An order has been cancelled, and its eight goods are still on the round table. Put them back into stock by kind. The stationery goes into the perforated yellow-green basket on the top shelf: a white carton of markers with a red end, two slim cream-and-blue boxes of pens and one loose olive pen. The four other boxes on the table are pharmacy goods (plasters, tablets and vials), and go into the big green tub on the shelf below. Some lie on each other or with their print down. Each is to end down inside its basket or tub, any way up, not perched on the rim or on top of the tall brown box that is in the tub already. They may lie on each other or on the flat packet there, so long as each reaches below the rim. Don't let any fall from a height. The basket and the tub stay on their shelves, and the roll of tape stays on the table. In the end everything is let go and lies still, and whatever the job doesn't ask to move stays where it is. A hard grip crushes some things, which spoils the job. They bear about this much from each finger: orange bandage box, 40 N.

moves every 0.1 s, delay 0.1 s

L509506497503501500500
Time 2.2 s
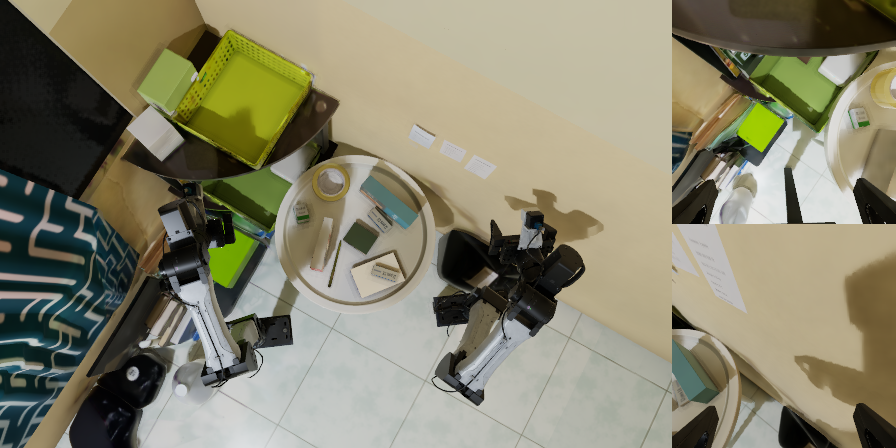C581 R600799301492554584600500510095 L422803301496589546599499511095

L518512495505503500500
L528517491509504500500
L533514492513504500500
L529511495515502500500
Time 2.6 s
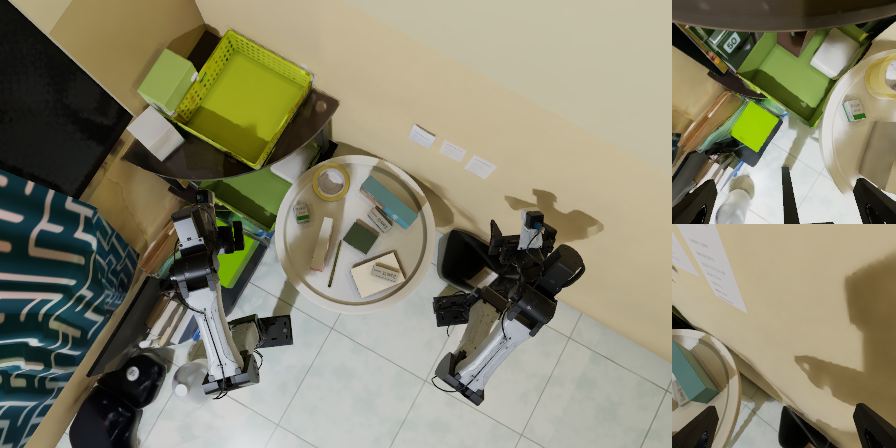C581 R600799301492554584600500510095 L429810297499588548600498506095

L528511498515501500500
L528513501515501500500
L529514500515501499500
L529514500516500499488
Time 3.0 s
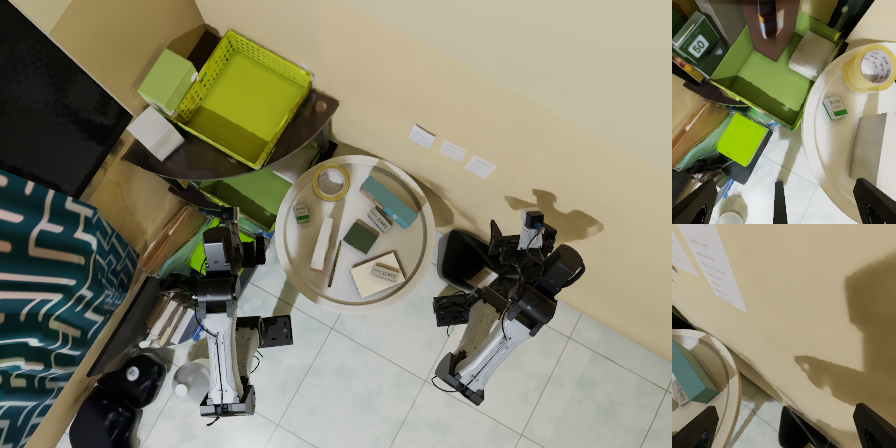C581 R600799301492554584600500510095 L441817293504582557600497498095

L528512500517499499488
L528511501516499499494
L527511501516498498489
L526511501517497498490
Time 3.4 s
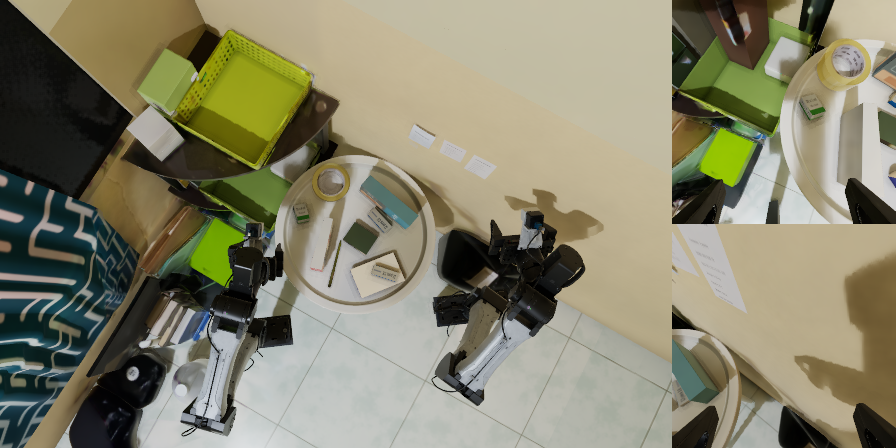C581 R600799301492554584600500510095 L453824290510574566599497489081

L526512501517496497494
L525511501517495497489
L525509502518494496489
L525508502518494496494
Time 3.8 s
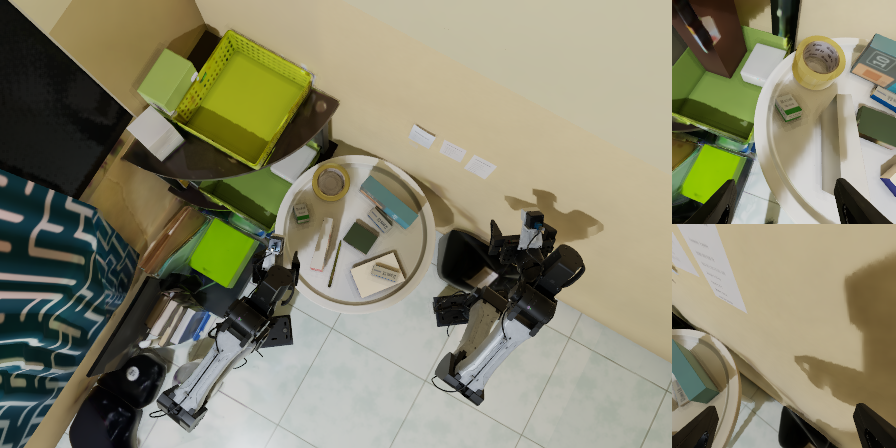C581 R600799301492554584600500510095 L465833286515567573598499481066

L525508502519495495500
L524507504519495494500
L522506504517495494500
L516501506514494494500
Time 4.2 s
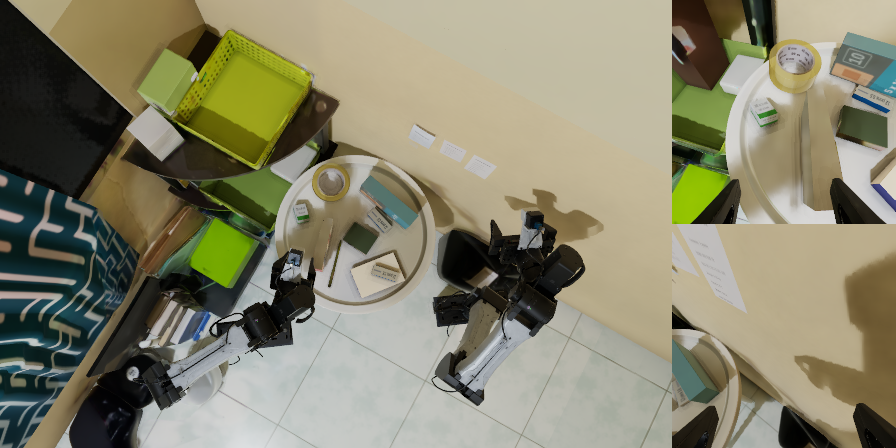C581 R600799301492554584600500510095 L475841284519557580597502476063

L514498507514495493500
L511497507513495493500
L511499505512497495500
L509498505510497496500
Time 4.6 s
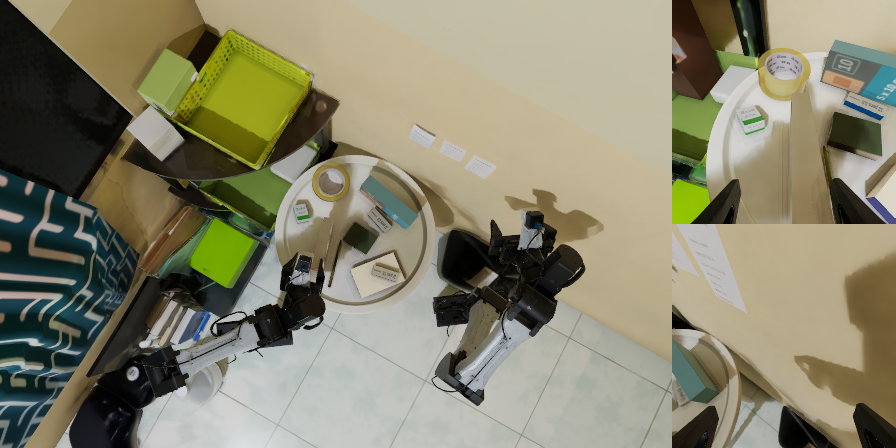C581 R600799301492554584600500510095 L480844284520549585597502476063

L508496505509497496500
L506496504508498496500
L506497503508498497500
L505498502507499498500
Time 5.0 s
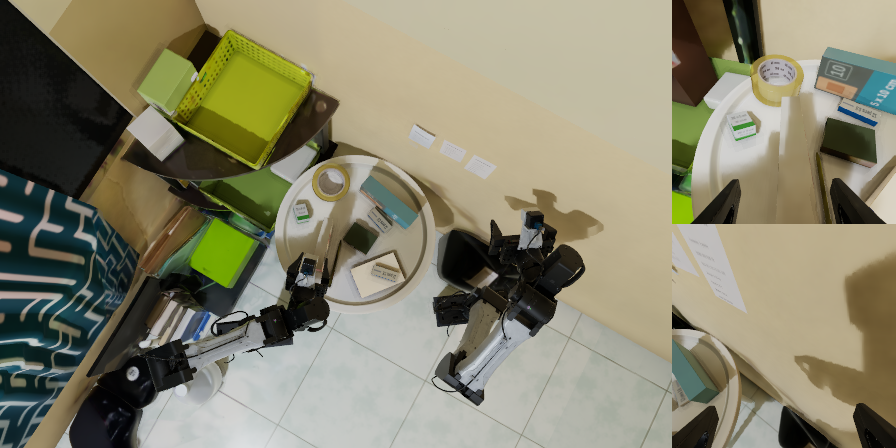C581 R600799301492554584600500510095 L484846284522543588597501476063

L505499502507499499500
L503497503506499499500
L500496503505498499500
L499494503504498499500
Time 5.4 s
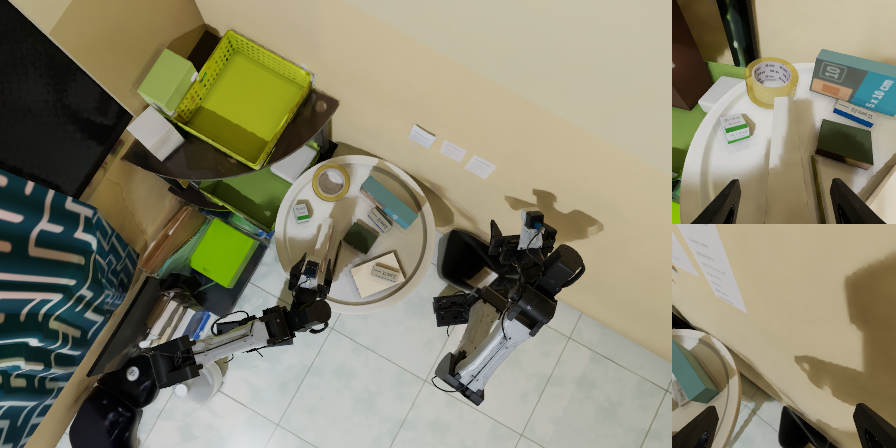C581 R600799301492554584600500510095 L485847284523540589597501474063

L498495502503498500500
L497496502503498501500
L497497501503498501500
L498497501
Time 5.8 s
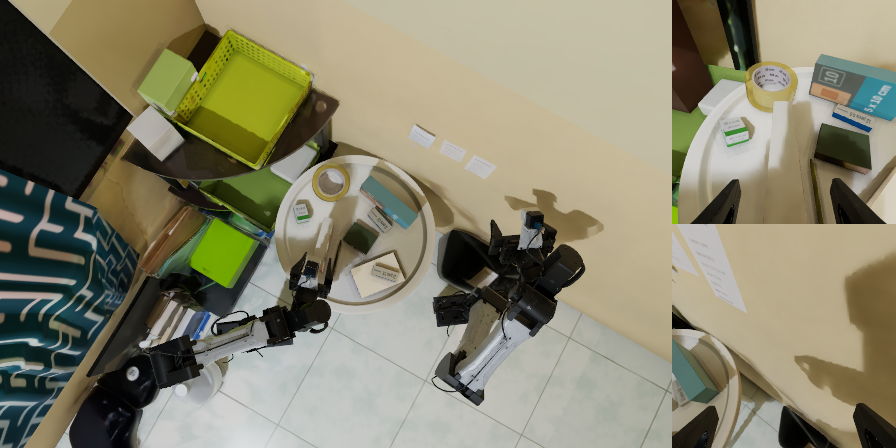C581 R600799301492554584600500510095 L486846284523538590597500475063

L498499501
hold
hold
hold
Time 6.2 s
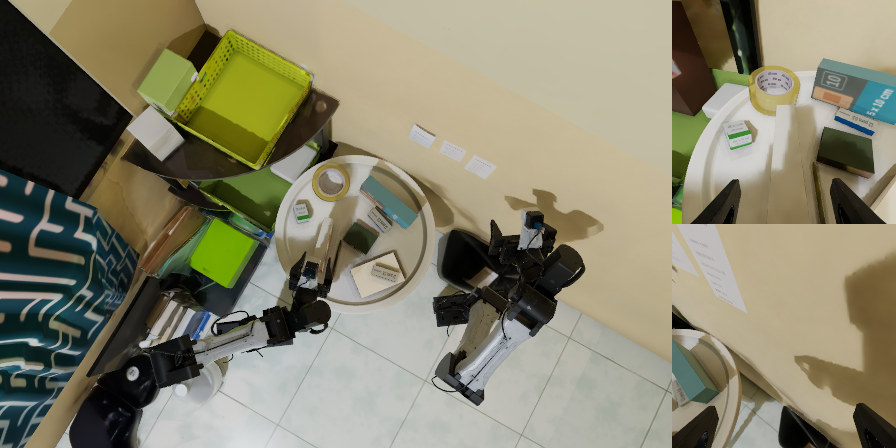C581 R600799301492554584600500510095 L485846285522536591597501476063

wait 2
L502508505
L504516509
L506522513
L510522515499502498500
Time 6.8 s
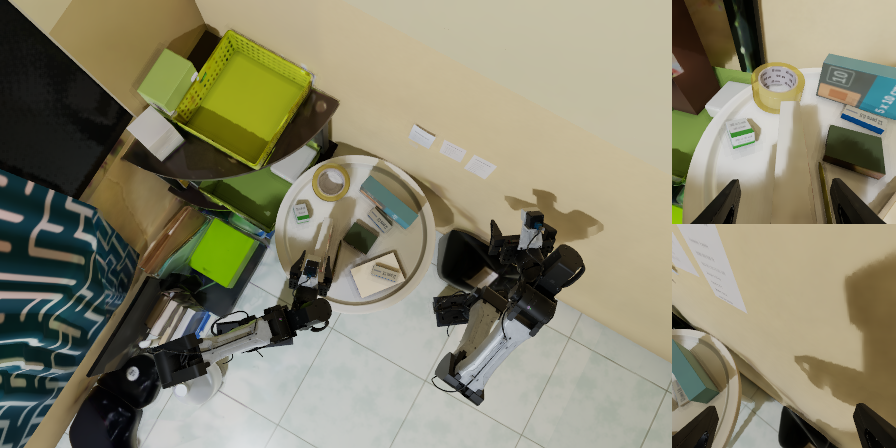C581 R600799301492554584600500510095 L484850286519537591597505478063

L514517516500504494500
L516514516501504493500
L517507513502505491500
L517502511502505491500
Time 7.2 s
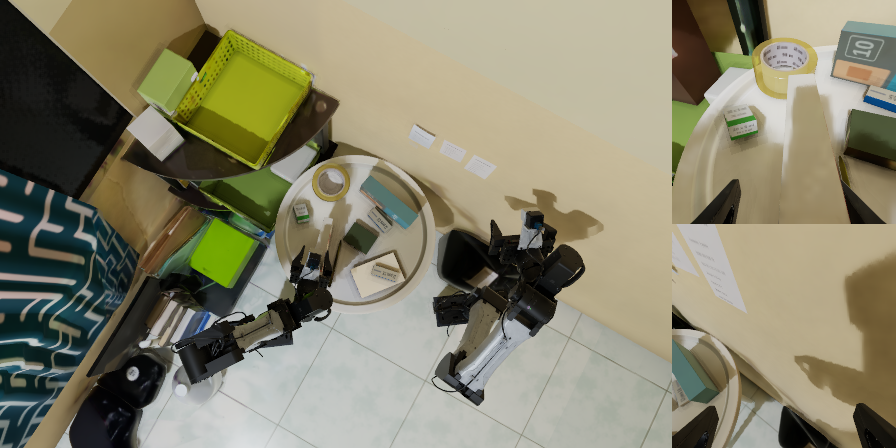C581 R600799301492554584600500510095 L484861291515541590597509479063

L515495507502504491500
L513493505502504493500
L511494502501504494495
L508497501500503496495
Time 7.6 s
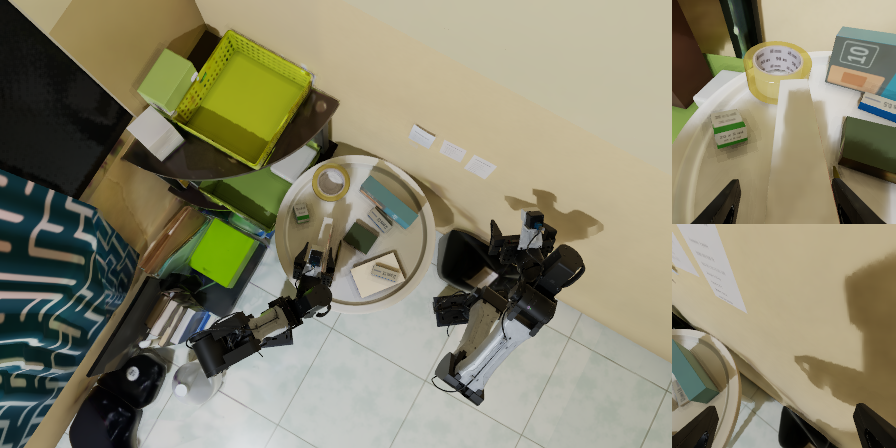C581 R600799301492554584600500510095 L486861293519538591597505478062

L506499500499503497490
L505500500499502498490
L504501500499502499490
L502500500499501499490
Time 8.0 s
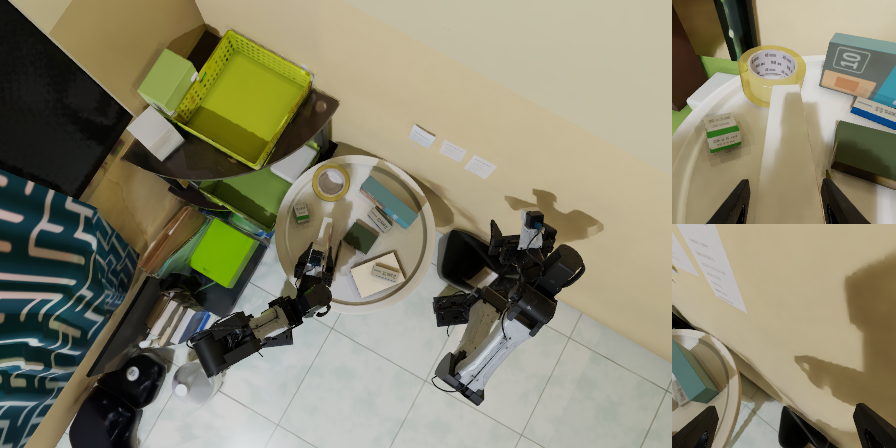C581 R600799301492554584600500510095 L487860293521537590597502476049

L501500500499501500490
L501500500499500500490
L500500500500500500495
L500500500500500500495
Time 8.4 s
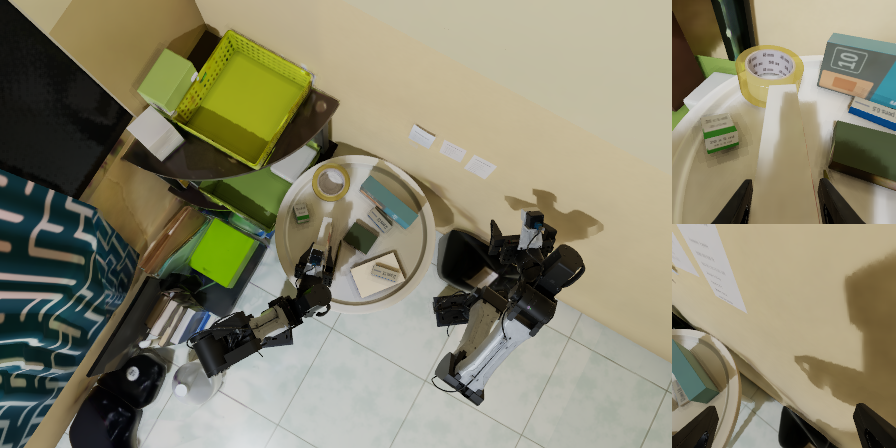C581 R600799301492554584600500510095 L488860293522537590597502476046

L500493500500500500495
L500486500500500500505
L500478500
L501471502
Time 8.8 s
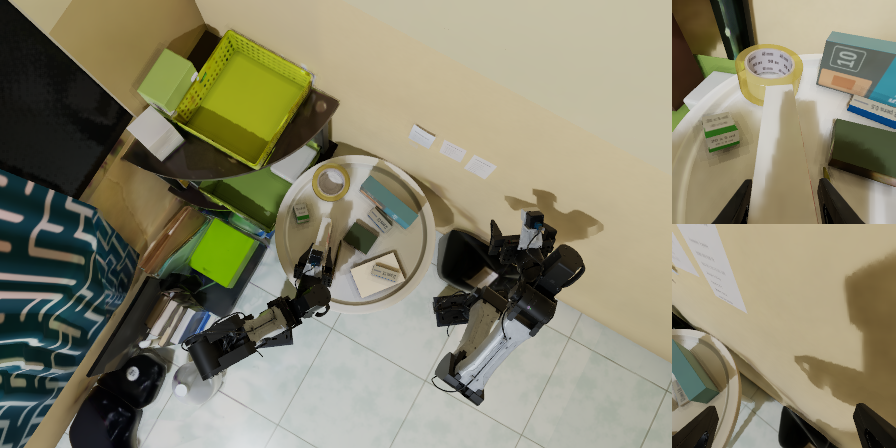C581 R600799301492554584600500510095 L488859293523538590597502475044

L501476502500499501505
L499485500499499503500
L500500500500500500505
L500500500500500500505
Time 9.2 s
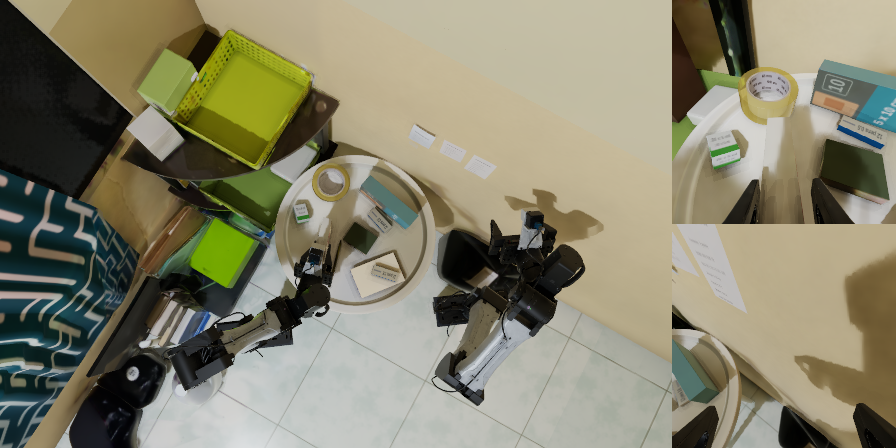C581 R600799301492554584600500510095 L488851293524536590597499475036

hold
L500497500501500499505
L500497500
L500497500501499499505
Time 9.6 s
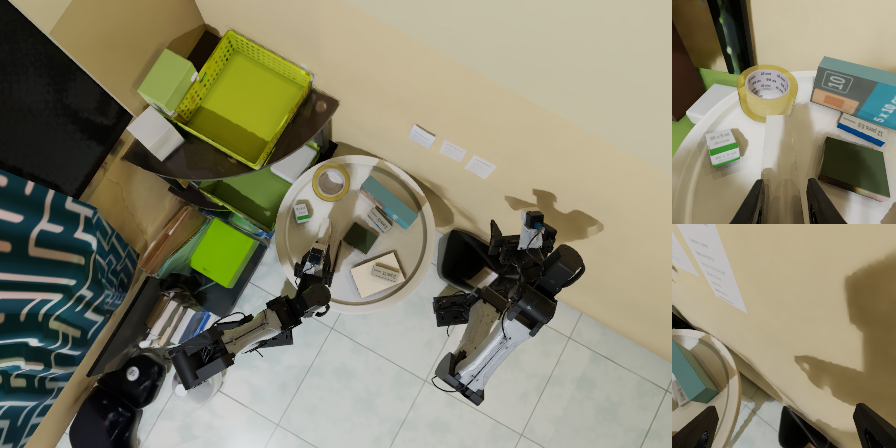C581 R600799301492554584600500510095 L489851293524537590597499474030

L500497500
L500498500501499499505
L499498500
L499498501501499499505
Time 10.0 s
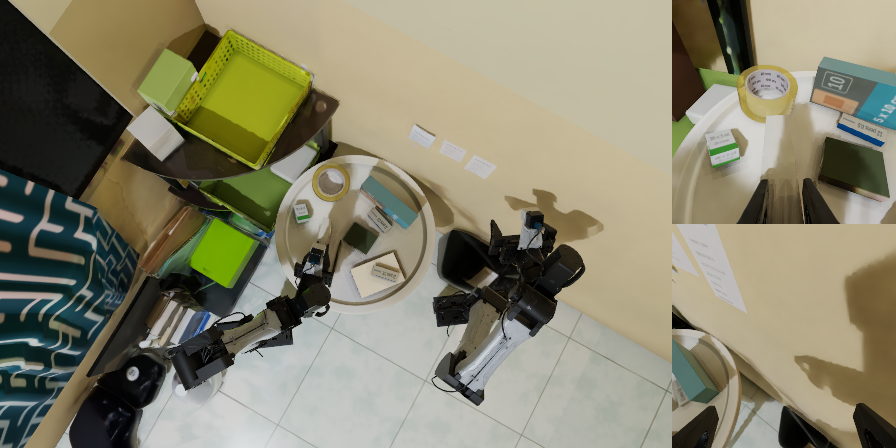C581 R600799301492554584600500510095 L489851293524537590597499474024

L499498501
L499498501501499499505
L499498501
L499498501501499500505
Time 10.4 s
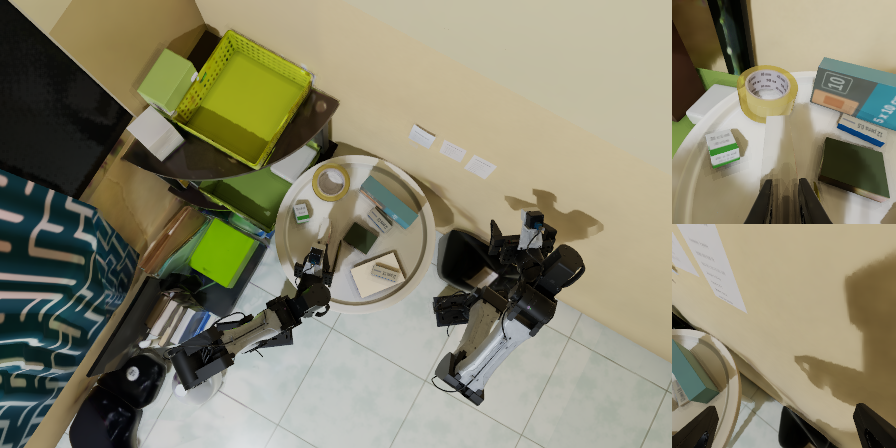C581 R600799301492554584600500510095 L489851293524536590597499474018

hold
L500499500500500500505
hold
L500500500500500500505
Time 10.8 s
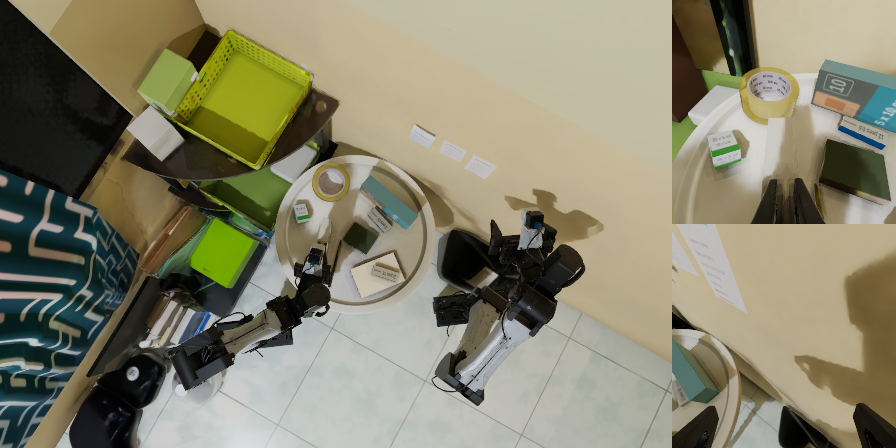C581 R600799301492554584600500510095 L488850294524536590597499475013

hold
L500501500500500500505
hold
L500501500500500500505
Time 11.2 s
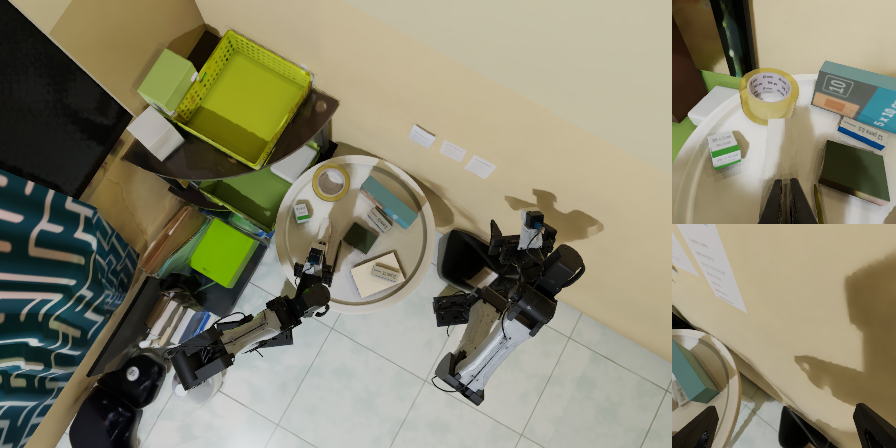C581 R600799301492554584600500510095 L488850294524535591597499475007

hold
L500502500500500501505
hold
L500502500499500501505
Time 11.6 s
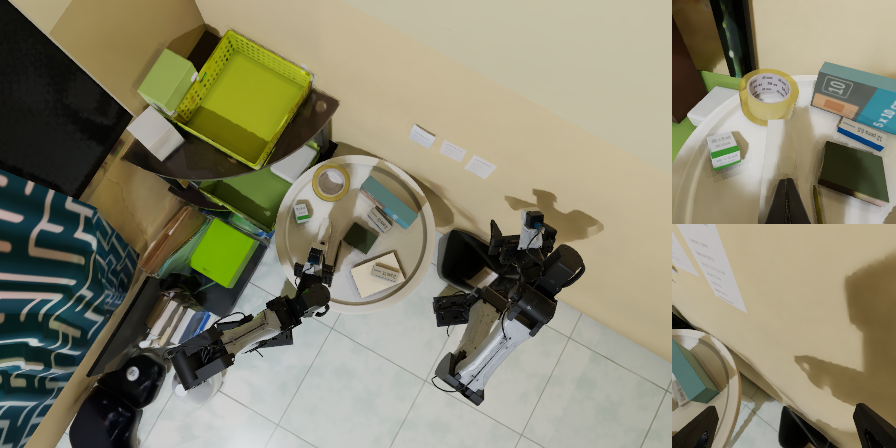C581 R600799301492554584600500510095 L489850294524535591597499475001

L499501500
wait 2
L497497490498500501540
L495493481497499502540
L493490476496498502540
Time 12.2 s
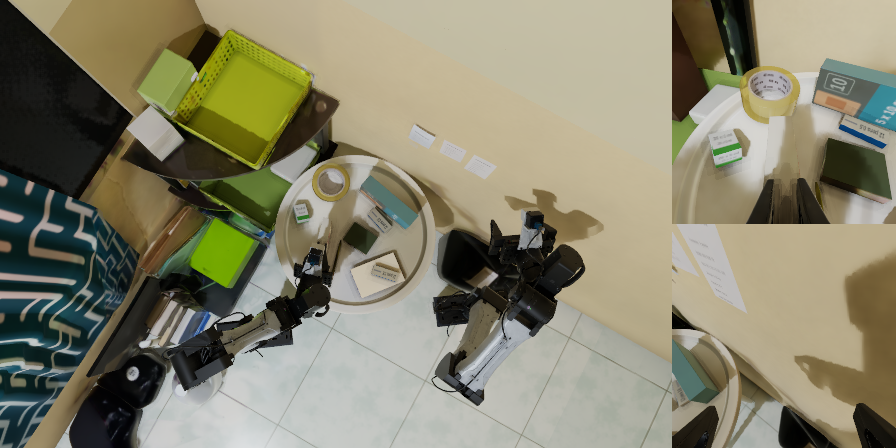C581 R600799301492554584600500510095 L488850292524536590597499475028

L491491478495497503520
L488495483495495504511
L488500489496495505500
L489500491497496505500
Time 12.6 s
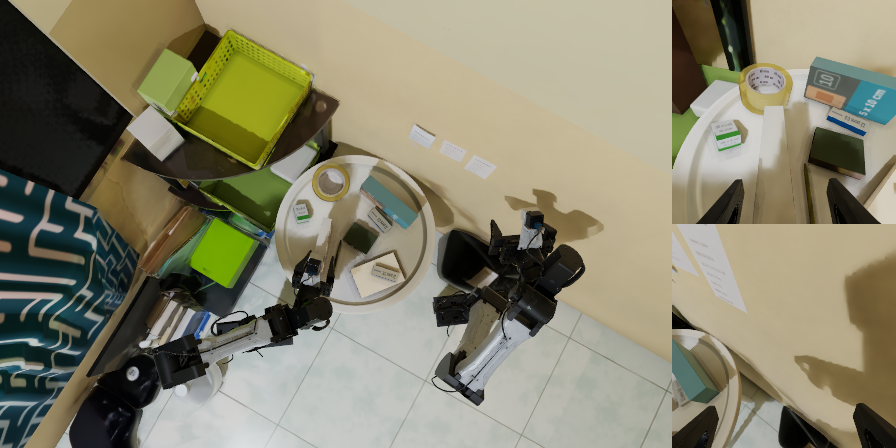C581 R600799301492554584600500510095 L488847285524539589597498474058

L491498492498496503500
L494493491498497501500
L495491492499497501500
L494491493499497501500
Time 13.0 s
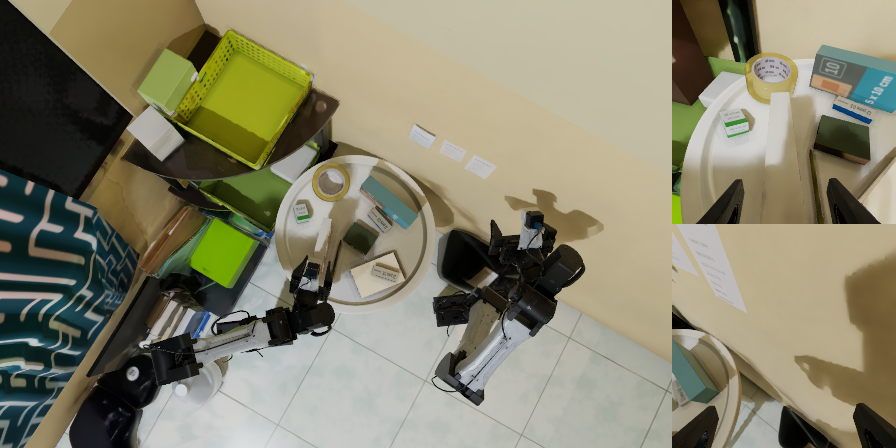C581 R600799301492554584600500510095 L486847282522542588597501476058

L494493493499497501500
L494493494499497501500
L496493497
L496494499
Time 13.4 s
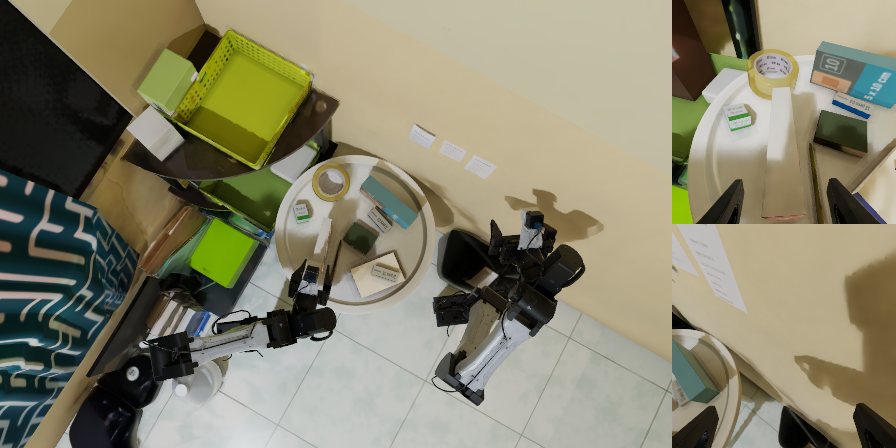C581 R600799301492554584600500510095 L485847280521544587597501476058

L497494501
L498494501
L499493501
L500493501
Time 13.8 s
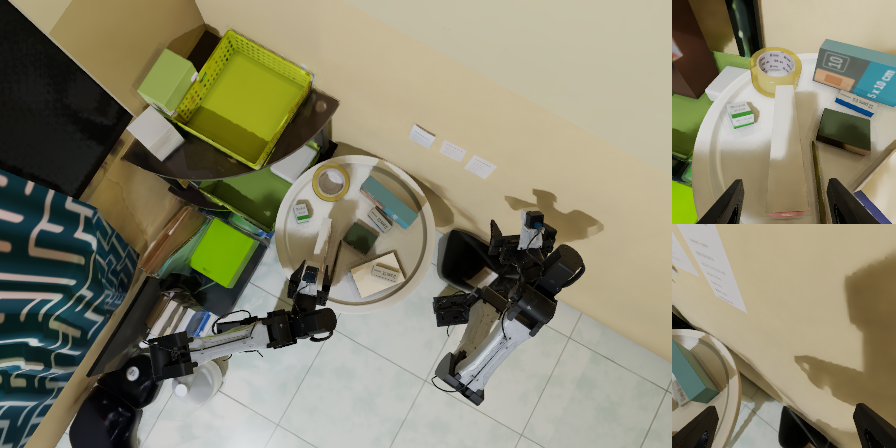C581 R600799301492554584600500510095 L484847279519545587597502477058

L500494501
L500495500
L500498500
hold
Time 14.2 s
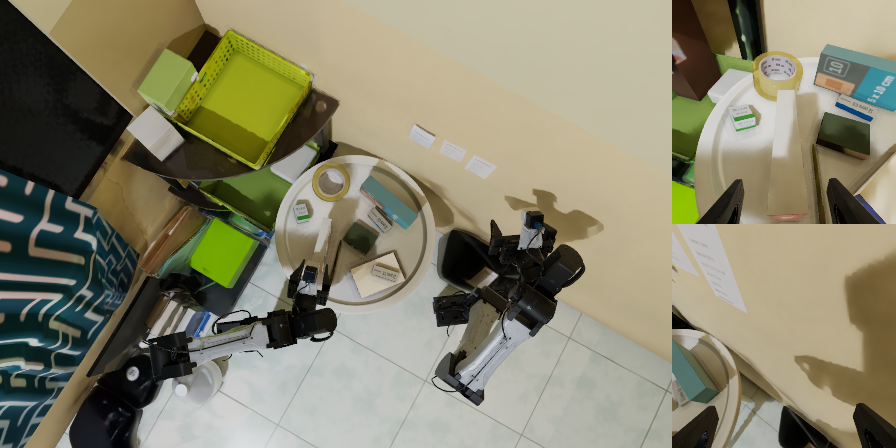C581 R600799301492554584600500510095 L484845280519544588598502479058

hold
hold
L502509505
L504518509
L506526514
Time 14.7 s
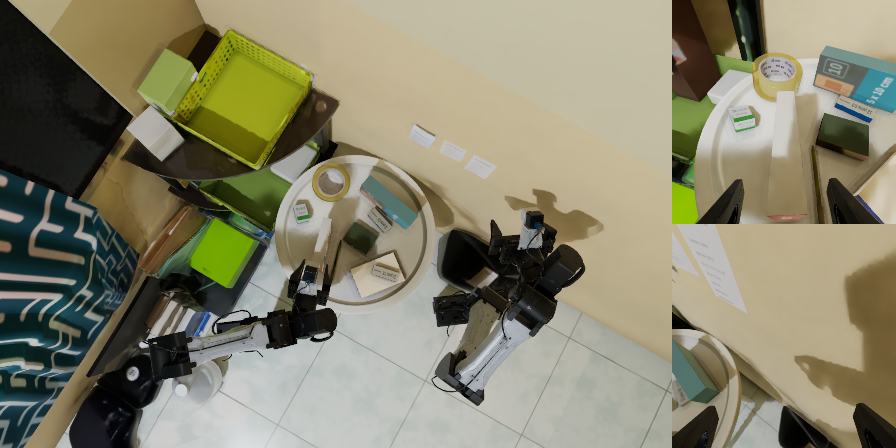C581 R600799301492554584600500510095 L484845280519543588598500479058

L506534515498502502500
L509533516498504500500
L513529516499505498500
L513524513499506496500
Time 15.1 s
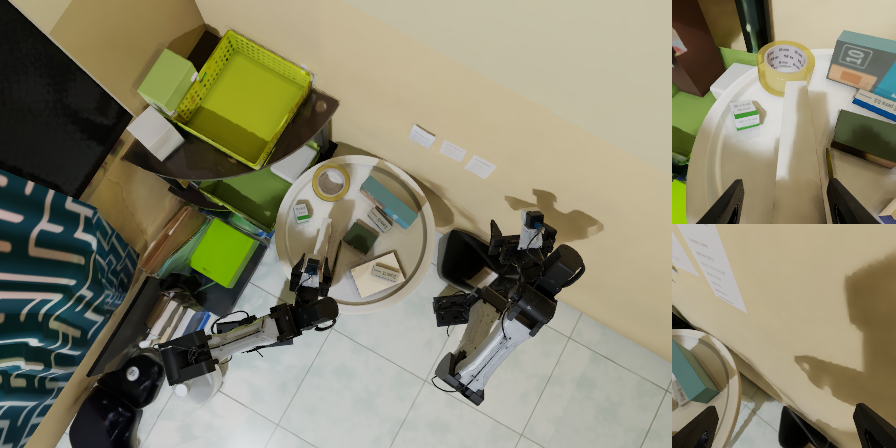C581 R600799301492554584600500510095 L484855286513545588598505483058

L513517510500506495500
L511507506501506494500
L509504502500505496500
L506503500500504497492
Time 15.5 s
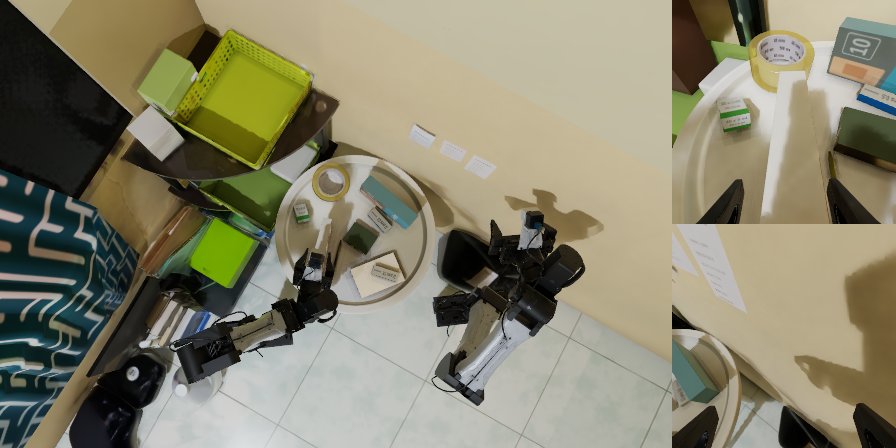C581 R600799301492554584600500510095 L486859289515544588598504481058

L503506498499504499492
L502507498499503500485
L501508498498503500485
L500507498498503501485
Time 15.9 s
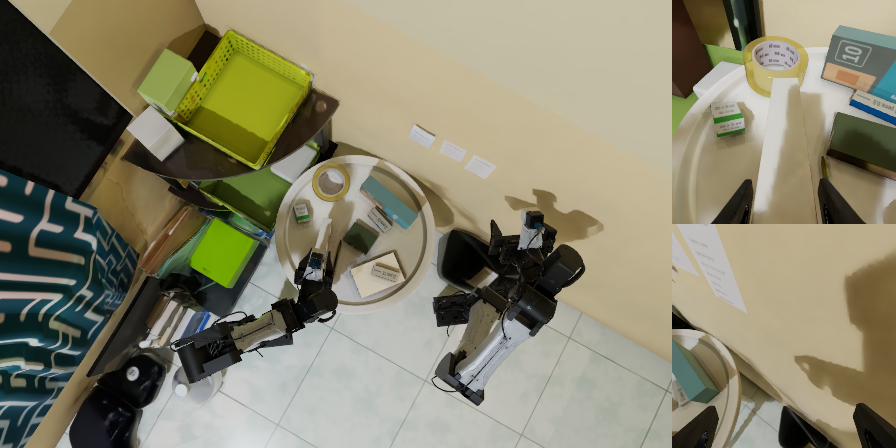C581 R600799301492554584600500510095 L487859289518543588598502480043

L499505498499502500485
L500502499499501500485
L500501499500500500485
L500501499499500500492
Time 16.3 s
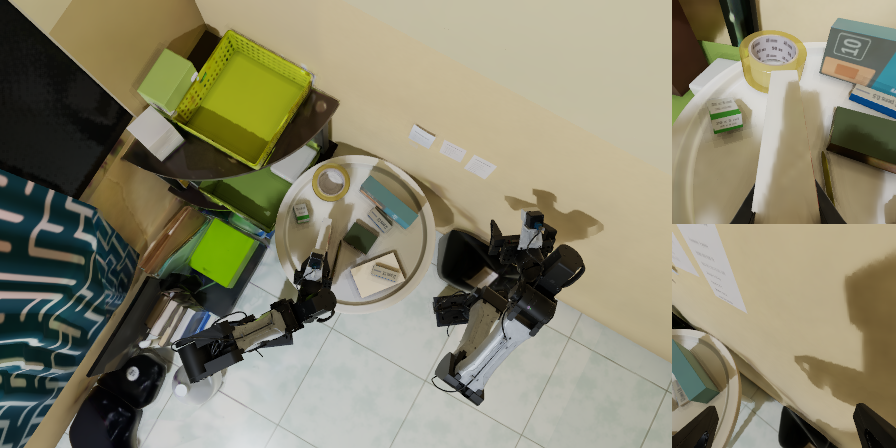C581 R600799301492554584600500510094 L487860289519544588598502478031

L500501499499500500492
L500494499499500500492
L500487499
L500478500
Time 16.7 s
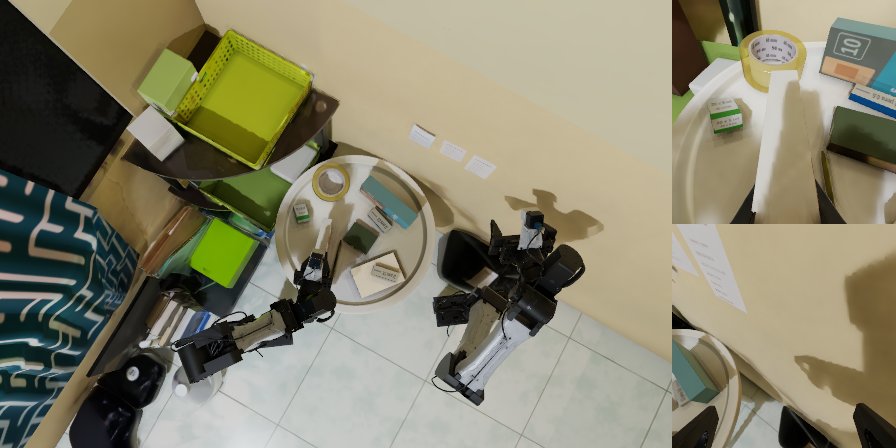C581 R600799301492554584600500510095 L487860288519545587597502477031

L501470502
L503468504
L503471505503498498490
L501480504502498499490
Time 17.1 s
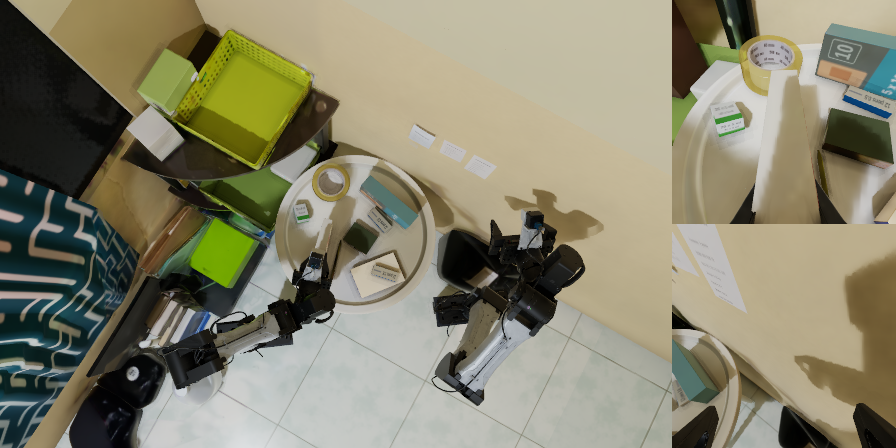C581 R600799301492554584600500510094 L487855288520547586597502476031

L501484504502498499490
L502483505503497497490
L504481506504497496490
L505479507505497495490
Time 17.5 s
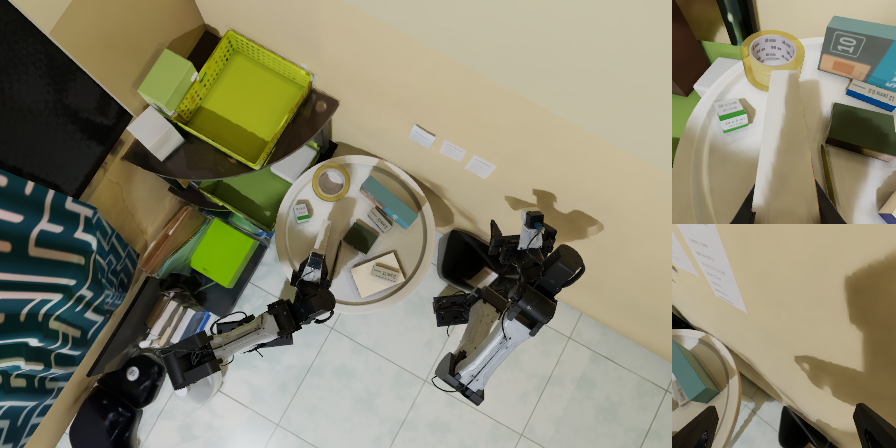C581 R600799301492554584600500510095 L485856287519549585597505475031

L506479507505497495490
L505481507505497495490
L501487505504497496490
L498493503503497498490
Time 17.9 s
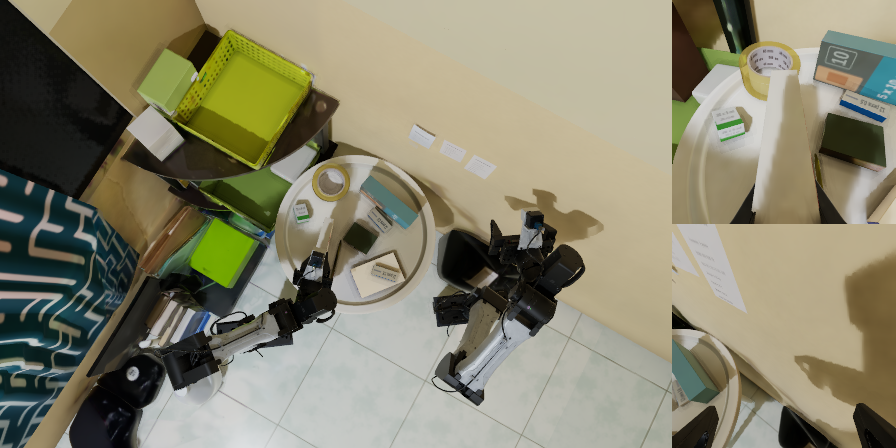C581 R600799301492554584600500510094 L487852288520547586597503476031

L498495502502498499490
L499497502
L501498501
L501499501
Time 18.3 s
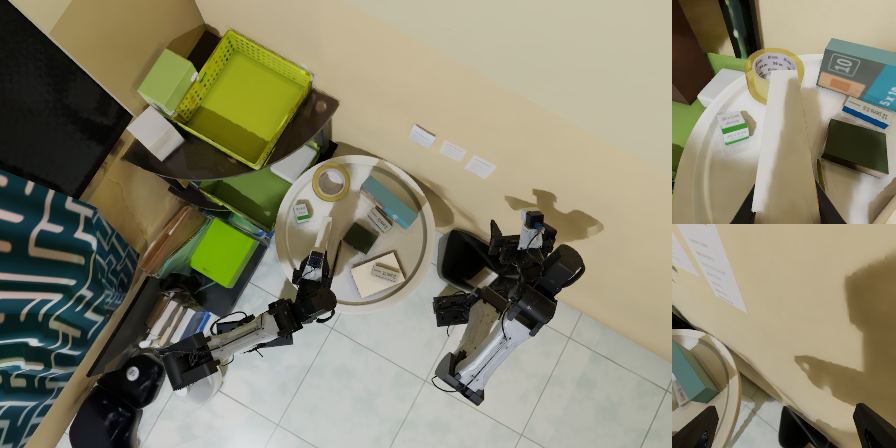C581 R600799301492554584600500510095 L487851289519545587597503478031

hold
hold
hold
hold
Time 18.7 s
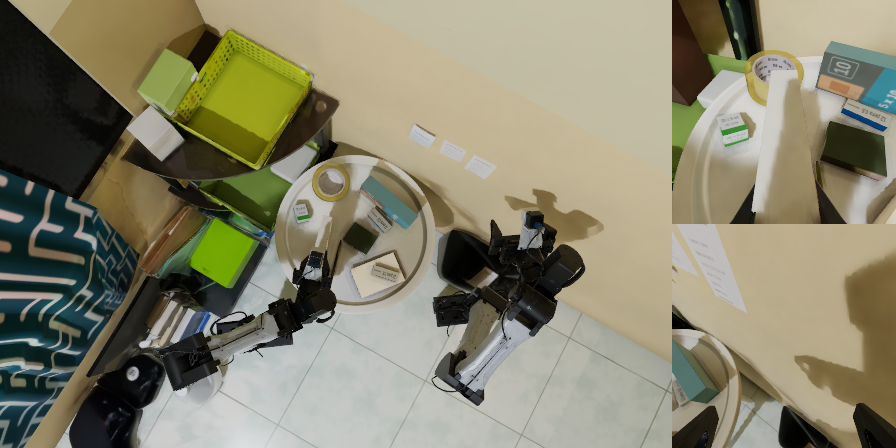C581 R600799301492554584600500510094 L487850289519545587597502478031

L499489503
L498477507500501500490
L495459514500502500490
L493450517499505501490
L492448519498507504490
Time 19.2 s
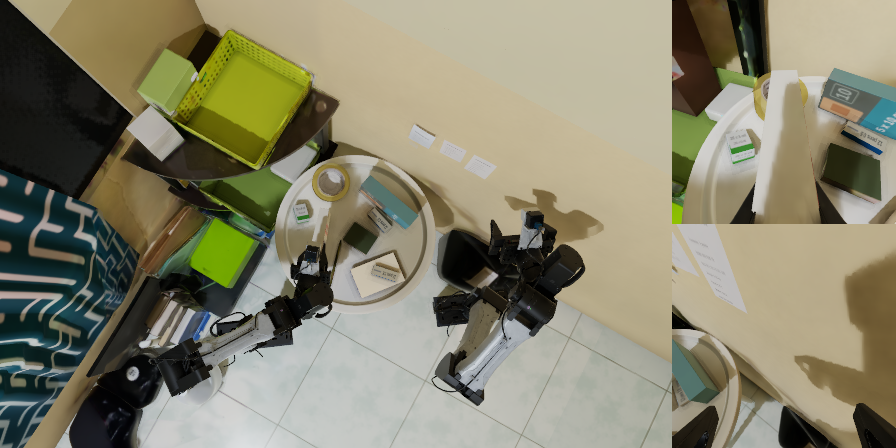C581 R600799301492554584600500510094 L485839294517541590598498482030

L493452519496509506490
L495456519495510507490
L497457519494511507490
L499457519494512506490
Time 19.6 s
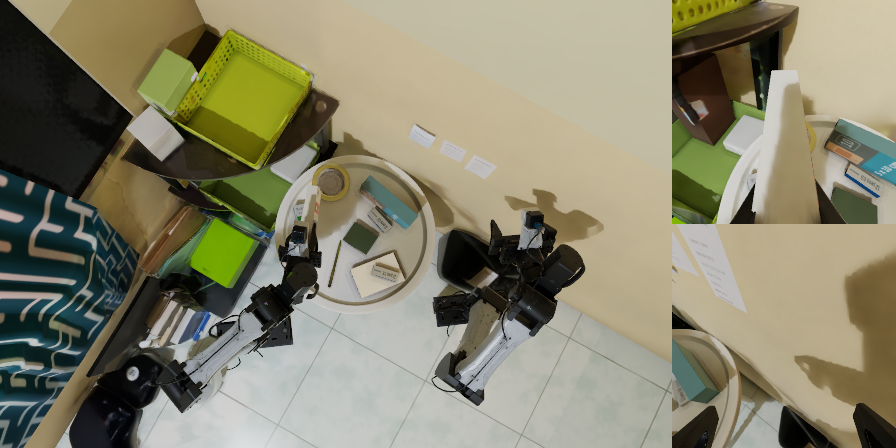C581 R600799301492554584600500510094 L479817304516537591599497484030

L501457520494513505490
L501457521495513504490
L501456521495513503490
L501456522495513503490
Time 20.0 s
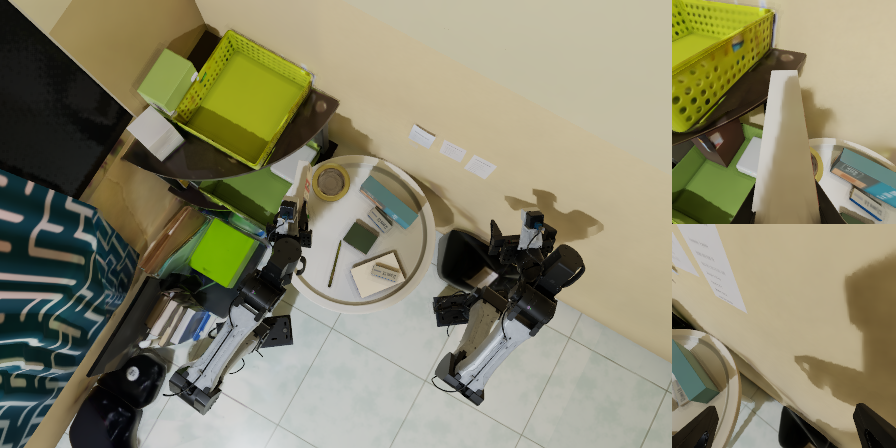C581 R600799301492554584600500510094 L475798314516538591599498483030

L501455523496513502490
L500456524496513502490
L499459525496513501490
L498467525495513501490
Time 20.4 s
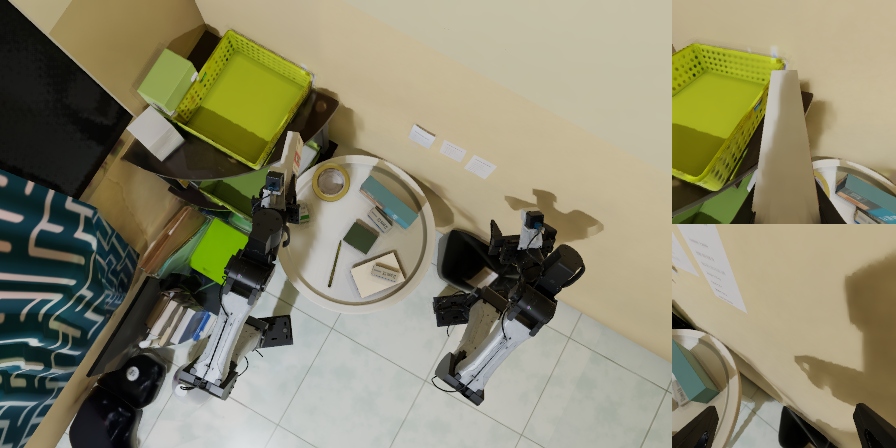C581 R600799301492554584600500510094 L469778325518537591598499481030

L497474524495512501490
L496485524494512501490
L495491524494511501490
L500499517494511500490
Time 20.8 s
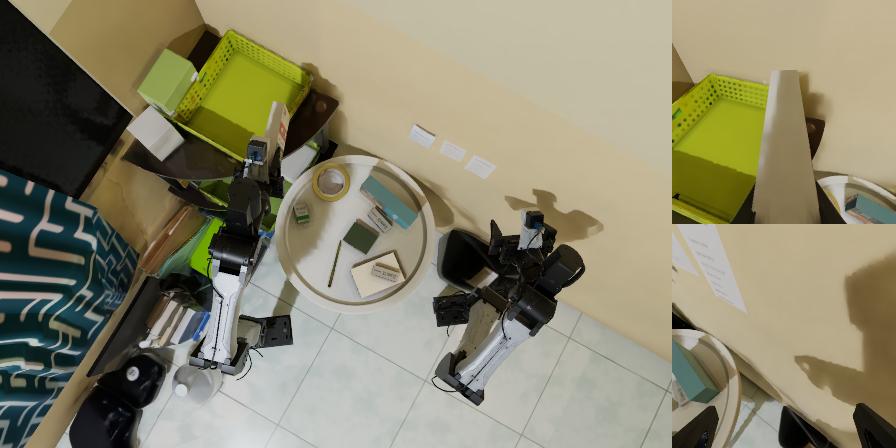C581 R600799301492554584600500510094 L462766336519538591598499480030

L498503518495511500490
L496505521495511500490
L497503518496510500490
L495506522497509499490
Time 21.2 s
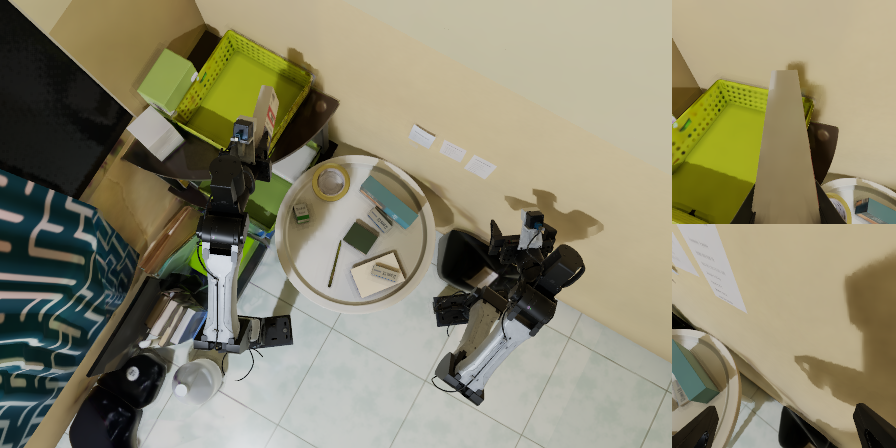C581 R600799301492554584600500510094 L456764344519541589598500479030

L494510523496510499490
L496507519497509499490
L493510523498509499490
L494515524497509499490
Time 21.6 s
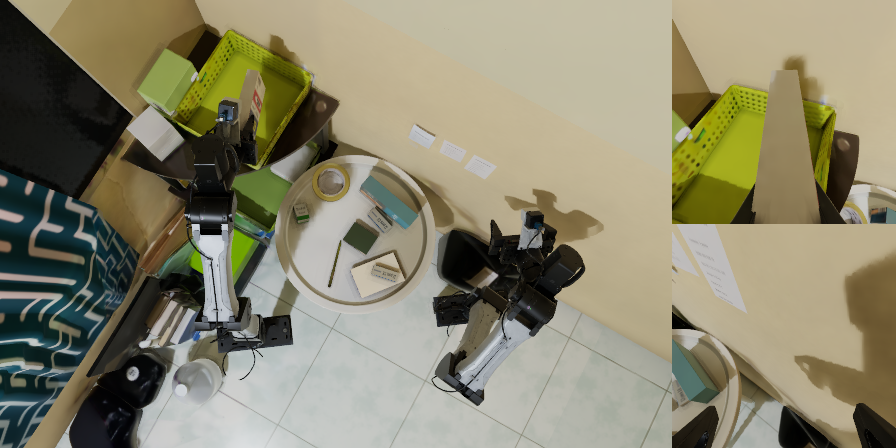C581 R600799301492554584600500510094 L449765352519543589598500479030

L498512519498510498490
L495516523498509499490
L494519524498509498490
L497515521499509498490
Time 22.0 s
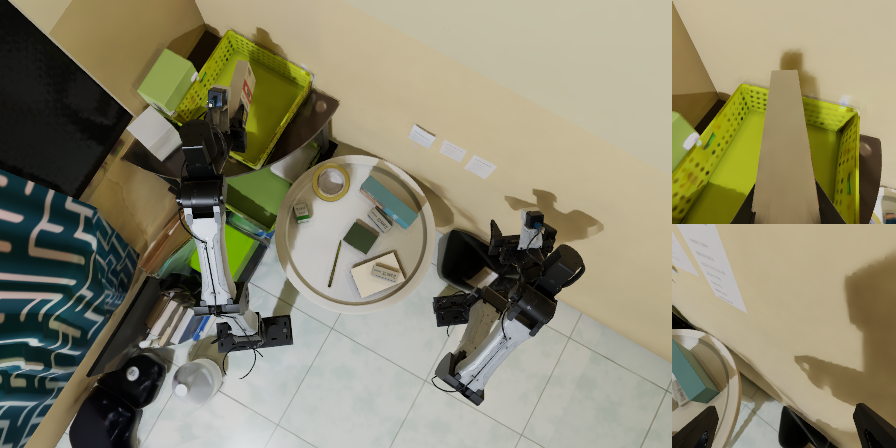C581 R600799301492554584600500510094 L442769359519545588598500479030

L494519523500508498490
L494521525501509498490
L492521529502509498490
L497518524502509498490
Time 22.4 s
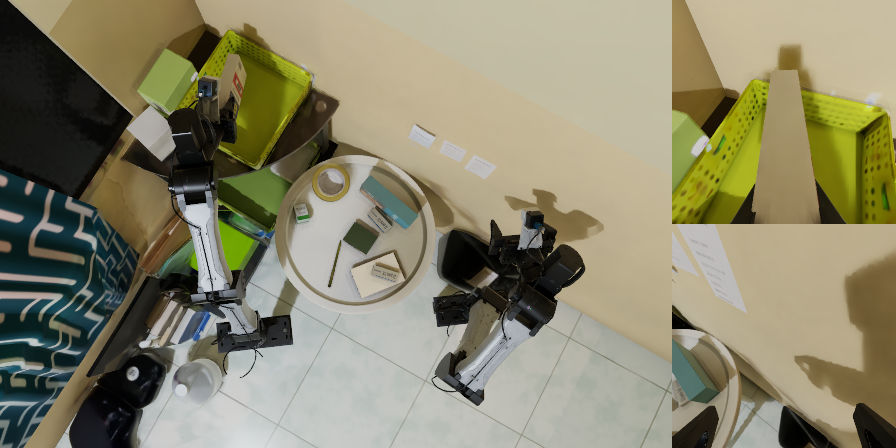C581 R600799301492554584600500510094 L436775366518546587598500479030

L498522525501509499490
L501518522502509499490
L501515521504509499490
L502512518504508498490
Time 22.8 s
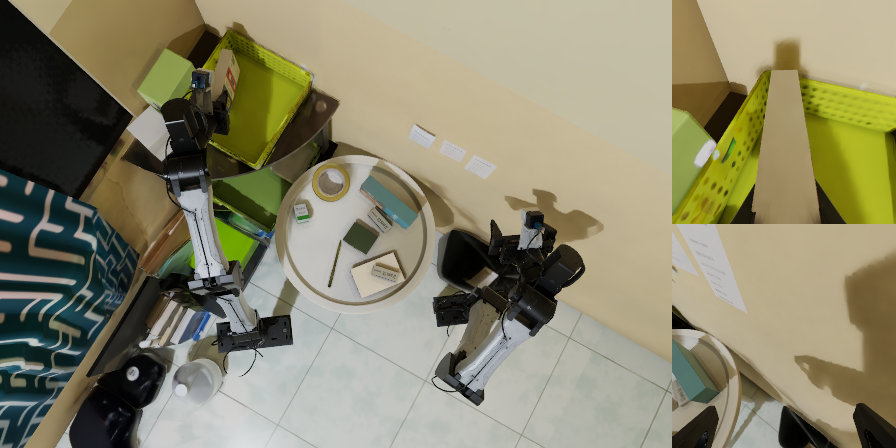C581 R600799301492554584600500510094 L430783373518548586598500479030

L505513514503508498490
L508516511502509498490
L509521510501509497490
L509520508500509497490
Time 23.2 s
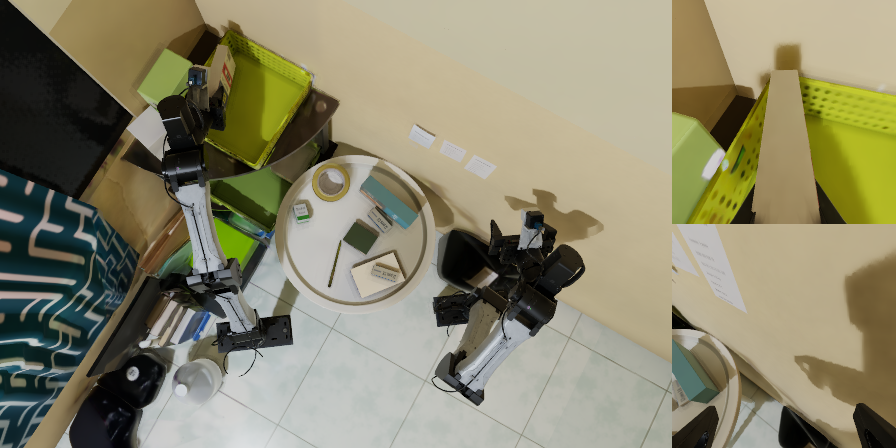C581 R600799301492554584600500510094 L428786376518547587598501479030

L510512505501508497490
L512505503503508498490
L513507503503508498490
L513509501502508498490
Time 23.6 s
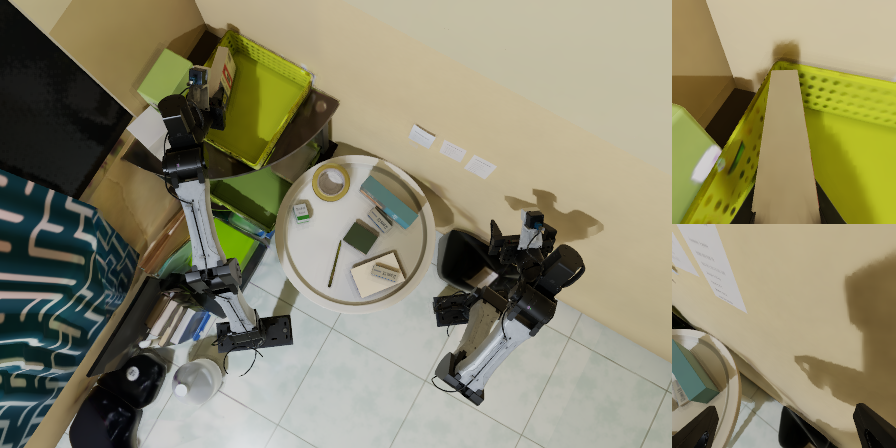C581 R600799301492554584600500510094 L427791378518548586598501479031

L514506498502508498490
L514506496501508497490
L514505495500507497490
L514505495500507497490
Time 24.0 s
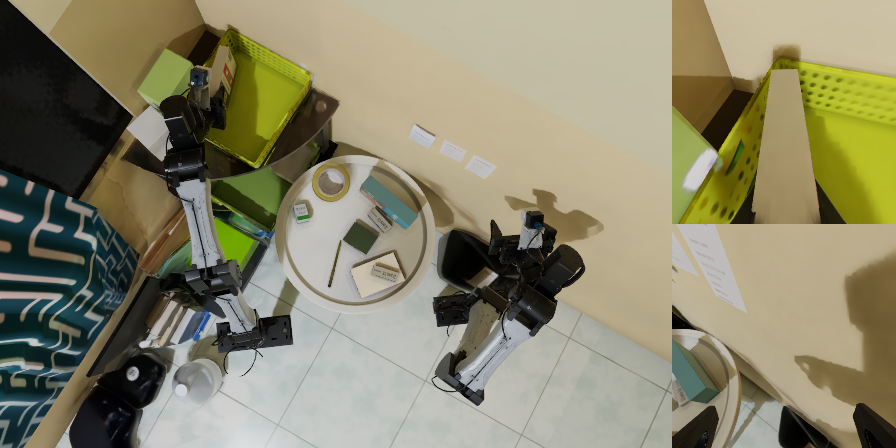C581 R600799301492554584600500510094 L427792379519546587598502478031

L514504494499507497490
L514504494499507497490
L514504494499507497490
L514504494499507497490
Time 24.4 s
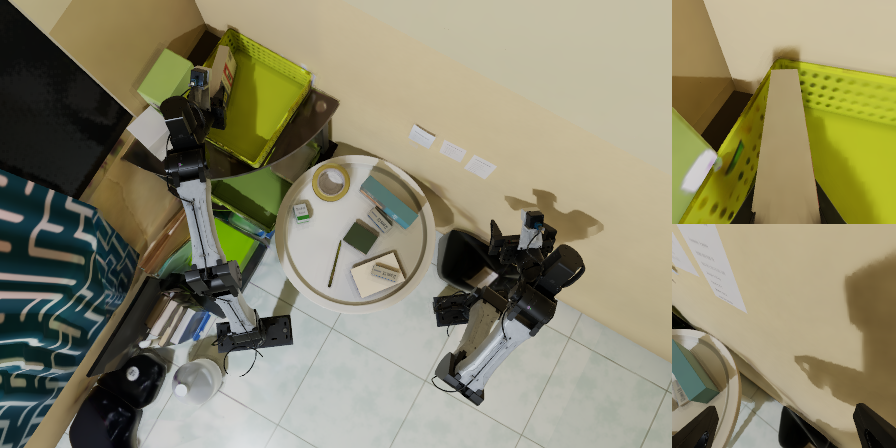C581 R600799301492554584600500510094 L427792379519545587598502478031

L512504495498506497490
L509504496498505497490
L506504497498503498490
L504504498498502498490
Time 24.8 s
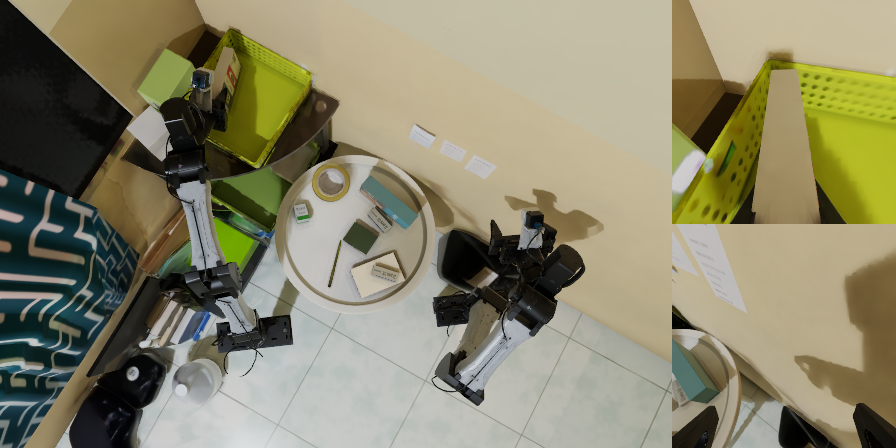C581 R600799301492554584600500510094 L429792378523544587596501473031

L502504498
L501504499
L500504499
L500504499
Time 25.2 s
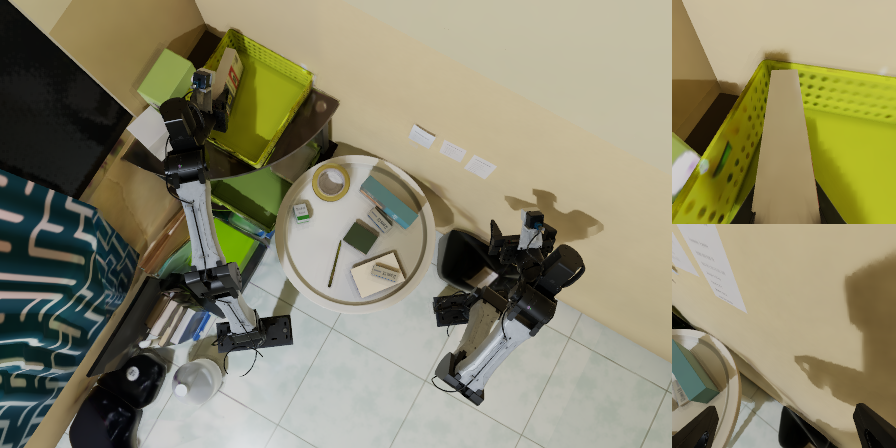C581 R600799301492554584600500510094 L430792378525544586596500472030

L500504499
L500503499
L500504500
L499503500
L499503500
L500503500
L500503500
L500503500
L500503500
L500503500
L499503500
L499503500498499500522
L499503500498499500522
L499501501500499501515
L499493505504500502500
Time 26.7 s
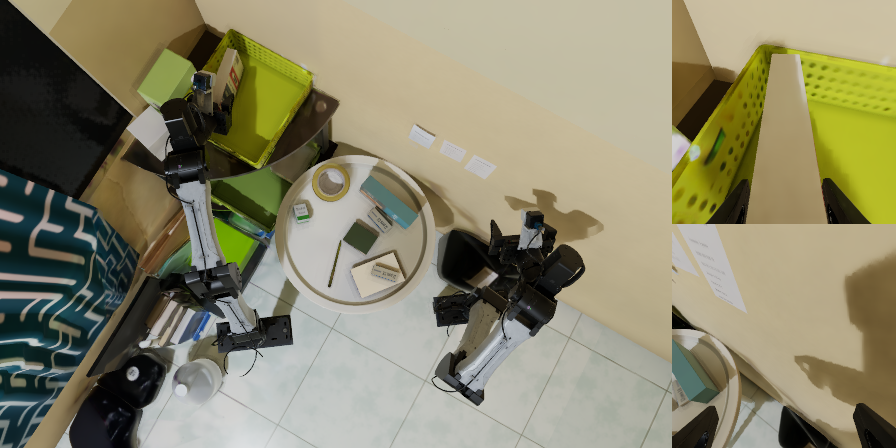C581 R600799301492554584600500510094 L430795376526548584596496473051

L498491506505500503500
L497491506505500503500
L496485500505500503500
L494480493505500503500
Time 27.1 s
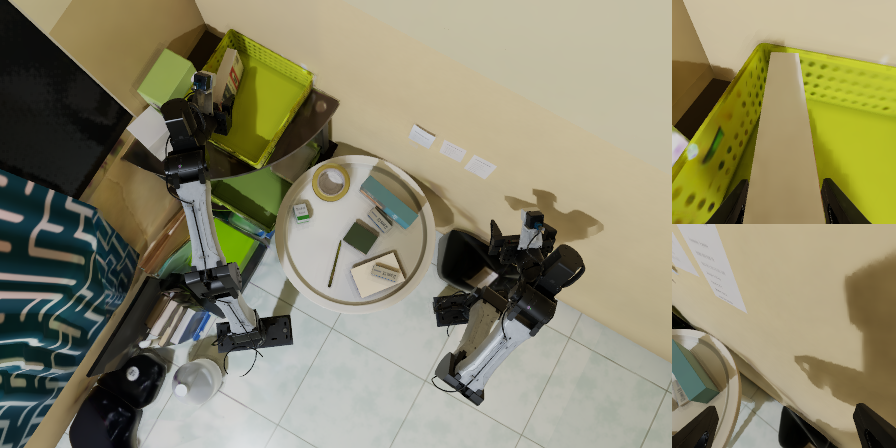C581 R600799301492554584600500510094 L430794376526548584596496473051

L492475483503500502500
L490468475503500502500
L490460467503500501500
L490456463503500501500
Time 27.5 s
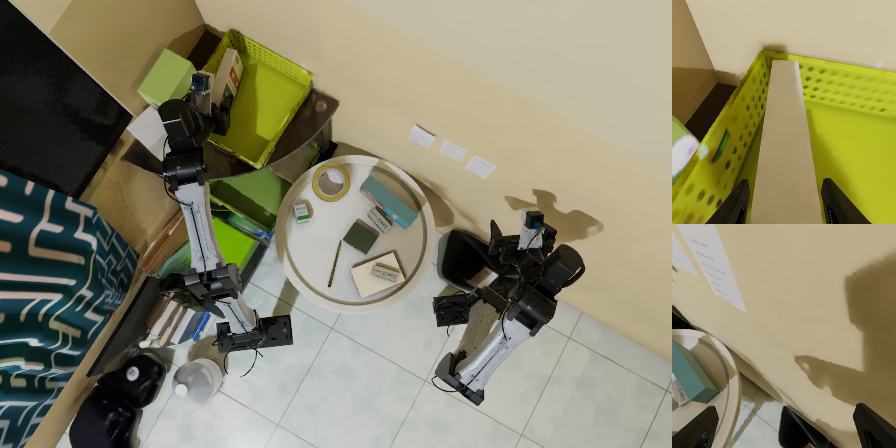C581 R600799301492554584600500510094 L429791374525547584596497473051

L493461466
L496471471
L498486479
L499496485
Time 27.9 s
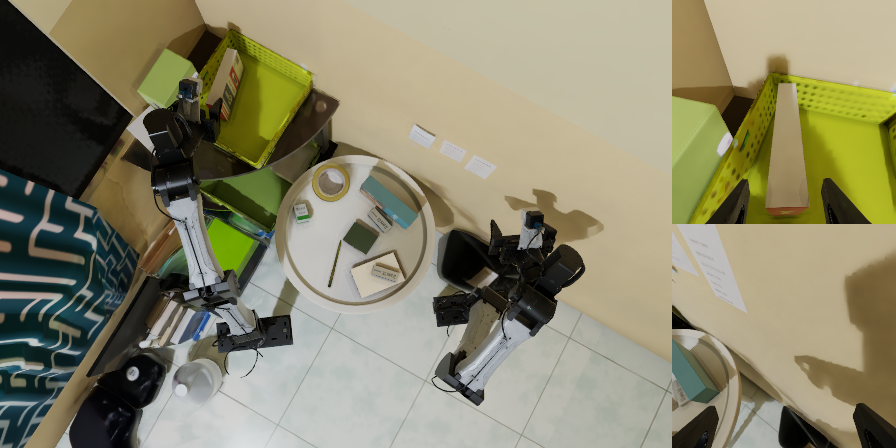C581 R600799301492554584600500510094 L426779367524544587596499473051

L499499489
L499496490
L499495491
L499494492
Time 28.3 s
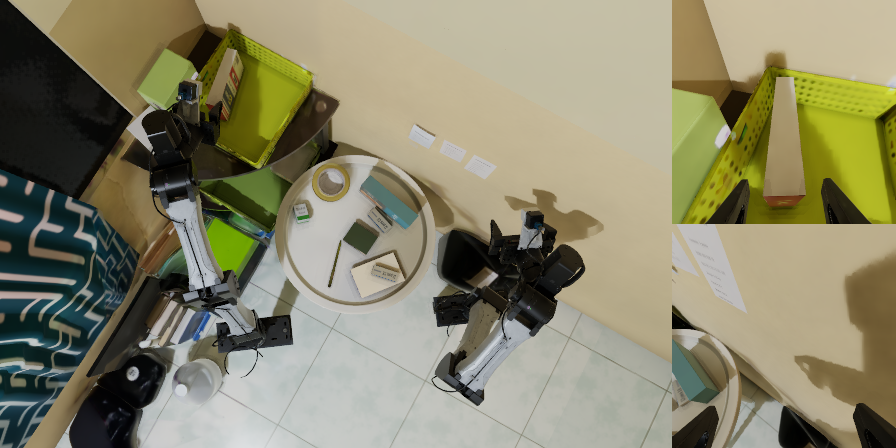C581 R600799301492554584600500510094 L426780366525546585596498473051

L500493494
L501495496
L500498499
hold
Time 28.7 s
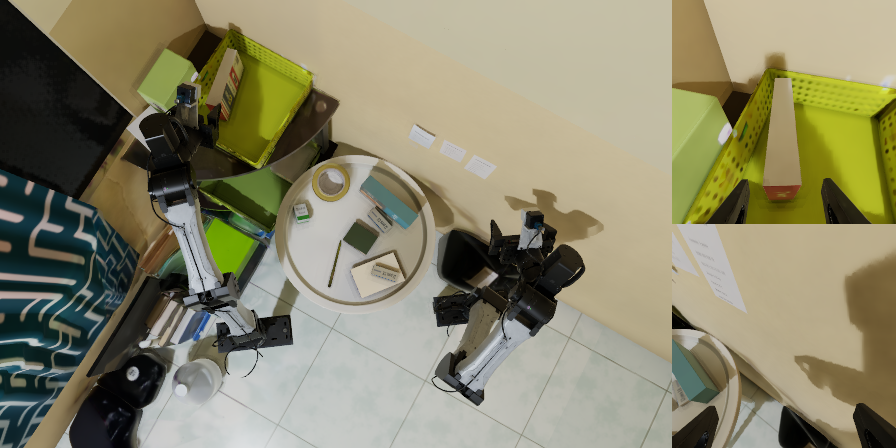C581 R600799301492554584600500510094 L426778363525545586596499472051

L499503502
L499503502
L499503502
L499503502
L499503502
L499503502
L499503502
L499503502
L499503502
L499503502
L499502502
L499502502
L500502501
L500502502
L500502502
L505498492499505501500
L510492482498509502500
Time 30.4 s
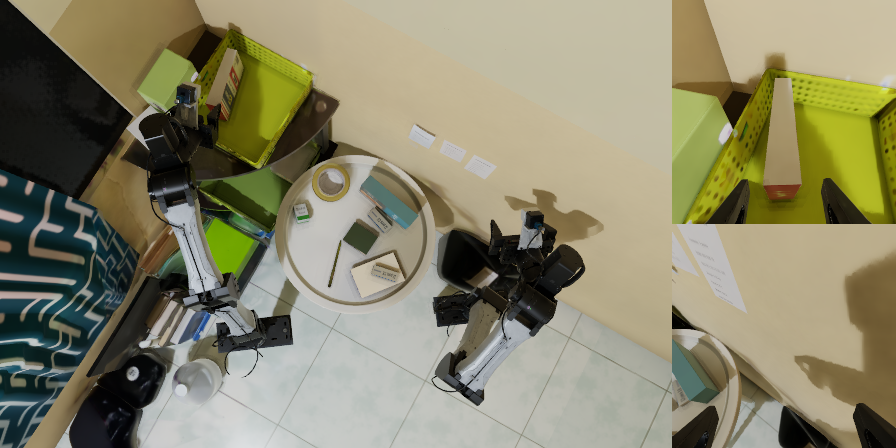C581 R600799301492554584600500510094 L426778363525545586596499472051

L521489471497514502500
L530490464496517503500
L536497463494518502500
L541501460494519502500
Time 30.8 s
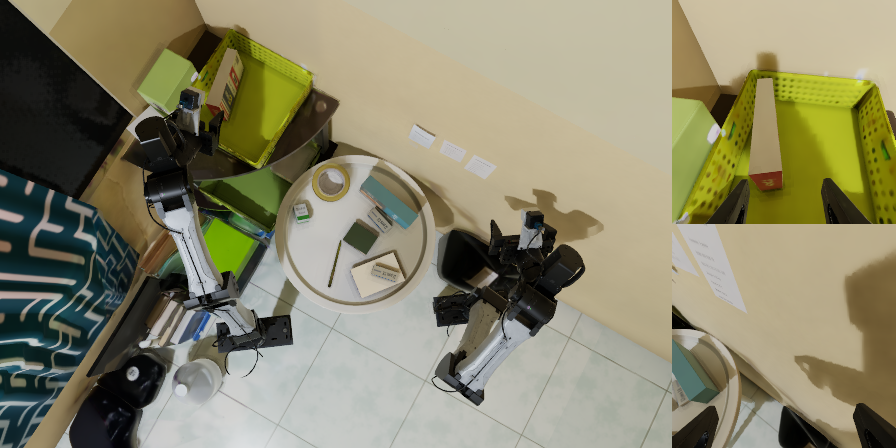C581 R600799301492554584600500510094 L430775358533547582593501462051

L544499458495519502500
L548497456496520502500
L538495463498515502500
L536500463498514501500
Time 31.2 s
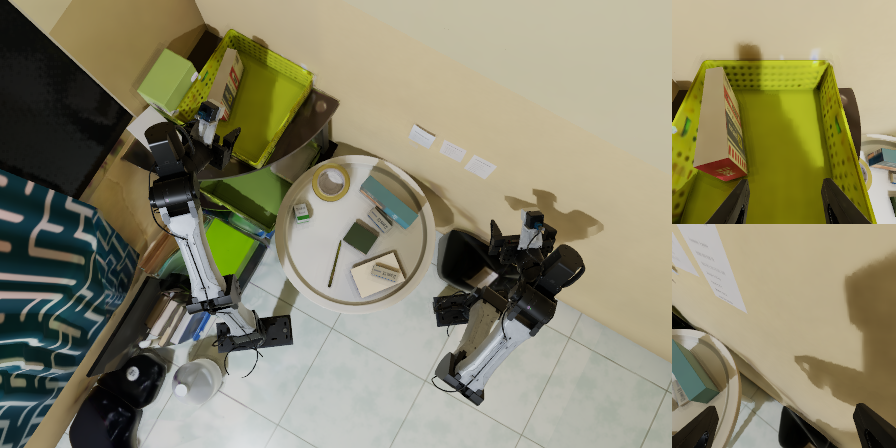C581 R600799301492554584600500510094 L440776349544552573585501448051

L536506463498514501500
L540508460498516501500
L533502468500513501500
L532502468502513501500
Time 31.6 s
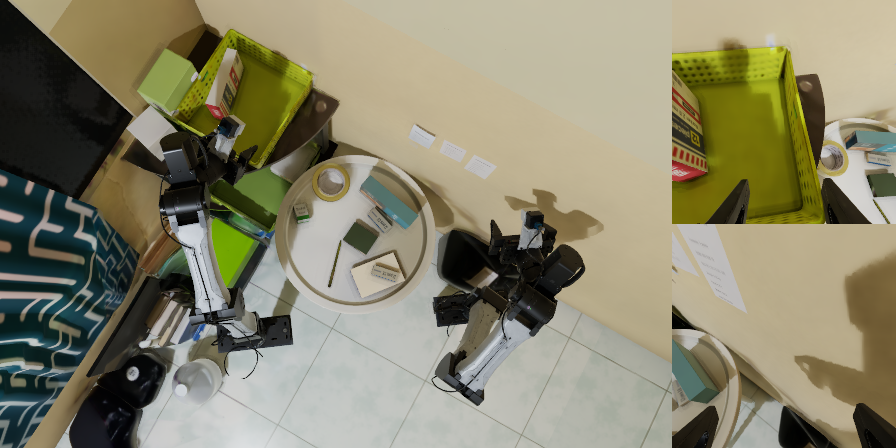C581 R600799301492554584600500510094 L450779341552555565578500438051

L533506467501513501500
L538511463501515501500
L530503472503512501500
L528504473504512501500
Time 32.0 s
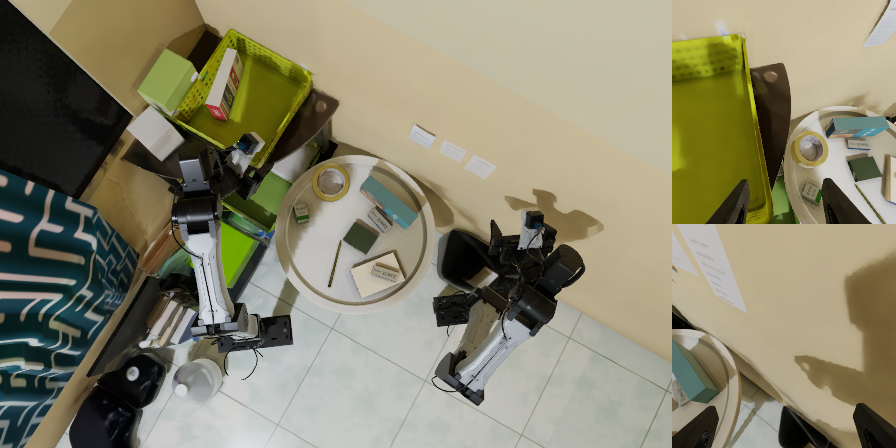C581 R600799301492554584600500510094 L459783332558557558571499429051

L528508473504512501500
L534516468502515500500
L527508475503512500500
L526508476504512500500
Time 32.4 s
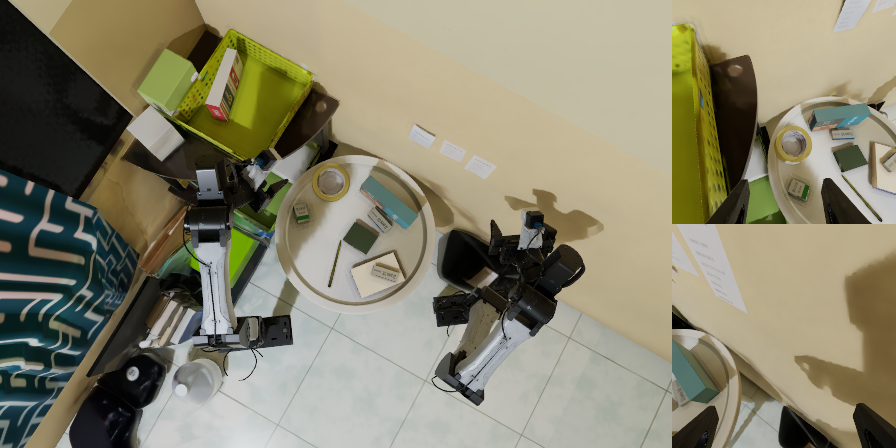C581 R600799301492554584600500510094 L467789325563558551563499422051

L526513476504512500500
L531521470502514500500
L524512476503511499500
L523512478504511499500
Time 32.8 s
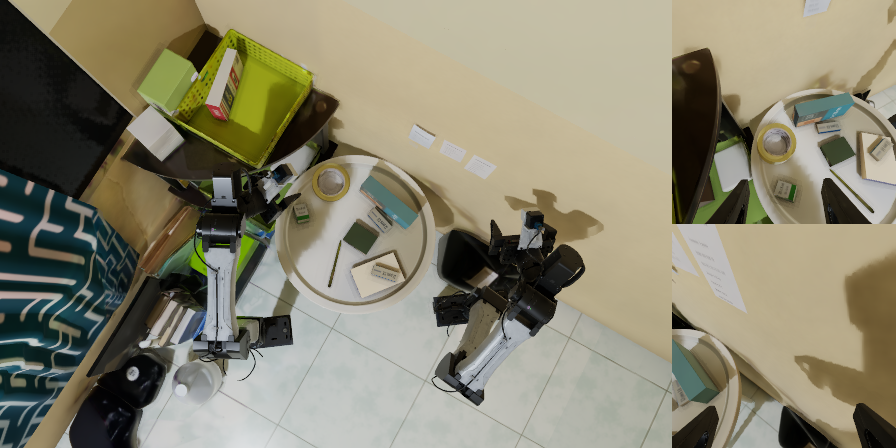C581 R600799301492554584600500510094 L474796319568560543554500416051

L525515478504512499500
L530522472503514499500
L523514478503512499500
L522514479503511499500
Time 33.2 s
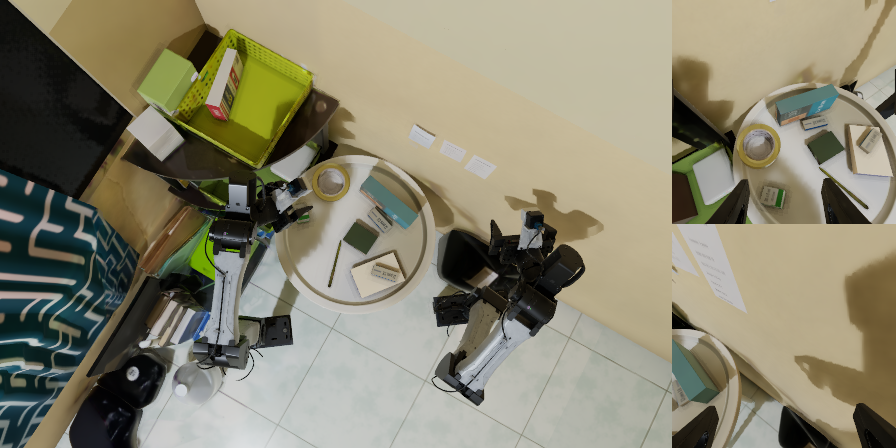C581 R600799301492554584600500510094 L481803314571560536545500411051

L523515478503512499500
L529524472502514499500
L521517477502511498500
L521516479503511498500
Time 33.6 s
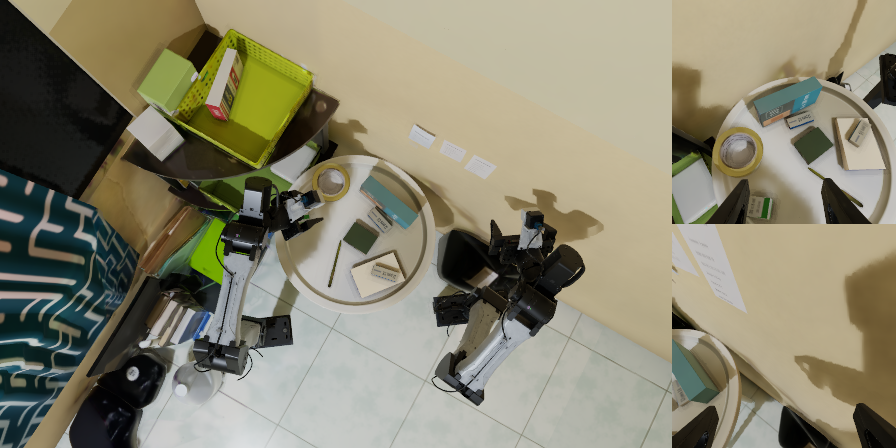C581 R600799301492554584600500510094 L488811308574561528535500406051

L522516478503511498500
L528523473503514498500
L521516477502511498500
L520516479502510498500
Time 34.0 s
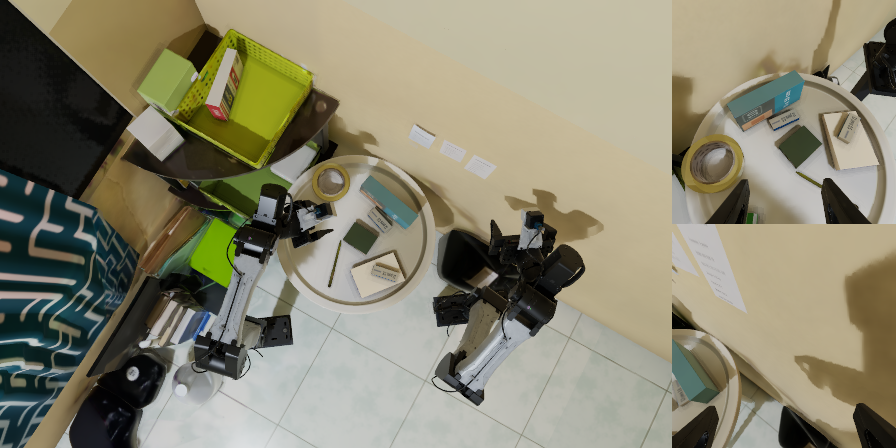C581 R600799301492554584600500510094 L494819303576562520526499403051

L522517479503511498500
L526525473502513499500
L520518478501511499500
L519518481502510499500
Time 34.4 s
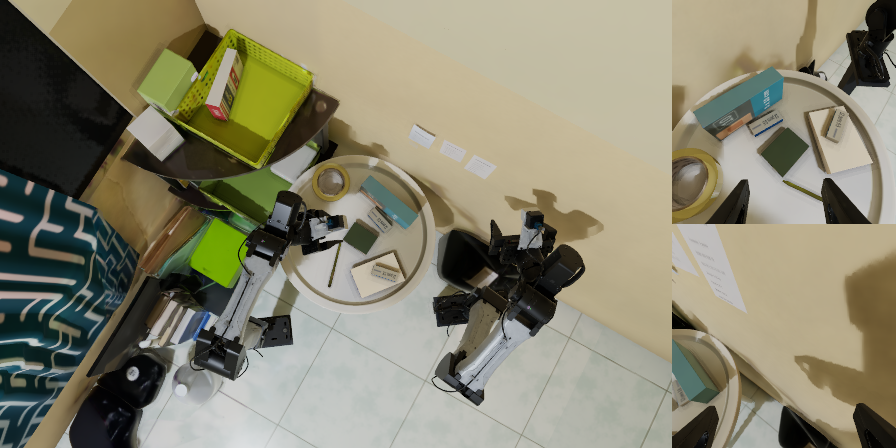C581 R600799301492554584600500510094 L501827297578562512515500401051

L521521481502511499500
L525532475500513500500
L519526480499510500500
L518525482500510499500
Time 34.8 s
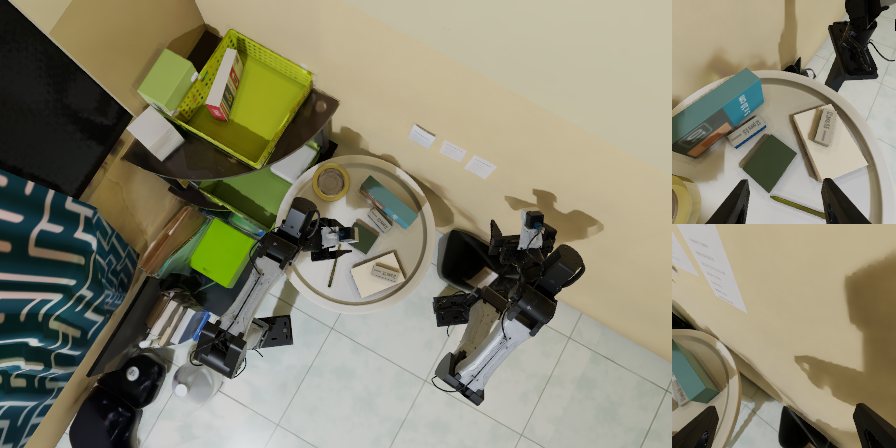C581 R600799301492554584600500510094 L507834292578562504505500400051

L520525481501511499500
L525532476500513500500
L518525479499510500500
L518524481499510499500
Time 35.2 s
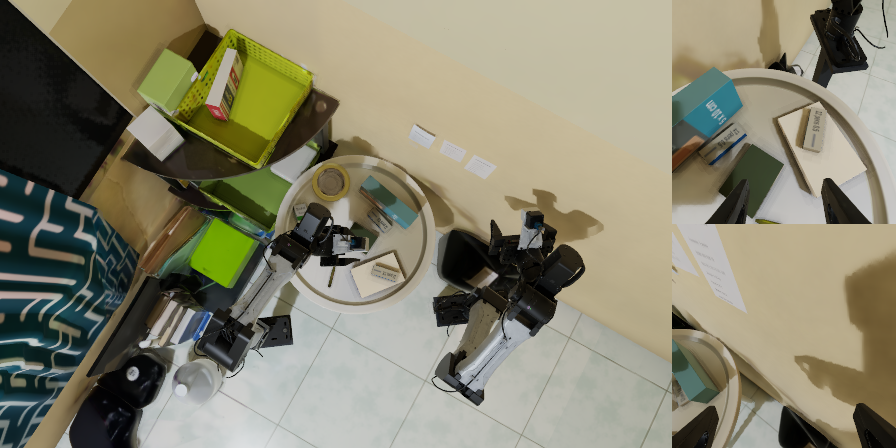C581 R600799301492554584600500510094 L513842287578563496495500400051

L519524481500511499500
L522529477500513499500
L517526477499512500500
L513520481499510499500
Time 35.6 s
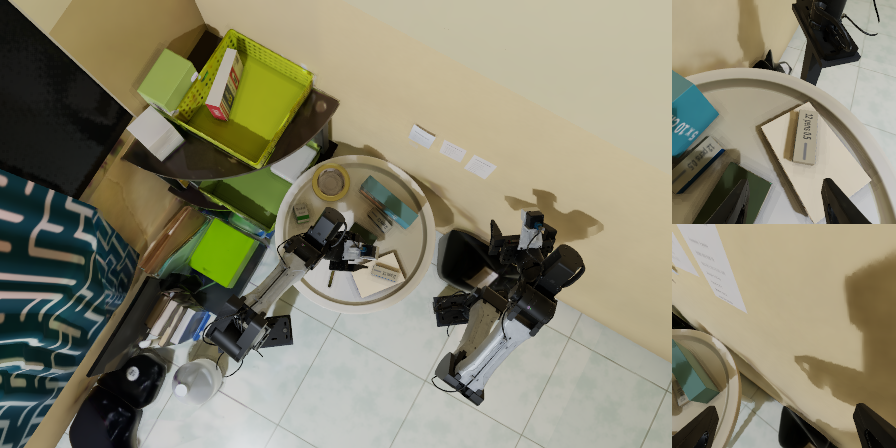C581 R600799301492554584600500510094 L519850283576564488485499401051

L512515484500510498500
L511514484499510499500
L510513483498509499500
L508509485498508499500
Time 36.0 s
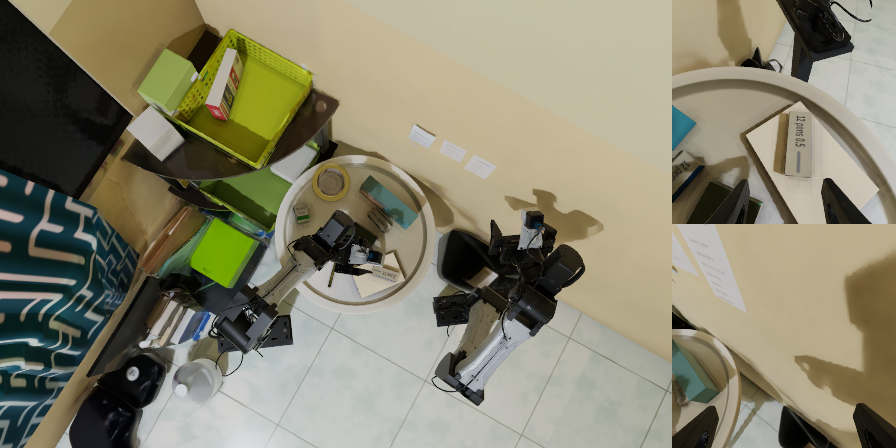C581 R600799301492554584600500510094 L523856280575564482478499403051

L508505487499507498500
L507504488499506498500
L508503489499506498500
L507503489499506498500
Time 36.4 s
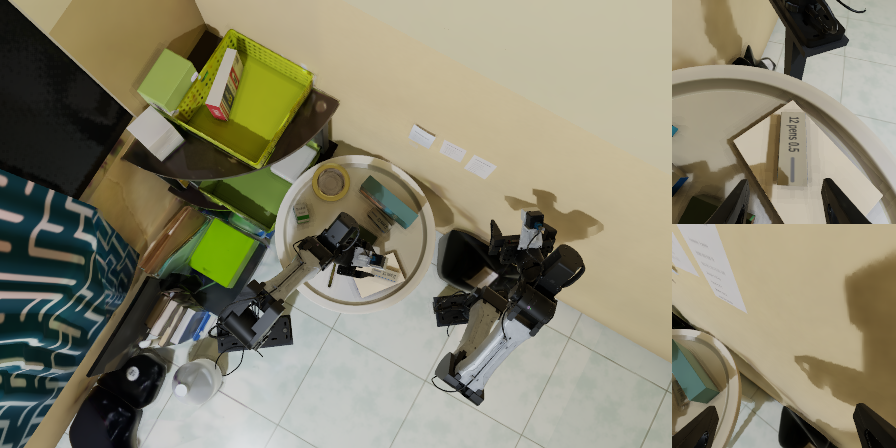C581 R600799301492554584600500510094 L525859278573565479474499404051

L507503489499506498500
L505499491499505498500
L505497492499504498500
L504495493499504498500
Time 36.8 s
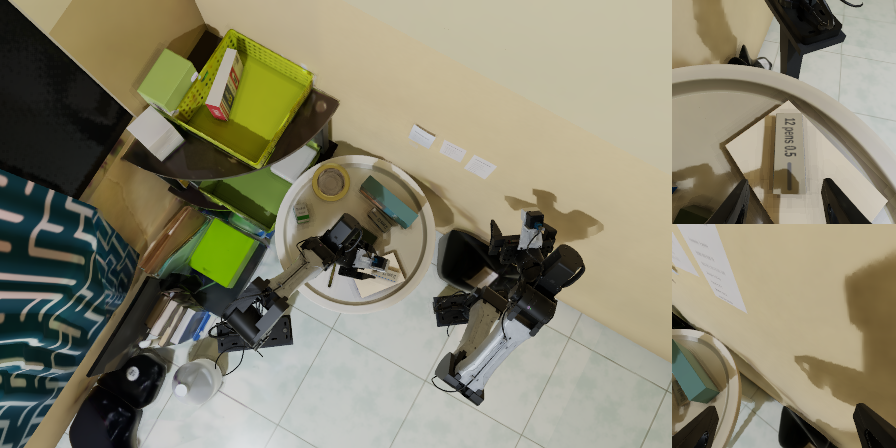C581 R600799301492554584600500510094 L525861277573565477471499404051

L503496492499503498500
L503496492498503498500
L502497491498503499500
L501497493498503499500
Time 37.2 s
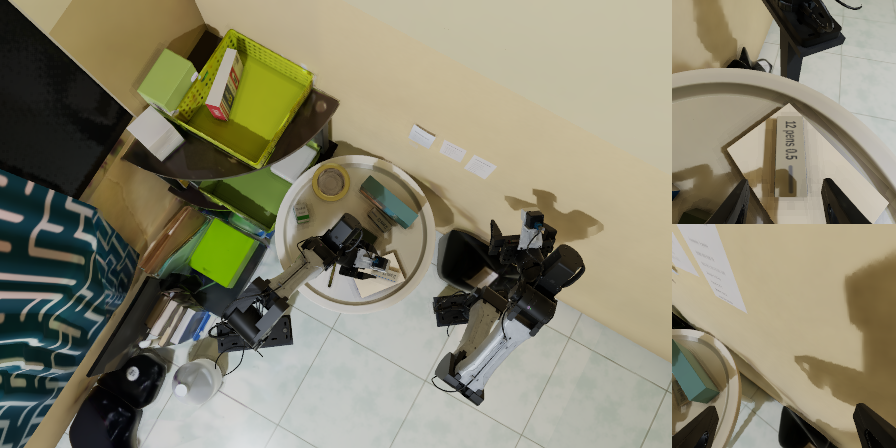C581 R600799301492554584600500510094 L526861277573564477470500405051

L500498495
L499499497
L499500498
hold
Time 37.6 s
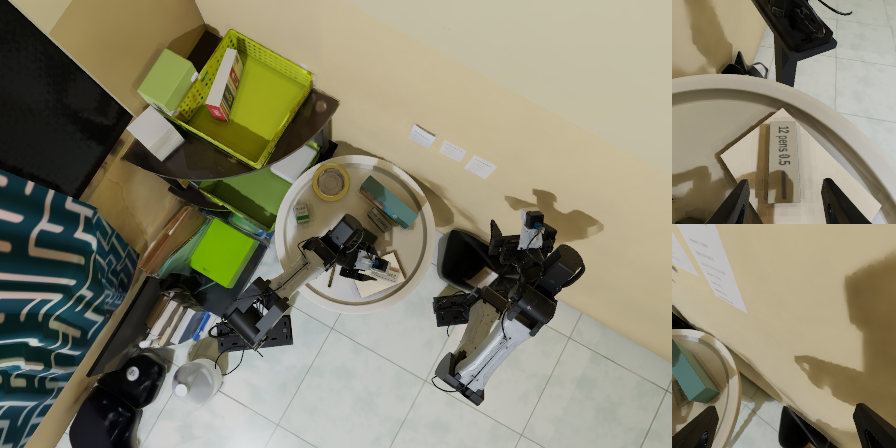C581 R600799301492554584600500510094 L527860275573563474468499405051

hold
hold
hold
hold
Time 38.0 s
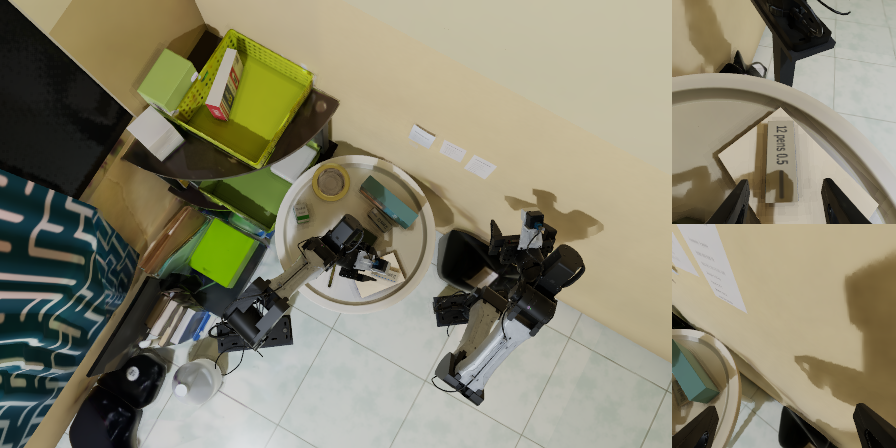C581 R600799301492554584600500510094 L526860275573563474468498405051

L507507499
L513515498500499500500
L518522498
L518525499501497500500
L515522502501496500500
L511519503502495500500
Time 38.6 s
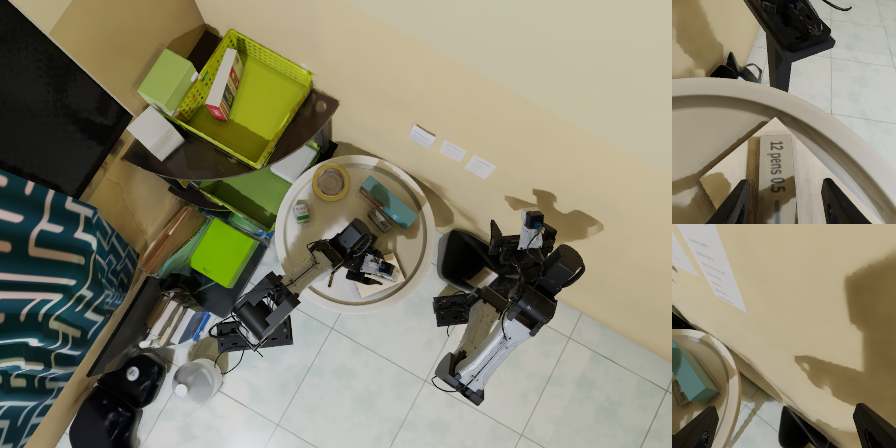C581 R600799301492554584600500510094 L532866272573562471465497406051

L505516504502495501500
L500513504502496502500
L498510504501496502495
L497510503501496502495
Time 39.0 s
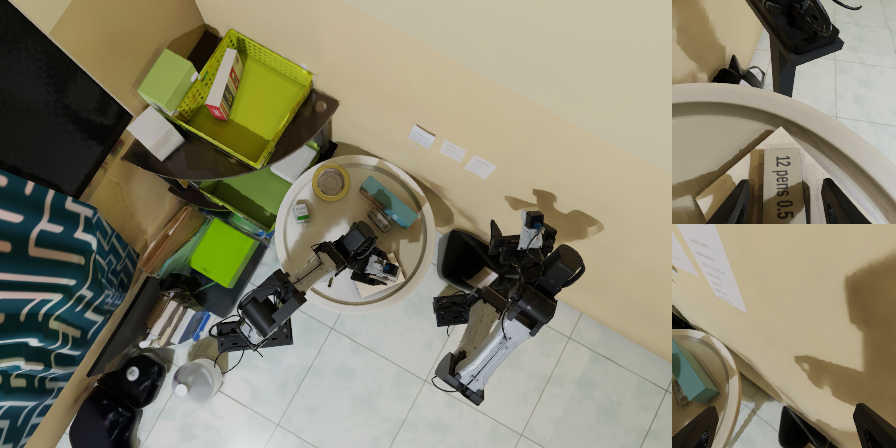C581 R600799301492554584600500510094 L534868273574561472466499406050

L496510503500496503490
L496511502500497503490
L496510502500497503490
L497506501500498502490
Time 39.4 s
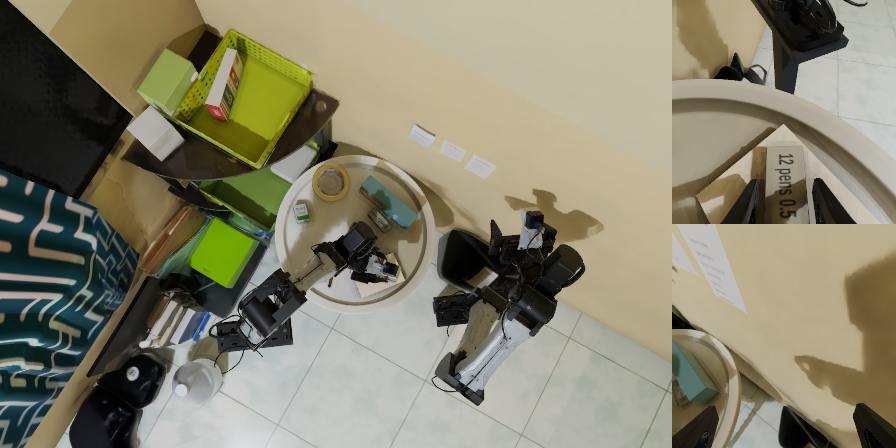C581 R600799301492554584600500510094 L534869273574562474468499405037

L498503501500499501490
L500500501501500500490
L500499501500500500490
L500499500500500500495
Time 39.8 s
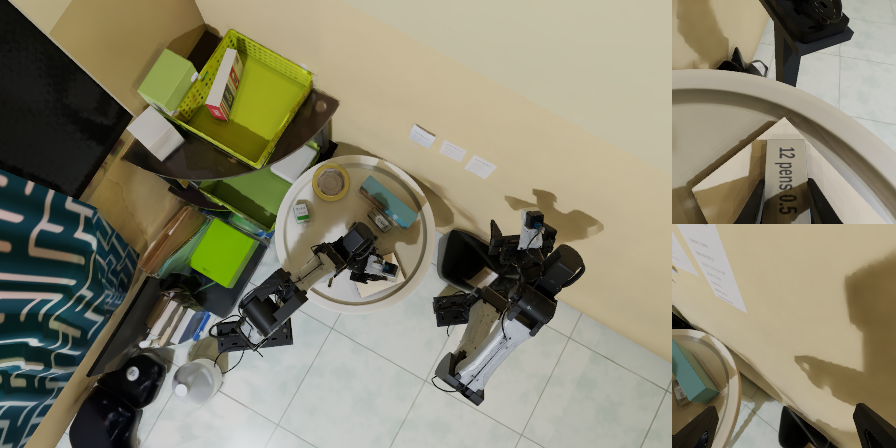C581 R600799301492554584600500510094 L534870273573563475469498405028

L500499500500500500495
L500492500500500500495
L500485500500500500505
L500477500
L500468501
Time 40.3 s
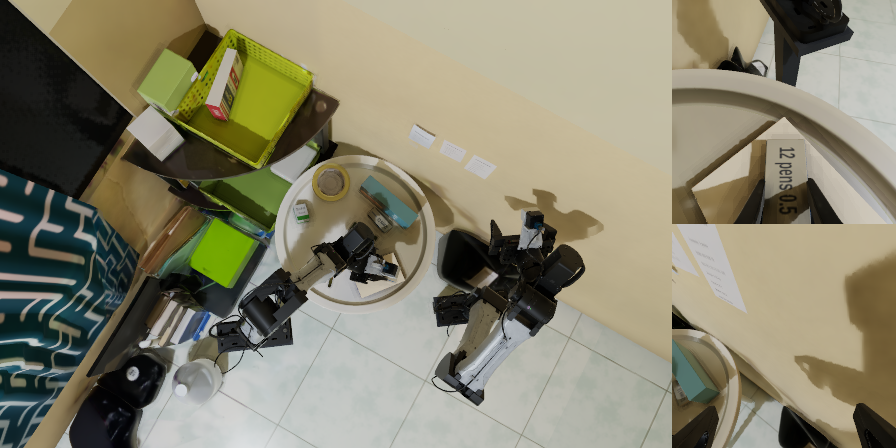C581 R600799301492554584600500510094 L533870273573564475469497405027

L502465502
L504465503502500497500
L503474502502501497500
L502481501
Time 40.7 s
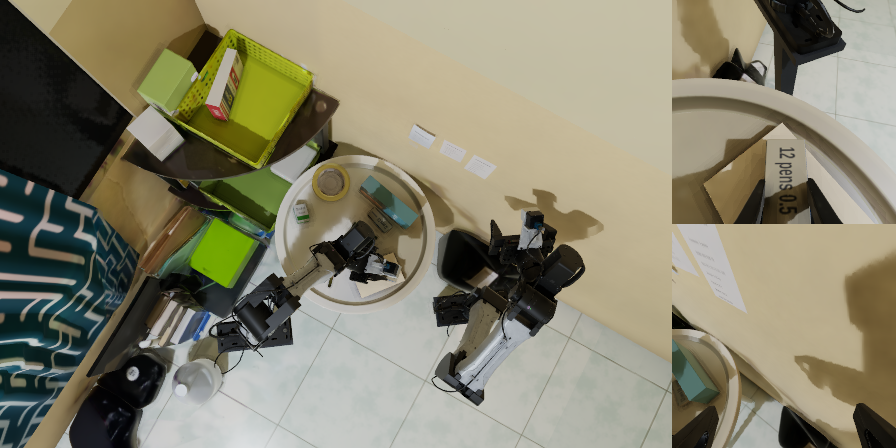C581 R600799301492554584600500510094 L533865273572564475469497405027

L503484502
L504483502502501497500
L505483503502501496500
L506482504502500496500
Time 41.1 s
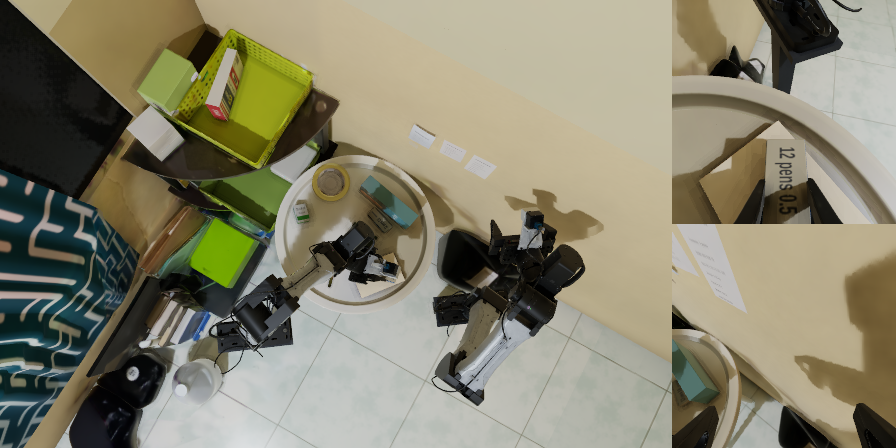C581 R600799301492554584600500510094 L532865272571565474469495405027

L505484503502500496500
L504488501502501497500
L501494500
hold
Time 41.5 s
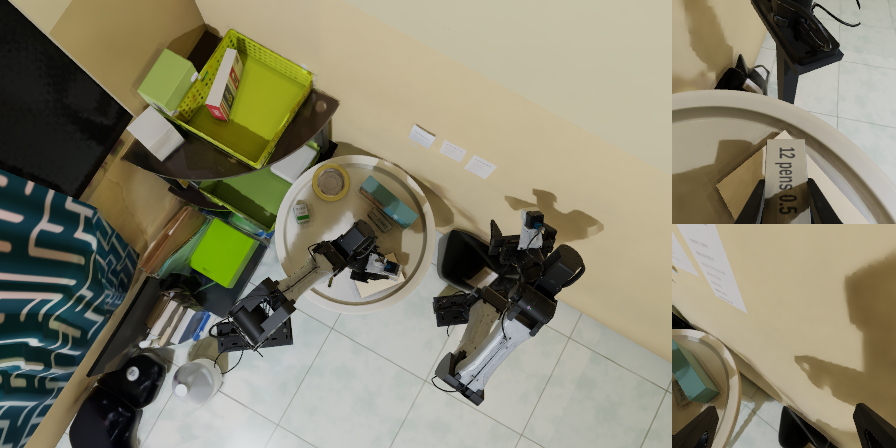C581 R600799301492554584600500510094 L534860274573563476469499405027

hold
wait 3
L496490504500496499500
L492480510500492499500
L482464521500486498500
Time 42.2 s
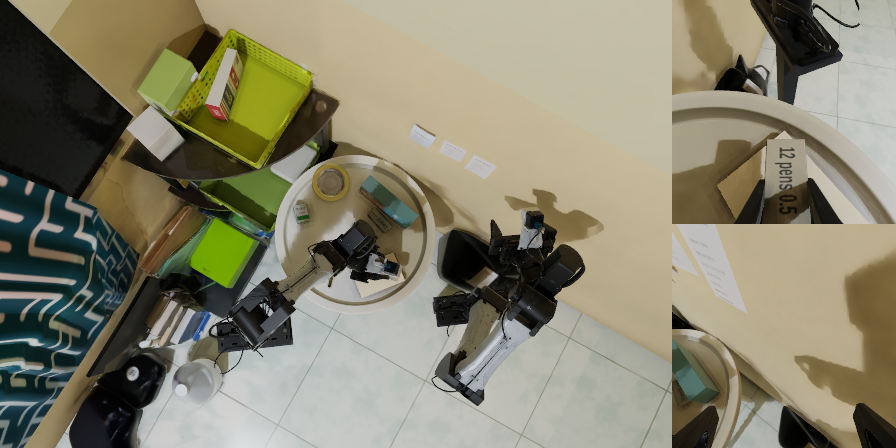C581 R600799301492554584600500510094 L533859274574563476470499405027

L473456532500480499500
L466455540500477500500
L464457542499477501500
L463458543499477502500
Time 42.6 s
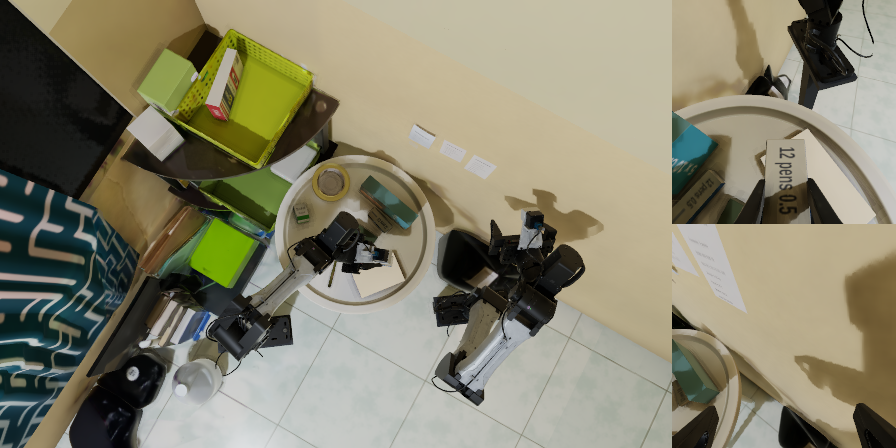C581 R600799301492554584600500510094 L526843283580559491486503401027

L462460544498477502500
L461460543498478502500
L461461543497478502500
L461461543497478502500
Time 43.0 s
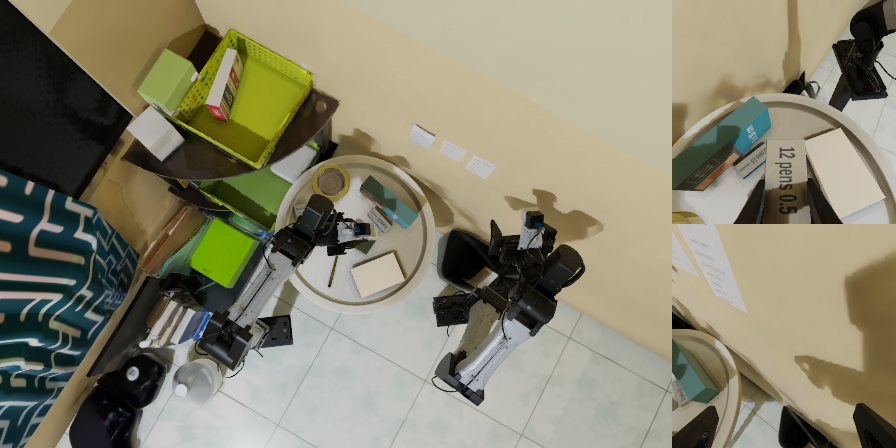C581 R600799301492554584600500510094 L515827298582557509508505400027

L461461542497479501500
L460461542498479501500
L460462543497478501500
L461465544497478501500
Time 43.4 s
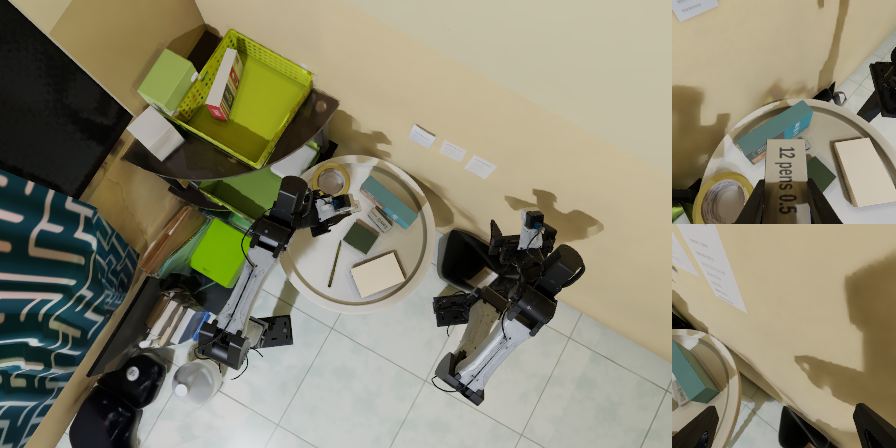C581 R600799301492554584600500510094 L503810312579555526528506404027

L461469546495478501500
L460473548494478501500
L459474549494477501500
L458474550495477500500
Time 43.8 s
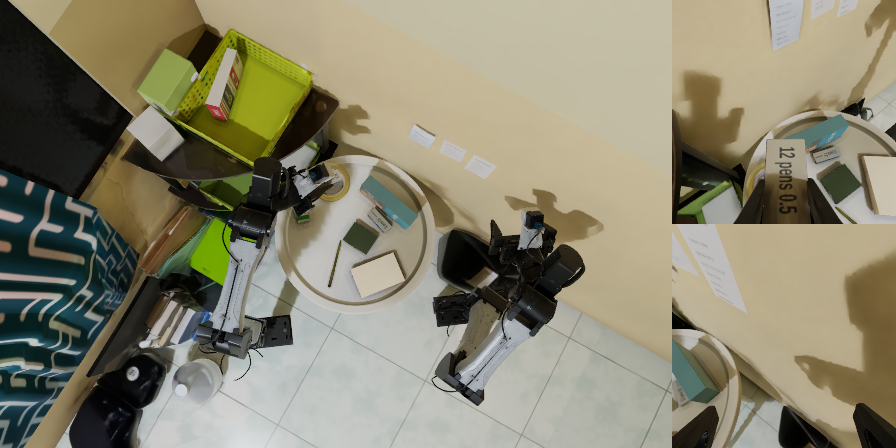C581 R600799301492554584600500510094 L492794326574552543546507412027

L458475550495477500500
L461482547495478500500
L464490543494480499500
L467496539493481499500
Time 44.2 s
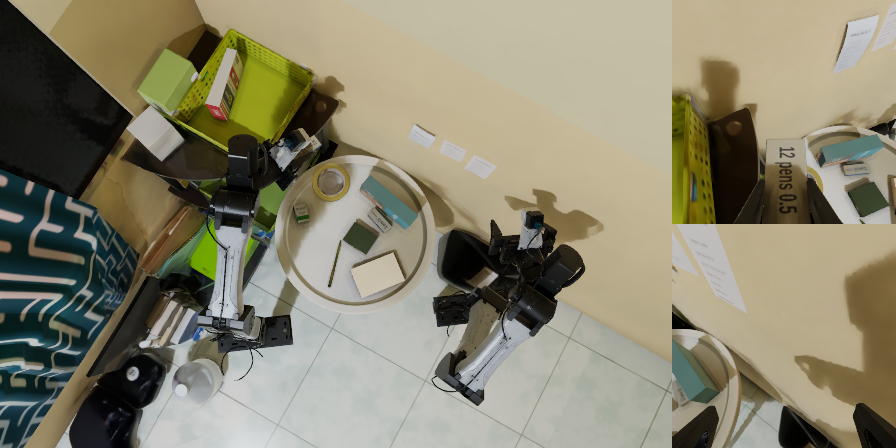C581 R600799301492554584600500510094 L480781340565550557562507422027

L475503530494485500500
L474504531495485500500
L472506534496484500500
L472504535497485499500
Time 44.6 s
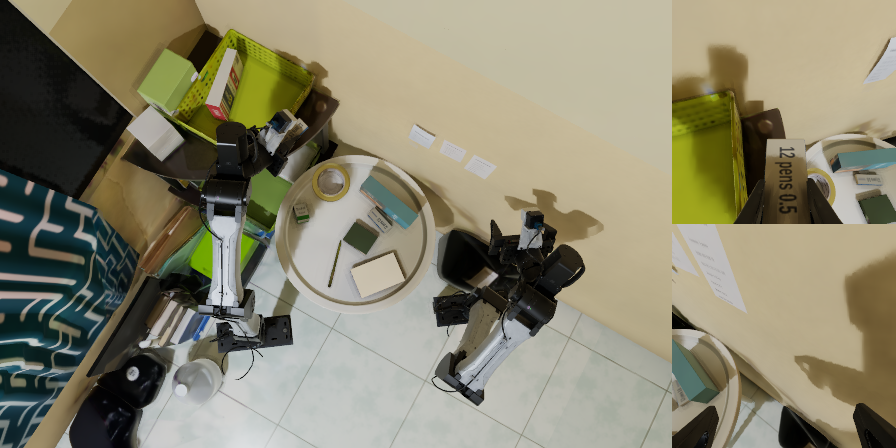C581 R600799301492554584600500510094 L474778347559550563571505430027

L469509539497483499500
L469513541497483499500
L468517544498482499500
L468520546498481499500
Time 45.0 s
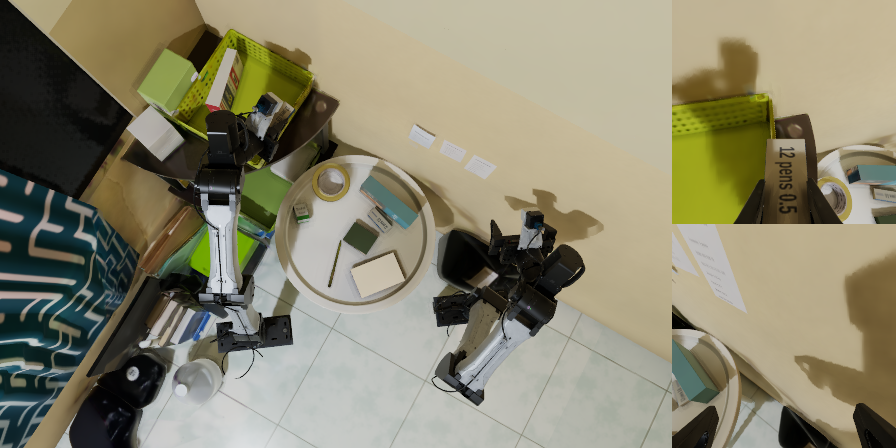C581 R600799301492554584600500510094 L466777356552549569579503439027

L471523546499482499500
L473522547501482499500
L474524548501481499500
L475528550501481500500
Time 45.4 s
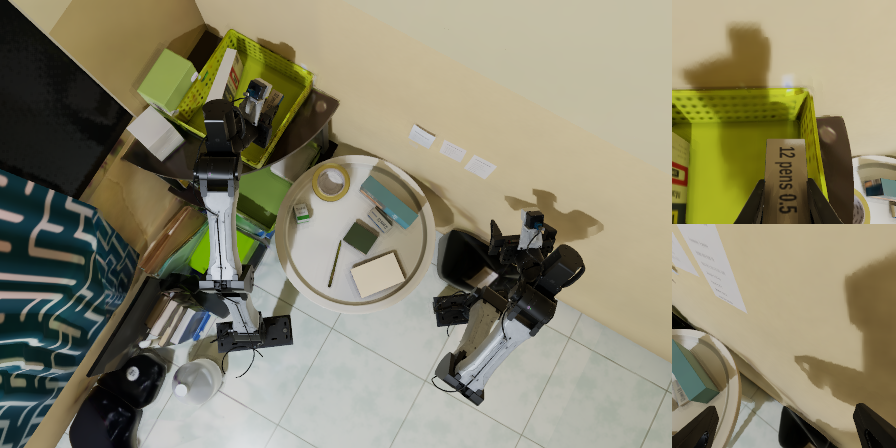C581 R600799301492554584600500510094 L460783366544551574586500449027

L478534548499482500500
L480537544498483501500
L484534537498484501500
L486528532499486501500
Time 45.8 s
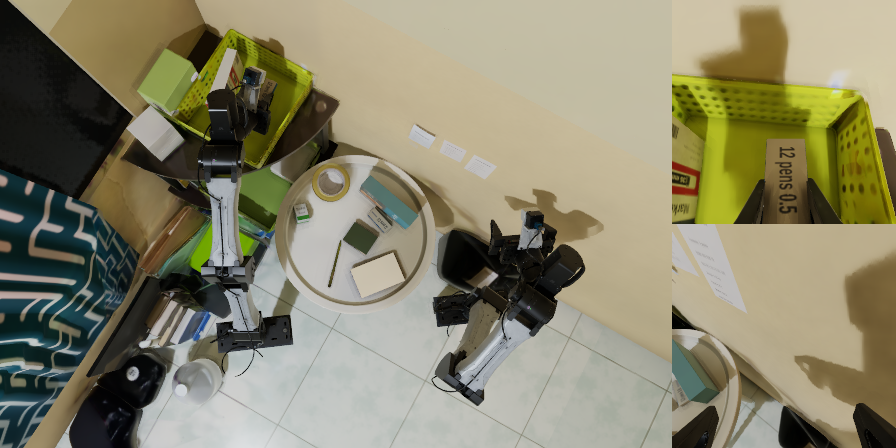C581 R600799301492554584600500510094 L456791376534553577592499460027

L488521525500489501500
L491523522500491501500
L493525520500492501500
L494525518500492501500
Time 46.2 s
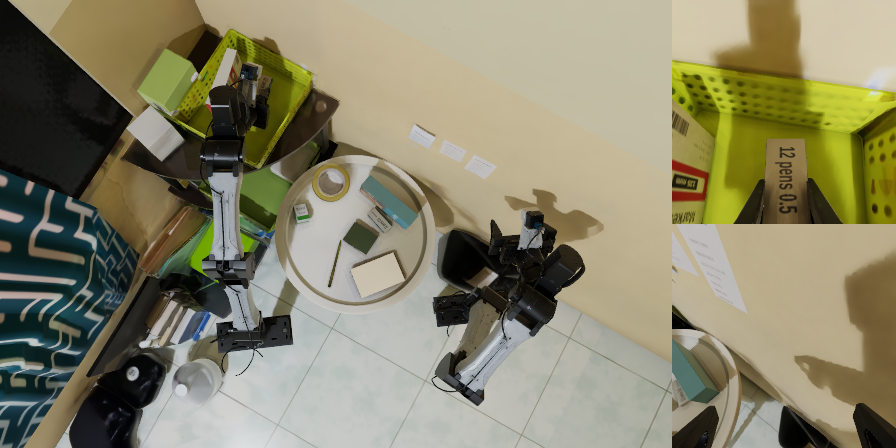C581 R600799301492554584600500510094 L454796379529554579594498466027

L495521515501493501500
L495514513503494501500
L495509511504495501500
L495503509505495501500
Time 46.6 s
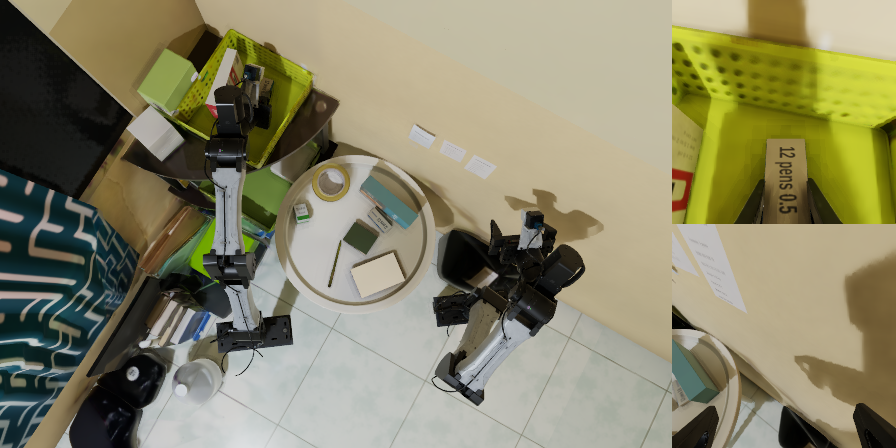C581 R600799301492554584600500510094 L454804381527558577595497468027

L495498508506495501500
L495494507506495501500
L495494506505495501500
L495494506505495501500
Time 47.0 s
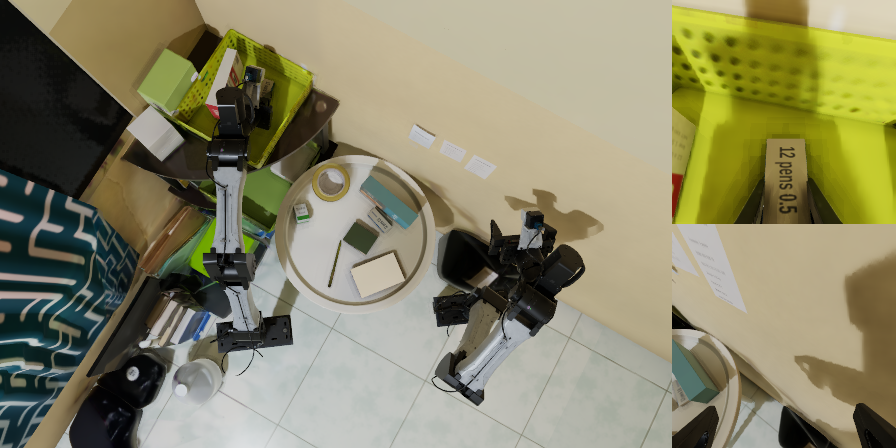C581 R600799301492554584600500510094 L453807382527557577595497469028

L495494505504495501500
L495494505504495501500
L495494504504496501500
L495494504504496501500
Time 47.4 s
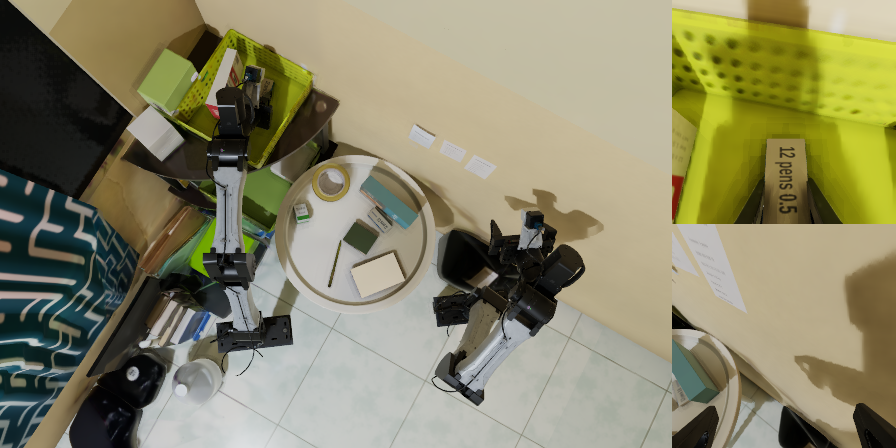C581 R600799301492554584600500510094 L453807382527557578595497469028

L496494503503496501500
L497495503503497501500
L499495502
L500496501
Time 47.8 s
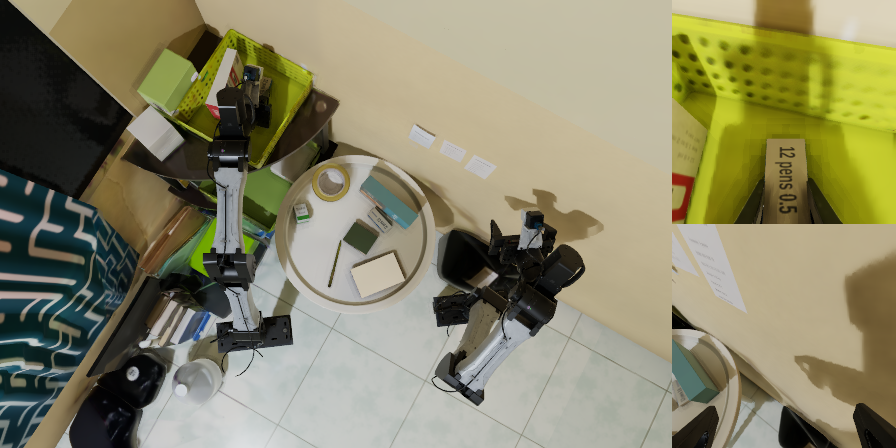C581 R600799301492554584600500510094 L452806383524555580596499472028

L500497500
hold
hold
hold
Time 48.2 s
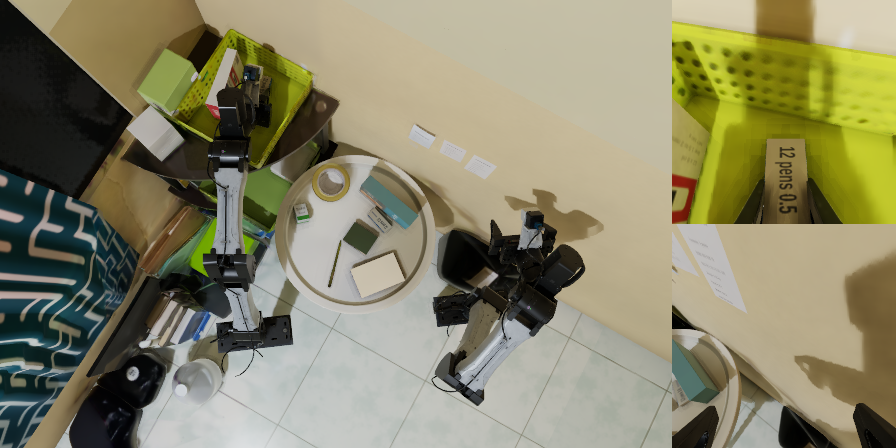C581 R600799301492554584600500510094 L452806384523554581596500472028

L500500499499500500525
L500500499499500500525
L500494498499500500515
L500487497
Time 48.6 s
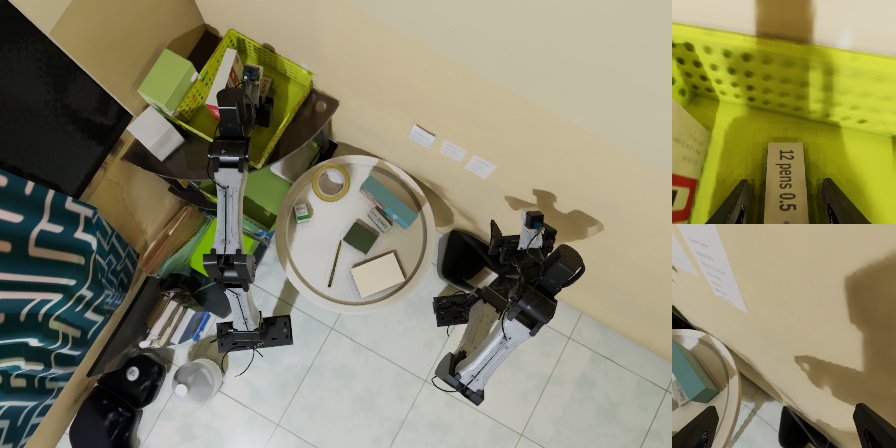C581 R600799301492554584600500510094 L452805384523554581596500472051

L499483496
L499488496
L499505497495500500500
L499519499492500500500
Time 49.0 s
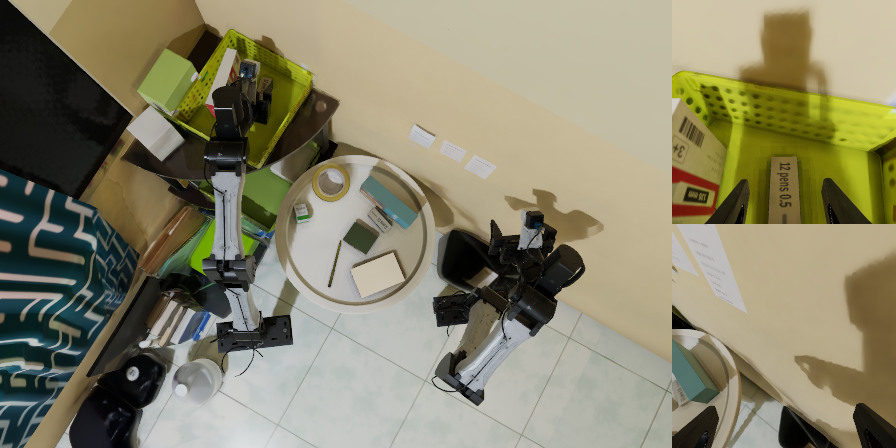C581 R600799301492554584600500510094 L452794383524549584596501472051

L499526501491500500500
L498524501492500500500
L498522503493500500500
L498522504494500500500
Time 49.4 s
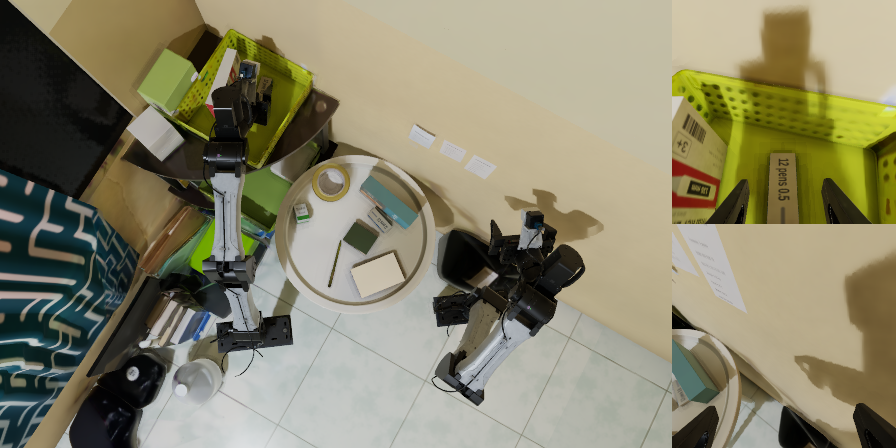C581 R600799301492554584600500510094 L452794382523550583596501472051

L499521504495500500500
L500519504495500500500
L500513502496500500500
L500508501
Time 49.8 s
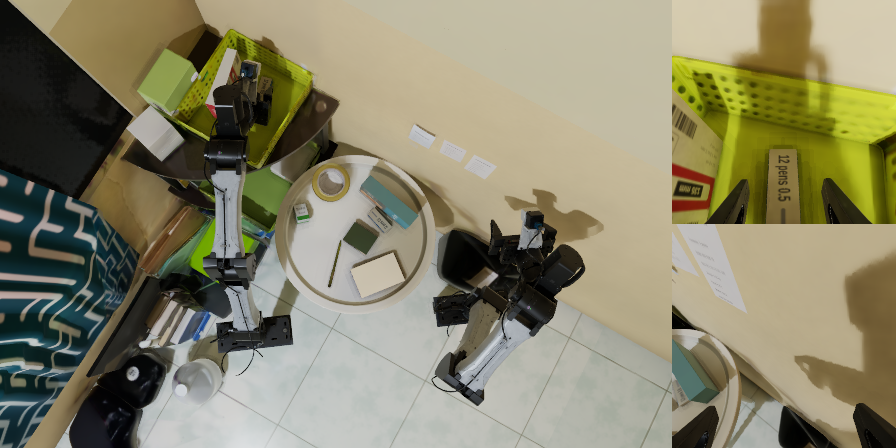C581 R600799301492554584600500510094 L452798382523554581596500472051

hold
L500494499
L500492500
L500493500
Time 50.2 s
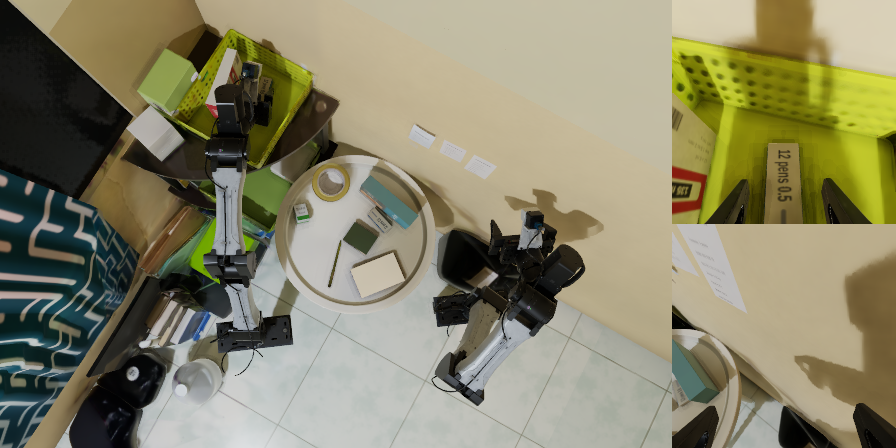C581 R600799301492554584600500510094 L452801382523556579596499472051

L500493500
L500496499
L500497499
L500497499
L500497499
L500497499
L500497499
L500497499
L500497499
L500497500
L500497500
L500485493502500500500
L499473487502500499500
L502460474503500498500
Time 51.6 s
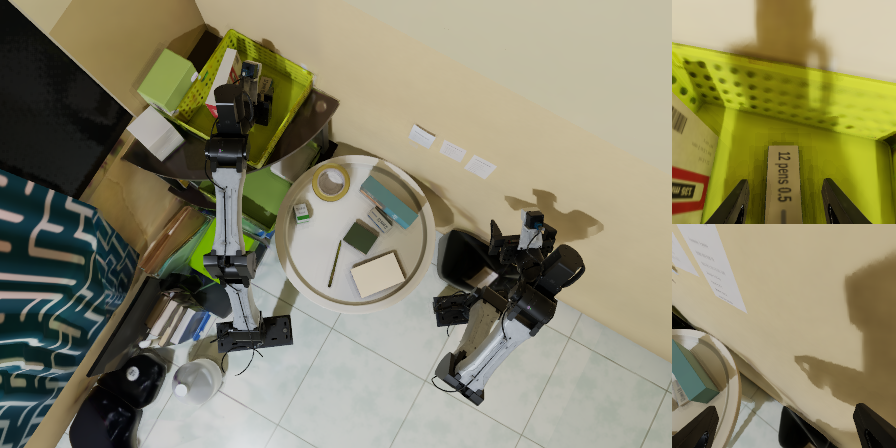C581 R600799301492554584600500510094 L452799382523555580596499472051

L504451463502499498500
L510457455
L513468454498499499500
L517482456495499500500
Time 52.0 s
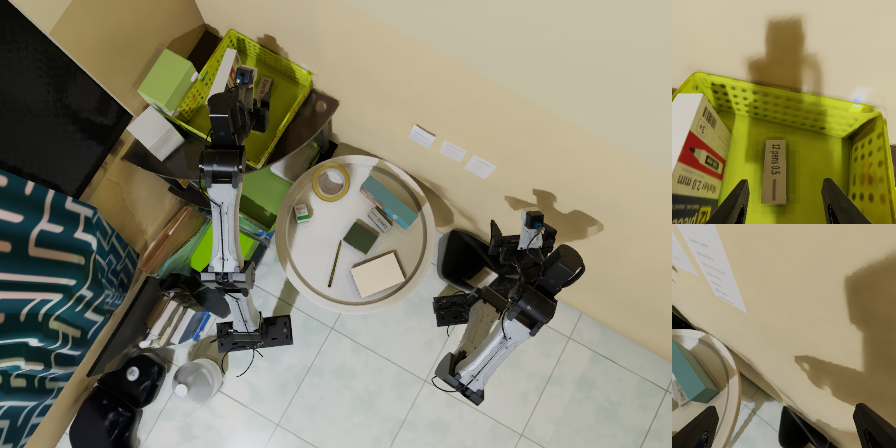C581 R600799301492554584600500510094 L453784373524550583596499473051

L513501469493499501500
L512513472491498502500
L513520470490497502500
L518517463490497502500
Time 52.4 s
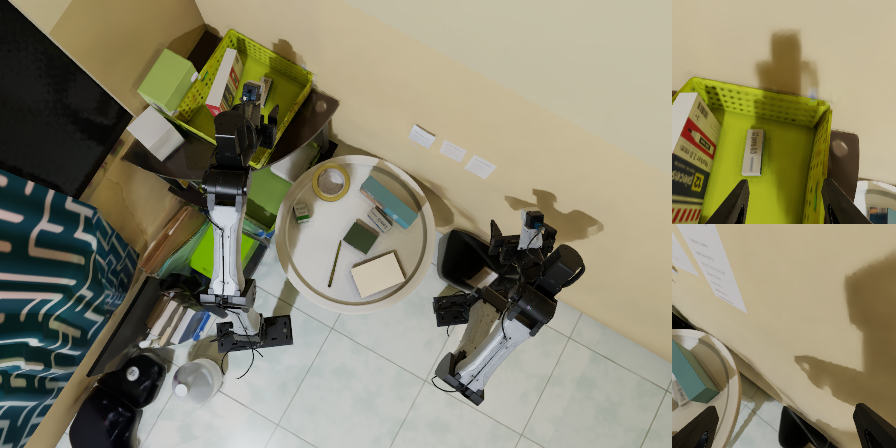C581 R600799301492554584600500510094 L459778361525550583596499472051

L514509469493498502500
L512506469495497502500
L512513469494496503500
L513521469493496503500
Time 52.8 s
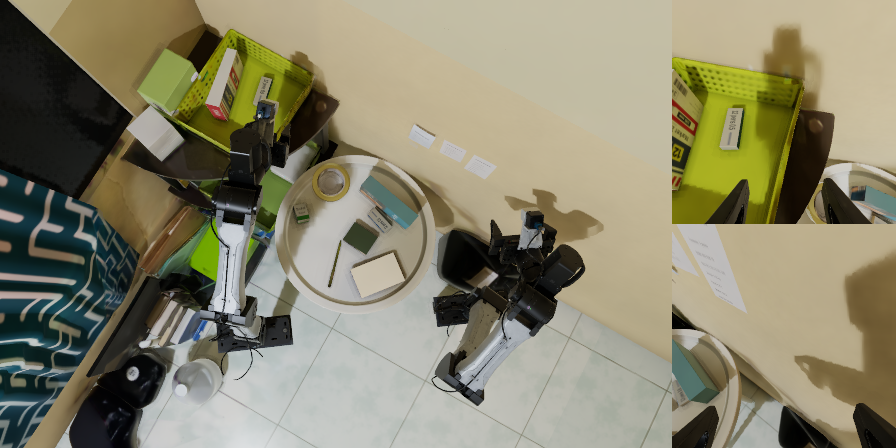C581 R600799301492554584600500510094 L465778350525554580596499471051

L516524468493497503500
L513526468494496502500
L508522476496496502500
L507523479497496502500
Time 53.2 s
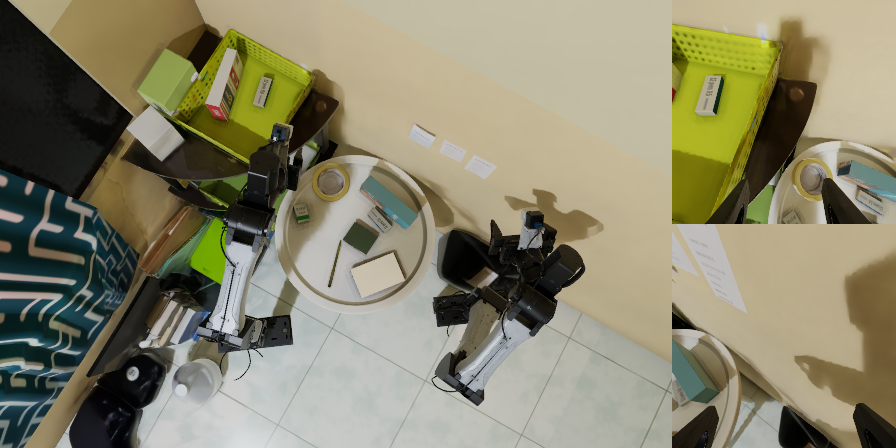C581 R600799301492554584600500510094 L472784338524560577596499471051

L507525480498496502500
L507527482498496502500
L507528481498497501495
L507528482499496501495
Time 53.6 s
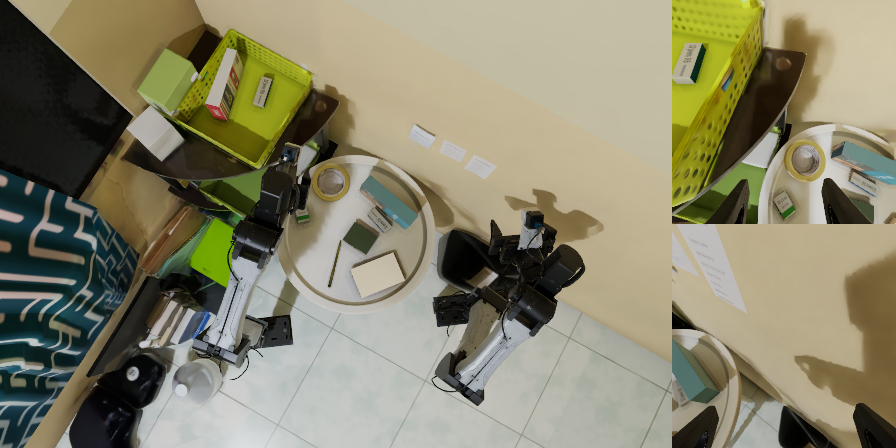C581 R600799301492554584600500510094 L475792330522563575596500472051

L508533479498496501495
L506525485498497501500
L504525486499496501495
L504528486499496502500
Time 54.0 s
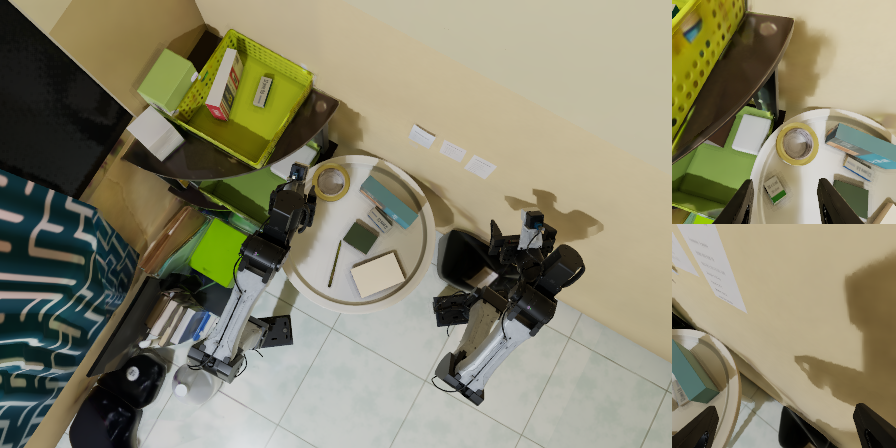C581 R600799301492554584600500510094 L478800322522564573596499472044

L507536479497496502500
L505528485498497502500
L504527486498496502500
L504530485499496502500
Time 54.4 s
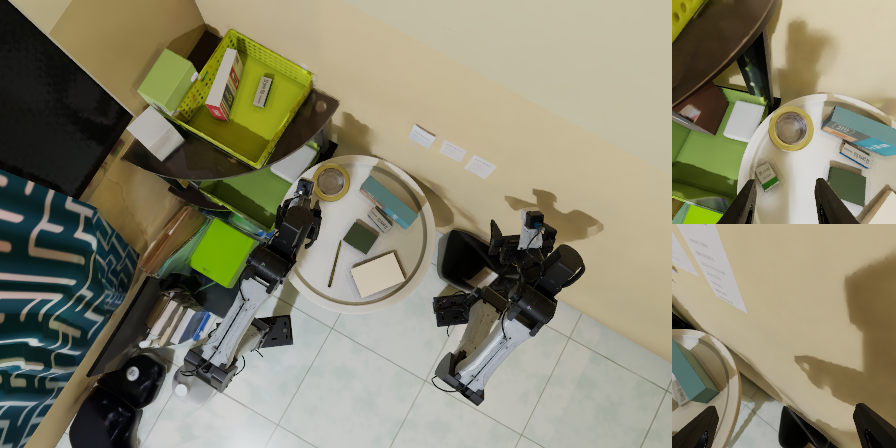C581 R600799301492554584600500510094 L481809315522566572596500472042

L506537479498496502500
L503530484498496502500
L502528486498495502495
L503529485499495502495
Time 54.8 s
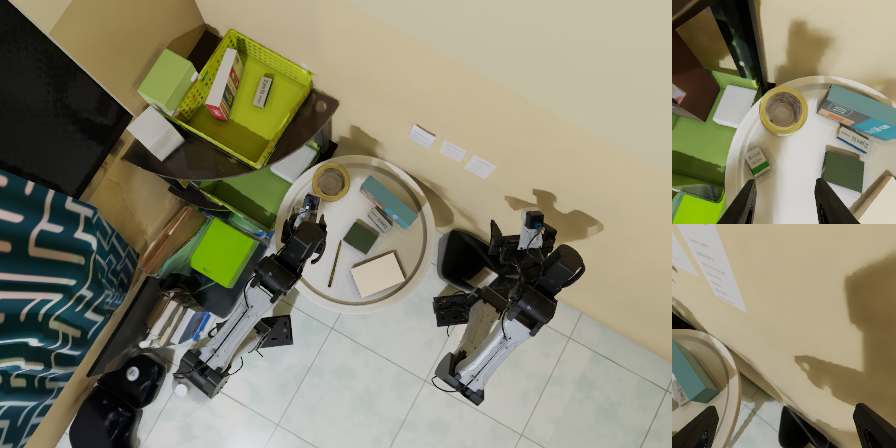C581 R600799301492554584600500510094 L484819308521568570596500471041

L505537479498496502495
L502531484498496502500
L501529486499495502500
L502530485499495502500
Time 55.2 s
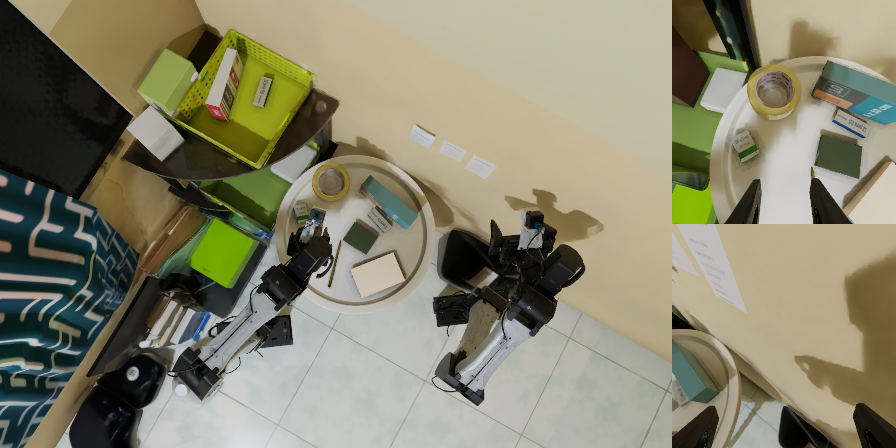C581 R600799301492554584600500510094 L487828301521570568596499471035

L504537479498495503500
L501530484498495503500
L500530485499494503500
L501531485499494503500
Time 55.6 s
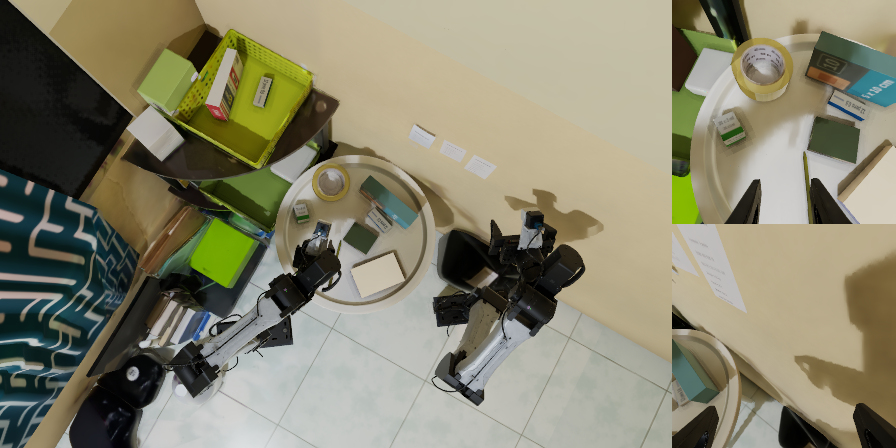C581 R600799301492554584600500510094 L490837294521572566596499471035

L502539479498495503500
L499531485499495504500
L499533486499495504500
L501535486499495504500
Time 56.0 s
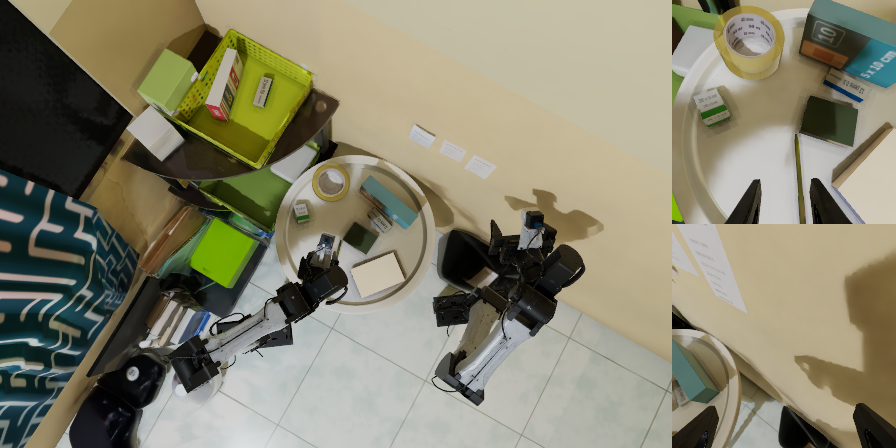C581 R600799301492554584600500510094 L492846287520573565596498472035

L501540482498495505500
L498535486498495505500
L497529491499495504500
L496525495500495504500
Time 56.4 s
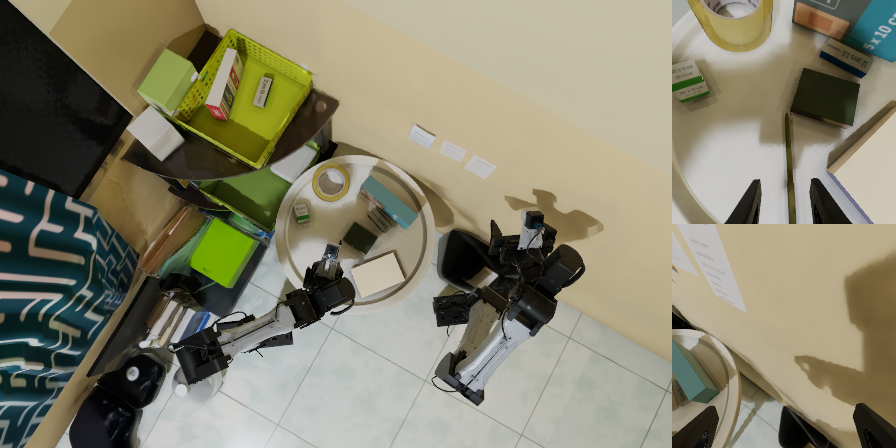C581 R600799301492554584600500510094 L495855281520576562596498472035

L496525495500495505500
L495524495500496505500
L494521496500496505500
L493518498501497505500
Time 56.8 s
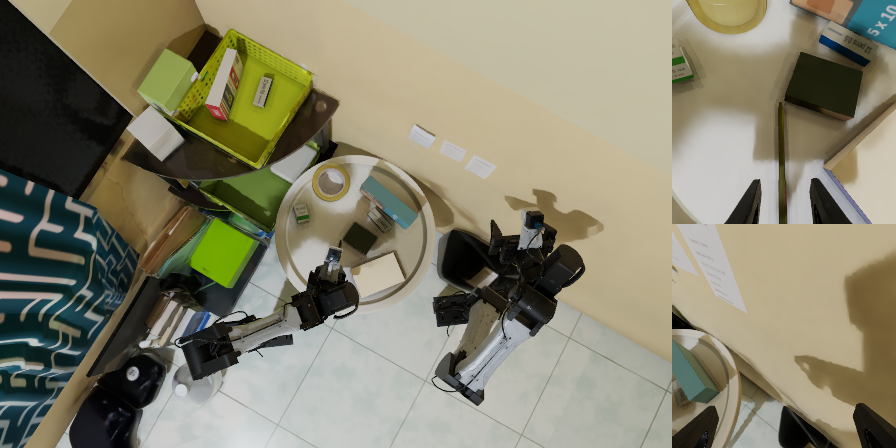C581 R600799301492554584600500510094 L496861279519576562596497474035

L493517498501497506500
L492517498501497507500
L491517498500498507500
L490517498500498507500
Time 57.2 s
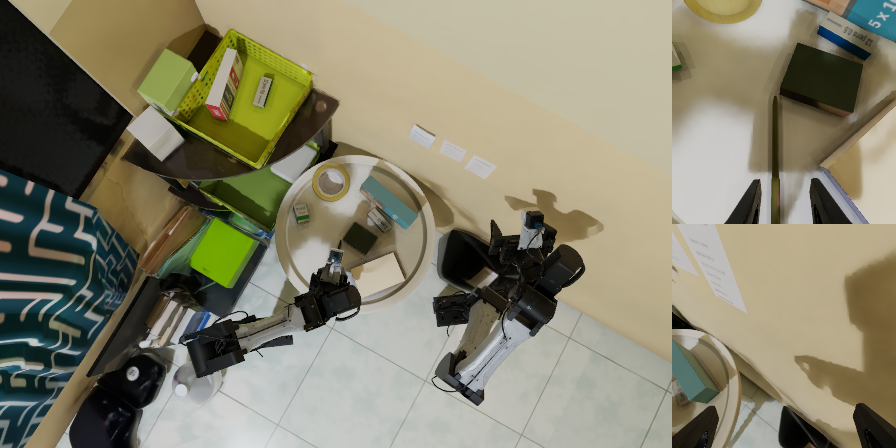C581 R600799301492554584600500510094 L498864278519577561597496475035

L489514499501498507500
L489513499501498507500
L489511499501498507500
L488510500501498507500
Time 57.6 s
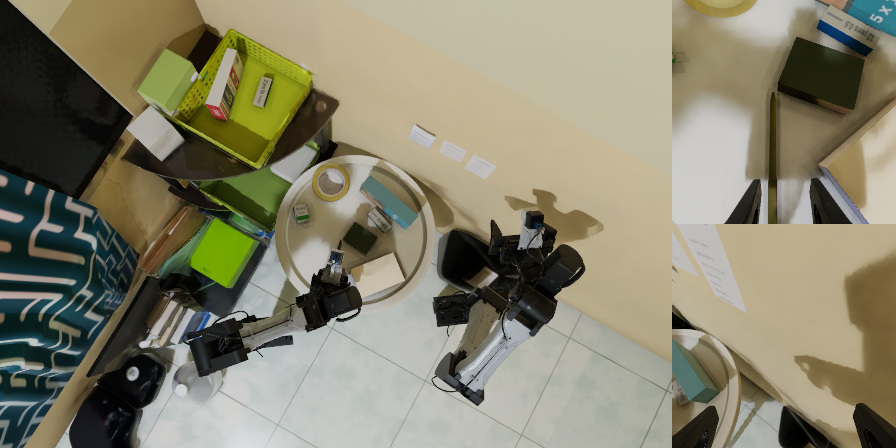C581 R600799301492554584600500510094 L498865277520577561597495475035

L487510500501498508500
L487510500501498508500
L488509500501499507500
L490506500500499506500
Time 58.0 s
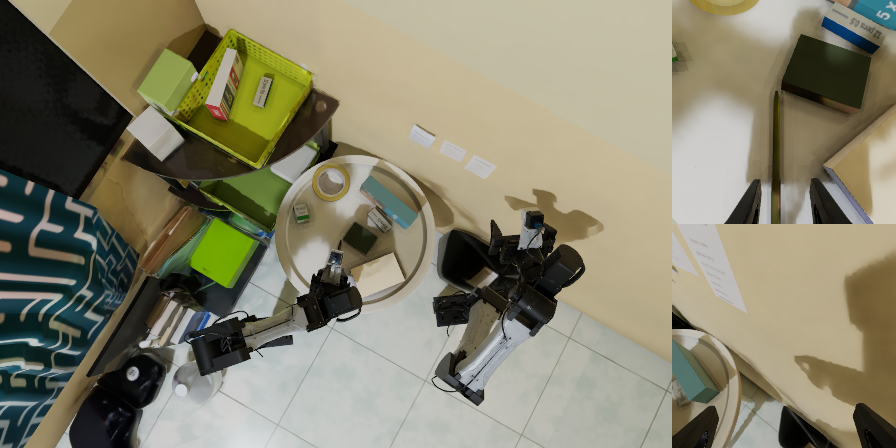C581 R600799301492554584600500510094 L497866277517577562597498476035

L493503500500499504500
L497501500
hold
hold
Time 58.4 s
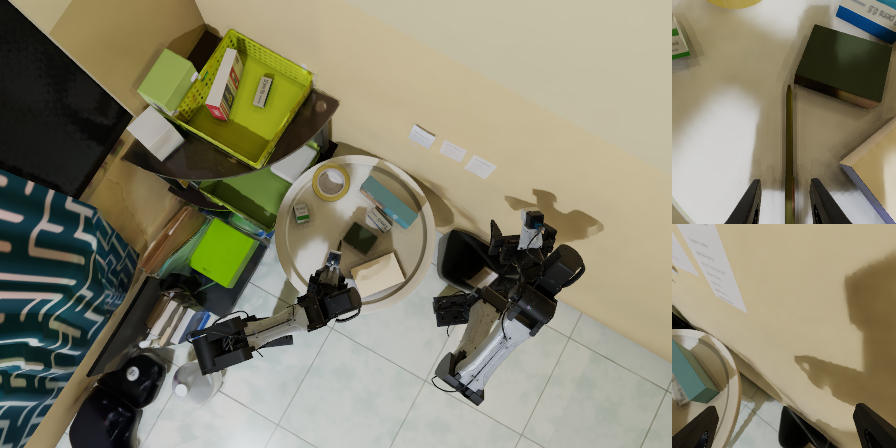C581 R600799301492554584600500510094 L495868277513577562597502477035

L502498500
L503498500
L503498500
L503498500
L503498501
L503498501
L502498501
L502499501
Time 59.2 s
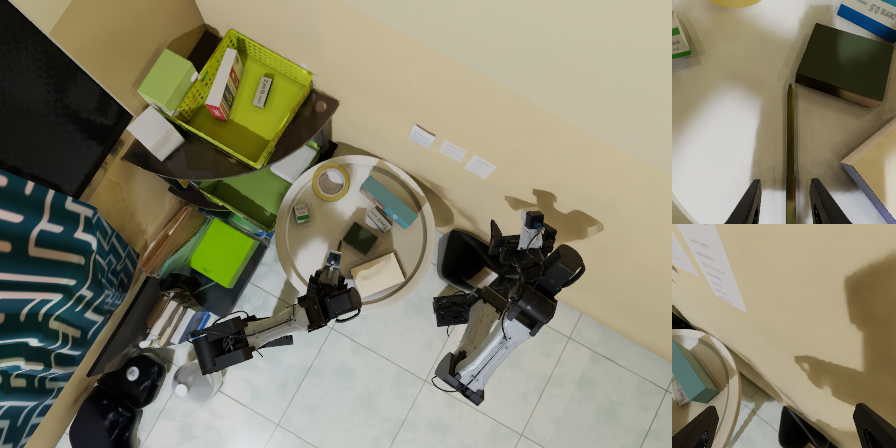C581 R600799301492554584600500510094 L495868277513577562597503477035

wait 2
L503506505500501499500
L506513509500502499500
L507519512500503499500
L506523513499503499500
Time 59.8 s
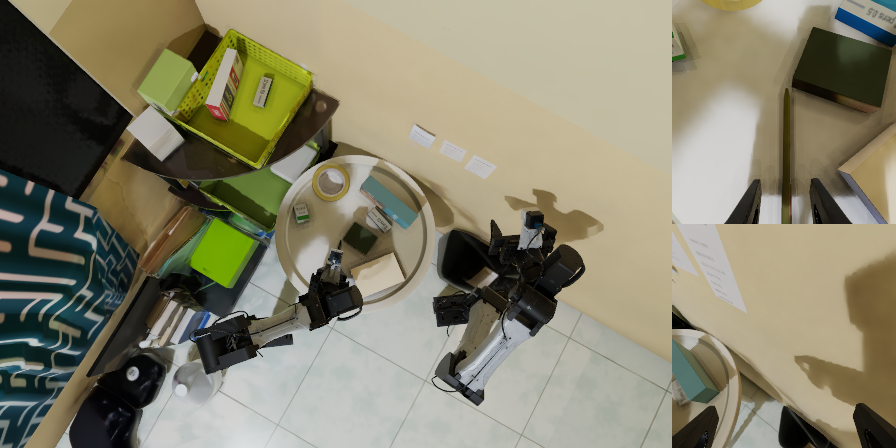C581 R600799301492554584600500510094 L496869279513577563597502477035

L505521510499504499500
L504518507499504499500
L504512502499504499500
L502508500499503499500
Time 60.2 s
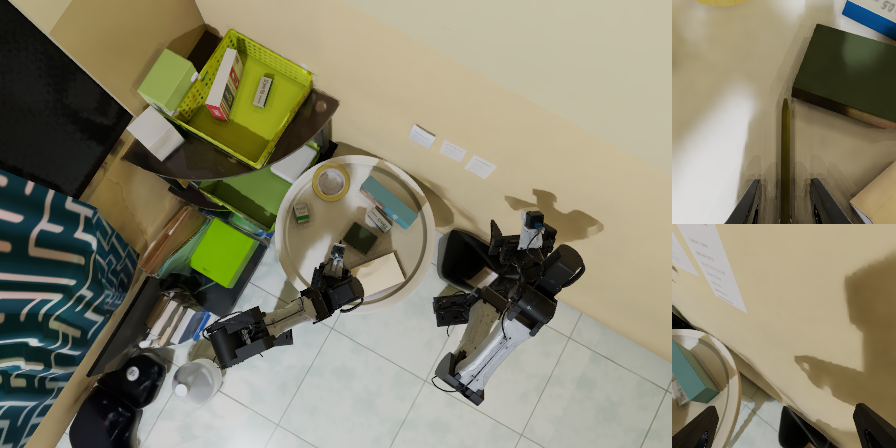C581 R600799301492554584600500510094 L497874283513577563597503476035

L499507498498502499495
L498507497498502500495
L496507496498502500490
L496508496498502501490
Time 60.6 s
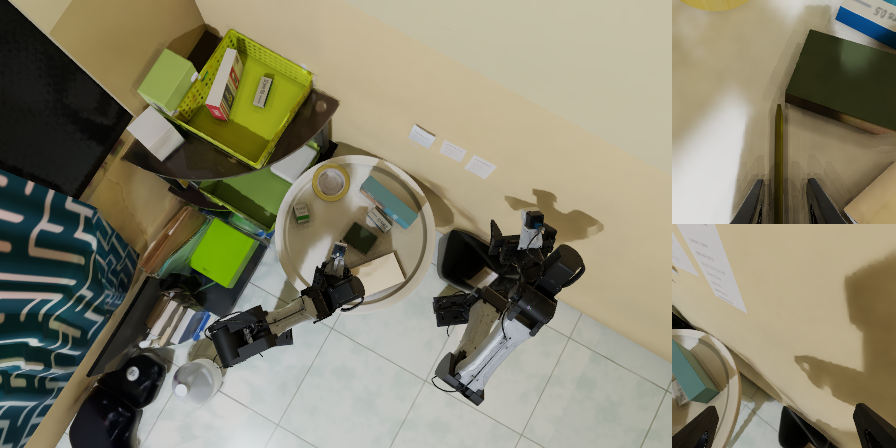C581 R600799301492554584600500510094 L499874284515576563597501476029

L496507497498502501490
L498503498499501500490
L500502499499501500491
L500501499499500500493
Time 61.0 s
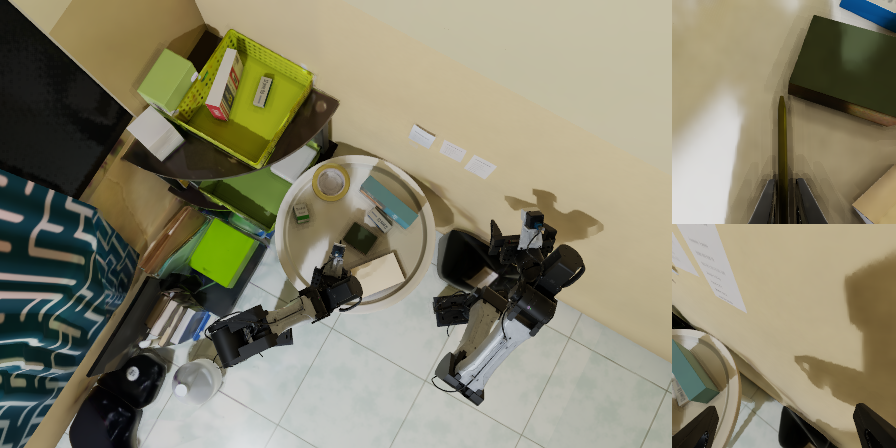C581 R600799301492554584600500510094 L498876283515577562597502474014

L500500500500500500494
L500500500500500500495
L500500499500500500495
L500500500500500500495
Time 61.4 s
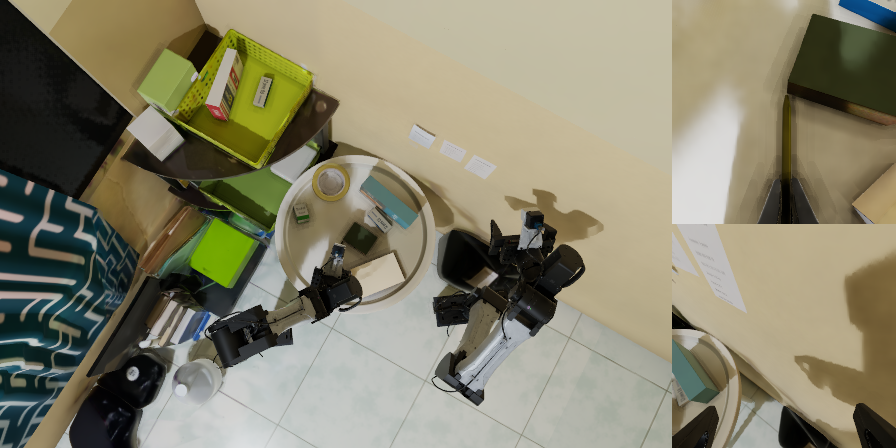C581 R600799301492554584600500510094 L498876283515577562597501474008

L500500500500500500495
L499493500500500500505
L500486500
L500477500
L501469501
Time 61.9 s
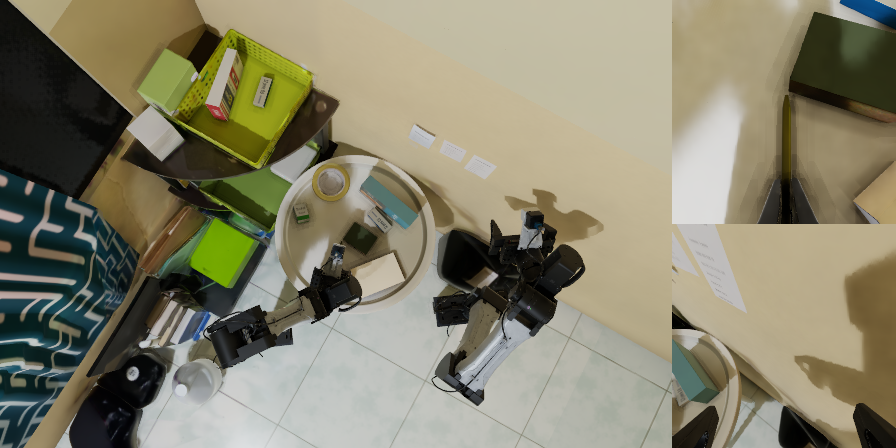C581 R600799301492554584600500510094 L497875282515578561596502474008

L503469502
L502475501
L499486500
L499491500
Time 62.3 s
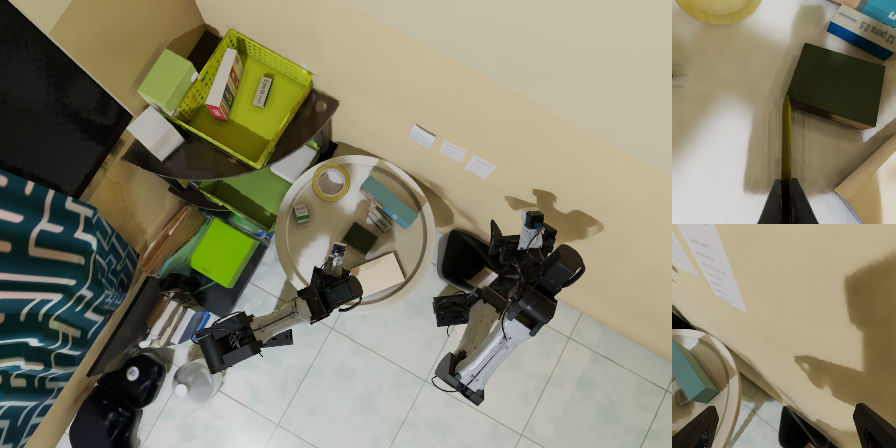C581 R600799301492554584600500510094 L498868282516577561596501474008

L501491501
L503490502
L504490503
L505489503
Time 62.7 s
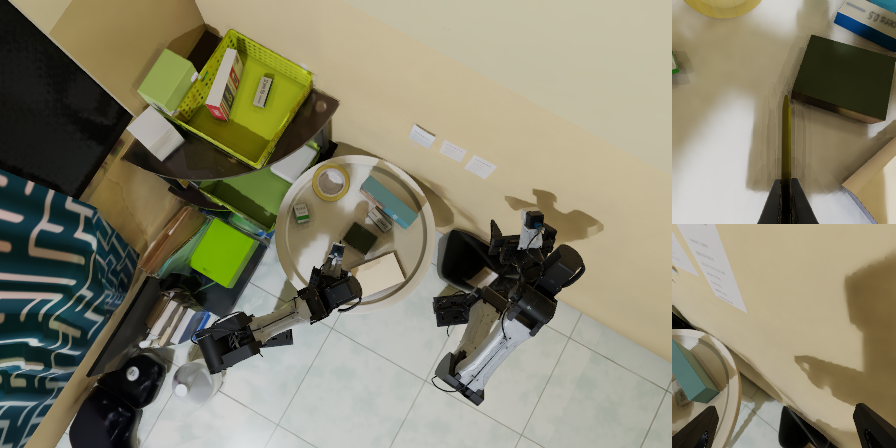C581 R600799301492554584600500510094 L496869282514578561596503474008

L505490503
L503494502
L500498501
hold
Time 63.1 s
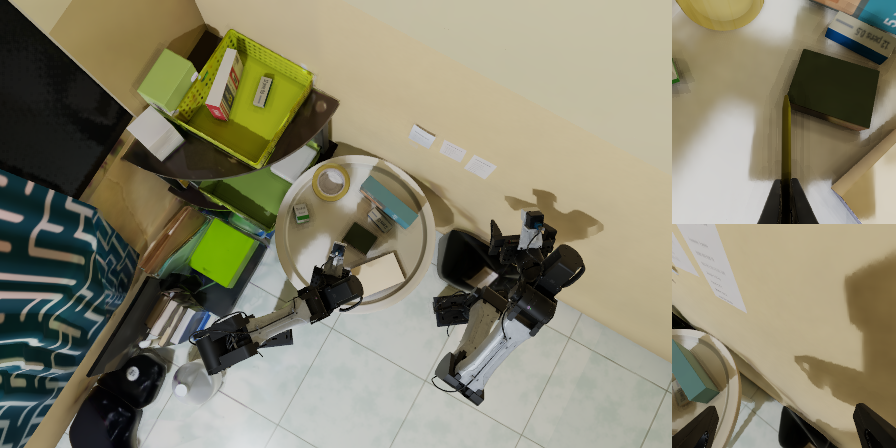C581 R600799301492554584600500510094 L498866283516577561596501474008

hold
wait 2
L497489505501499500500
L494478509502499500500
L490460518503498500500
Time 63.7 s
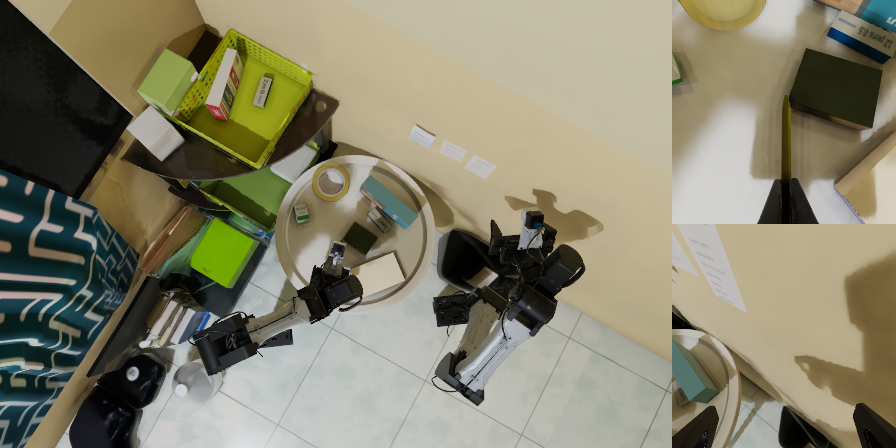C581 R600799301492554584600500510094 L497865283515577562597501474008

L487449525504498500500
L482445529504499501500
L479448528502500503500
L478451527501501504500
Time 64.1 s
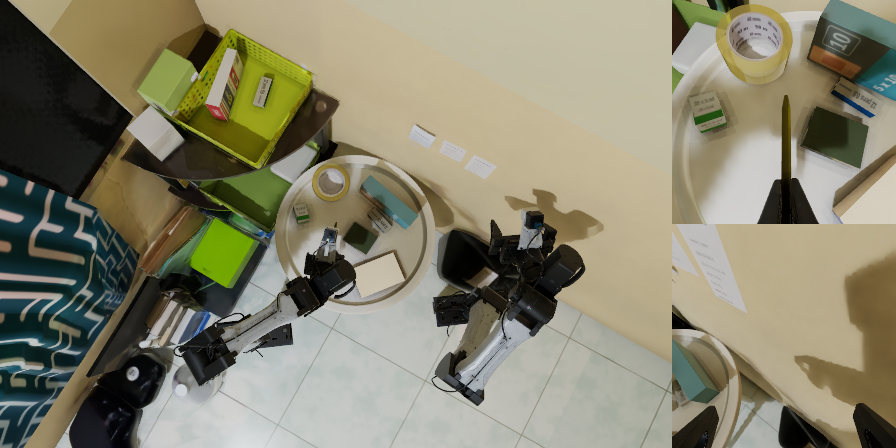C581 R600799301492554584600500510094 L493847293515572568598499480008

L479452527500502504500
L480452528500503503500
L481451528501503503500
L483451529501504502500
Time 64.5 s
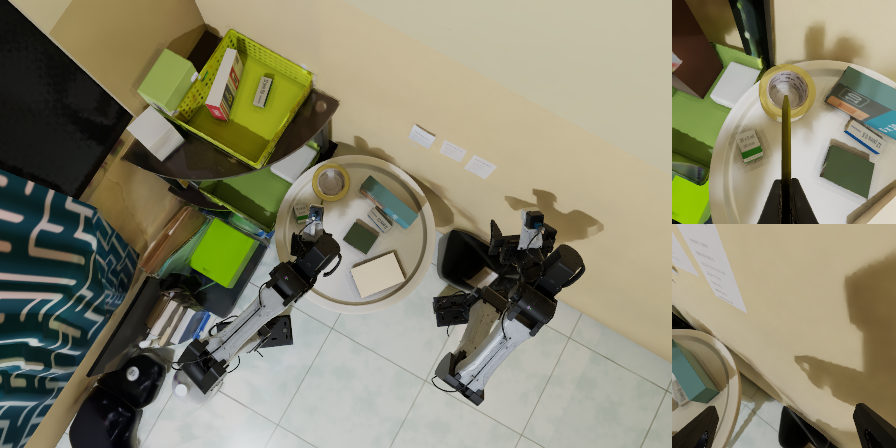C581 R600799301492554584600500510094 L485828305511569571599500484008

L485452529501504502500
L486455531500504502500
L486457532499504502500
L486457533499504502500
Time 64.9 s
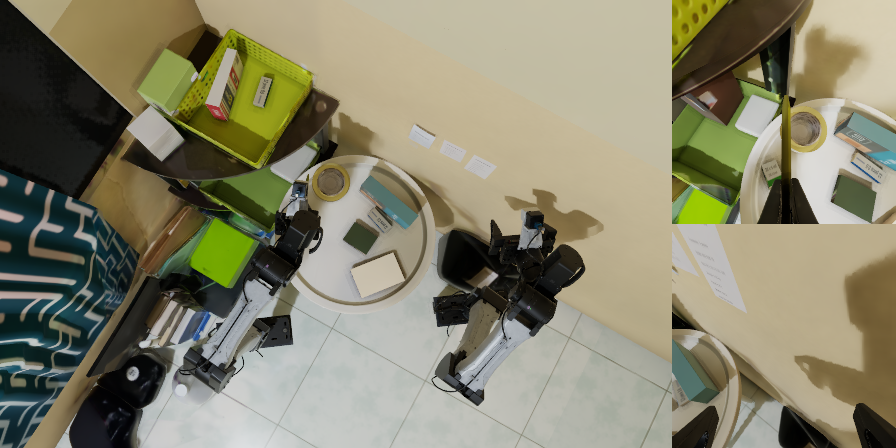C581 R600799301492554584600500510094 L477809316510565575599500486008

L486457534500503502500
L485459535500503501500
L484461537500503501500
L480466540499503500500
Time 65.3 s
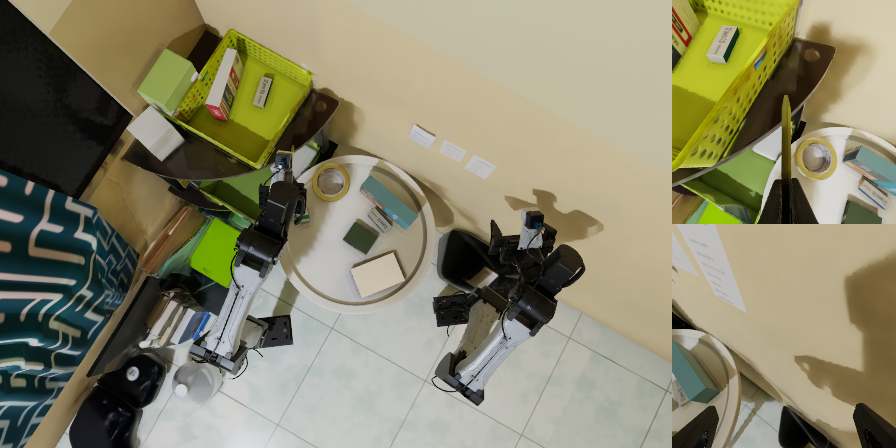C581 R600799301492554584600500510094 L469791329508562578599501489008

L479470543499503500500
L480482540499503500500
L484491536498504500500
L492502525497505500500
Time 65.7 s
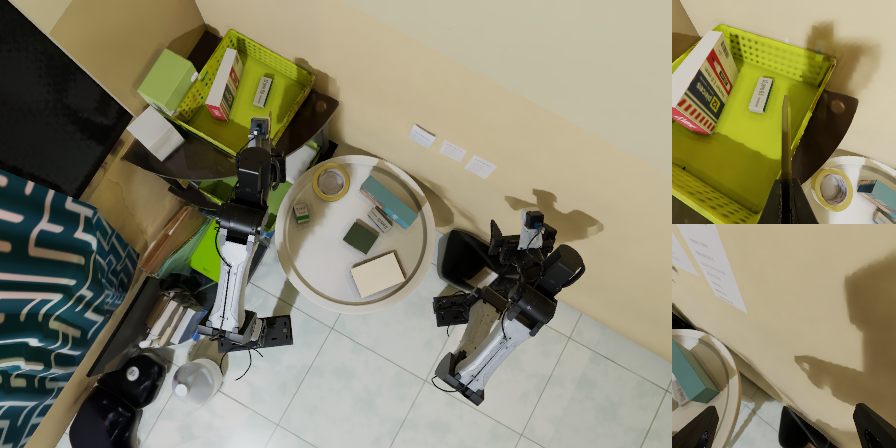C581 R600799301492554584600500510094 L459777343505559581600502493008

L493504526498504499500
L492506528499504499500
L489508534500503499500
L488513536501502499500
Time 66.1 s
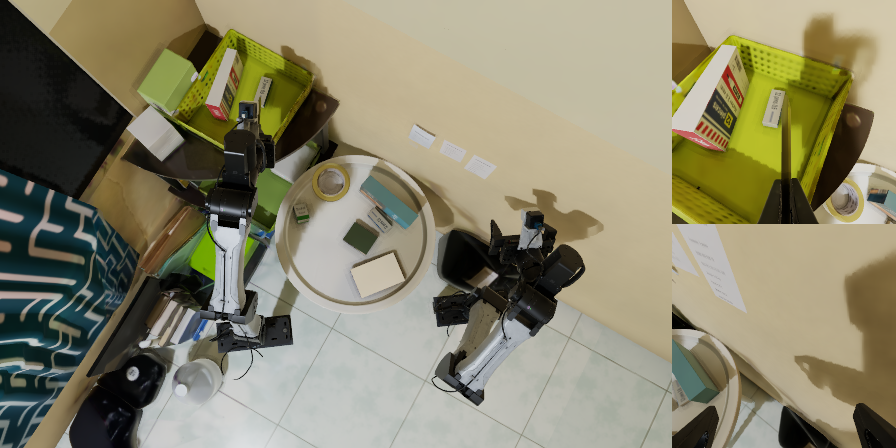C581 R600799301492554584600500510094 L453776350505559581600502492008

L490520536
L492520537501502498500
L493520540502502498500
L494521542503501498500
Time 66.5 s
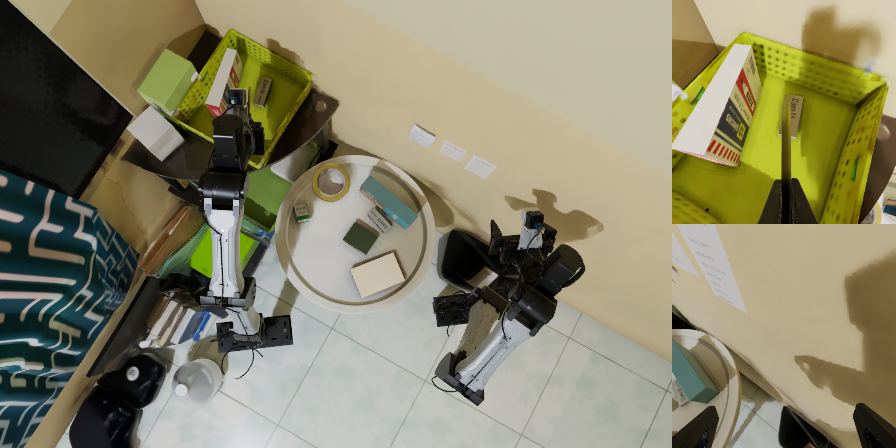C581 R600799301492554584600500510094 L447782358503561579600502494008

L494524542503501498500
L494526542504500498500
L497523535503501498500
L499529532502501498500
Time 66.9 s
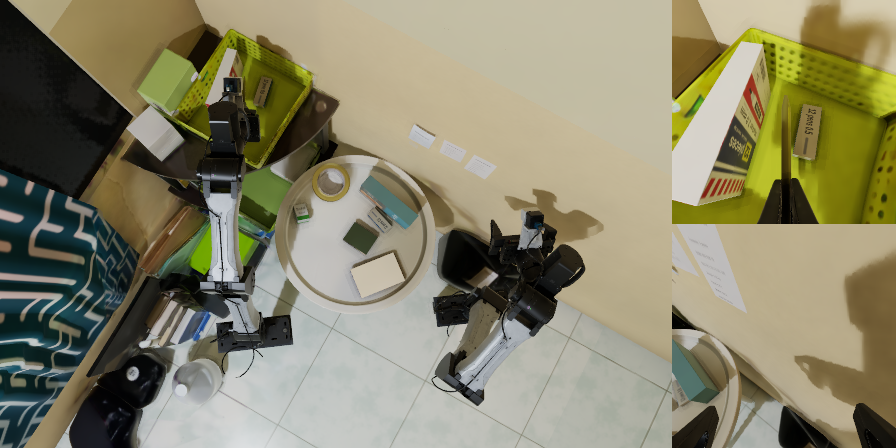C581 R600799301492554584600500510094 L443788367502561579600502496008

L500532530502501498500
L501527524502501498500
L502523519503501498500
L503517516504502498500
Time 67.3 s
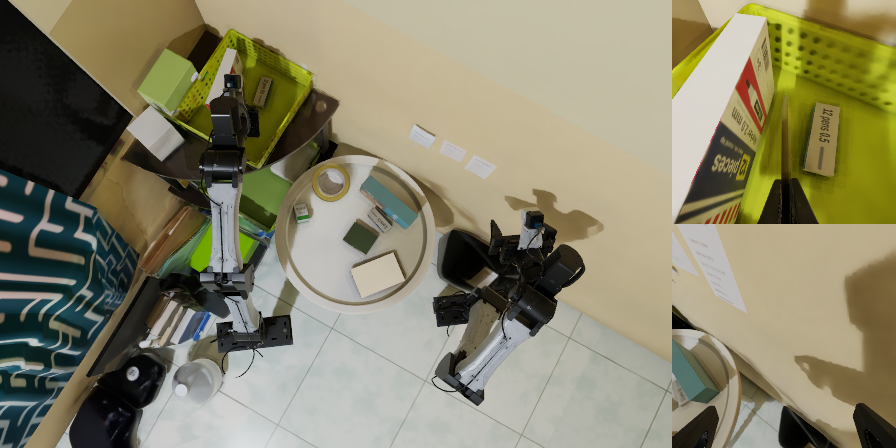C581 R600799301492554584600500510094 L442797372501563578600502497008

L504516512504502498500
L504508509505502498500
L504497507507502498500
L504489506508502498500
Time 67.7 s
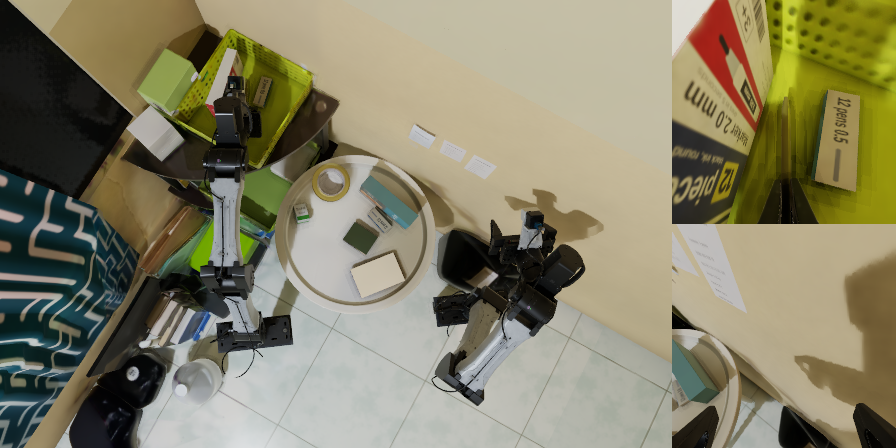C581 R600799301492554584600500510094 L441806374501565576600502497008

L504490506507502498500
L504491505506502498500
L504491504505502498524
L504491504504502498524
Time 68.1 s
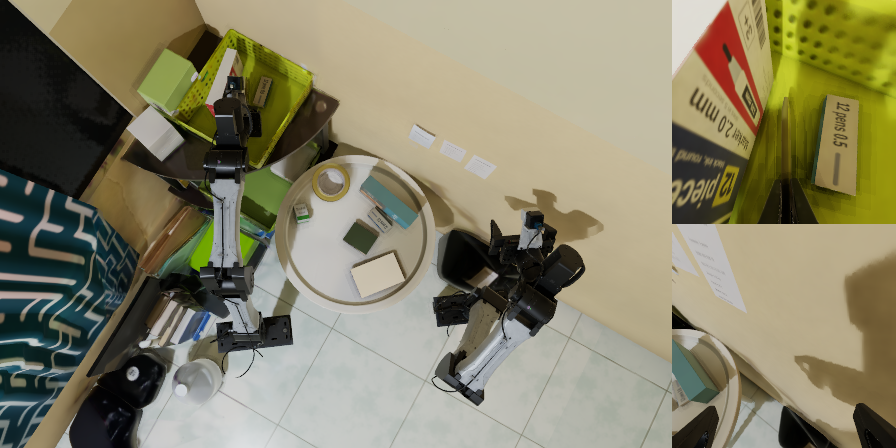C581 R600799301492554584600500510094 L441805374501563578600502497012

L504492503504501498515
L503494502503501499500
L502496501
L502498501
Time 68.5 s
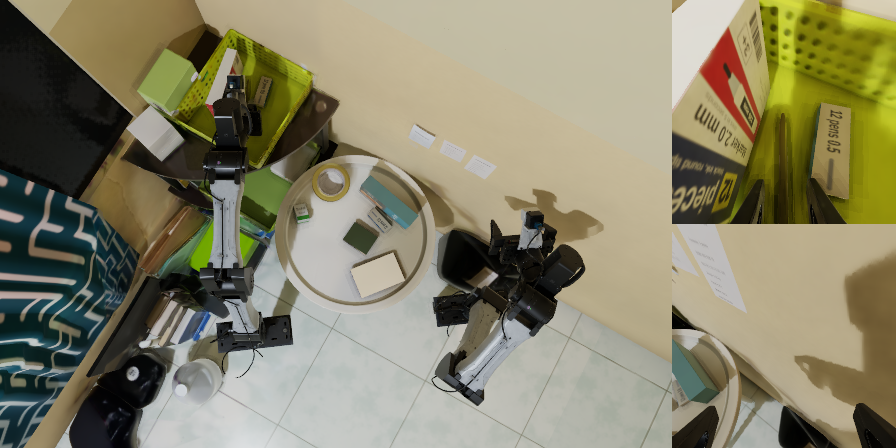C581 R600799301492554584600500510094 L442803375503560580600501496031

L501495500
L501490500
L501484500
L501485501
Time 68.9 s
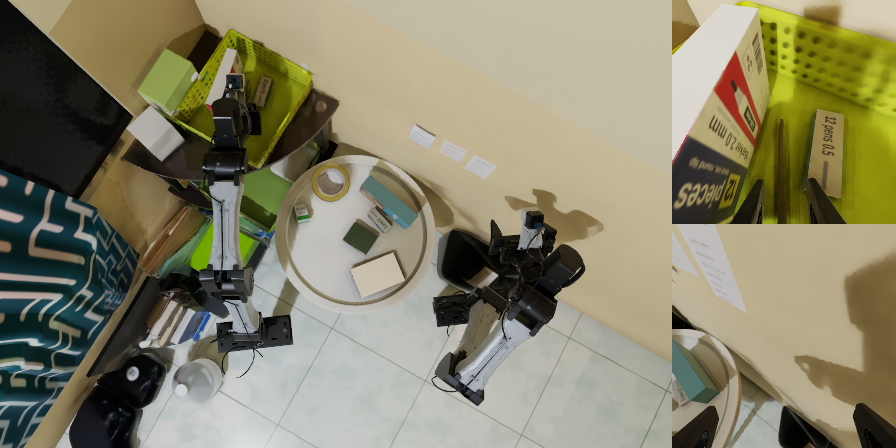C581 R600799301492554584600500510094 L442799375503558582600501496031

L501504502495500500500
L500523503491500500500
L500531503490500500500
L500528504491500500500
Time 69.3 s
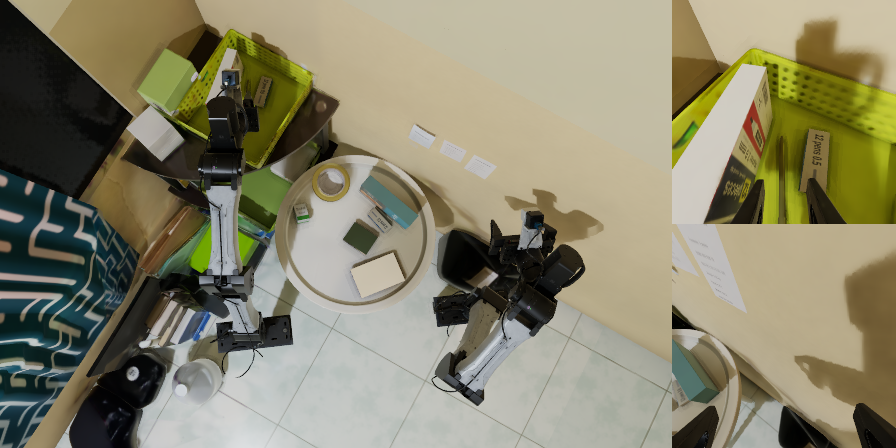C581 R600799301492554584600500510094 L442791374503554584600501496031

L500522504493500500500
L500520504494499500500
L500518504495499500500
L500512502496499500500
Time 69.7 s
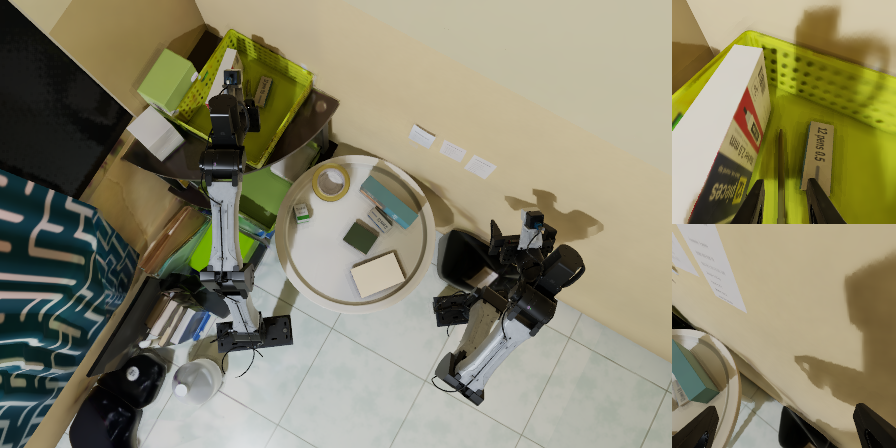C581 R600799301492554584600500510094 L442795375503558581600501495031

L500503500
L500498500
L500496500
L500497500
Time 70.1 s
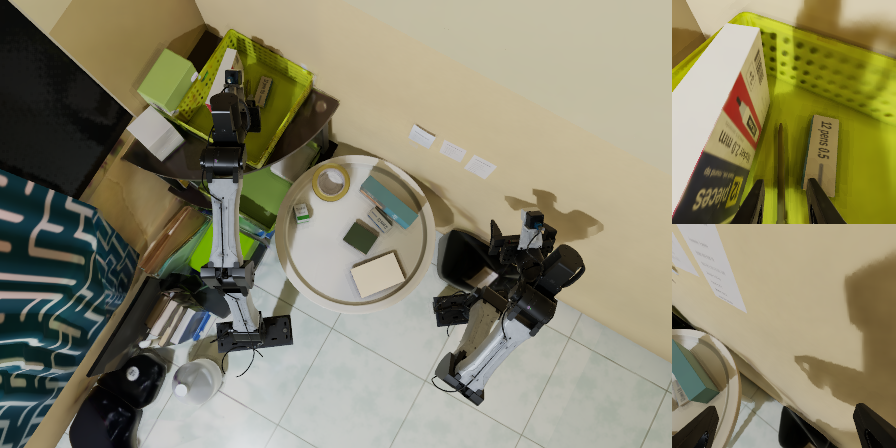C581 R600799301492554584600500510094 L442798375503561579600500496031

hold
hold
hold
hold
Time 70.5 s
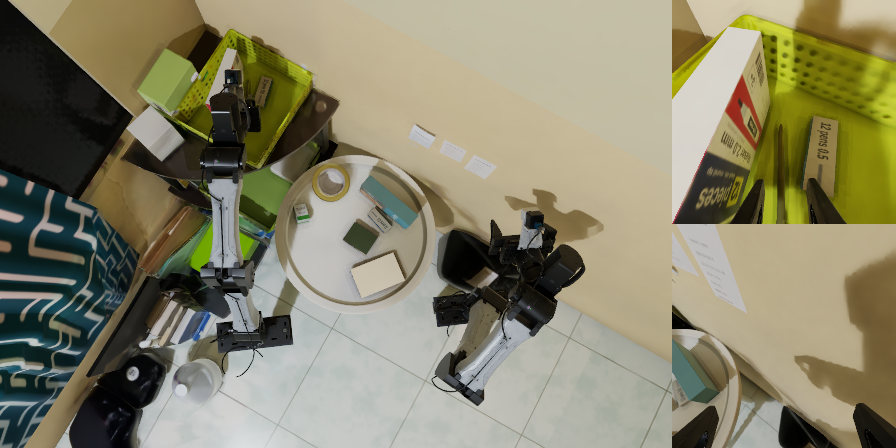C581 R600799301492554584600500510094 L442797375503560580600500496031

hold
L504488493501502500500
L508476486501504500500
L519465471501506501500
L529461458500509501500
L536472452497509502500
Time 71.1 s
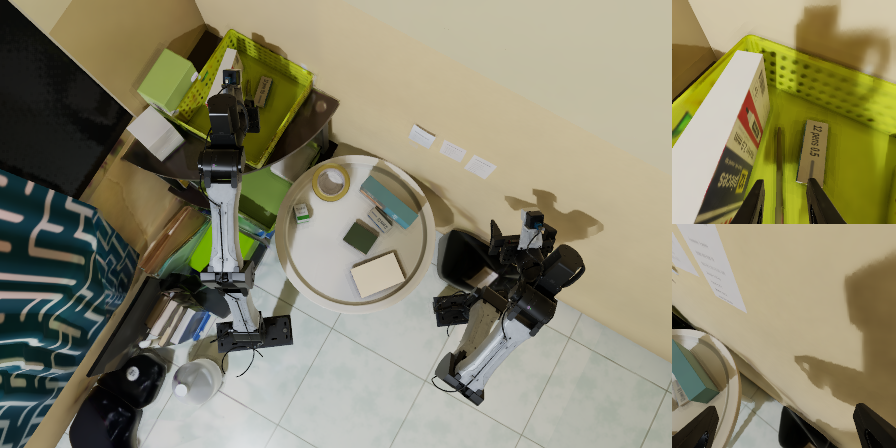C581 R600799301492554584600500510094 L444791372504559580600500495031

L537473450497509502500
L533473453498508502500
L521480465499505502500
L519488466498504503500
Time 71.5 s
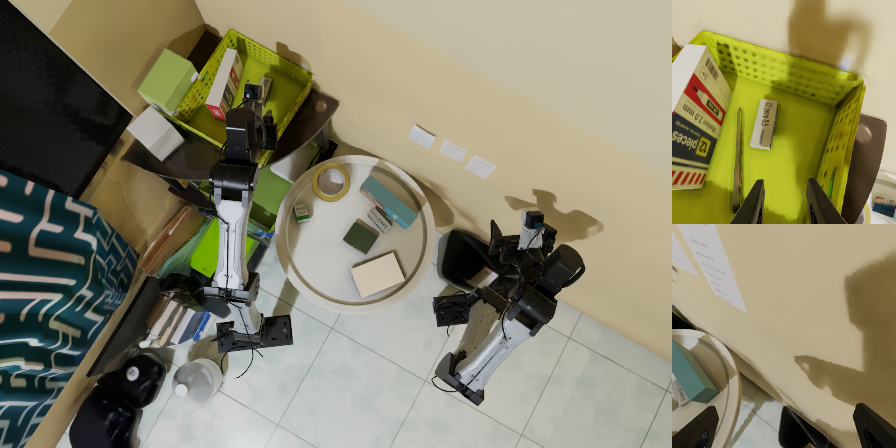C581 R600799301492554584600500510094 L457784360512562578599500485031

L521495465497504503500
L525498463497504503500
L527504462497505502505
L526509463497504502505
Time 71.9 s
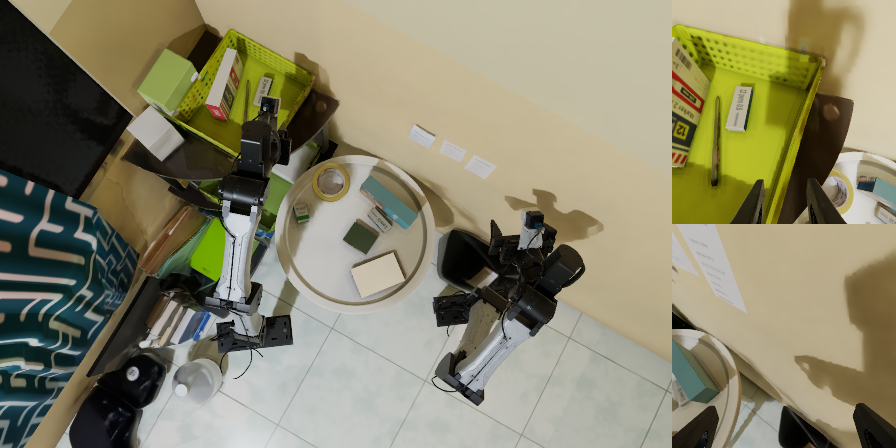C581 R600799301492554584600500510094 L465783351515565575598502479032

L518508472498502501500
L518509477500502501508
L517513478501502501508
L514513481
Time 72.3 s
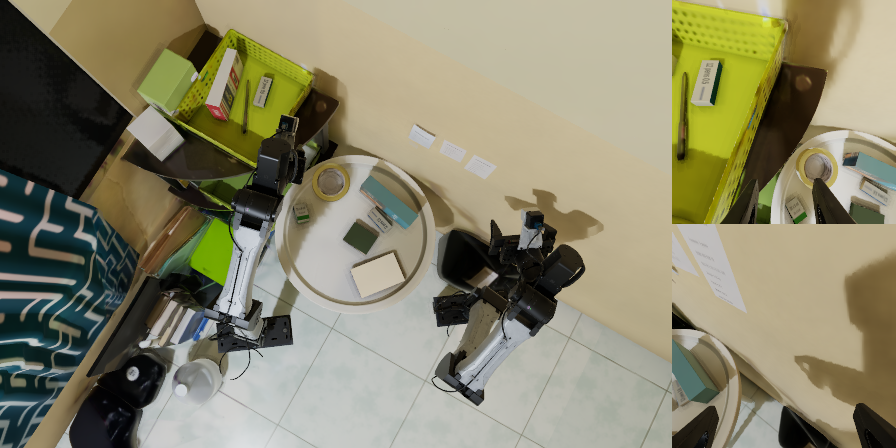C581 R600799301492554584600500510094 L473789341517569570597503474041

L516513481502502500509
L516513482503502499509
L516518480502503499505
L517521480501503499512
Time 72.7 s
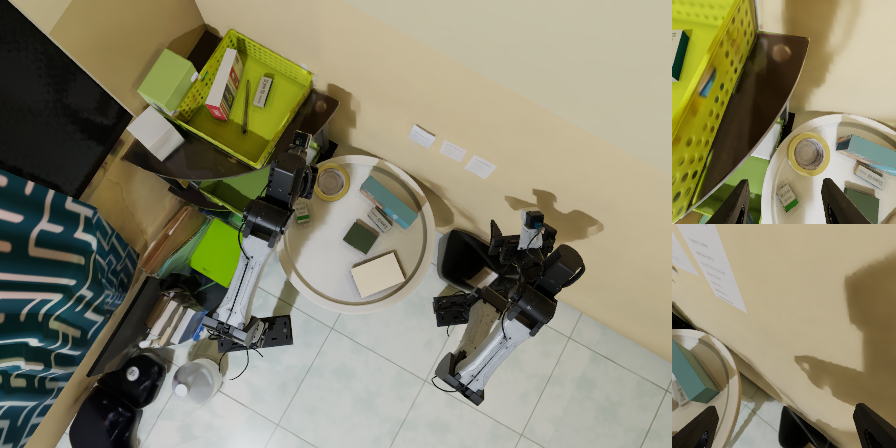C581 R600799301492554584600500510094 L479797334518572567595504470051

L517522481502503499512
L518524481502503499506
L513516486502502499500
L512515487503502499513
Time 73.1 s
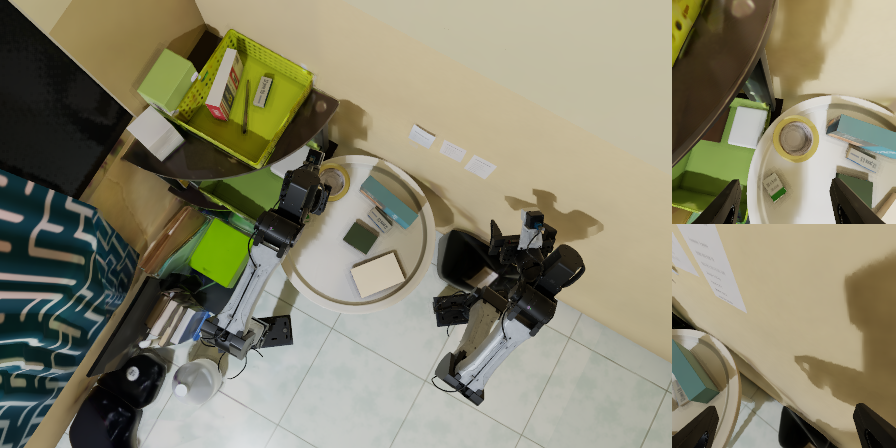C581 R600799301492554584600500510094 L485807327520575563594503465062

L513518486503502499513
L516527480501503499507
L512519485502502499500
L512519487502502499512
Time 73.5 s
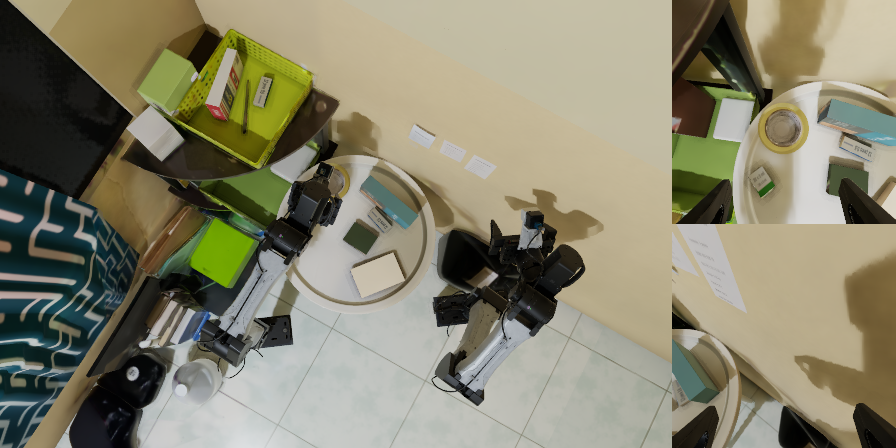C581 R600799301492554584600500510094 L489816322522577560592503462075

L513520486502502499512
L516527481501503499507
L512520485
L511520487502502499508
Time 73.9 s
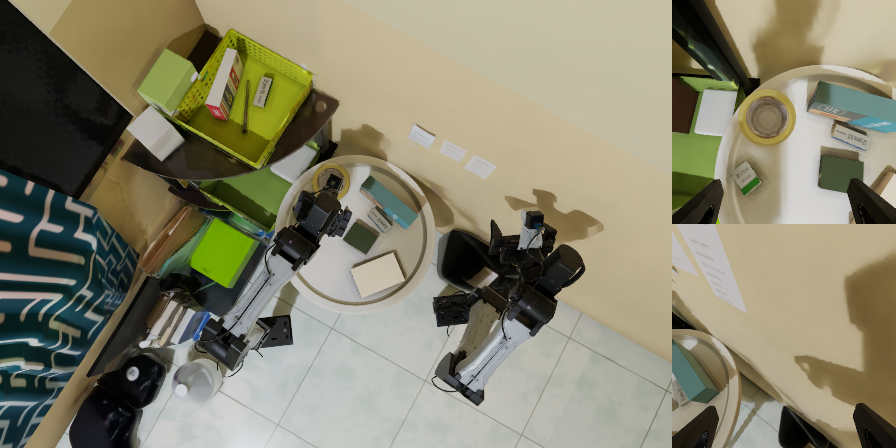C581 R600799301492554584600500510094 L494825316524578557591503458087

L512521487502502498508
L515528482501503499500
L511521485
L512521487501502499500
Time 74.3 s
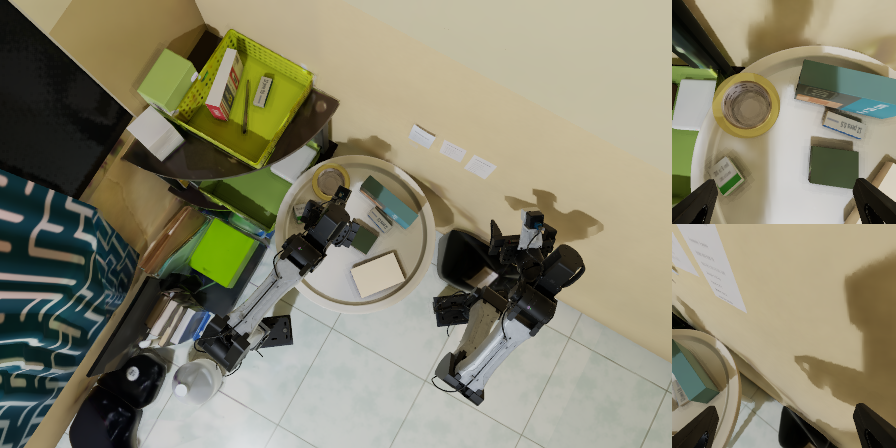C581 R600799301492554584600500510094 L499835311525580554589503454094

L513523487501502498500
L515532483500503499500
L511527486
L512529488500502500500
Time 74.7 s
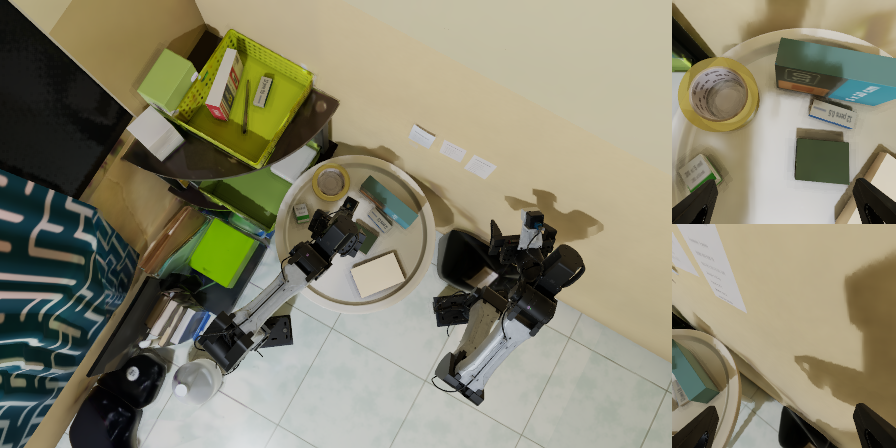C581 R600799301492554584600500510094 L503842306528581552587502451094

L513532488500502500500
L515537485499503501500
L511533487498502501500
L509526491499502500500
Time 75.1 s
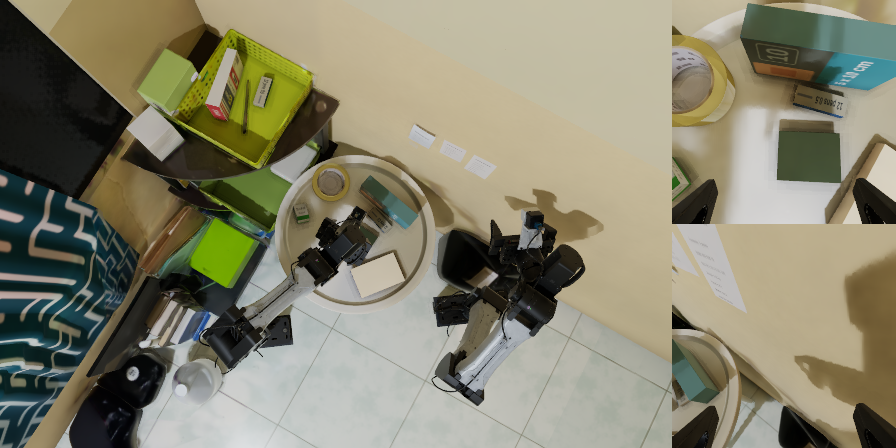C581 R600799301492554584600500510094 L508852301529582549585502447094

L507522494500502500500
L507521493
L505521493499502501500
L503519493
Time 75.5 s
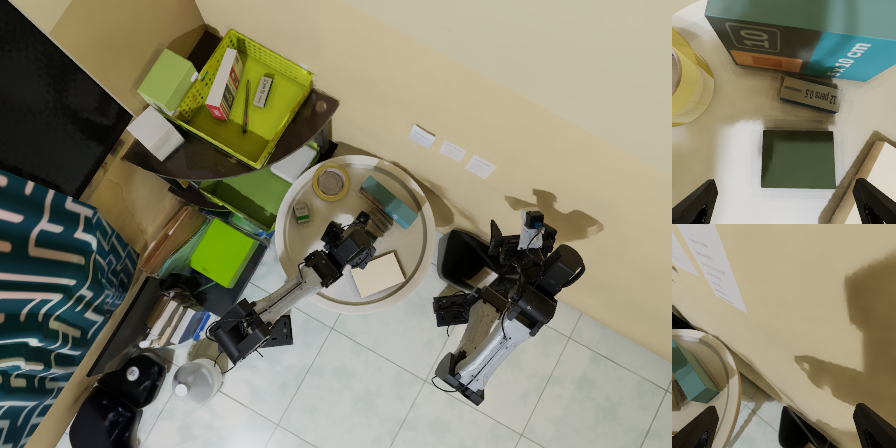C581 R600799301492554584600500510094 L511857299530582548584501445094

L501516494499501501500
L501516494
L501516494499502501500
L500516493
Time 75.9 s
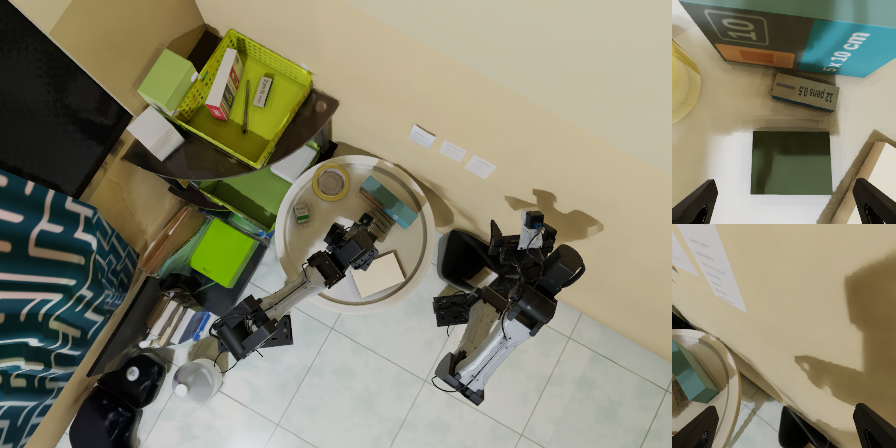C581 R600799301492554584600500510094 L513860299531583547583501444094

L500516492498502501500
L499513493
L498511494
L497509494
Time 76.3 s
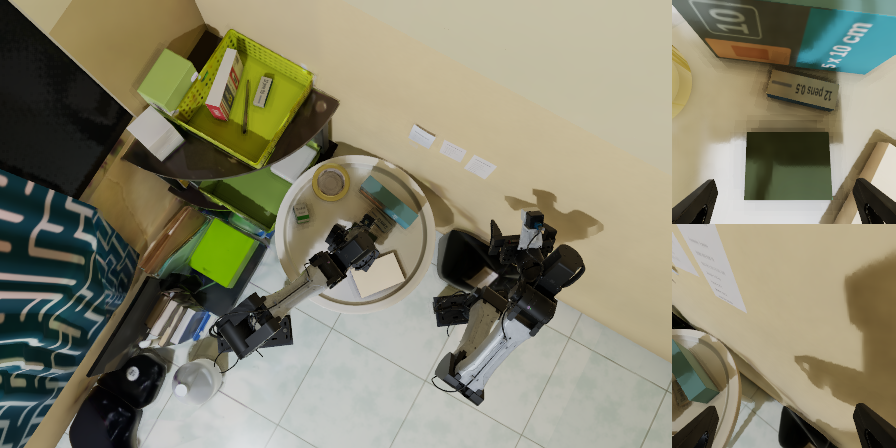C581 R600799301492554584600500510094 L514862299531583547583501444094

L497509493
L497509493
L497509493
L497507494
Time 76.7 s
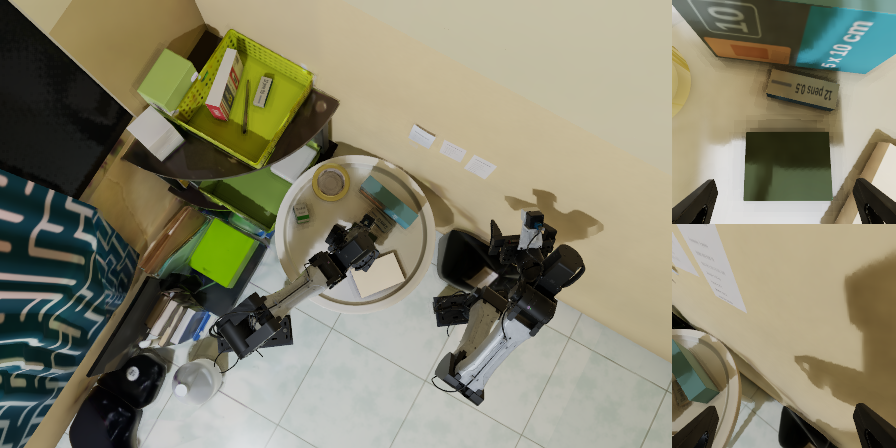C581 R600799301492554584600500510094 L513863298531583547583501444094

L499504496
L500501498
hold
hold
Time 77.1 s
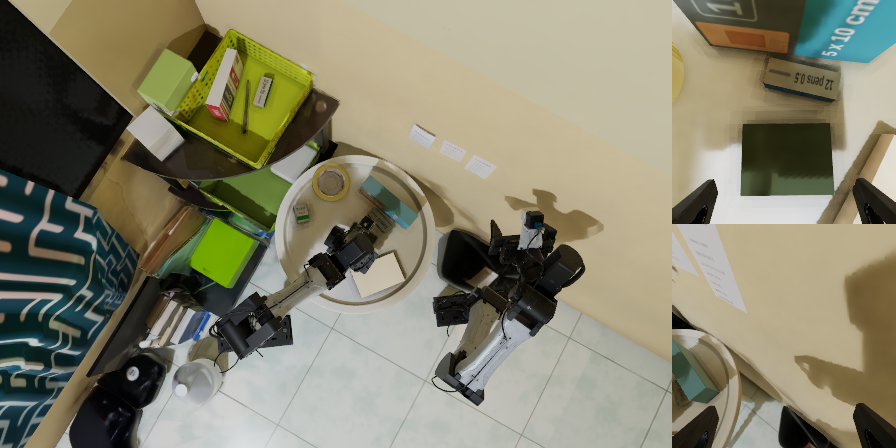C581 R600799301492554584600500510094 L513865297531584545582500443094

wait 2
L503505503
L506511507
L507514508
L507514509
L507509510
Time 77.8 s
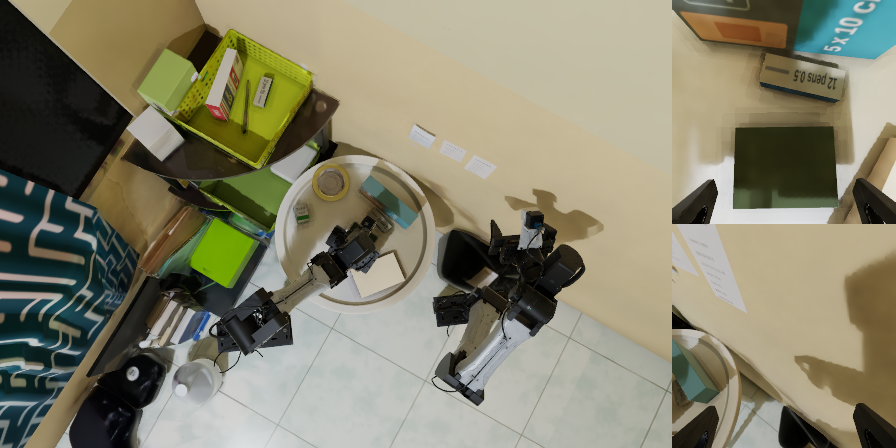C581 R600799301492554584600500510094 L514869298530585544582501443094

L507507510
L507507510
L507508511
L507509511
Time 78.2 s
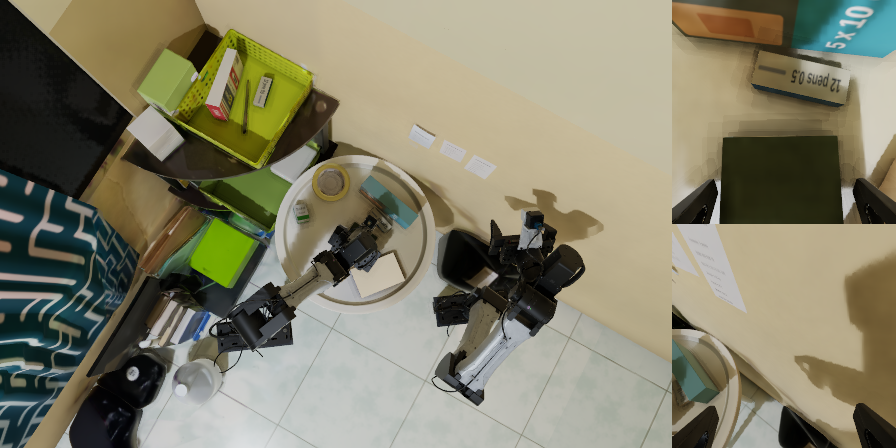C581 R600799301492554584600500510094 L515872299530584544582500443094

L507509512
L505504512
L504500511
L503497510502499499495
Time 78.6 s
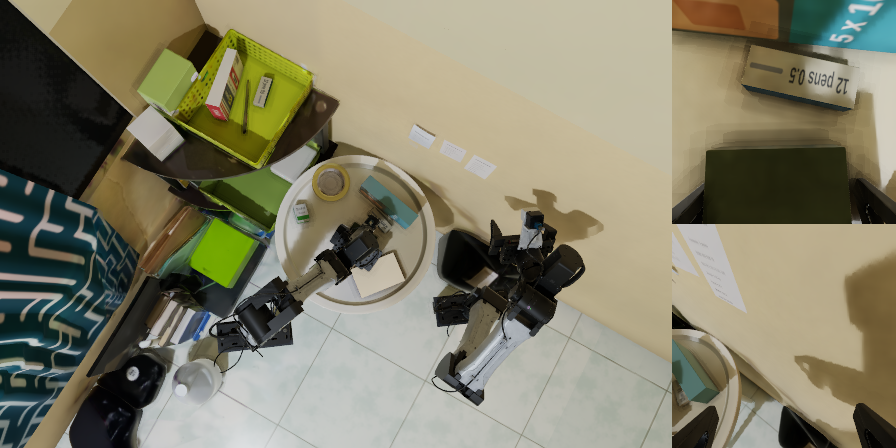C581 R600799301492554584600500510094 L517876300531585544582500442094

L503497508501499499495
L502497507501499500490
L502497507501499500490
L502497506501500500490
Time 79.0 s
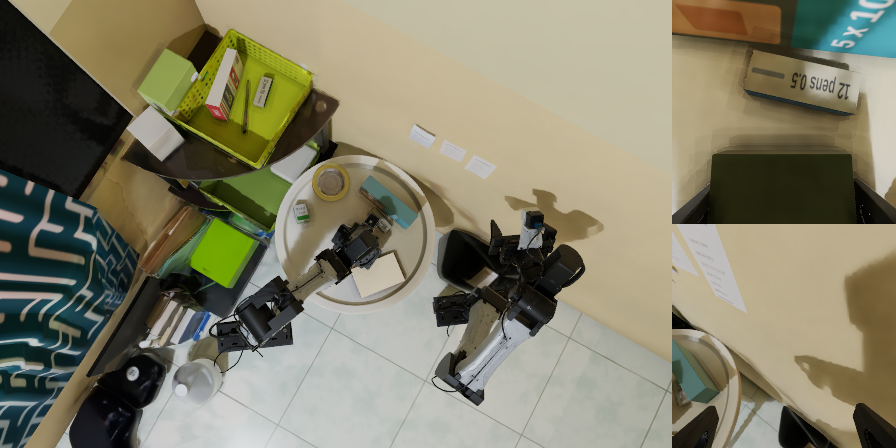C581 R600799301492554584600500510094 L517876300531584544582500442084

L501498505501500500490
L500498503501500500490
L500498502501500500490
L501498501500500500490
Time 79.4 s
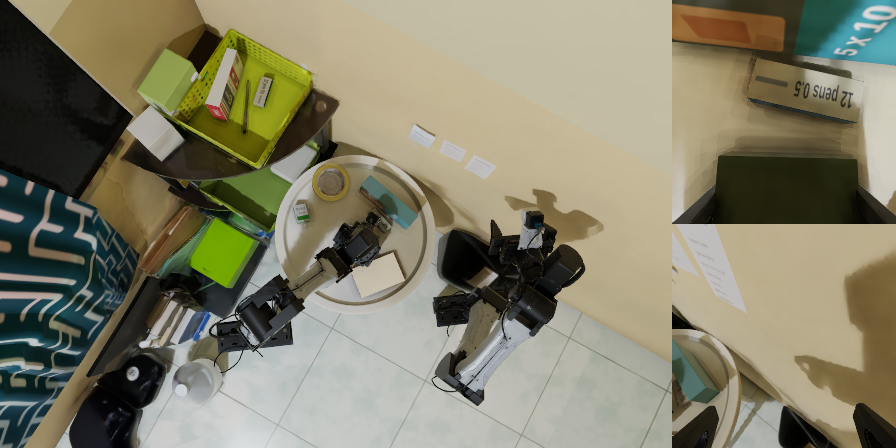C581 R600799301492554584600500510094 L517876302531584545582501443079

L501499501500500500495
L500499501500500500495
L498494499500500500495
L498488499500500501505
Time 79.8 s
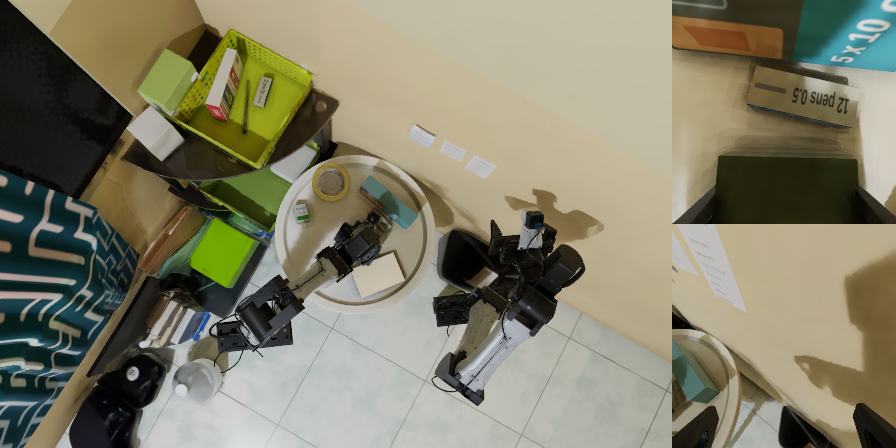C581 R600799301492554584600500510094 L518875302531583545582500443078

L498479499
L500469500
L500467500
L500471499
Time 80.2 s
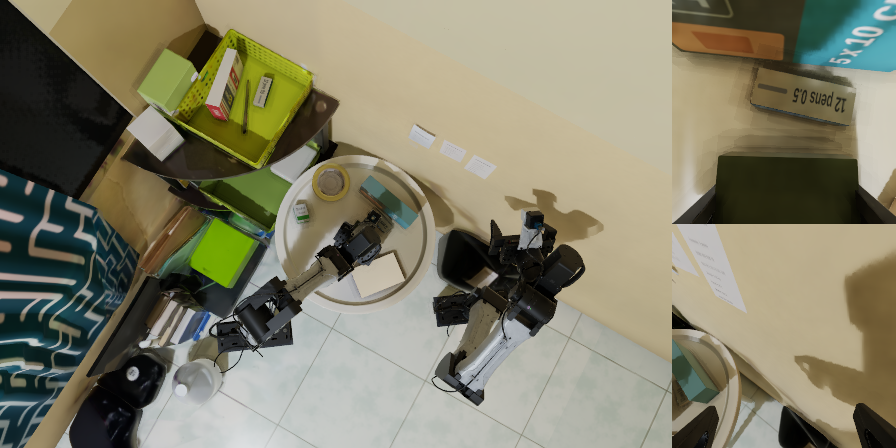C581 R600799301492554584600500510094 L518872302530584544582501442078

L498482498
L497490497
L497492498
L499491499
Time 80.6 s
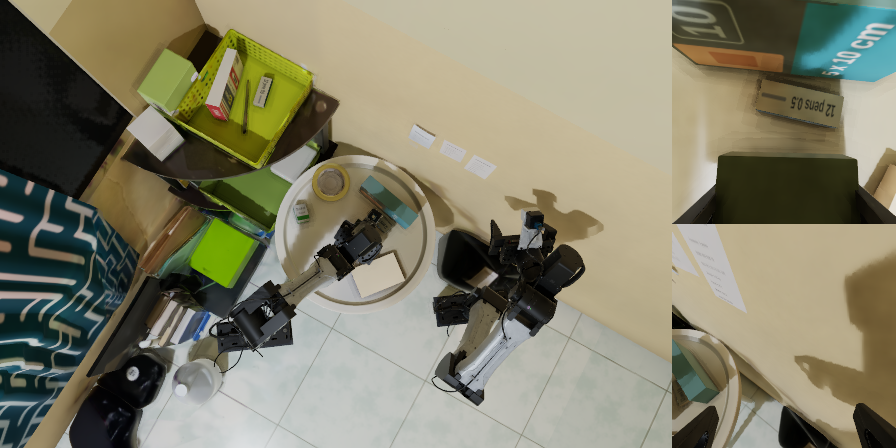C581 R600799301492554584600500510094 L517868302530584544582501442078

L500490500
L501490500
L501492500
L501496500
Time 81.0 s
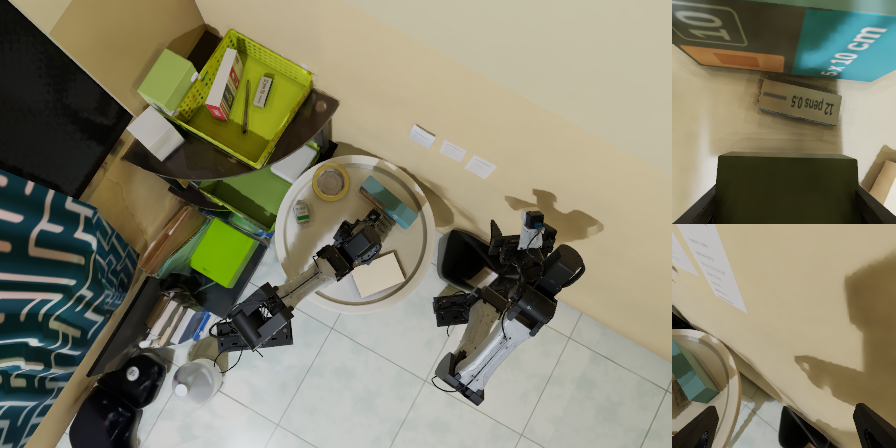C581 R600799301492554584600500510094 L517866302531584545582501442078

hold
hold
hold
L489494502501499499500
L478489504
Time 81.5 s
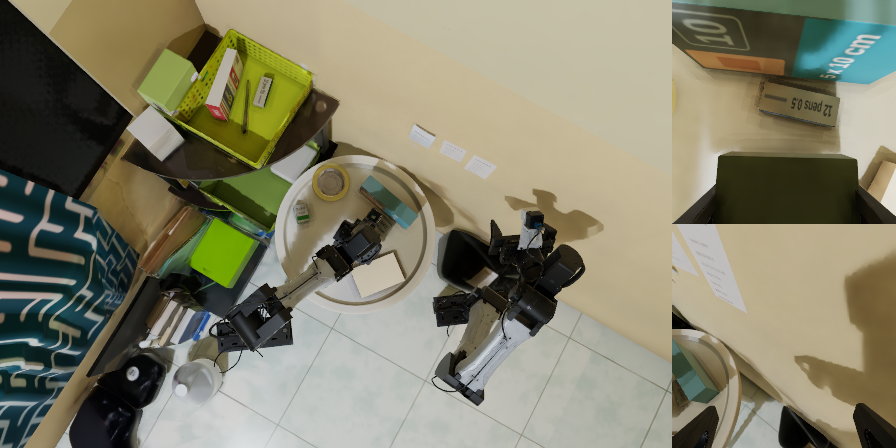C581 R600799301492554584600500510094 L517865302531584545582501442078

L465487505502498499500
L455492503
L454500499499500501500
L456505498497502502500
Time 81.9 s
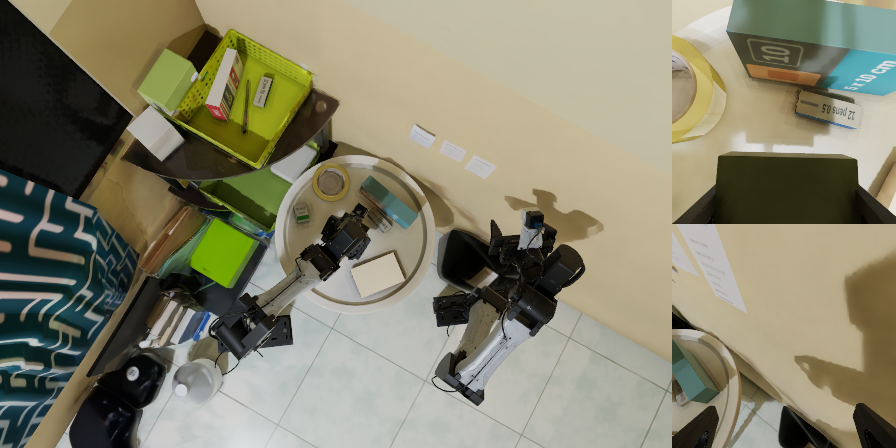C581 R600799301492554584600500510094 L507858306531580551585501447078

L457506498497502501500
L457506499497503501500
L471508495497504501500
L473509496497505500500
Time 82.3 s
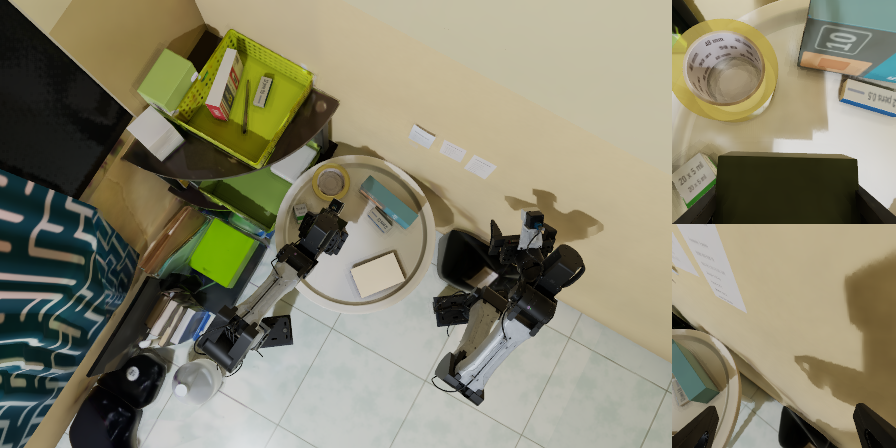C581 R600799301492554584600500510094 L492855309528580553587503450078

L471510498497505500500
L462510500497504499500
L473508499498504499500
L476508498498505499500
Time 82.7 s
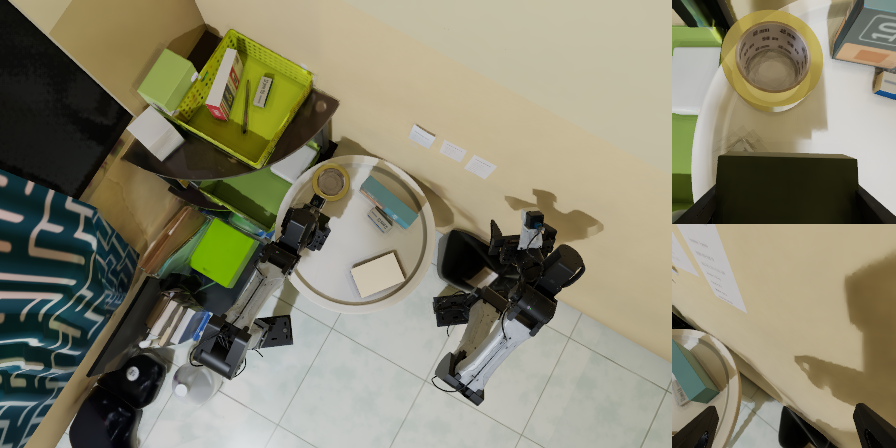C581 R600799301492554584600500510094 L480855312527579555588503452078

L475510499498506499500
L466512502498505498500
L475511499498504498500
L479511499498506498500
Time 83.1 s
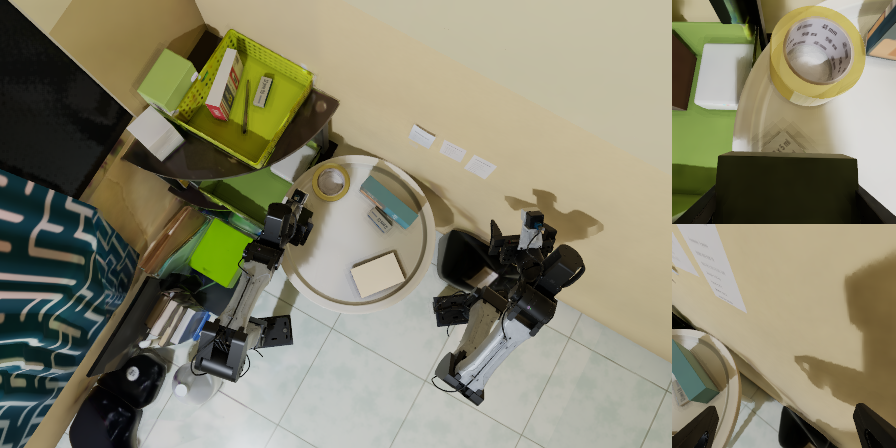C581 R600799301492554584600500510094 L469855315526579556589504454078

L479511501499507497500
L469513505499505497500
L479513502498505497500
L484518504498506497500
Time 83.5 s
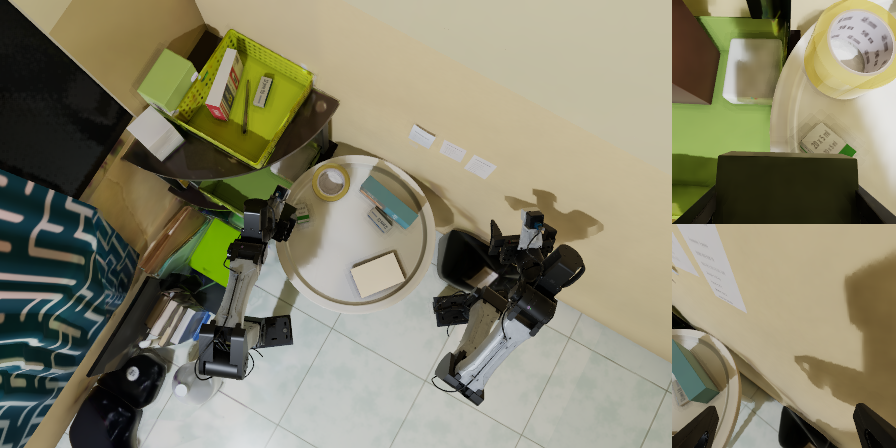C581 R600799301492554584600500510094 L458855318525578557589504455078

L483519507499507496500
L474521513501505496500
L482515511502505496500
L488514515503506496500
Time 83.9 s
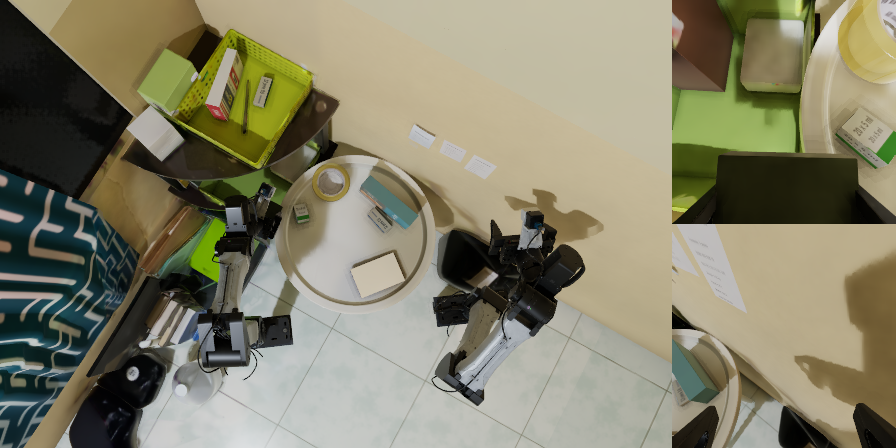C581 R600799301492554584600500510094 L448861320525580555590503456078

L488516519504506496500
L489517519503505496500
L488520520503504497500
L493520522503505497500
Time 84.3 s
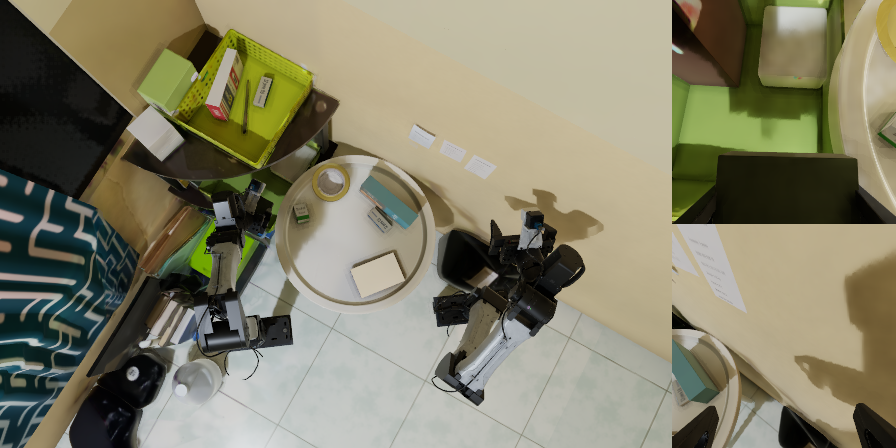C581 R600799301492554584600500510094 L441866324525580555589502455078

L496524526503505497500
L498529526501504497500
L503531524500504498500
L507532524498504498500
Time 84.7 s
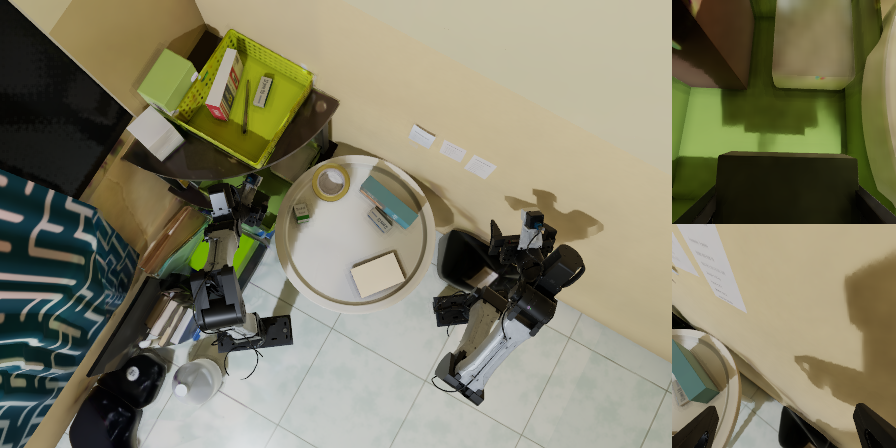C581 R600799301492554584600500510094 L438874330526581554589502454078

L509534522497503499500
L511537519496502499500
L511538512496502499500
L509539507496500498500
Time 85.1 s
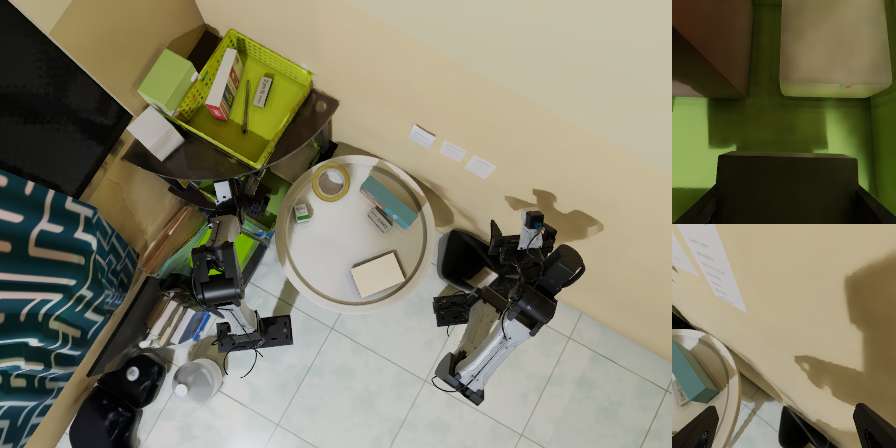C581 R600799301492554584600500510094 L439884337526583550588502452078

L506534503498500498500
L505530501
L505520501
L505514499
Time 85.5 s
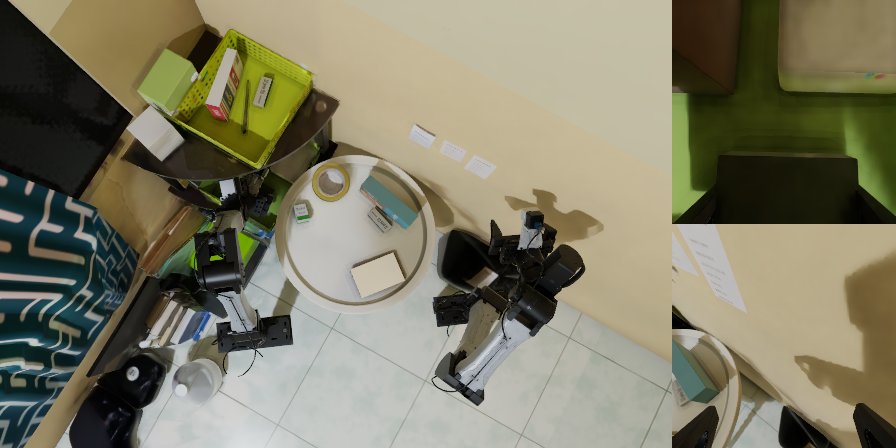C581 R600799301492554584600500510094 L439892339525584548588501452078

L506511497499500497500
L506510496498500497500
L506511495498500497517
L506511495498501497517
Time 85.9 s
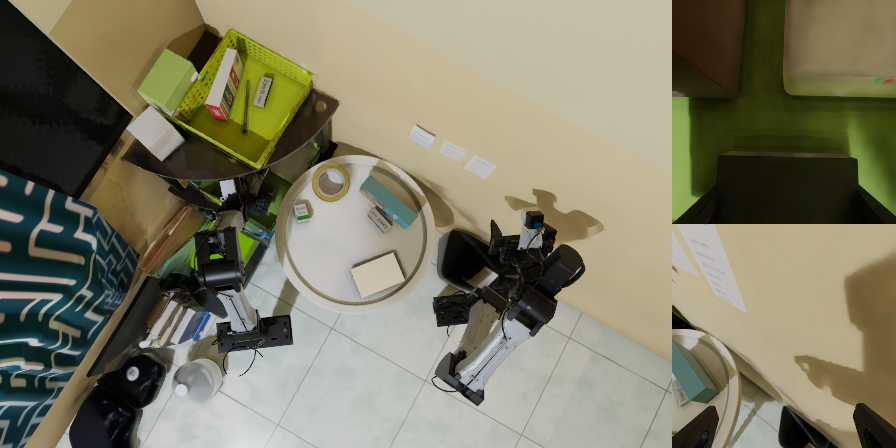C581 R600799301492554584600500510094 L439892340524583550588502453081

L506511494498501497511
L506509494497501497500
L506505494498501497500
L505502495
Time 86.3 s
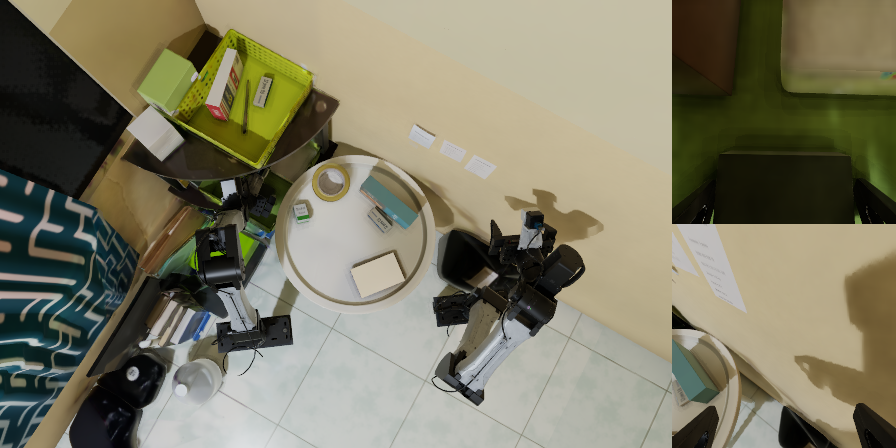C581 R600799301492554584600500510094 L440895339525583549588501453094

L501493493
L498485490
L496478490
L495471491
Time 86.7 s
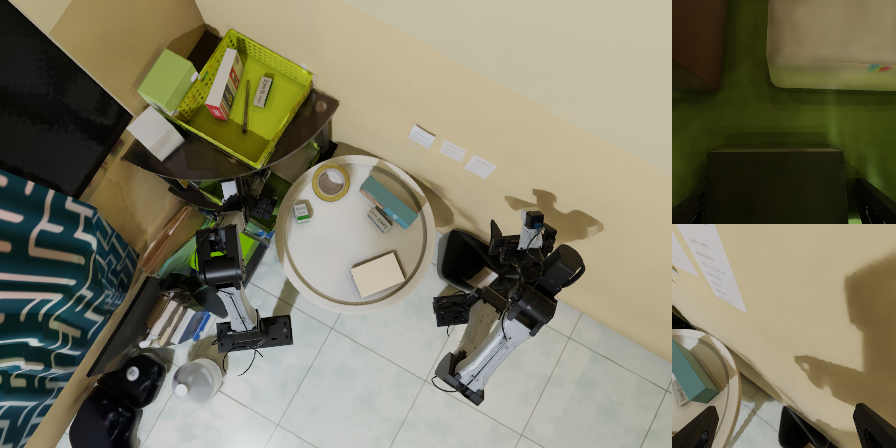C581 R600799301492554584600500510094 L441895337527584547588498452094

L495475495
L494483496
L495492495
L495494495
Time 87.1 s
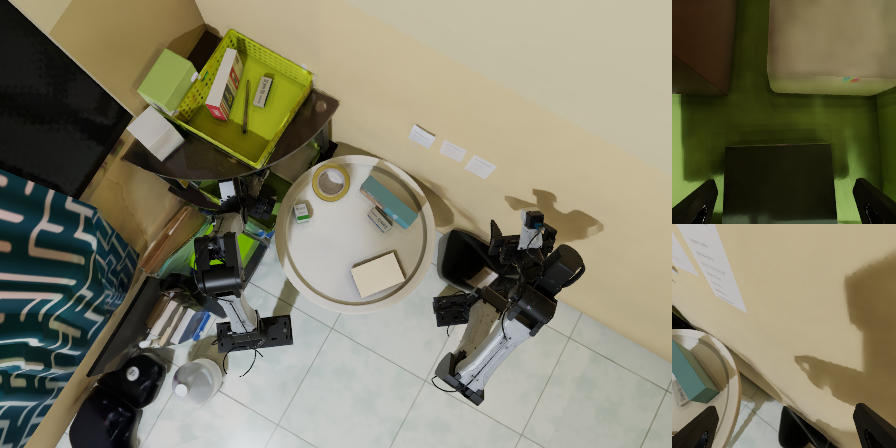C581 R600799301492554584600500510094 L441889337528583548588498452094

L495493497
L495493497
L496493499
L498494500
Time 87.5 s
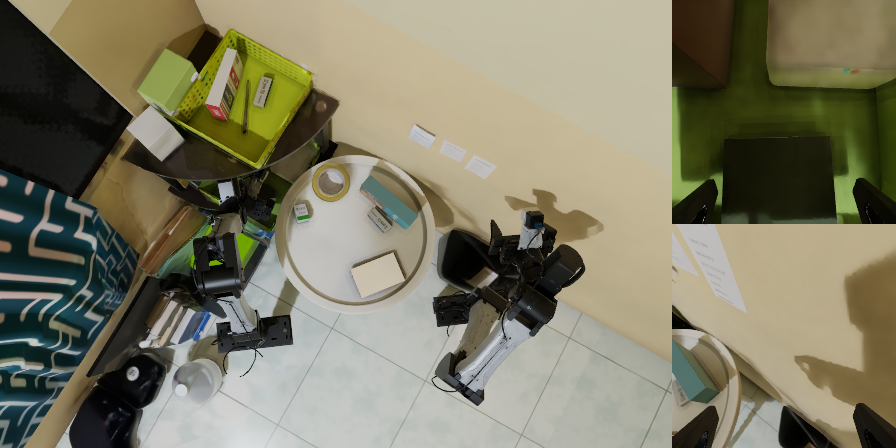C581 R600799301492554584600500510094 L440889336528584547588498452094

L499496501
hold
hold
hold
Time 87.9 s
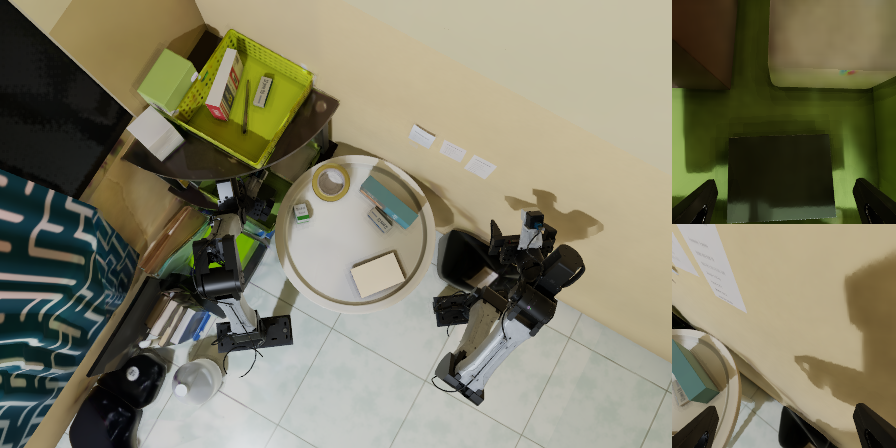C581 R600799301492554584600500510094 L440888335528584547588498452094

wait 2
L496486495502502500500
L492473490503504499500
L491458476504507499500
L494452464505509498500
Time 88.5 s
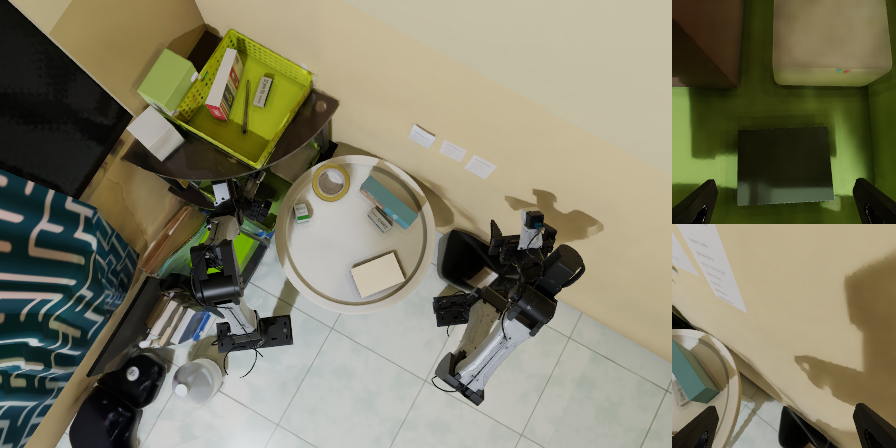C581 R600799301492554584600500510094 L437882334528582549587500451094

L512457451501512498500
L527464445498515498500
L538478451495514499500
L543489457493513499500
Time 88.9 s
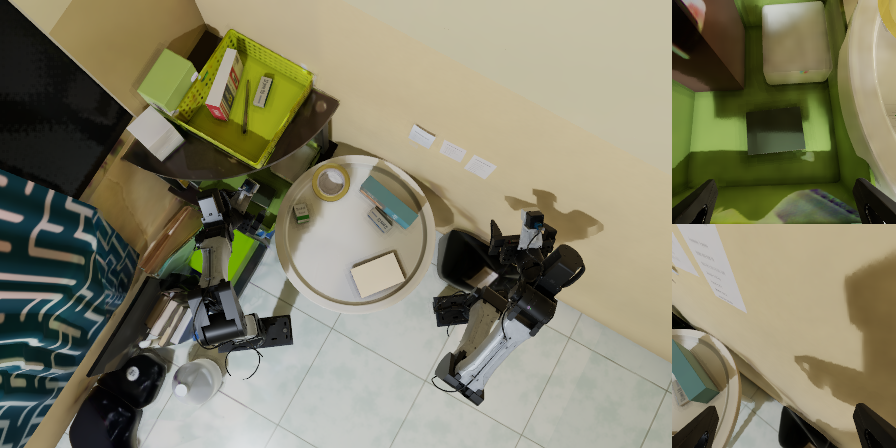C581 R600799301492554584600500510094 L438865323532579553583504444094

L544498461492512499500
L530503471493507499500
L529503473494506500500
L531502475495505501500
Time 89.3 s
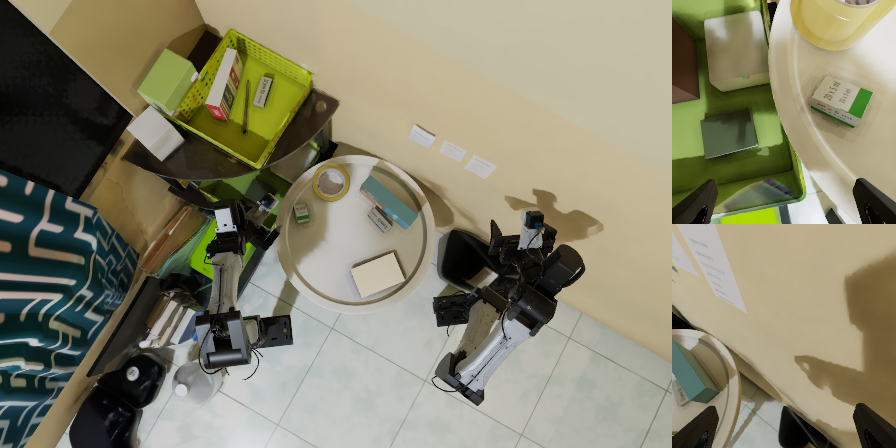C581 R600799301492554584600500510094 L450861313539580546575503434094

L537501473495505502500
L526502479495502502500
L524504480495501503500
L525506479494501503500
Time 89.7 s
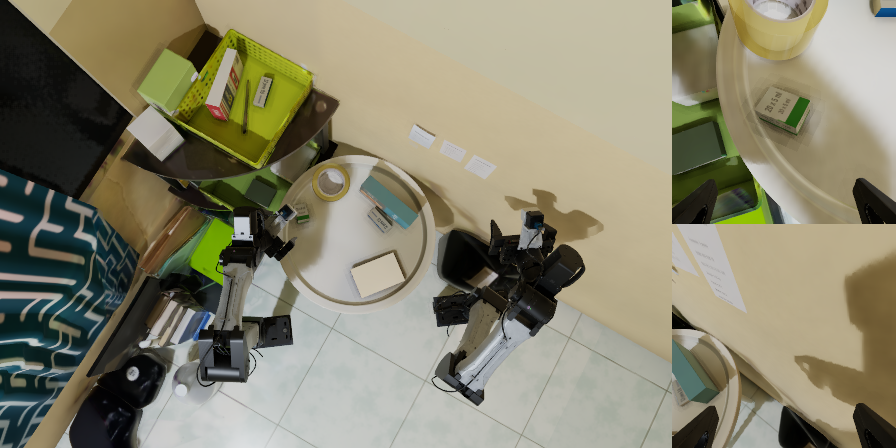C581 R600799301492554584600500510094 L462859306542580542568502427094

L532506475494503503500
L524504481496501503500
L523504482496500503500
L525506481496500504500
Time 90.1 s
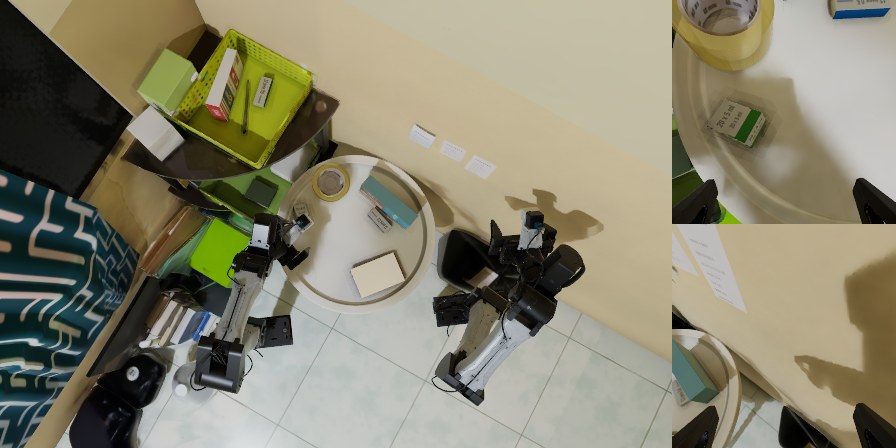C581 R600799301492554584600500510094 L472858299544582537563502422094

L532506478496501504500
L523506484496499504500
L522506486497498504500
L524506485497499504500
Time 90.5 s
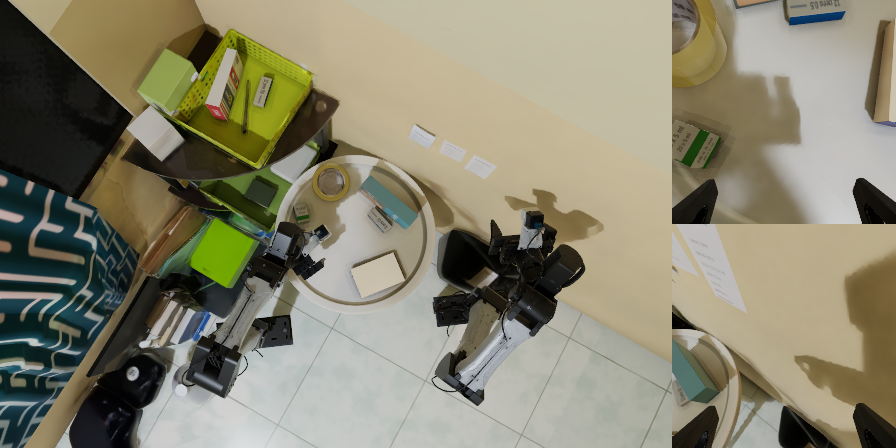C581 R600799301492554584600500510094 L482858292545583532557501418094

L532505482498501504500
L524504488498499503500
L525503491499499503500
L529502493500499503500
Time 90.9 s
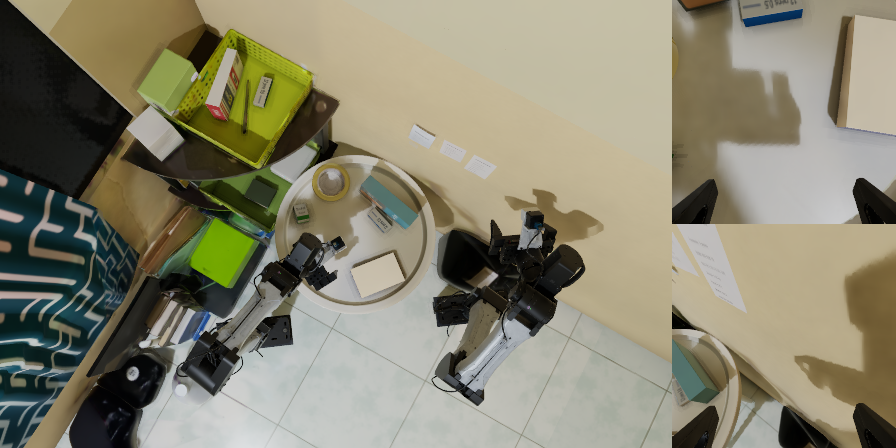C581 R600799301492554584600500510094 L491860284544585527552500415094

L538500490500501502500
L532498495
L532497497502499501500
L535498496502500501500
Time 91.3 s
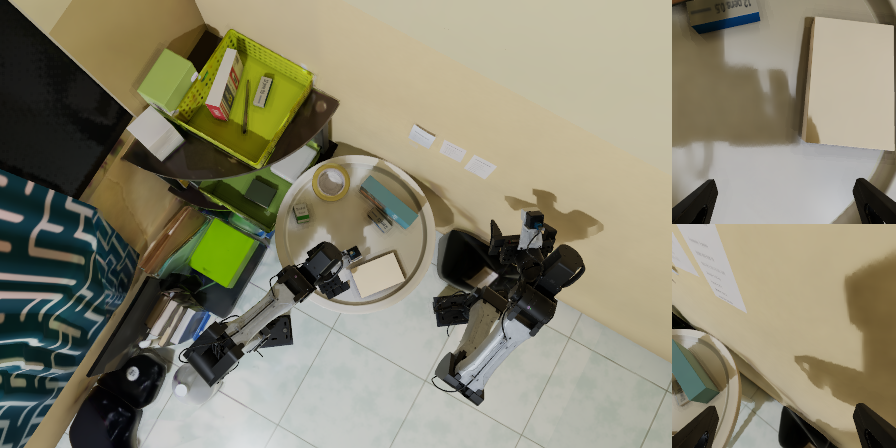C581 R600799301492554584600500510094 L501861278544587522547498412094

L541499493502502501500
L535499496
L529500499502500500500
L526500501502500500500
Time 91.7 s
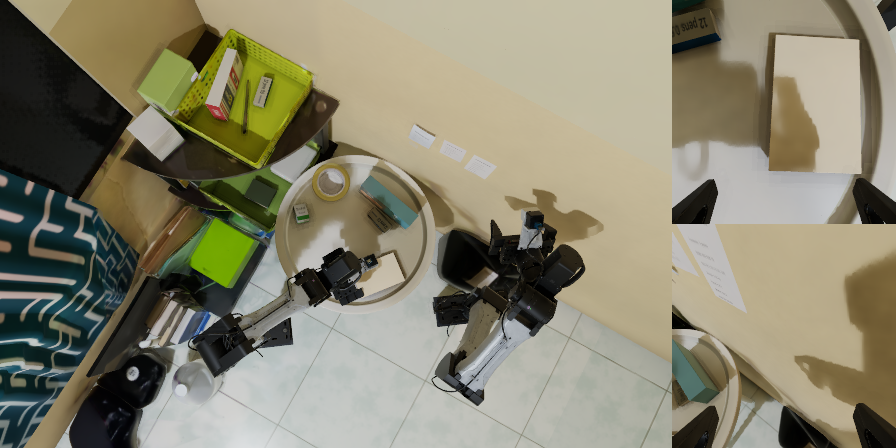C581 R600799301492554584600500510094 L510861273543588518542498409094

L525501501
L524502501503500500500
L520501502503500500500
L518501504
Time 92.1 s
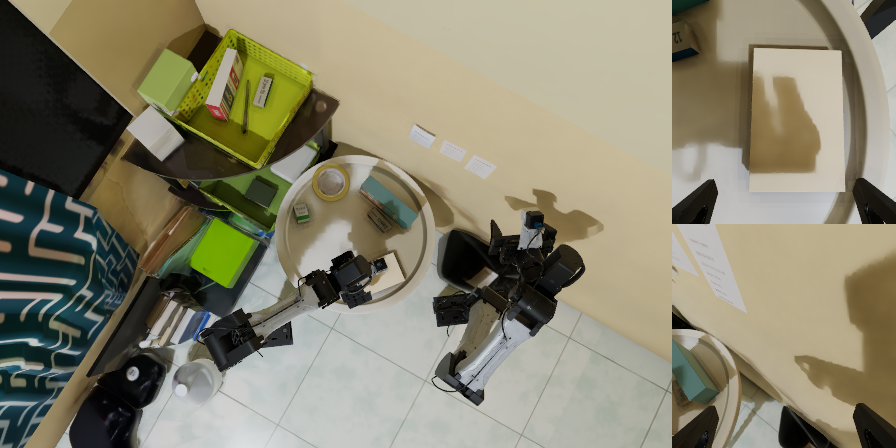C581 R600799301492554584600500510094 L516863271543589516539498408094

L517500504503499500500
L517501504503499500500
L517501503502500500500
L516501503
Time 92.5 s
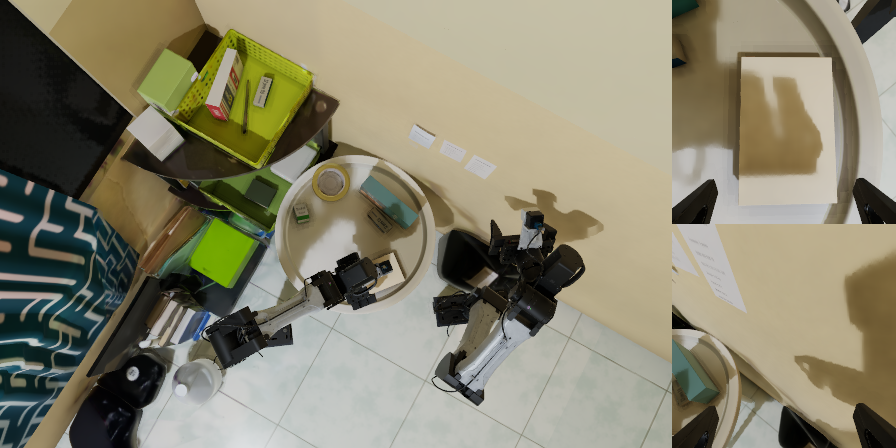C581 R600799301492554584600500510094 L519863270543589515537498407094

L513500504
L511500505503499499500
L510500506503498499500
L509500506503498499500
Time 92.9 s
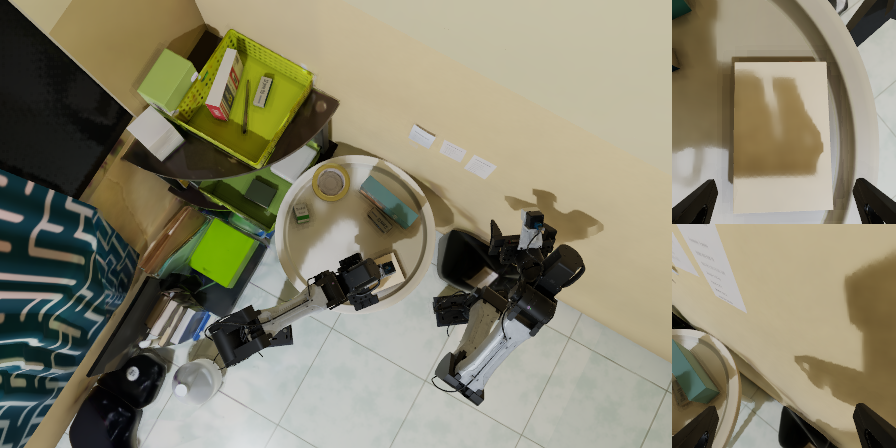C581 R600799301492554584600500510094 L520863270543589515536498407094

L509500505502498500500
L508500505
L507500505
L504499504
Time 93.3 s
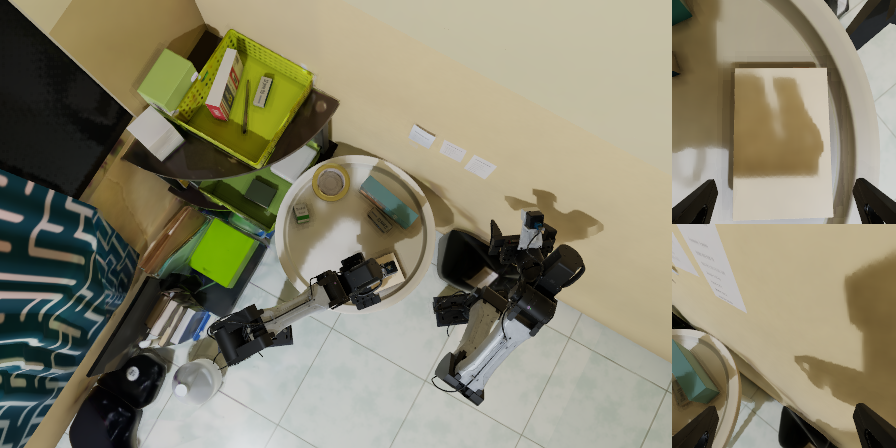C581 R600799301492554584600500510094 L522863270543589515537499407094

L502499503
hold
hold
hold
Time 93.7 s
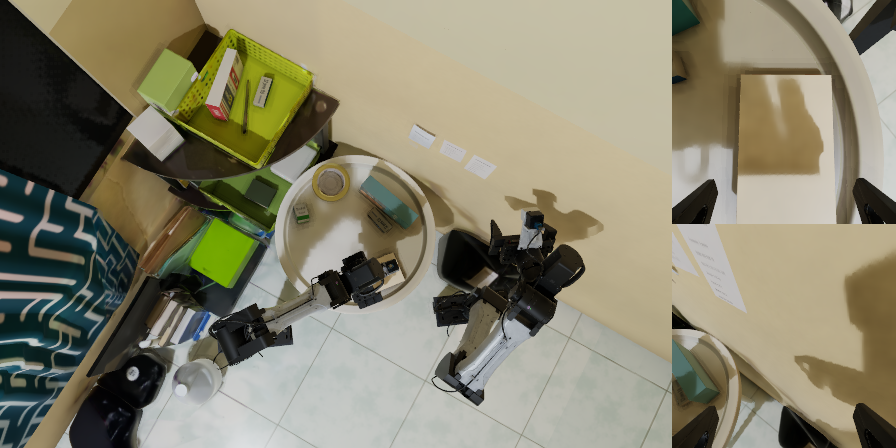C581 R600799301492554584600500510094 L522863271543589517538500407094

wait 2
L503507500
L507513502
L508516502
L508514503500501499500
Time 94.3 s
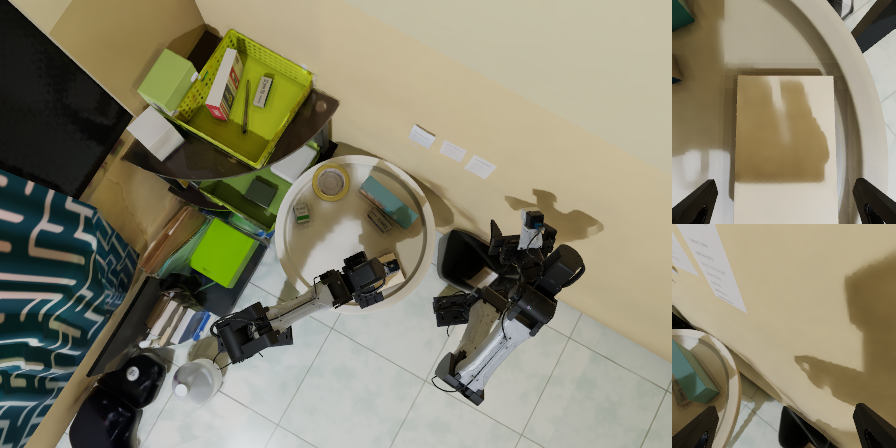C581 R600799301492554584600500510094 L523866272542589517538500407094

L507511503
L507511503
L505514502
L504516501
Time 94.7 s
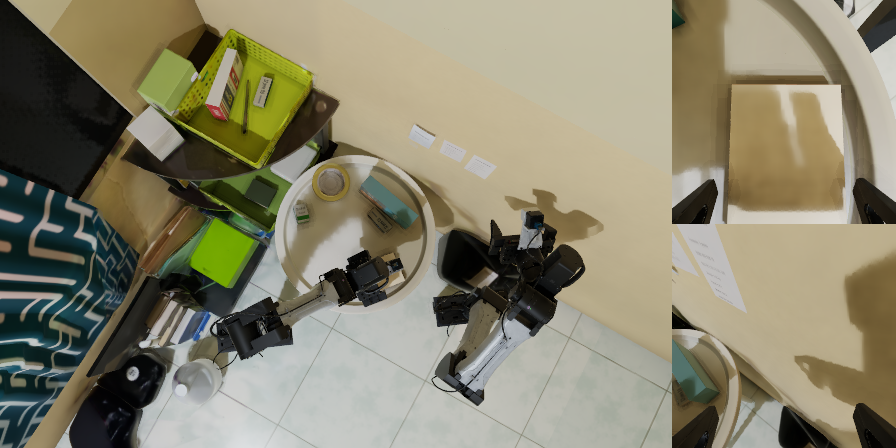C581 R600799301492554584600500510094 L526869273543589517538500407094

L504517501
L504518500
L502514499
L499510498
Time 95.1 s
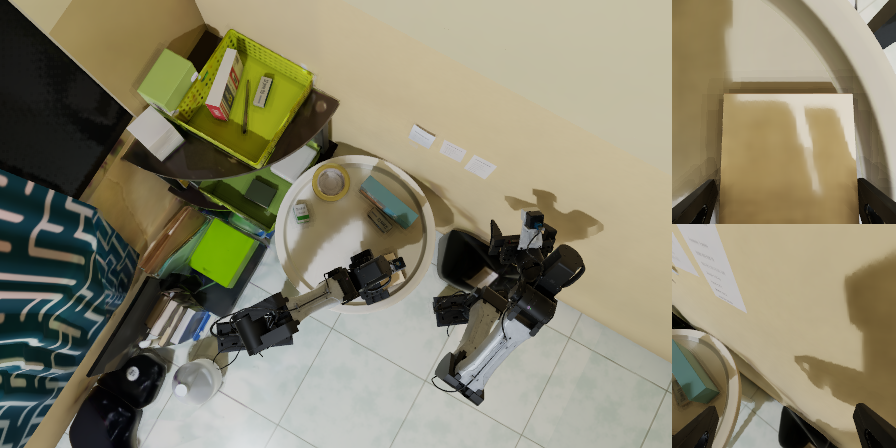C581 R600799301492554584600500510094 L528874274543589517537500407094

L498505498500501500495
L496505498500501501495
L495505497499500501492
L495506497499500502492
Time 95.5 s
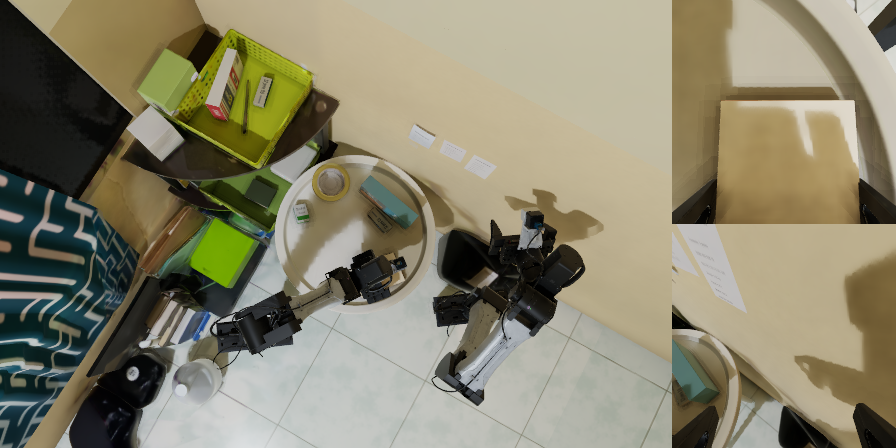C581 R600799301492554584600500510094 L529874274544588518537500407089

L494506497499500502492
L494506497499500502492
L494506497499500502495
L494505497499500502495
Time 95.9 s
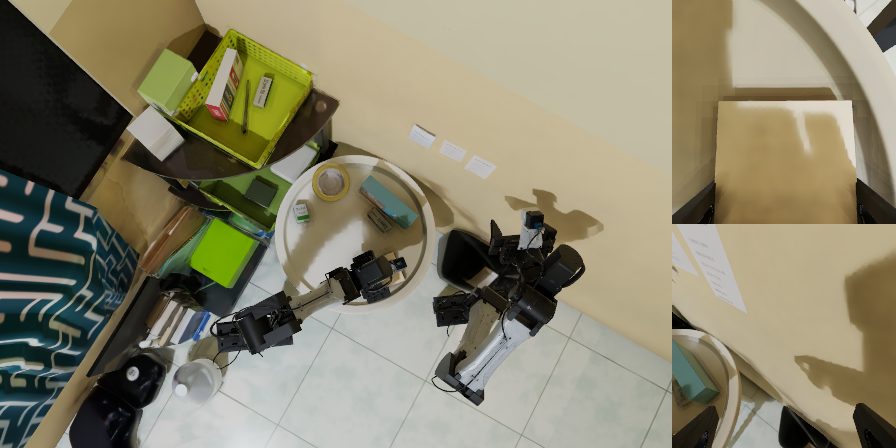C581 R600799301492554584600500510094 L529874274544588518537500407087

L494498497499500502506
L494491497
L494483497
L494474497
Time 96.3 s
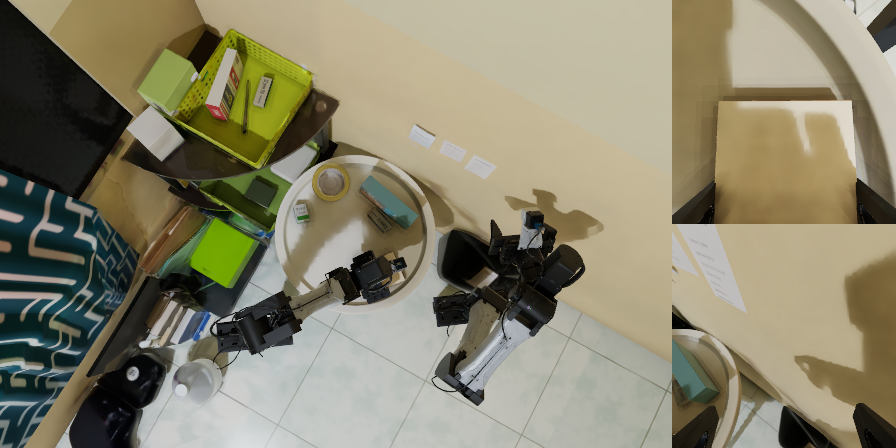C581 R600799301492554584600500510094 L529874274544588518537500407087

L497471499
L502469501
L504474502
L503480502
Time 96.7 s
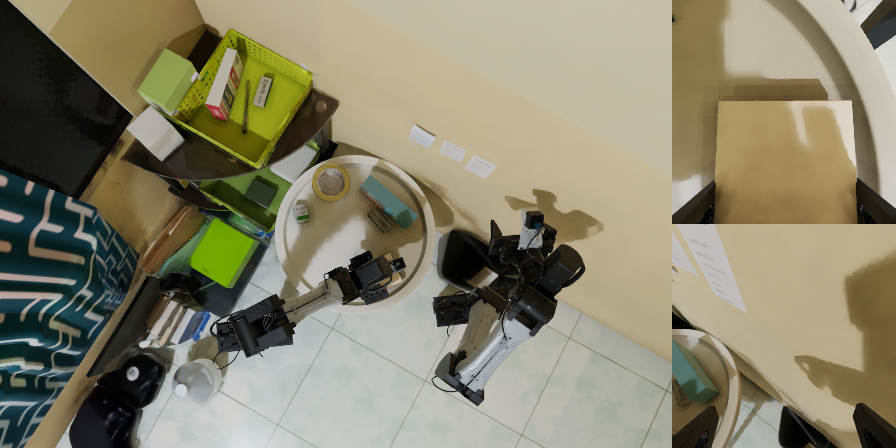C581 R600799301492554584600500510094 L527870273541590516537500407087

L503483502
L505483502502500497500
L506483503502500496500
L505488502501500497500
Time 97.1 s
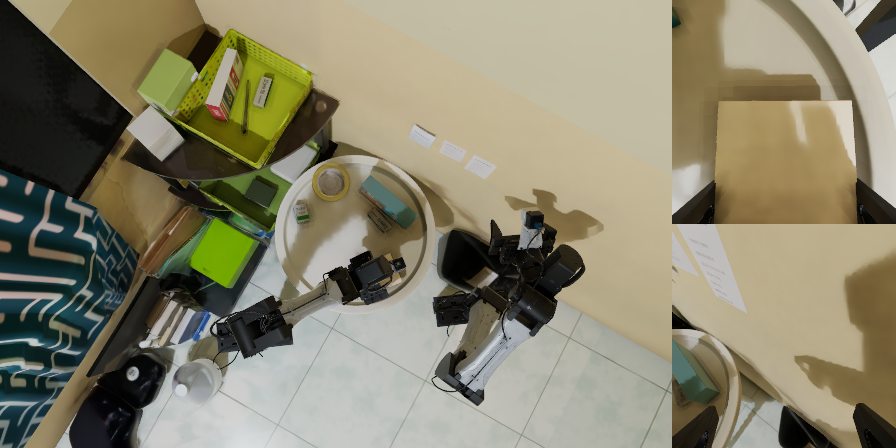C581 R600799301492554584600500510094 L527868273541590516537500407087

L502495501
hold
L499503500
L500502500
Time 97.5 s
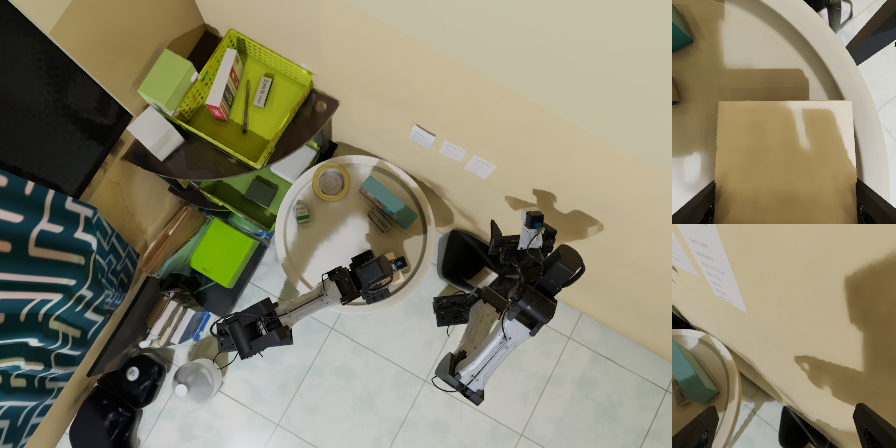C581 R600799301492554584600500510094 L528865274543589517537500407087

hold
L500502500
hold
hold
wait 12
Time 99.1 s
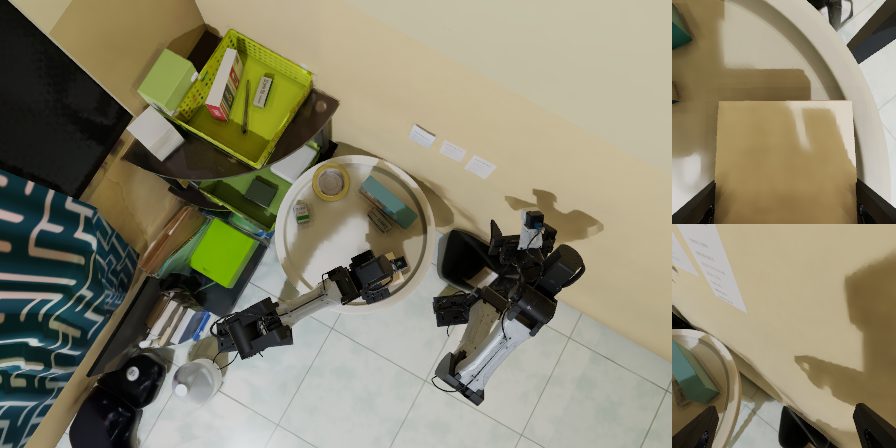C581 R600799301492554584600500510094 L528865273543589517537500407087

hold
L496497502501496500500
L492494504502492500500
L483490509503485499500
L473487513504479499500
L462485516505474499500
L457486519506472499500
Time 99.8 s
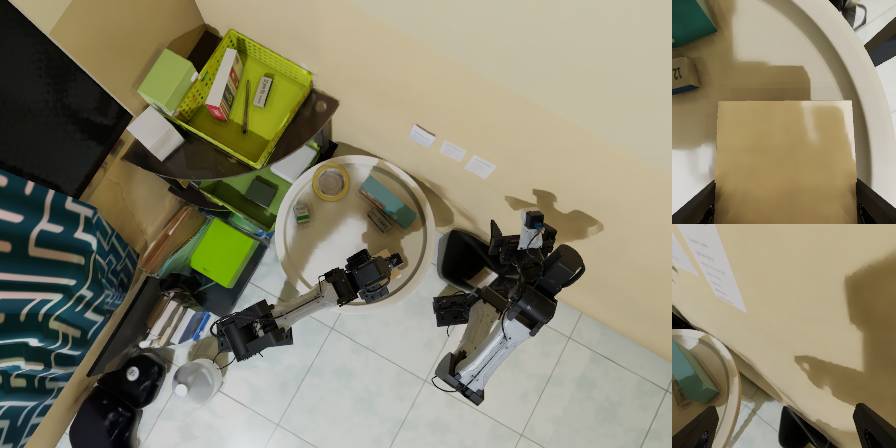C581 R600799301492554584600500510094 L525864275541588524548501412087

L451490523505470500500
L448493524505470501500
L459496518504477502500
L459496516504478502500
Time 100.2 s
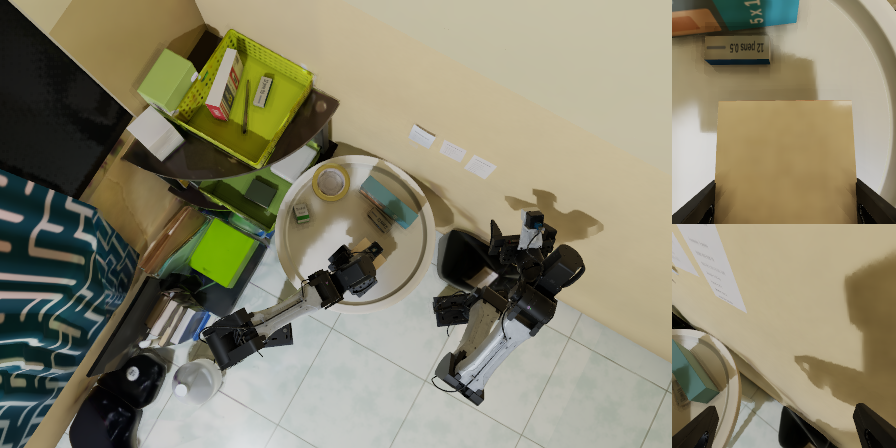C581 R600799301492554584600500510094 L513860282535586538569504428087

L456496517504478501500
L459497514503481501500
L456496516504479501500
L456496516504478502500
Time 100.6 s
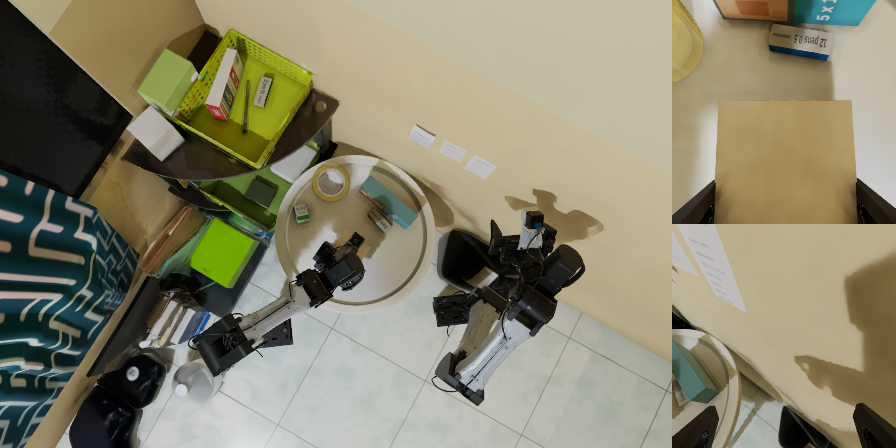C581 R600799301492554584600500510094 L503858287527584546581505442087

L460498514503481502500
L457498515504479502500
L454497515504478502500
L459498512503481502500
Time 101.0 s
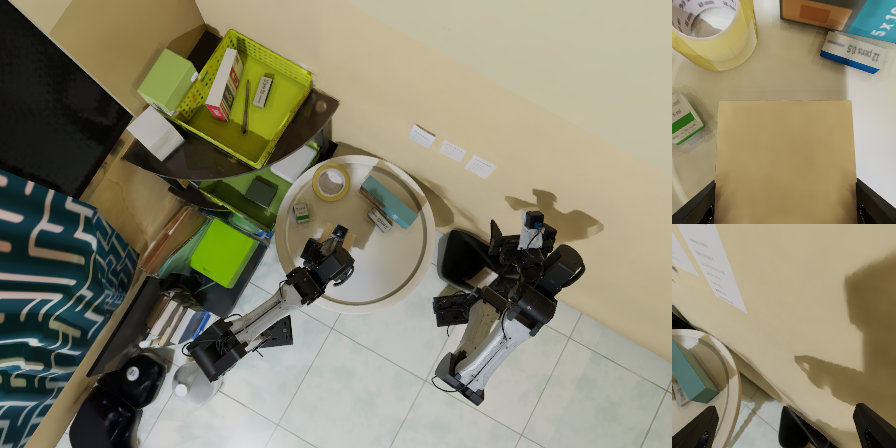C581 R600799301492554584600500510094 L494857292519583553591506458087

L456497513504480502500
L454498514504479502500
L458499511503481503500
L457498512503480502500
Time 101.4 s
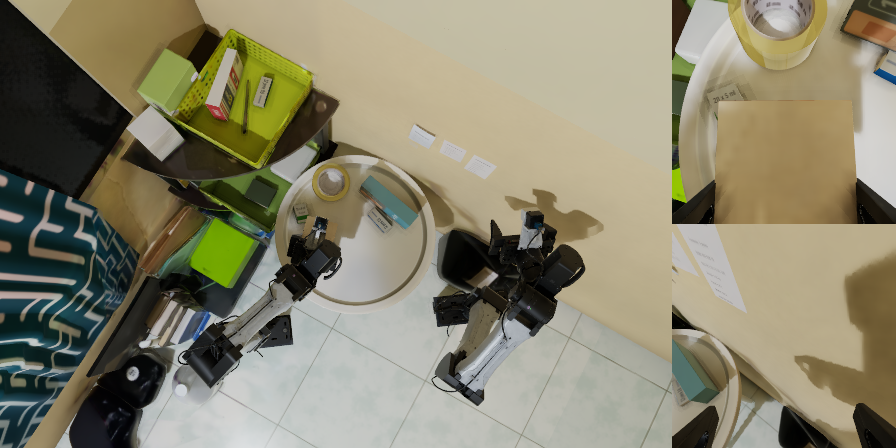C581 R600799301492554584600500510094 L483856297509581558597506477087

L456498513504479502500
L459498511504481502500
L458498512504480502500
L457498513504479502500
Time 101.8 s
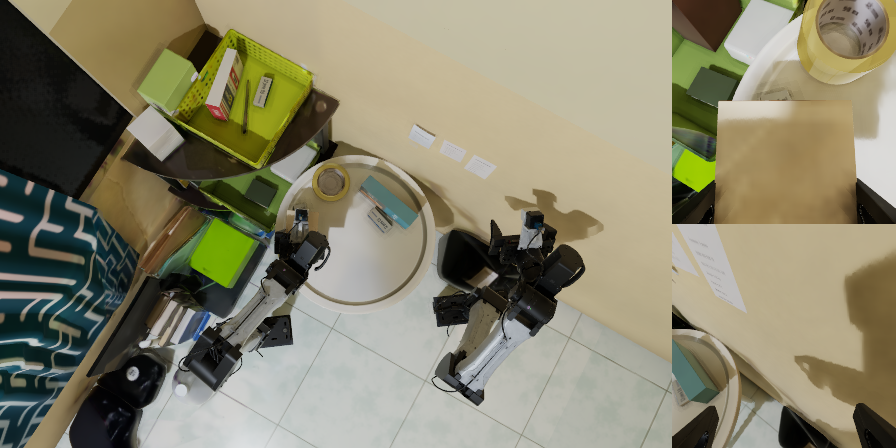C581 R600799301492554584600500510094 L473855302498580561600507495087

L461497512504481502500
L460498513504480502500
L459499516505479502500
L465499514504481502500
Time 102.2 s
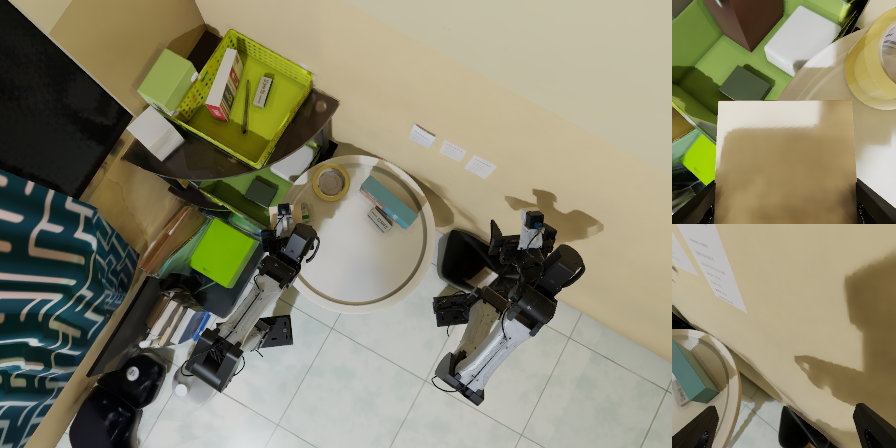C581 R600799301492554584600500510094 L462855306487578561599506514087

L466498516505481501500
L470496517506482501500
L469494520506482501500
L477492516506486501500
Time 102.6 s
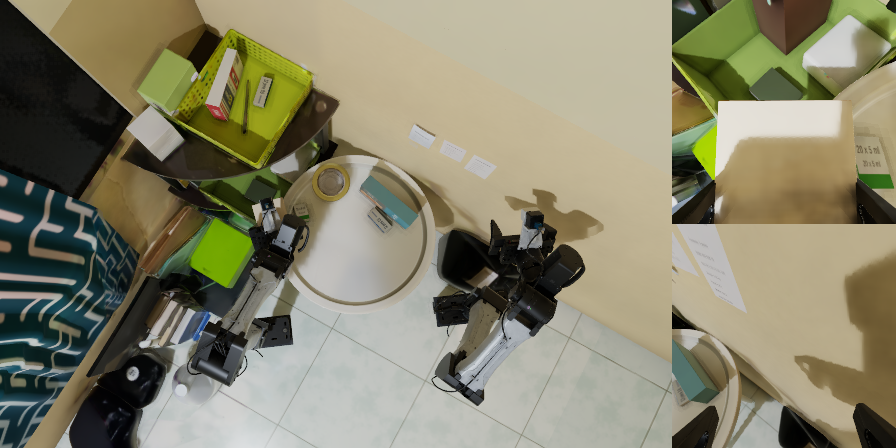C581 R600799301492554584600500510094 L452857310476578558595507531087

L482492514506488501500
L483493513506489501500
L483494513505489502500
L483494511505489502500
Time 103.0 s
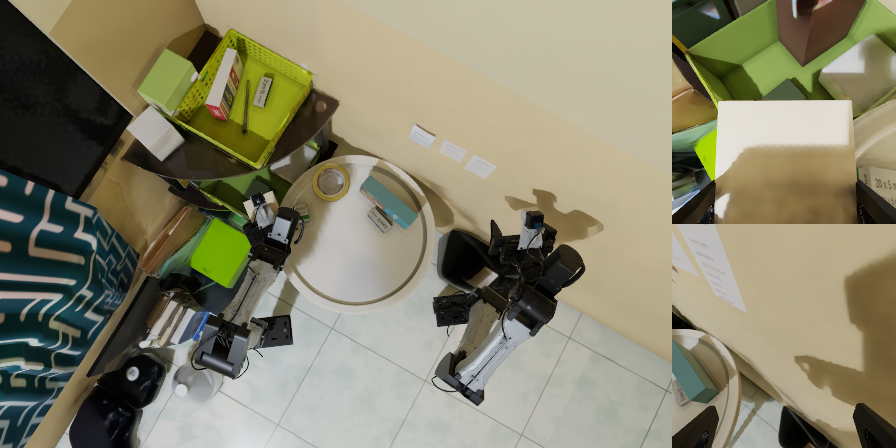C581 R600799301492554584600500510094 L448858314470577557591505540087

L485493510505491502500
L485493509505491502500
L485493509504491502500
L486493509504491502500
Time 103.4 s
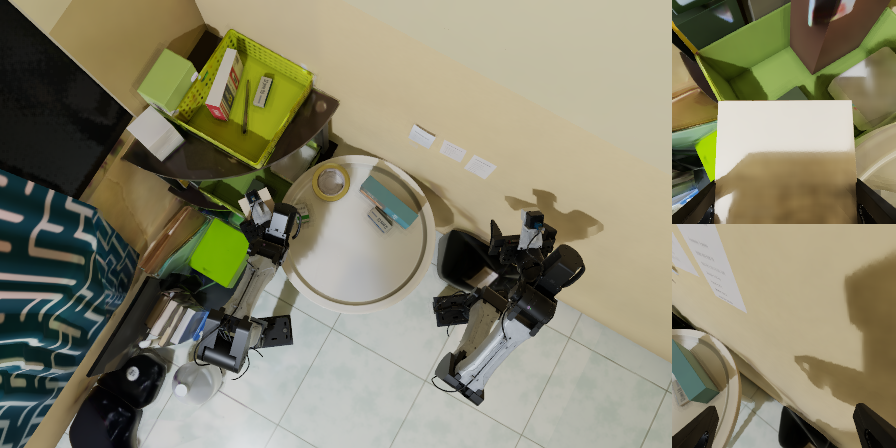C581 R600799301492554584600500510094 L445858316467576556588505546087

L488493508504492502500
L490493505503494502500
L491493503503496502500
L492493503503496503500
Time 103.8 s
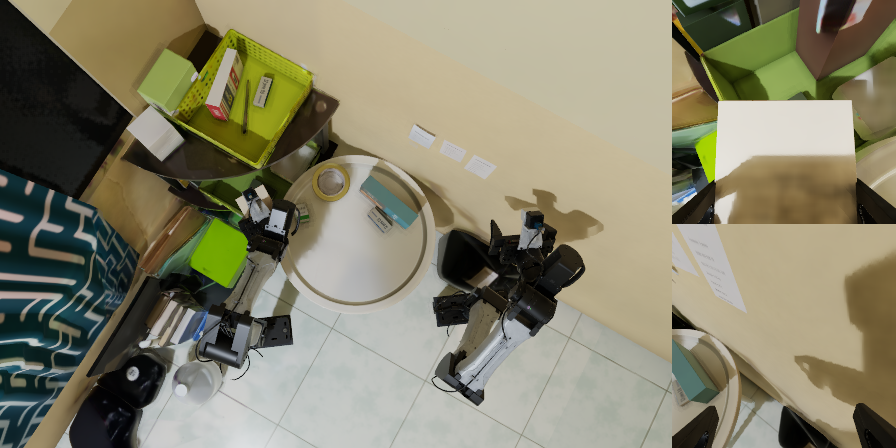C581 R600799301492554584600500510094 L444858318465576555586504550087

L492493502503496503500
L493493502502497503500
L494494502502497502500
L496495501
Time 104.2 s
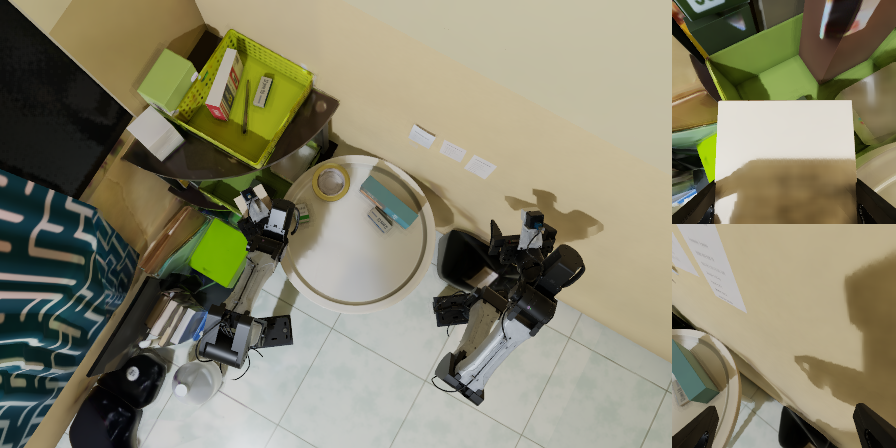C581 R600799301492554584600500510094 L443857318463574556586504552087

L497498500
L498499499
hold
hold
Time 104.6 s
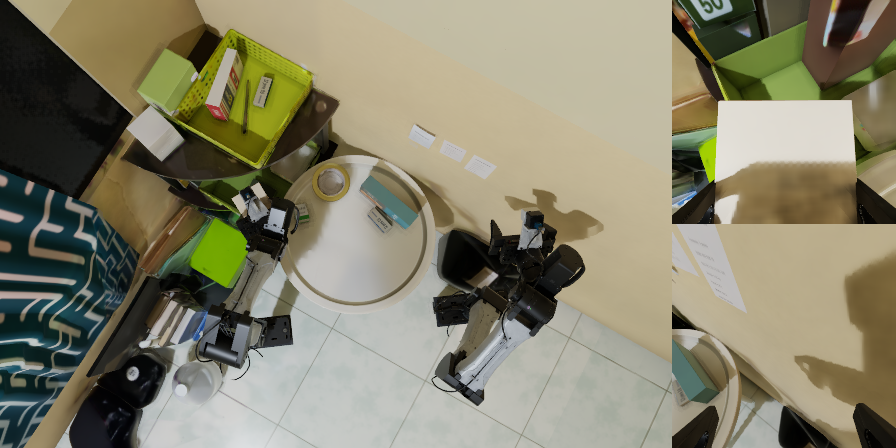C581 R600799301492554584600500510094 L442857318461573556585504553087

L491504509500493500500
L482508519501486499500
L479512524501483499500
L482515521501484499500
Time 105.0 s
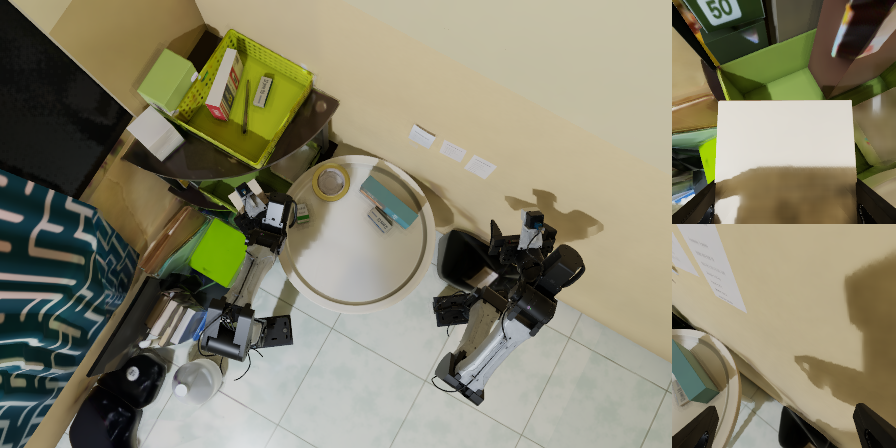C581 R600799301492554584600500510094 L438857322457573553580504560087

L490513516501487499500
L494511514502489499500
L496512512501491499500
L496514509500491499500
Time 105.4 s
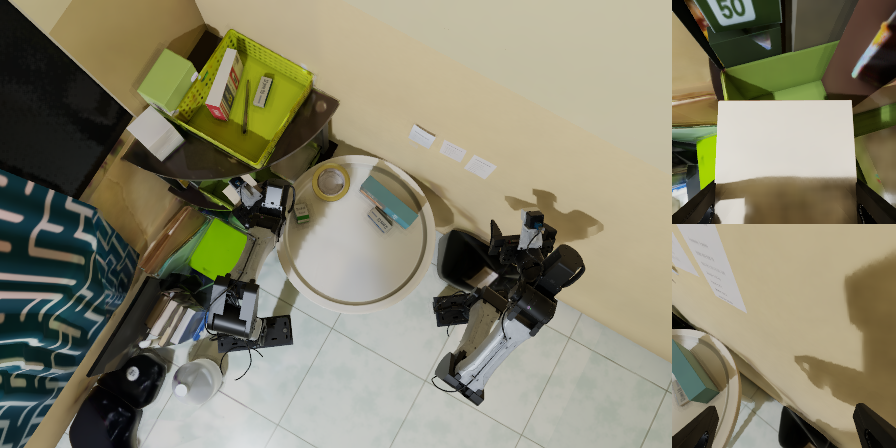C581 R600799301492554584600500510094 L435861328451573547571503570087

L497516507499492499500
L497517506498492499500
L498518504497493498500
L498519503496493498500
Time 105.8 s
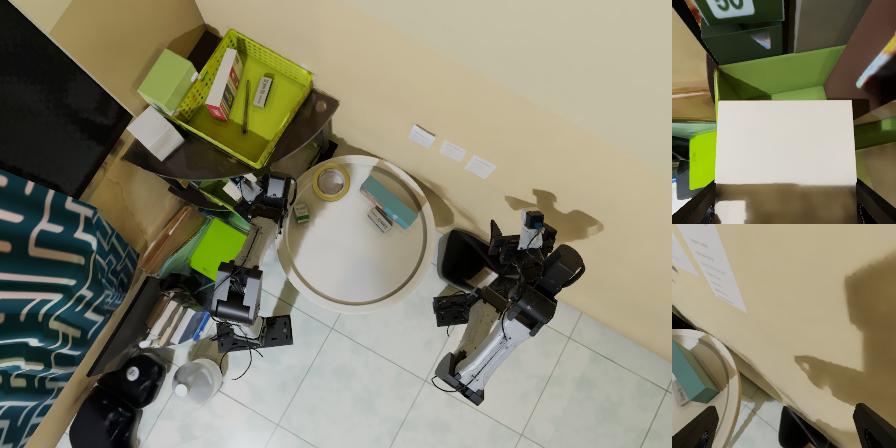C581 R600799301492554584600500510094 L434864332448573544565500576087

L498519501496493498500
L499520500495494497500
L500522500494494496500
L501523500493494495500
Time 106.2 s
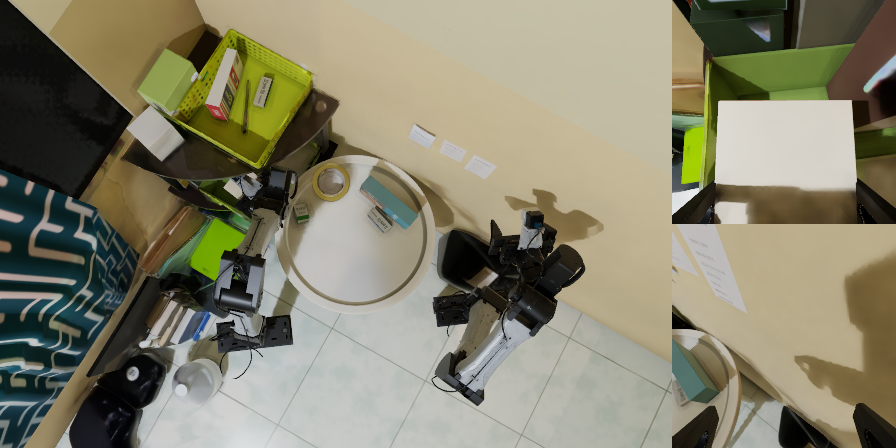C581 R600799301492554584600500510094 L434868335447575540560500580087

L504526500492494493500
L507530498490494490500
L509533496488494488500
L511535494487494486500
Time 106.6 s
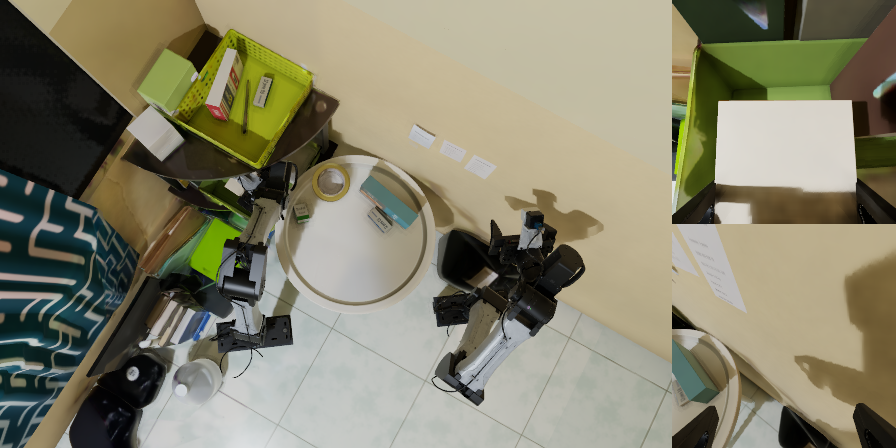C581 R600799301492554584600500510094 L434873338448578534554499584087

L509529491488495488500
L509527489490497490500
L508525487490498492500
L507522488492499494500
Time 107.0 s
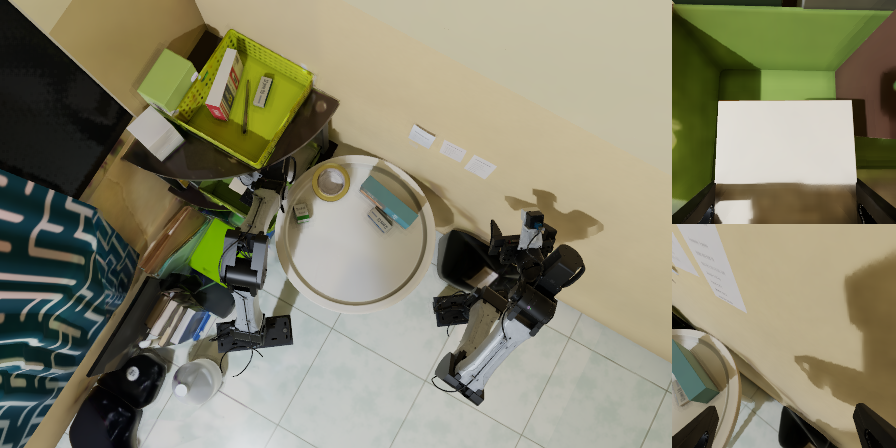C581 R600799301492554584600500510094 L436878340454584528549498587087

L506522489492499495500
L504521489493500496500
L504521490494500497500
L503521490494501497500
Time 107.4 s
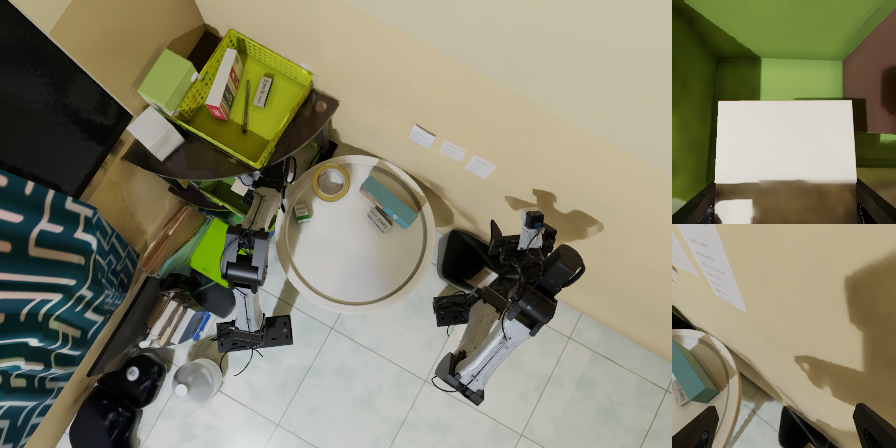C581 R600799301492554584600500510094 L436881339455586525548499588087

L503522490495501497500
L503522490495501497500
L503521489494501497500
L503520487494501497500
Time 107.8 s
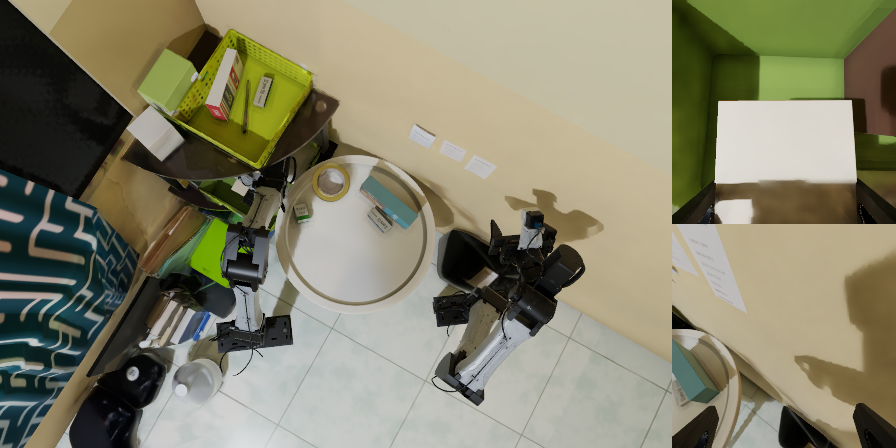C581 R600799301492554584600500510094 L436883340456586526548499588087

L503518486493501498500
L503517486494501498500
L503517486493501498500
L503517486493501498500
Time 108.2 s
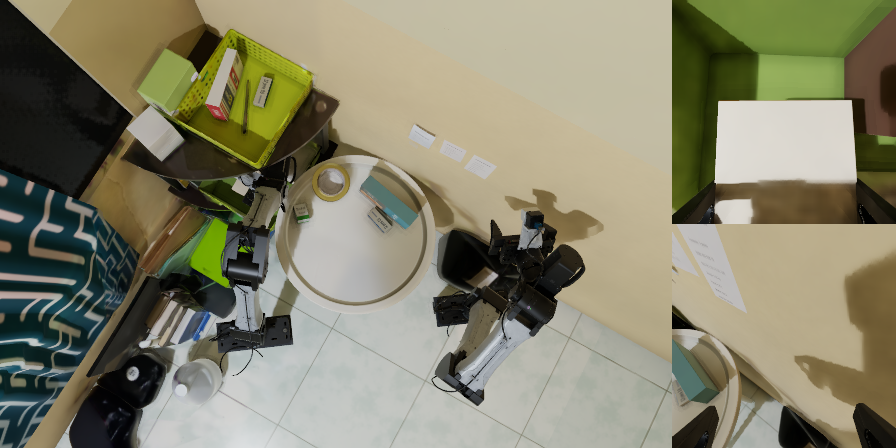C581 R600799301492554584600500510094 L436883340456586526548498588087

L503516487494501498500
L502511489495501498500
L502504495
hold
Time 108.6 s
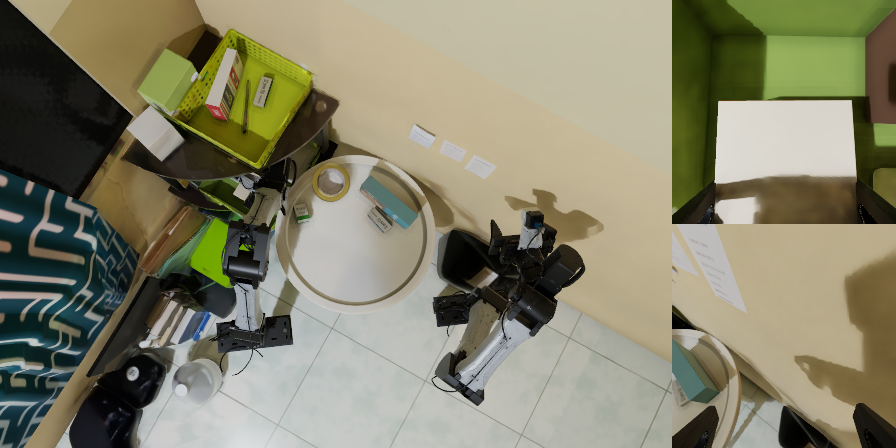C581 R600799301492554584600500510094 L437887337458588522548502587087

hold
hold
L499498500500500501514
L499498501500500501509
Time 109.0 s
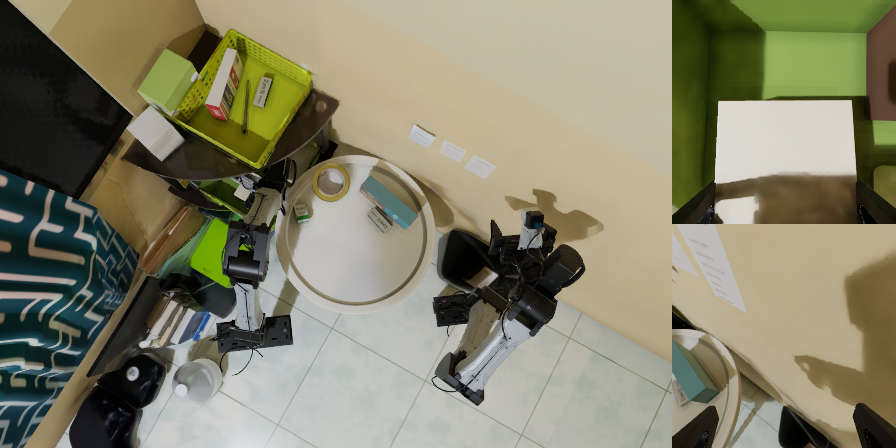C581 R600799301492554584600500510094 L437888337459588521549502587088

L505489498500500501506
L511479495
L514472494
L517465495
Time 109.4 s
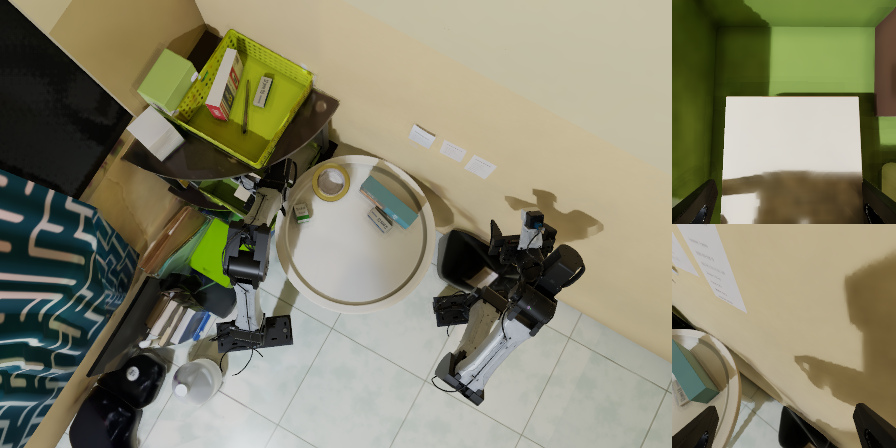C581 R600799301492554584600500510094 L438887335458589519549504587094

L512467499504499500500
L505474502505498500500
L501482503504498501500
L500487502503499501500
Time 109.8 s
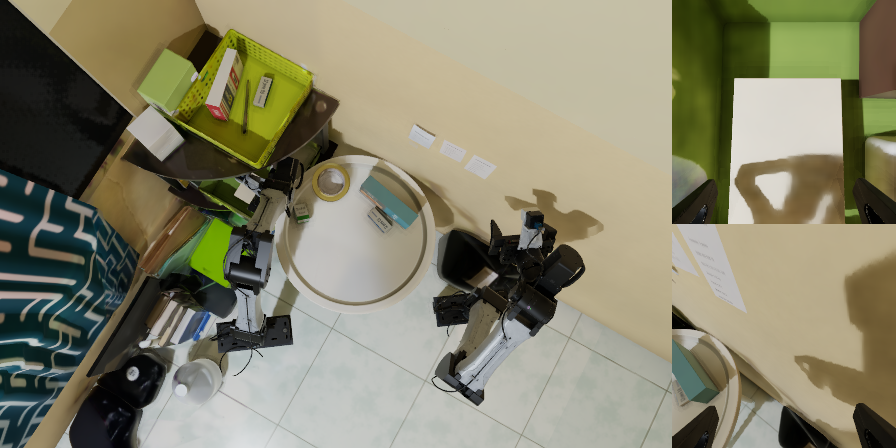C581 R600799301492554584600500510094 L442882334459589519549504587094

L500487503504499501500
L500487505504499501500
L500487505504499501500
L500490504503500501500
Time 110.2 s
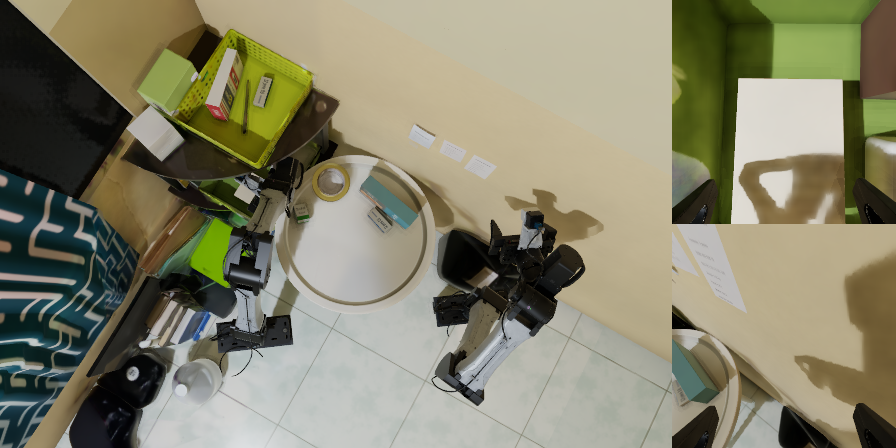C581 R600799301492554584600500510094 L442881333458589519548504588094

L500493503
L500497501
hold
hold
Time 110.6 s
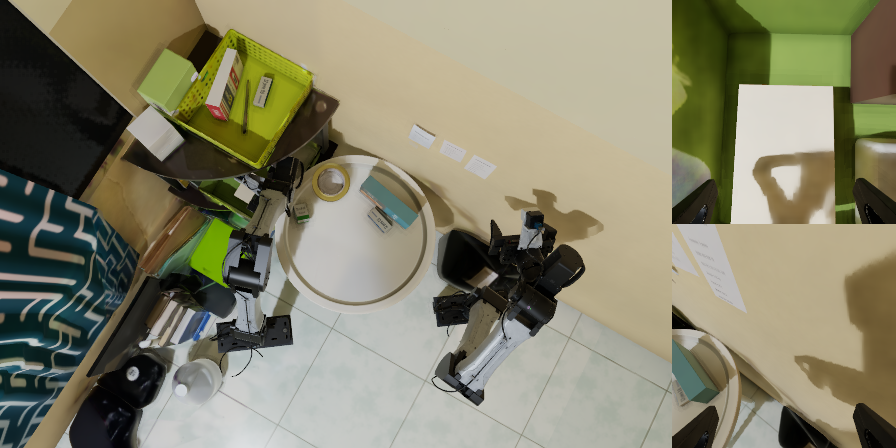C581 R600799301492554584600500510094 L442879334458588521548502588094

hold
L505492496502504501500
L509484492504508502500
L516473484507514504500
L520467479509519506500
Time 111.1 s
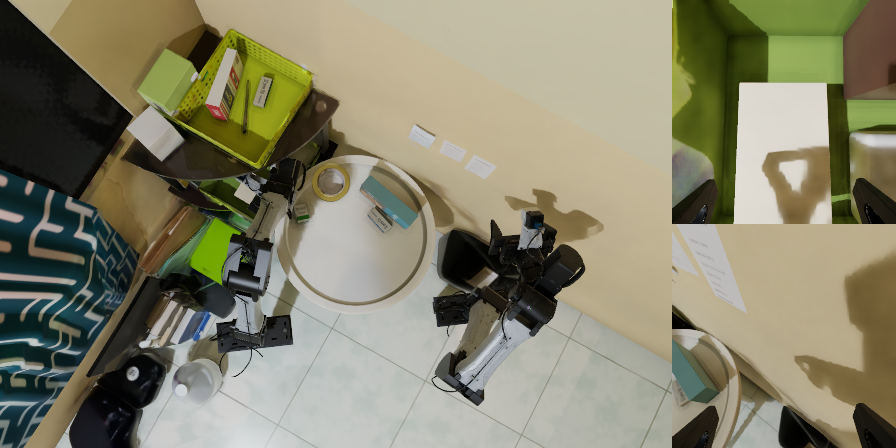C581 R600799301492554584600500510094 L444875333458587525551500586094

L524468476510522507495
L527471476510523508495
L529479477509522509492
L529484478508521509492
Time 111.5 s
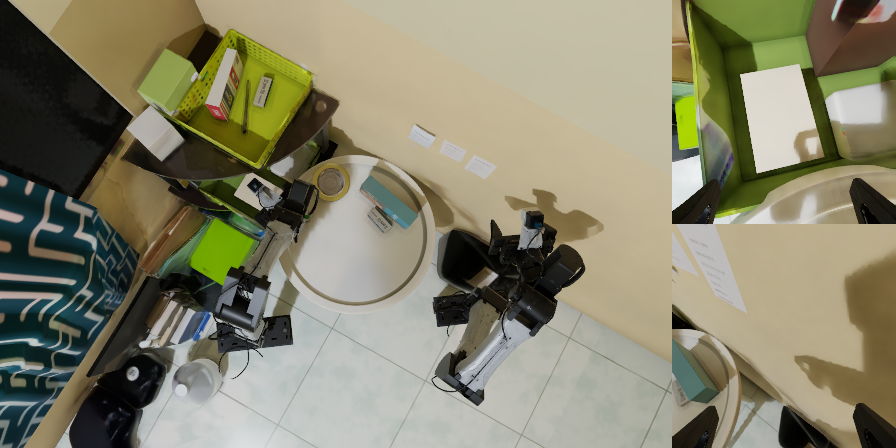C581 R600799301492554584600500510094 L453863324461581543569495572089

L521492483505516507492
L520496482505515507492
L521498482506515507492
L518501482505514507492
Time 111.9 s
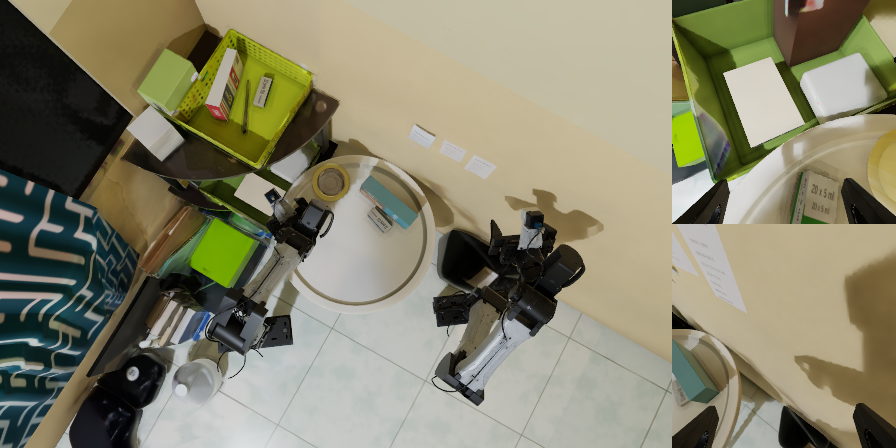C581 R600799301492554584600500510094 L462858317466575556582495557077

L518502485505514506492
L515502489506512506493
L513504490505511506500
L512504491505510505500
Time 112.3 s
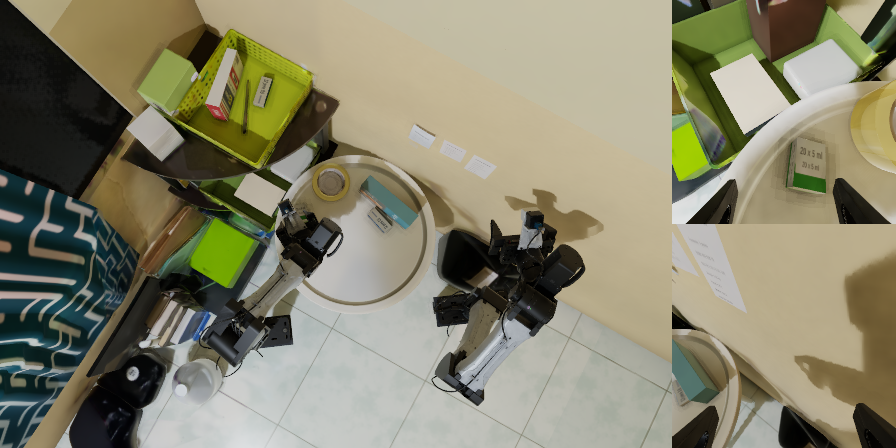C581 R600799301492554584600500510094 L468857311471571564590498544066

L507504496504506503500
L506505497504506503500
L506506498503507503500
L506507496503508504500
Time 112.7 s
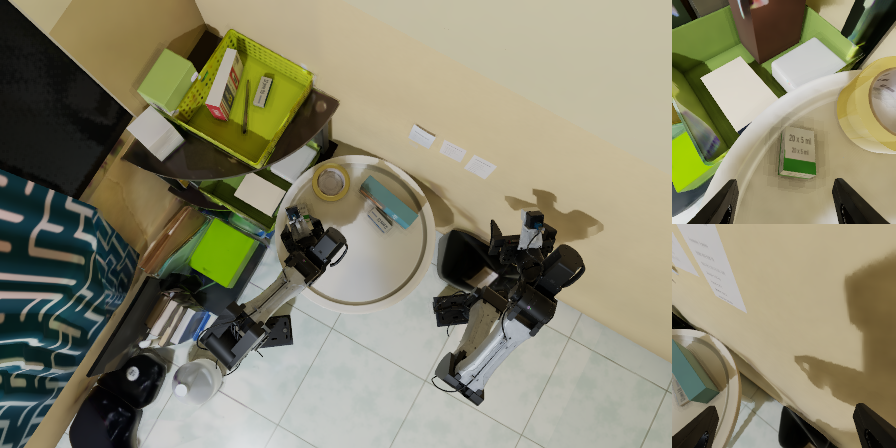C581 R600799301492554584600500510094 L471857309474567569593499536066

L506507496503508504500
L507506497504508503500
L506506498504507503500
L504505500503505502500
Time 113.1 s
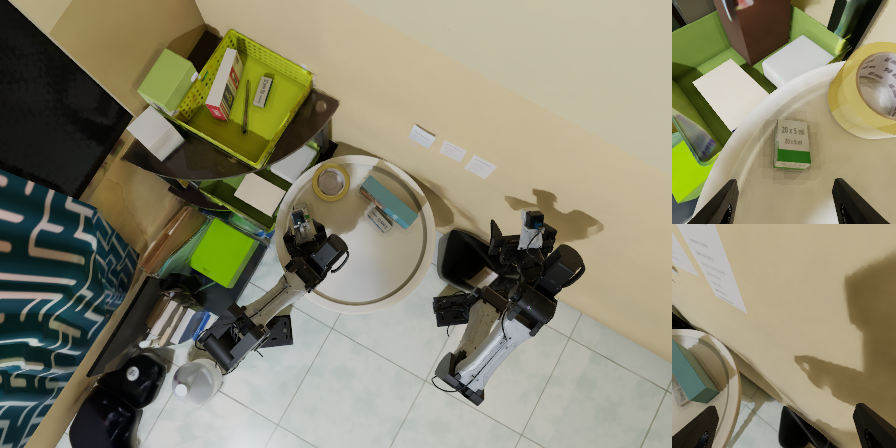C581 R600799301492554584600500510094 L473858307477565572596501529066

L502504501502503501500
L501504501
L500505500
L499505500
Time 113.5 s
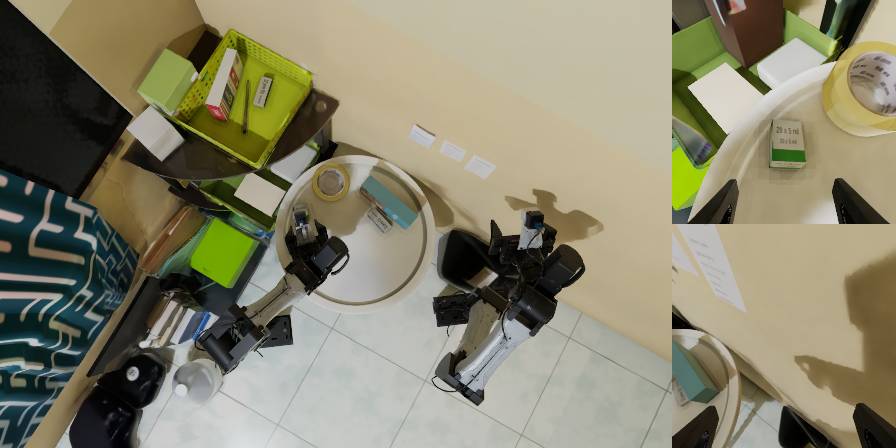C581 R600799301492554584600500510094 L475858308479564574596501527066

L499505500
L499505500
L500503500
L500502500
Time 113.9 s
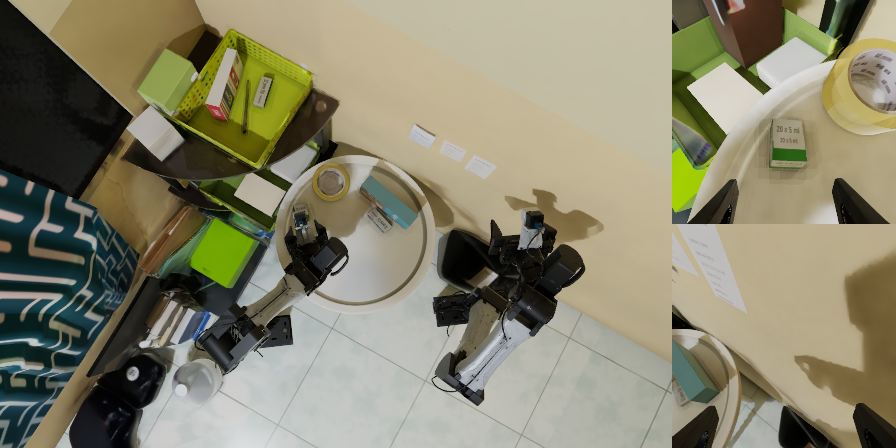C581 R600799301492554584600500510094 L474859307479563575597502526066

hold
hold
L499502500
L499502500
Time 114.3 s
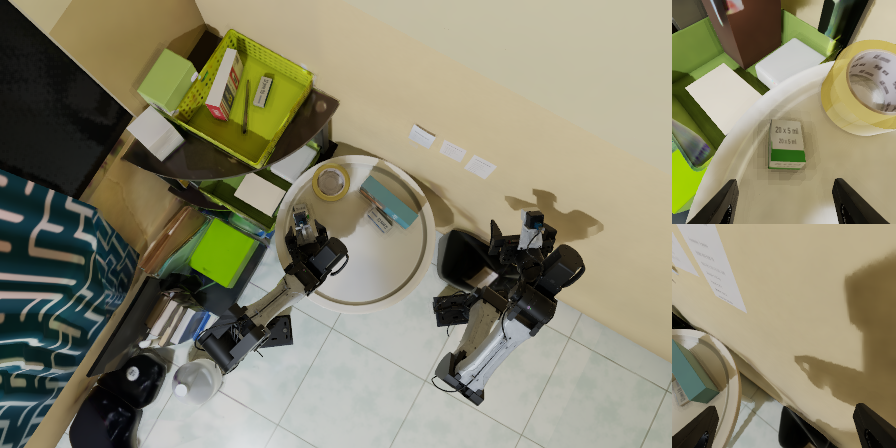C581 R600799301492554584600500510094 L474859308479563575597501526066

L499502500
L499502500
L500502499
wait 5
L499508505
L498516511
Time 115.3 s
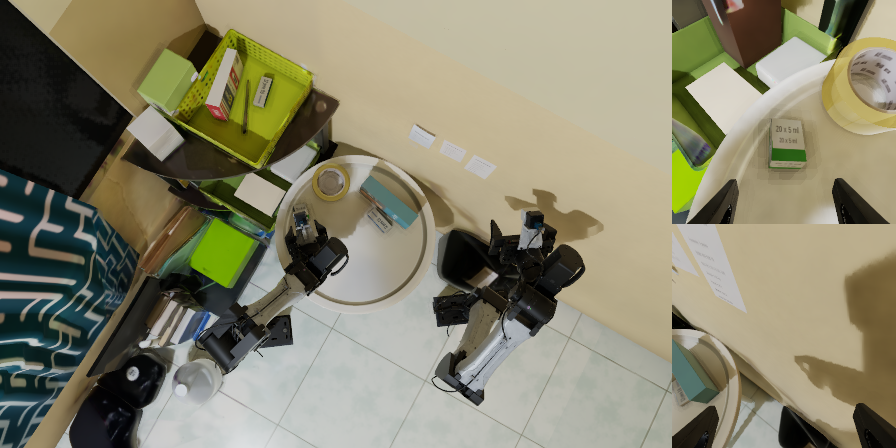C581 R600799301492554584600500510094 L474859308479563575597502526066

L497523515
L497524518500500499500
L501521520501501497500
L504520522502502496500
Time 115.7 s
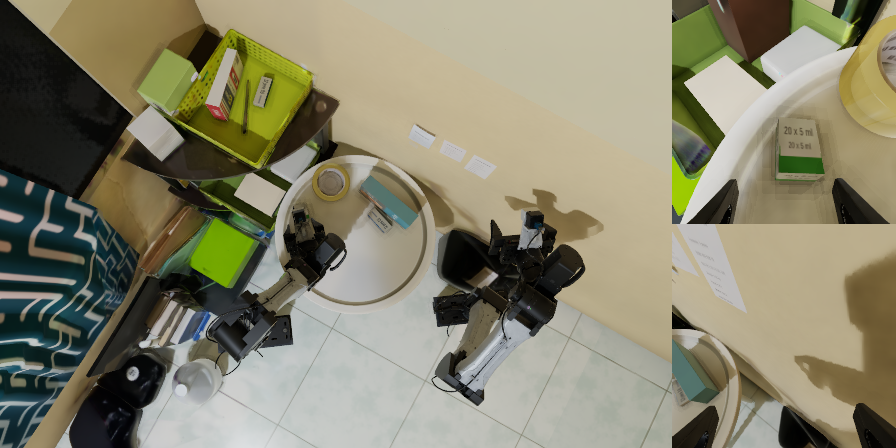C581 R600799301492554584600500510094 L472867310475564573596506528066

L506516519502502496500
L506512516502503496500
L507505511502503495500
L507501508502503495500
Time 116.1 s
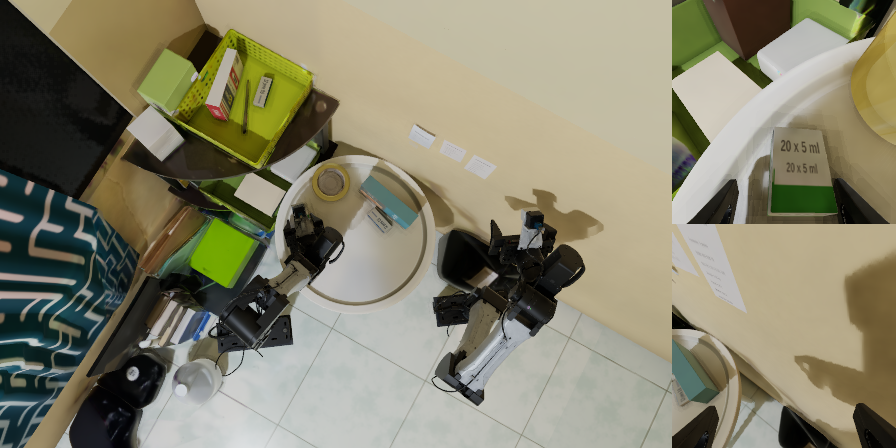C581 R600799301492554584600500510094 L471873315474563573596506528066

L506500505501502496495
L505501504500502497495
L504501503499502497490
L504501502499502497490
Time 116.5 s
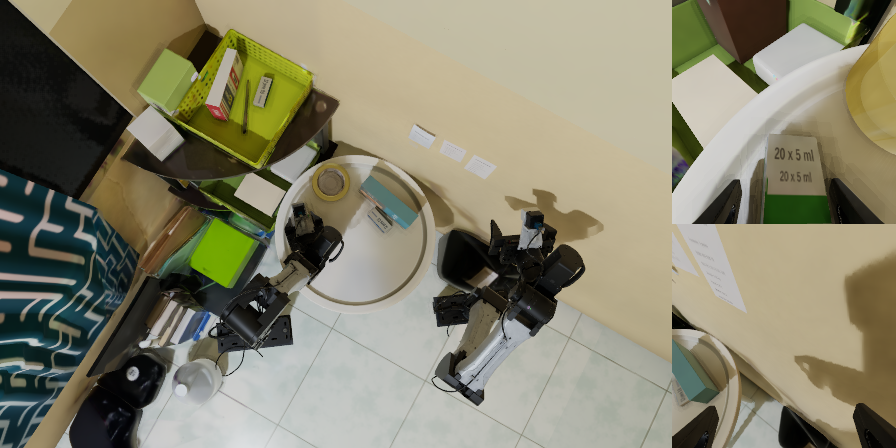C581 R600799301492554584600500510094 L472873316476562575596504528060

L504501502499502498490
L503500501500501499490
L502500501500501499490
L501500501500500499490
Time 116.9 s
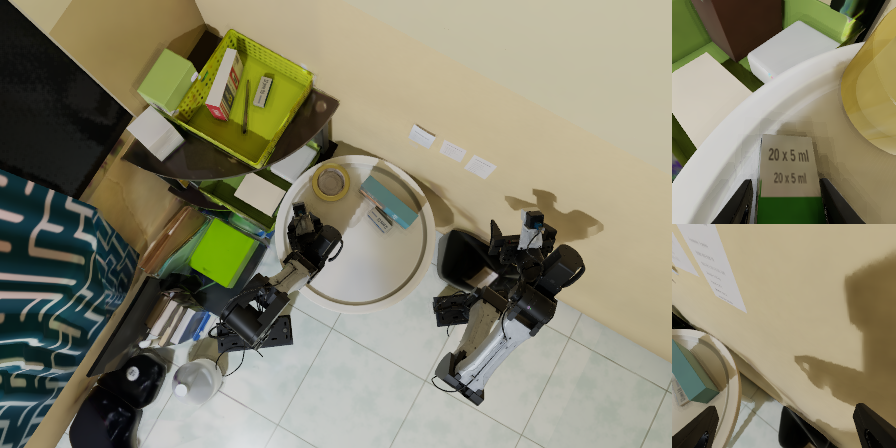C581 R600799301492554584600500510094 L472874316478563574597502526044

L500500501500500500490
L500500500500500500490
L500500500500500500495
L500500500500500500495
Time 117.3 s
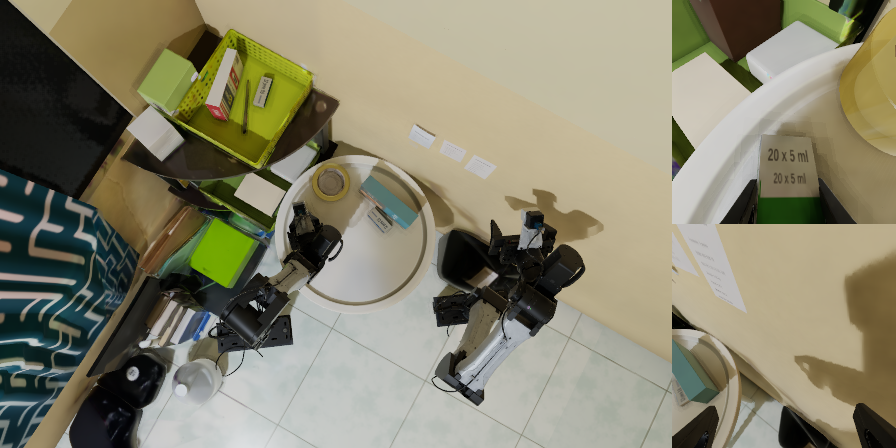C581 R600799301492554584600500510094 L473874316479563575597502526039

L500493500500500500495
L500486500500500500505
L500477500
L500469501
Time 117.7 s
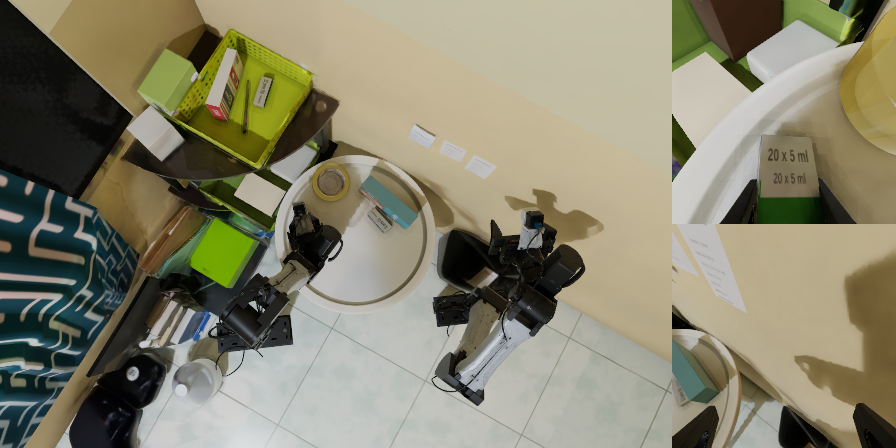C581 R600799301492554584600500510094 L472873316479564574597503526039

L502467503
L501471503
L499482501
L499488500
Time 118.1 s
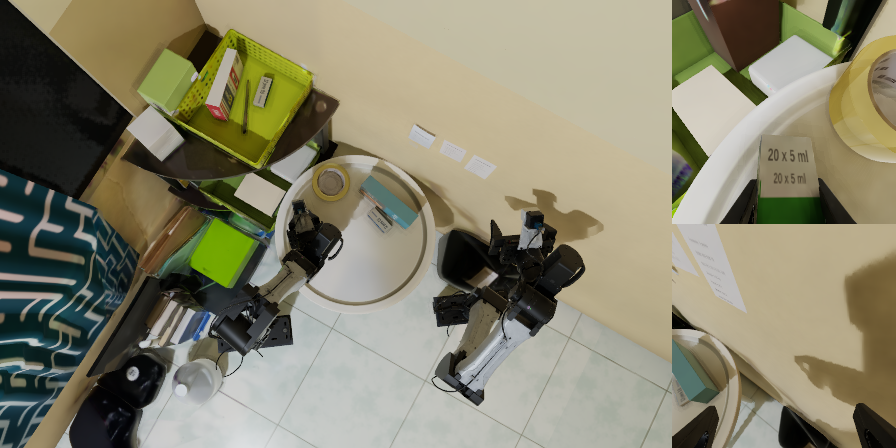C581 R600799301492554584600500510094 L473866316479564574597502525039

L500490501
L501489502
L502488503
L502487504
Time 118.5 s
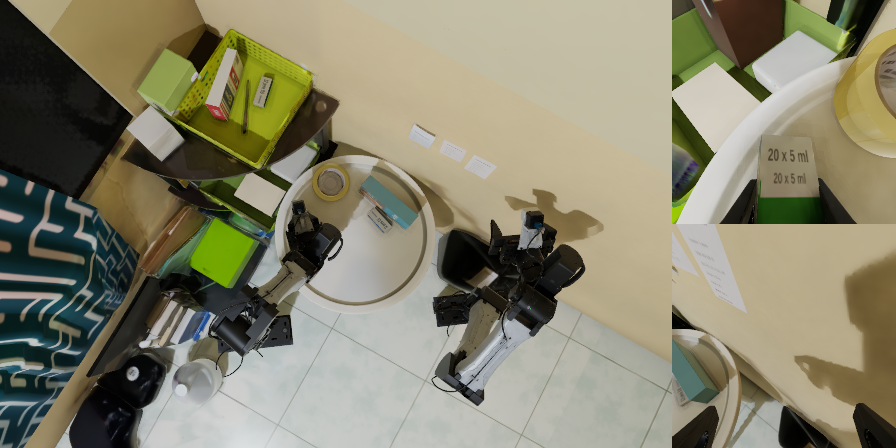C581 R600799301492554584600500510094 L472867315478565573597504525039

L502488504503499499500
L501491503
L500496501
hold
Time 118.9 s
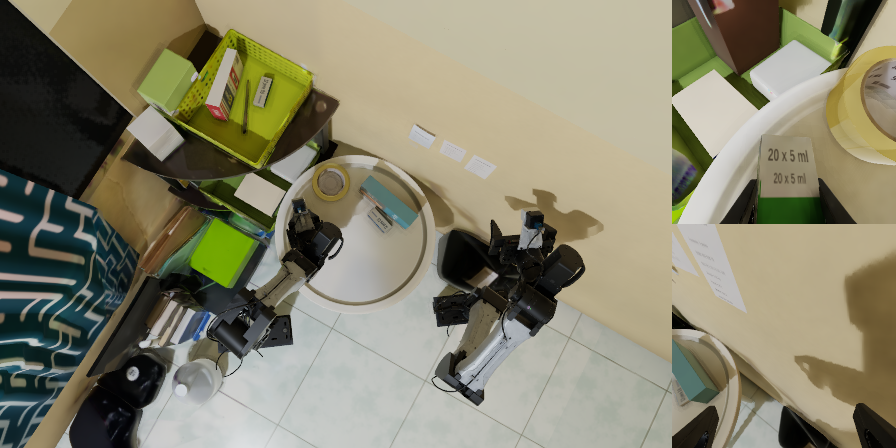C581 R600799301492554584600500510094 L473864317479564574597502525039

hold
hold
hold
hold
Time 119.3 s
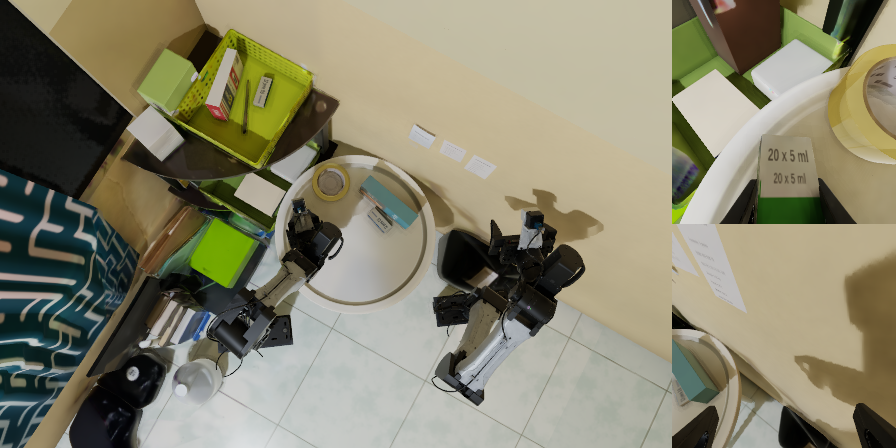C581 R600799301492554584600500510094 L473864316479564574597503526039

hold
hold
hold
hold
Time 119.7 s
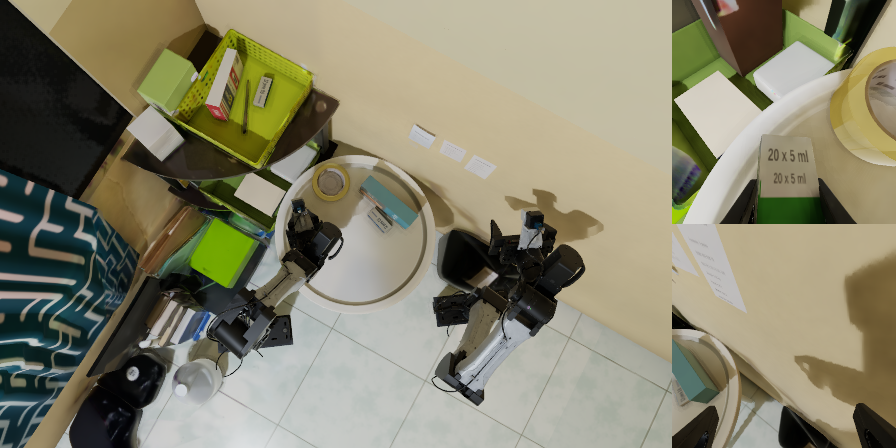C581 R600799301492554584600500510094 L472864317478563574596503526039

L497498504500504499500
L494496508501508499500
L489494516501515499500
L486497520501521499500
L486501527500527500500
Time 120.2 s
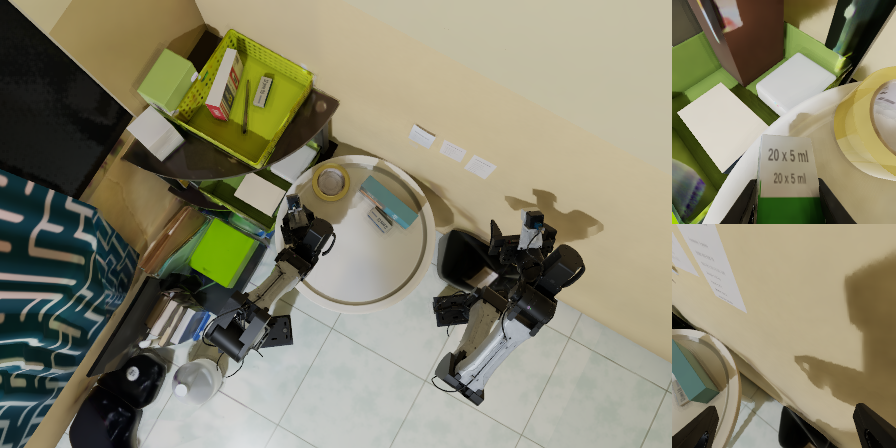C581 R600799301492554584600500510094 L468861320481562576597502523039

L490503533501532500500
L496504537502535500500
L500507538503537499500
L510508527502531499500
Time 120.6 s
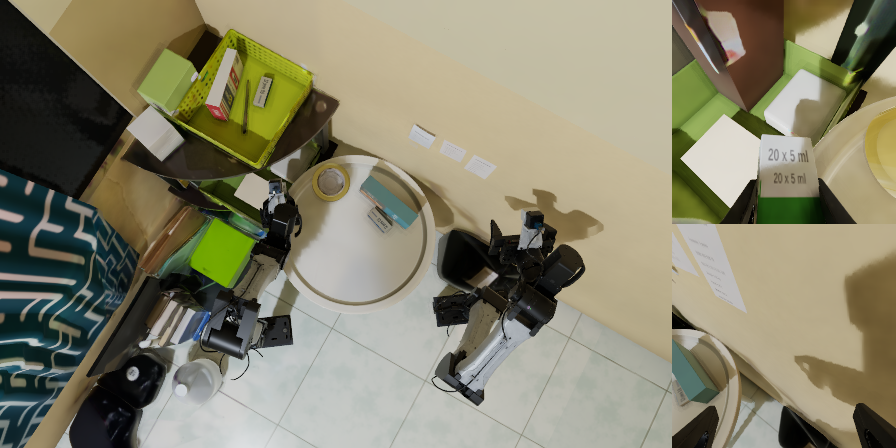C581 R600799301492554584600500510094 L457862330494562578600502506039

L514504531504532498500
L514501536506533498500
L513501530506527497500
L510508528505527498500
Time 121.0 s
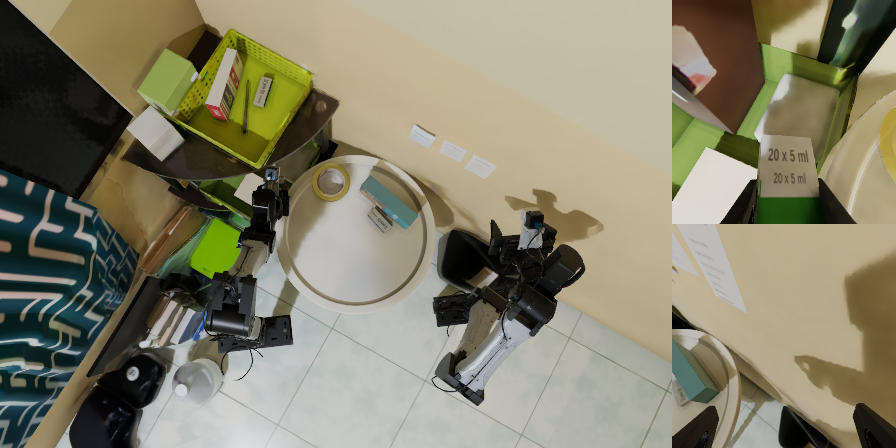C581 R600799301492554584600500510094 L454865340511563577599501485039

L514513526504530498500
L517519530503533498500
L516523528502533498500
L522524518500532499500
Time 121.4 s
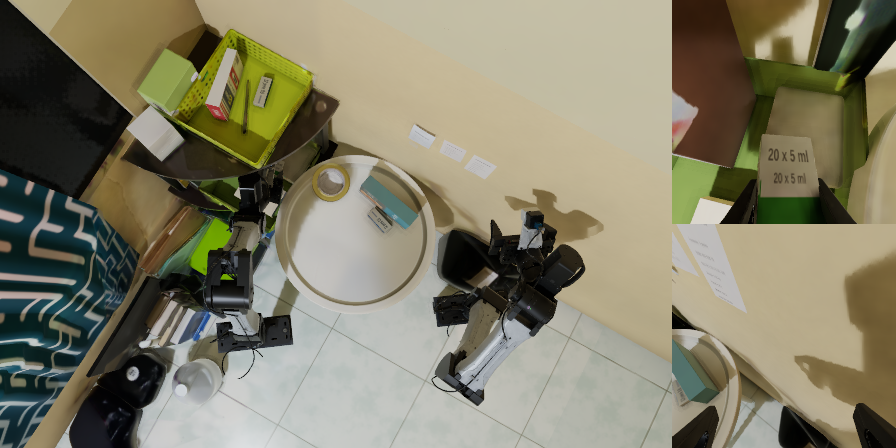C581 R600799301492554584600500510094 L453870350526563573594501465039

L526525510498531499500
L523526500497526498500
L518528494497520497500
L513529490498514496500
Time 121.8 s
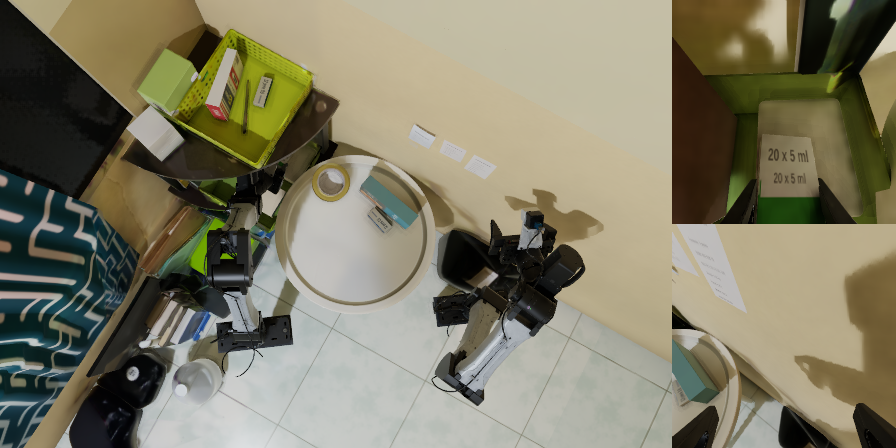C581 R600799301492554584600500510094 L457876357540564566584503446039

L512527491498511496500
L511518493500509496500
L510509496502508496500
L509506496501507496500
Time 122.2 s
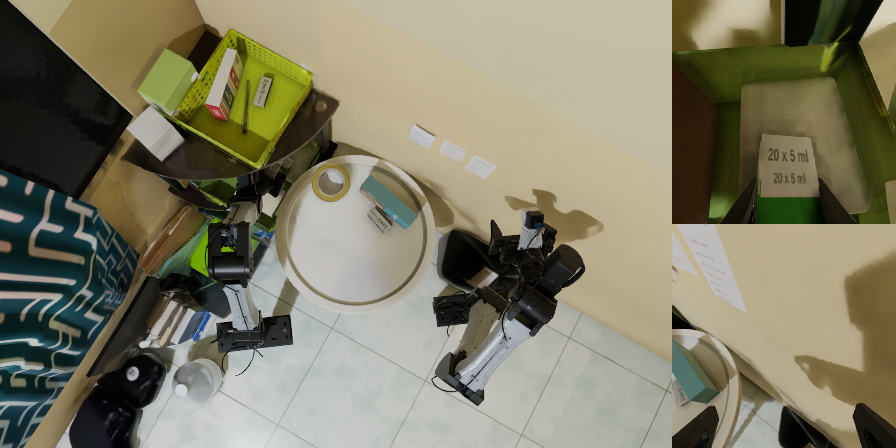C581 R600799301492554584600500510094 L457882355543566562581501442039

L509506496501507496500
L509506495501506495514
L509506495501506495513
L508506495500505496509
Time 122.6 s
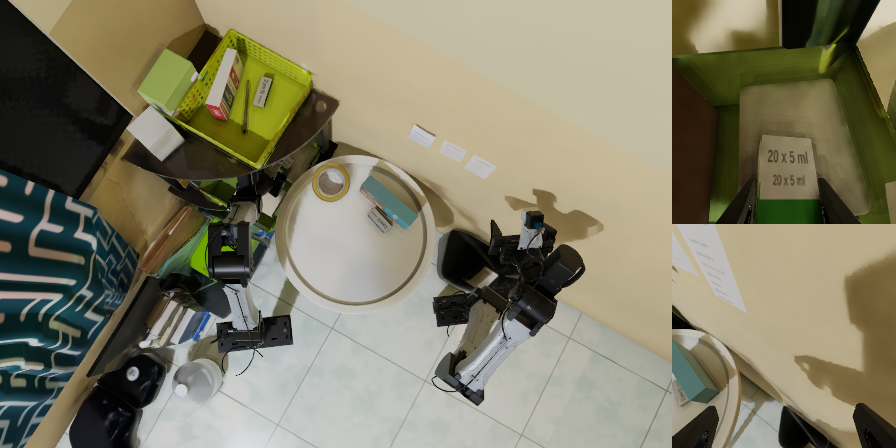C581 R600799301492554584600500510094 L458882355544565562580502440047

L506505495499504497500
L504503496499503498500
L502502497
L497495492
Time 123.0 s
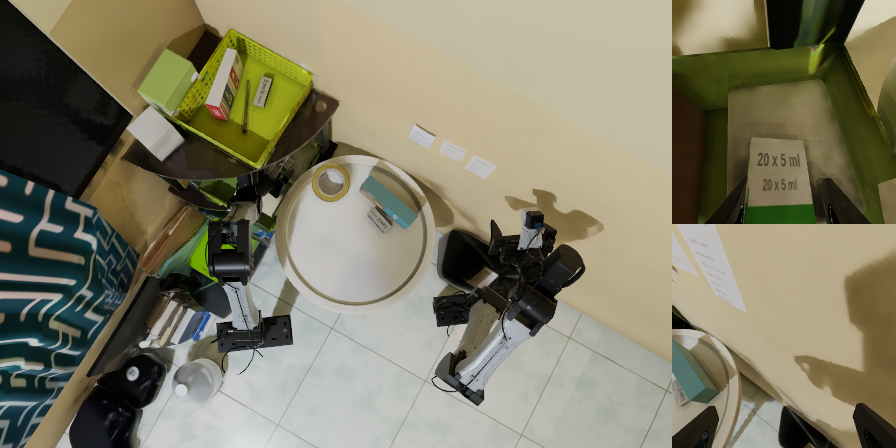C581 R600799301492554584600500510094 L460883355549563560578500437051

L492488487
L487480480
L484470477
L486465482
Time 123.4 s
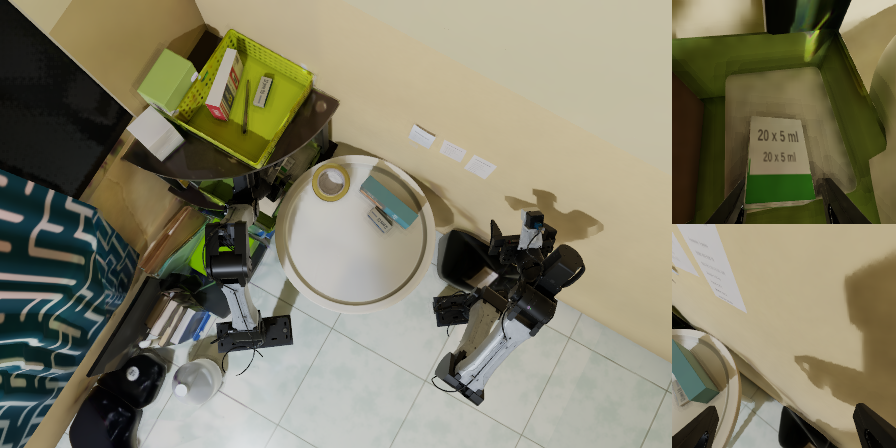C581 R600799301492554584600500510094 L457882351549564559578498437051

L488468485
L494482487
L498493488
L501497491
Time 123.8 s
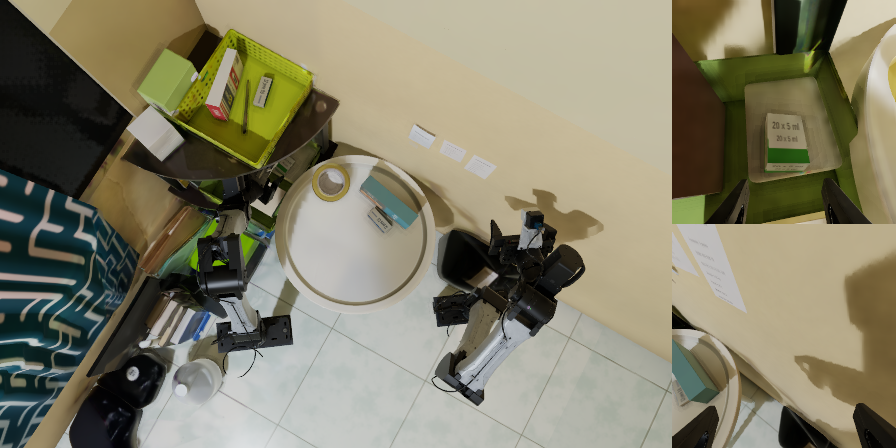C581 R600799301492554584600500510094 L453874348549562561578500437051

L500496493
L500495495
L500494495
L500494496
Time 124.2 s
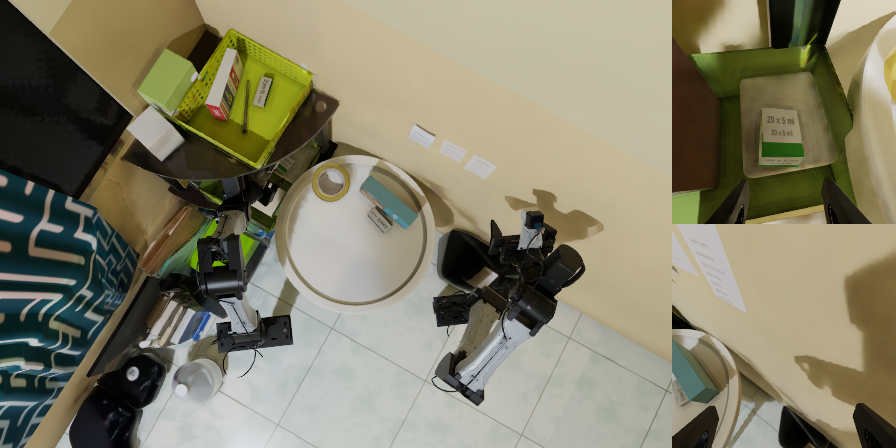C581 R600799301492554584600500510094 L453875347550563559577498437051

L500494498
L500497500
hold
L500502500
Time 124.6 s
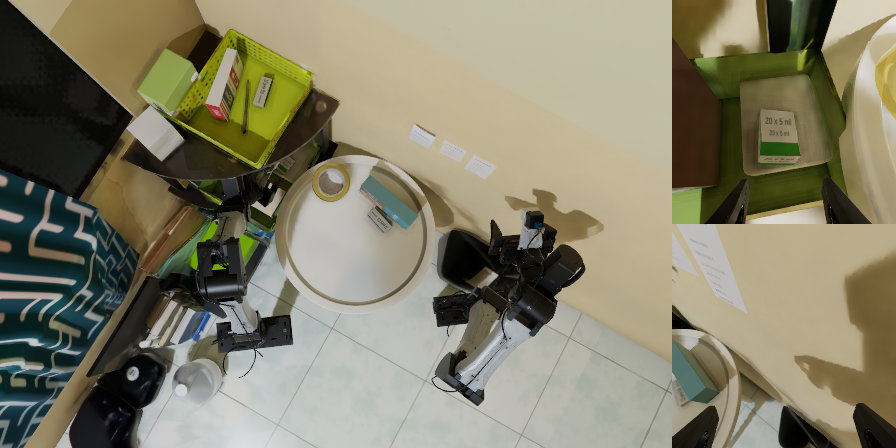C581 R600799301492554584600500510094 L454873346550563559577499437051

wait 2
L499501501
L499501500
L498502500
L499501500
hold
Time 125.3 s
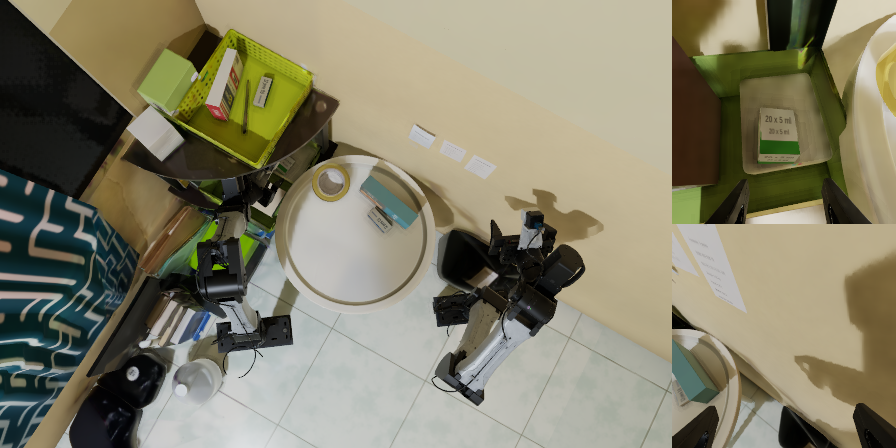C581 R600799301492554584600500510094 L453873346549564559578498437051

hold
R491508502500496500500 L491497492501496500500
R482516504499493500500 L482494484502493499500
R473525506499490499500 L472489478503489499500
R472527507499490499500 L465481482505487499500
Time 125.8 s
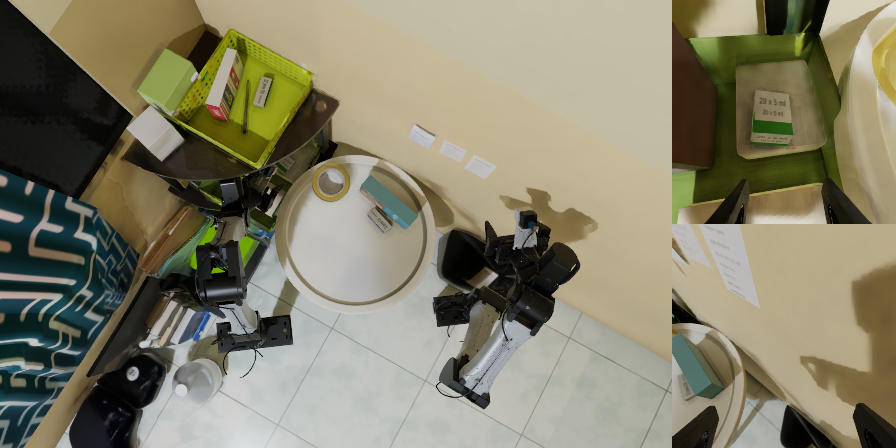C581 R595803301485555582598500518094 L451875341547565559580497440051

R478524508500493498500 L465480487506488500500
R481523511500495498493 L465481488505489500500
R479523512501495498493 L465483487503489500500
R477524513501494499495 L464484485502489500500
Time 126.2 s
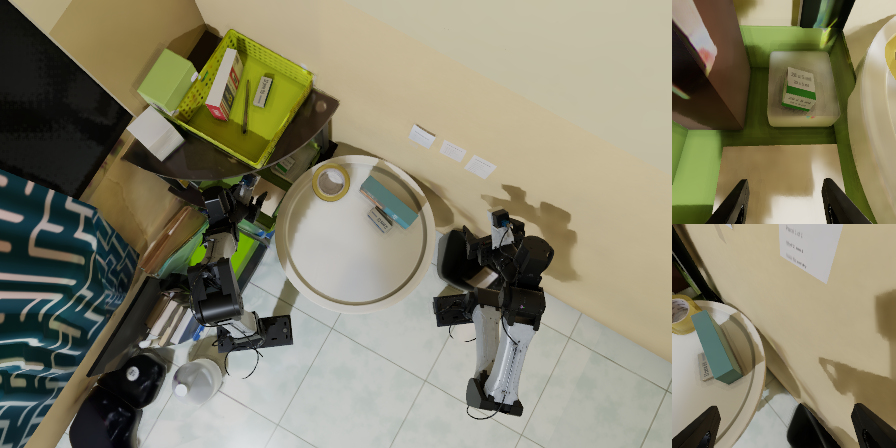C581 R584813302472559576594500534090 L440870335539563567587499451051

R477524513502494499488 L464484484501489500500
R477523514503494499488 L465486482499490499500
R474522515503492500494 L466488481498490499500
R473522515503492500489 L467489480498491499500
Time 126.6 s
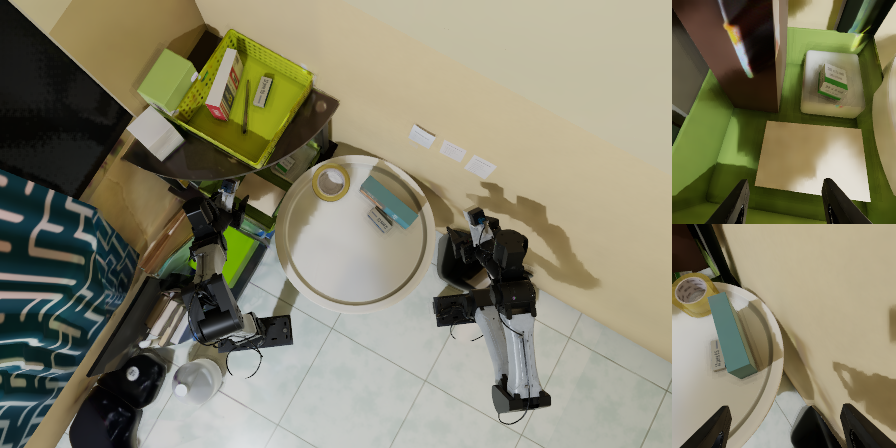C581 R574823304463561570589500546077 L427864330529561574593501463051

R472522517502491500489 L468490479498492498500
R470523516502490500494 L468490479498492498500
R469523516502490500500 L469489479498493498500
R469522515503489501500 L472487481499494498500
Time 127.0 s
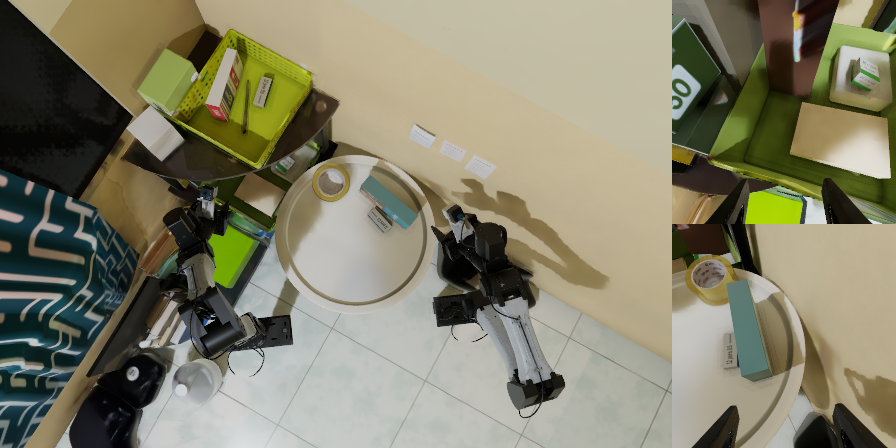C581 R565833306455564563582500558066 L414861324518563576597501476051

R471519515504490501500 L475485485500495498500
R477512513504492502500 L481485491501497499500
R479507511505492502500 L483484495502498499500
R482505509505492502500 L485484497502499499500
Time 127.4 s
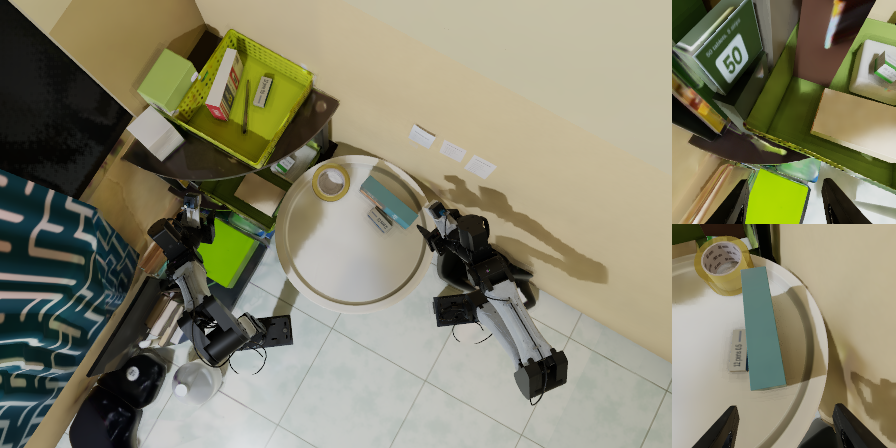C581 R557842309450566556576502565066 L405859318512565575599499485051

R483505507504491501500 L486484498502499500500
R485506505503492501500 L488484499503499500500
R487505504503492501500 L491484500
R488505503503493501500 L491485500503500500500
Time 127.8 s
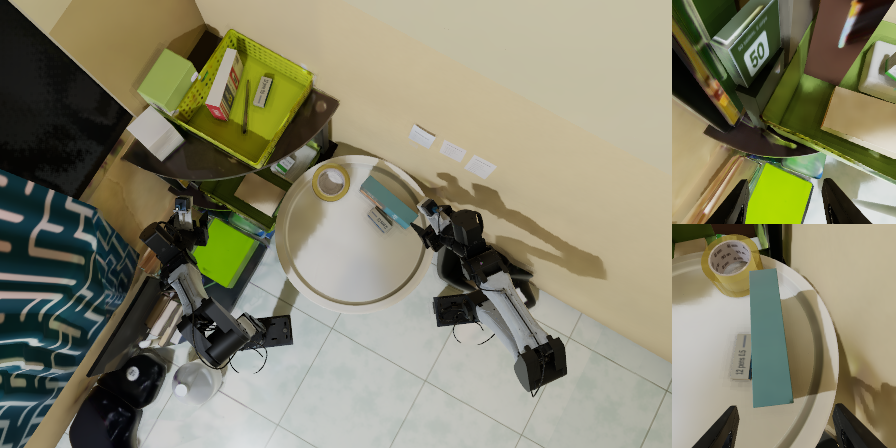C581 R553845311446565554572502570066 L401858315509565575599499489051

R489505502502494501500 L491485501
R490505502502494500500 L492485502503500500500
R490506501502494500500 L492485502503500500500
R492505501502495500500 L494486502503501500500
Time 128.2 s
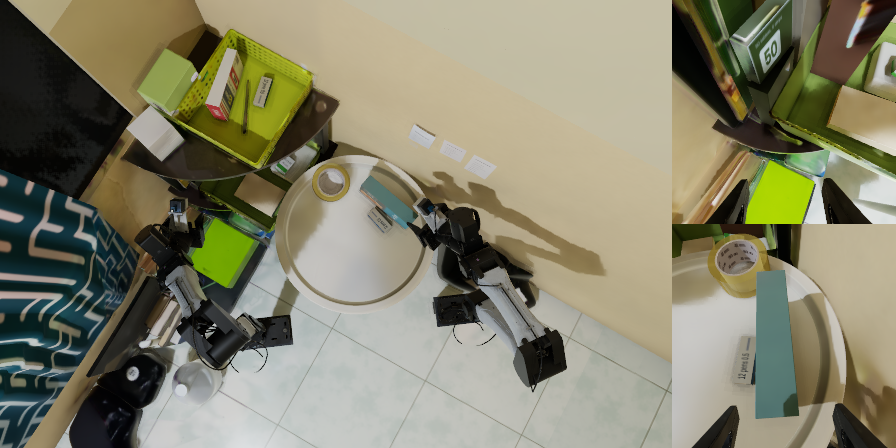C581 R551846312444565551568501573066 L398856314507565575600498492051

R494503500502496501500 L495487503503501500500
R495501499501497501500 L497487504503502500500
R496501499 L499488505504502500500
R497501499 L498488505504502501500
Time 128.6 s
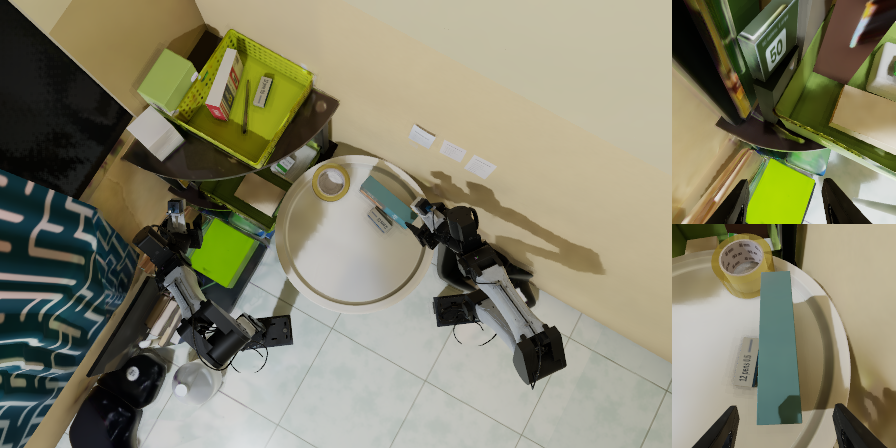C581 R550847312443564551567501574066 L397856313507566575600498493051

R497501499 L498488505504502501500
R498501499 L498489505504502501500
R498502499 L499492504503502500500
R499502499 L500496502
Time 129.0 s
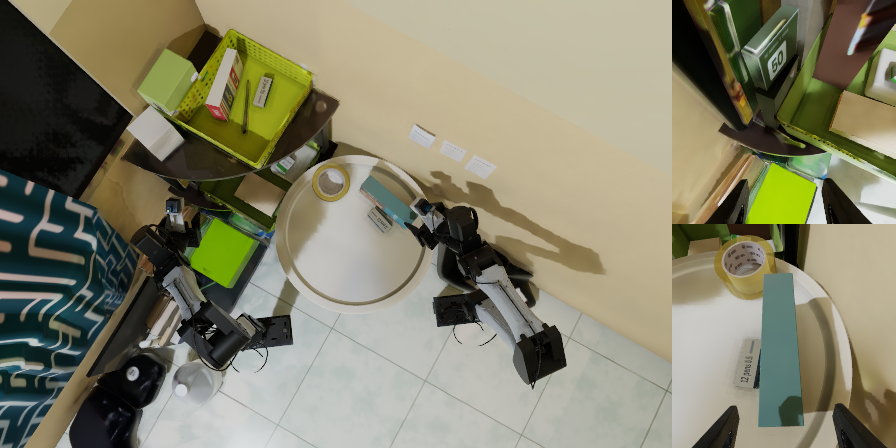C581 R549847312442564550566501575066 L397854315507564577600499492051

hold
hold
L501502499
L500502499
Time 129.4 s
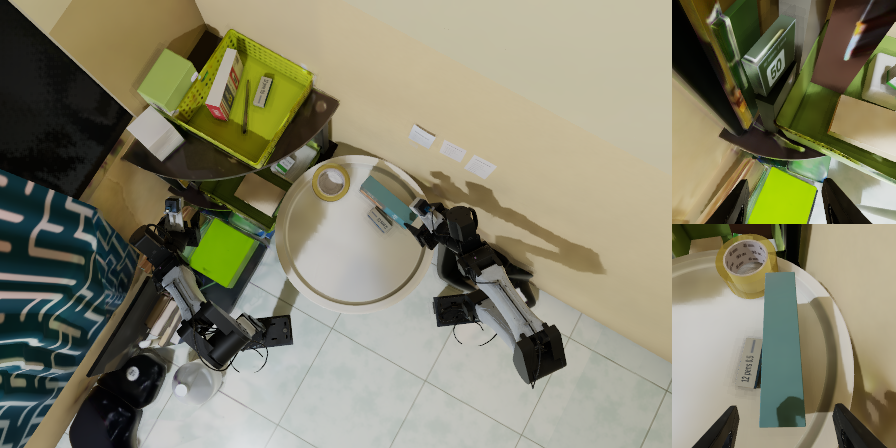C581 R549847312441564550565501576066 L397853315508563578600499490051

L500502499
L500502499
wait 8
R494507503
R488514507
R485522511
R486523515
R487519518503503501500
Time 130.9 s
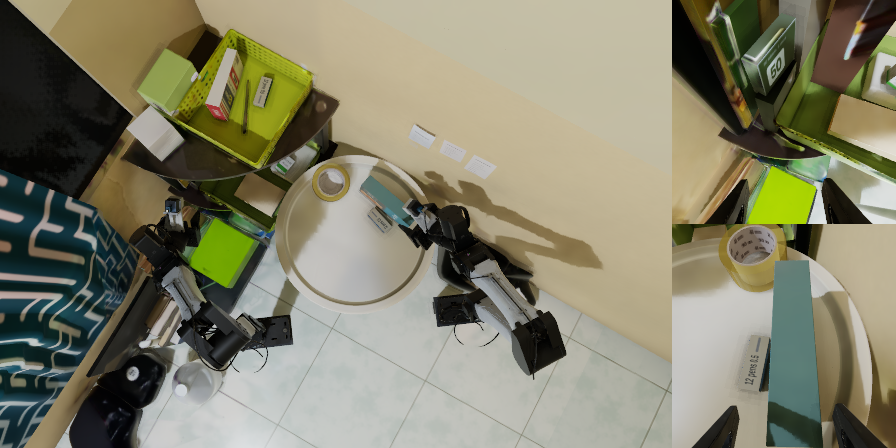C581 R545854312441566546563502578066 L397853315508563578600499490051

R487516521505503502500
R489511520505504502500
R491507517505504502500
R494500514504504503500
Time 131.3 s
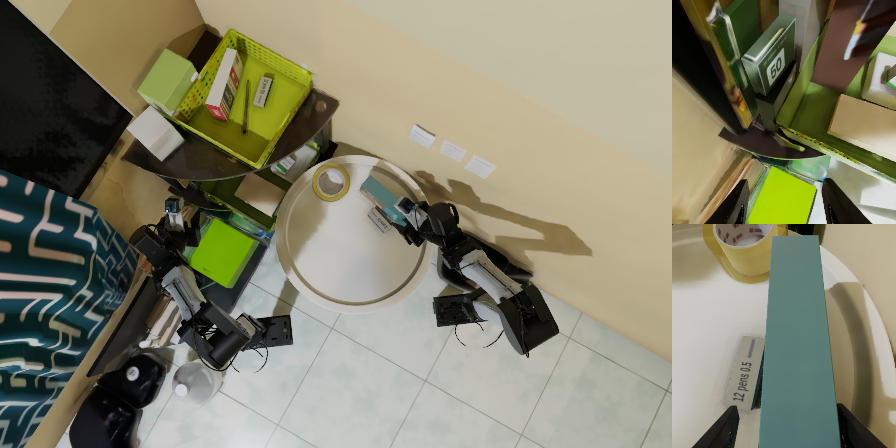C581 R542862315442567546563502578066 L397853315508563578600499490051

R497496511504503503500
R500497508502503502494
R501498506501503501494
R502500504500503500487
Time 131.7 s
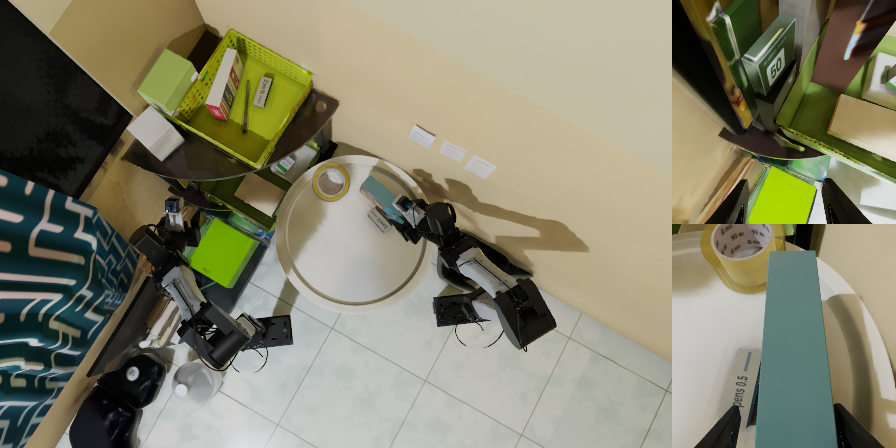C581 R540862317440564548563500578063 L397853315508563578600499490051

R503501504500503500487
R502501503500503500487
R502501502500502500487
R502500501500501500487
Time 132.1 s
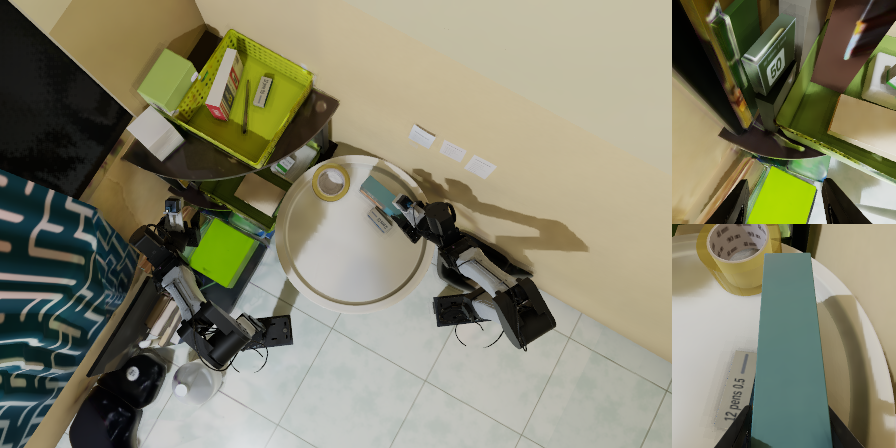C581 R540862318441564550564500576044 L397853315508563578600499490051

R501501500499500500487
R500501499499500500487
R500501498499499500487
R500501498499499500487
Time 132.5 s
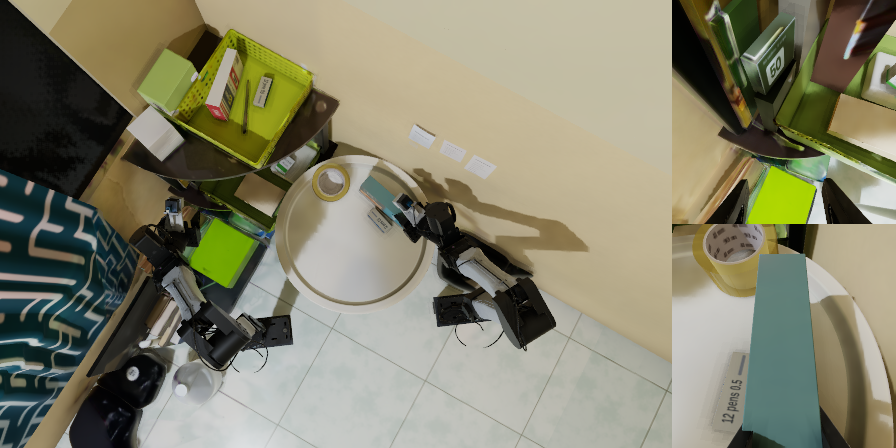C581 R540862318442564550565500576035 L397853315508563577600499491051

R500501499499500500494
R499501498499499500494
R499494498499499500494
R500487499499499500504
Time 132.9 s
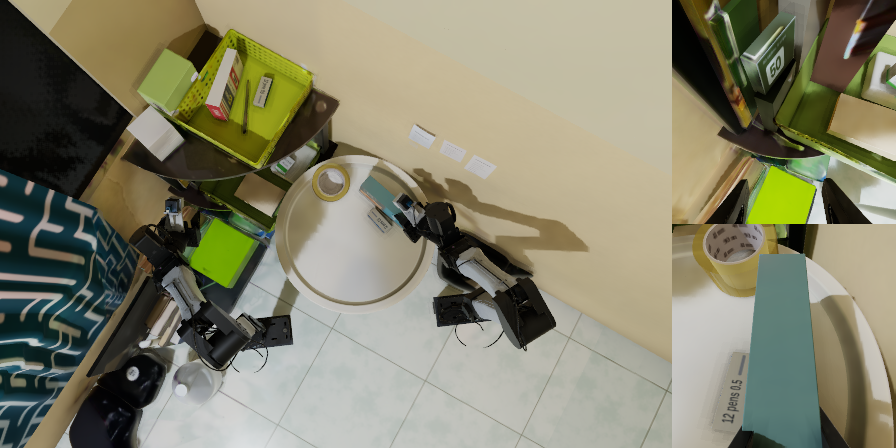C581 R540862318441564550565500576035 L397853315508563577600498491051

R500478498
R499470499
R498468502
R497469505503500501500
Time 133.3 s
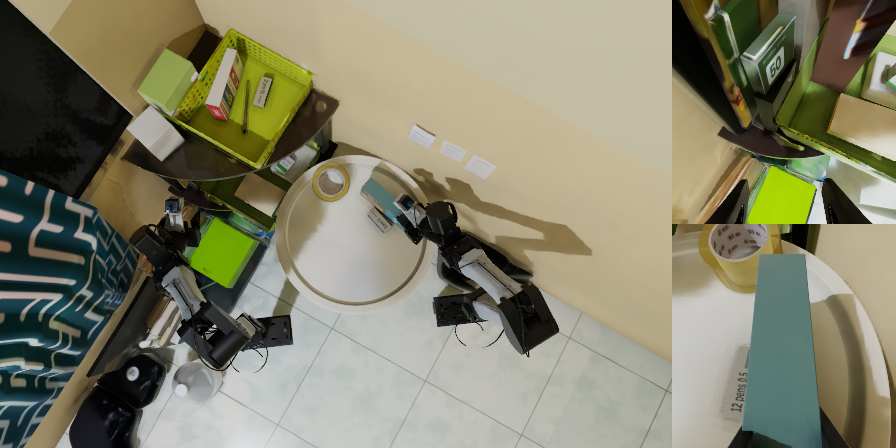C581 R541859317442566548565502576035 L397853315508563577600498491051

R497476505503500501500
R497481504503500502500
R497482506504500502500
R496481508505500503500
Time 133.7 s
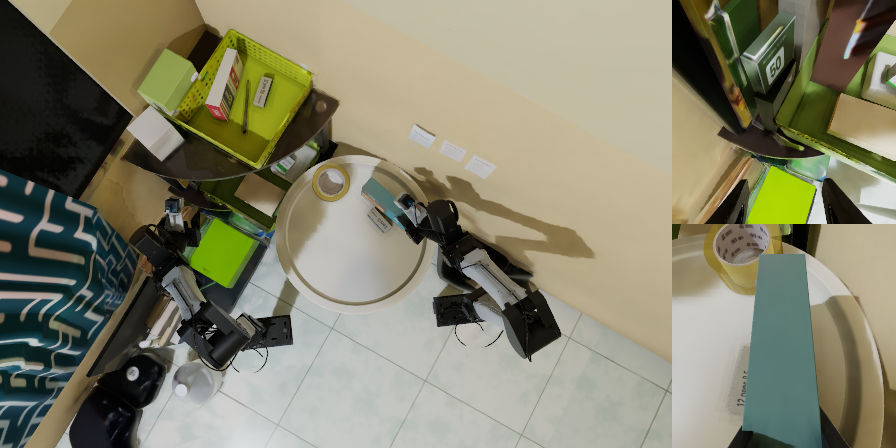C581 R542857316443568546565502576035 L397853315508563577600498491051

R495479509506500503500
R495479509507500503500
R495481508506500503500
R497487506505500502500
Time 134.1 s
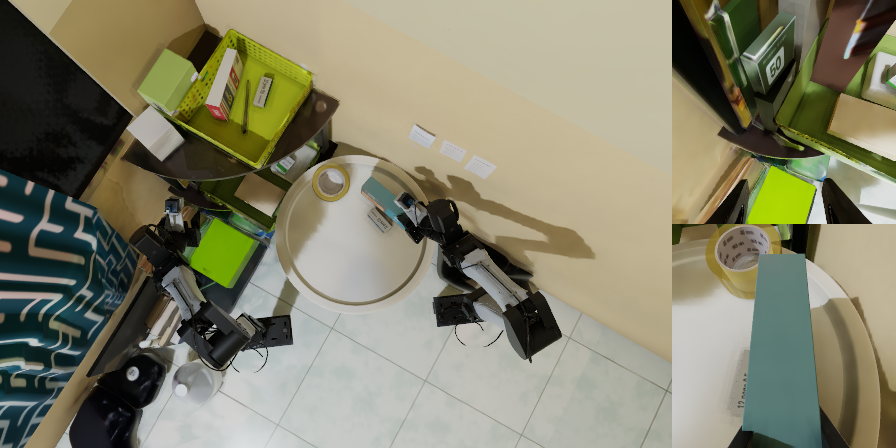C581 R541854317442567547565502576035 L397853315508563577600498491051

R499493504
R500497503
R500498503
R499498502
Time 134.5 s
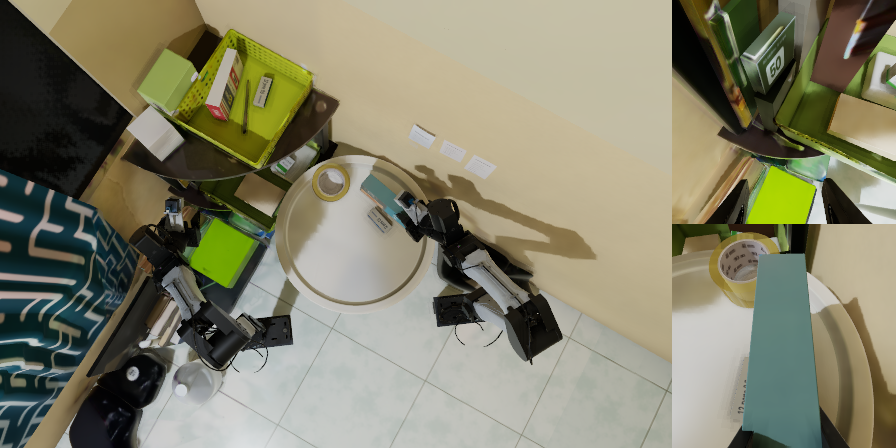C581 R541852317442565549565501576035 L397853315508563577600498491051

R499499501
hold
hold
hold
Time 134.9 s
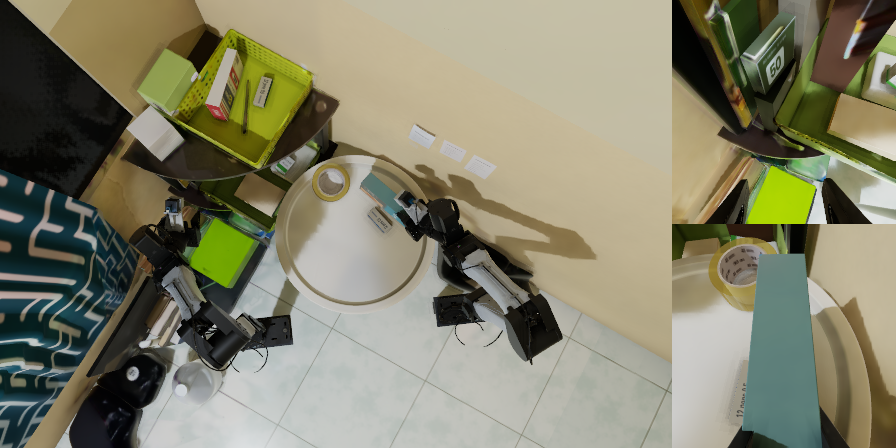C581 R540852318441564550565500576035 L397853315508563577600498491051

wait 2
R501489498500500500500
R501476496502501501500
R487461493503500502500
R474453491503500503500
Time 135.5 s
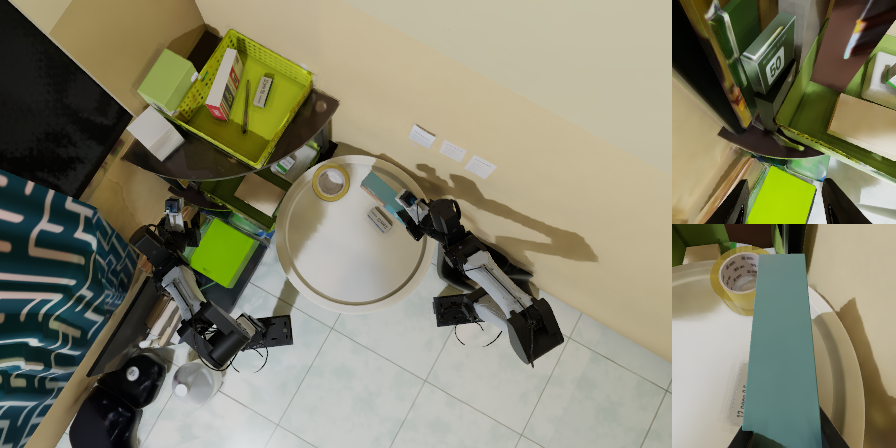C581 R540847318441562552565498576035 L397853315508563577600498491051

R462468490500499501500
R462486493497501500500
R464502496495503498500
R477511499494504497500
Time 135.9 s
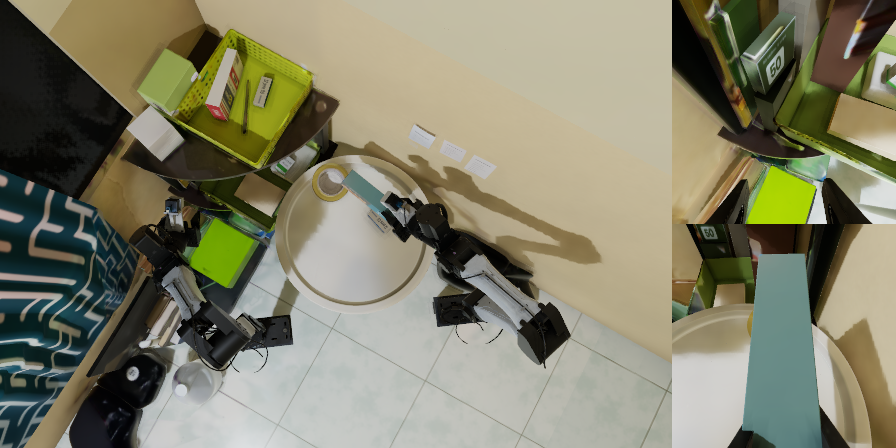C581 R527833315435555552561496579035 L397853315508563577600498491051

R475508502496504498500
R469503504498504499500
R458501503499502500500
R467501502
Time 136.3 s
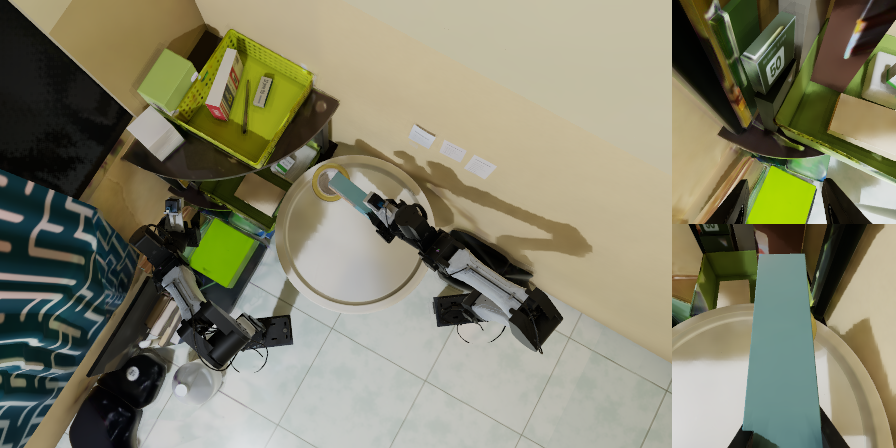C581 R517835315437559551561496579035 L397853315508563577600498491051

R469501504
R466501505500503501500
R456502505
R466503503
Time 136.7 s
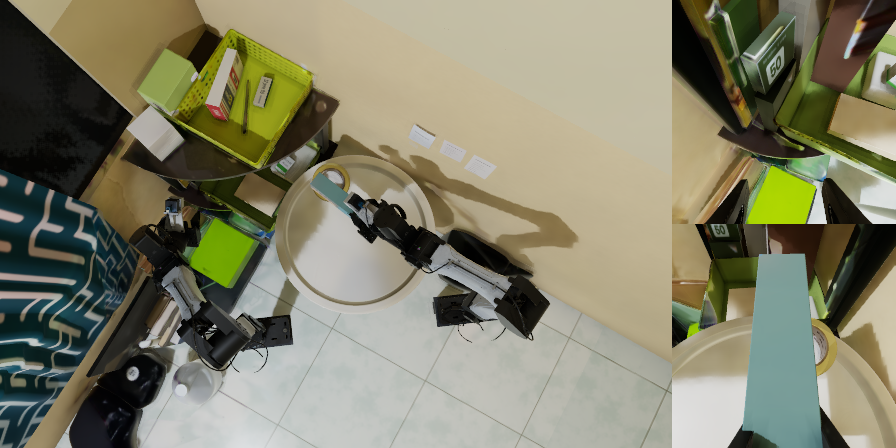C581 R506835315437559550560495580035 L397853315508563577600498491051

R468505504500502501500
R466505505
R456506505500501502500
R466507503
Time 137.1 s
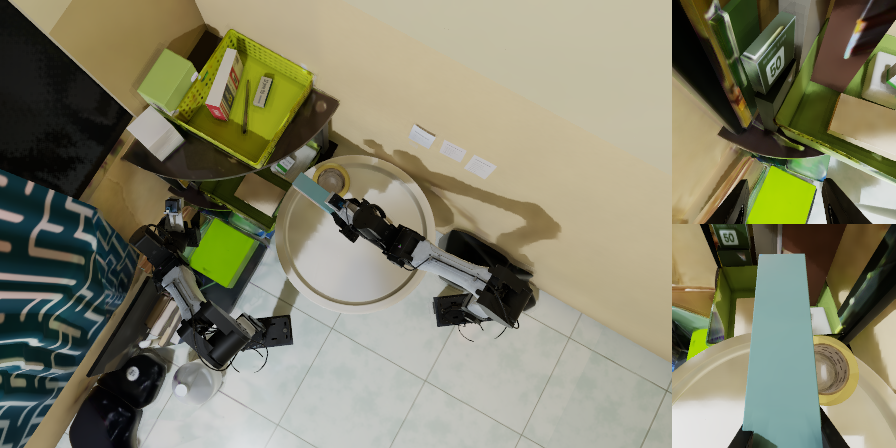C581 R494836315436558550559495581035 L397853315508563577600498491051

R467510503
R466510505500502500500
R456511506
R466512503
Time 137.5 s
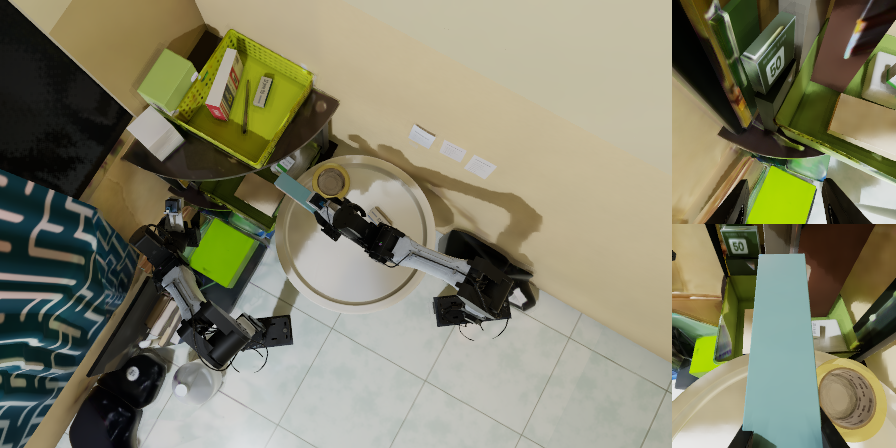C581 R483837316435557550558495581035 L397853315508563577600498491051

R468515504499501500500
R467516506
R459518508500501500500
R468518504
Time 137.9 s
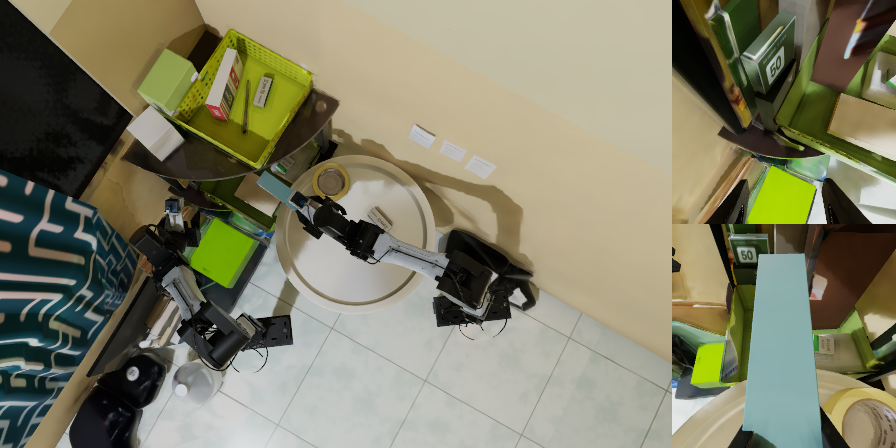C581 R471839318434556550557494582035 L397853315508563577600498491051

R470521503
R468521506499501499500
R460522510499501500500
R471523506
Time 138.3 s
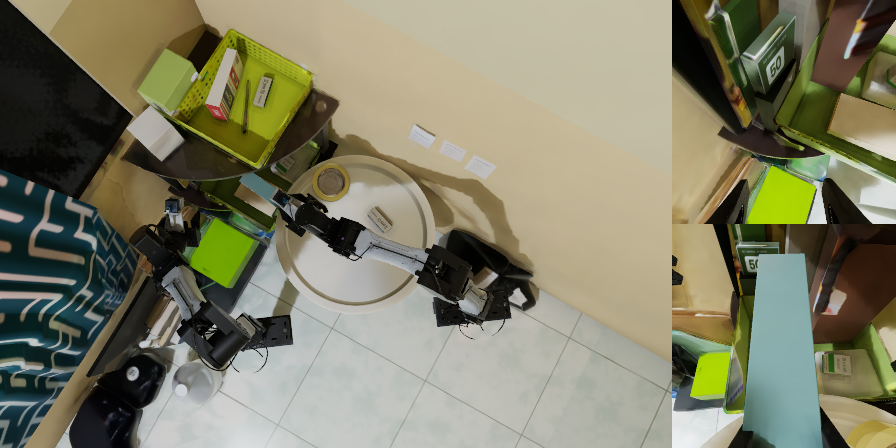C581 R460842320432555550556494583035 L397853315508563577600498491051

R474530506498500497500
R474533509497500496500
R469532513497500496500
R474538515496499495500
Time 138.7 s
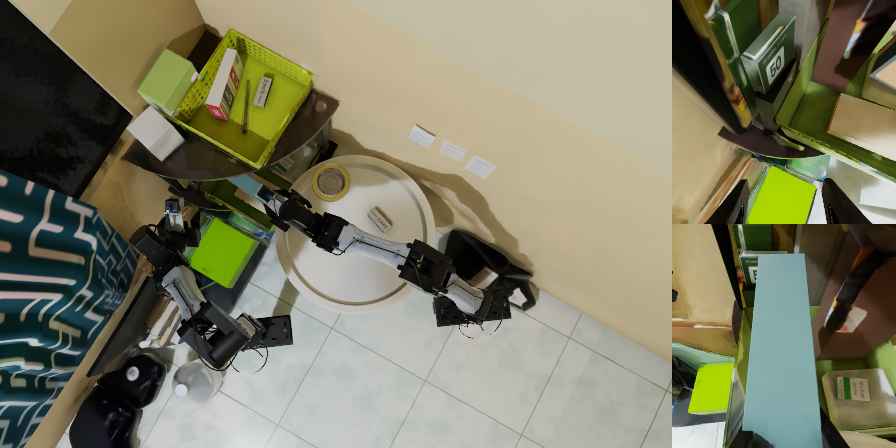C581 R449845324431553550556494583035 L397853315508563577600498491051

R481542516495499494500
R489540513494498494500
R496536511495499494500
R502532510495499494500
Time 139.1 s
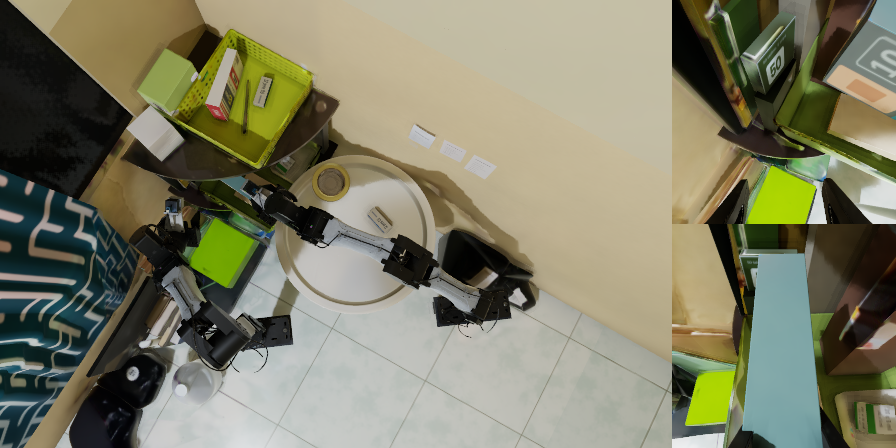C581 R441851328431554547554496584035 L397853315508563577600498491051

R502529509495499494500
R501528507495499495500
R502530506495499494500
R504533505495499493500
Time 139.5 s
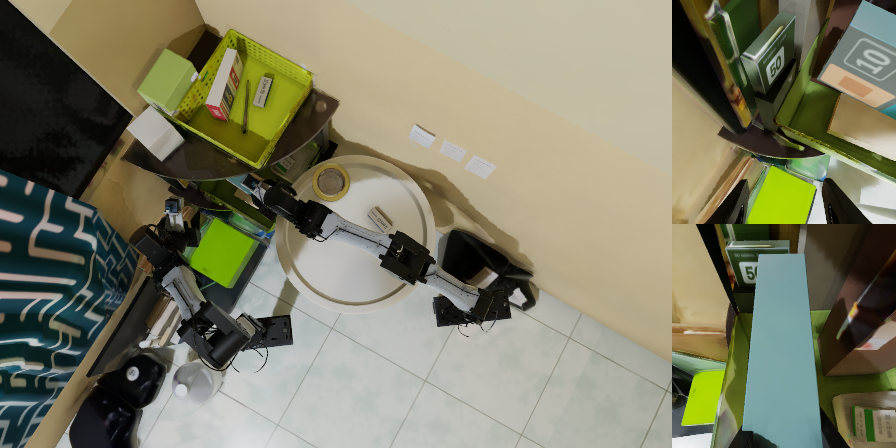C581 R440854331431556546554497584035 L397853315508563577600498491052

R505535506495499493500
R506535506495499493500
R506534506494499494500
R506533505494499494500
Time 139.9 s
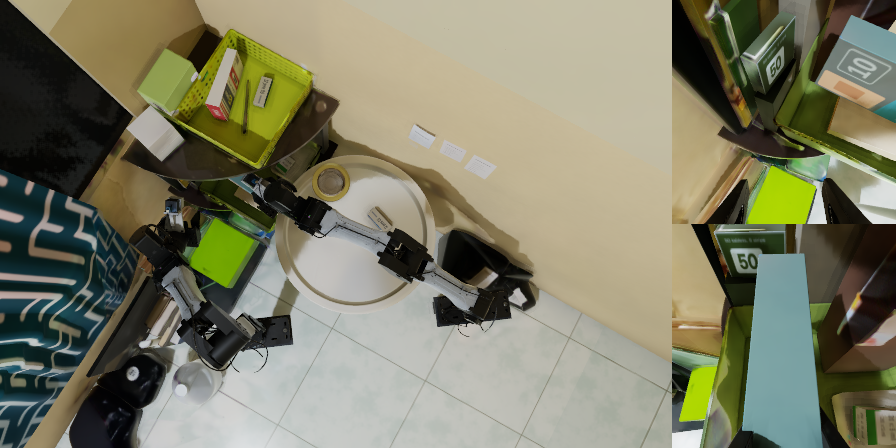C581 R441857333432559545554498584035 L397853315508563577600498491052

R506532504494499494500
R506533502495499494500
R505534501495499495500
R504535499496499495500
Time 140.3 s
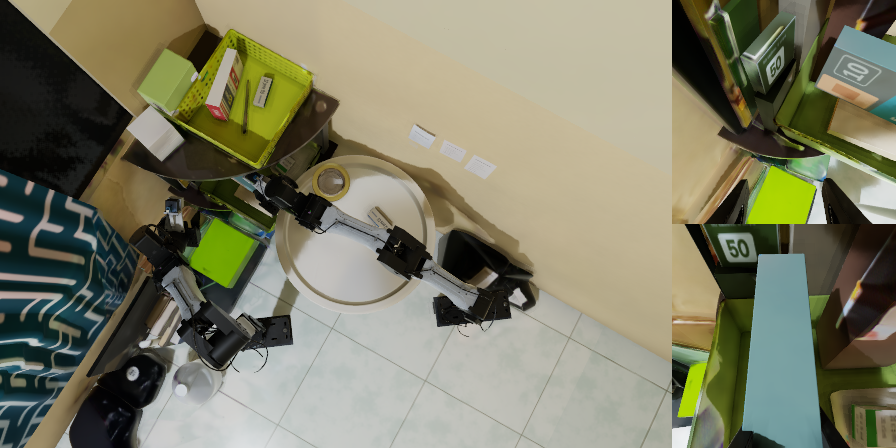C581 R442860335433561543553499585035 L397853315508563577600498491052

R504534499497499495500
R504532499497499496500
R503532499497499496500
R503533499498500496500
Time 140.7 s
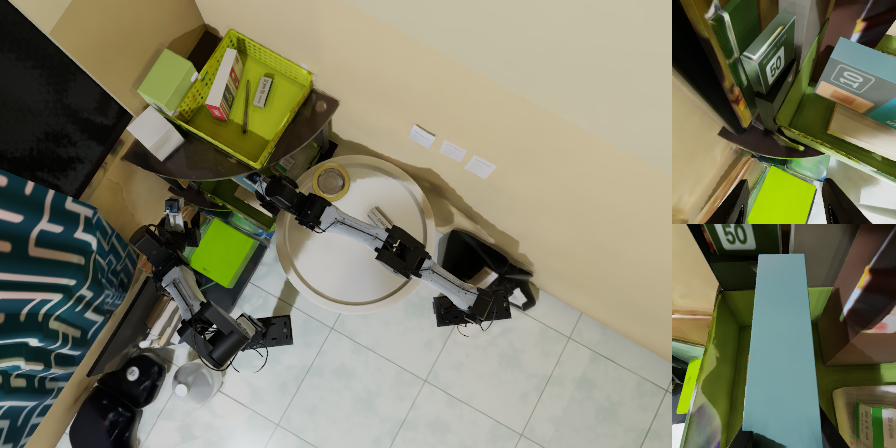C581 R442863335434562542553499585035 L397853315508563577600498491052

R504535499498500496500
R504533499498500496500
R505530499497500496500
R505529499497500496500
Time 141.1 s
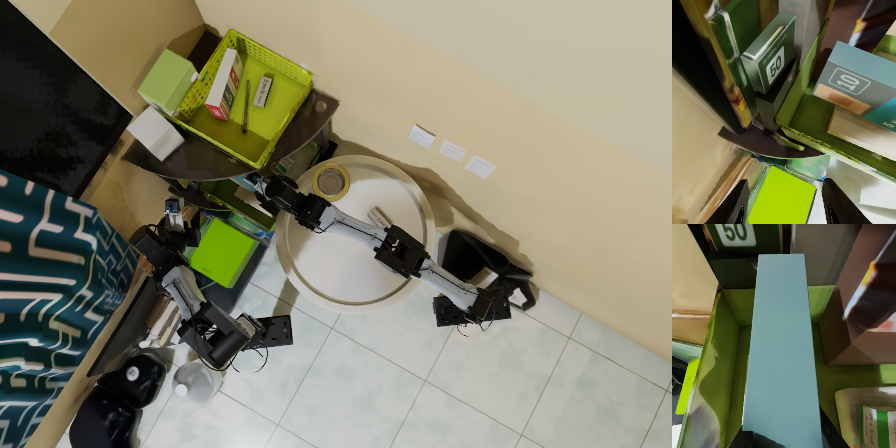C581 R441865335433562542553500585035 L397853315508563577600498491052

R505529499497500496500
R505529499497500496500
R506529499497500496500
R506527499497500496500
R505519499498500497500
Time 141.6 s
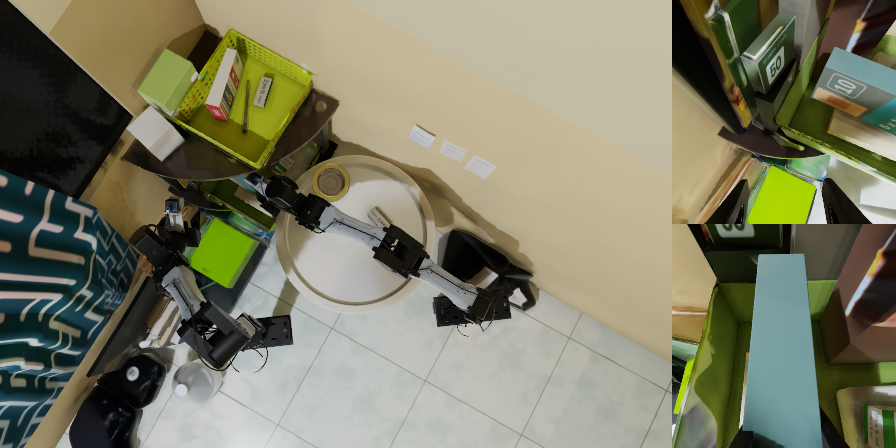C581 R442868335434563541553500585035 L397853315508563577600498491052

R502508499
R502508499
R503507500
R503507500
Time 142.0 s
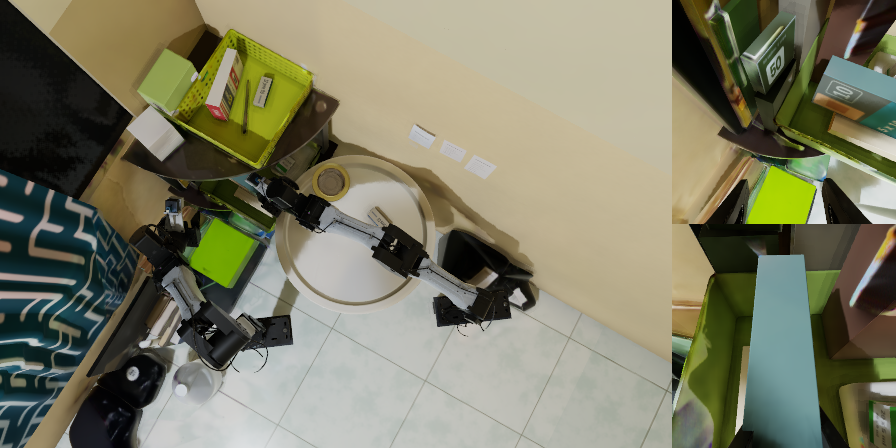C581 R442870335434563541552500585035 L397853315508563577600498491052

R503507499
R503507499
R503507499
R503506499
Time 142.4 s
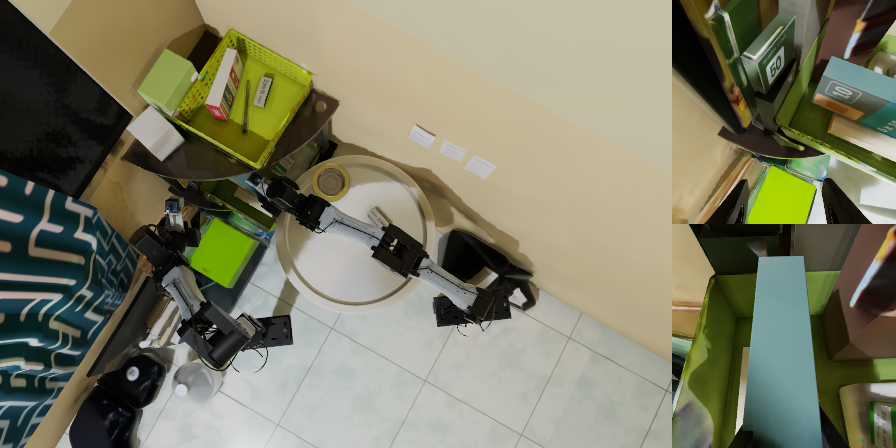C581 R442870335434563541552500585035 L397853315508563577600498491052

R503506499
R503506499
R503506499
R503506499
R503506499
R503506499
R503506499
R502506499
R503506499
R502505499499500498540
R502505499499500498540
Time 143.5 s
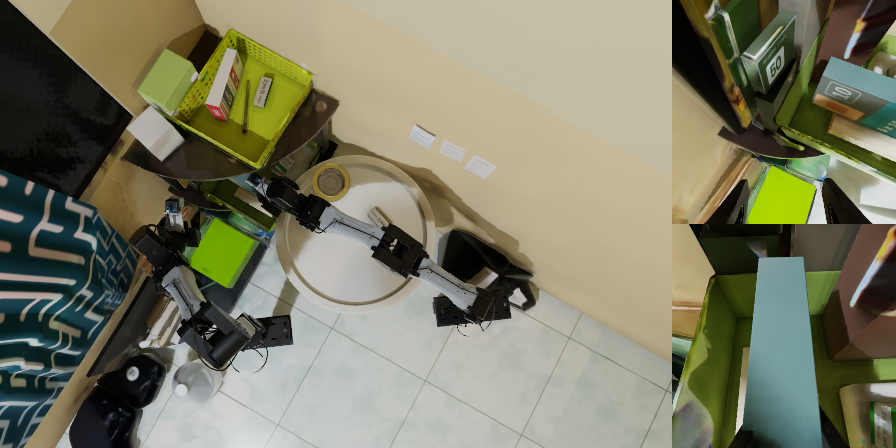C581 R442871335434563540552500585042 L397853315508563577600498491052

R500501499500500499531
R494484501502500504508
R492478501503500505500
R492478501502500505500
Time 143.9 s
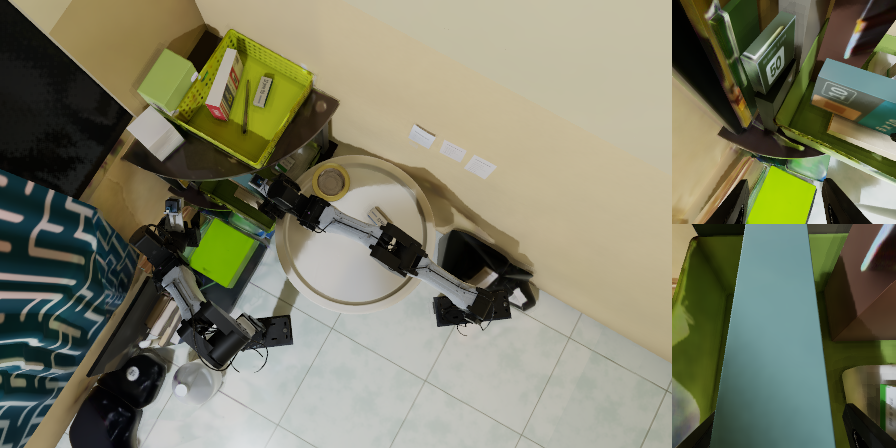C581 R445877334438568539552499585080 L397853315508563577600498491052

R492478501502500505500
R492479502502500505500
R498473498502500505500
R504467495502500505500
R512459491502500505500
R517451489502500505500
R516447489503500506500
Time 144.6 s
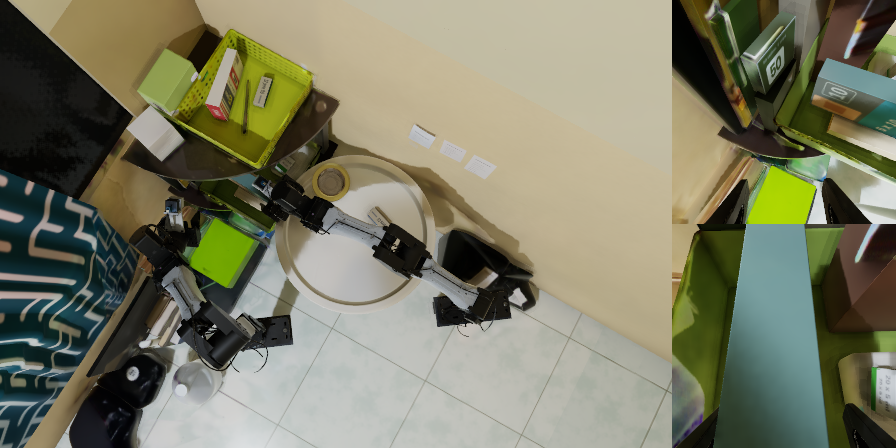C581 R449875332439570538552499585080 L397853315508563577600498491052

R514445490504500507500
R511451492504500507500
R509459493503500506500
R503470496503500505500
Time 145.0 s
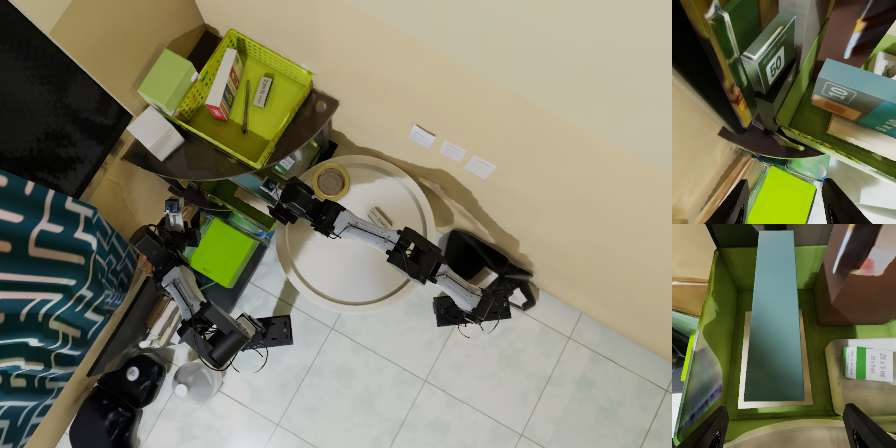C581 R455864329438568539552499585080 L397853315508563577600498491052

R500478498502500505500
R498483499502500504500
R498484499502500504500
R497482499502500504500
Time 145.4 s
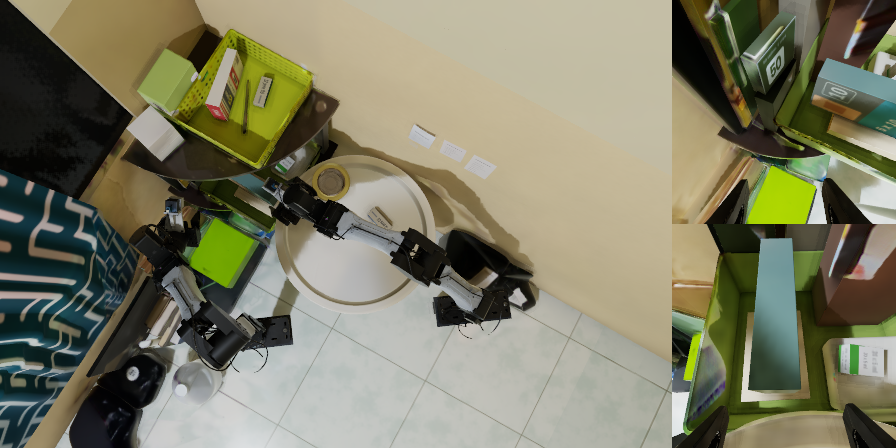C581 R456862328438568539552499585080 L397853315508563577600498491052

R497482499502500504500
R497482500502500504500
R497485500502500504500
R497492500
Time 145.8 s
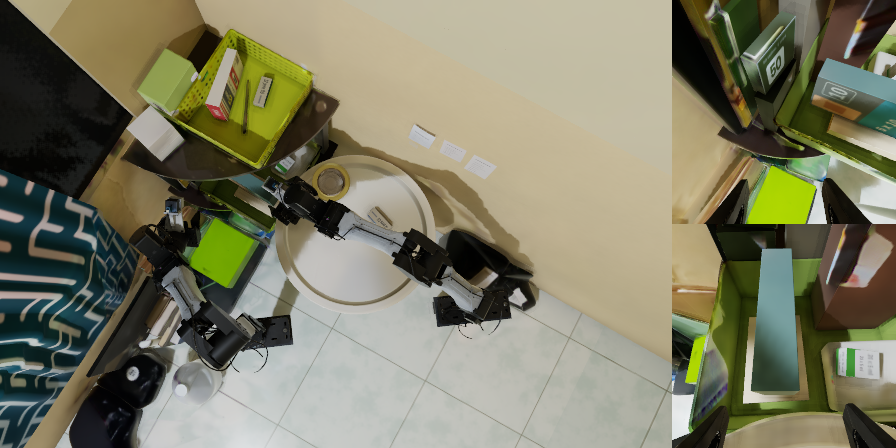C581 R456859328436566540553500585080 L397853315508563577600498491052

R498499499
R500504499
R500505499
R501505499
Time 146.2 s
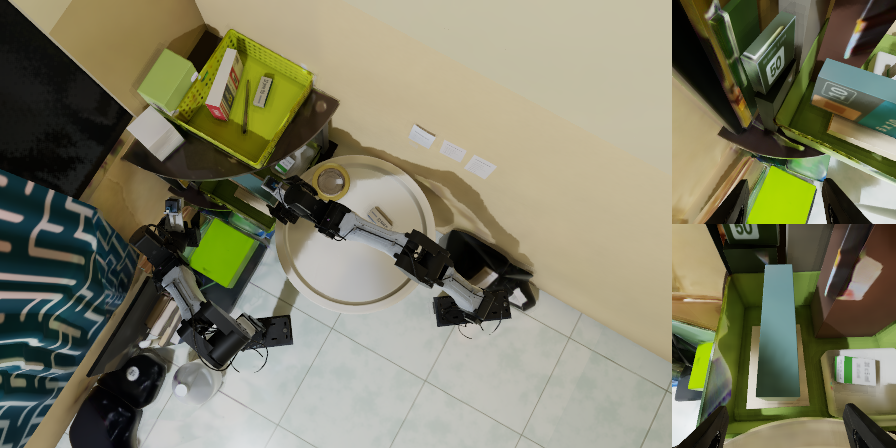C581 R455856328435564540552500585080 L397853315508563577600498491052

R501504500
R500504500
R500503500
R500503500
R500503500
R500502500
R500502500
R500502500
R500502500
R500502500
R500502500
R500502500
R509494492
R517486484500498499500
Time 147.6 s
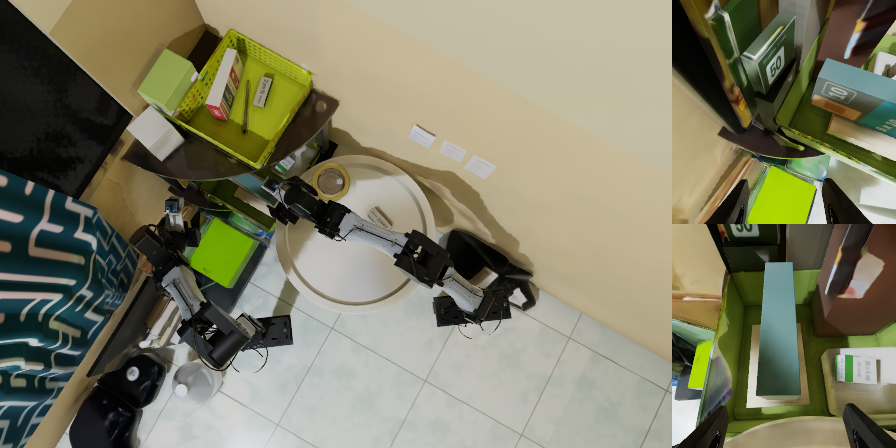C581 R455857328435564540552500585080 L397853315508563577600498491052

R525477475500497500500
R525460473501496502500
R524450473502496504500
R515460481502496504500
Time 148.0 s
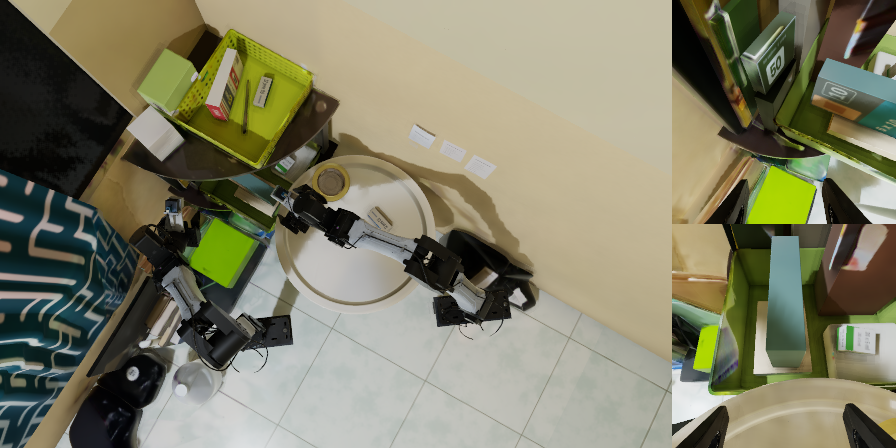C581 R463855321436567538551499586080 L397853315508563577600498491052

R517470480501496502500 L507500500500498500500
R521479476500496500500 L515501500
R527480470500495499500 L521501499500496501500
R520478476500496500500 L516495501501497501500
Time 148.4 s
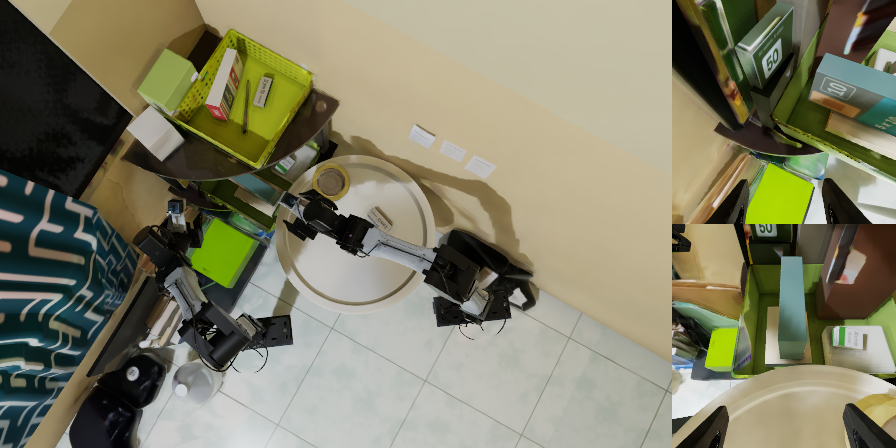C581 R469846315434565538549500587080 L399855314508564576600498492052

R519472477501496501500 L519492501502495502500
R521473476501496501500 L525493501503493502500
R529476470500495499500 L536497499502493501500
R522481476500496499500 L525495501503493501500
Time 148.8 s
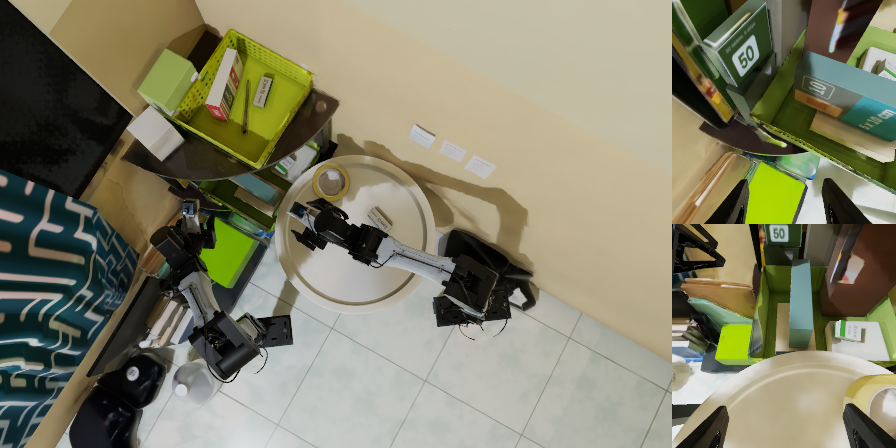C581 R475839307432564536547500588080 L409856313506564576600499493052

R522478477500496499500 L520494502503491501500
R524480475499496499500 L524495502503490501500
R530481470499495497500 L534497500503490501500
R524484476499496498500 L522495501503491501500
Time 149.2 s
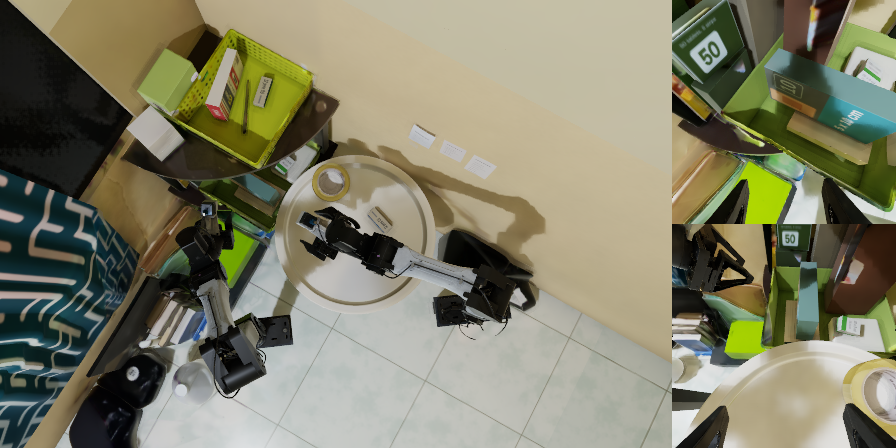C581 R481831300430563534544500590080 L420856313503564577600500496052

R523482476500496499500 L518495501503489501500
R525485474499496498500 L520495501503487501500
R530484469499496497500 L532497499503488501500
R524485477499497497500 L521495500504489500500
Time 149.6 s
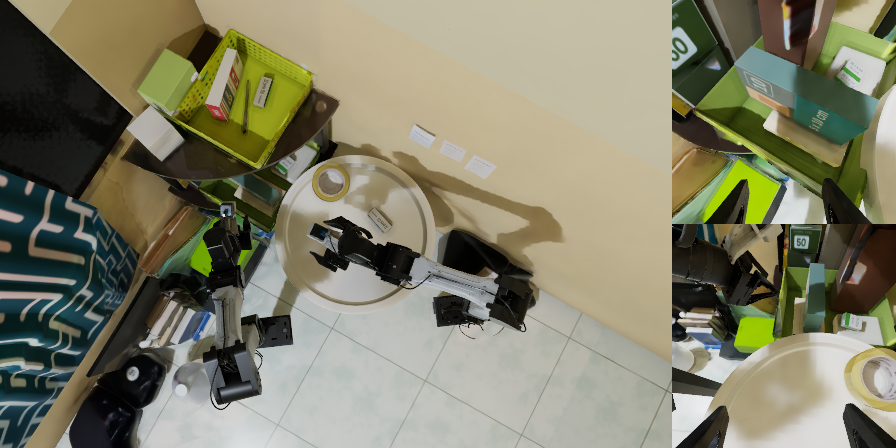C581 R487825292429563531540500592080 L431857312500564577600501499052

R525484478499498498500 L516495500504486500500
R527487478499498497500 L518495500504485501500
R531484472499497497500 L530496500504487501500
R526487478499498497500 L518495500504488500500
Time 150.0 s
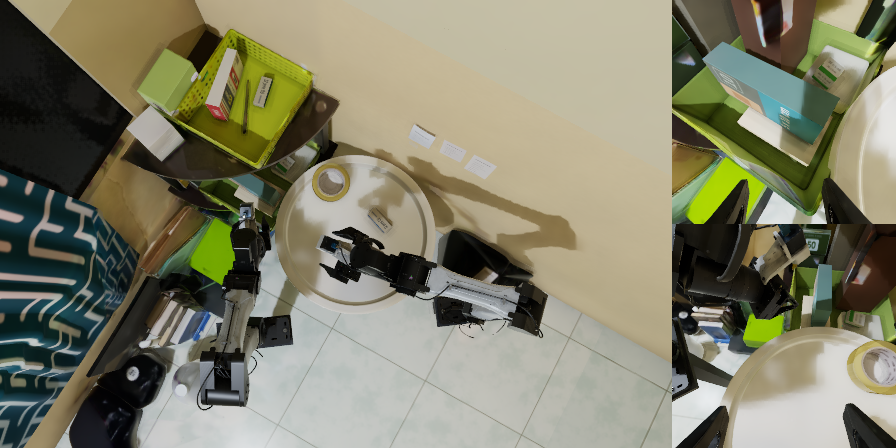C581 R493818284427563528536500593080 L443858312496564577600502503052

R526487479499498497500 L514496500504485500506
R527488478499499496500 L517496501504485500506
R530483473499498497500 L530495501504486501500
R525483480 L519490504505487500500
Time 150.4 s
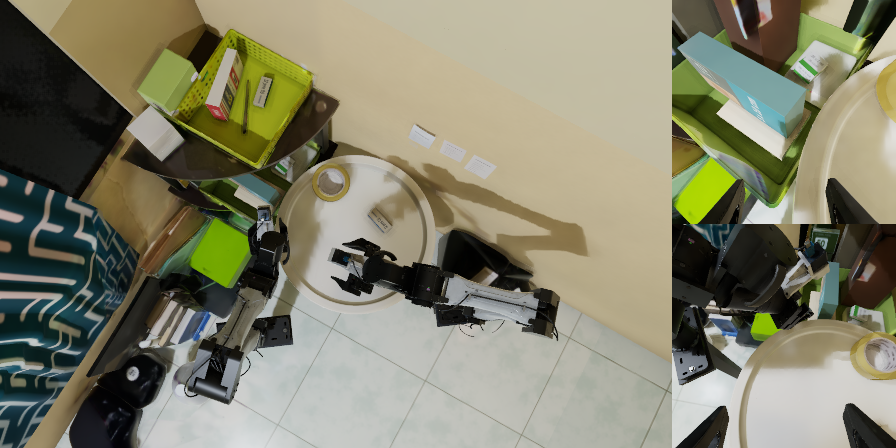C581 R500813276427564526533500594080 L453860310492564576600503508057

R525478482500499500500 L518487505507486500500
R526477481 L520488504506485500500
R529474474500498499500 L531493501505486501500
R524477482 L520492502504488500500
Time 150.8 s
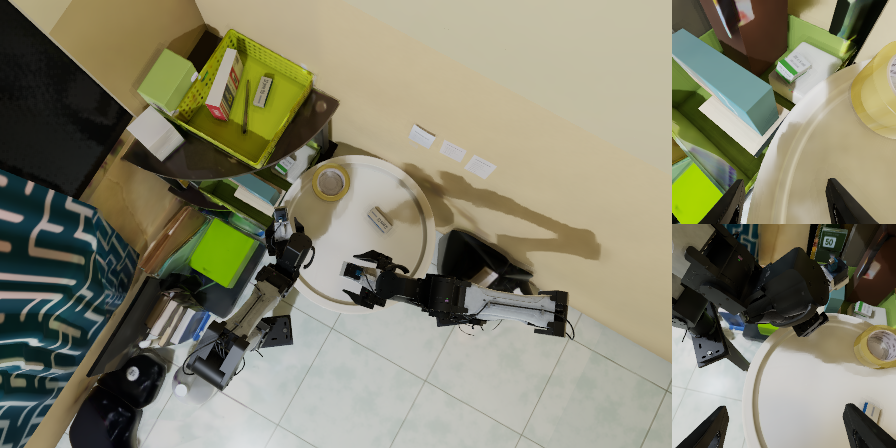C581 R506808268427564523530499596080 L463860310487563577599504514057

R525477484 L517492501505487500508
R527479482500500498500 L519492500505486501508
R530477475 L531494499504487502500
R526481484500500499500 L522494499504489502500
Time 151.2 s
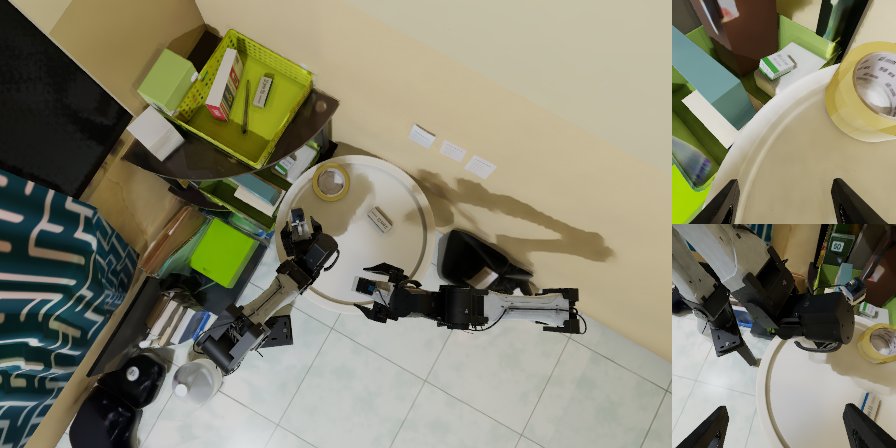C581 R512801260426564520526499597080 L474860311482562577598503521064

R528480486500501499500 L518494498504488502500
R529482485500501498500 L519495497504488503500
R531478478500500498500 L529495498504488503500
R526482486 L521495497504491503500
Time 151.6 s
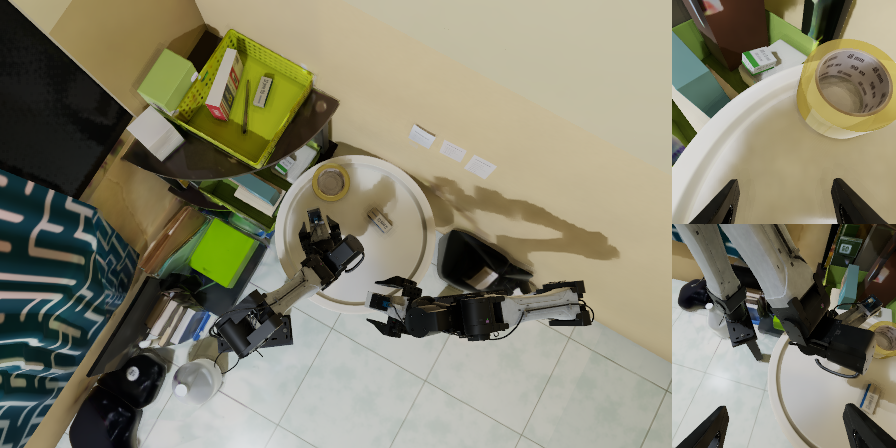C581 R519794252425564517522500598080 L485861311477561576596502527064

R527483490501502499500 L518495496504490504507
R529483489501503498500 L519495496504489505507
R531479482501501499500 L529496497504489505500
R523485491501503499500 L533497495504490505500
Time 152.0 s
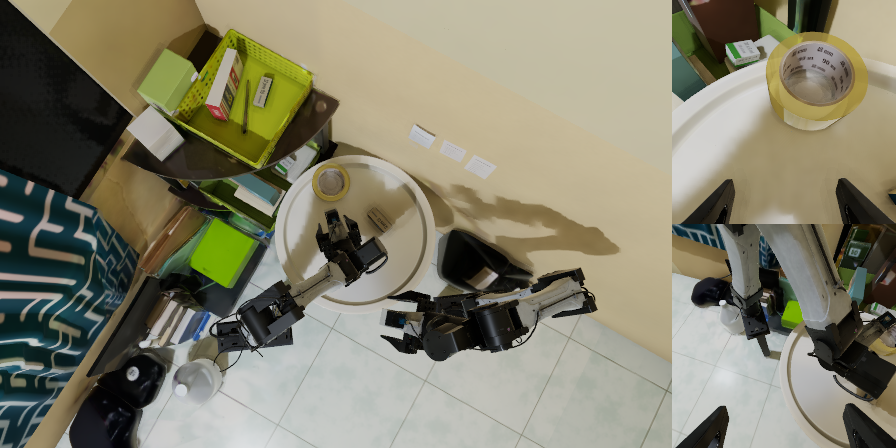C581 R526787243423563513518501598080 L497861311473560575594500533071

R514497505502506497500 L530497493504489506500
R508504512503507496500 L527496494504489507500
R505503510503505497500 L527497494503489507500
R504500508502503499500 L524497493503490508500
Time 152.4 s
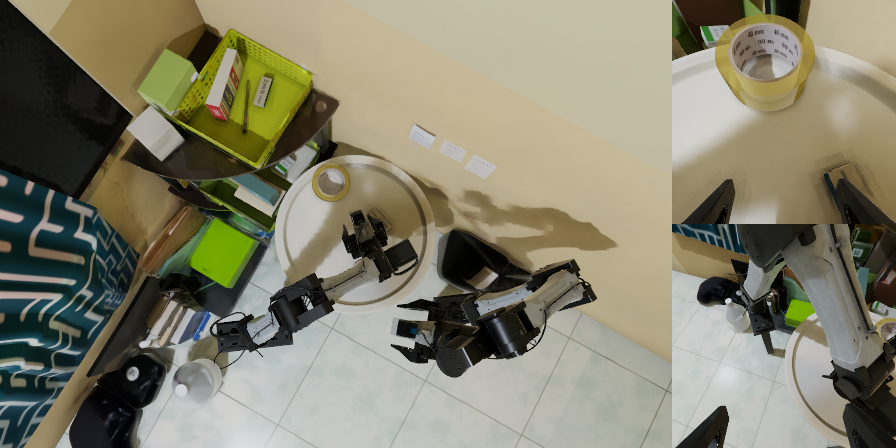C581 R530785241424564514518500598080 L513863311469560574591497541071

R503498507 L520496493503491509500
R502498505 L510495493503493510500
R502498504 L504496494503493510500
R501499503 L501496496503494510500
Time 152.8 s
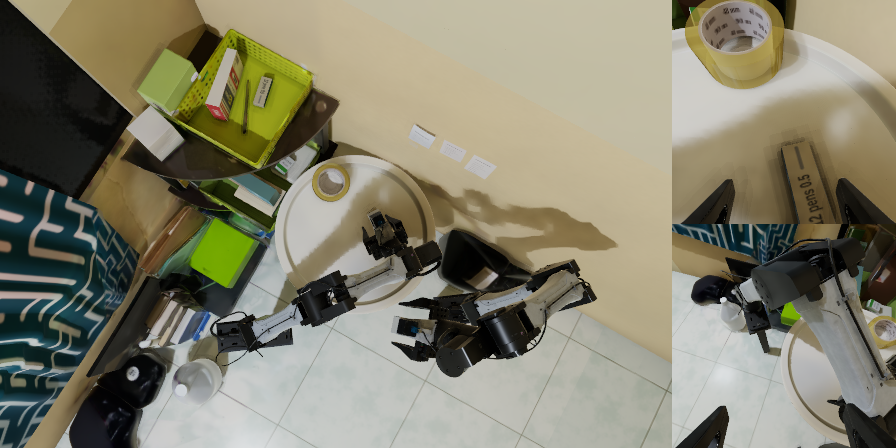C581 R530785242425564516520499598080 L525865310464560571588496548071

L503496497503495510500
L501497496503496510500
L499496496502497511500
L497495496502498511500
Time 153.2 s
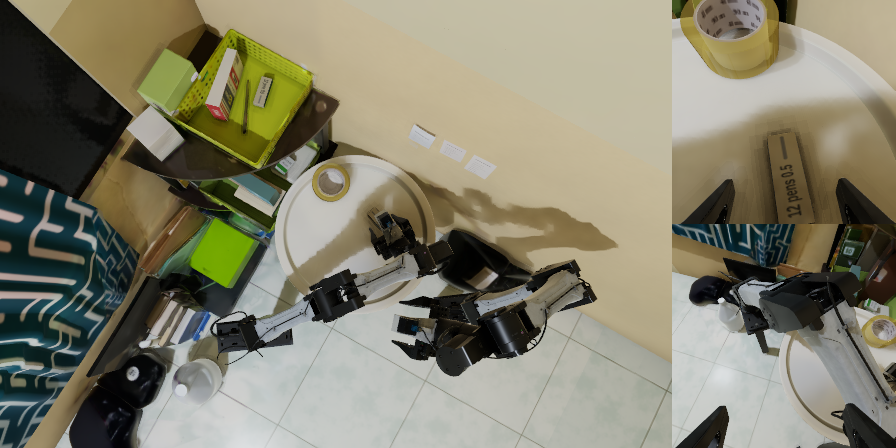C581 R530785243425564517521499598080 L529867310460560569585496553071

L497494497502498510500
L496495496502499510500
L497495496502499510500
L496496495502499510500
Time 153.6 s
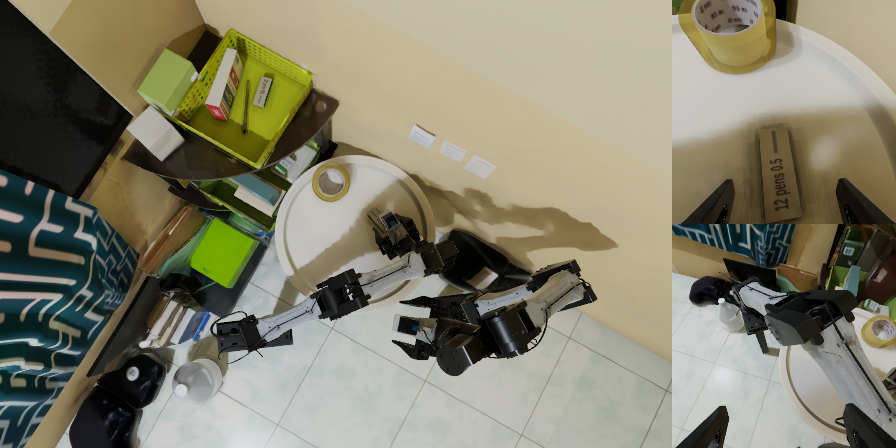C581 R530784243425564517521499598080 L532867311457559568583496556071

L494495496502500510500
L491494495501501510500
L490493496501501510500
L491493497501501509500
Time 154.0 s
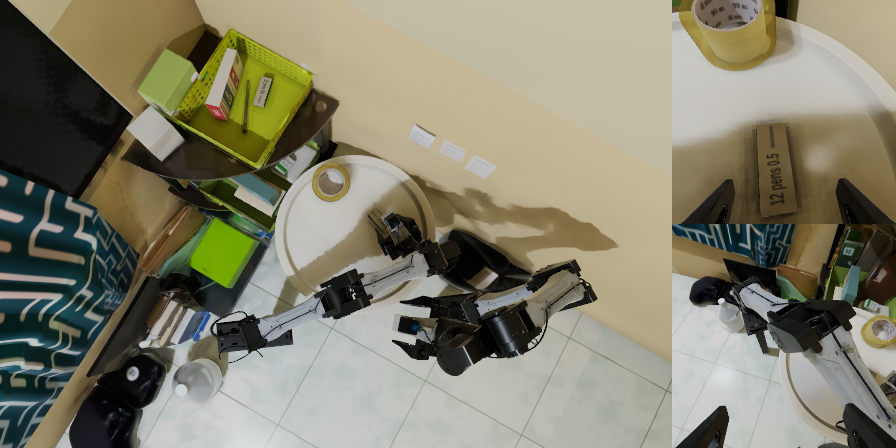C581 R530784243425564517521499598080 L533868310456559568582497557071

L492493497502501509500
L492494497502501509500
L493495497502501508500
L494496498501501507500
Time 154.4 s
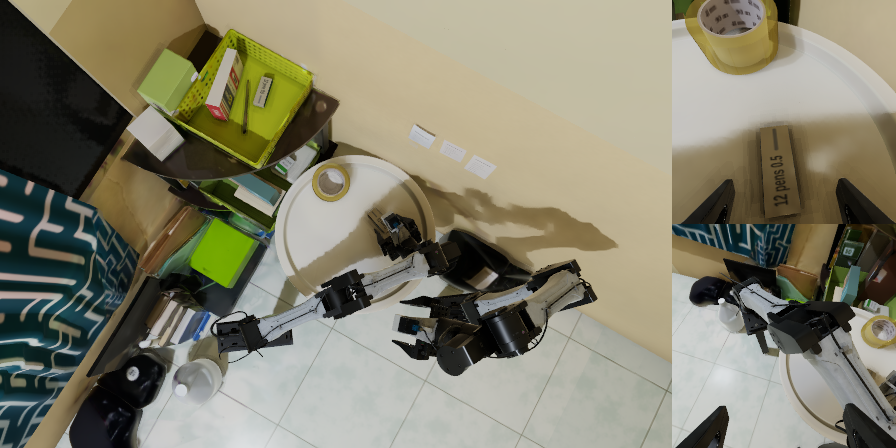C581 R530784243425564517521499598080 L532867310454557568582499557071

L495496499500501504500
L497497501
L498498501
L498499500
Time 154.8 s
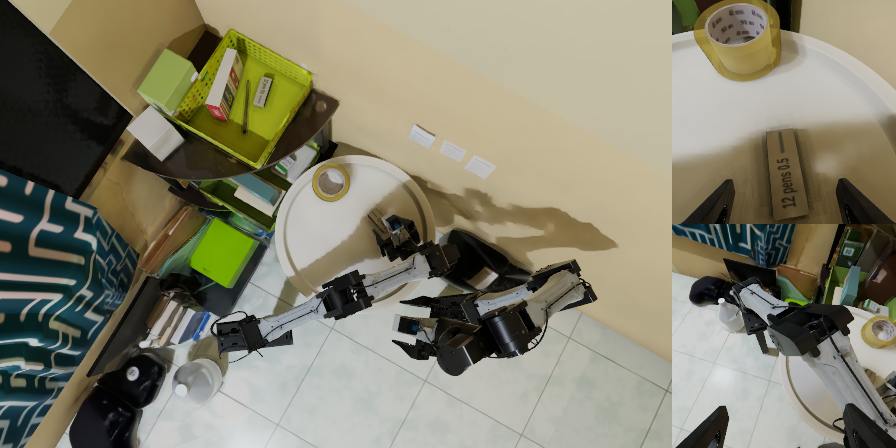C581 R530784243425564517521499598080 L531866310452554569583502556071

L498499500
hold
L500497501
L502496500
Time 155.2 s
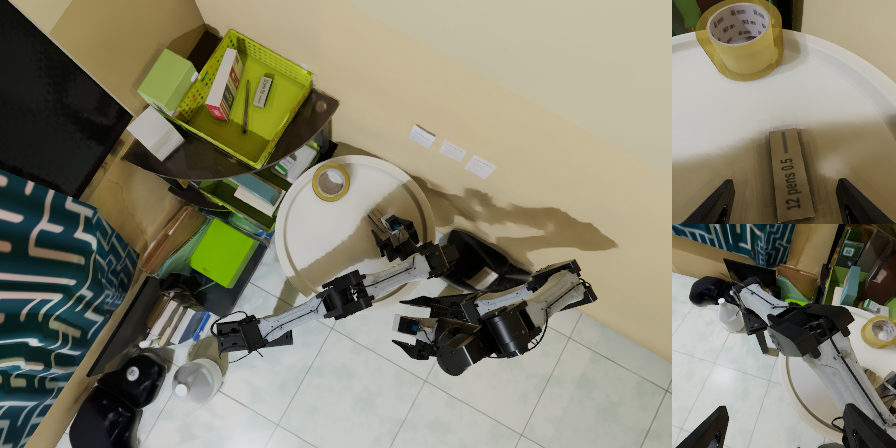C581 R530784243425564517521499598080 L530867309451554569583503556071

L502496500
L502496500
L502496501
L502496501
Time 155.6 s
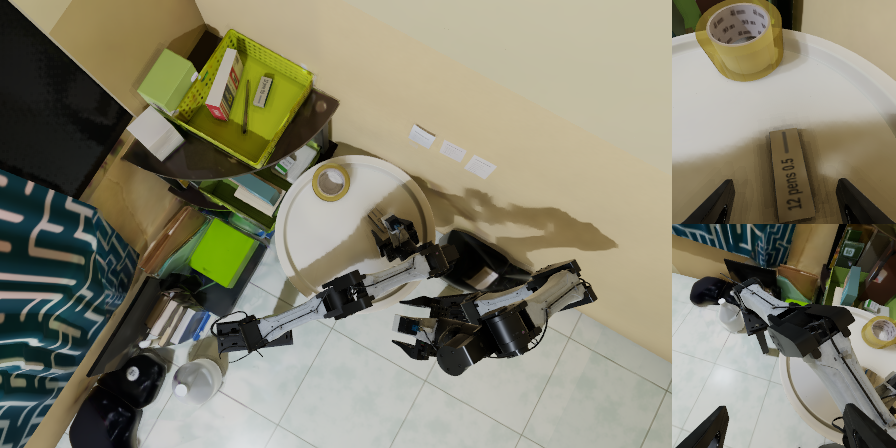C581 R530784243425564517521499598080 L530867309451554569583504555071

L502496500
L502497500
hold
hold
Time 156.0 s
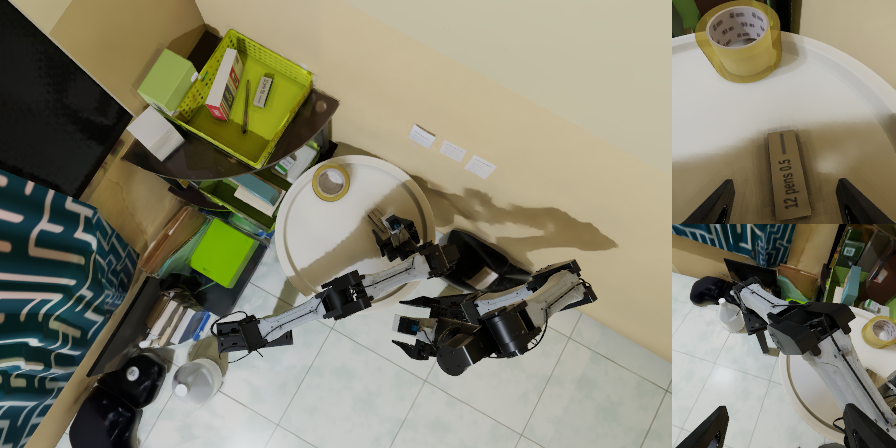C581 R530784243425564517521499598080 L531866309452554569583502555071

L500502500
L500502499
L497510504
L495517508
L493523511500501501500
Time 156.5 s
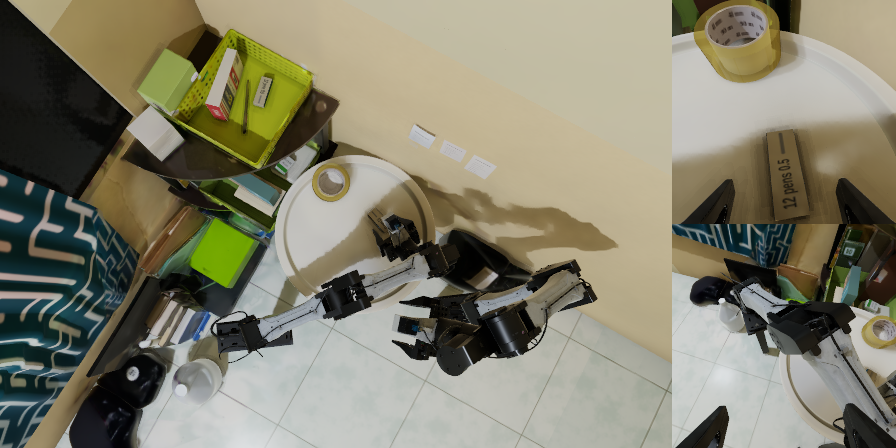C581 R530785243425564517521499598080 L531867309453554569583502555071

L493523515
L495517515
L499511514502500497500
L502503510502501497500
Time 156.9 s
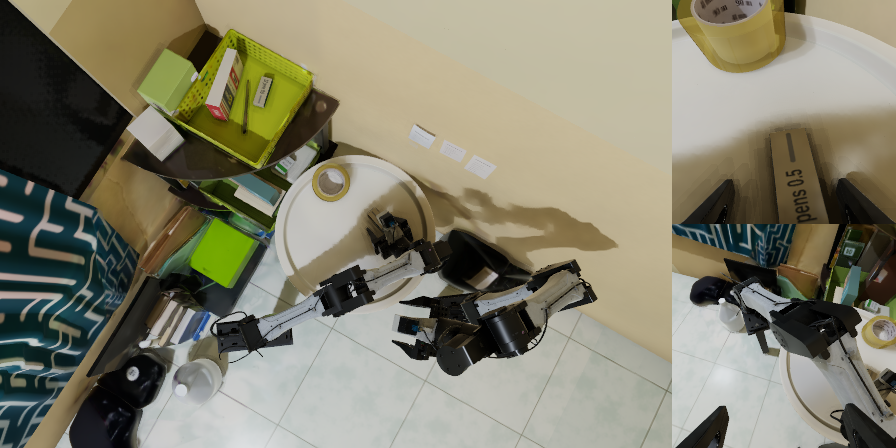C581 R530785243425564517521499598080 L527875312451554568583505555071

L502500507
L500500505501500499495
L500500504501500500495
L499499504501500500490
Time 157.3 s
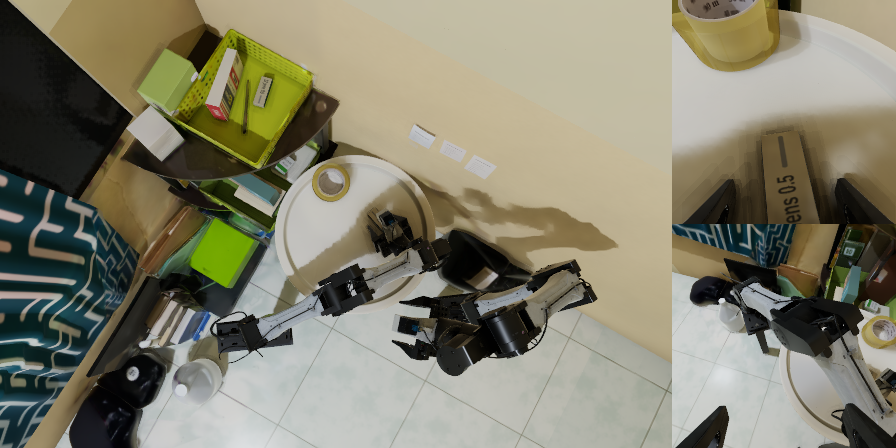C581 R530785243425564517521499598080 L528875313453555569584503554068

L499499504501500500490
L499499503501500500490
L499499502501500500490
L499499501501500501490
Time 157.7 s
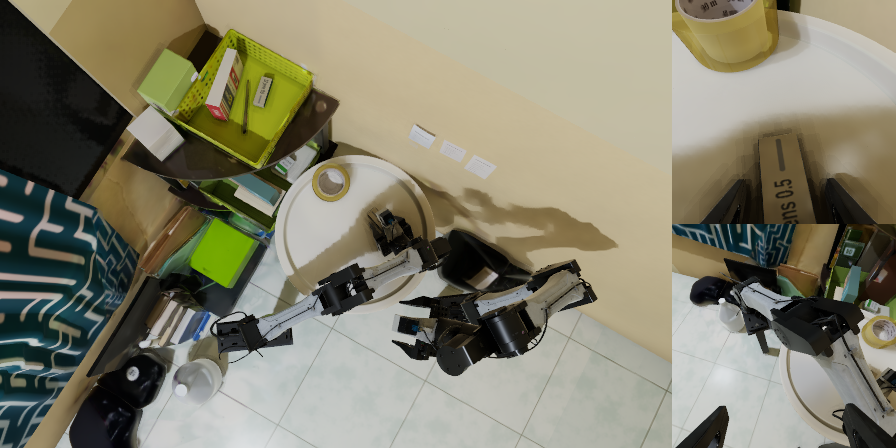C581 R530785243425564517521499598080 L528876314453555569584502554054

L499499500501500501490
L500499500501500500490
L500499500501500500490
L500499500501500500490
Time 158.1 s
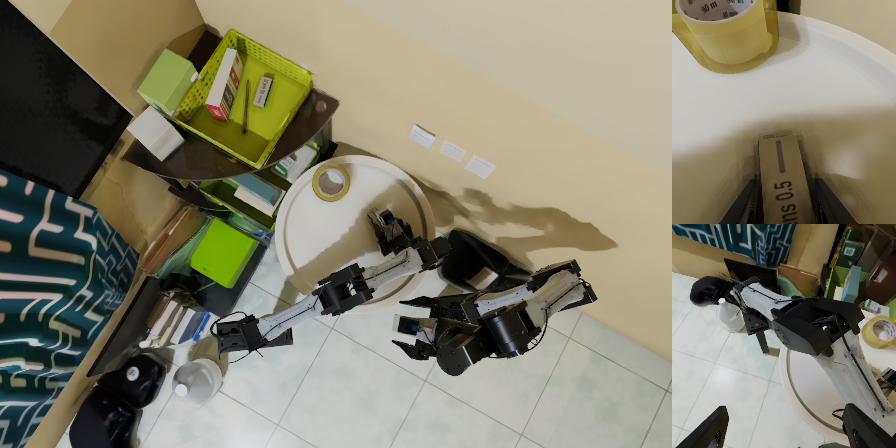C581 R530785243425564517521499598080 L528875314453555570584502554039

L500500500500500500490
L500500500500500500490
L500500499500500500490
L500500499500500500495
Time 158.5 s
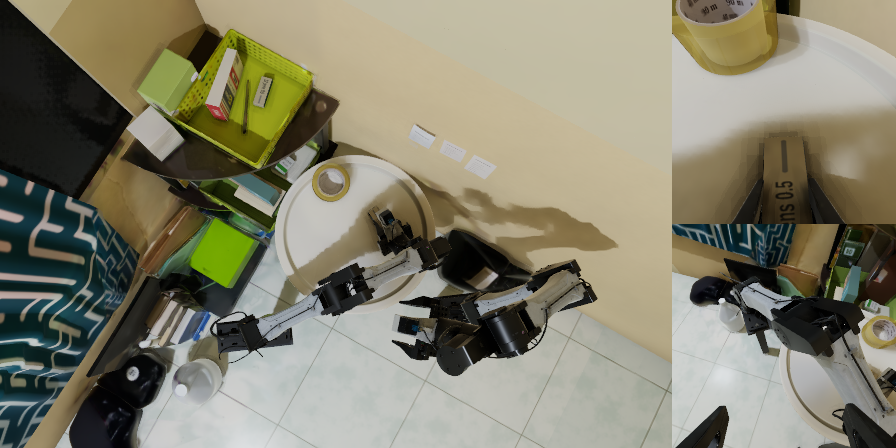C581 R530785243425564517521499598080 L528875314453554570584502554029

L500500499500500500495
L500494499500500500495
L500486499500500500505
L499478499
L500469499
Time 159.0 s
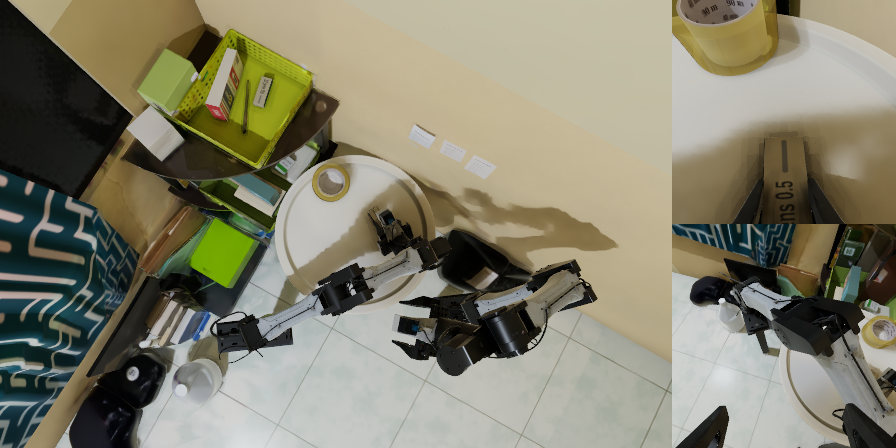C581 R530785243425564517521499598080 L528875314453554570584503554029

L501469500
L502472500
L501481500
L500488500
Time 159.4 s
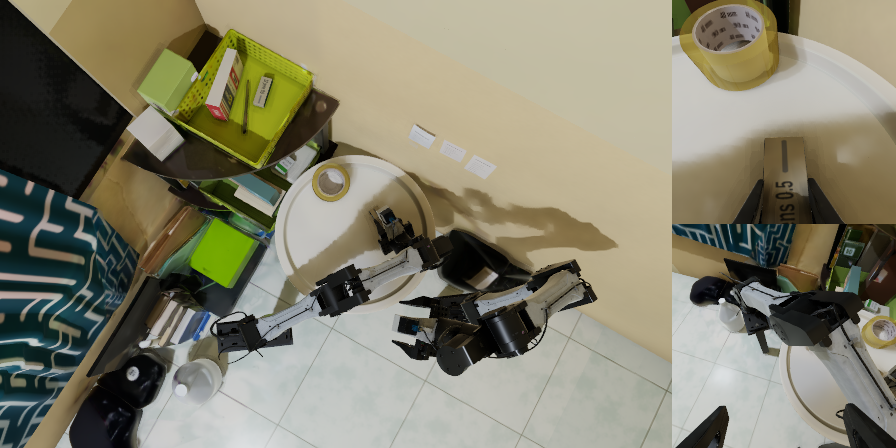C581 R530785243425564517521499598080 L528868314453554570584502554029

L501491500
L502492500
L502492500
L502492501
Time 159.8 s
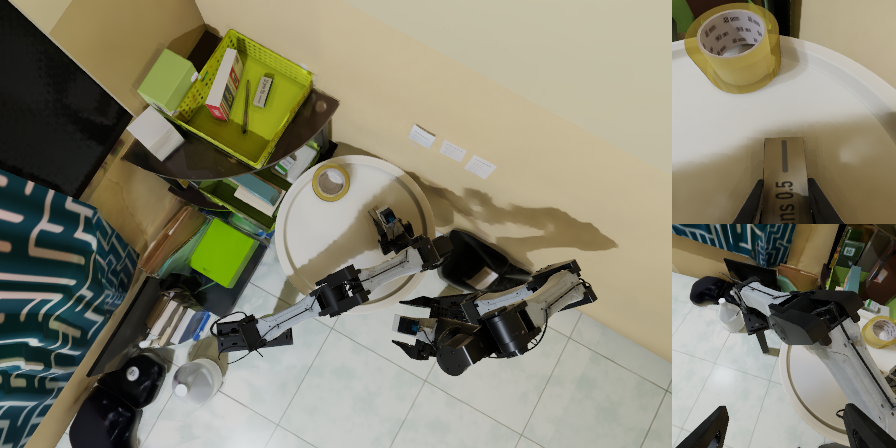C581 R530785243425564517521499598080 L527867314453554570584503554029

L502493501
L501495500
L500497500
hold
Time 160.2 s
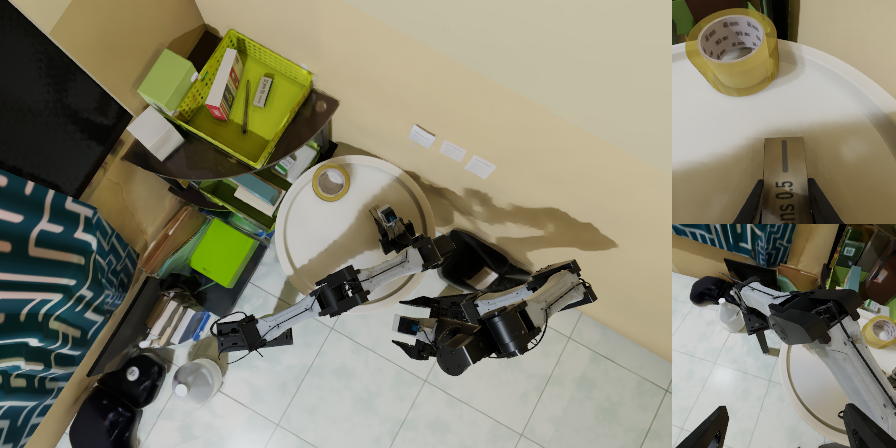C581 R530785243425564517521499598080 L528866314453554570584502554029

hold
hold
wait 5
L496490503499502500500
L492479507499504500500
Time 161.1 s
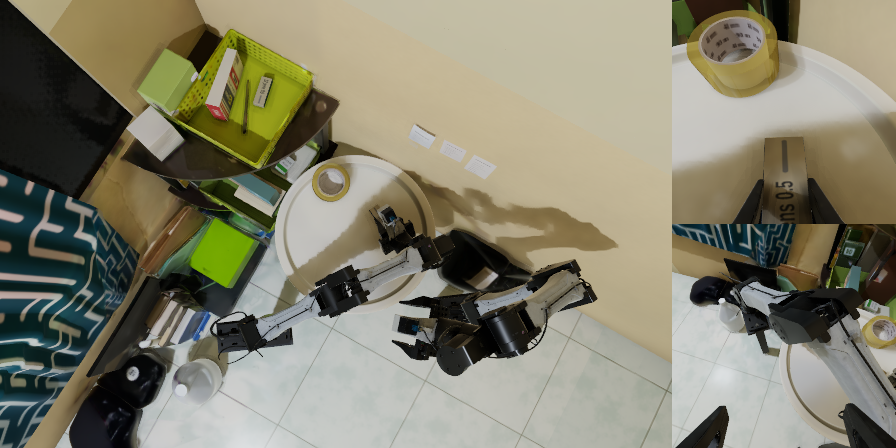C581 R530785243425564517521499598080 L528865314453554570584502554029

L484461514499507500500
L479449522499509499500
L475444528499510499500
L476445530499511499500
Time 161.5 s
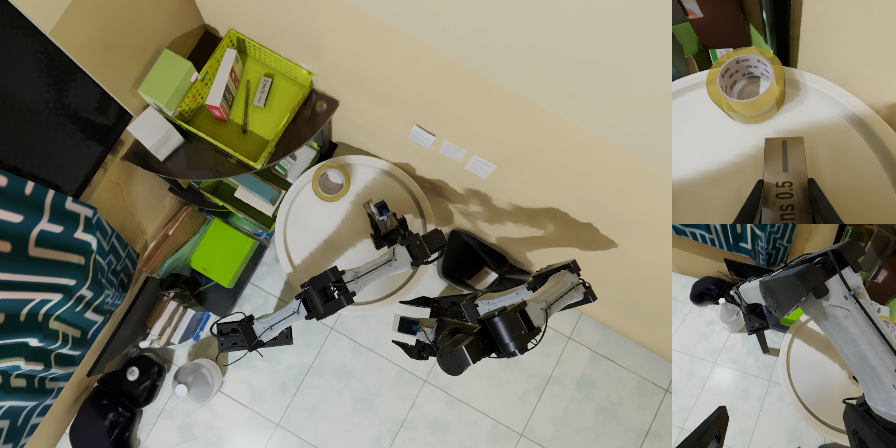C581 R530785243425564517521499598080 L521851317457555571587503550029

L478450530499512500500
L479455529498513501500
L480457529497514501500
L480456530496514501500
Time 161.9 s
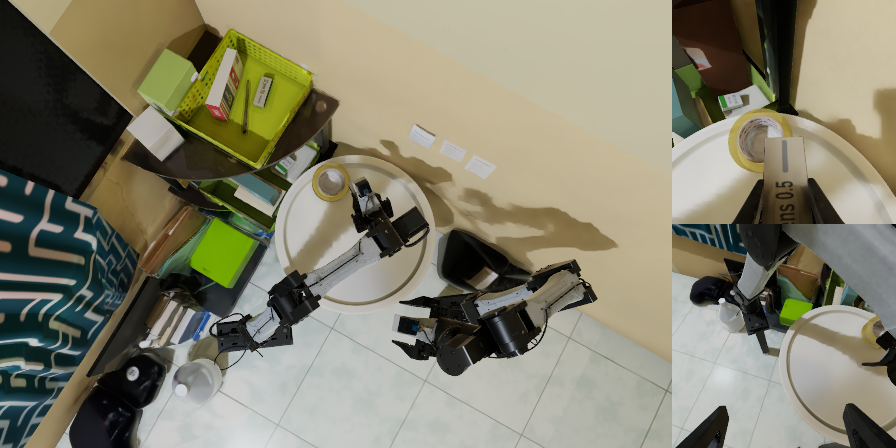C581 R530785243425564517521499598080 L510831326464555575590501543029

L480455531496515501500
L482454531497515500500
L484450532498516499500
L485446533499516497500
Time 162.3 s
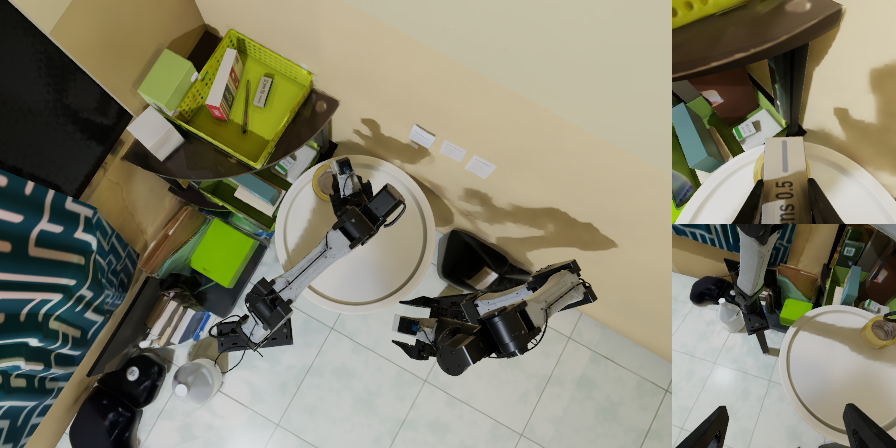C581 R530785243425564517521499598080 L498815334468557576594505535029

L484444534500516497500
L482444533499517497500
L480449532499518498500
L479453533499519499500
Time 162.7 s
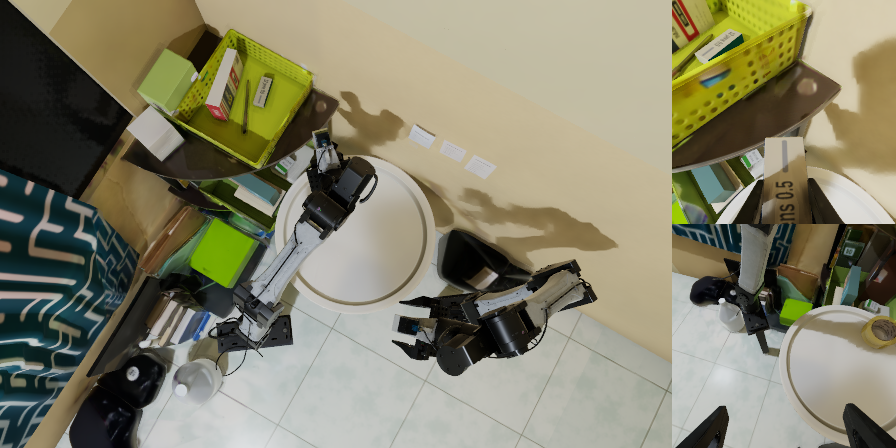C581 R530785243425564517521499598080 L487795344477557579596502527029

L482471533499519501500
L487487534498520502500
L496503531497518502500
L497506534499518501500
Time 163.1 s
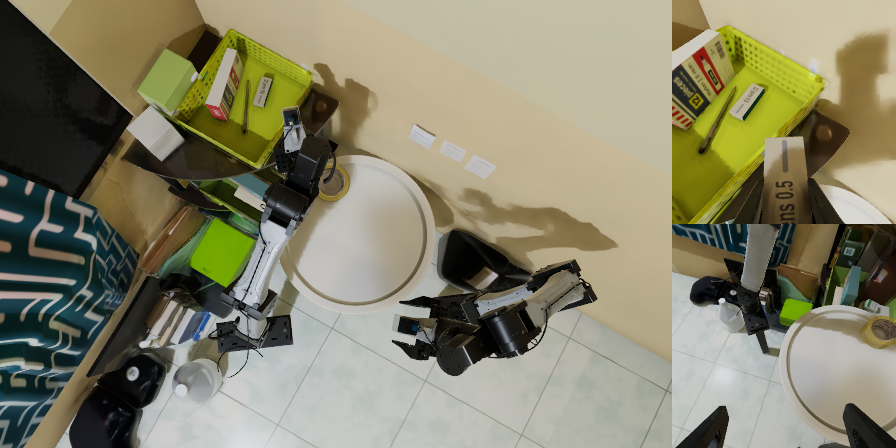C581 R530785243425564517521499598080 L473780350485556582599501517029

L494503537502518499500
L497500534504516498500
L494499539506516497500
L494499542507517496500
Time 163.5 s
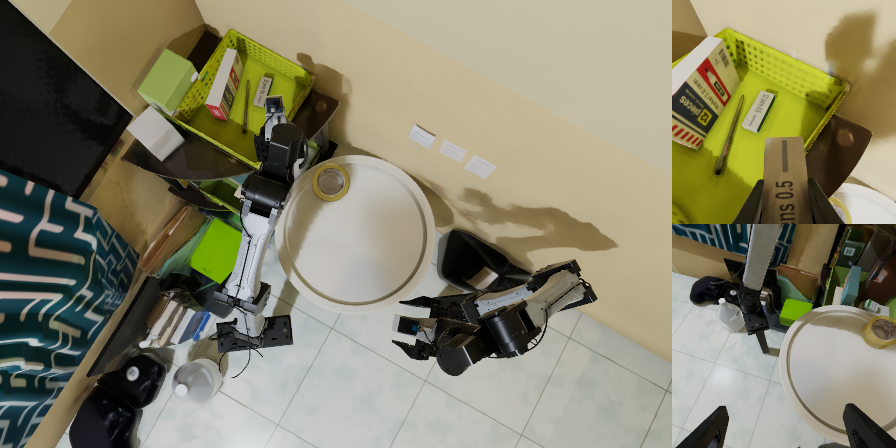C581 R530785243425564517521499598080 L465781355492559581600503508029

L498500540507516496500
L494505545507516497500
L495508548508517497500
L500505544508516497500
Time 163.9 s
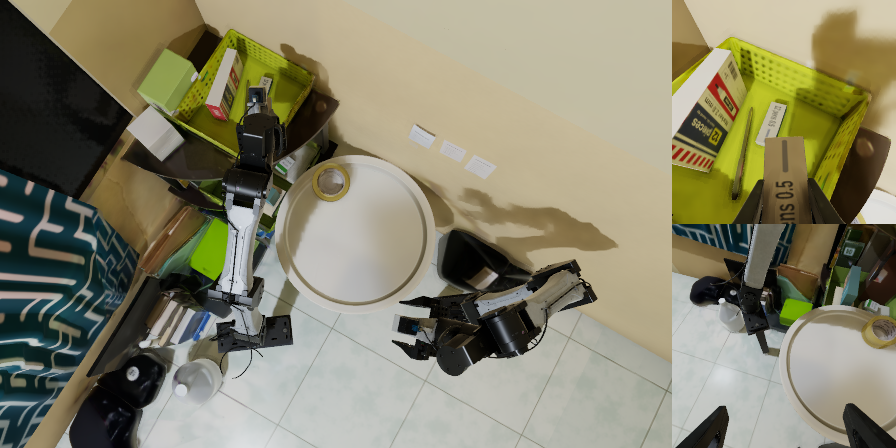C581 R530785243425564517521499598080 L457782361499559581600502500029

L497509546508516497500
L498513547508517497500
L503508542509515497500
L504509540509514497500
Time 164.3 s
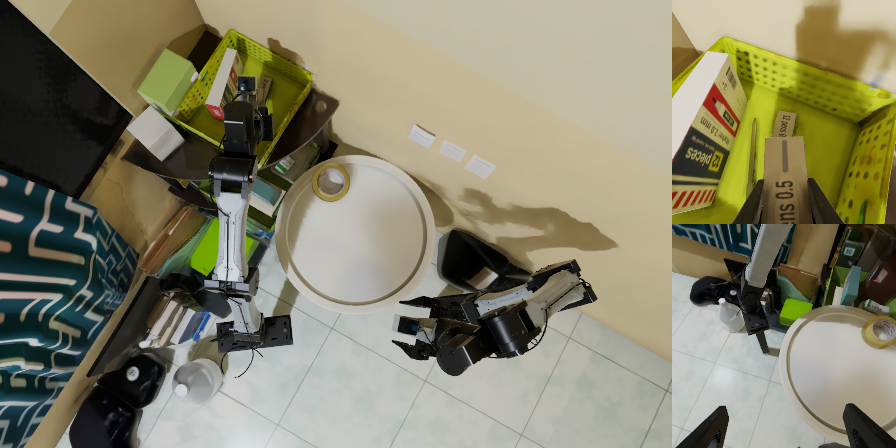C581 R530785243425564517521499598080 L451788368506560580600500492029

L508510538509514498500
L510510536508513498500
L510514535507512498500
L510515532506510499500
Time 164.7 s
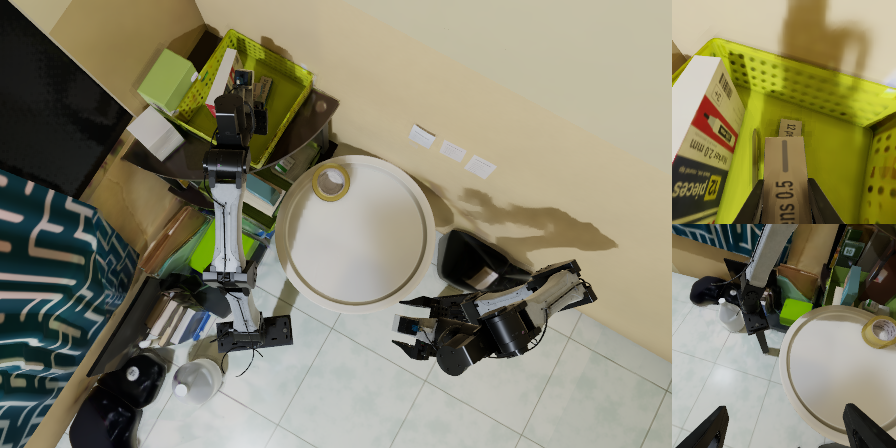C581 R530785243425564517521499598080 L449792373512559580599500485029

L510511529507510499500
L510509527507509499500
L510512527506509498500
L509517526505508498500
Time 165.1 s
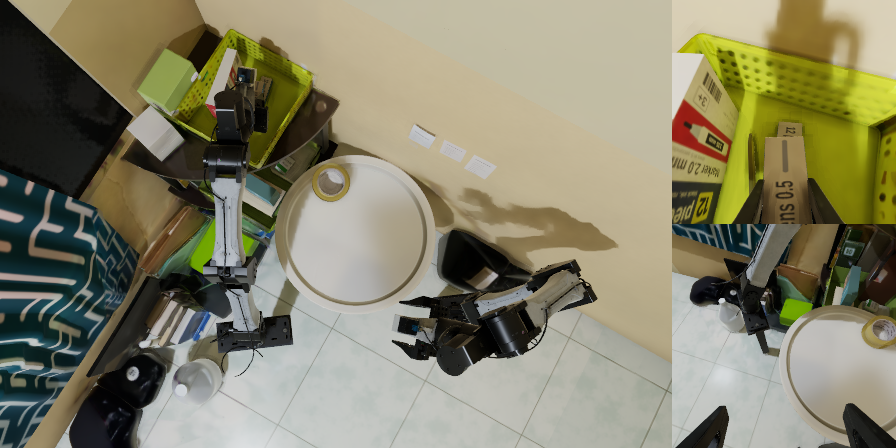C581 R530785243425564517521499598080 L450795375514560579598501481029

L508521525504507498500
L508517523505506498500
L508511522506506498500
L508506521508506497500
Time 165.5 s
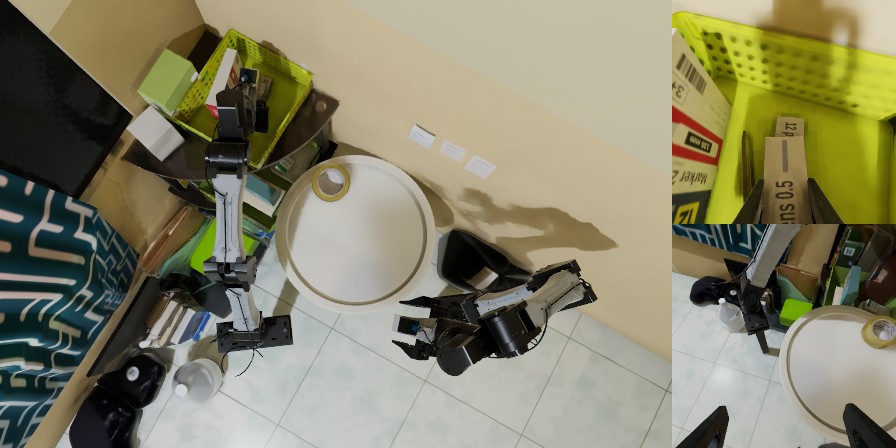C581 R530785243425564517521499598080 L450800377515562577598501480029

L508503520509506497500
L508504519508506497500
L508502515508505497500
L508503514507505498500
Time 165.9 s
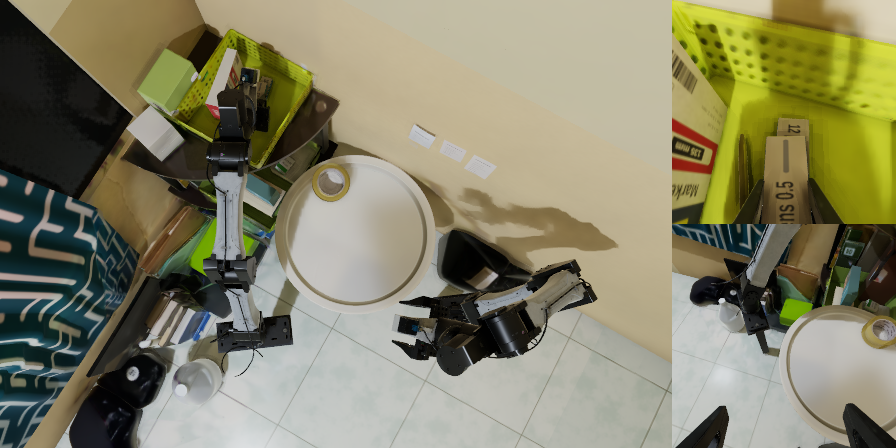C581 R530785243425564517521499598080 L450803379516561578598501480029

L508503512506505498500
L508502512505505498500
L508502512505505498500
L508502512504505498500
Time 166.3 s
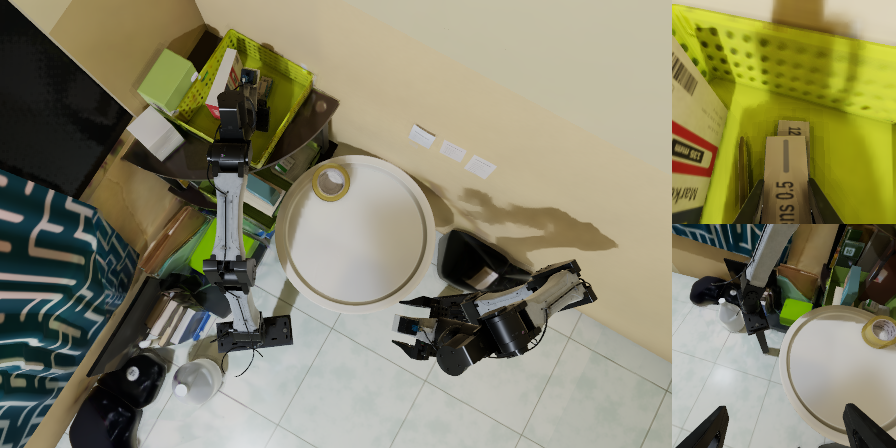C581 R530785243425564517521499598080 L450803379516560579598501480029

L508502512504505498500
L508502511504505498500
L506502511504504498500
L504502510503503499500
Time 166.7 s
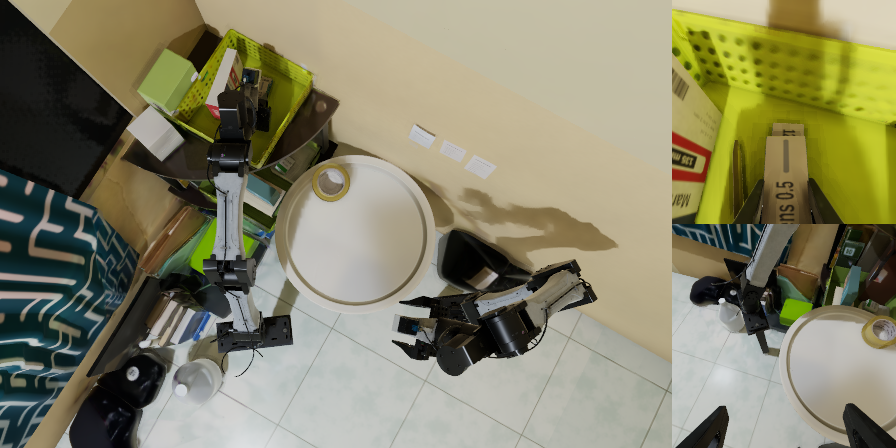C581 R530785243425564517521499598080 L451803379519558579597500477029

L502502508
L500502505
L499502503
L498502501
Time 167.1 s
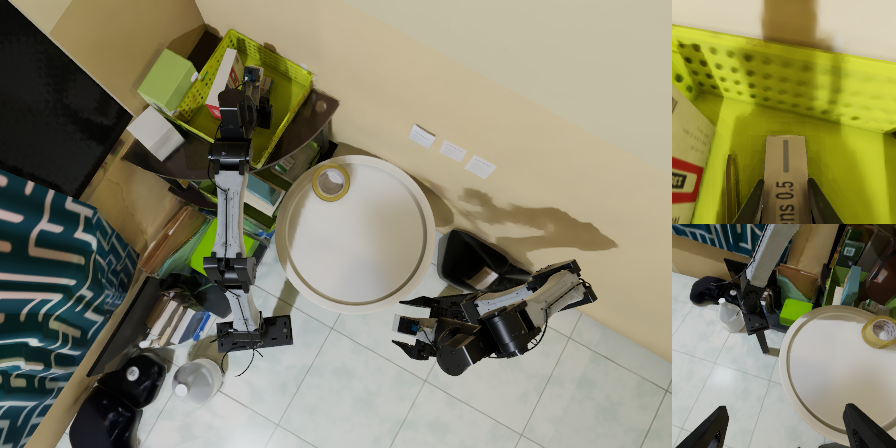C581 R530785243425564517521499598080 L452803382521556580597500474029

L498502500
L498502499
L498502499
L498502498499499500520
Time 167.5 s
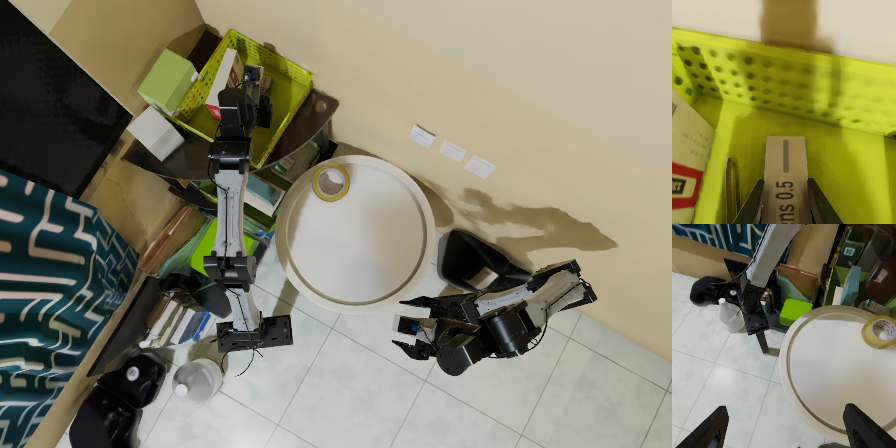C581 R530785243425564517521499598080 L452803382521555581597500474029

L498502498499499500520
L498495496499499500513
L498487495
L499481495
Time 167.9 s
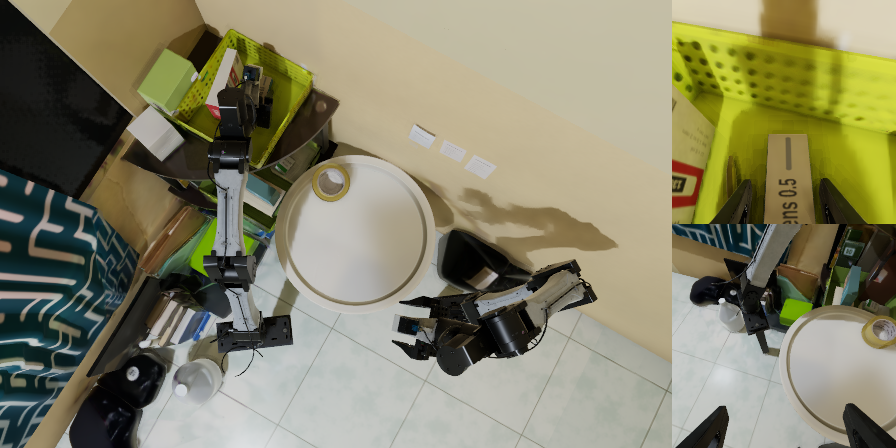C581 R530785243425564517521499598080 L452804382521557580597500474048

L499476495
L499484495
L499493495
L499500497
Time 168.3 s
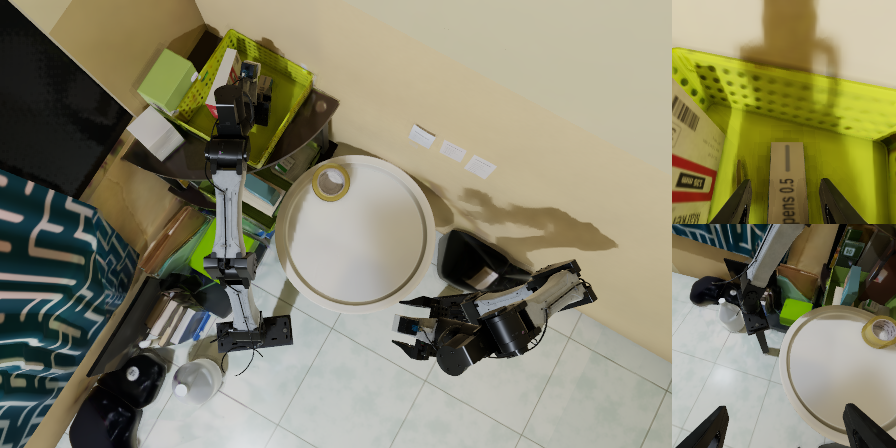C581 R530785243425564517521499598080 L452798381521555581597500475048

L499501498
hold
L500497499
L500496499
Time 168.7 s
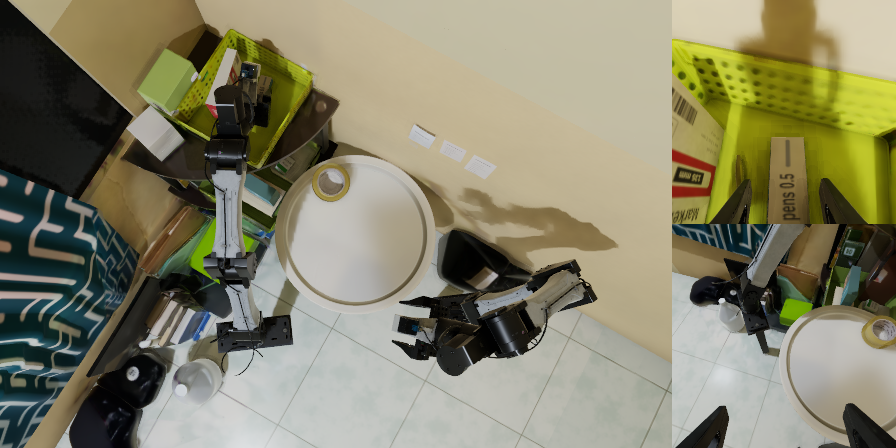C581 R530785243425564517521499598080 L452799381521557580597500475048

L500496499
L500497499
L500496499
L500497499
L500497499
L500497499
L500497499
L500497499
L501497499
L501497499
L500497499
L501497499
L501497499
L501497499
L501497499
L500497499
L500497499
L500497499
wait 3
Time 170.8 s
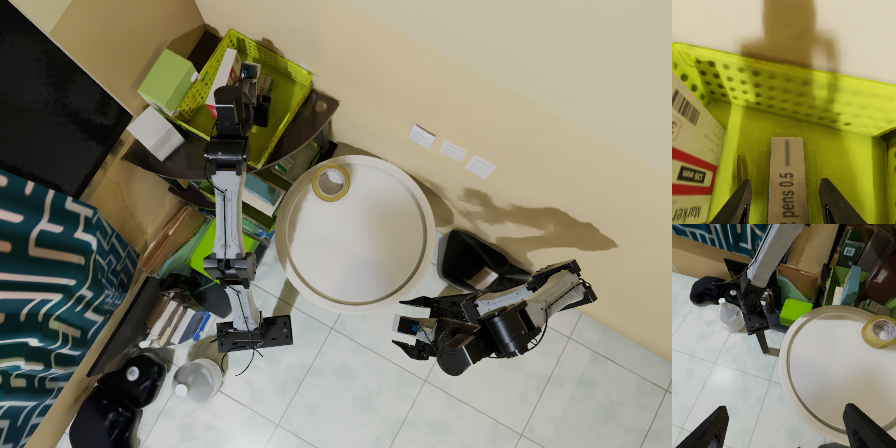C581 R530785243425564517521499598080 L452798381521556580597500475048

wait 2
L499490494501500499500
L499480488
L498468476501499499500
L497460466501499498500
L497461458
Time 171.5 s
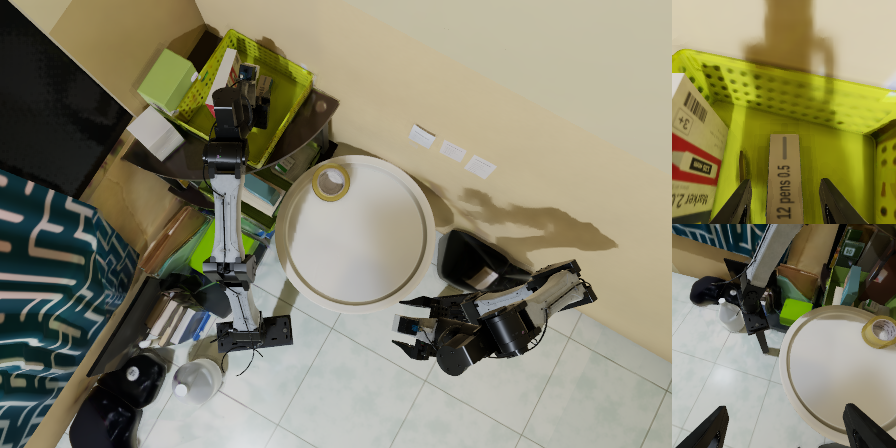C581 R530785243425564517521499598080 L452794377521556580597500475048

L498466454
L498479456498500500500
L499493459496500500500
L499504463494500501500
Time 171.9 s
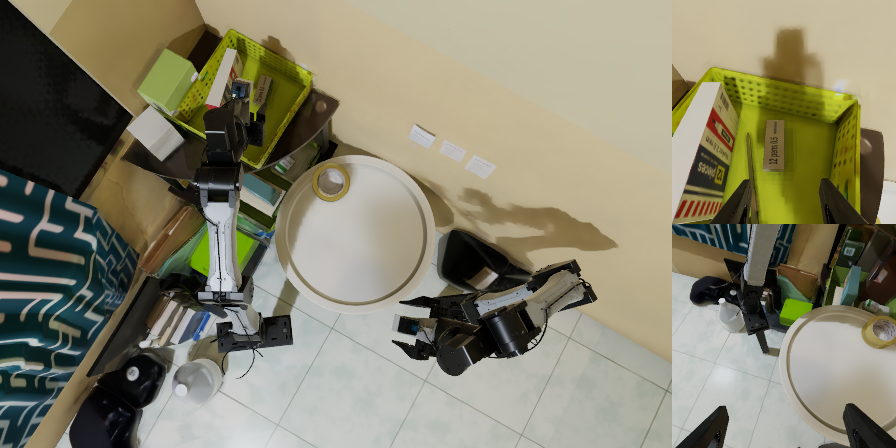C581 R530785243425564517521499598080 L451778363521551583597500475048

L500510465493500501500
L500507475495500501500
L500505479497500501500
L500506482497500500500
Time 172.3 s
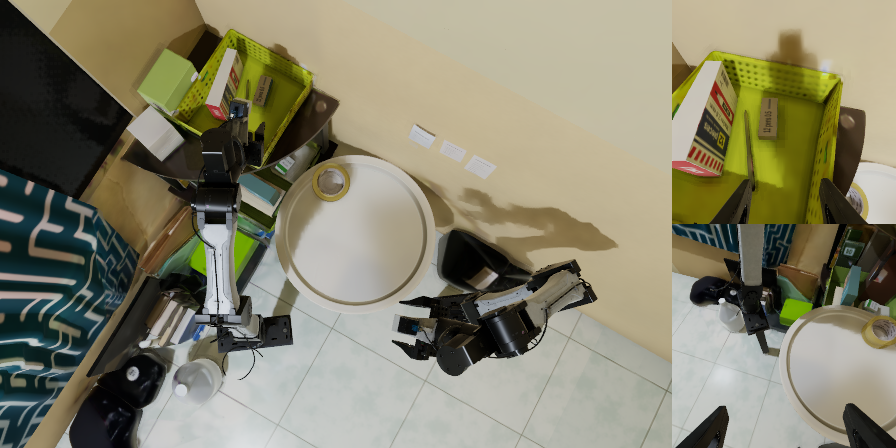C581 R530785243425564517521499598080 L451777352521553582597500475048

L500508484496500501500
L500505487
L501506489
L501508490497500501500
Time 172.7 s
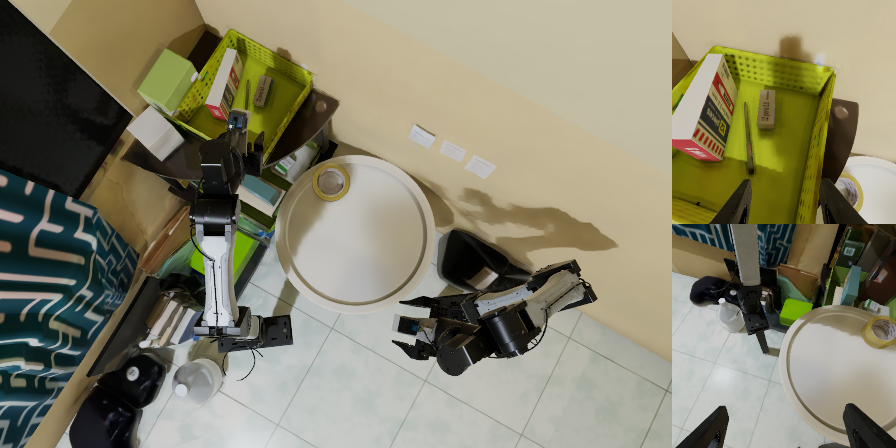C581 R530785243425564517521499598080 L451776346521553582597500476048

L501509491496501501500
L502508492497501501500
L502507492497501500500
L502508493497501500500
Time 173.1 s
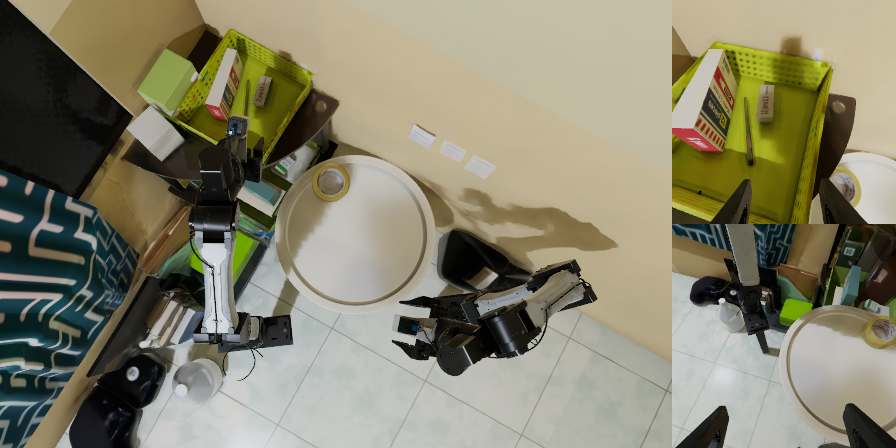C581 R530785243425564517521499598080 L451776343520554582597500476048

L502507497
L502507499497500501500
L501508501497500501500
L502509502497500501500
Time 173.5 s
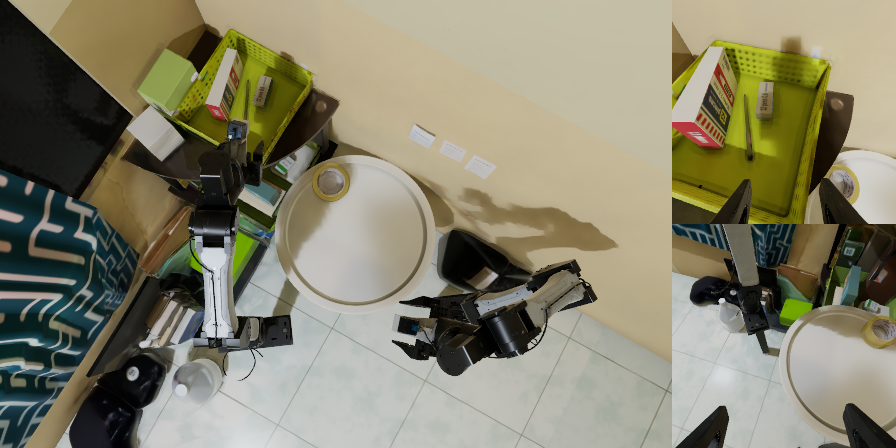C581 R530785243425564517521499598080 L451776341520554582597500476048

L501509502497501501500
L501508502497501500500
L501508502
L501507502
L500506503
L500505503
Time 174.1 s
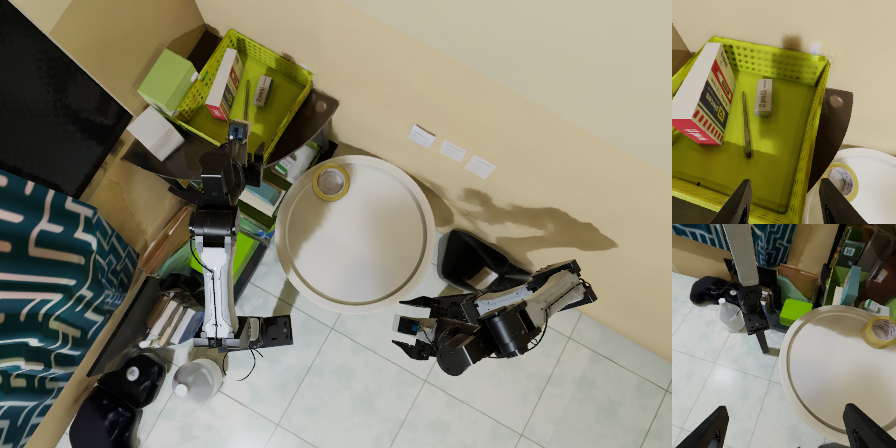C581 R530785243425564517521499598080 L451777341520555581597500476048

L500504503
L500502502
hold
L500498500
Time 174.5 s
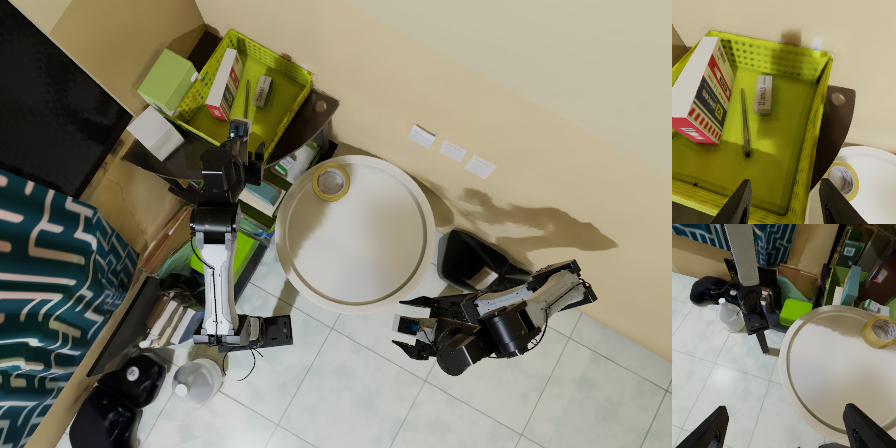C581 R530785243425564517521499598080 L451779342520556580597499476048

L500498499
L500498499
L500498499
L500498499
L500498499
L500498499
L500498499
L501498499
L501498499
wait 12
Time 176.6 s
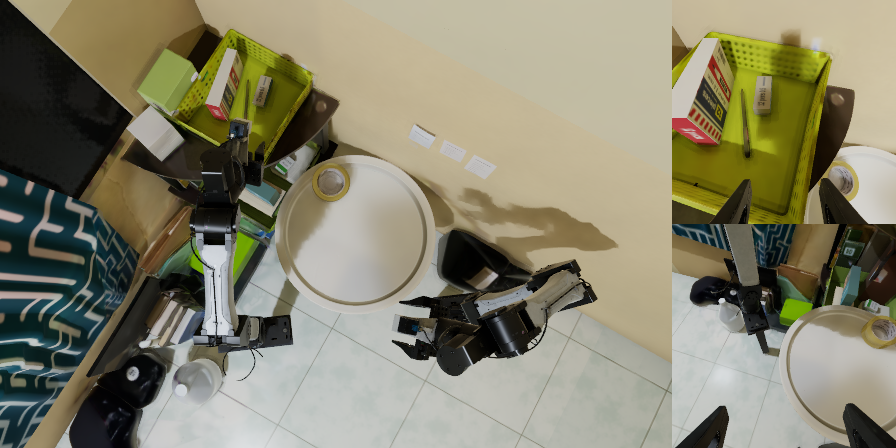C581 R530785243425564517521499598080 L451778341521556580597500475048

done
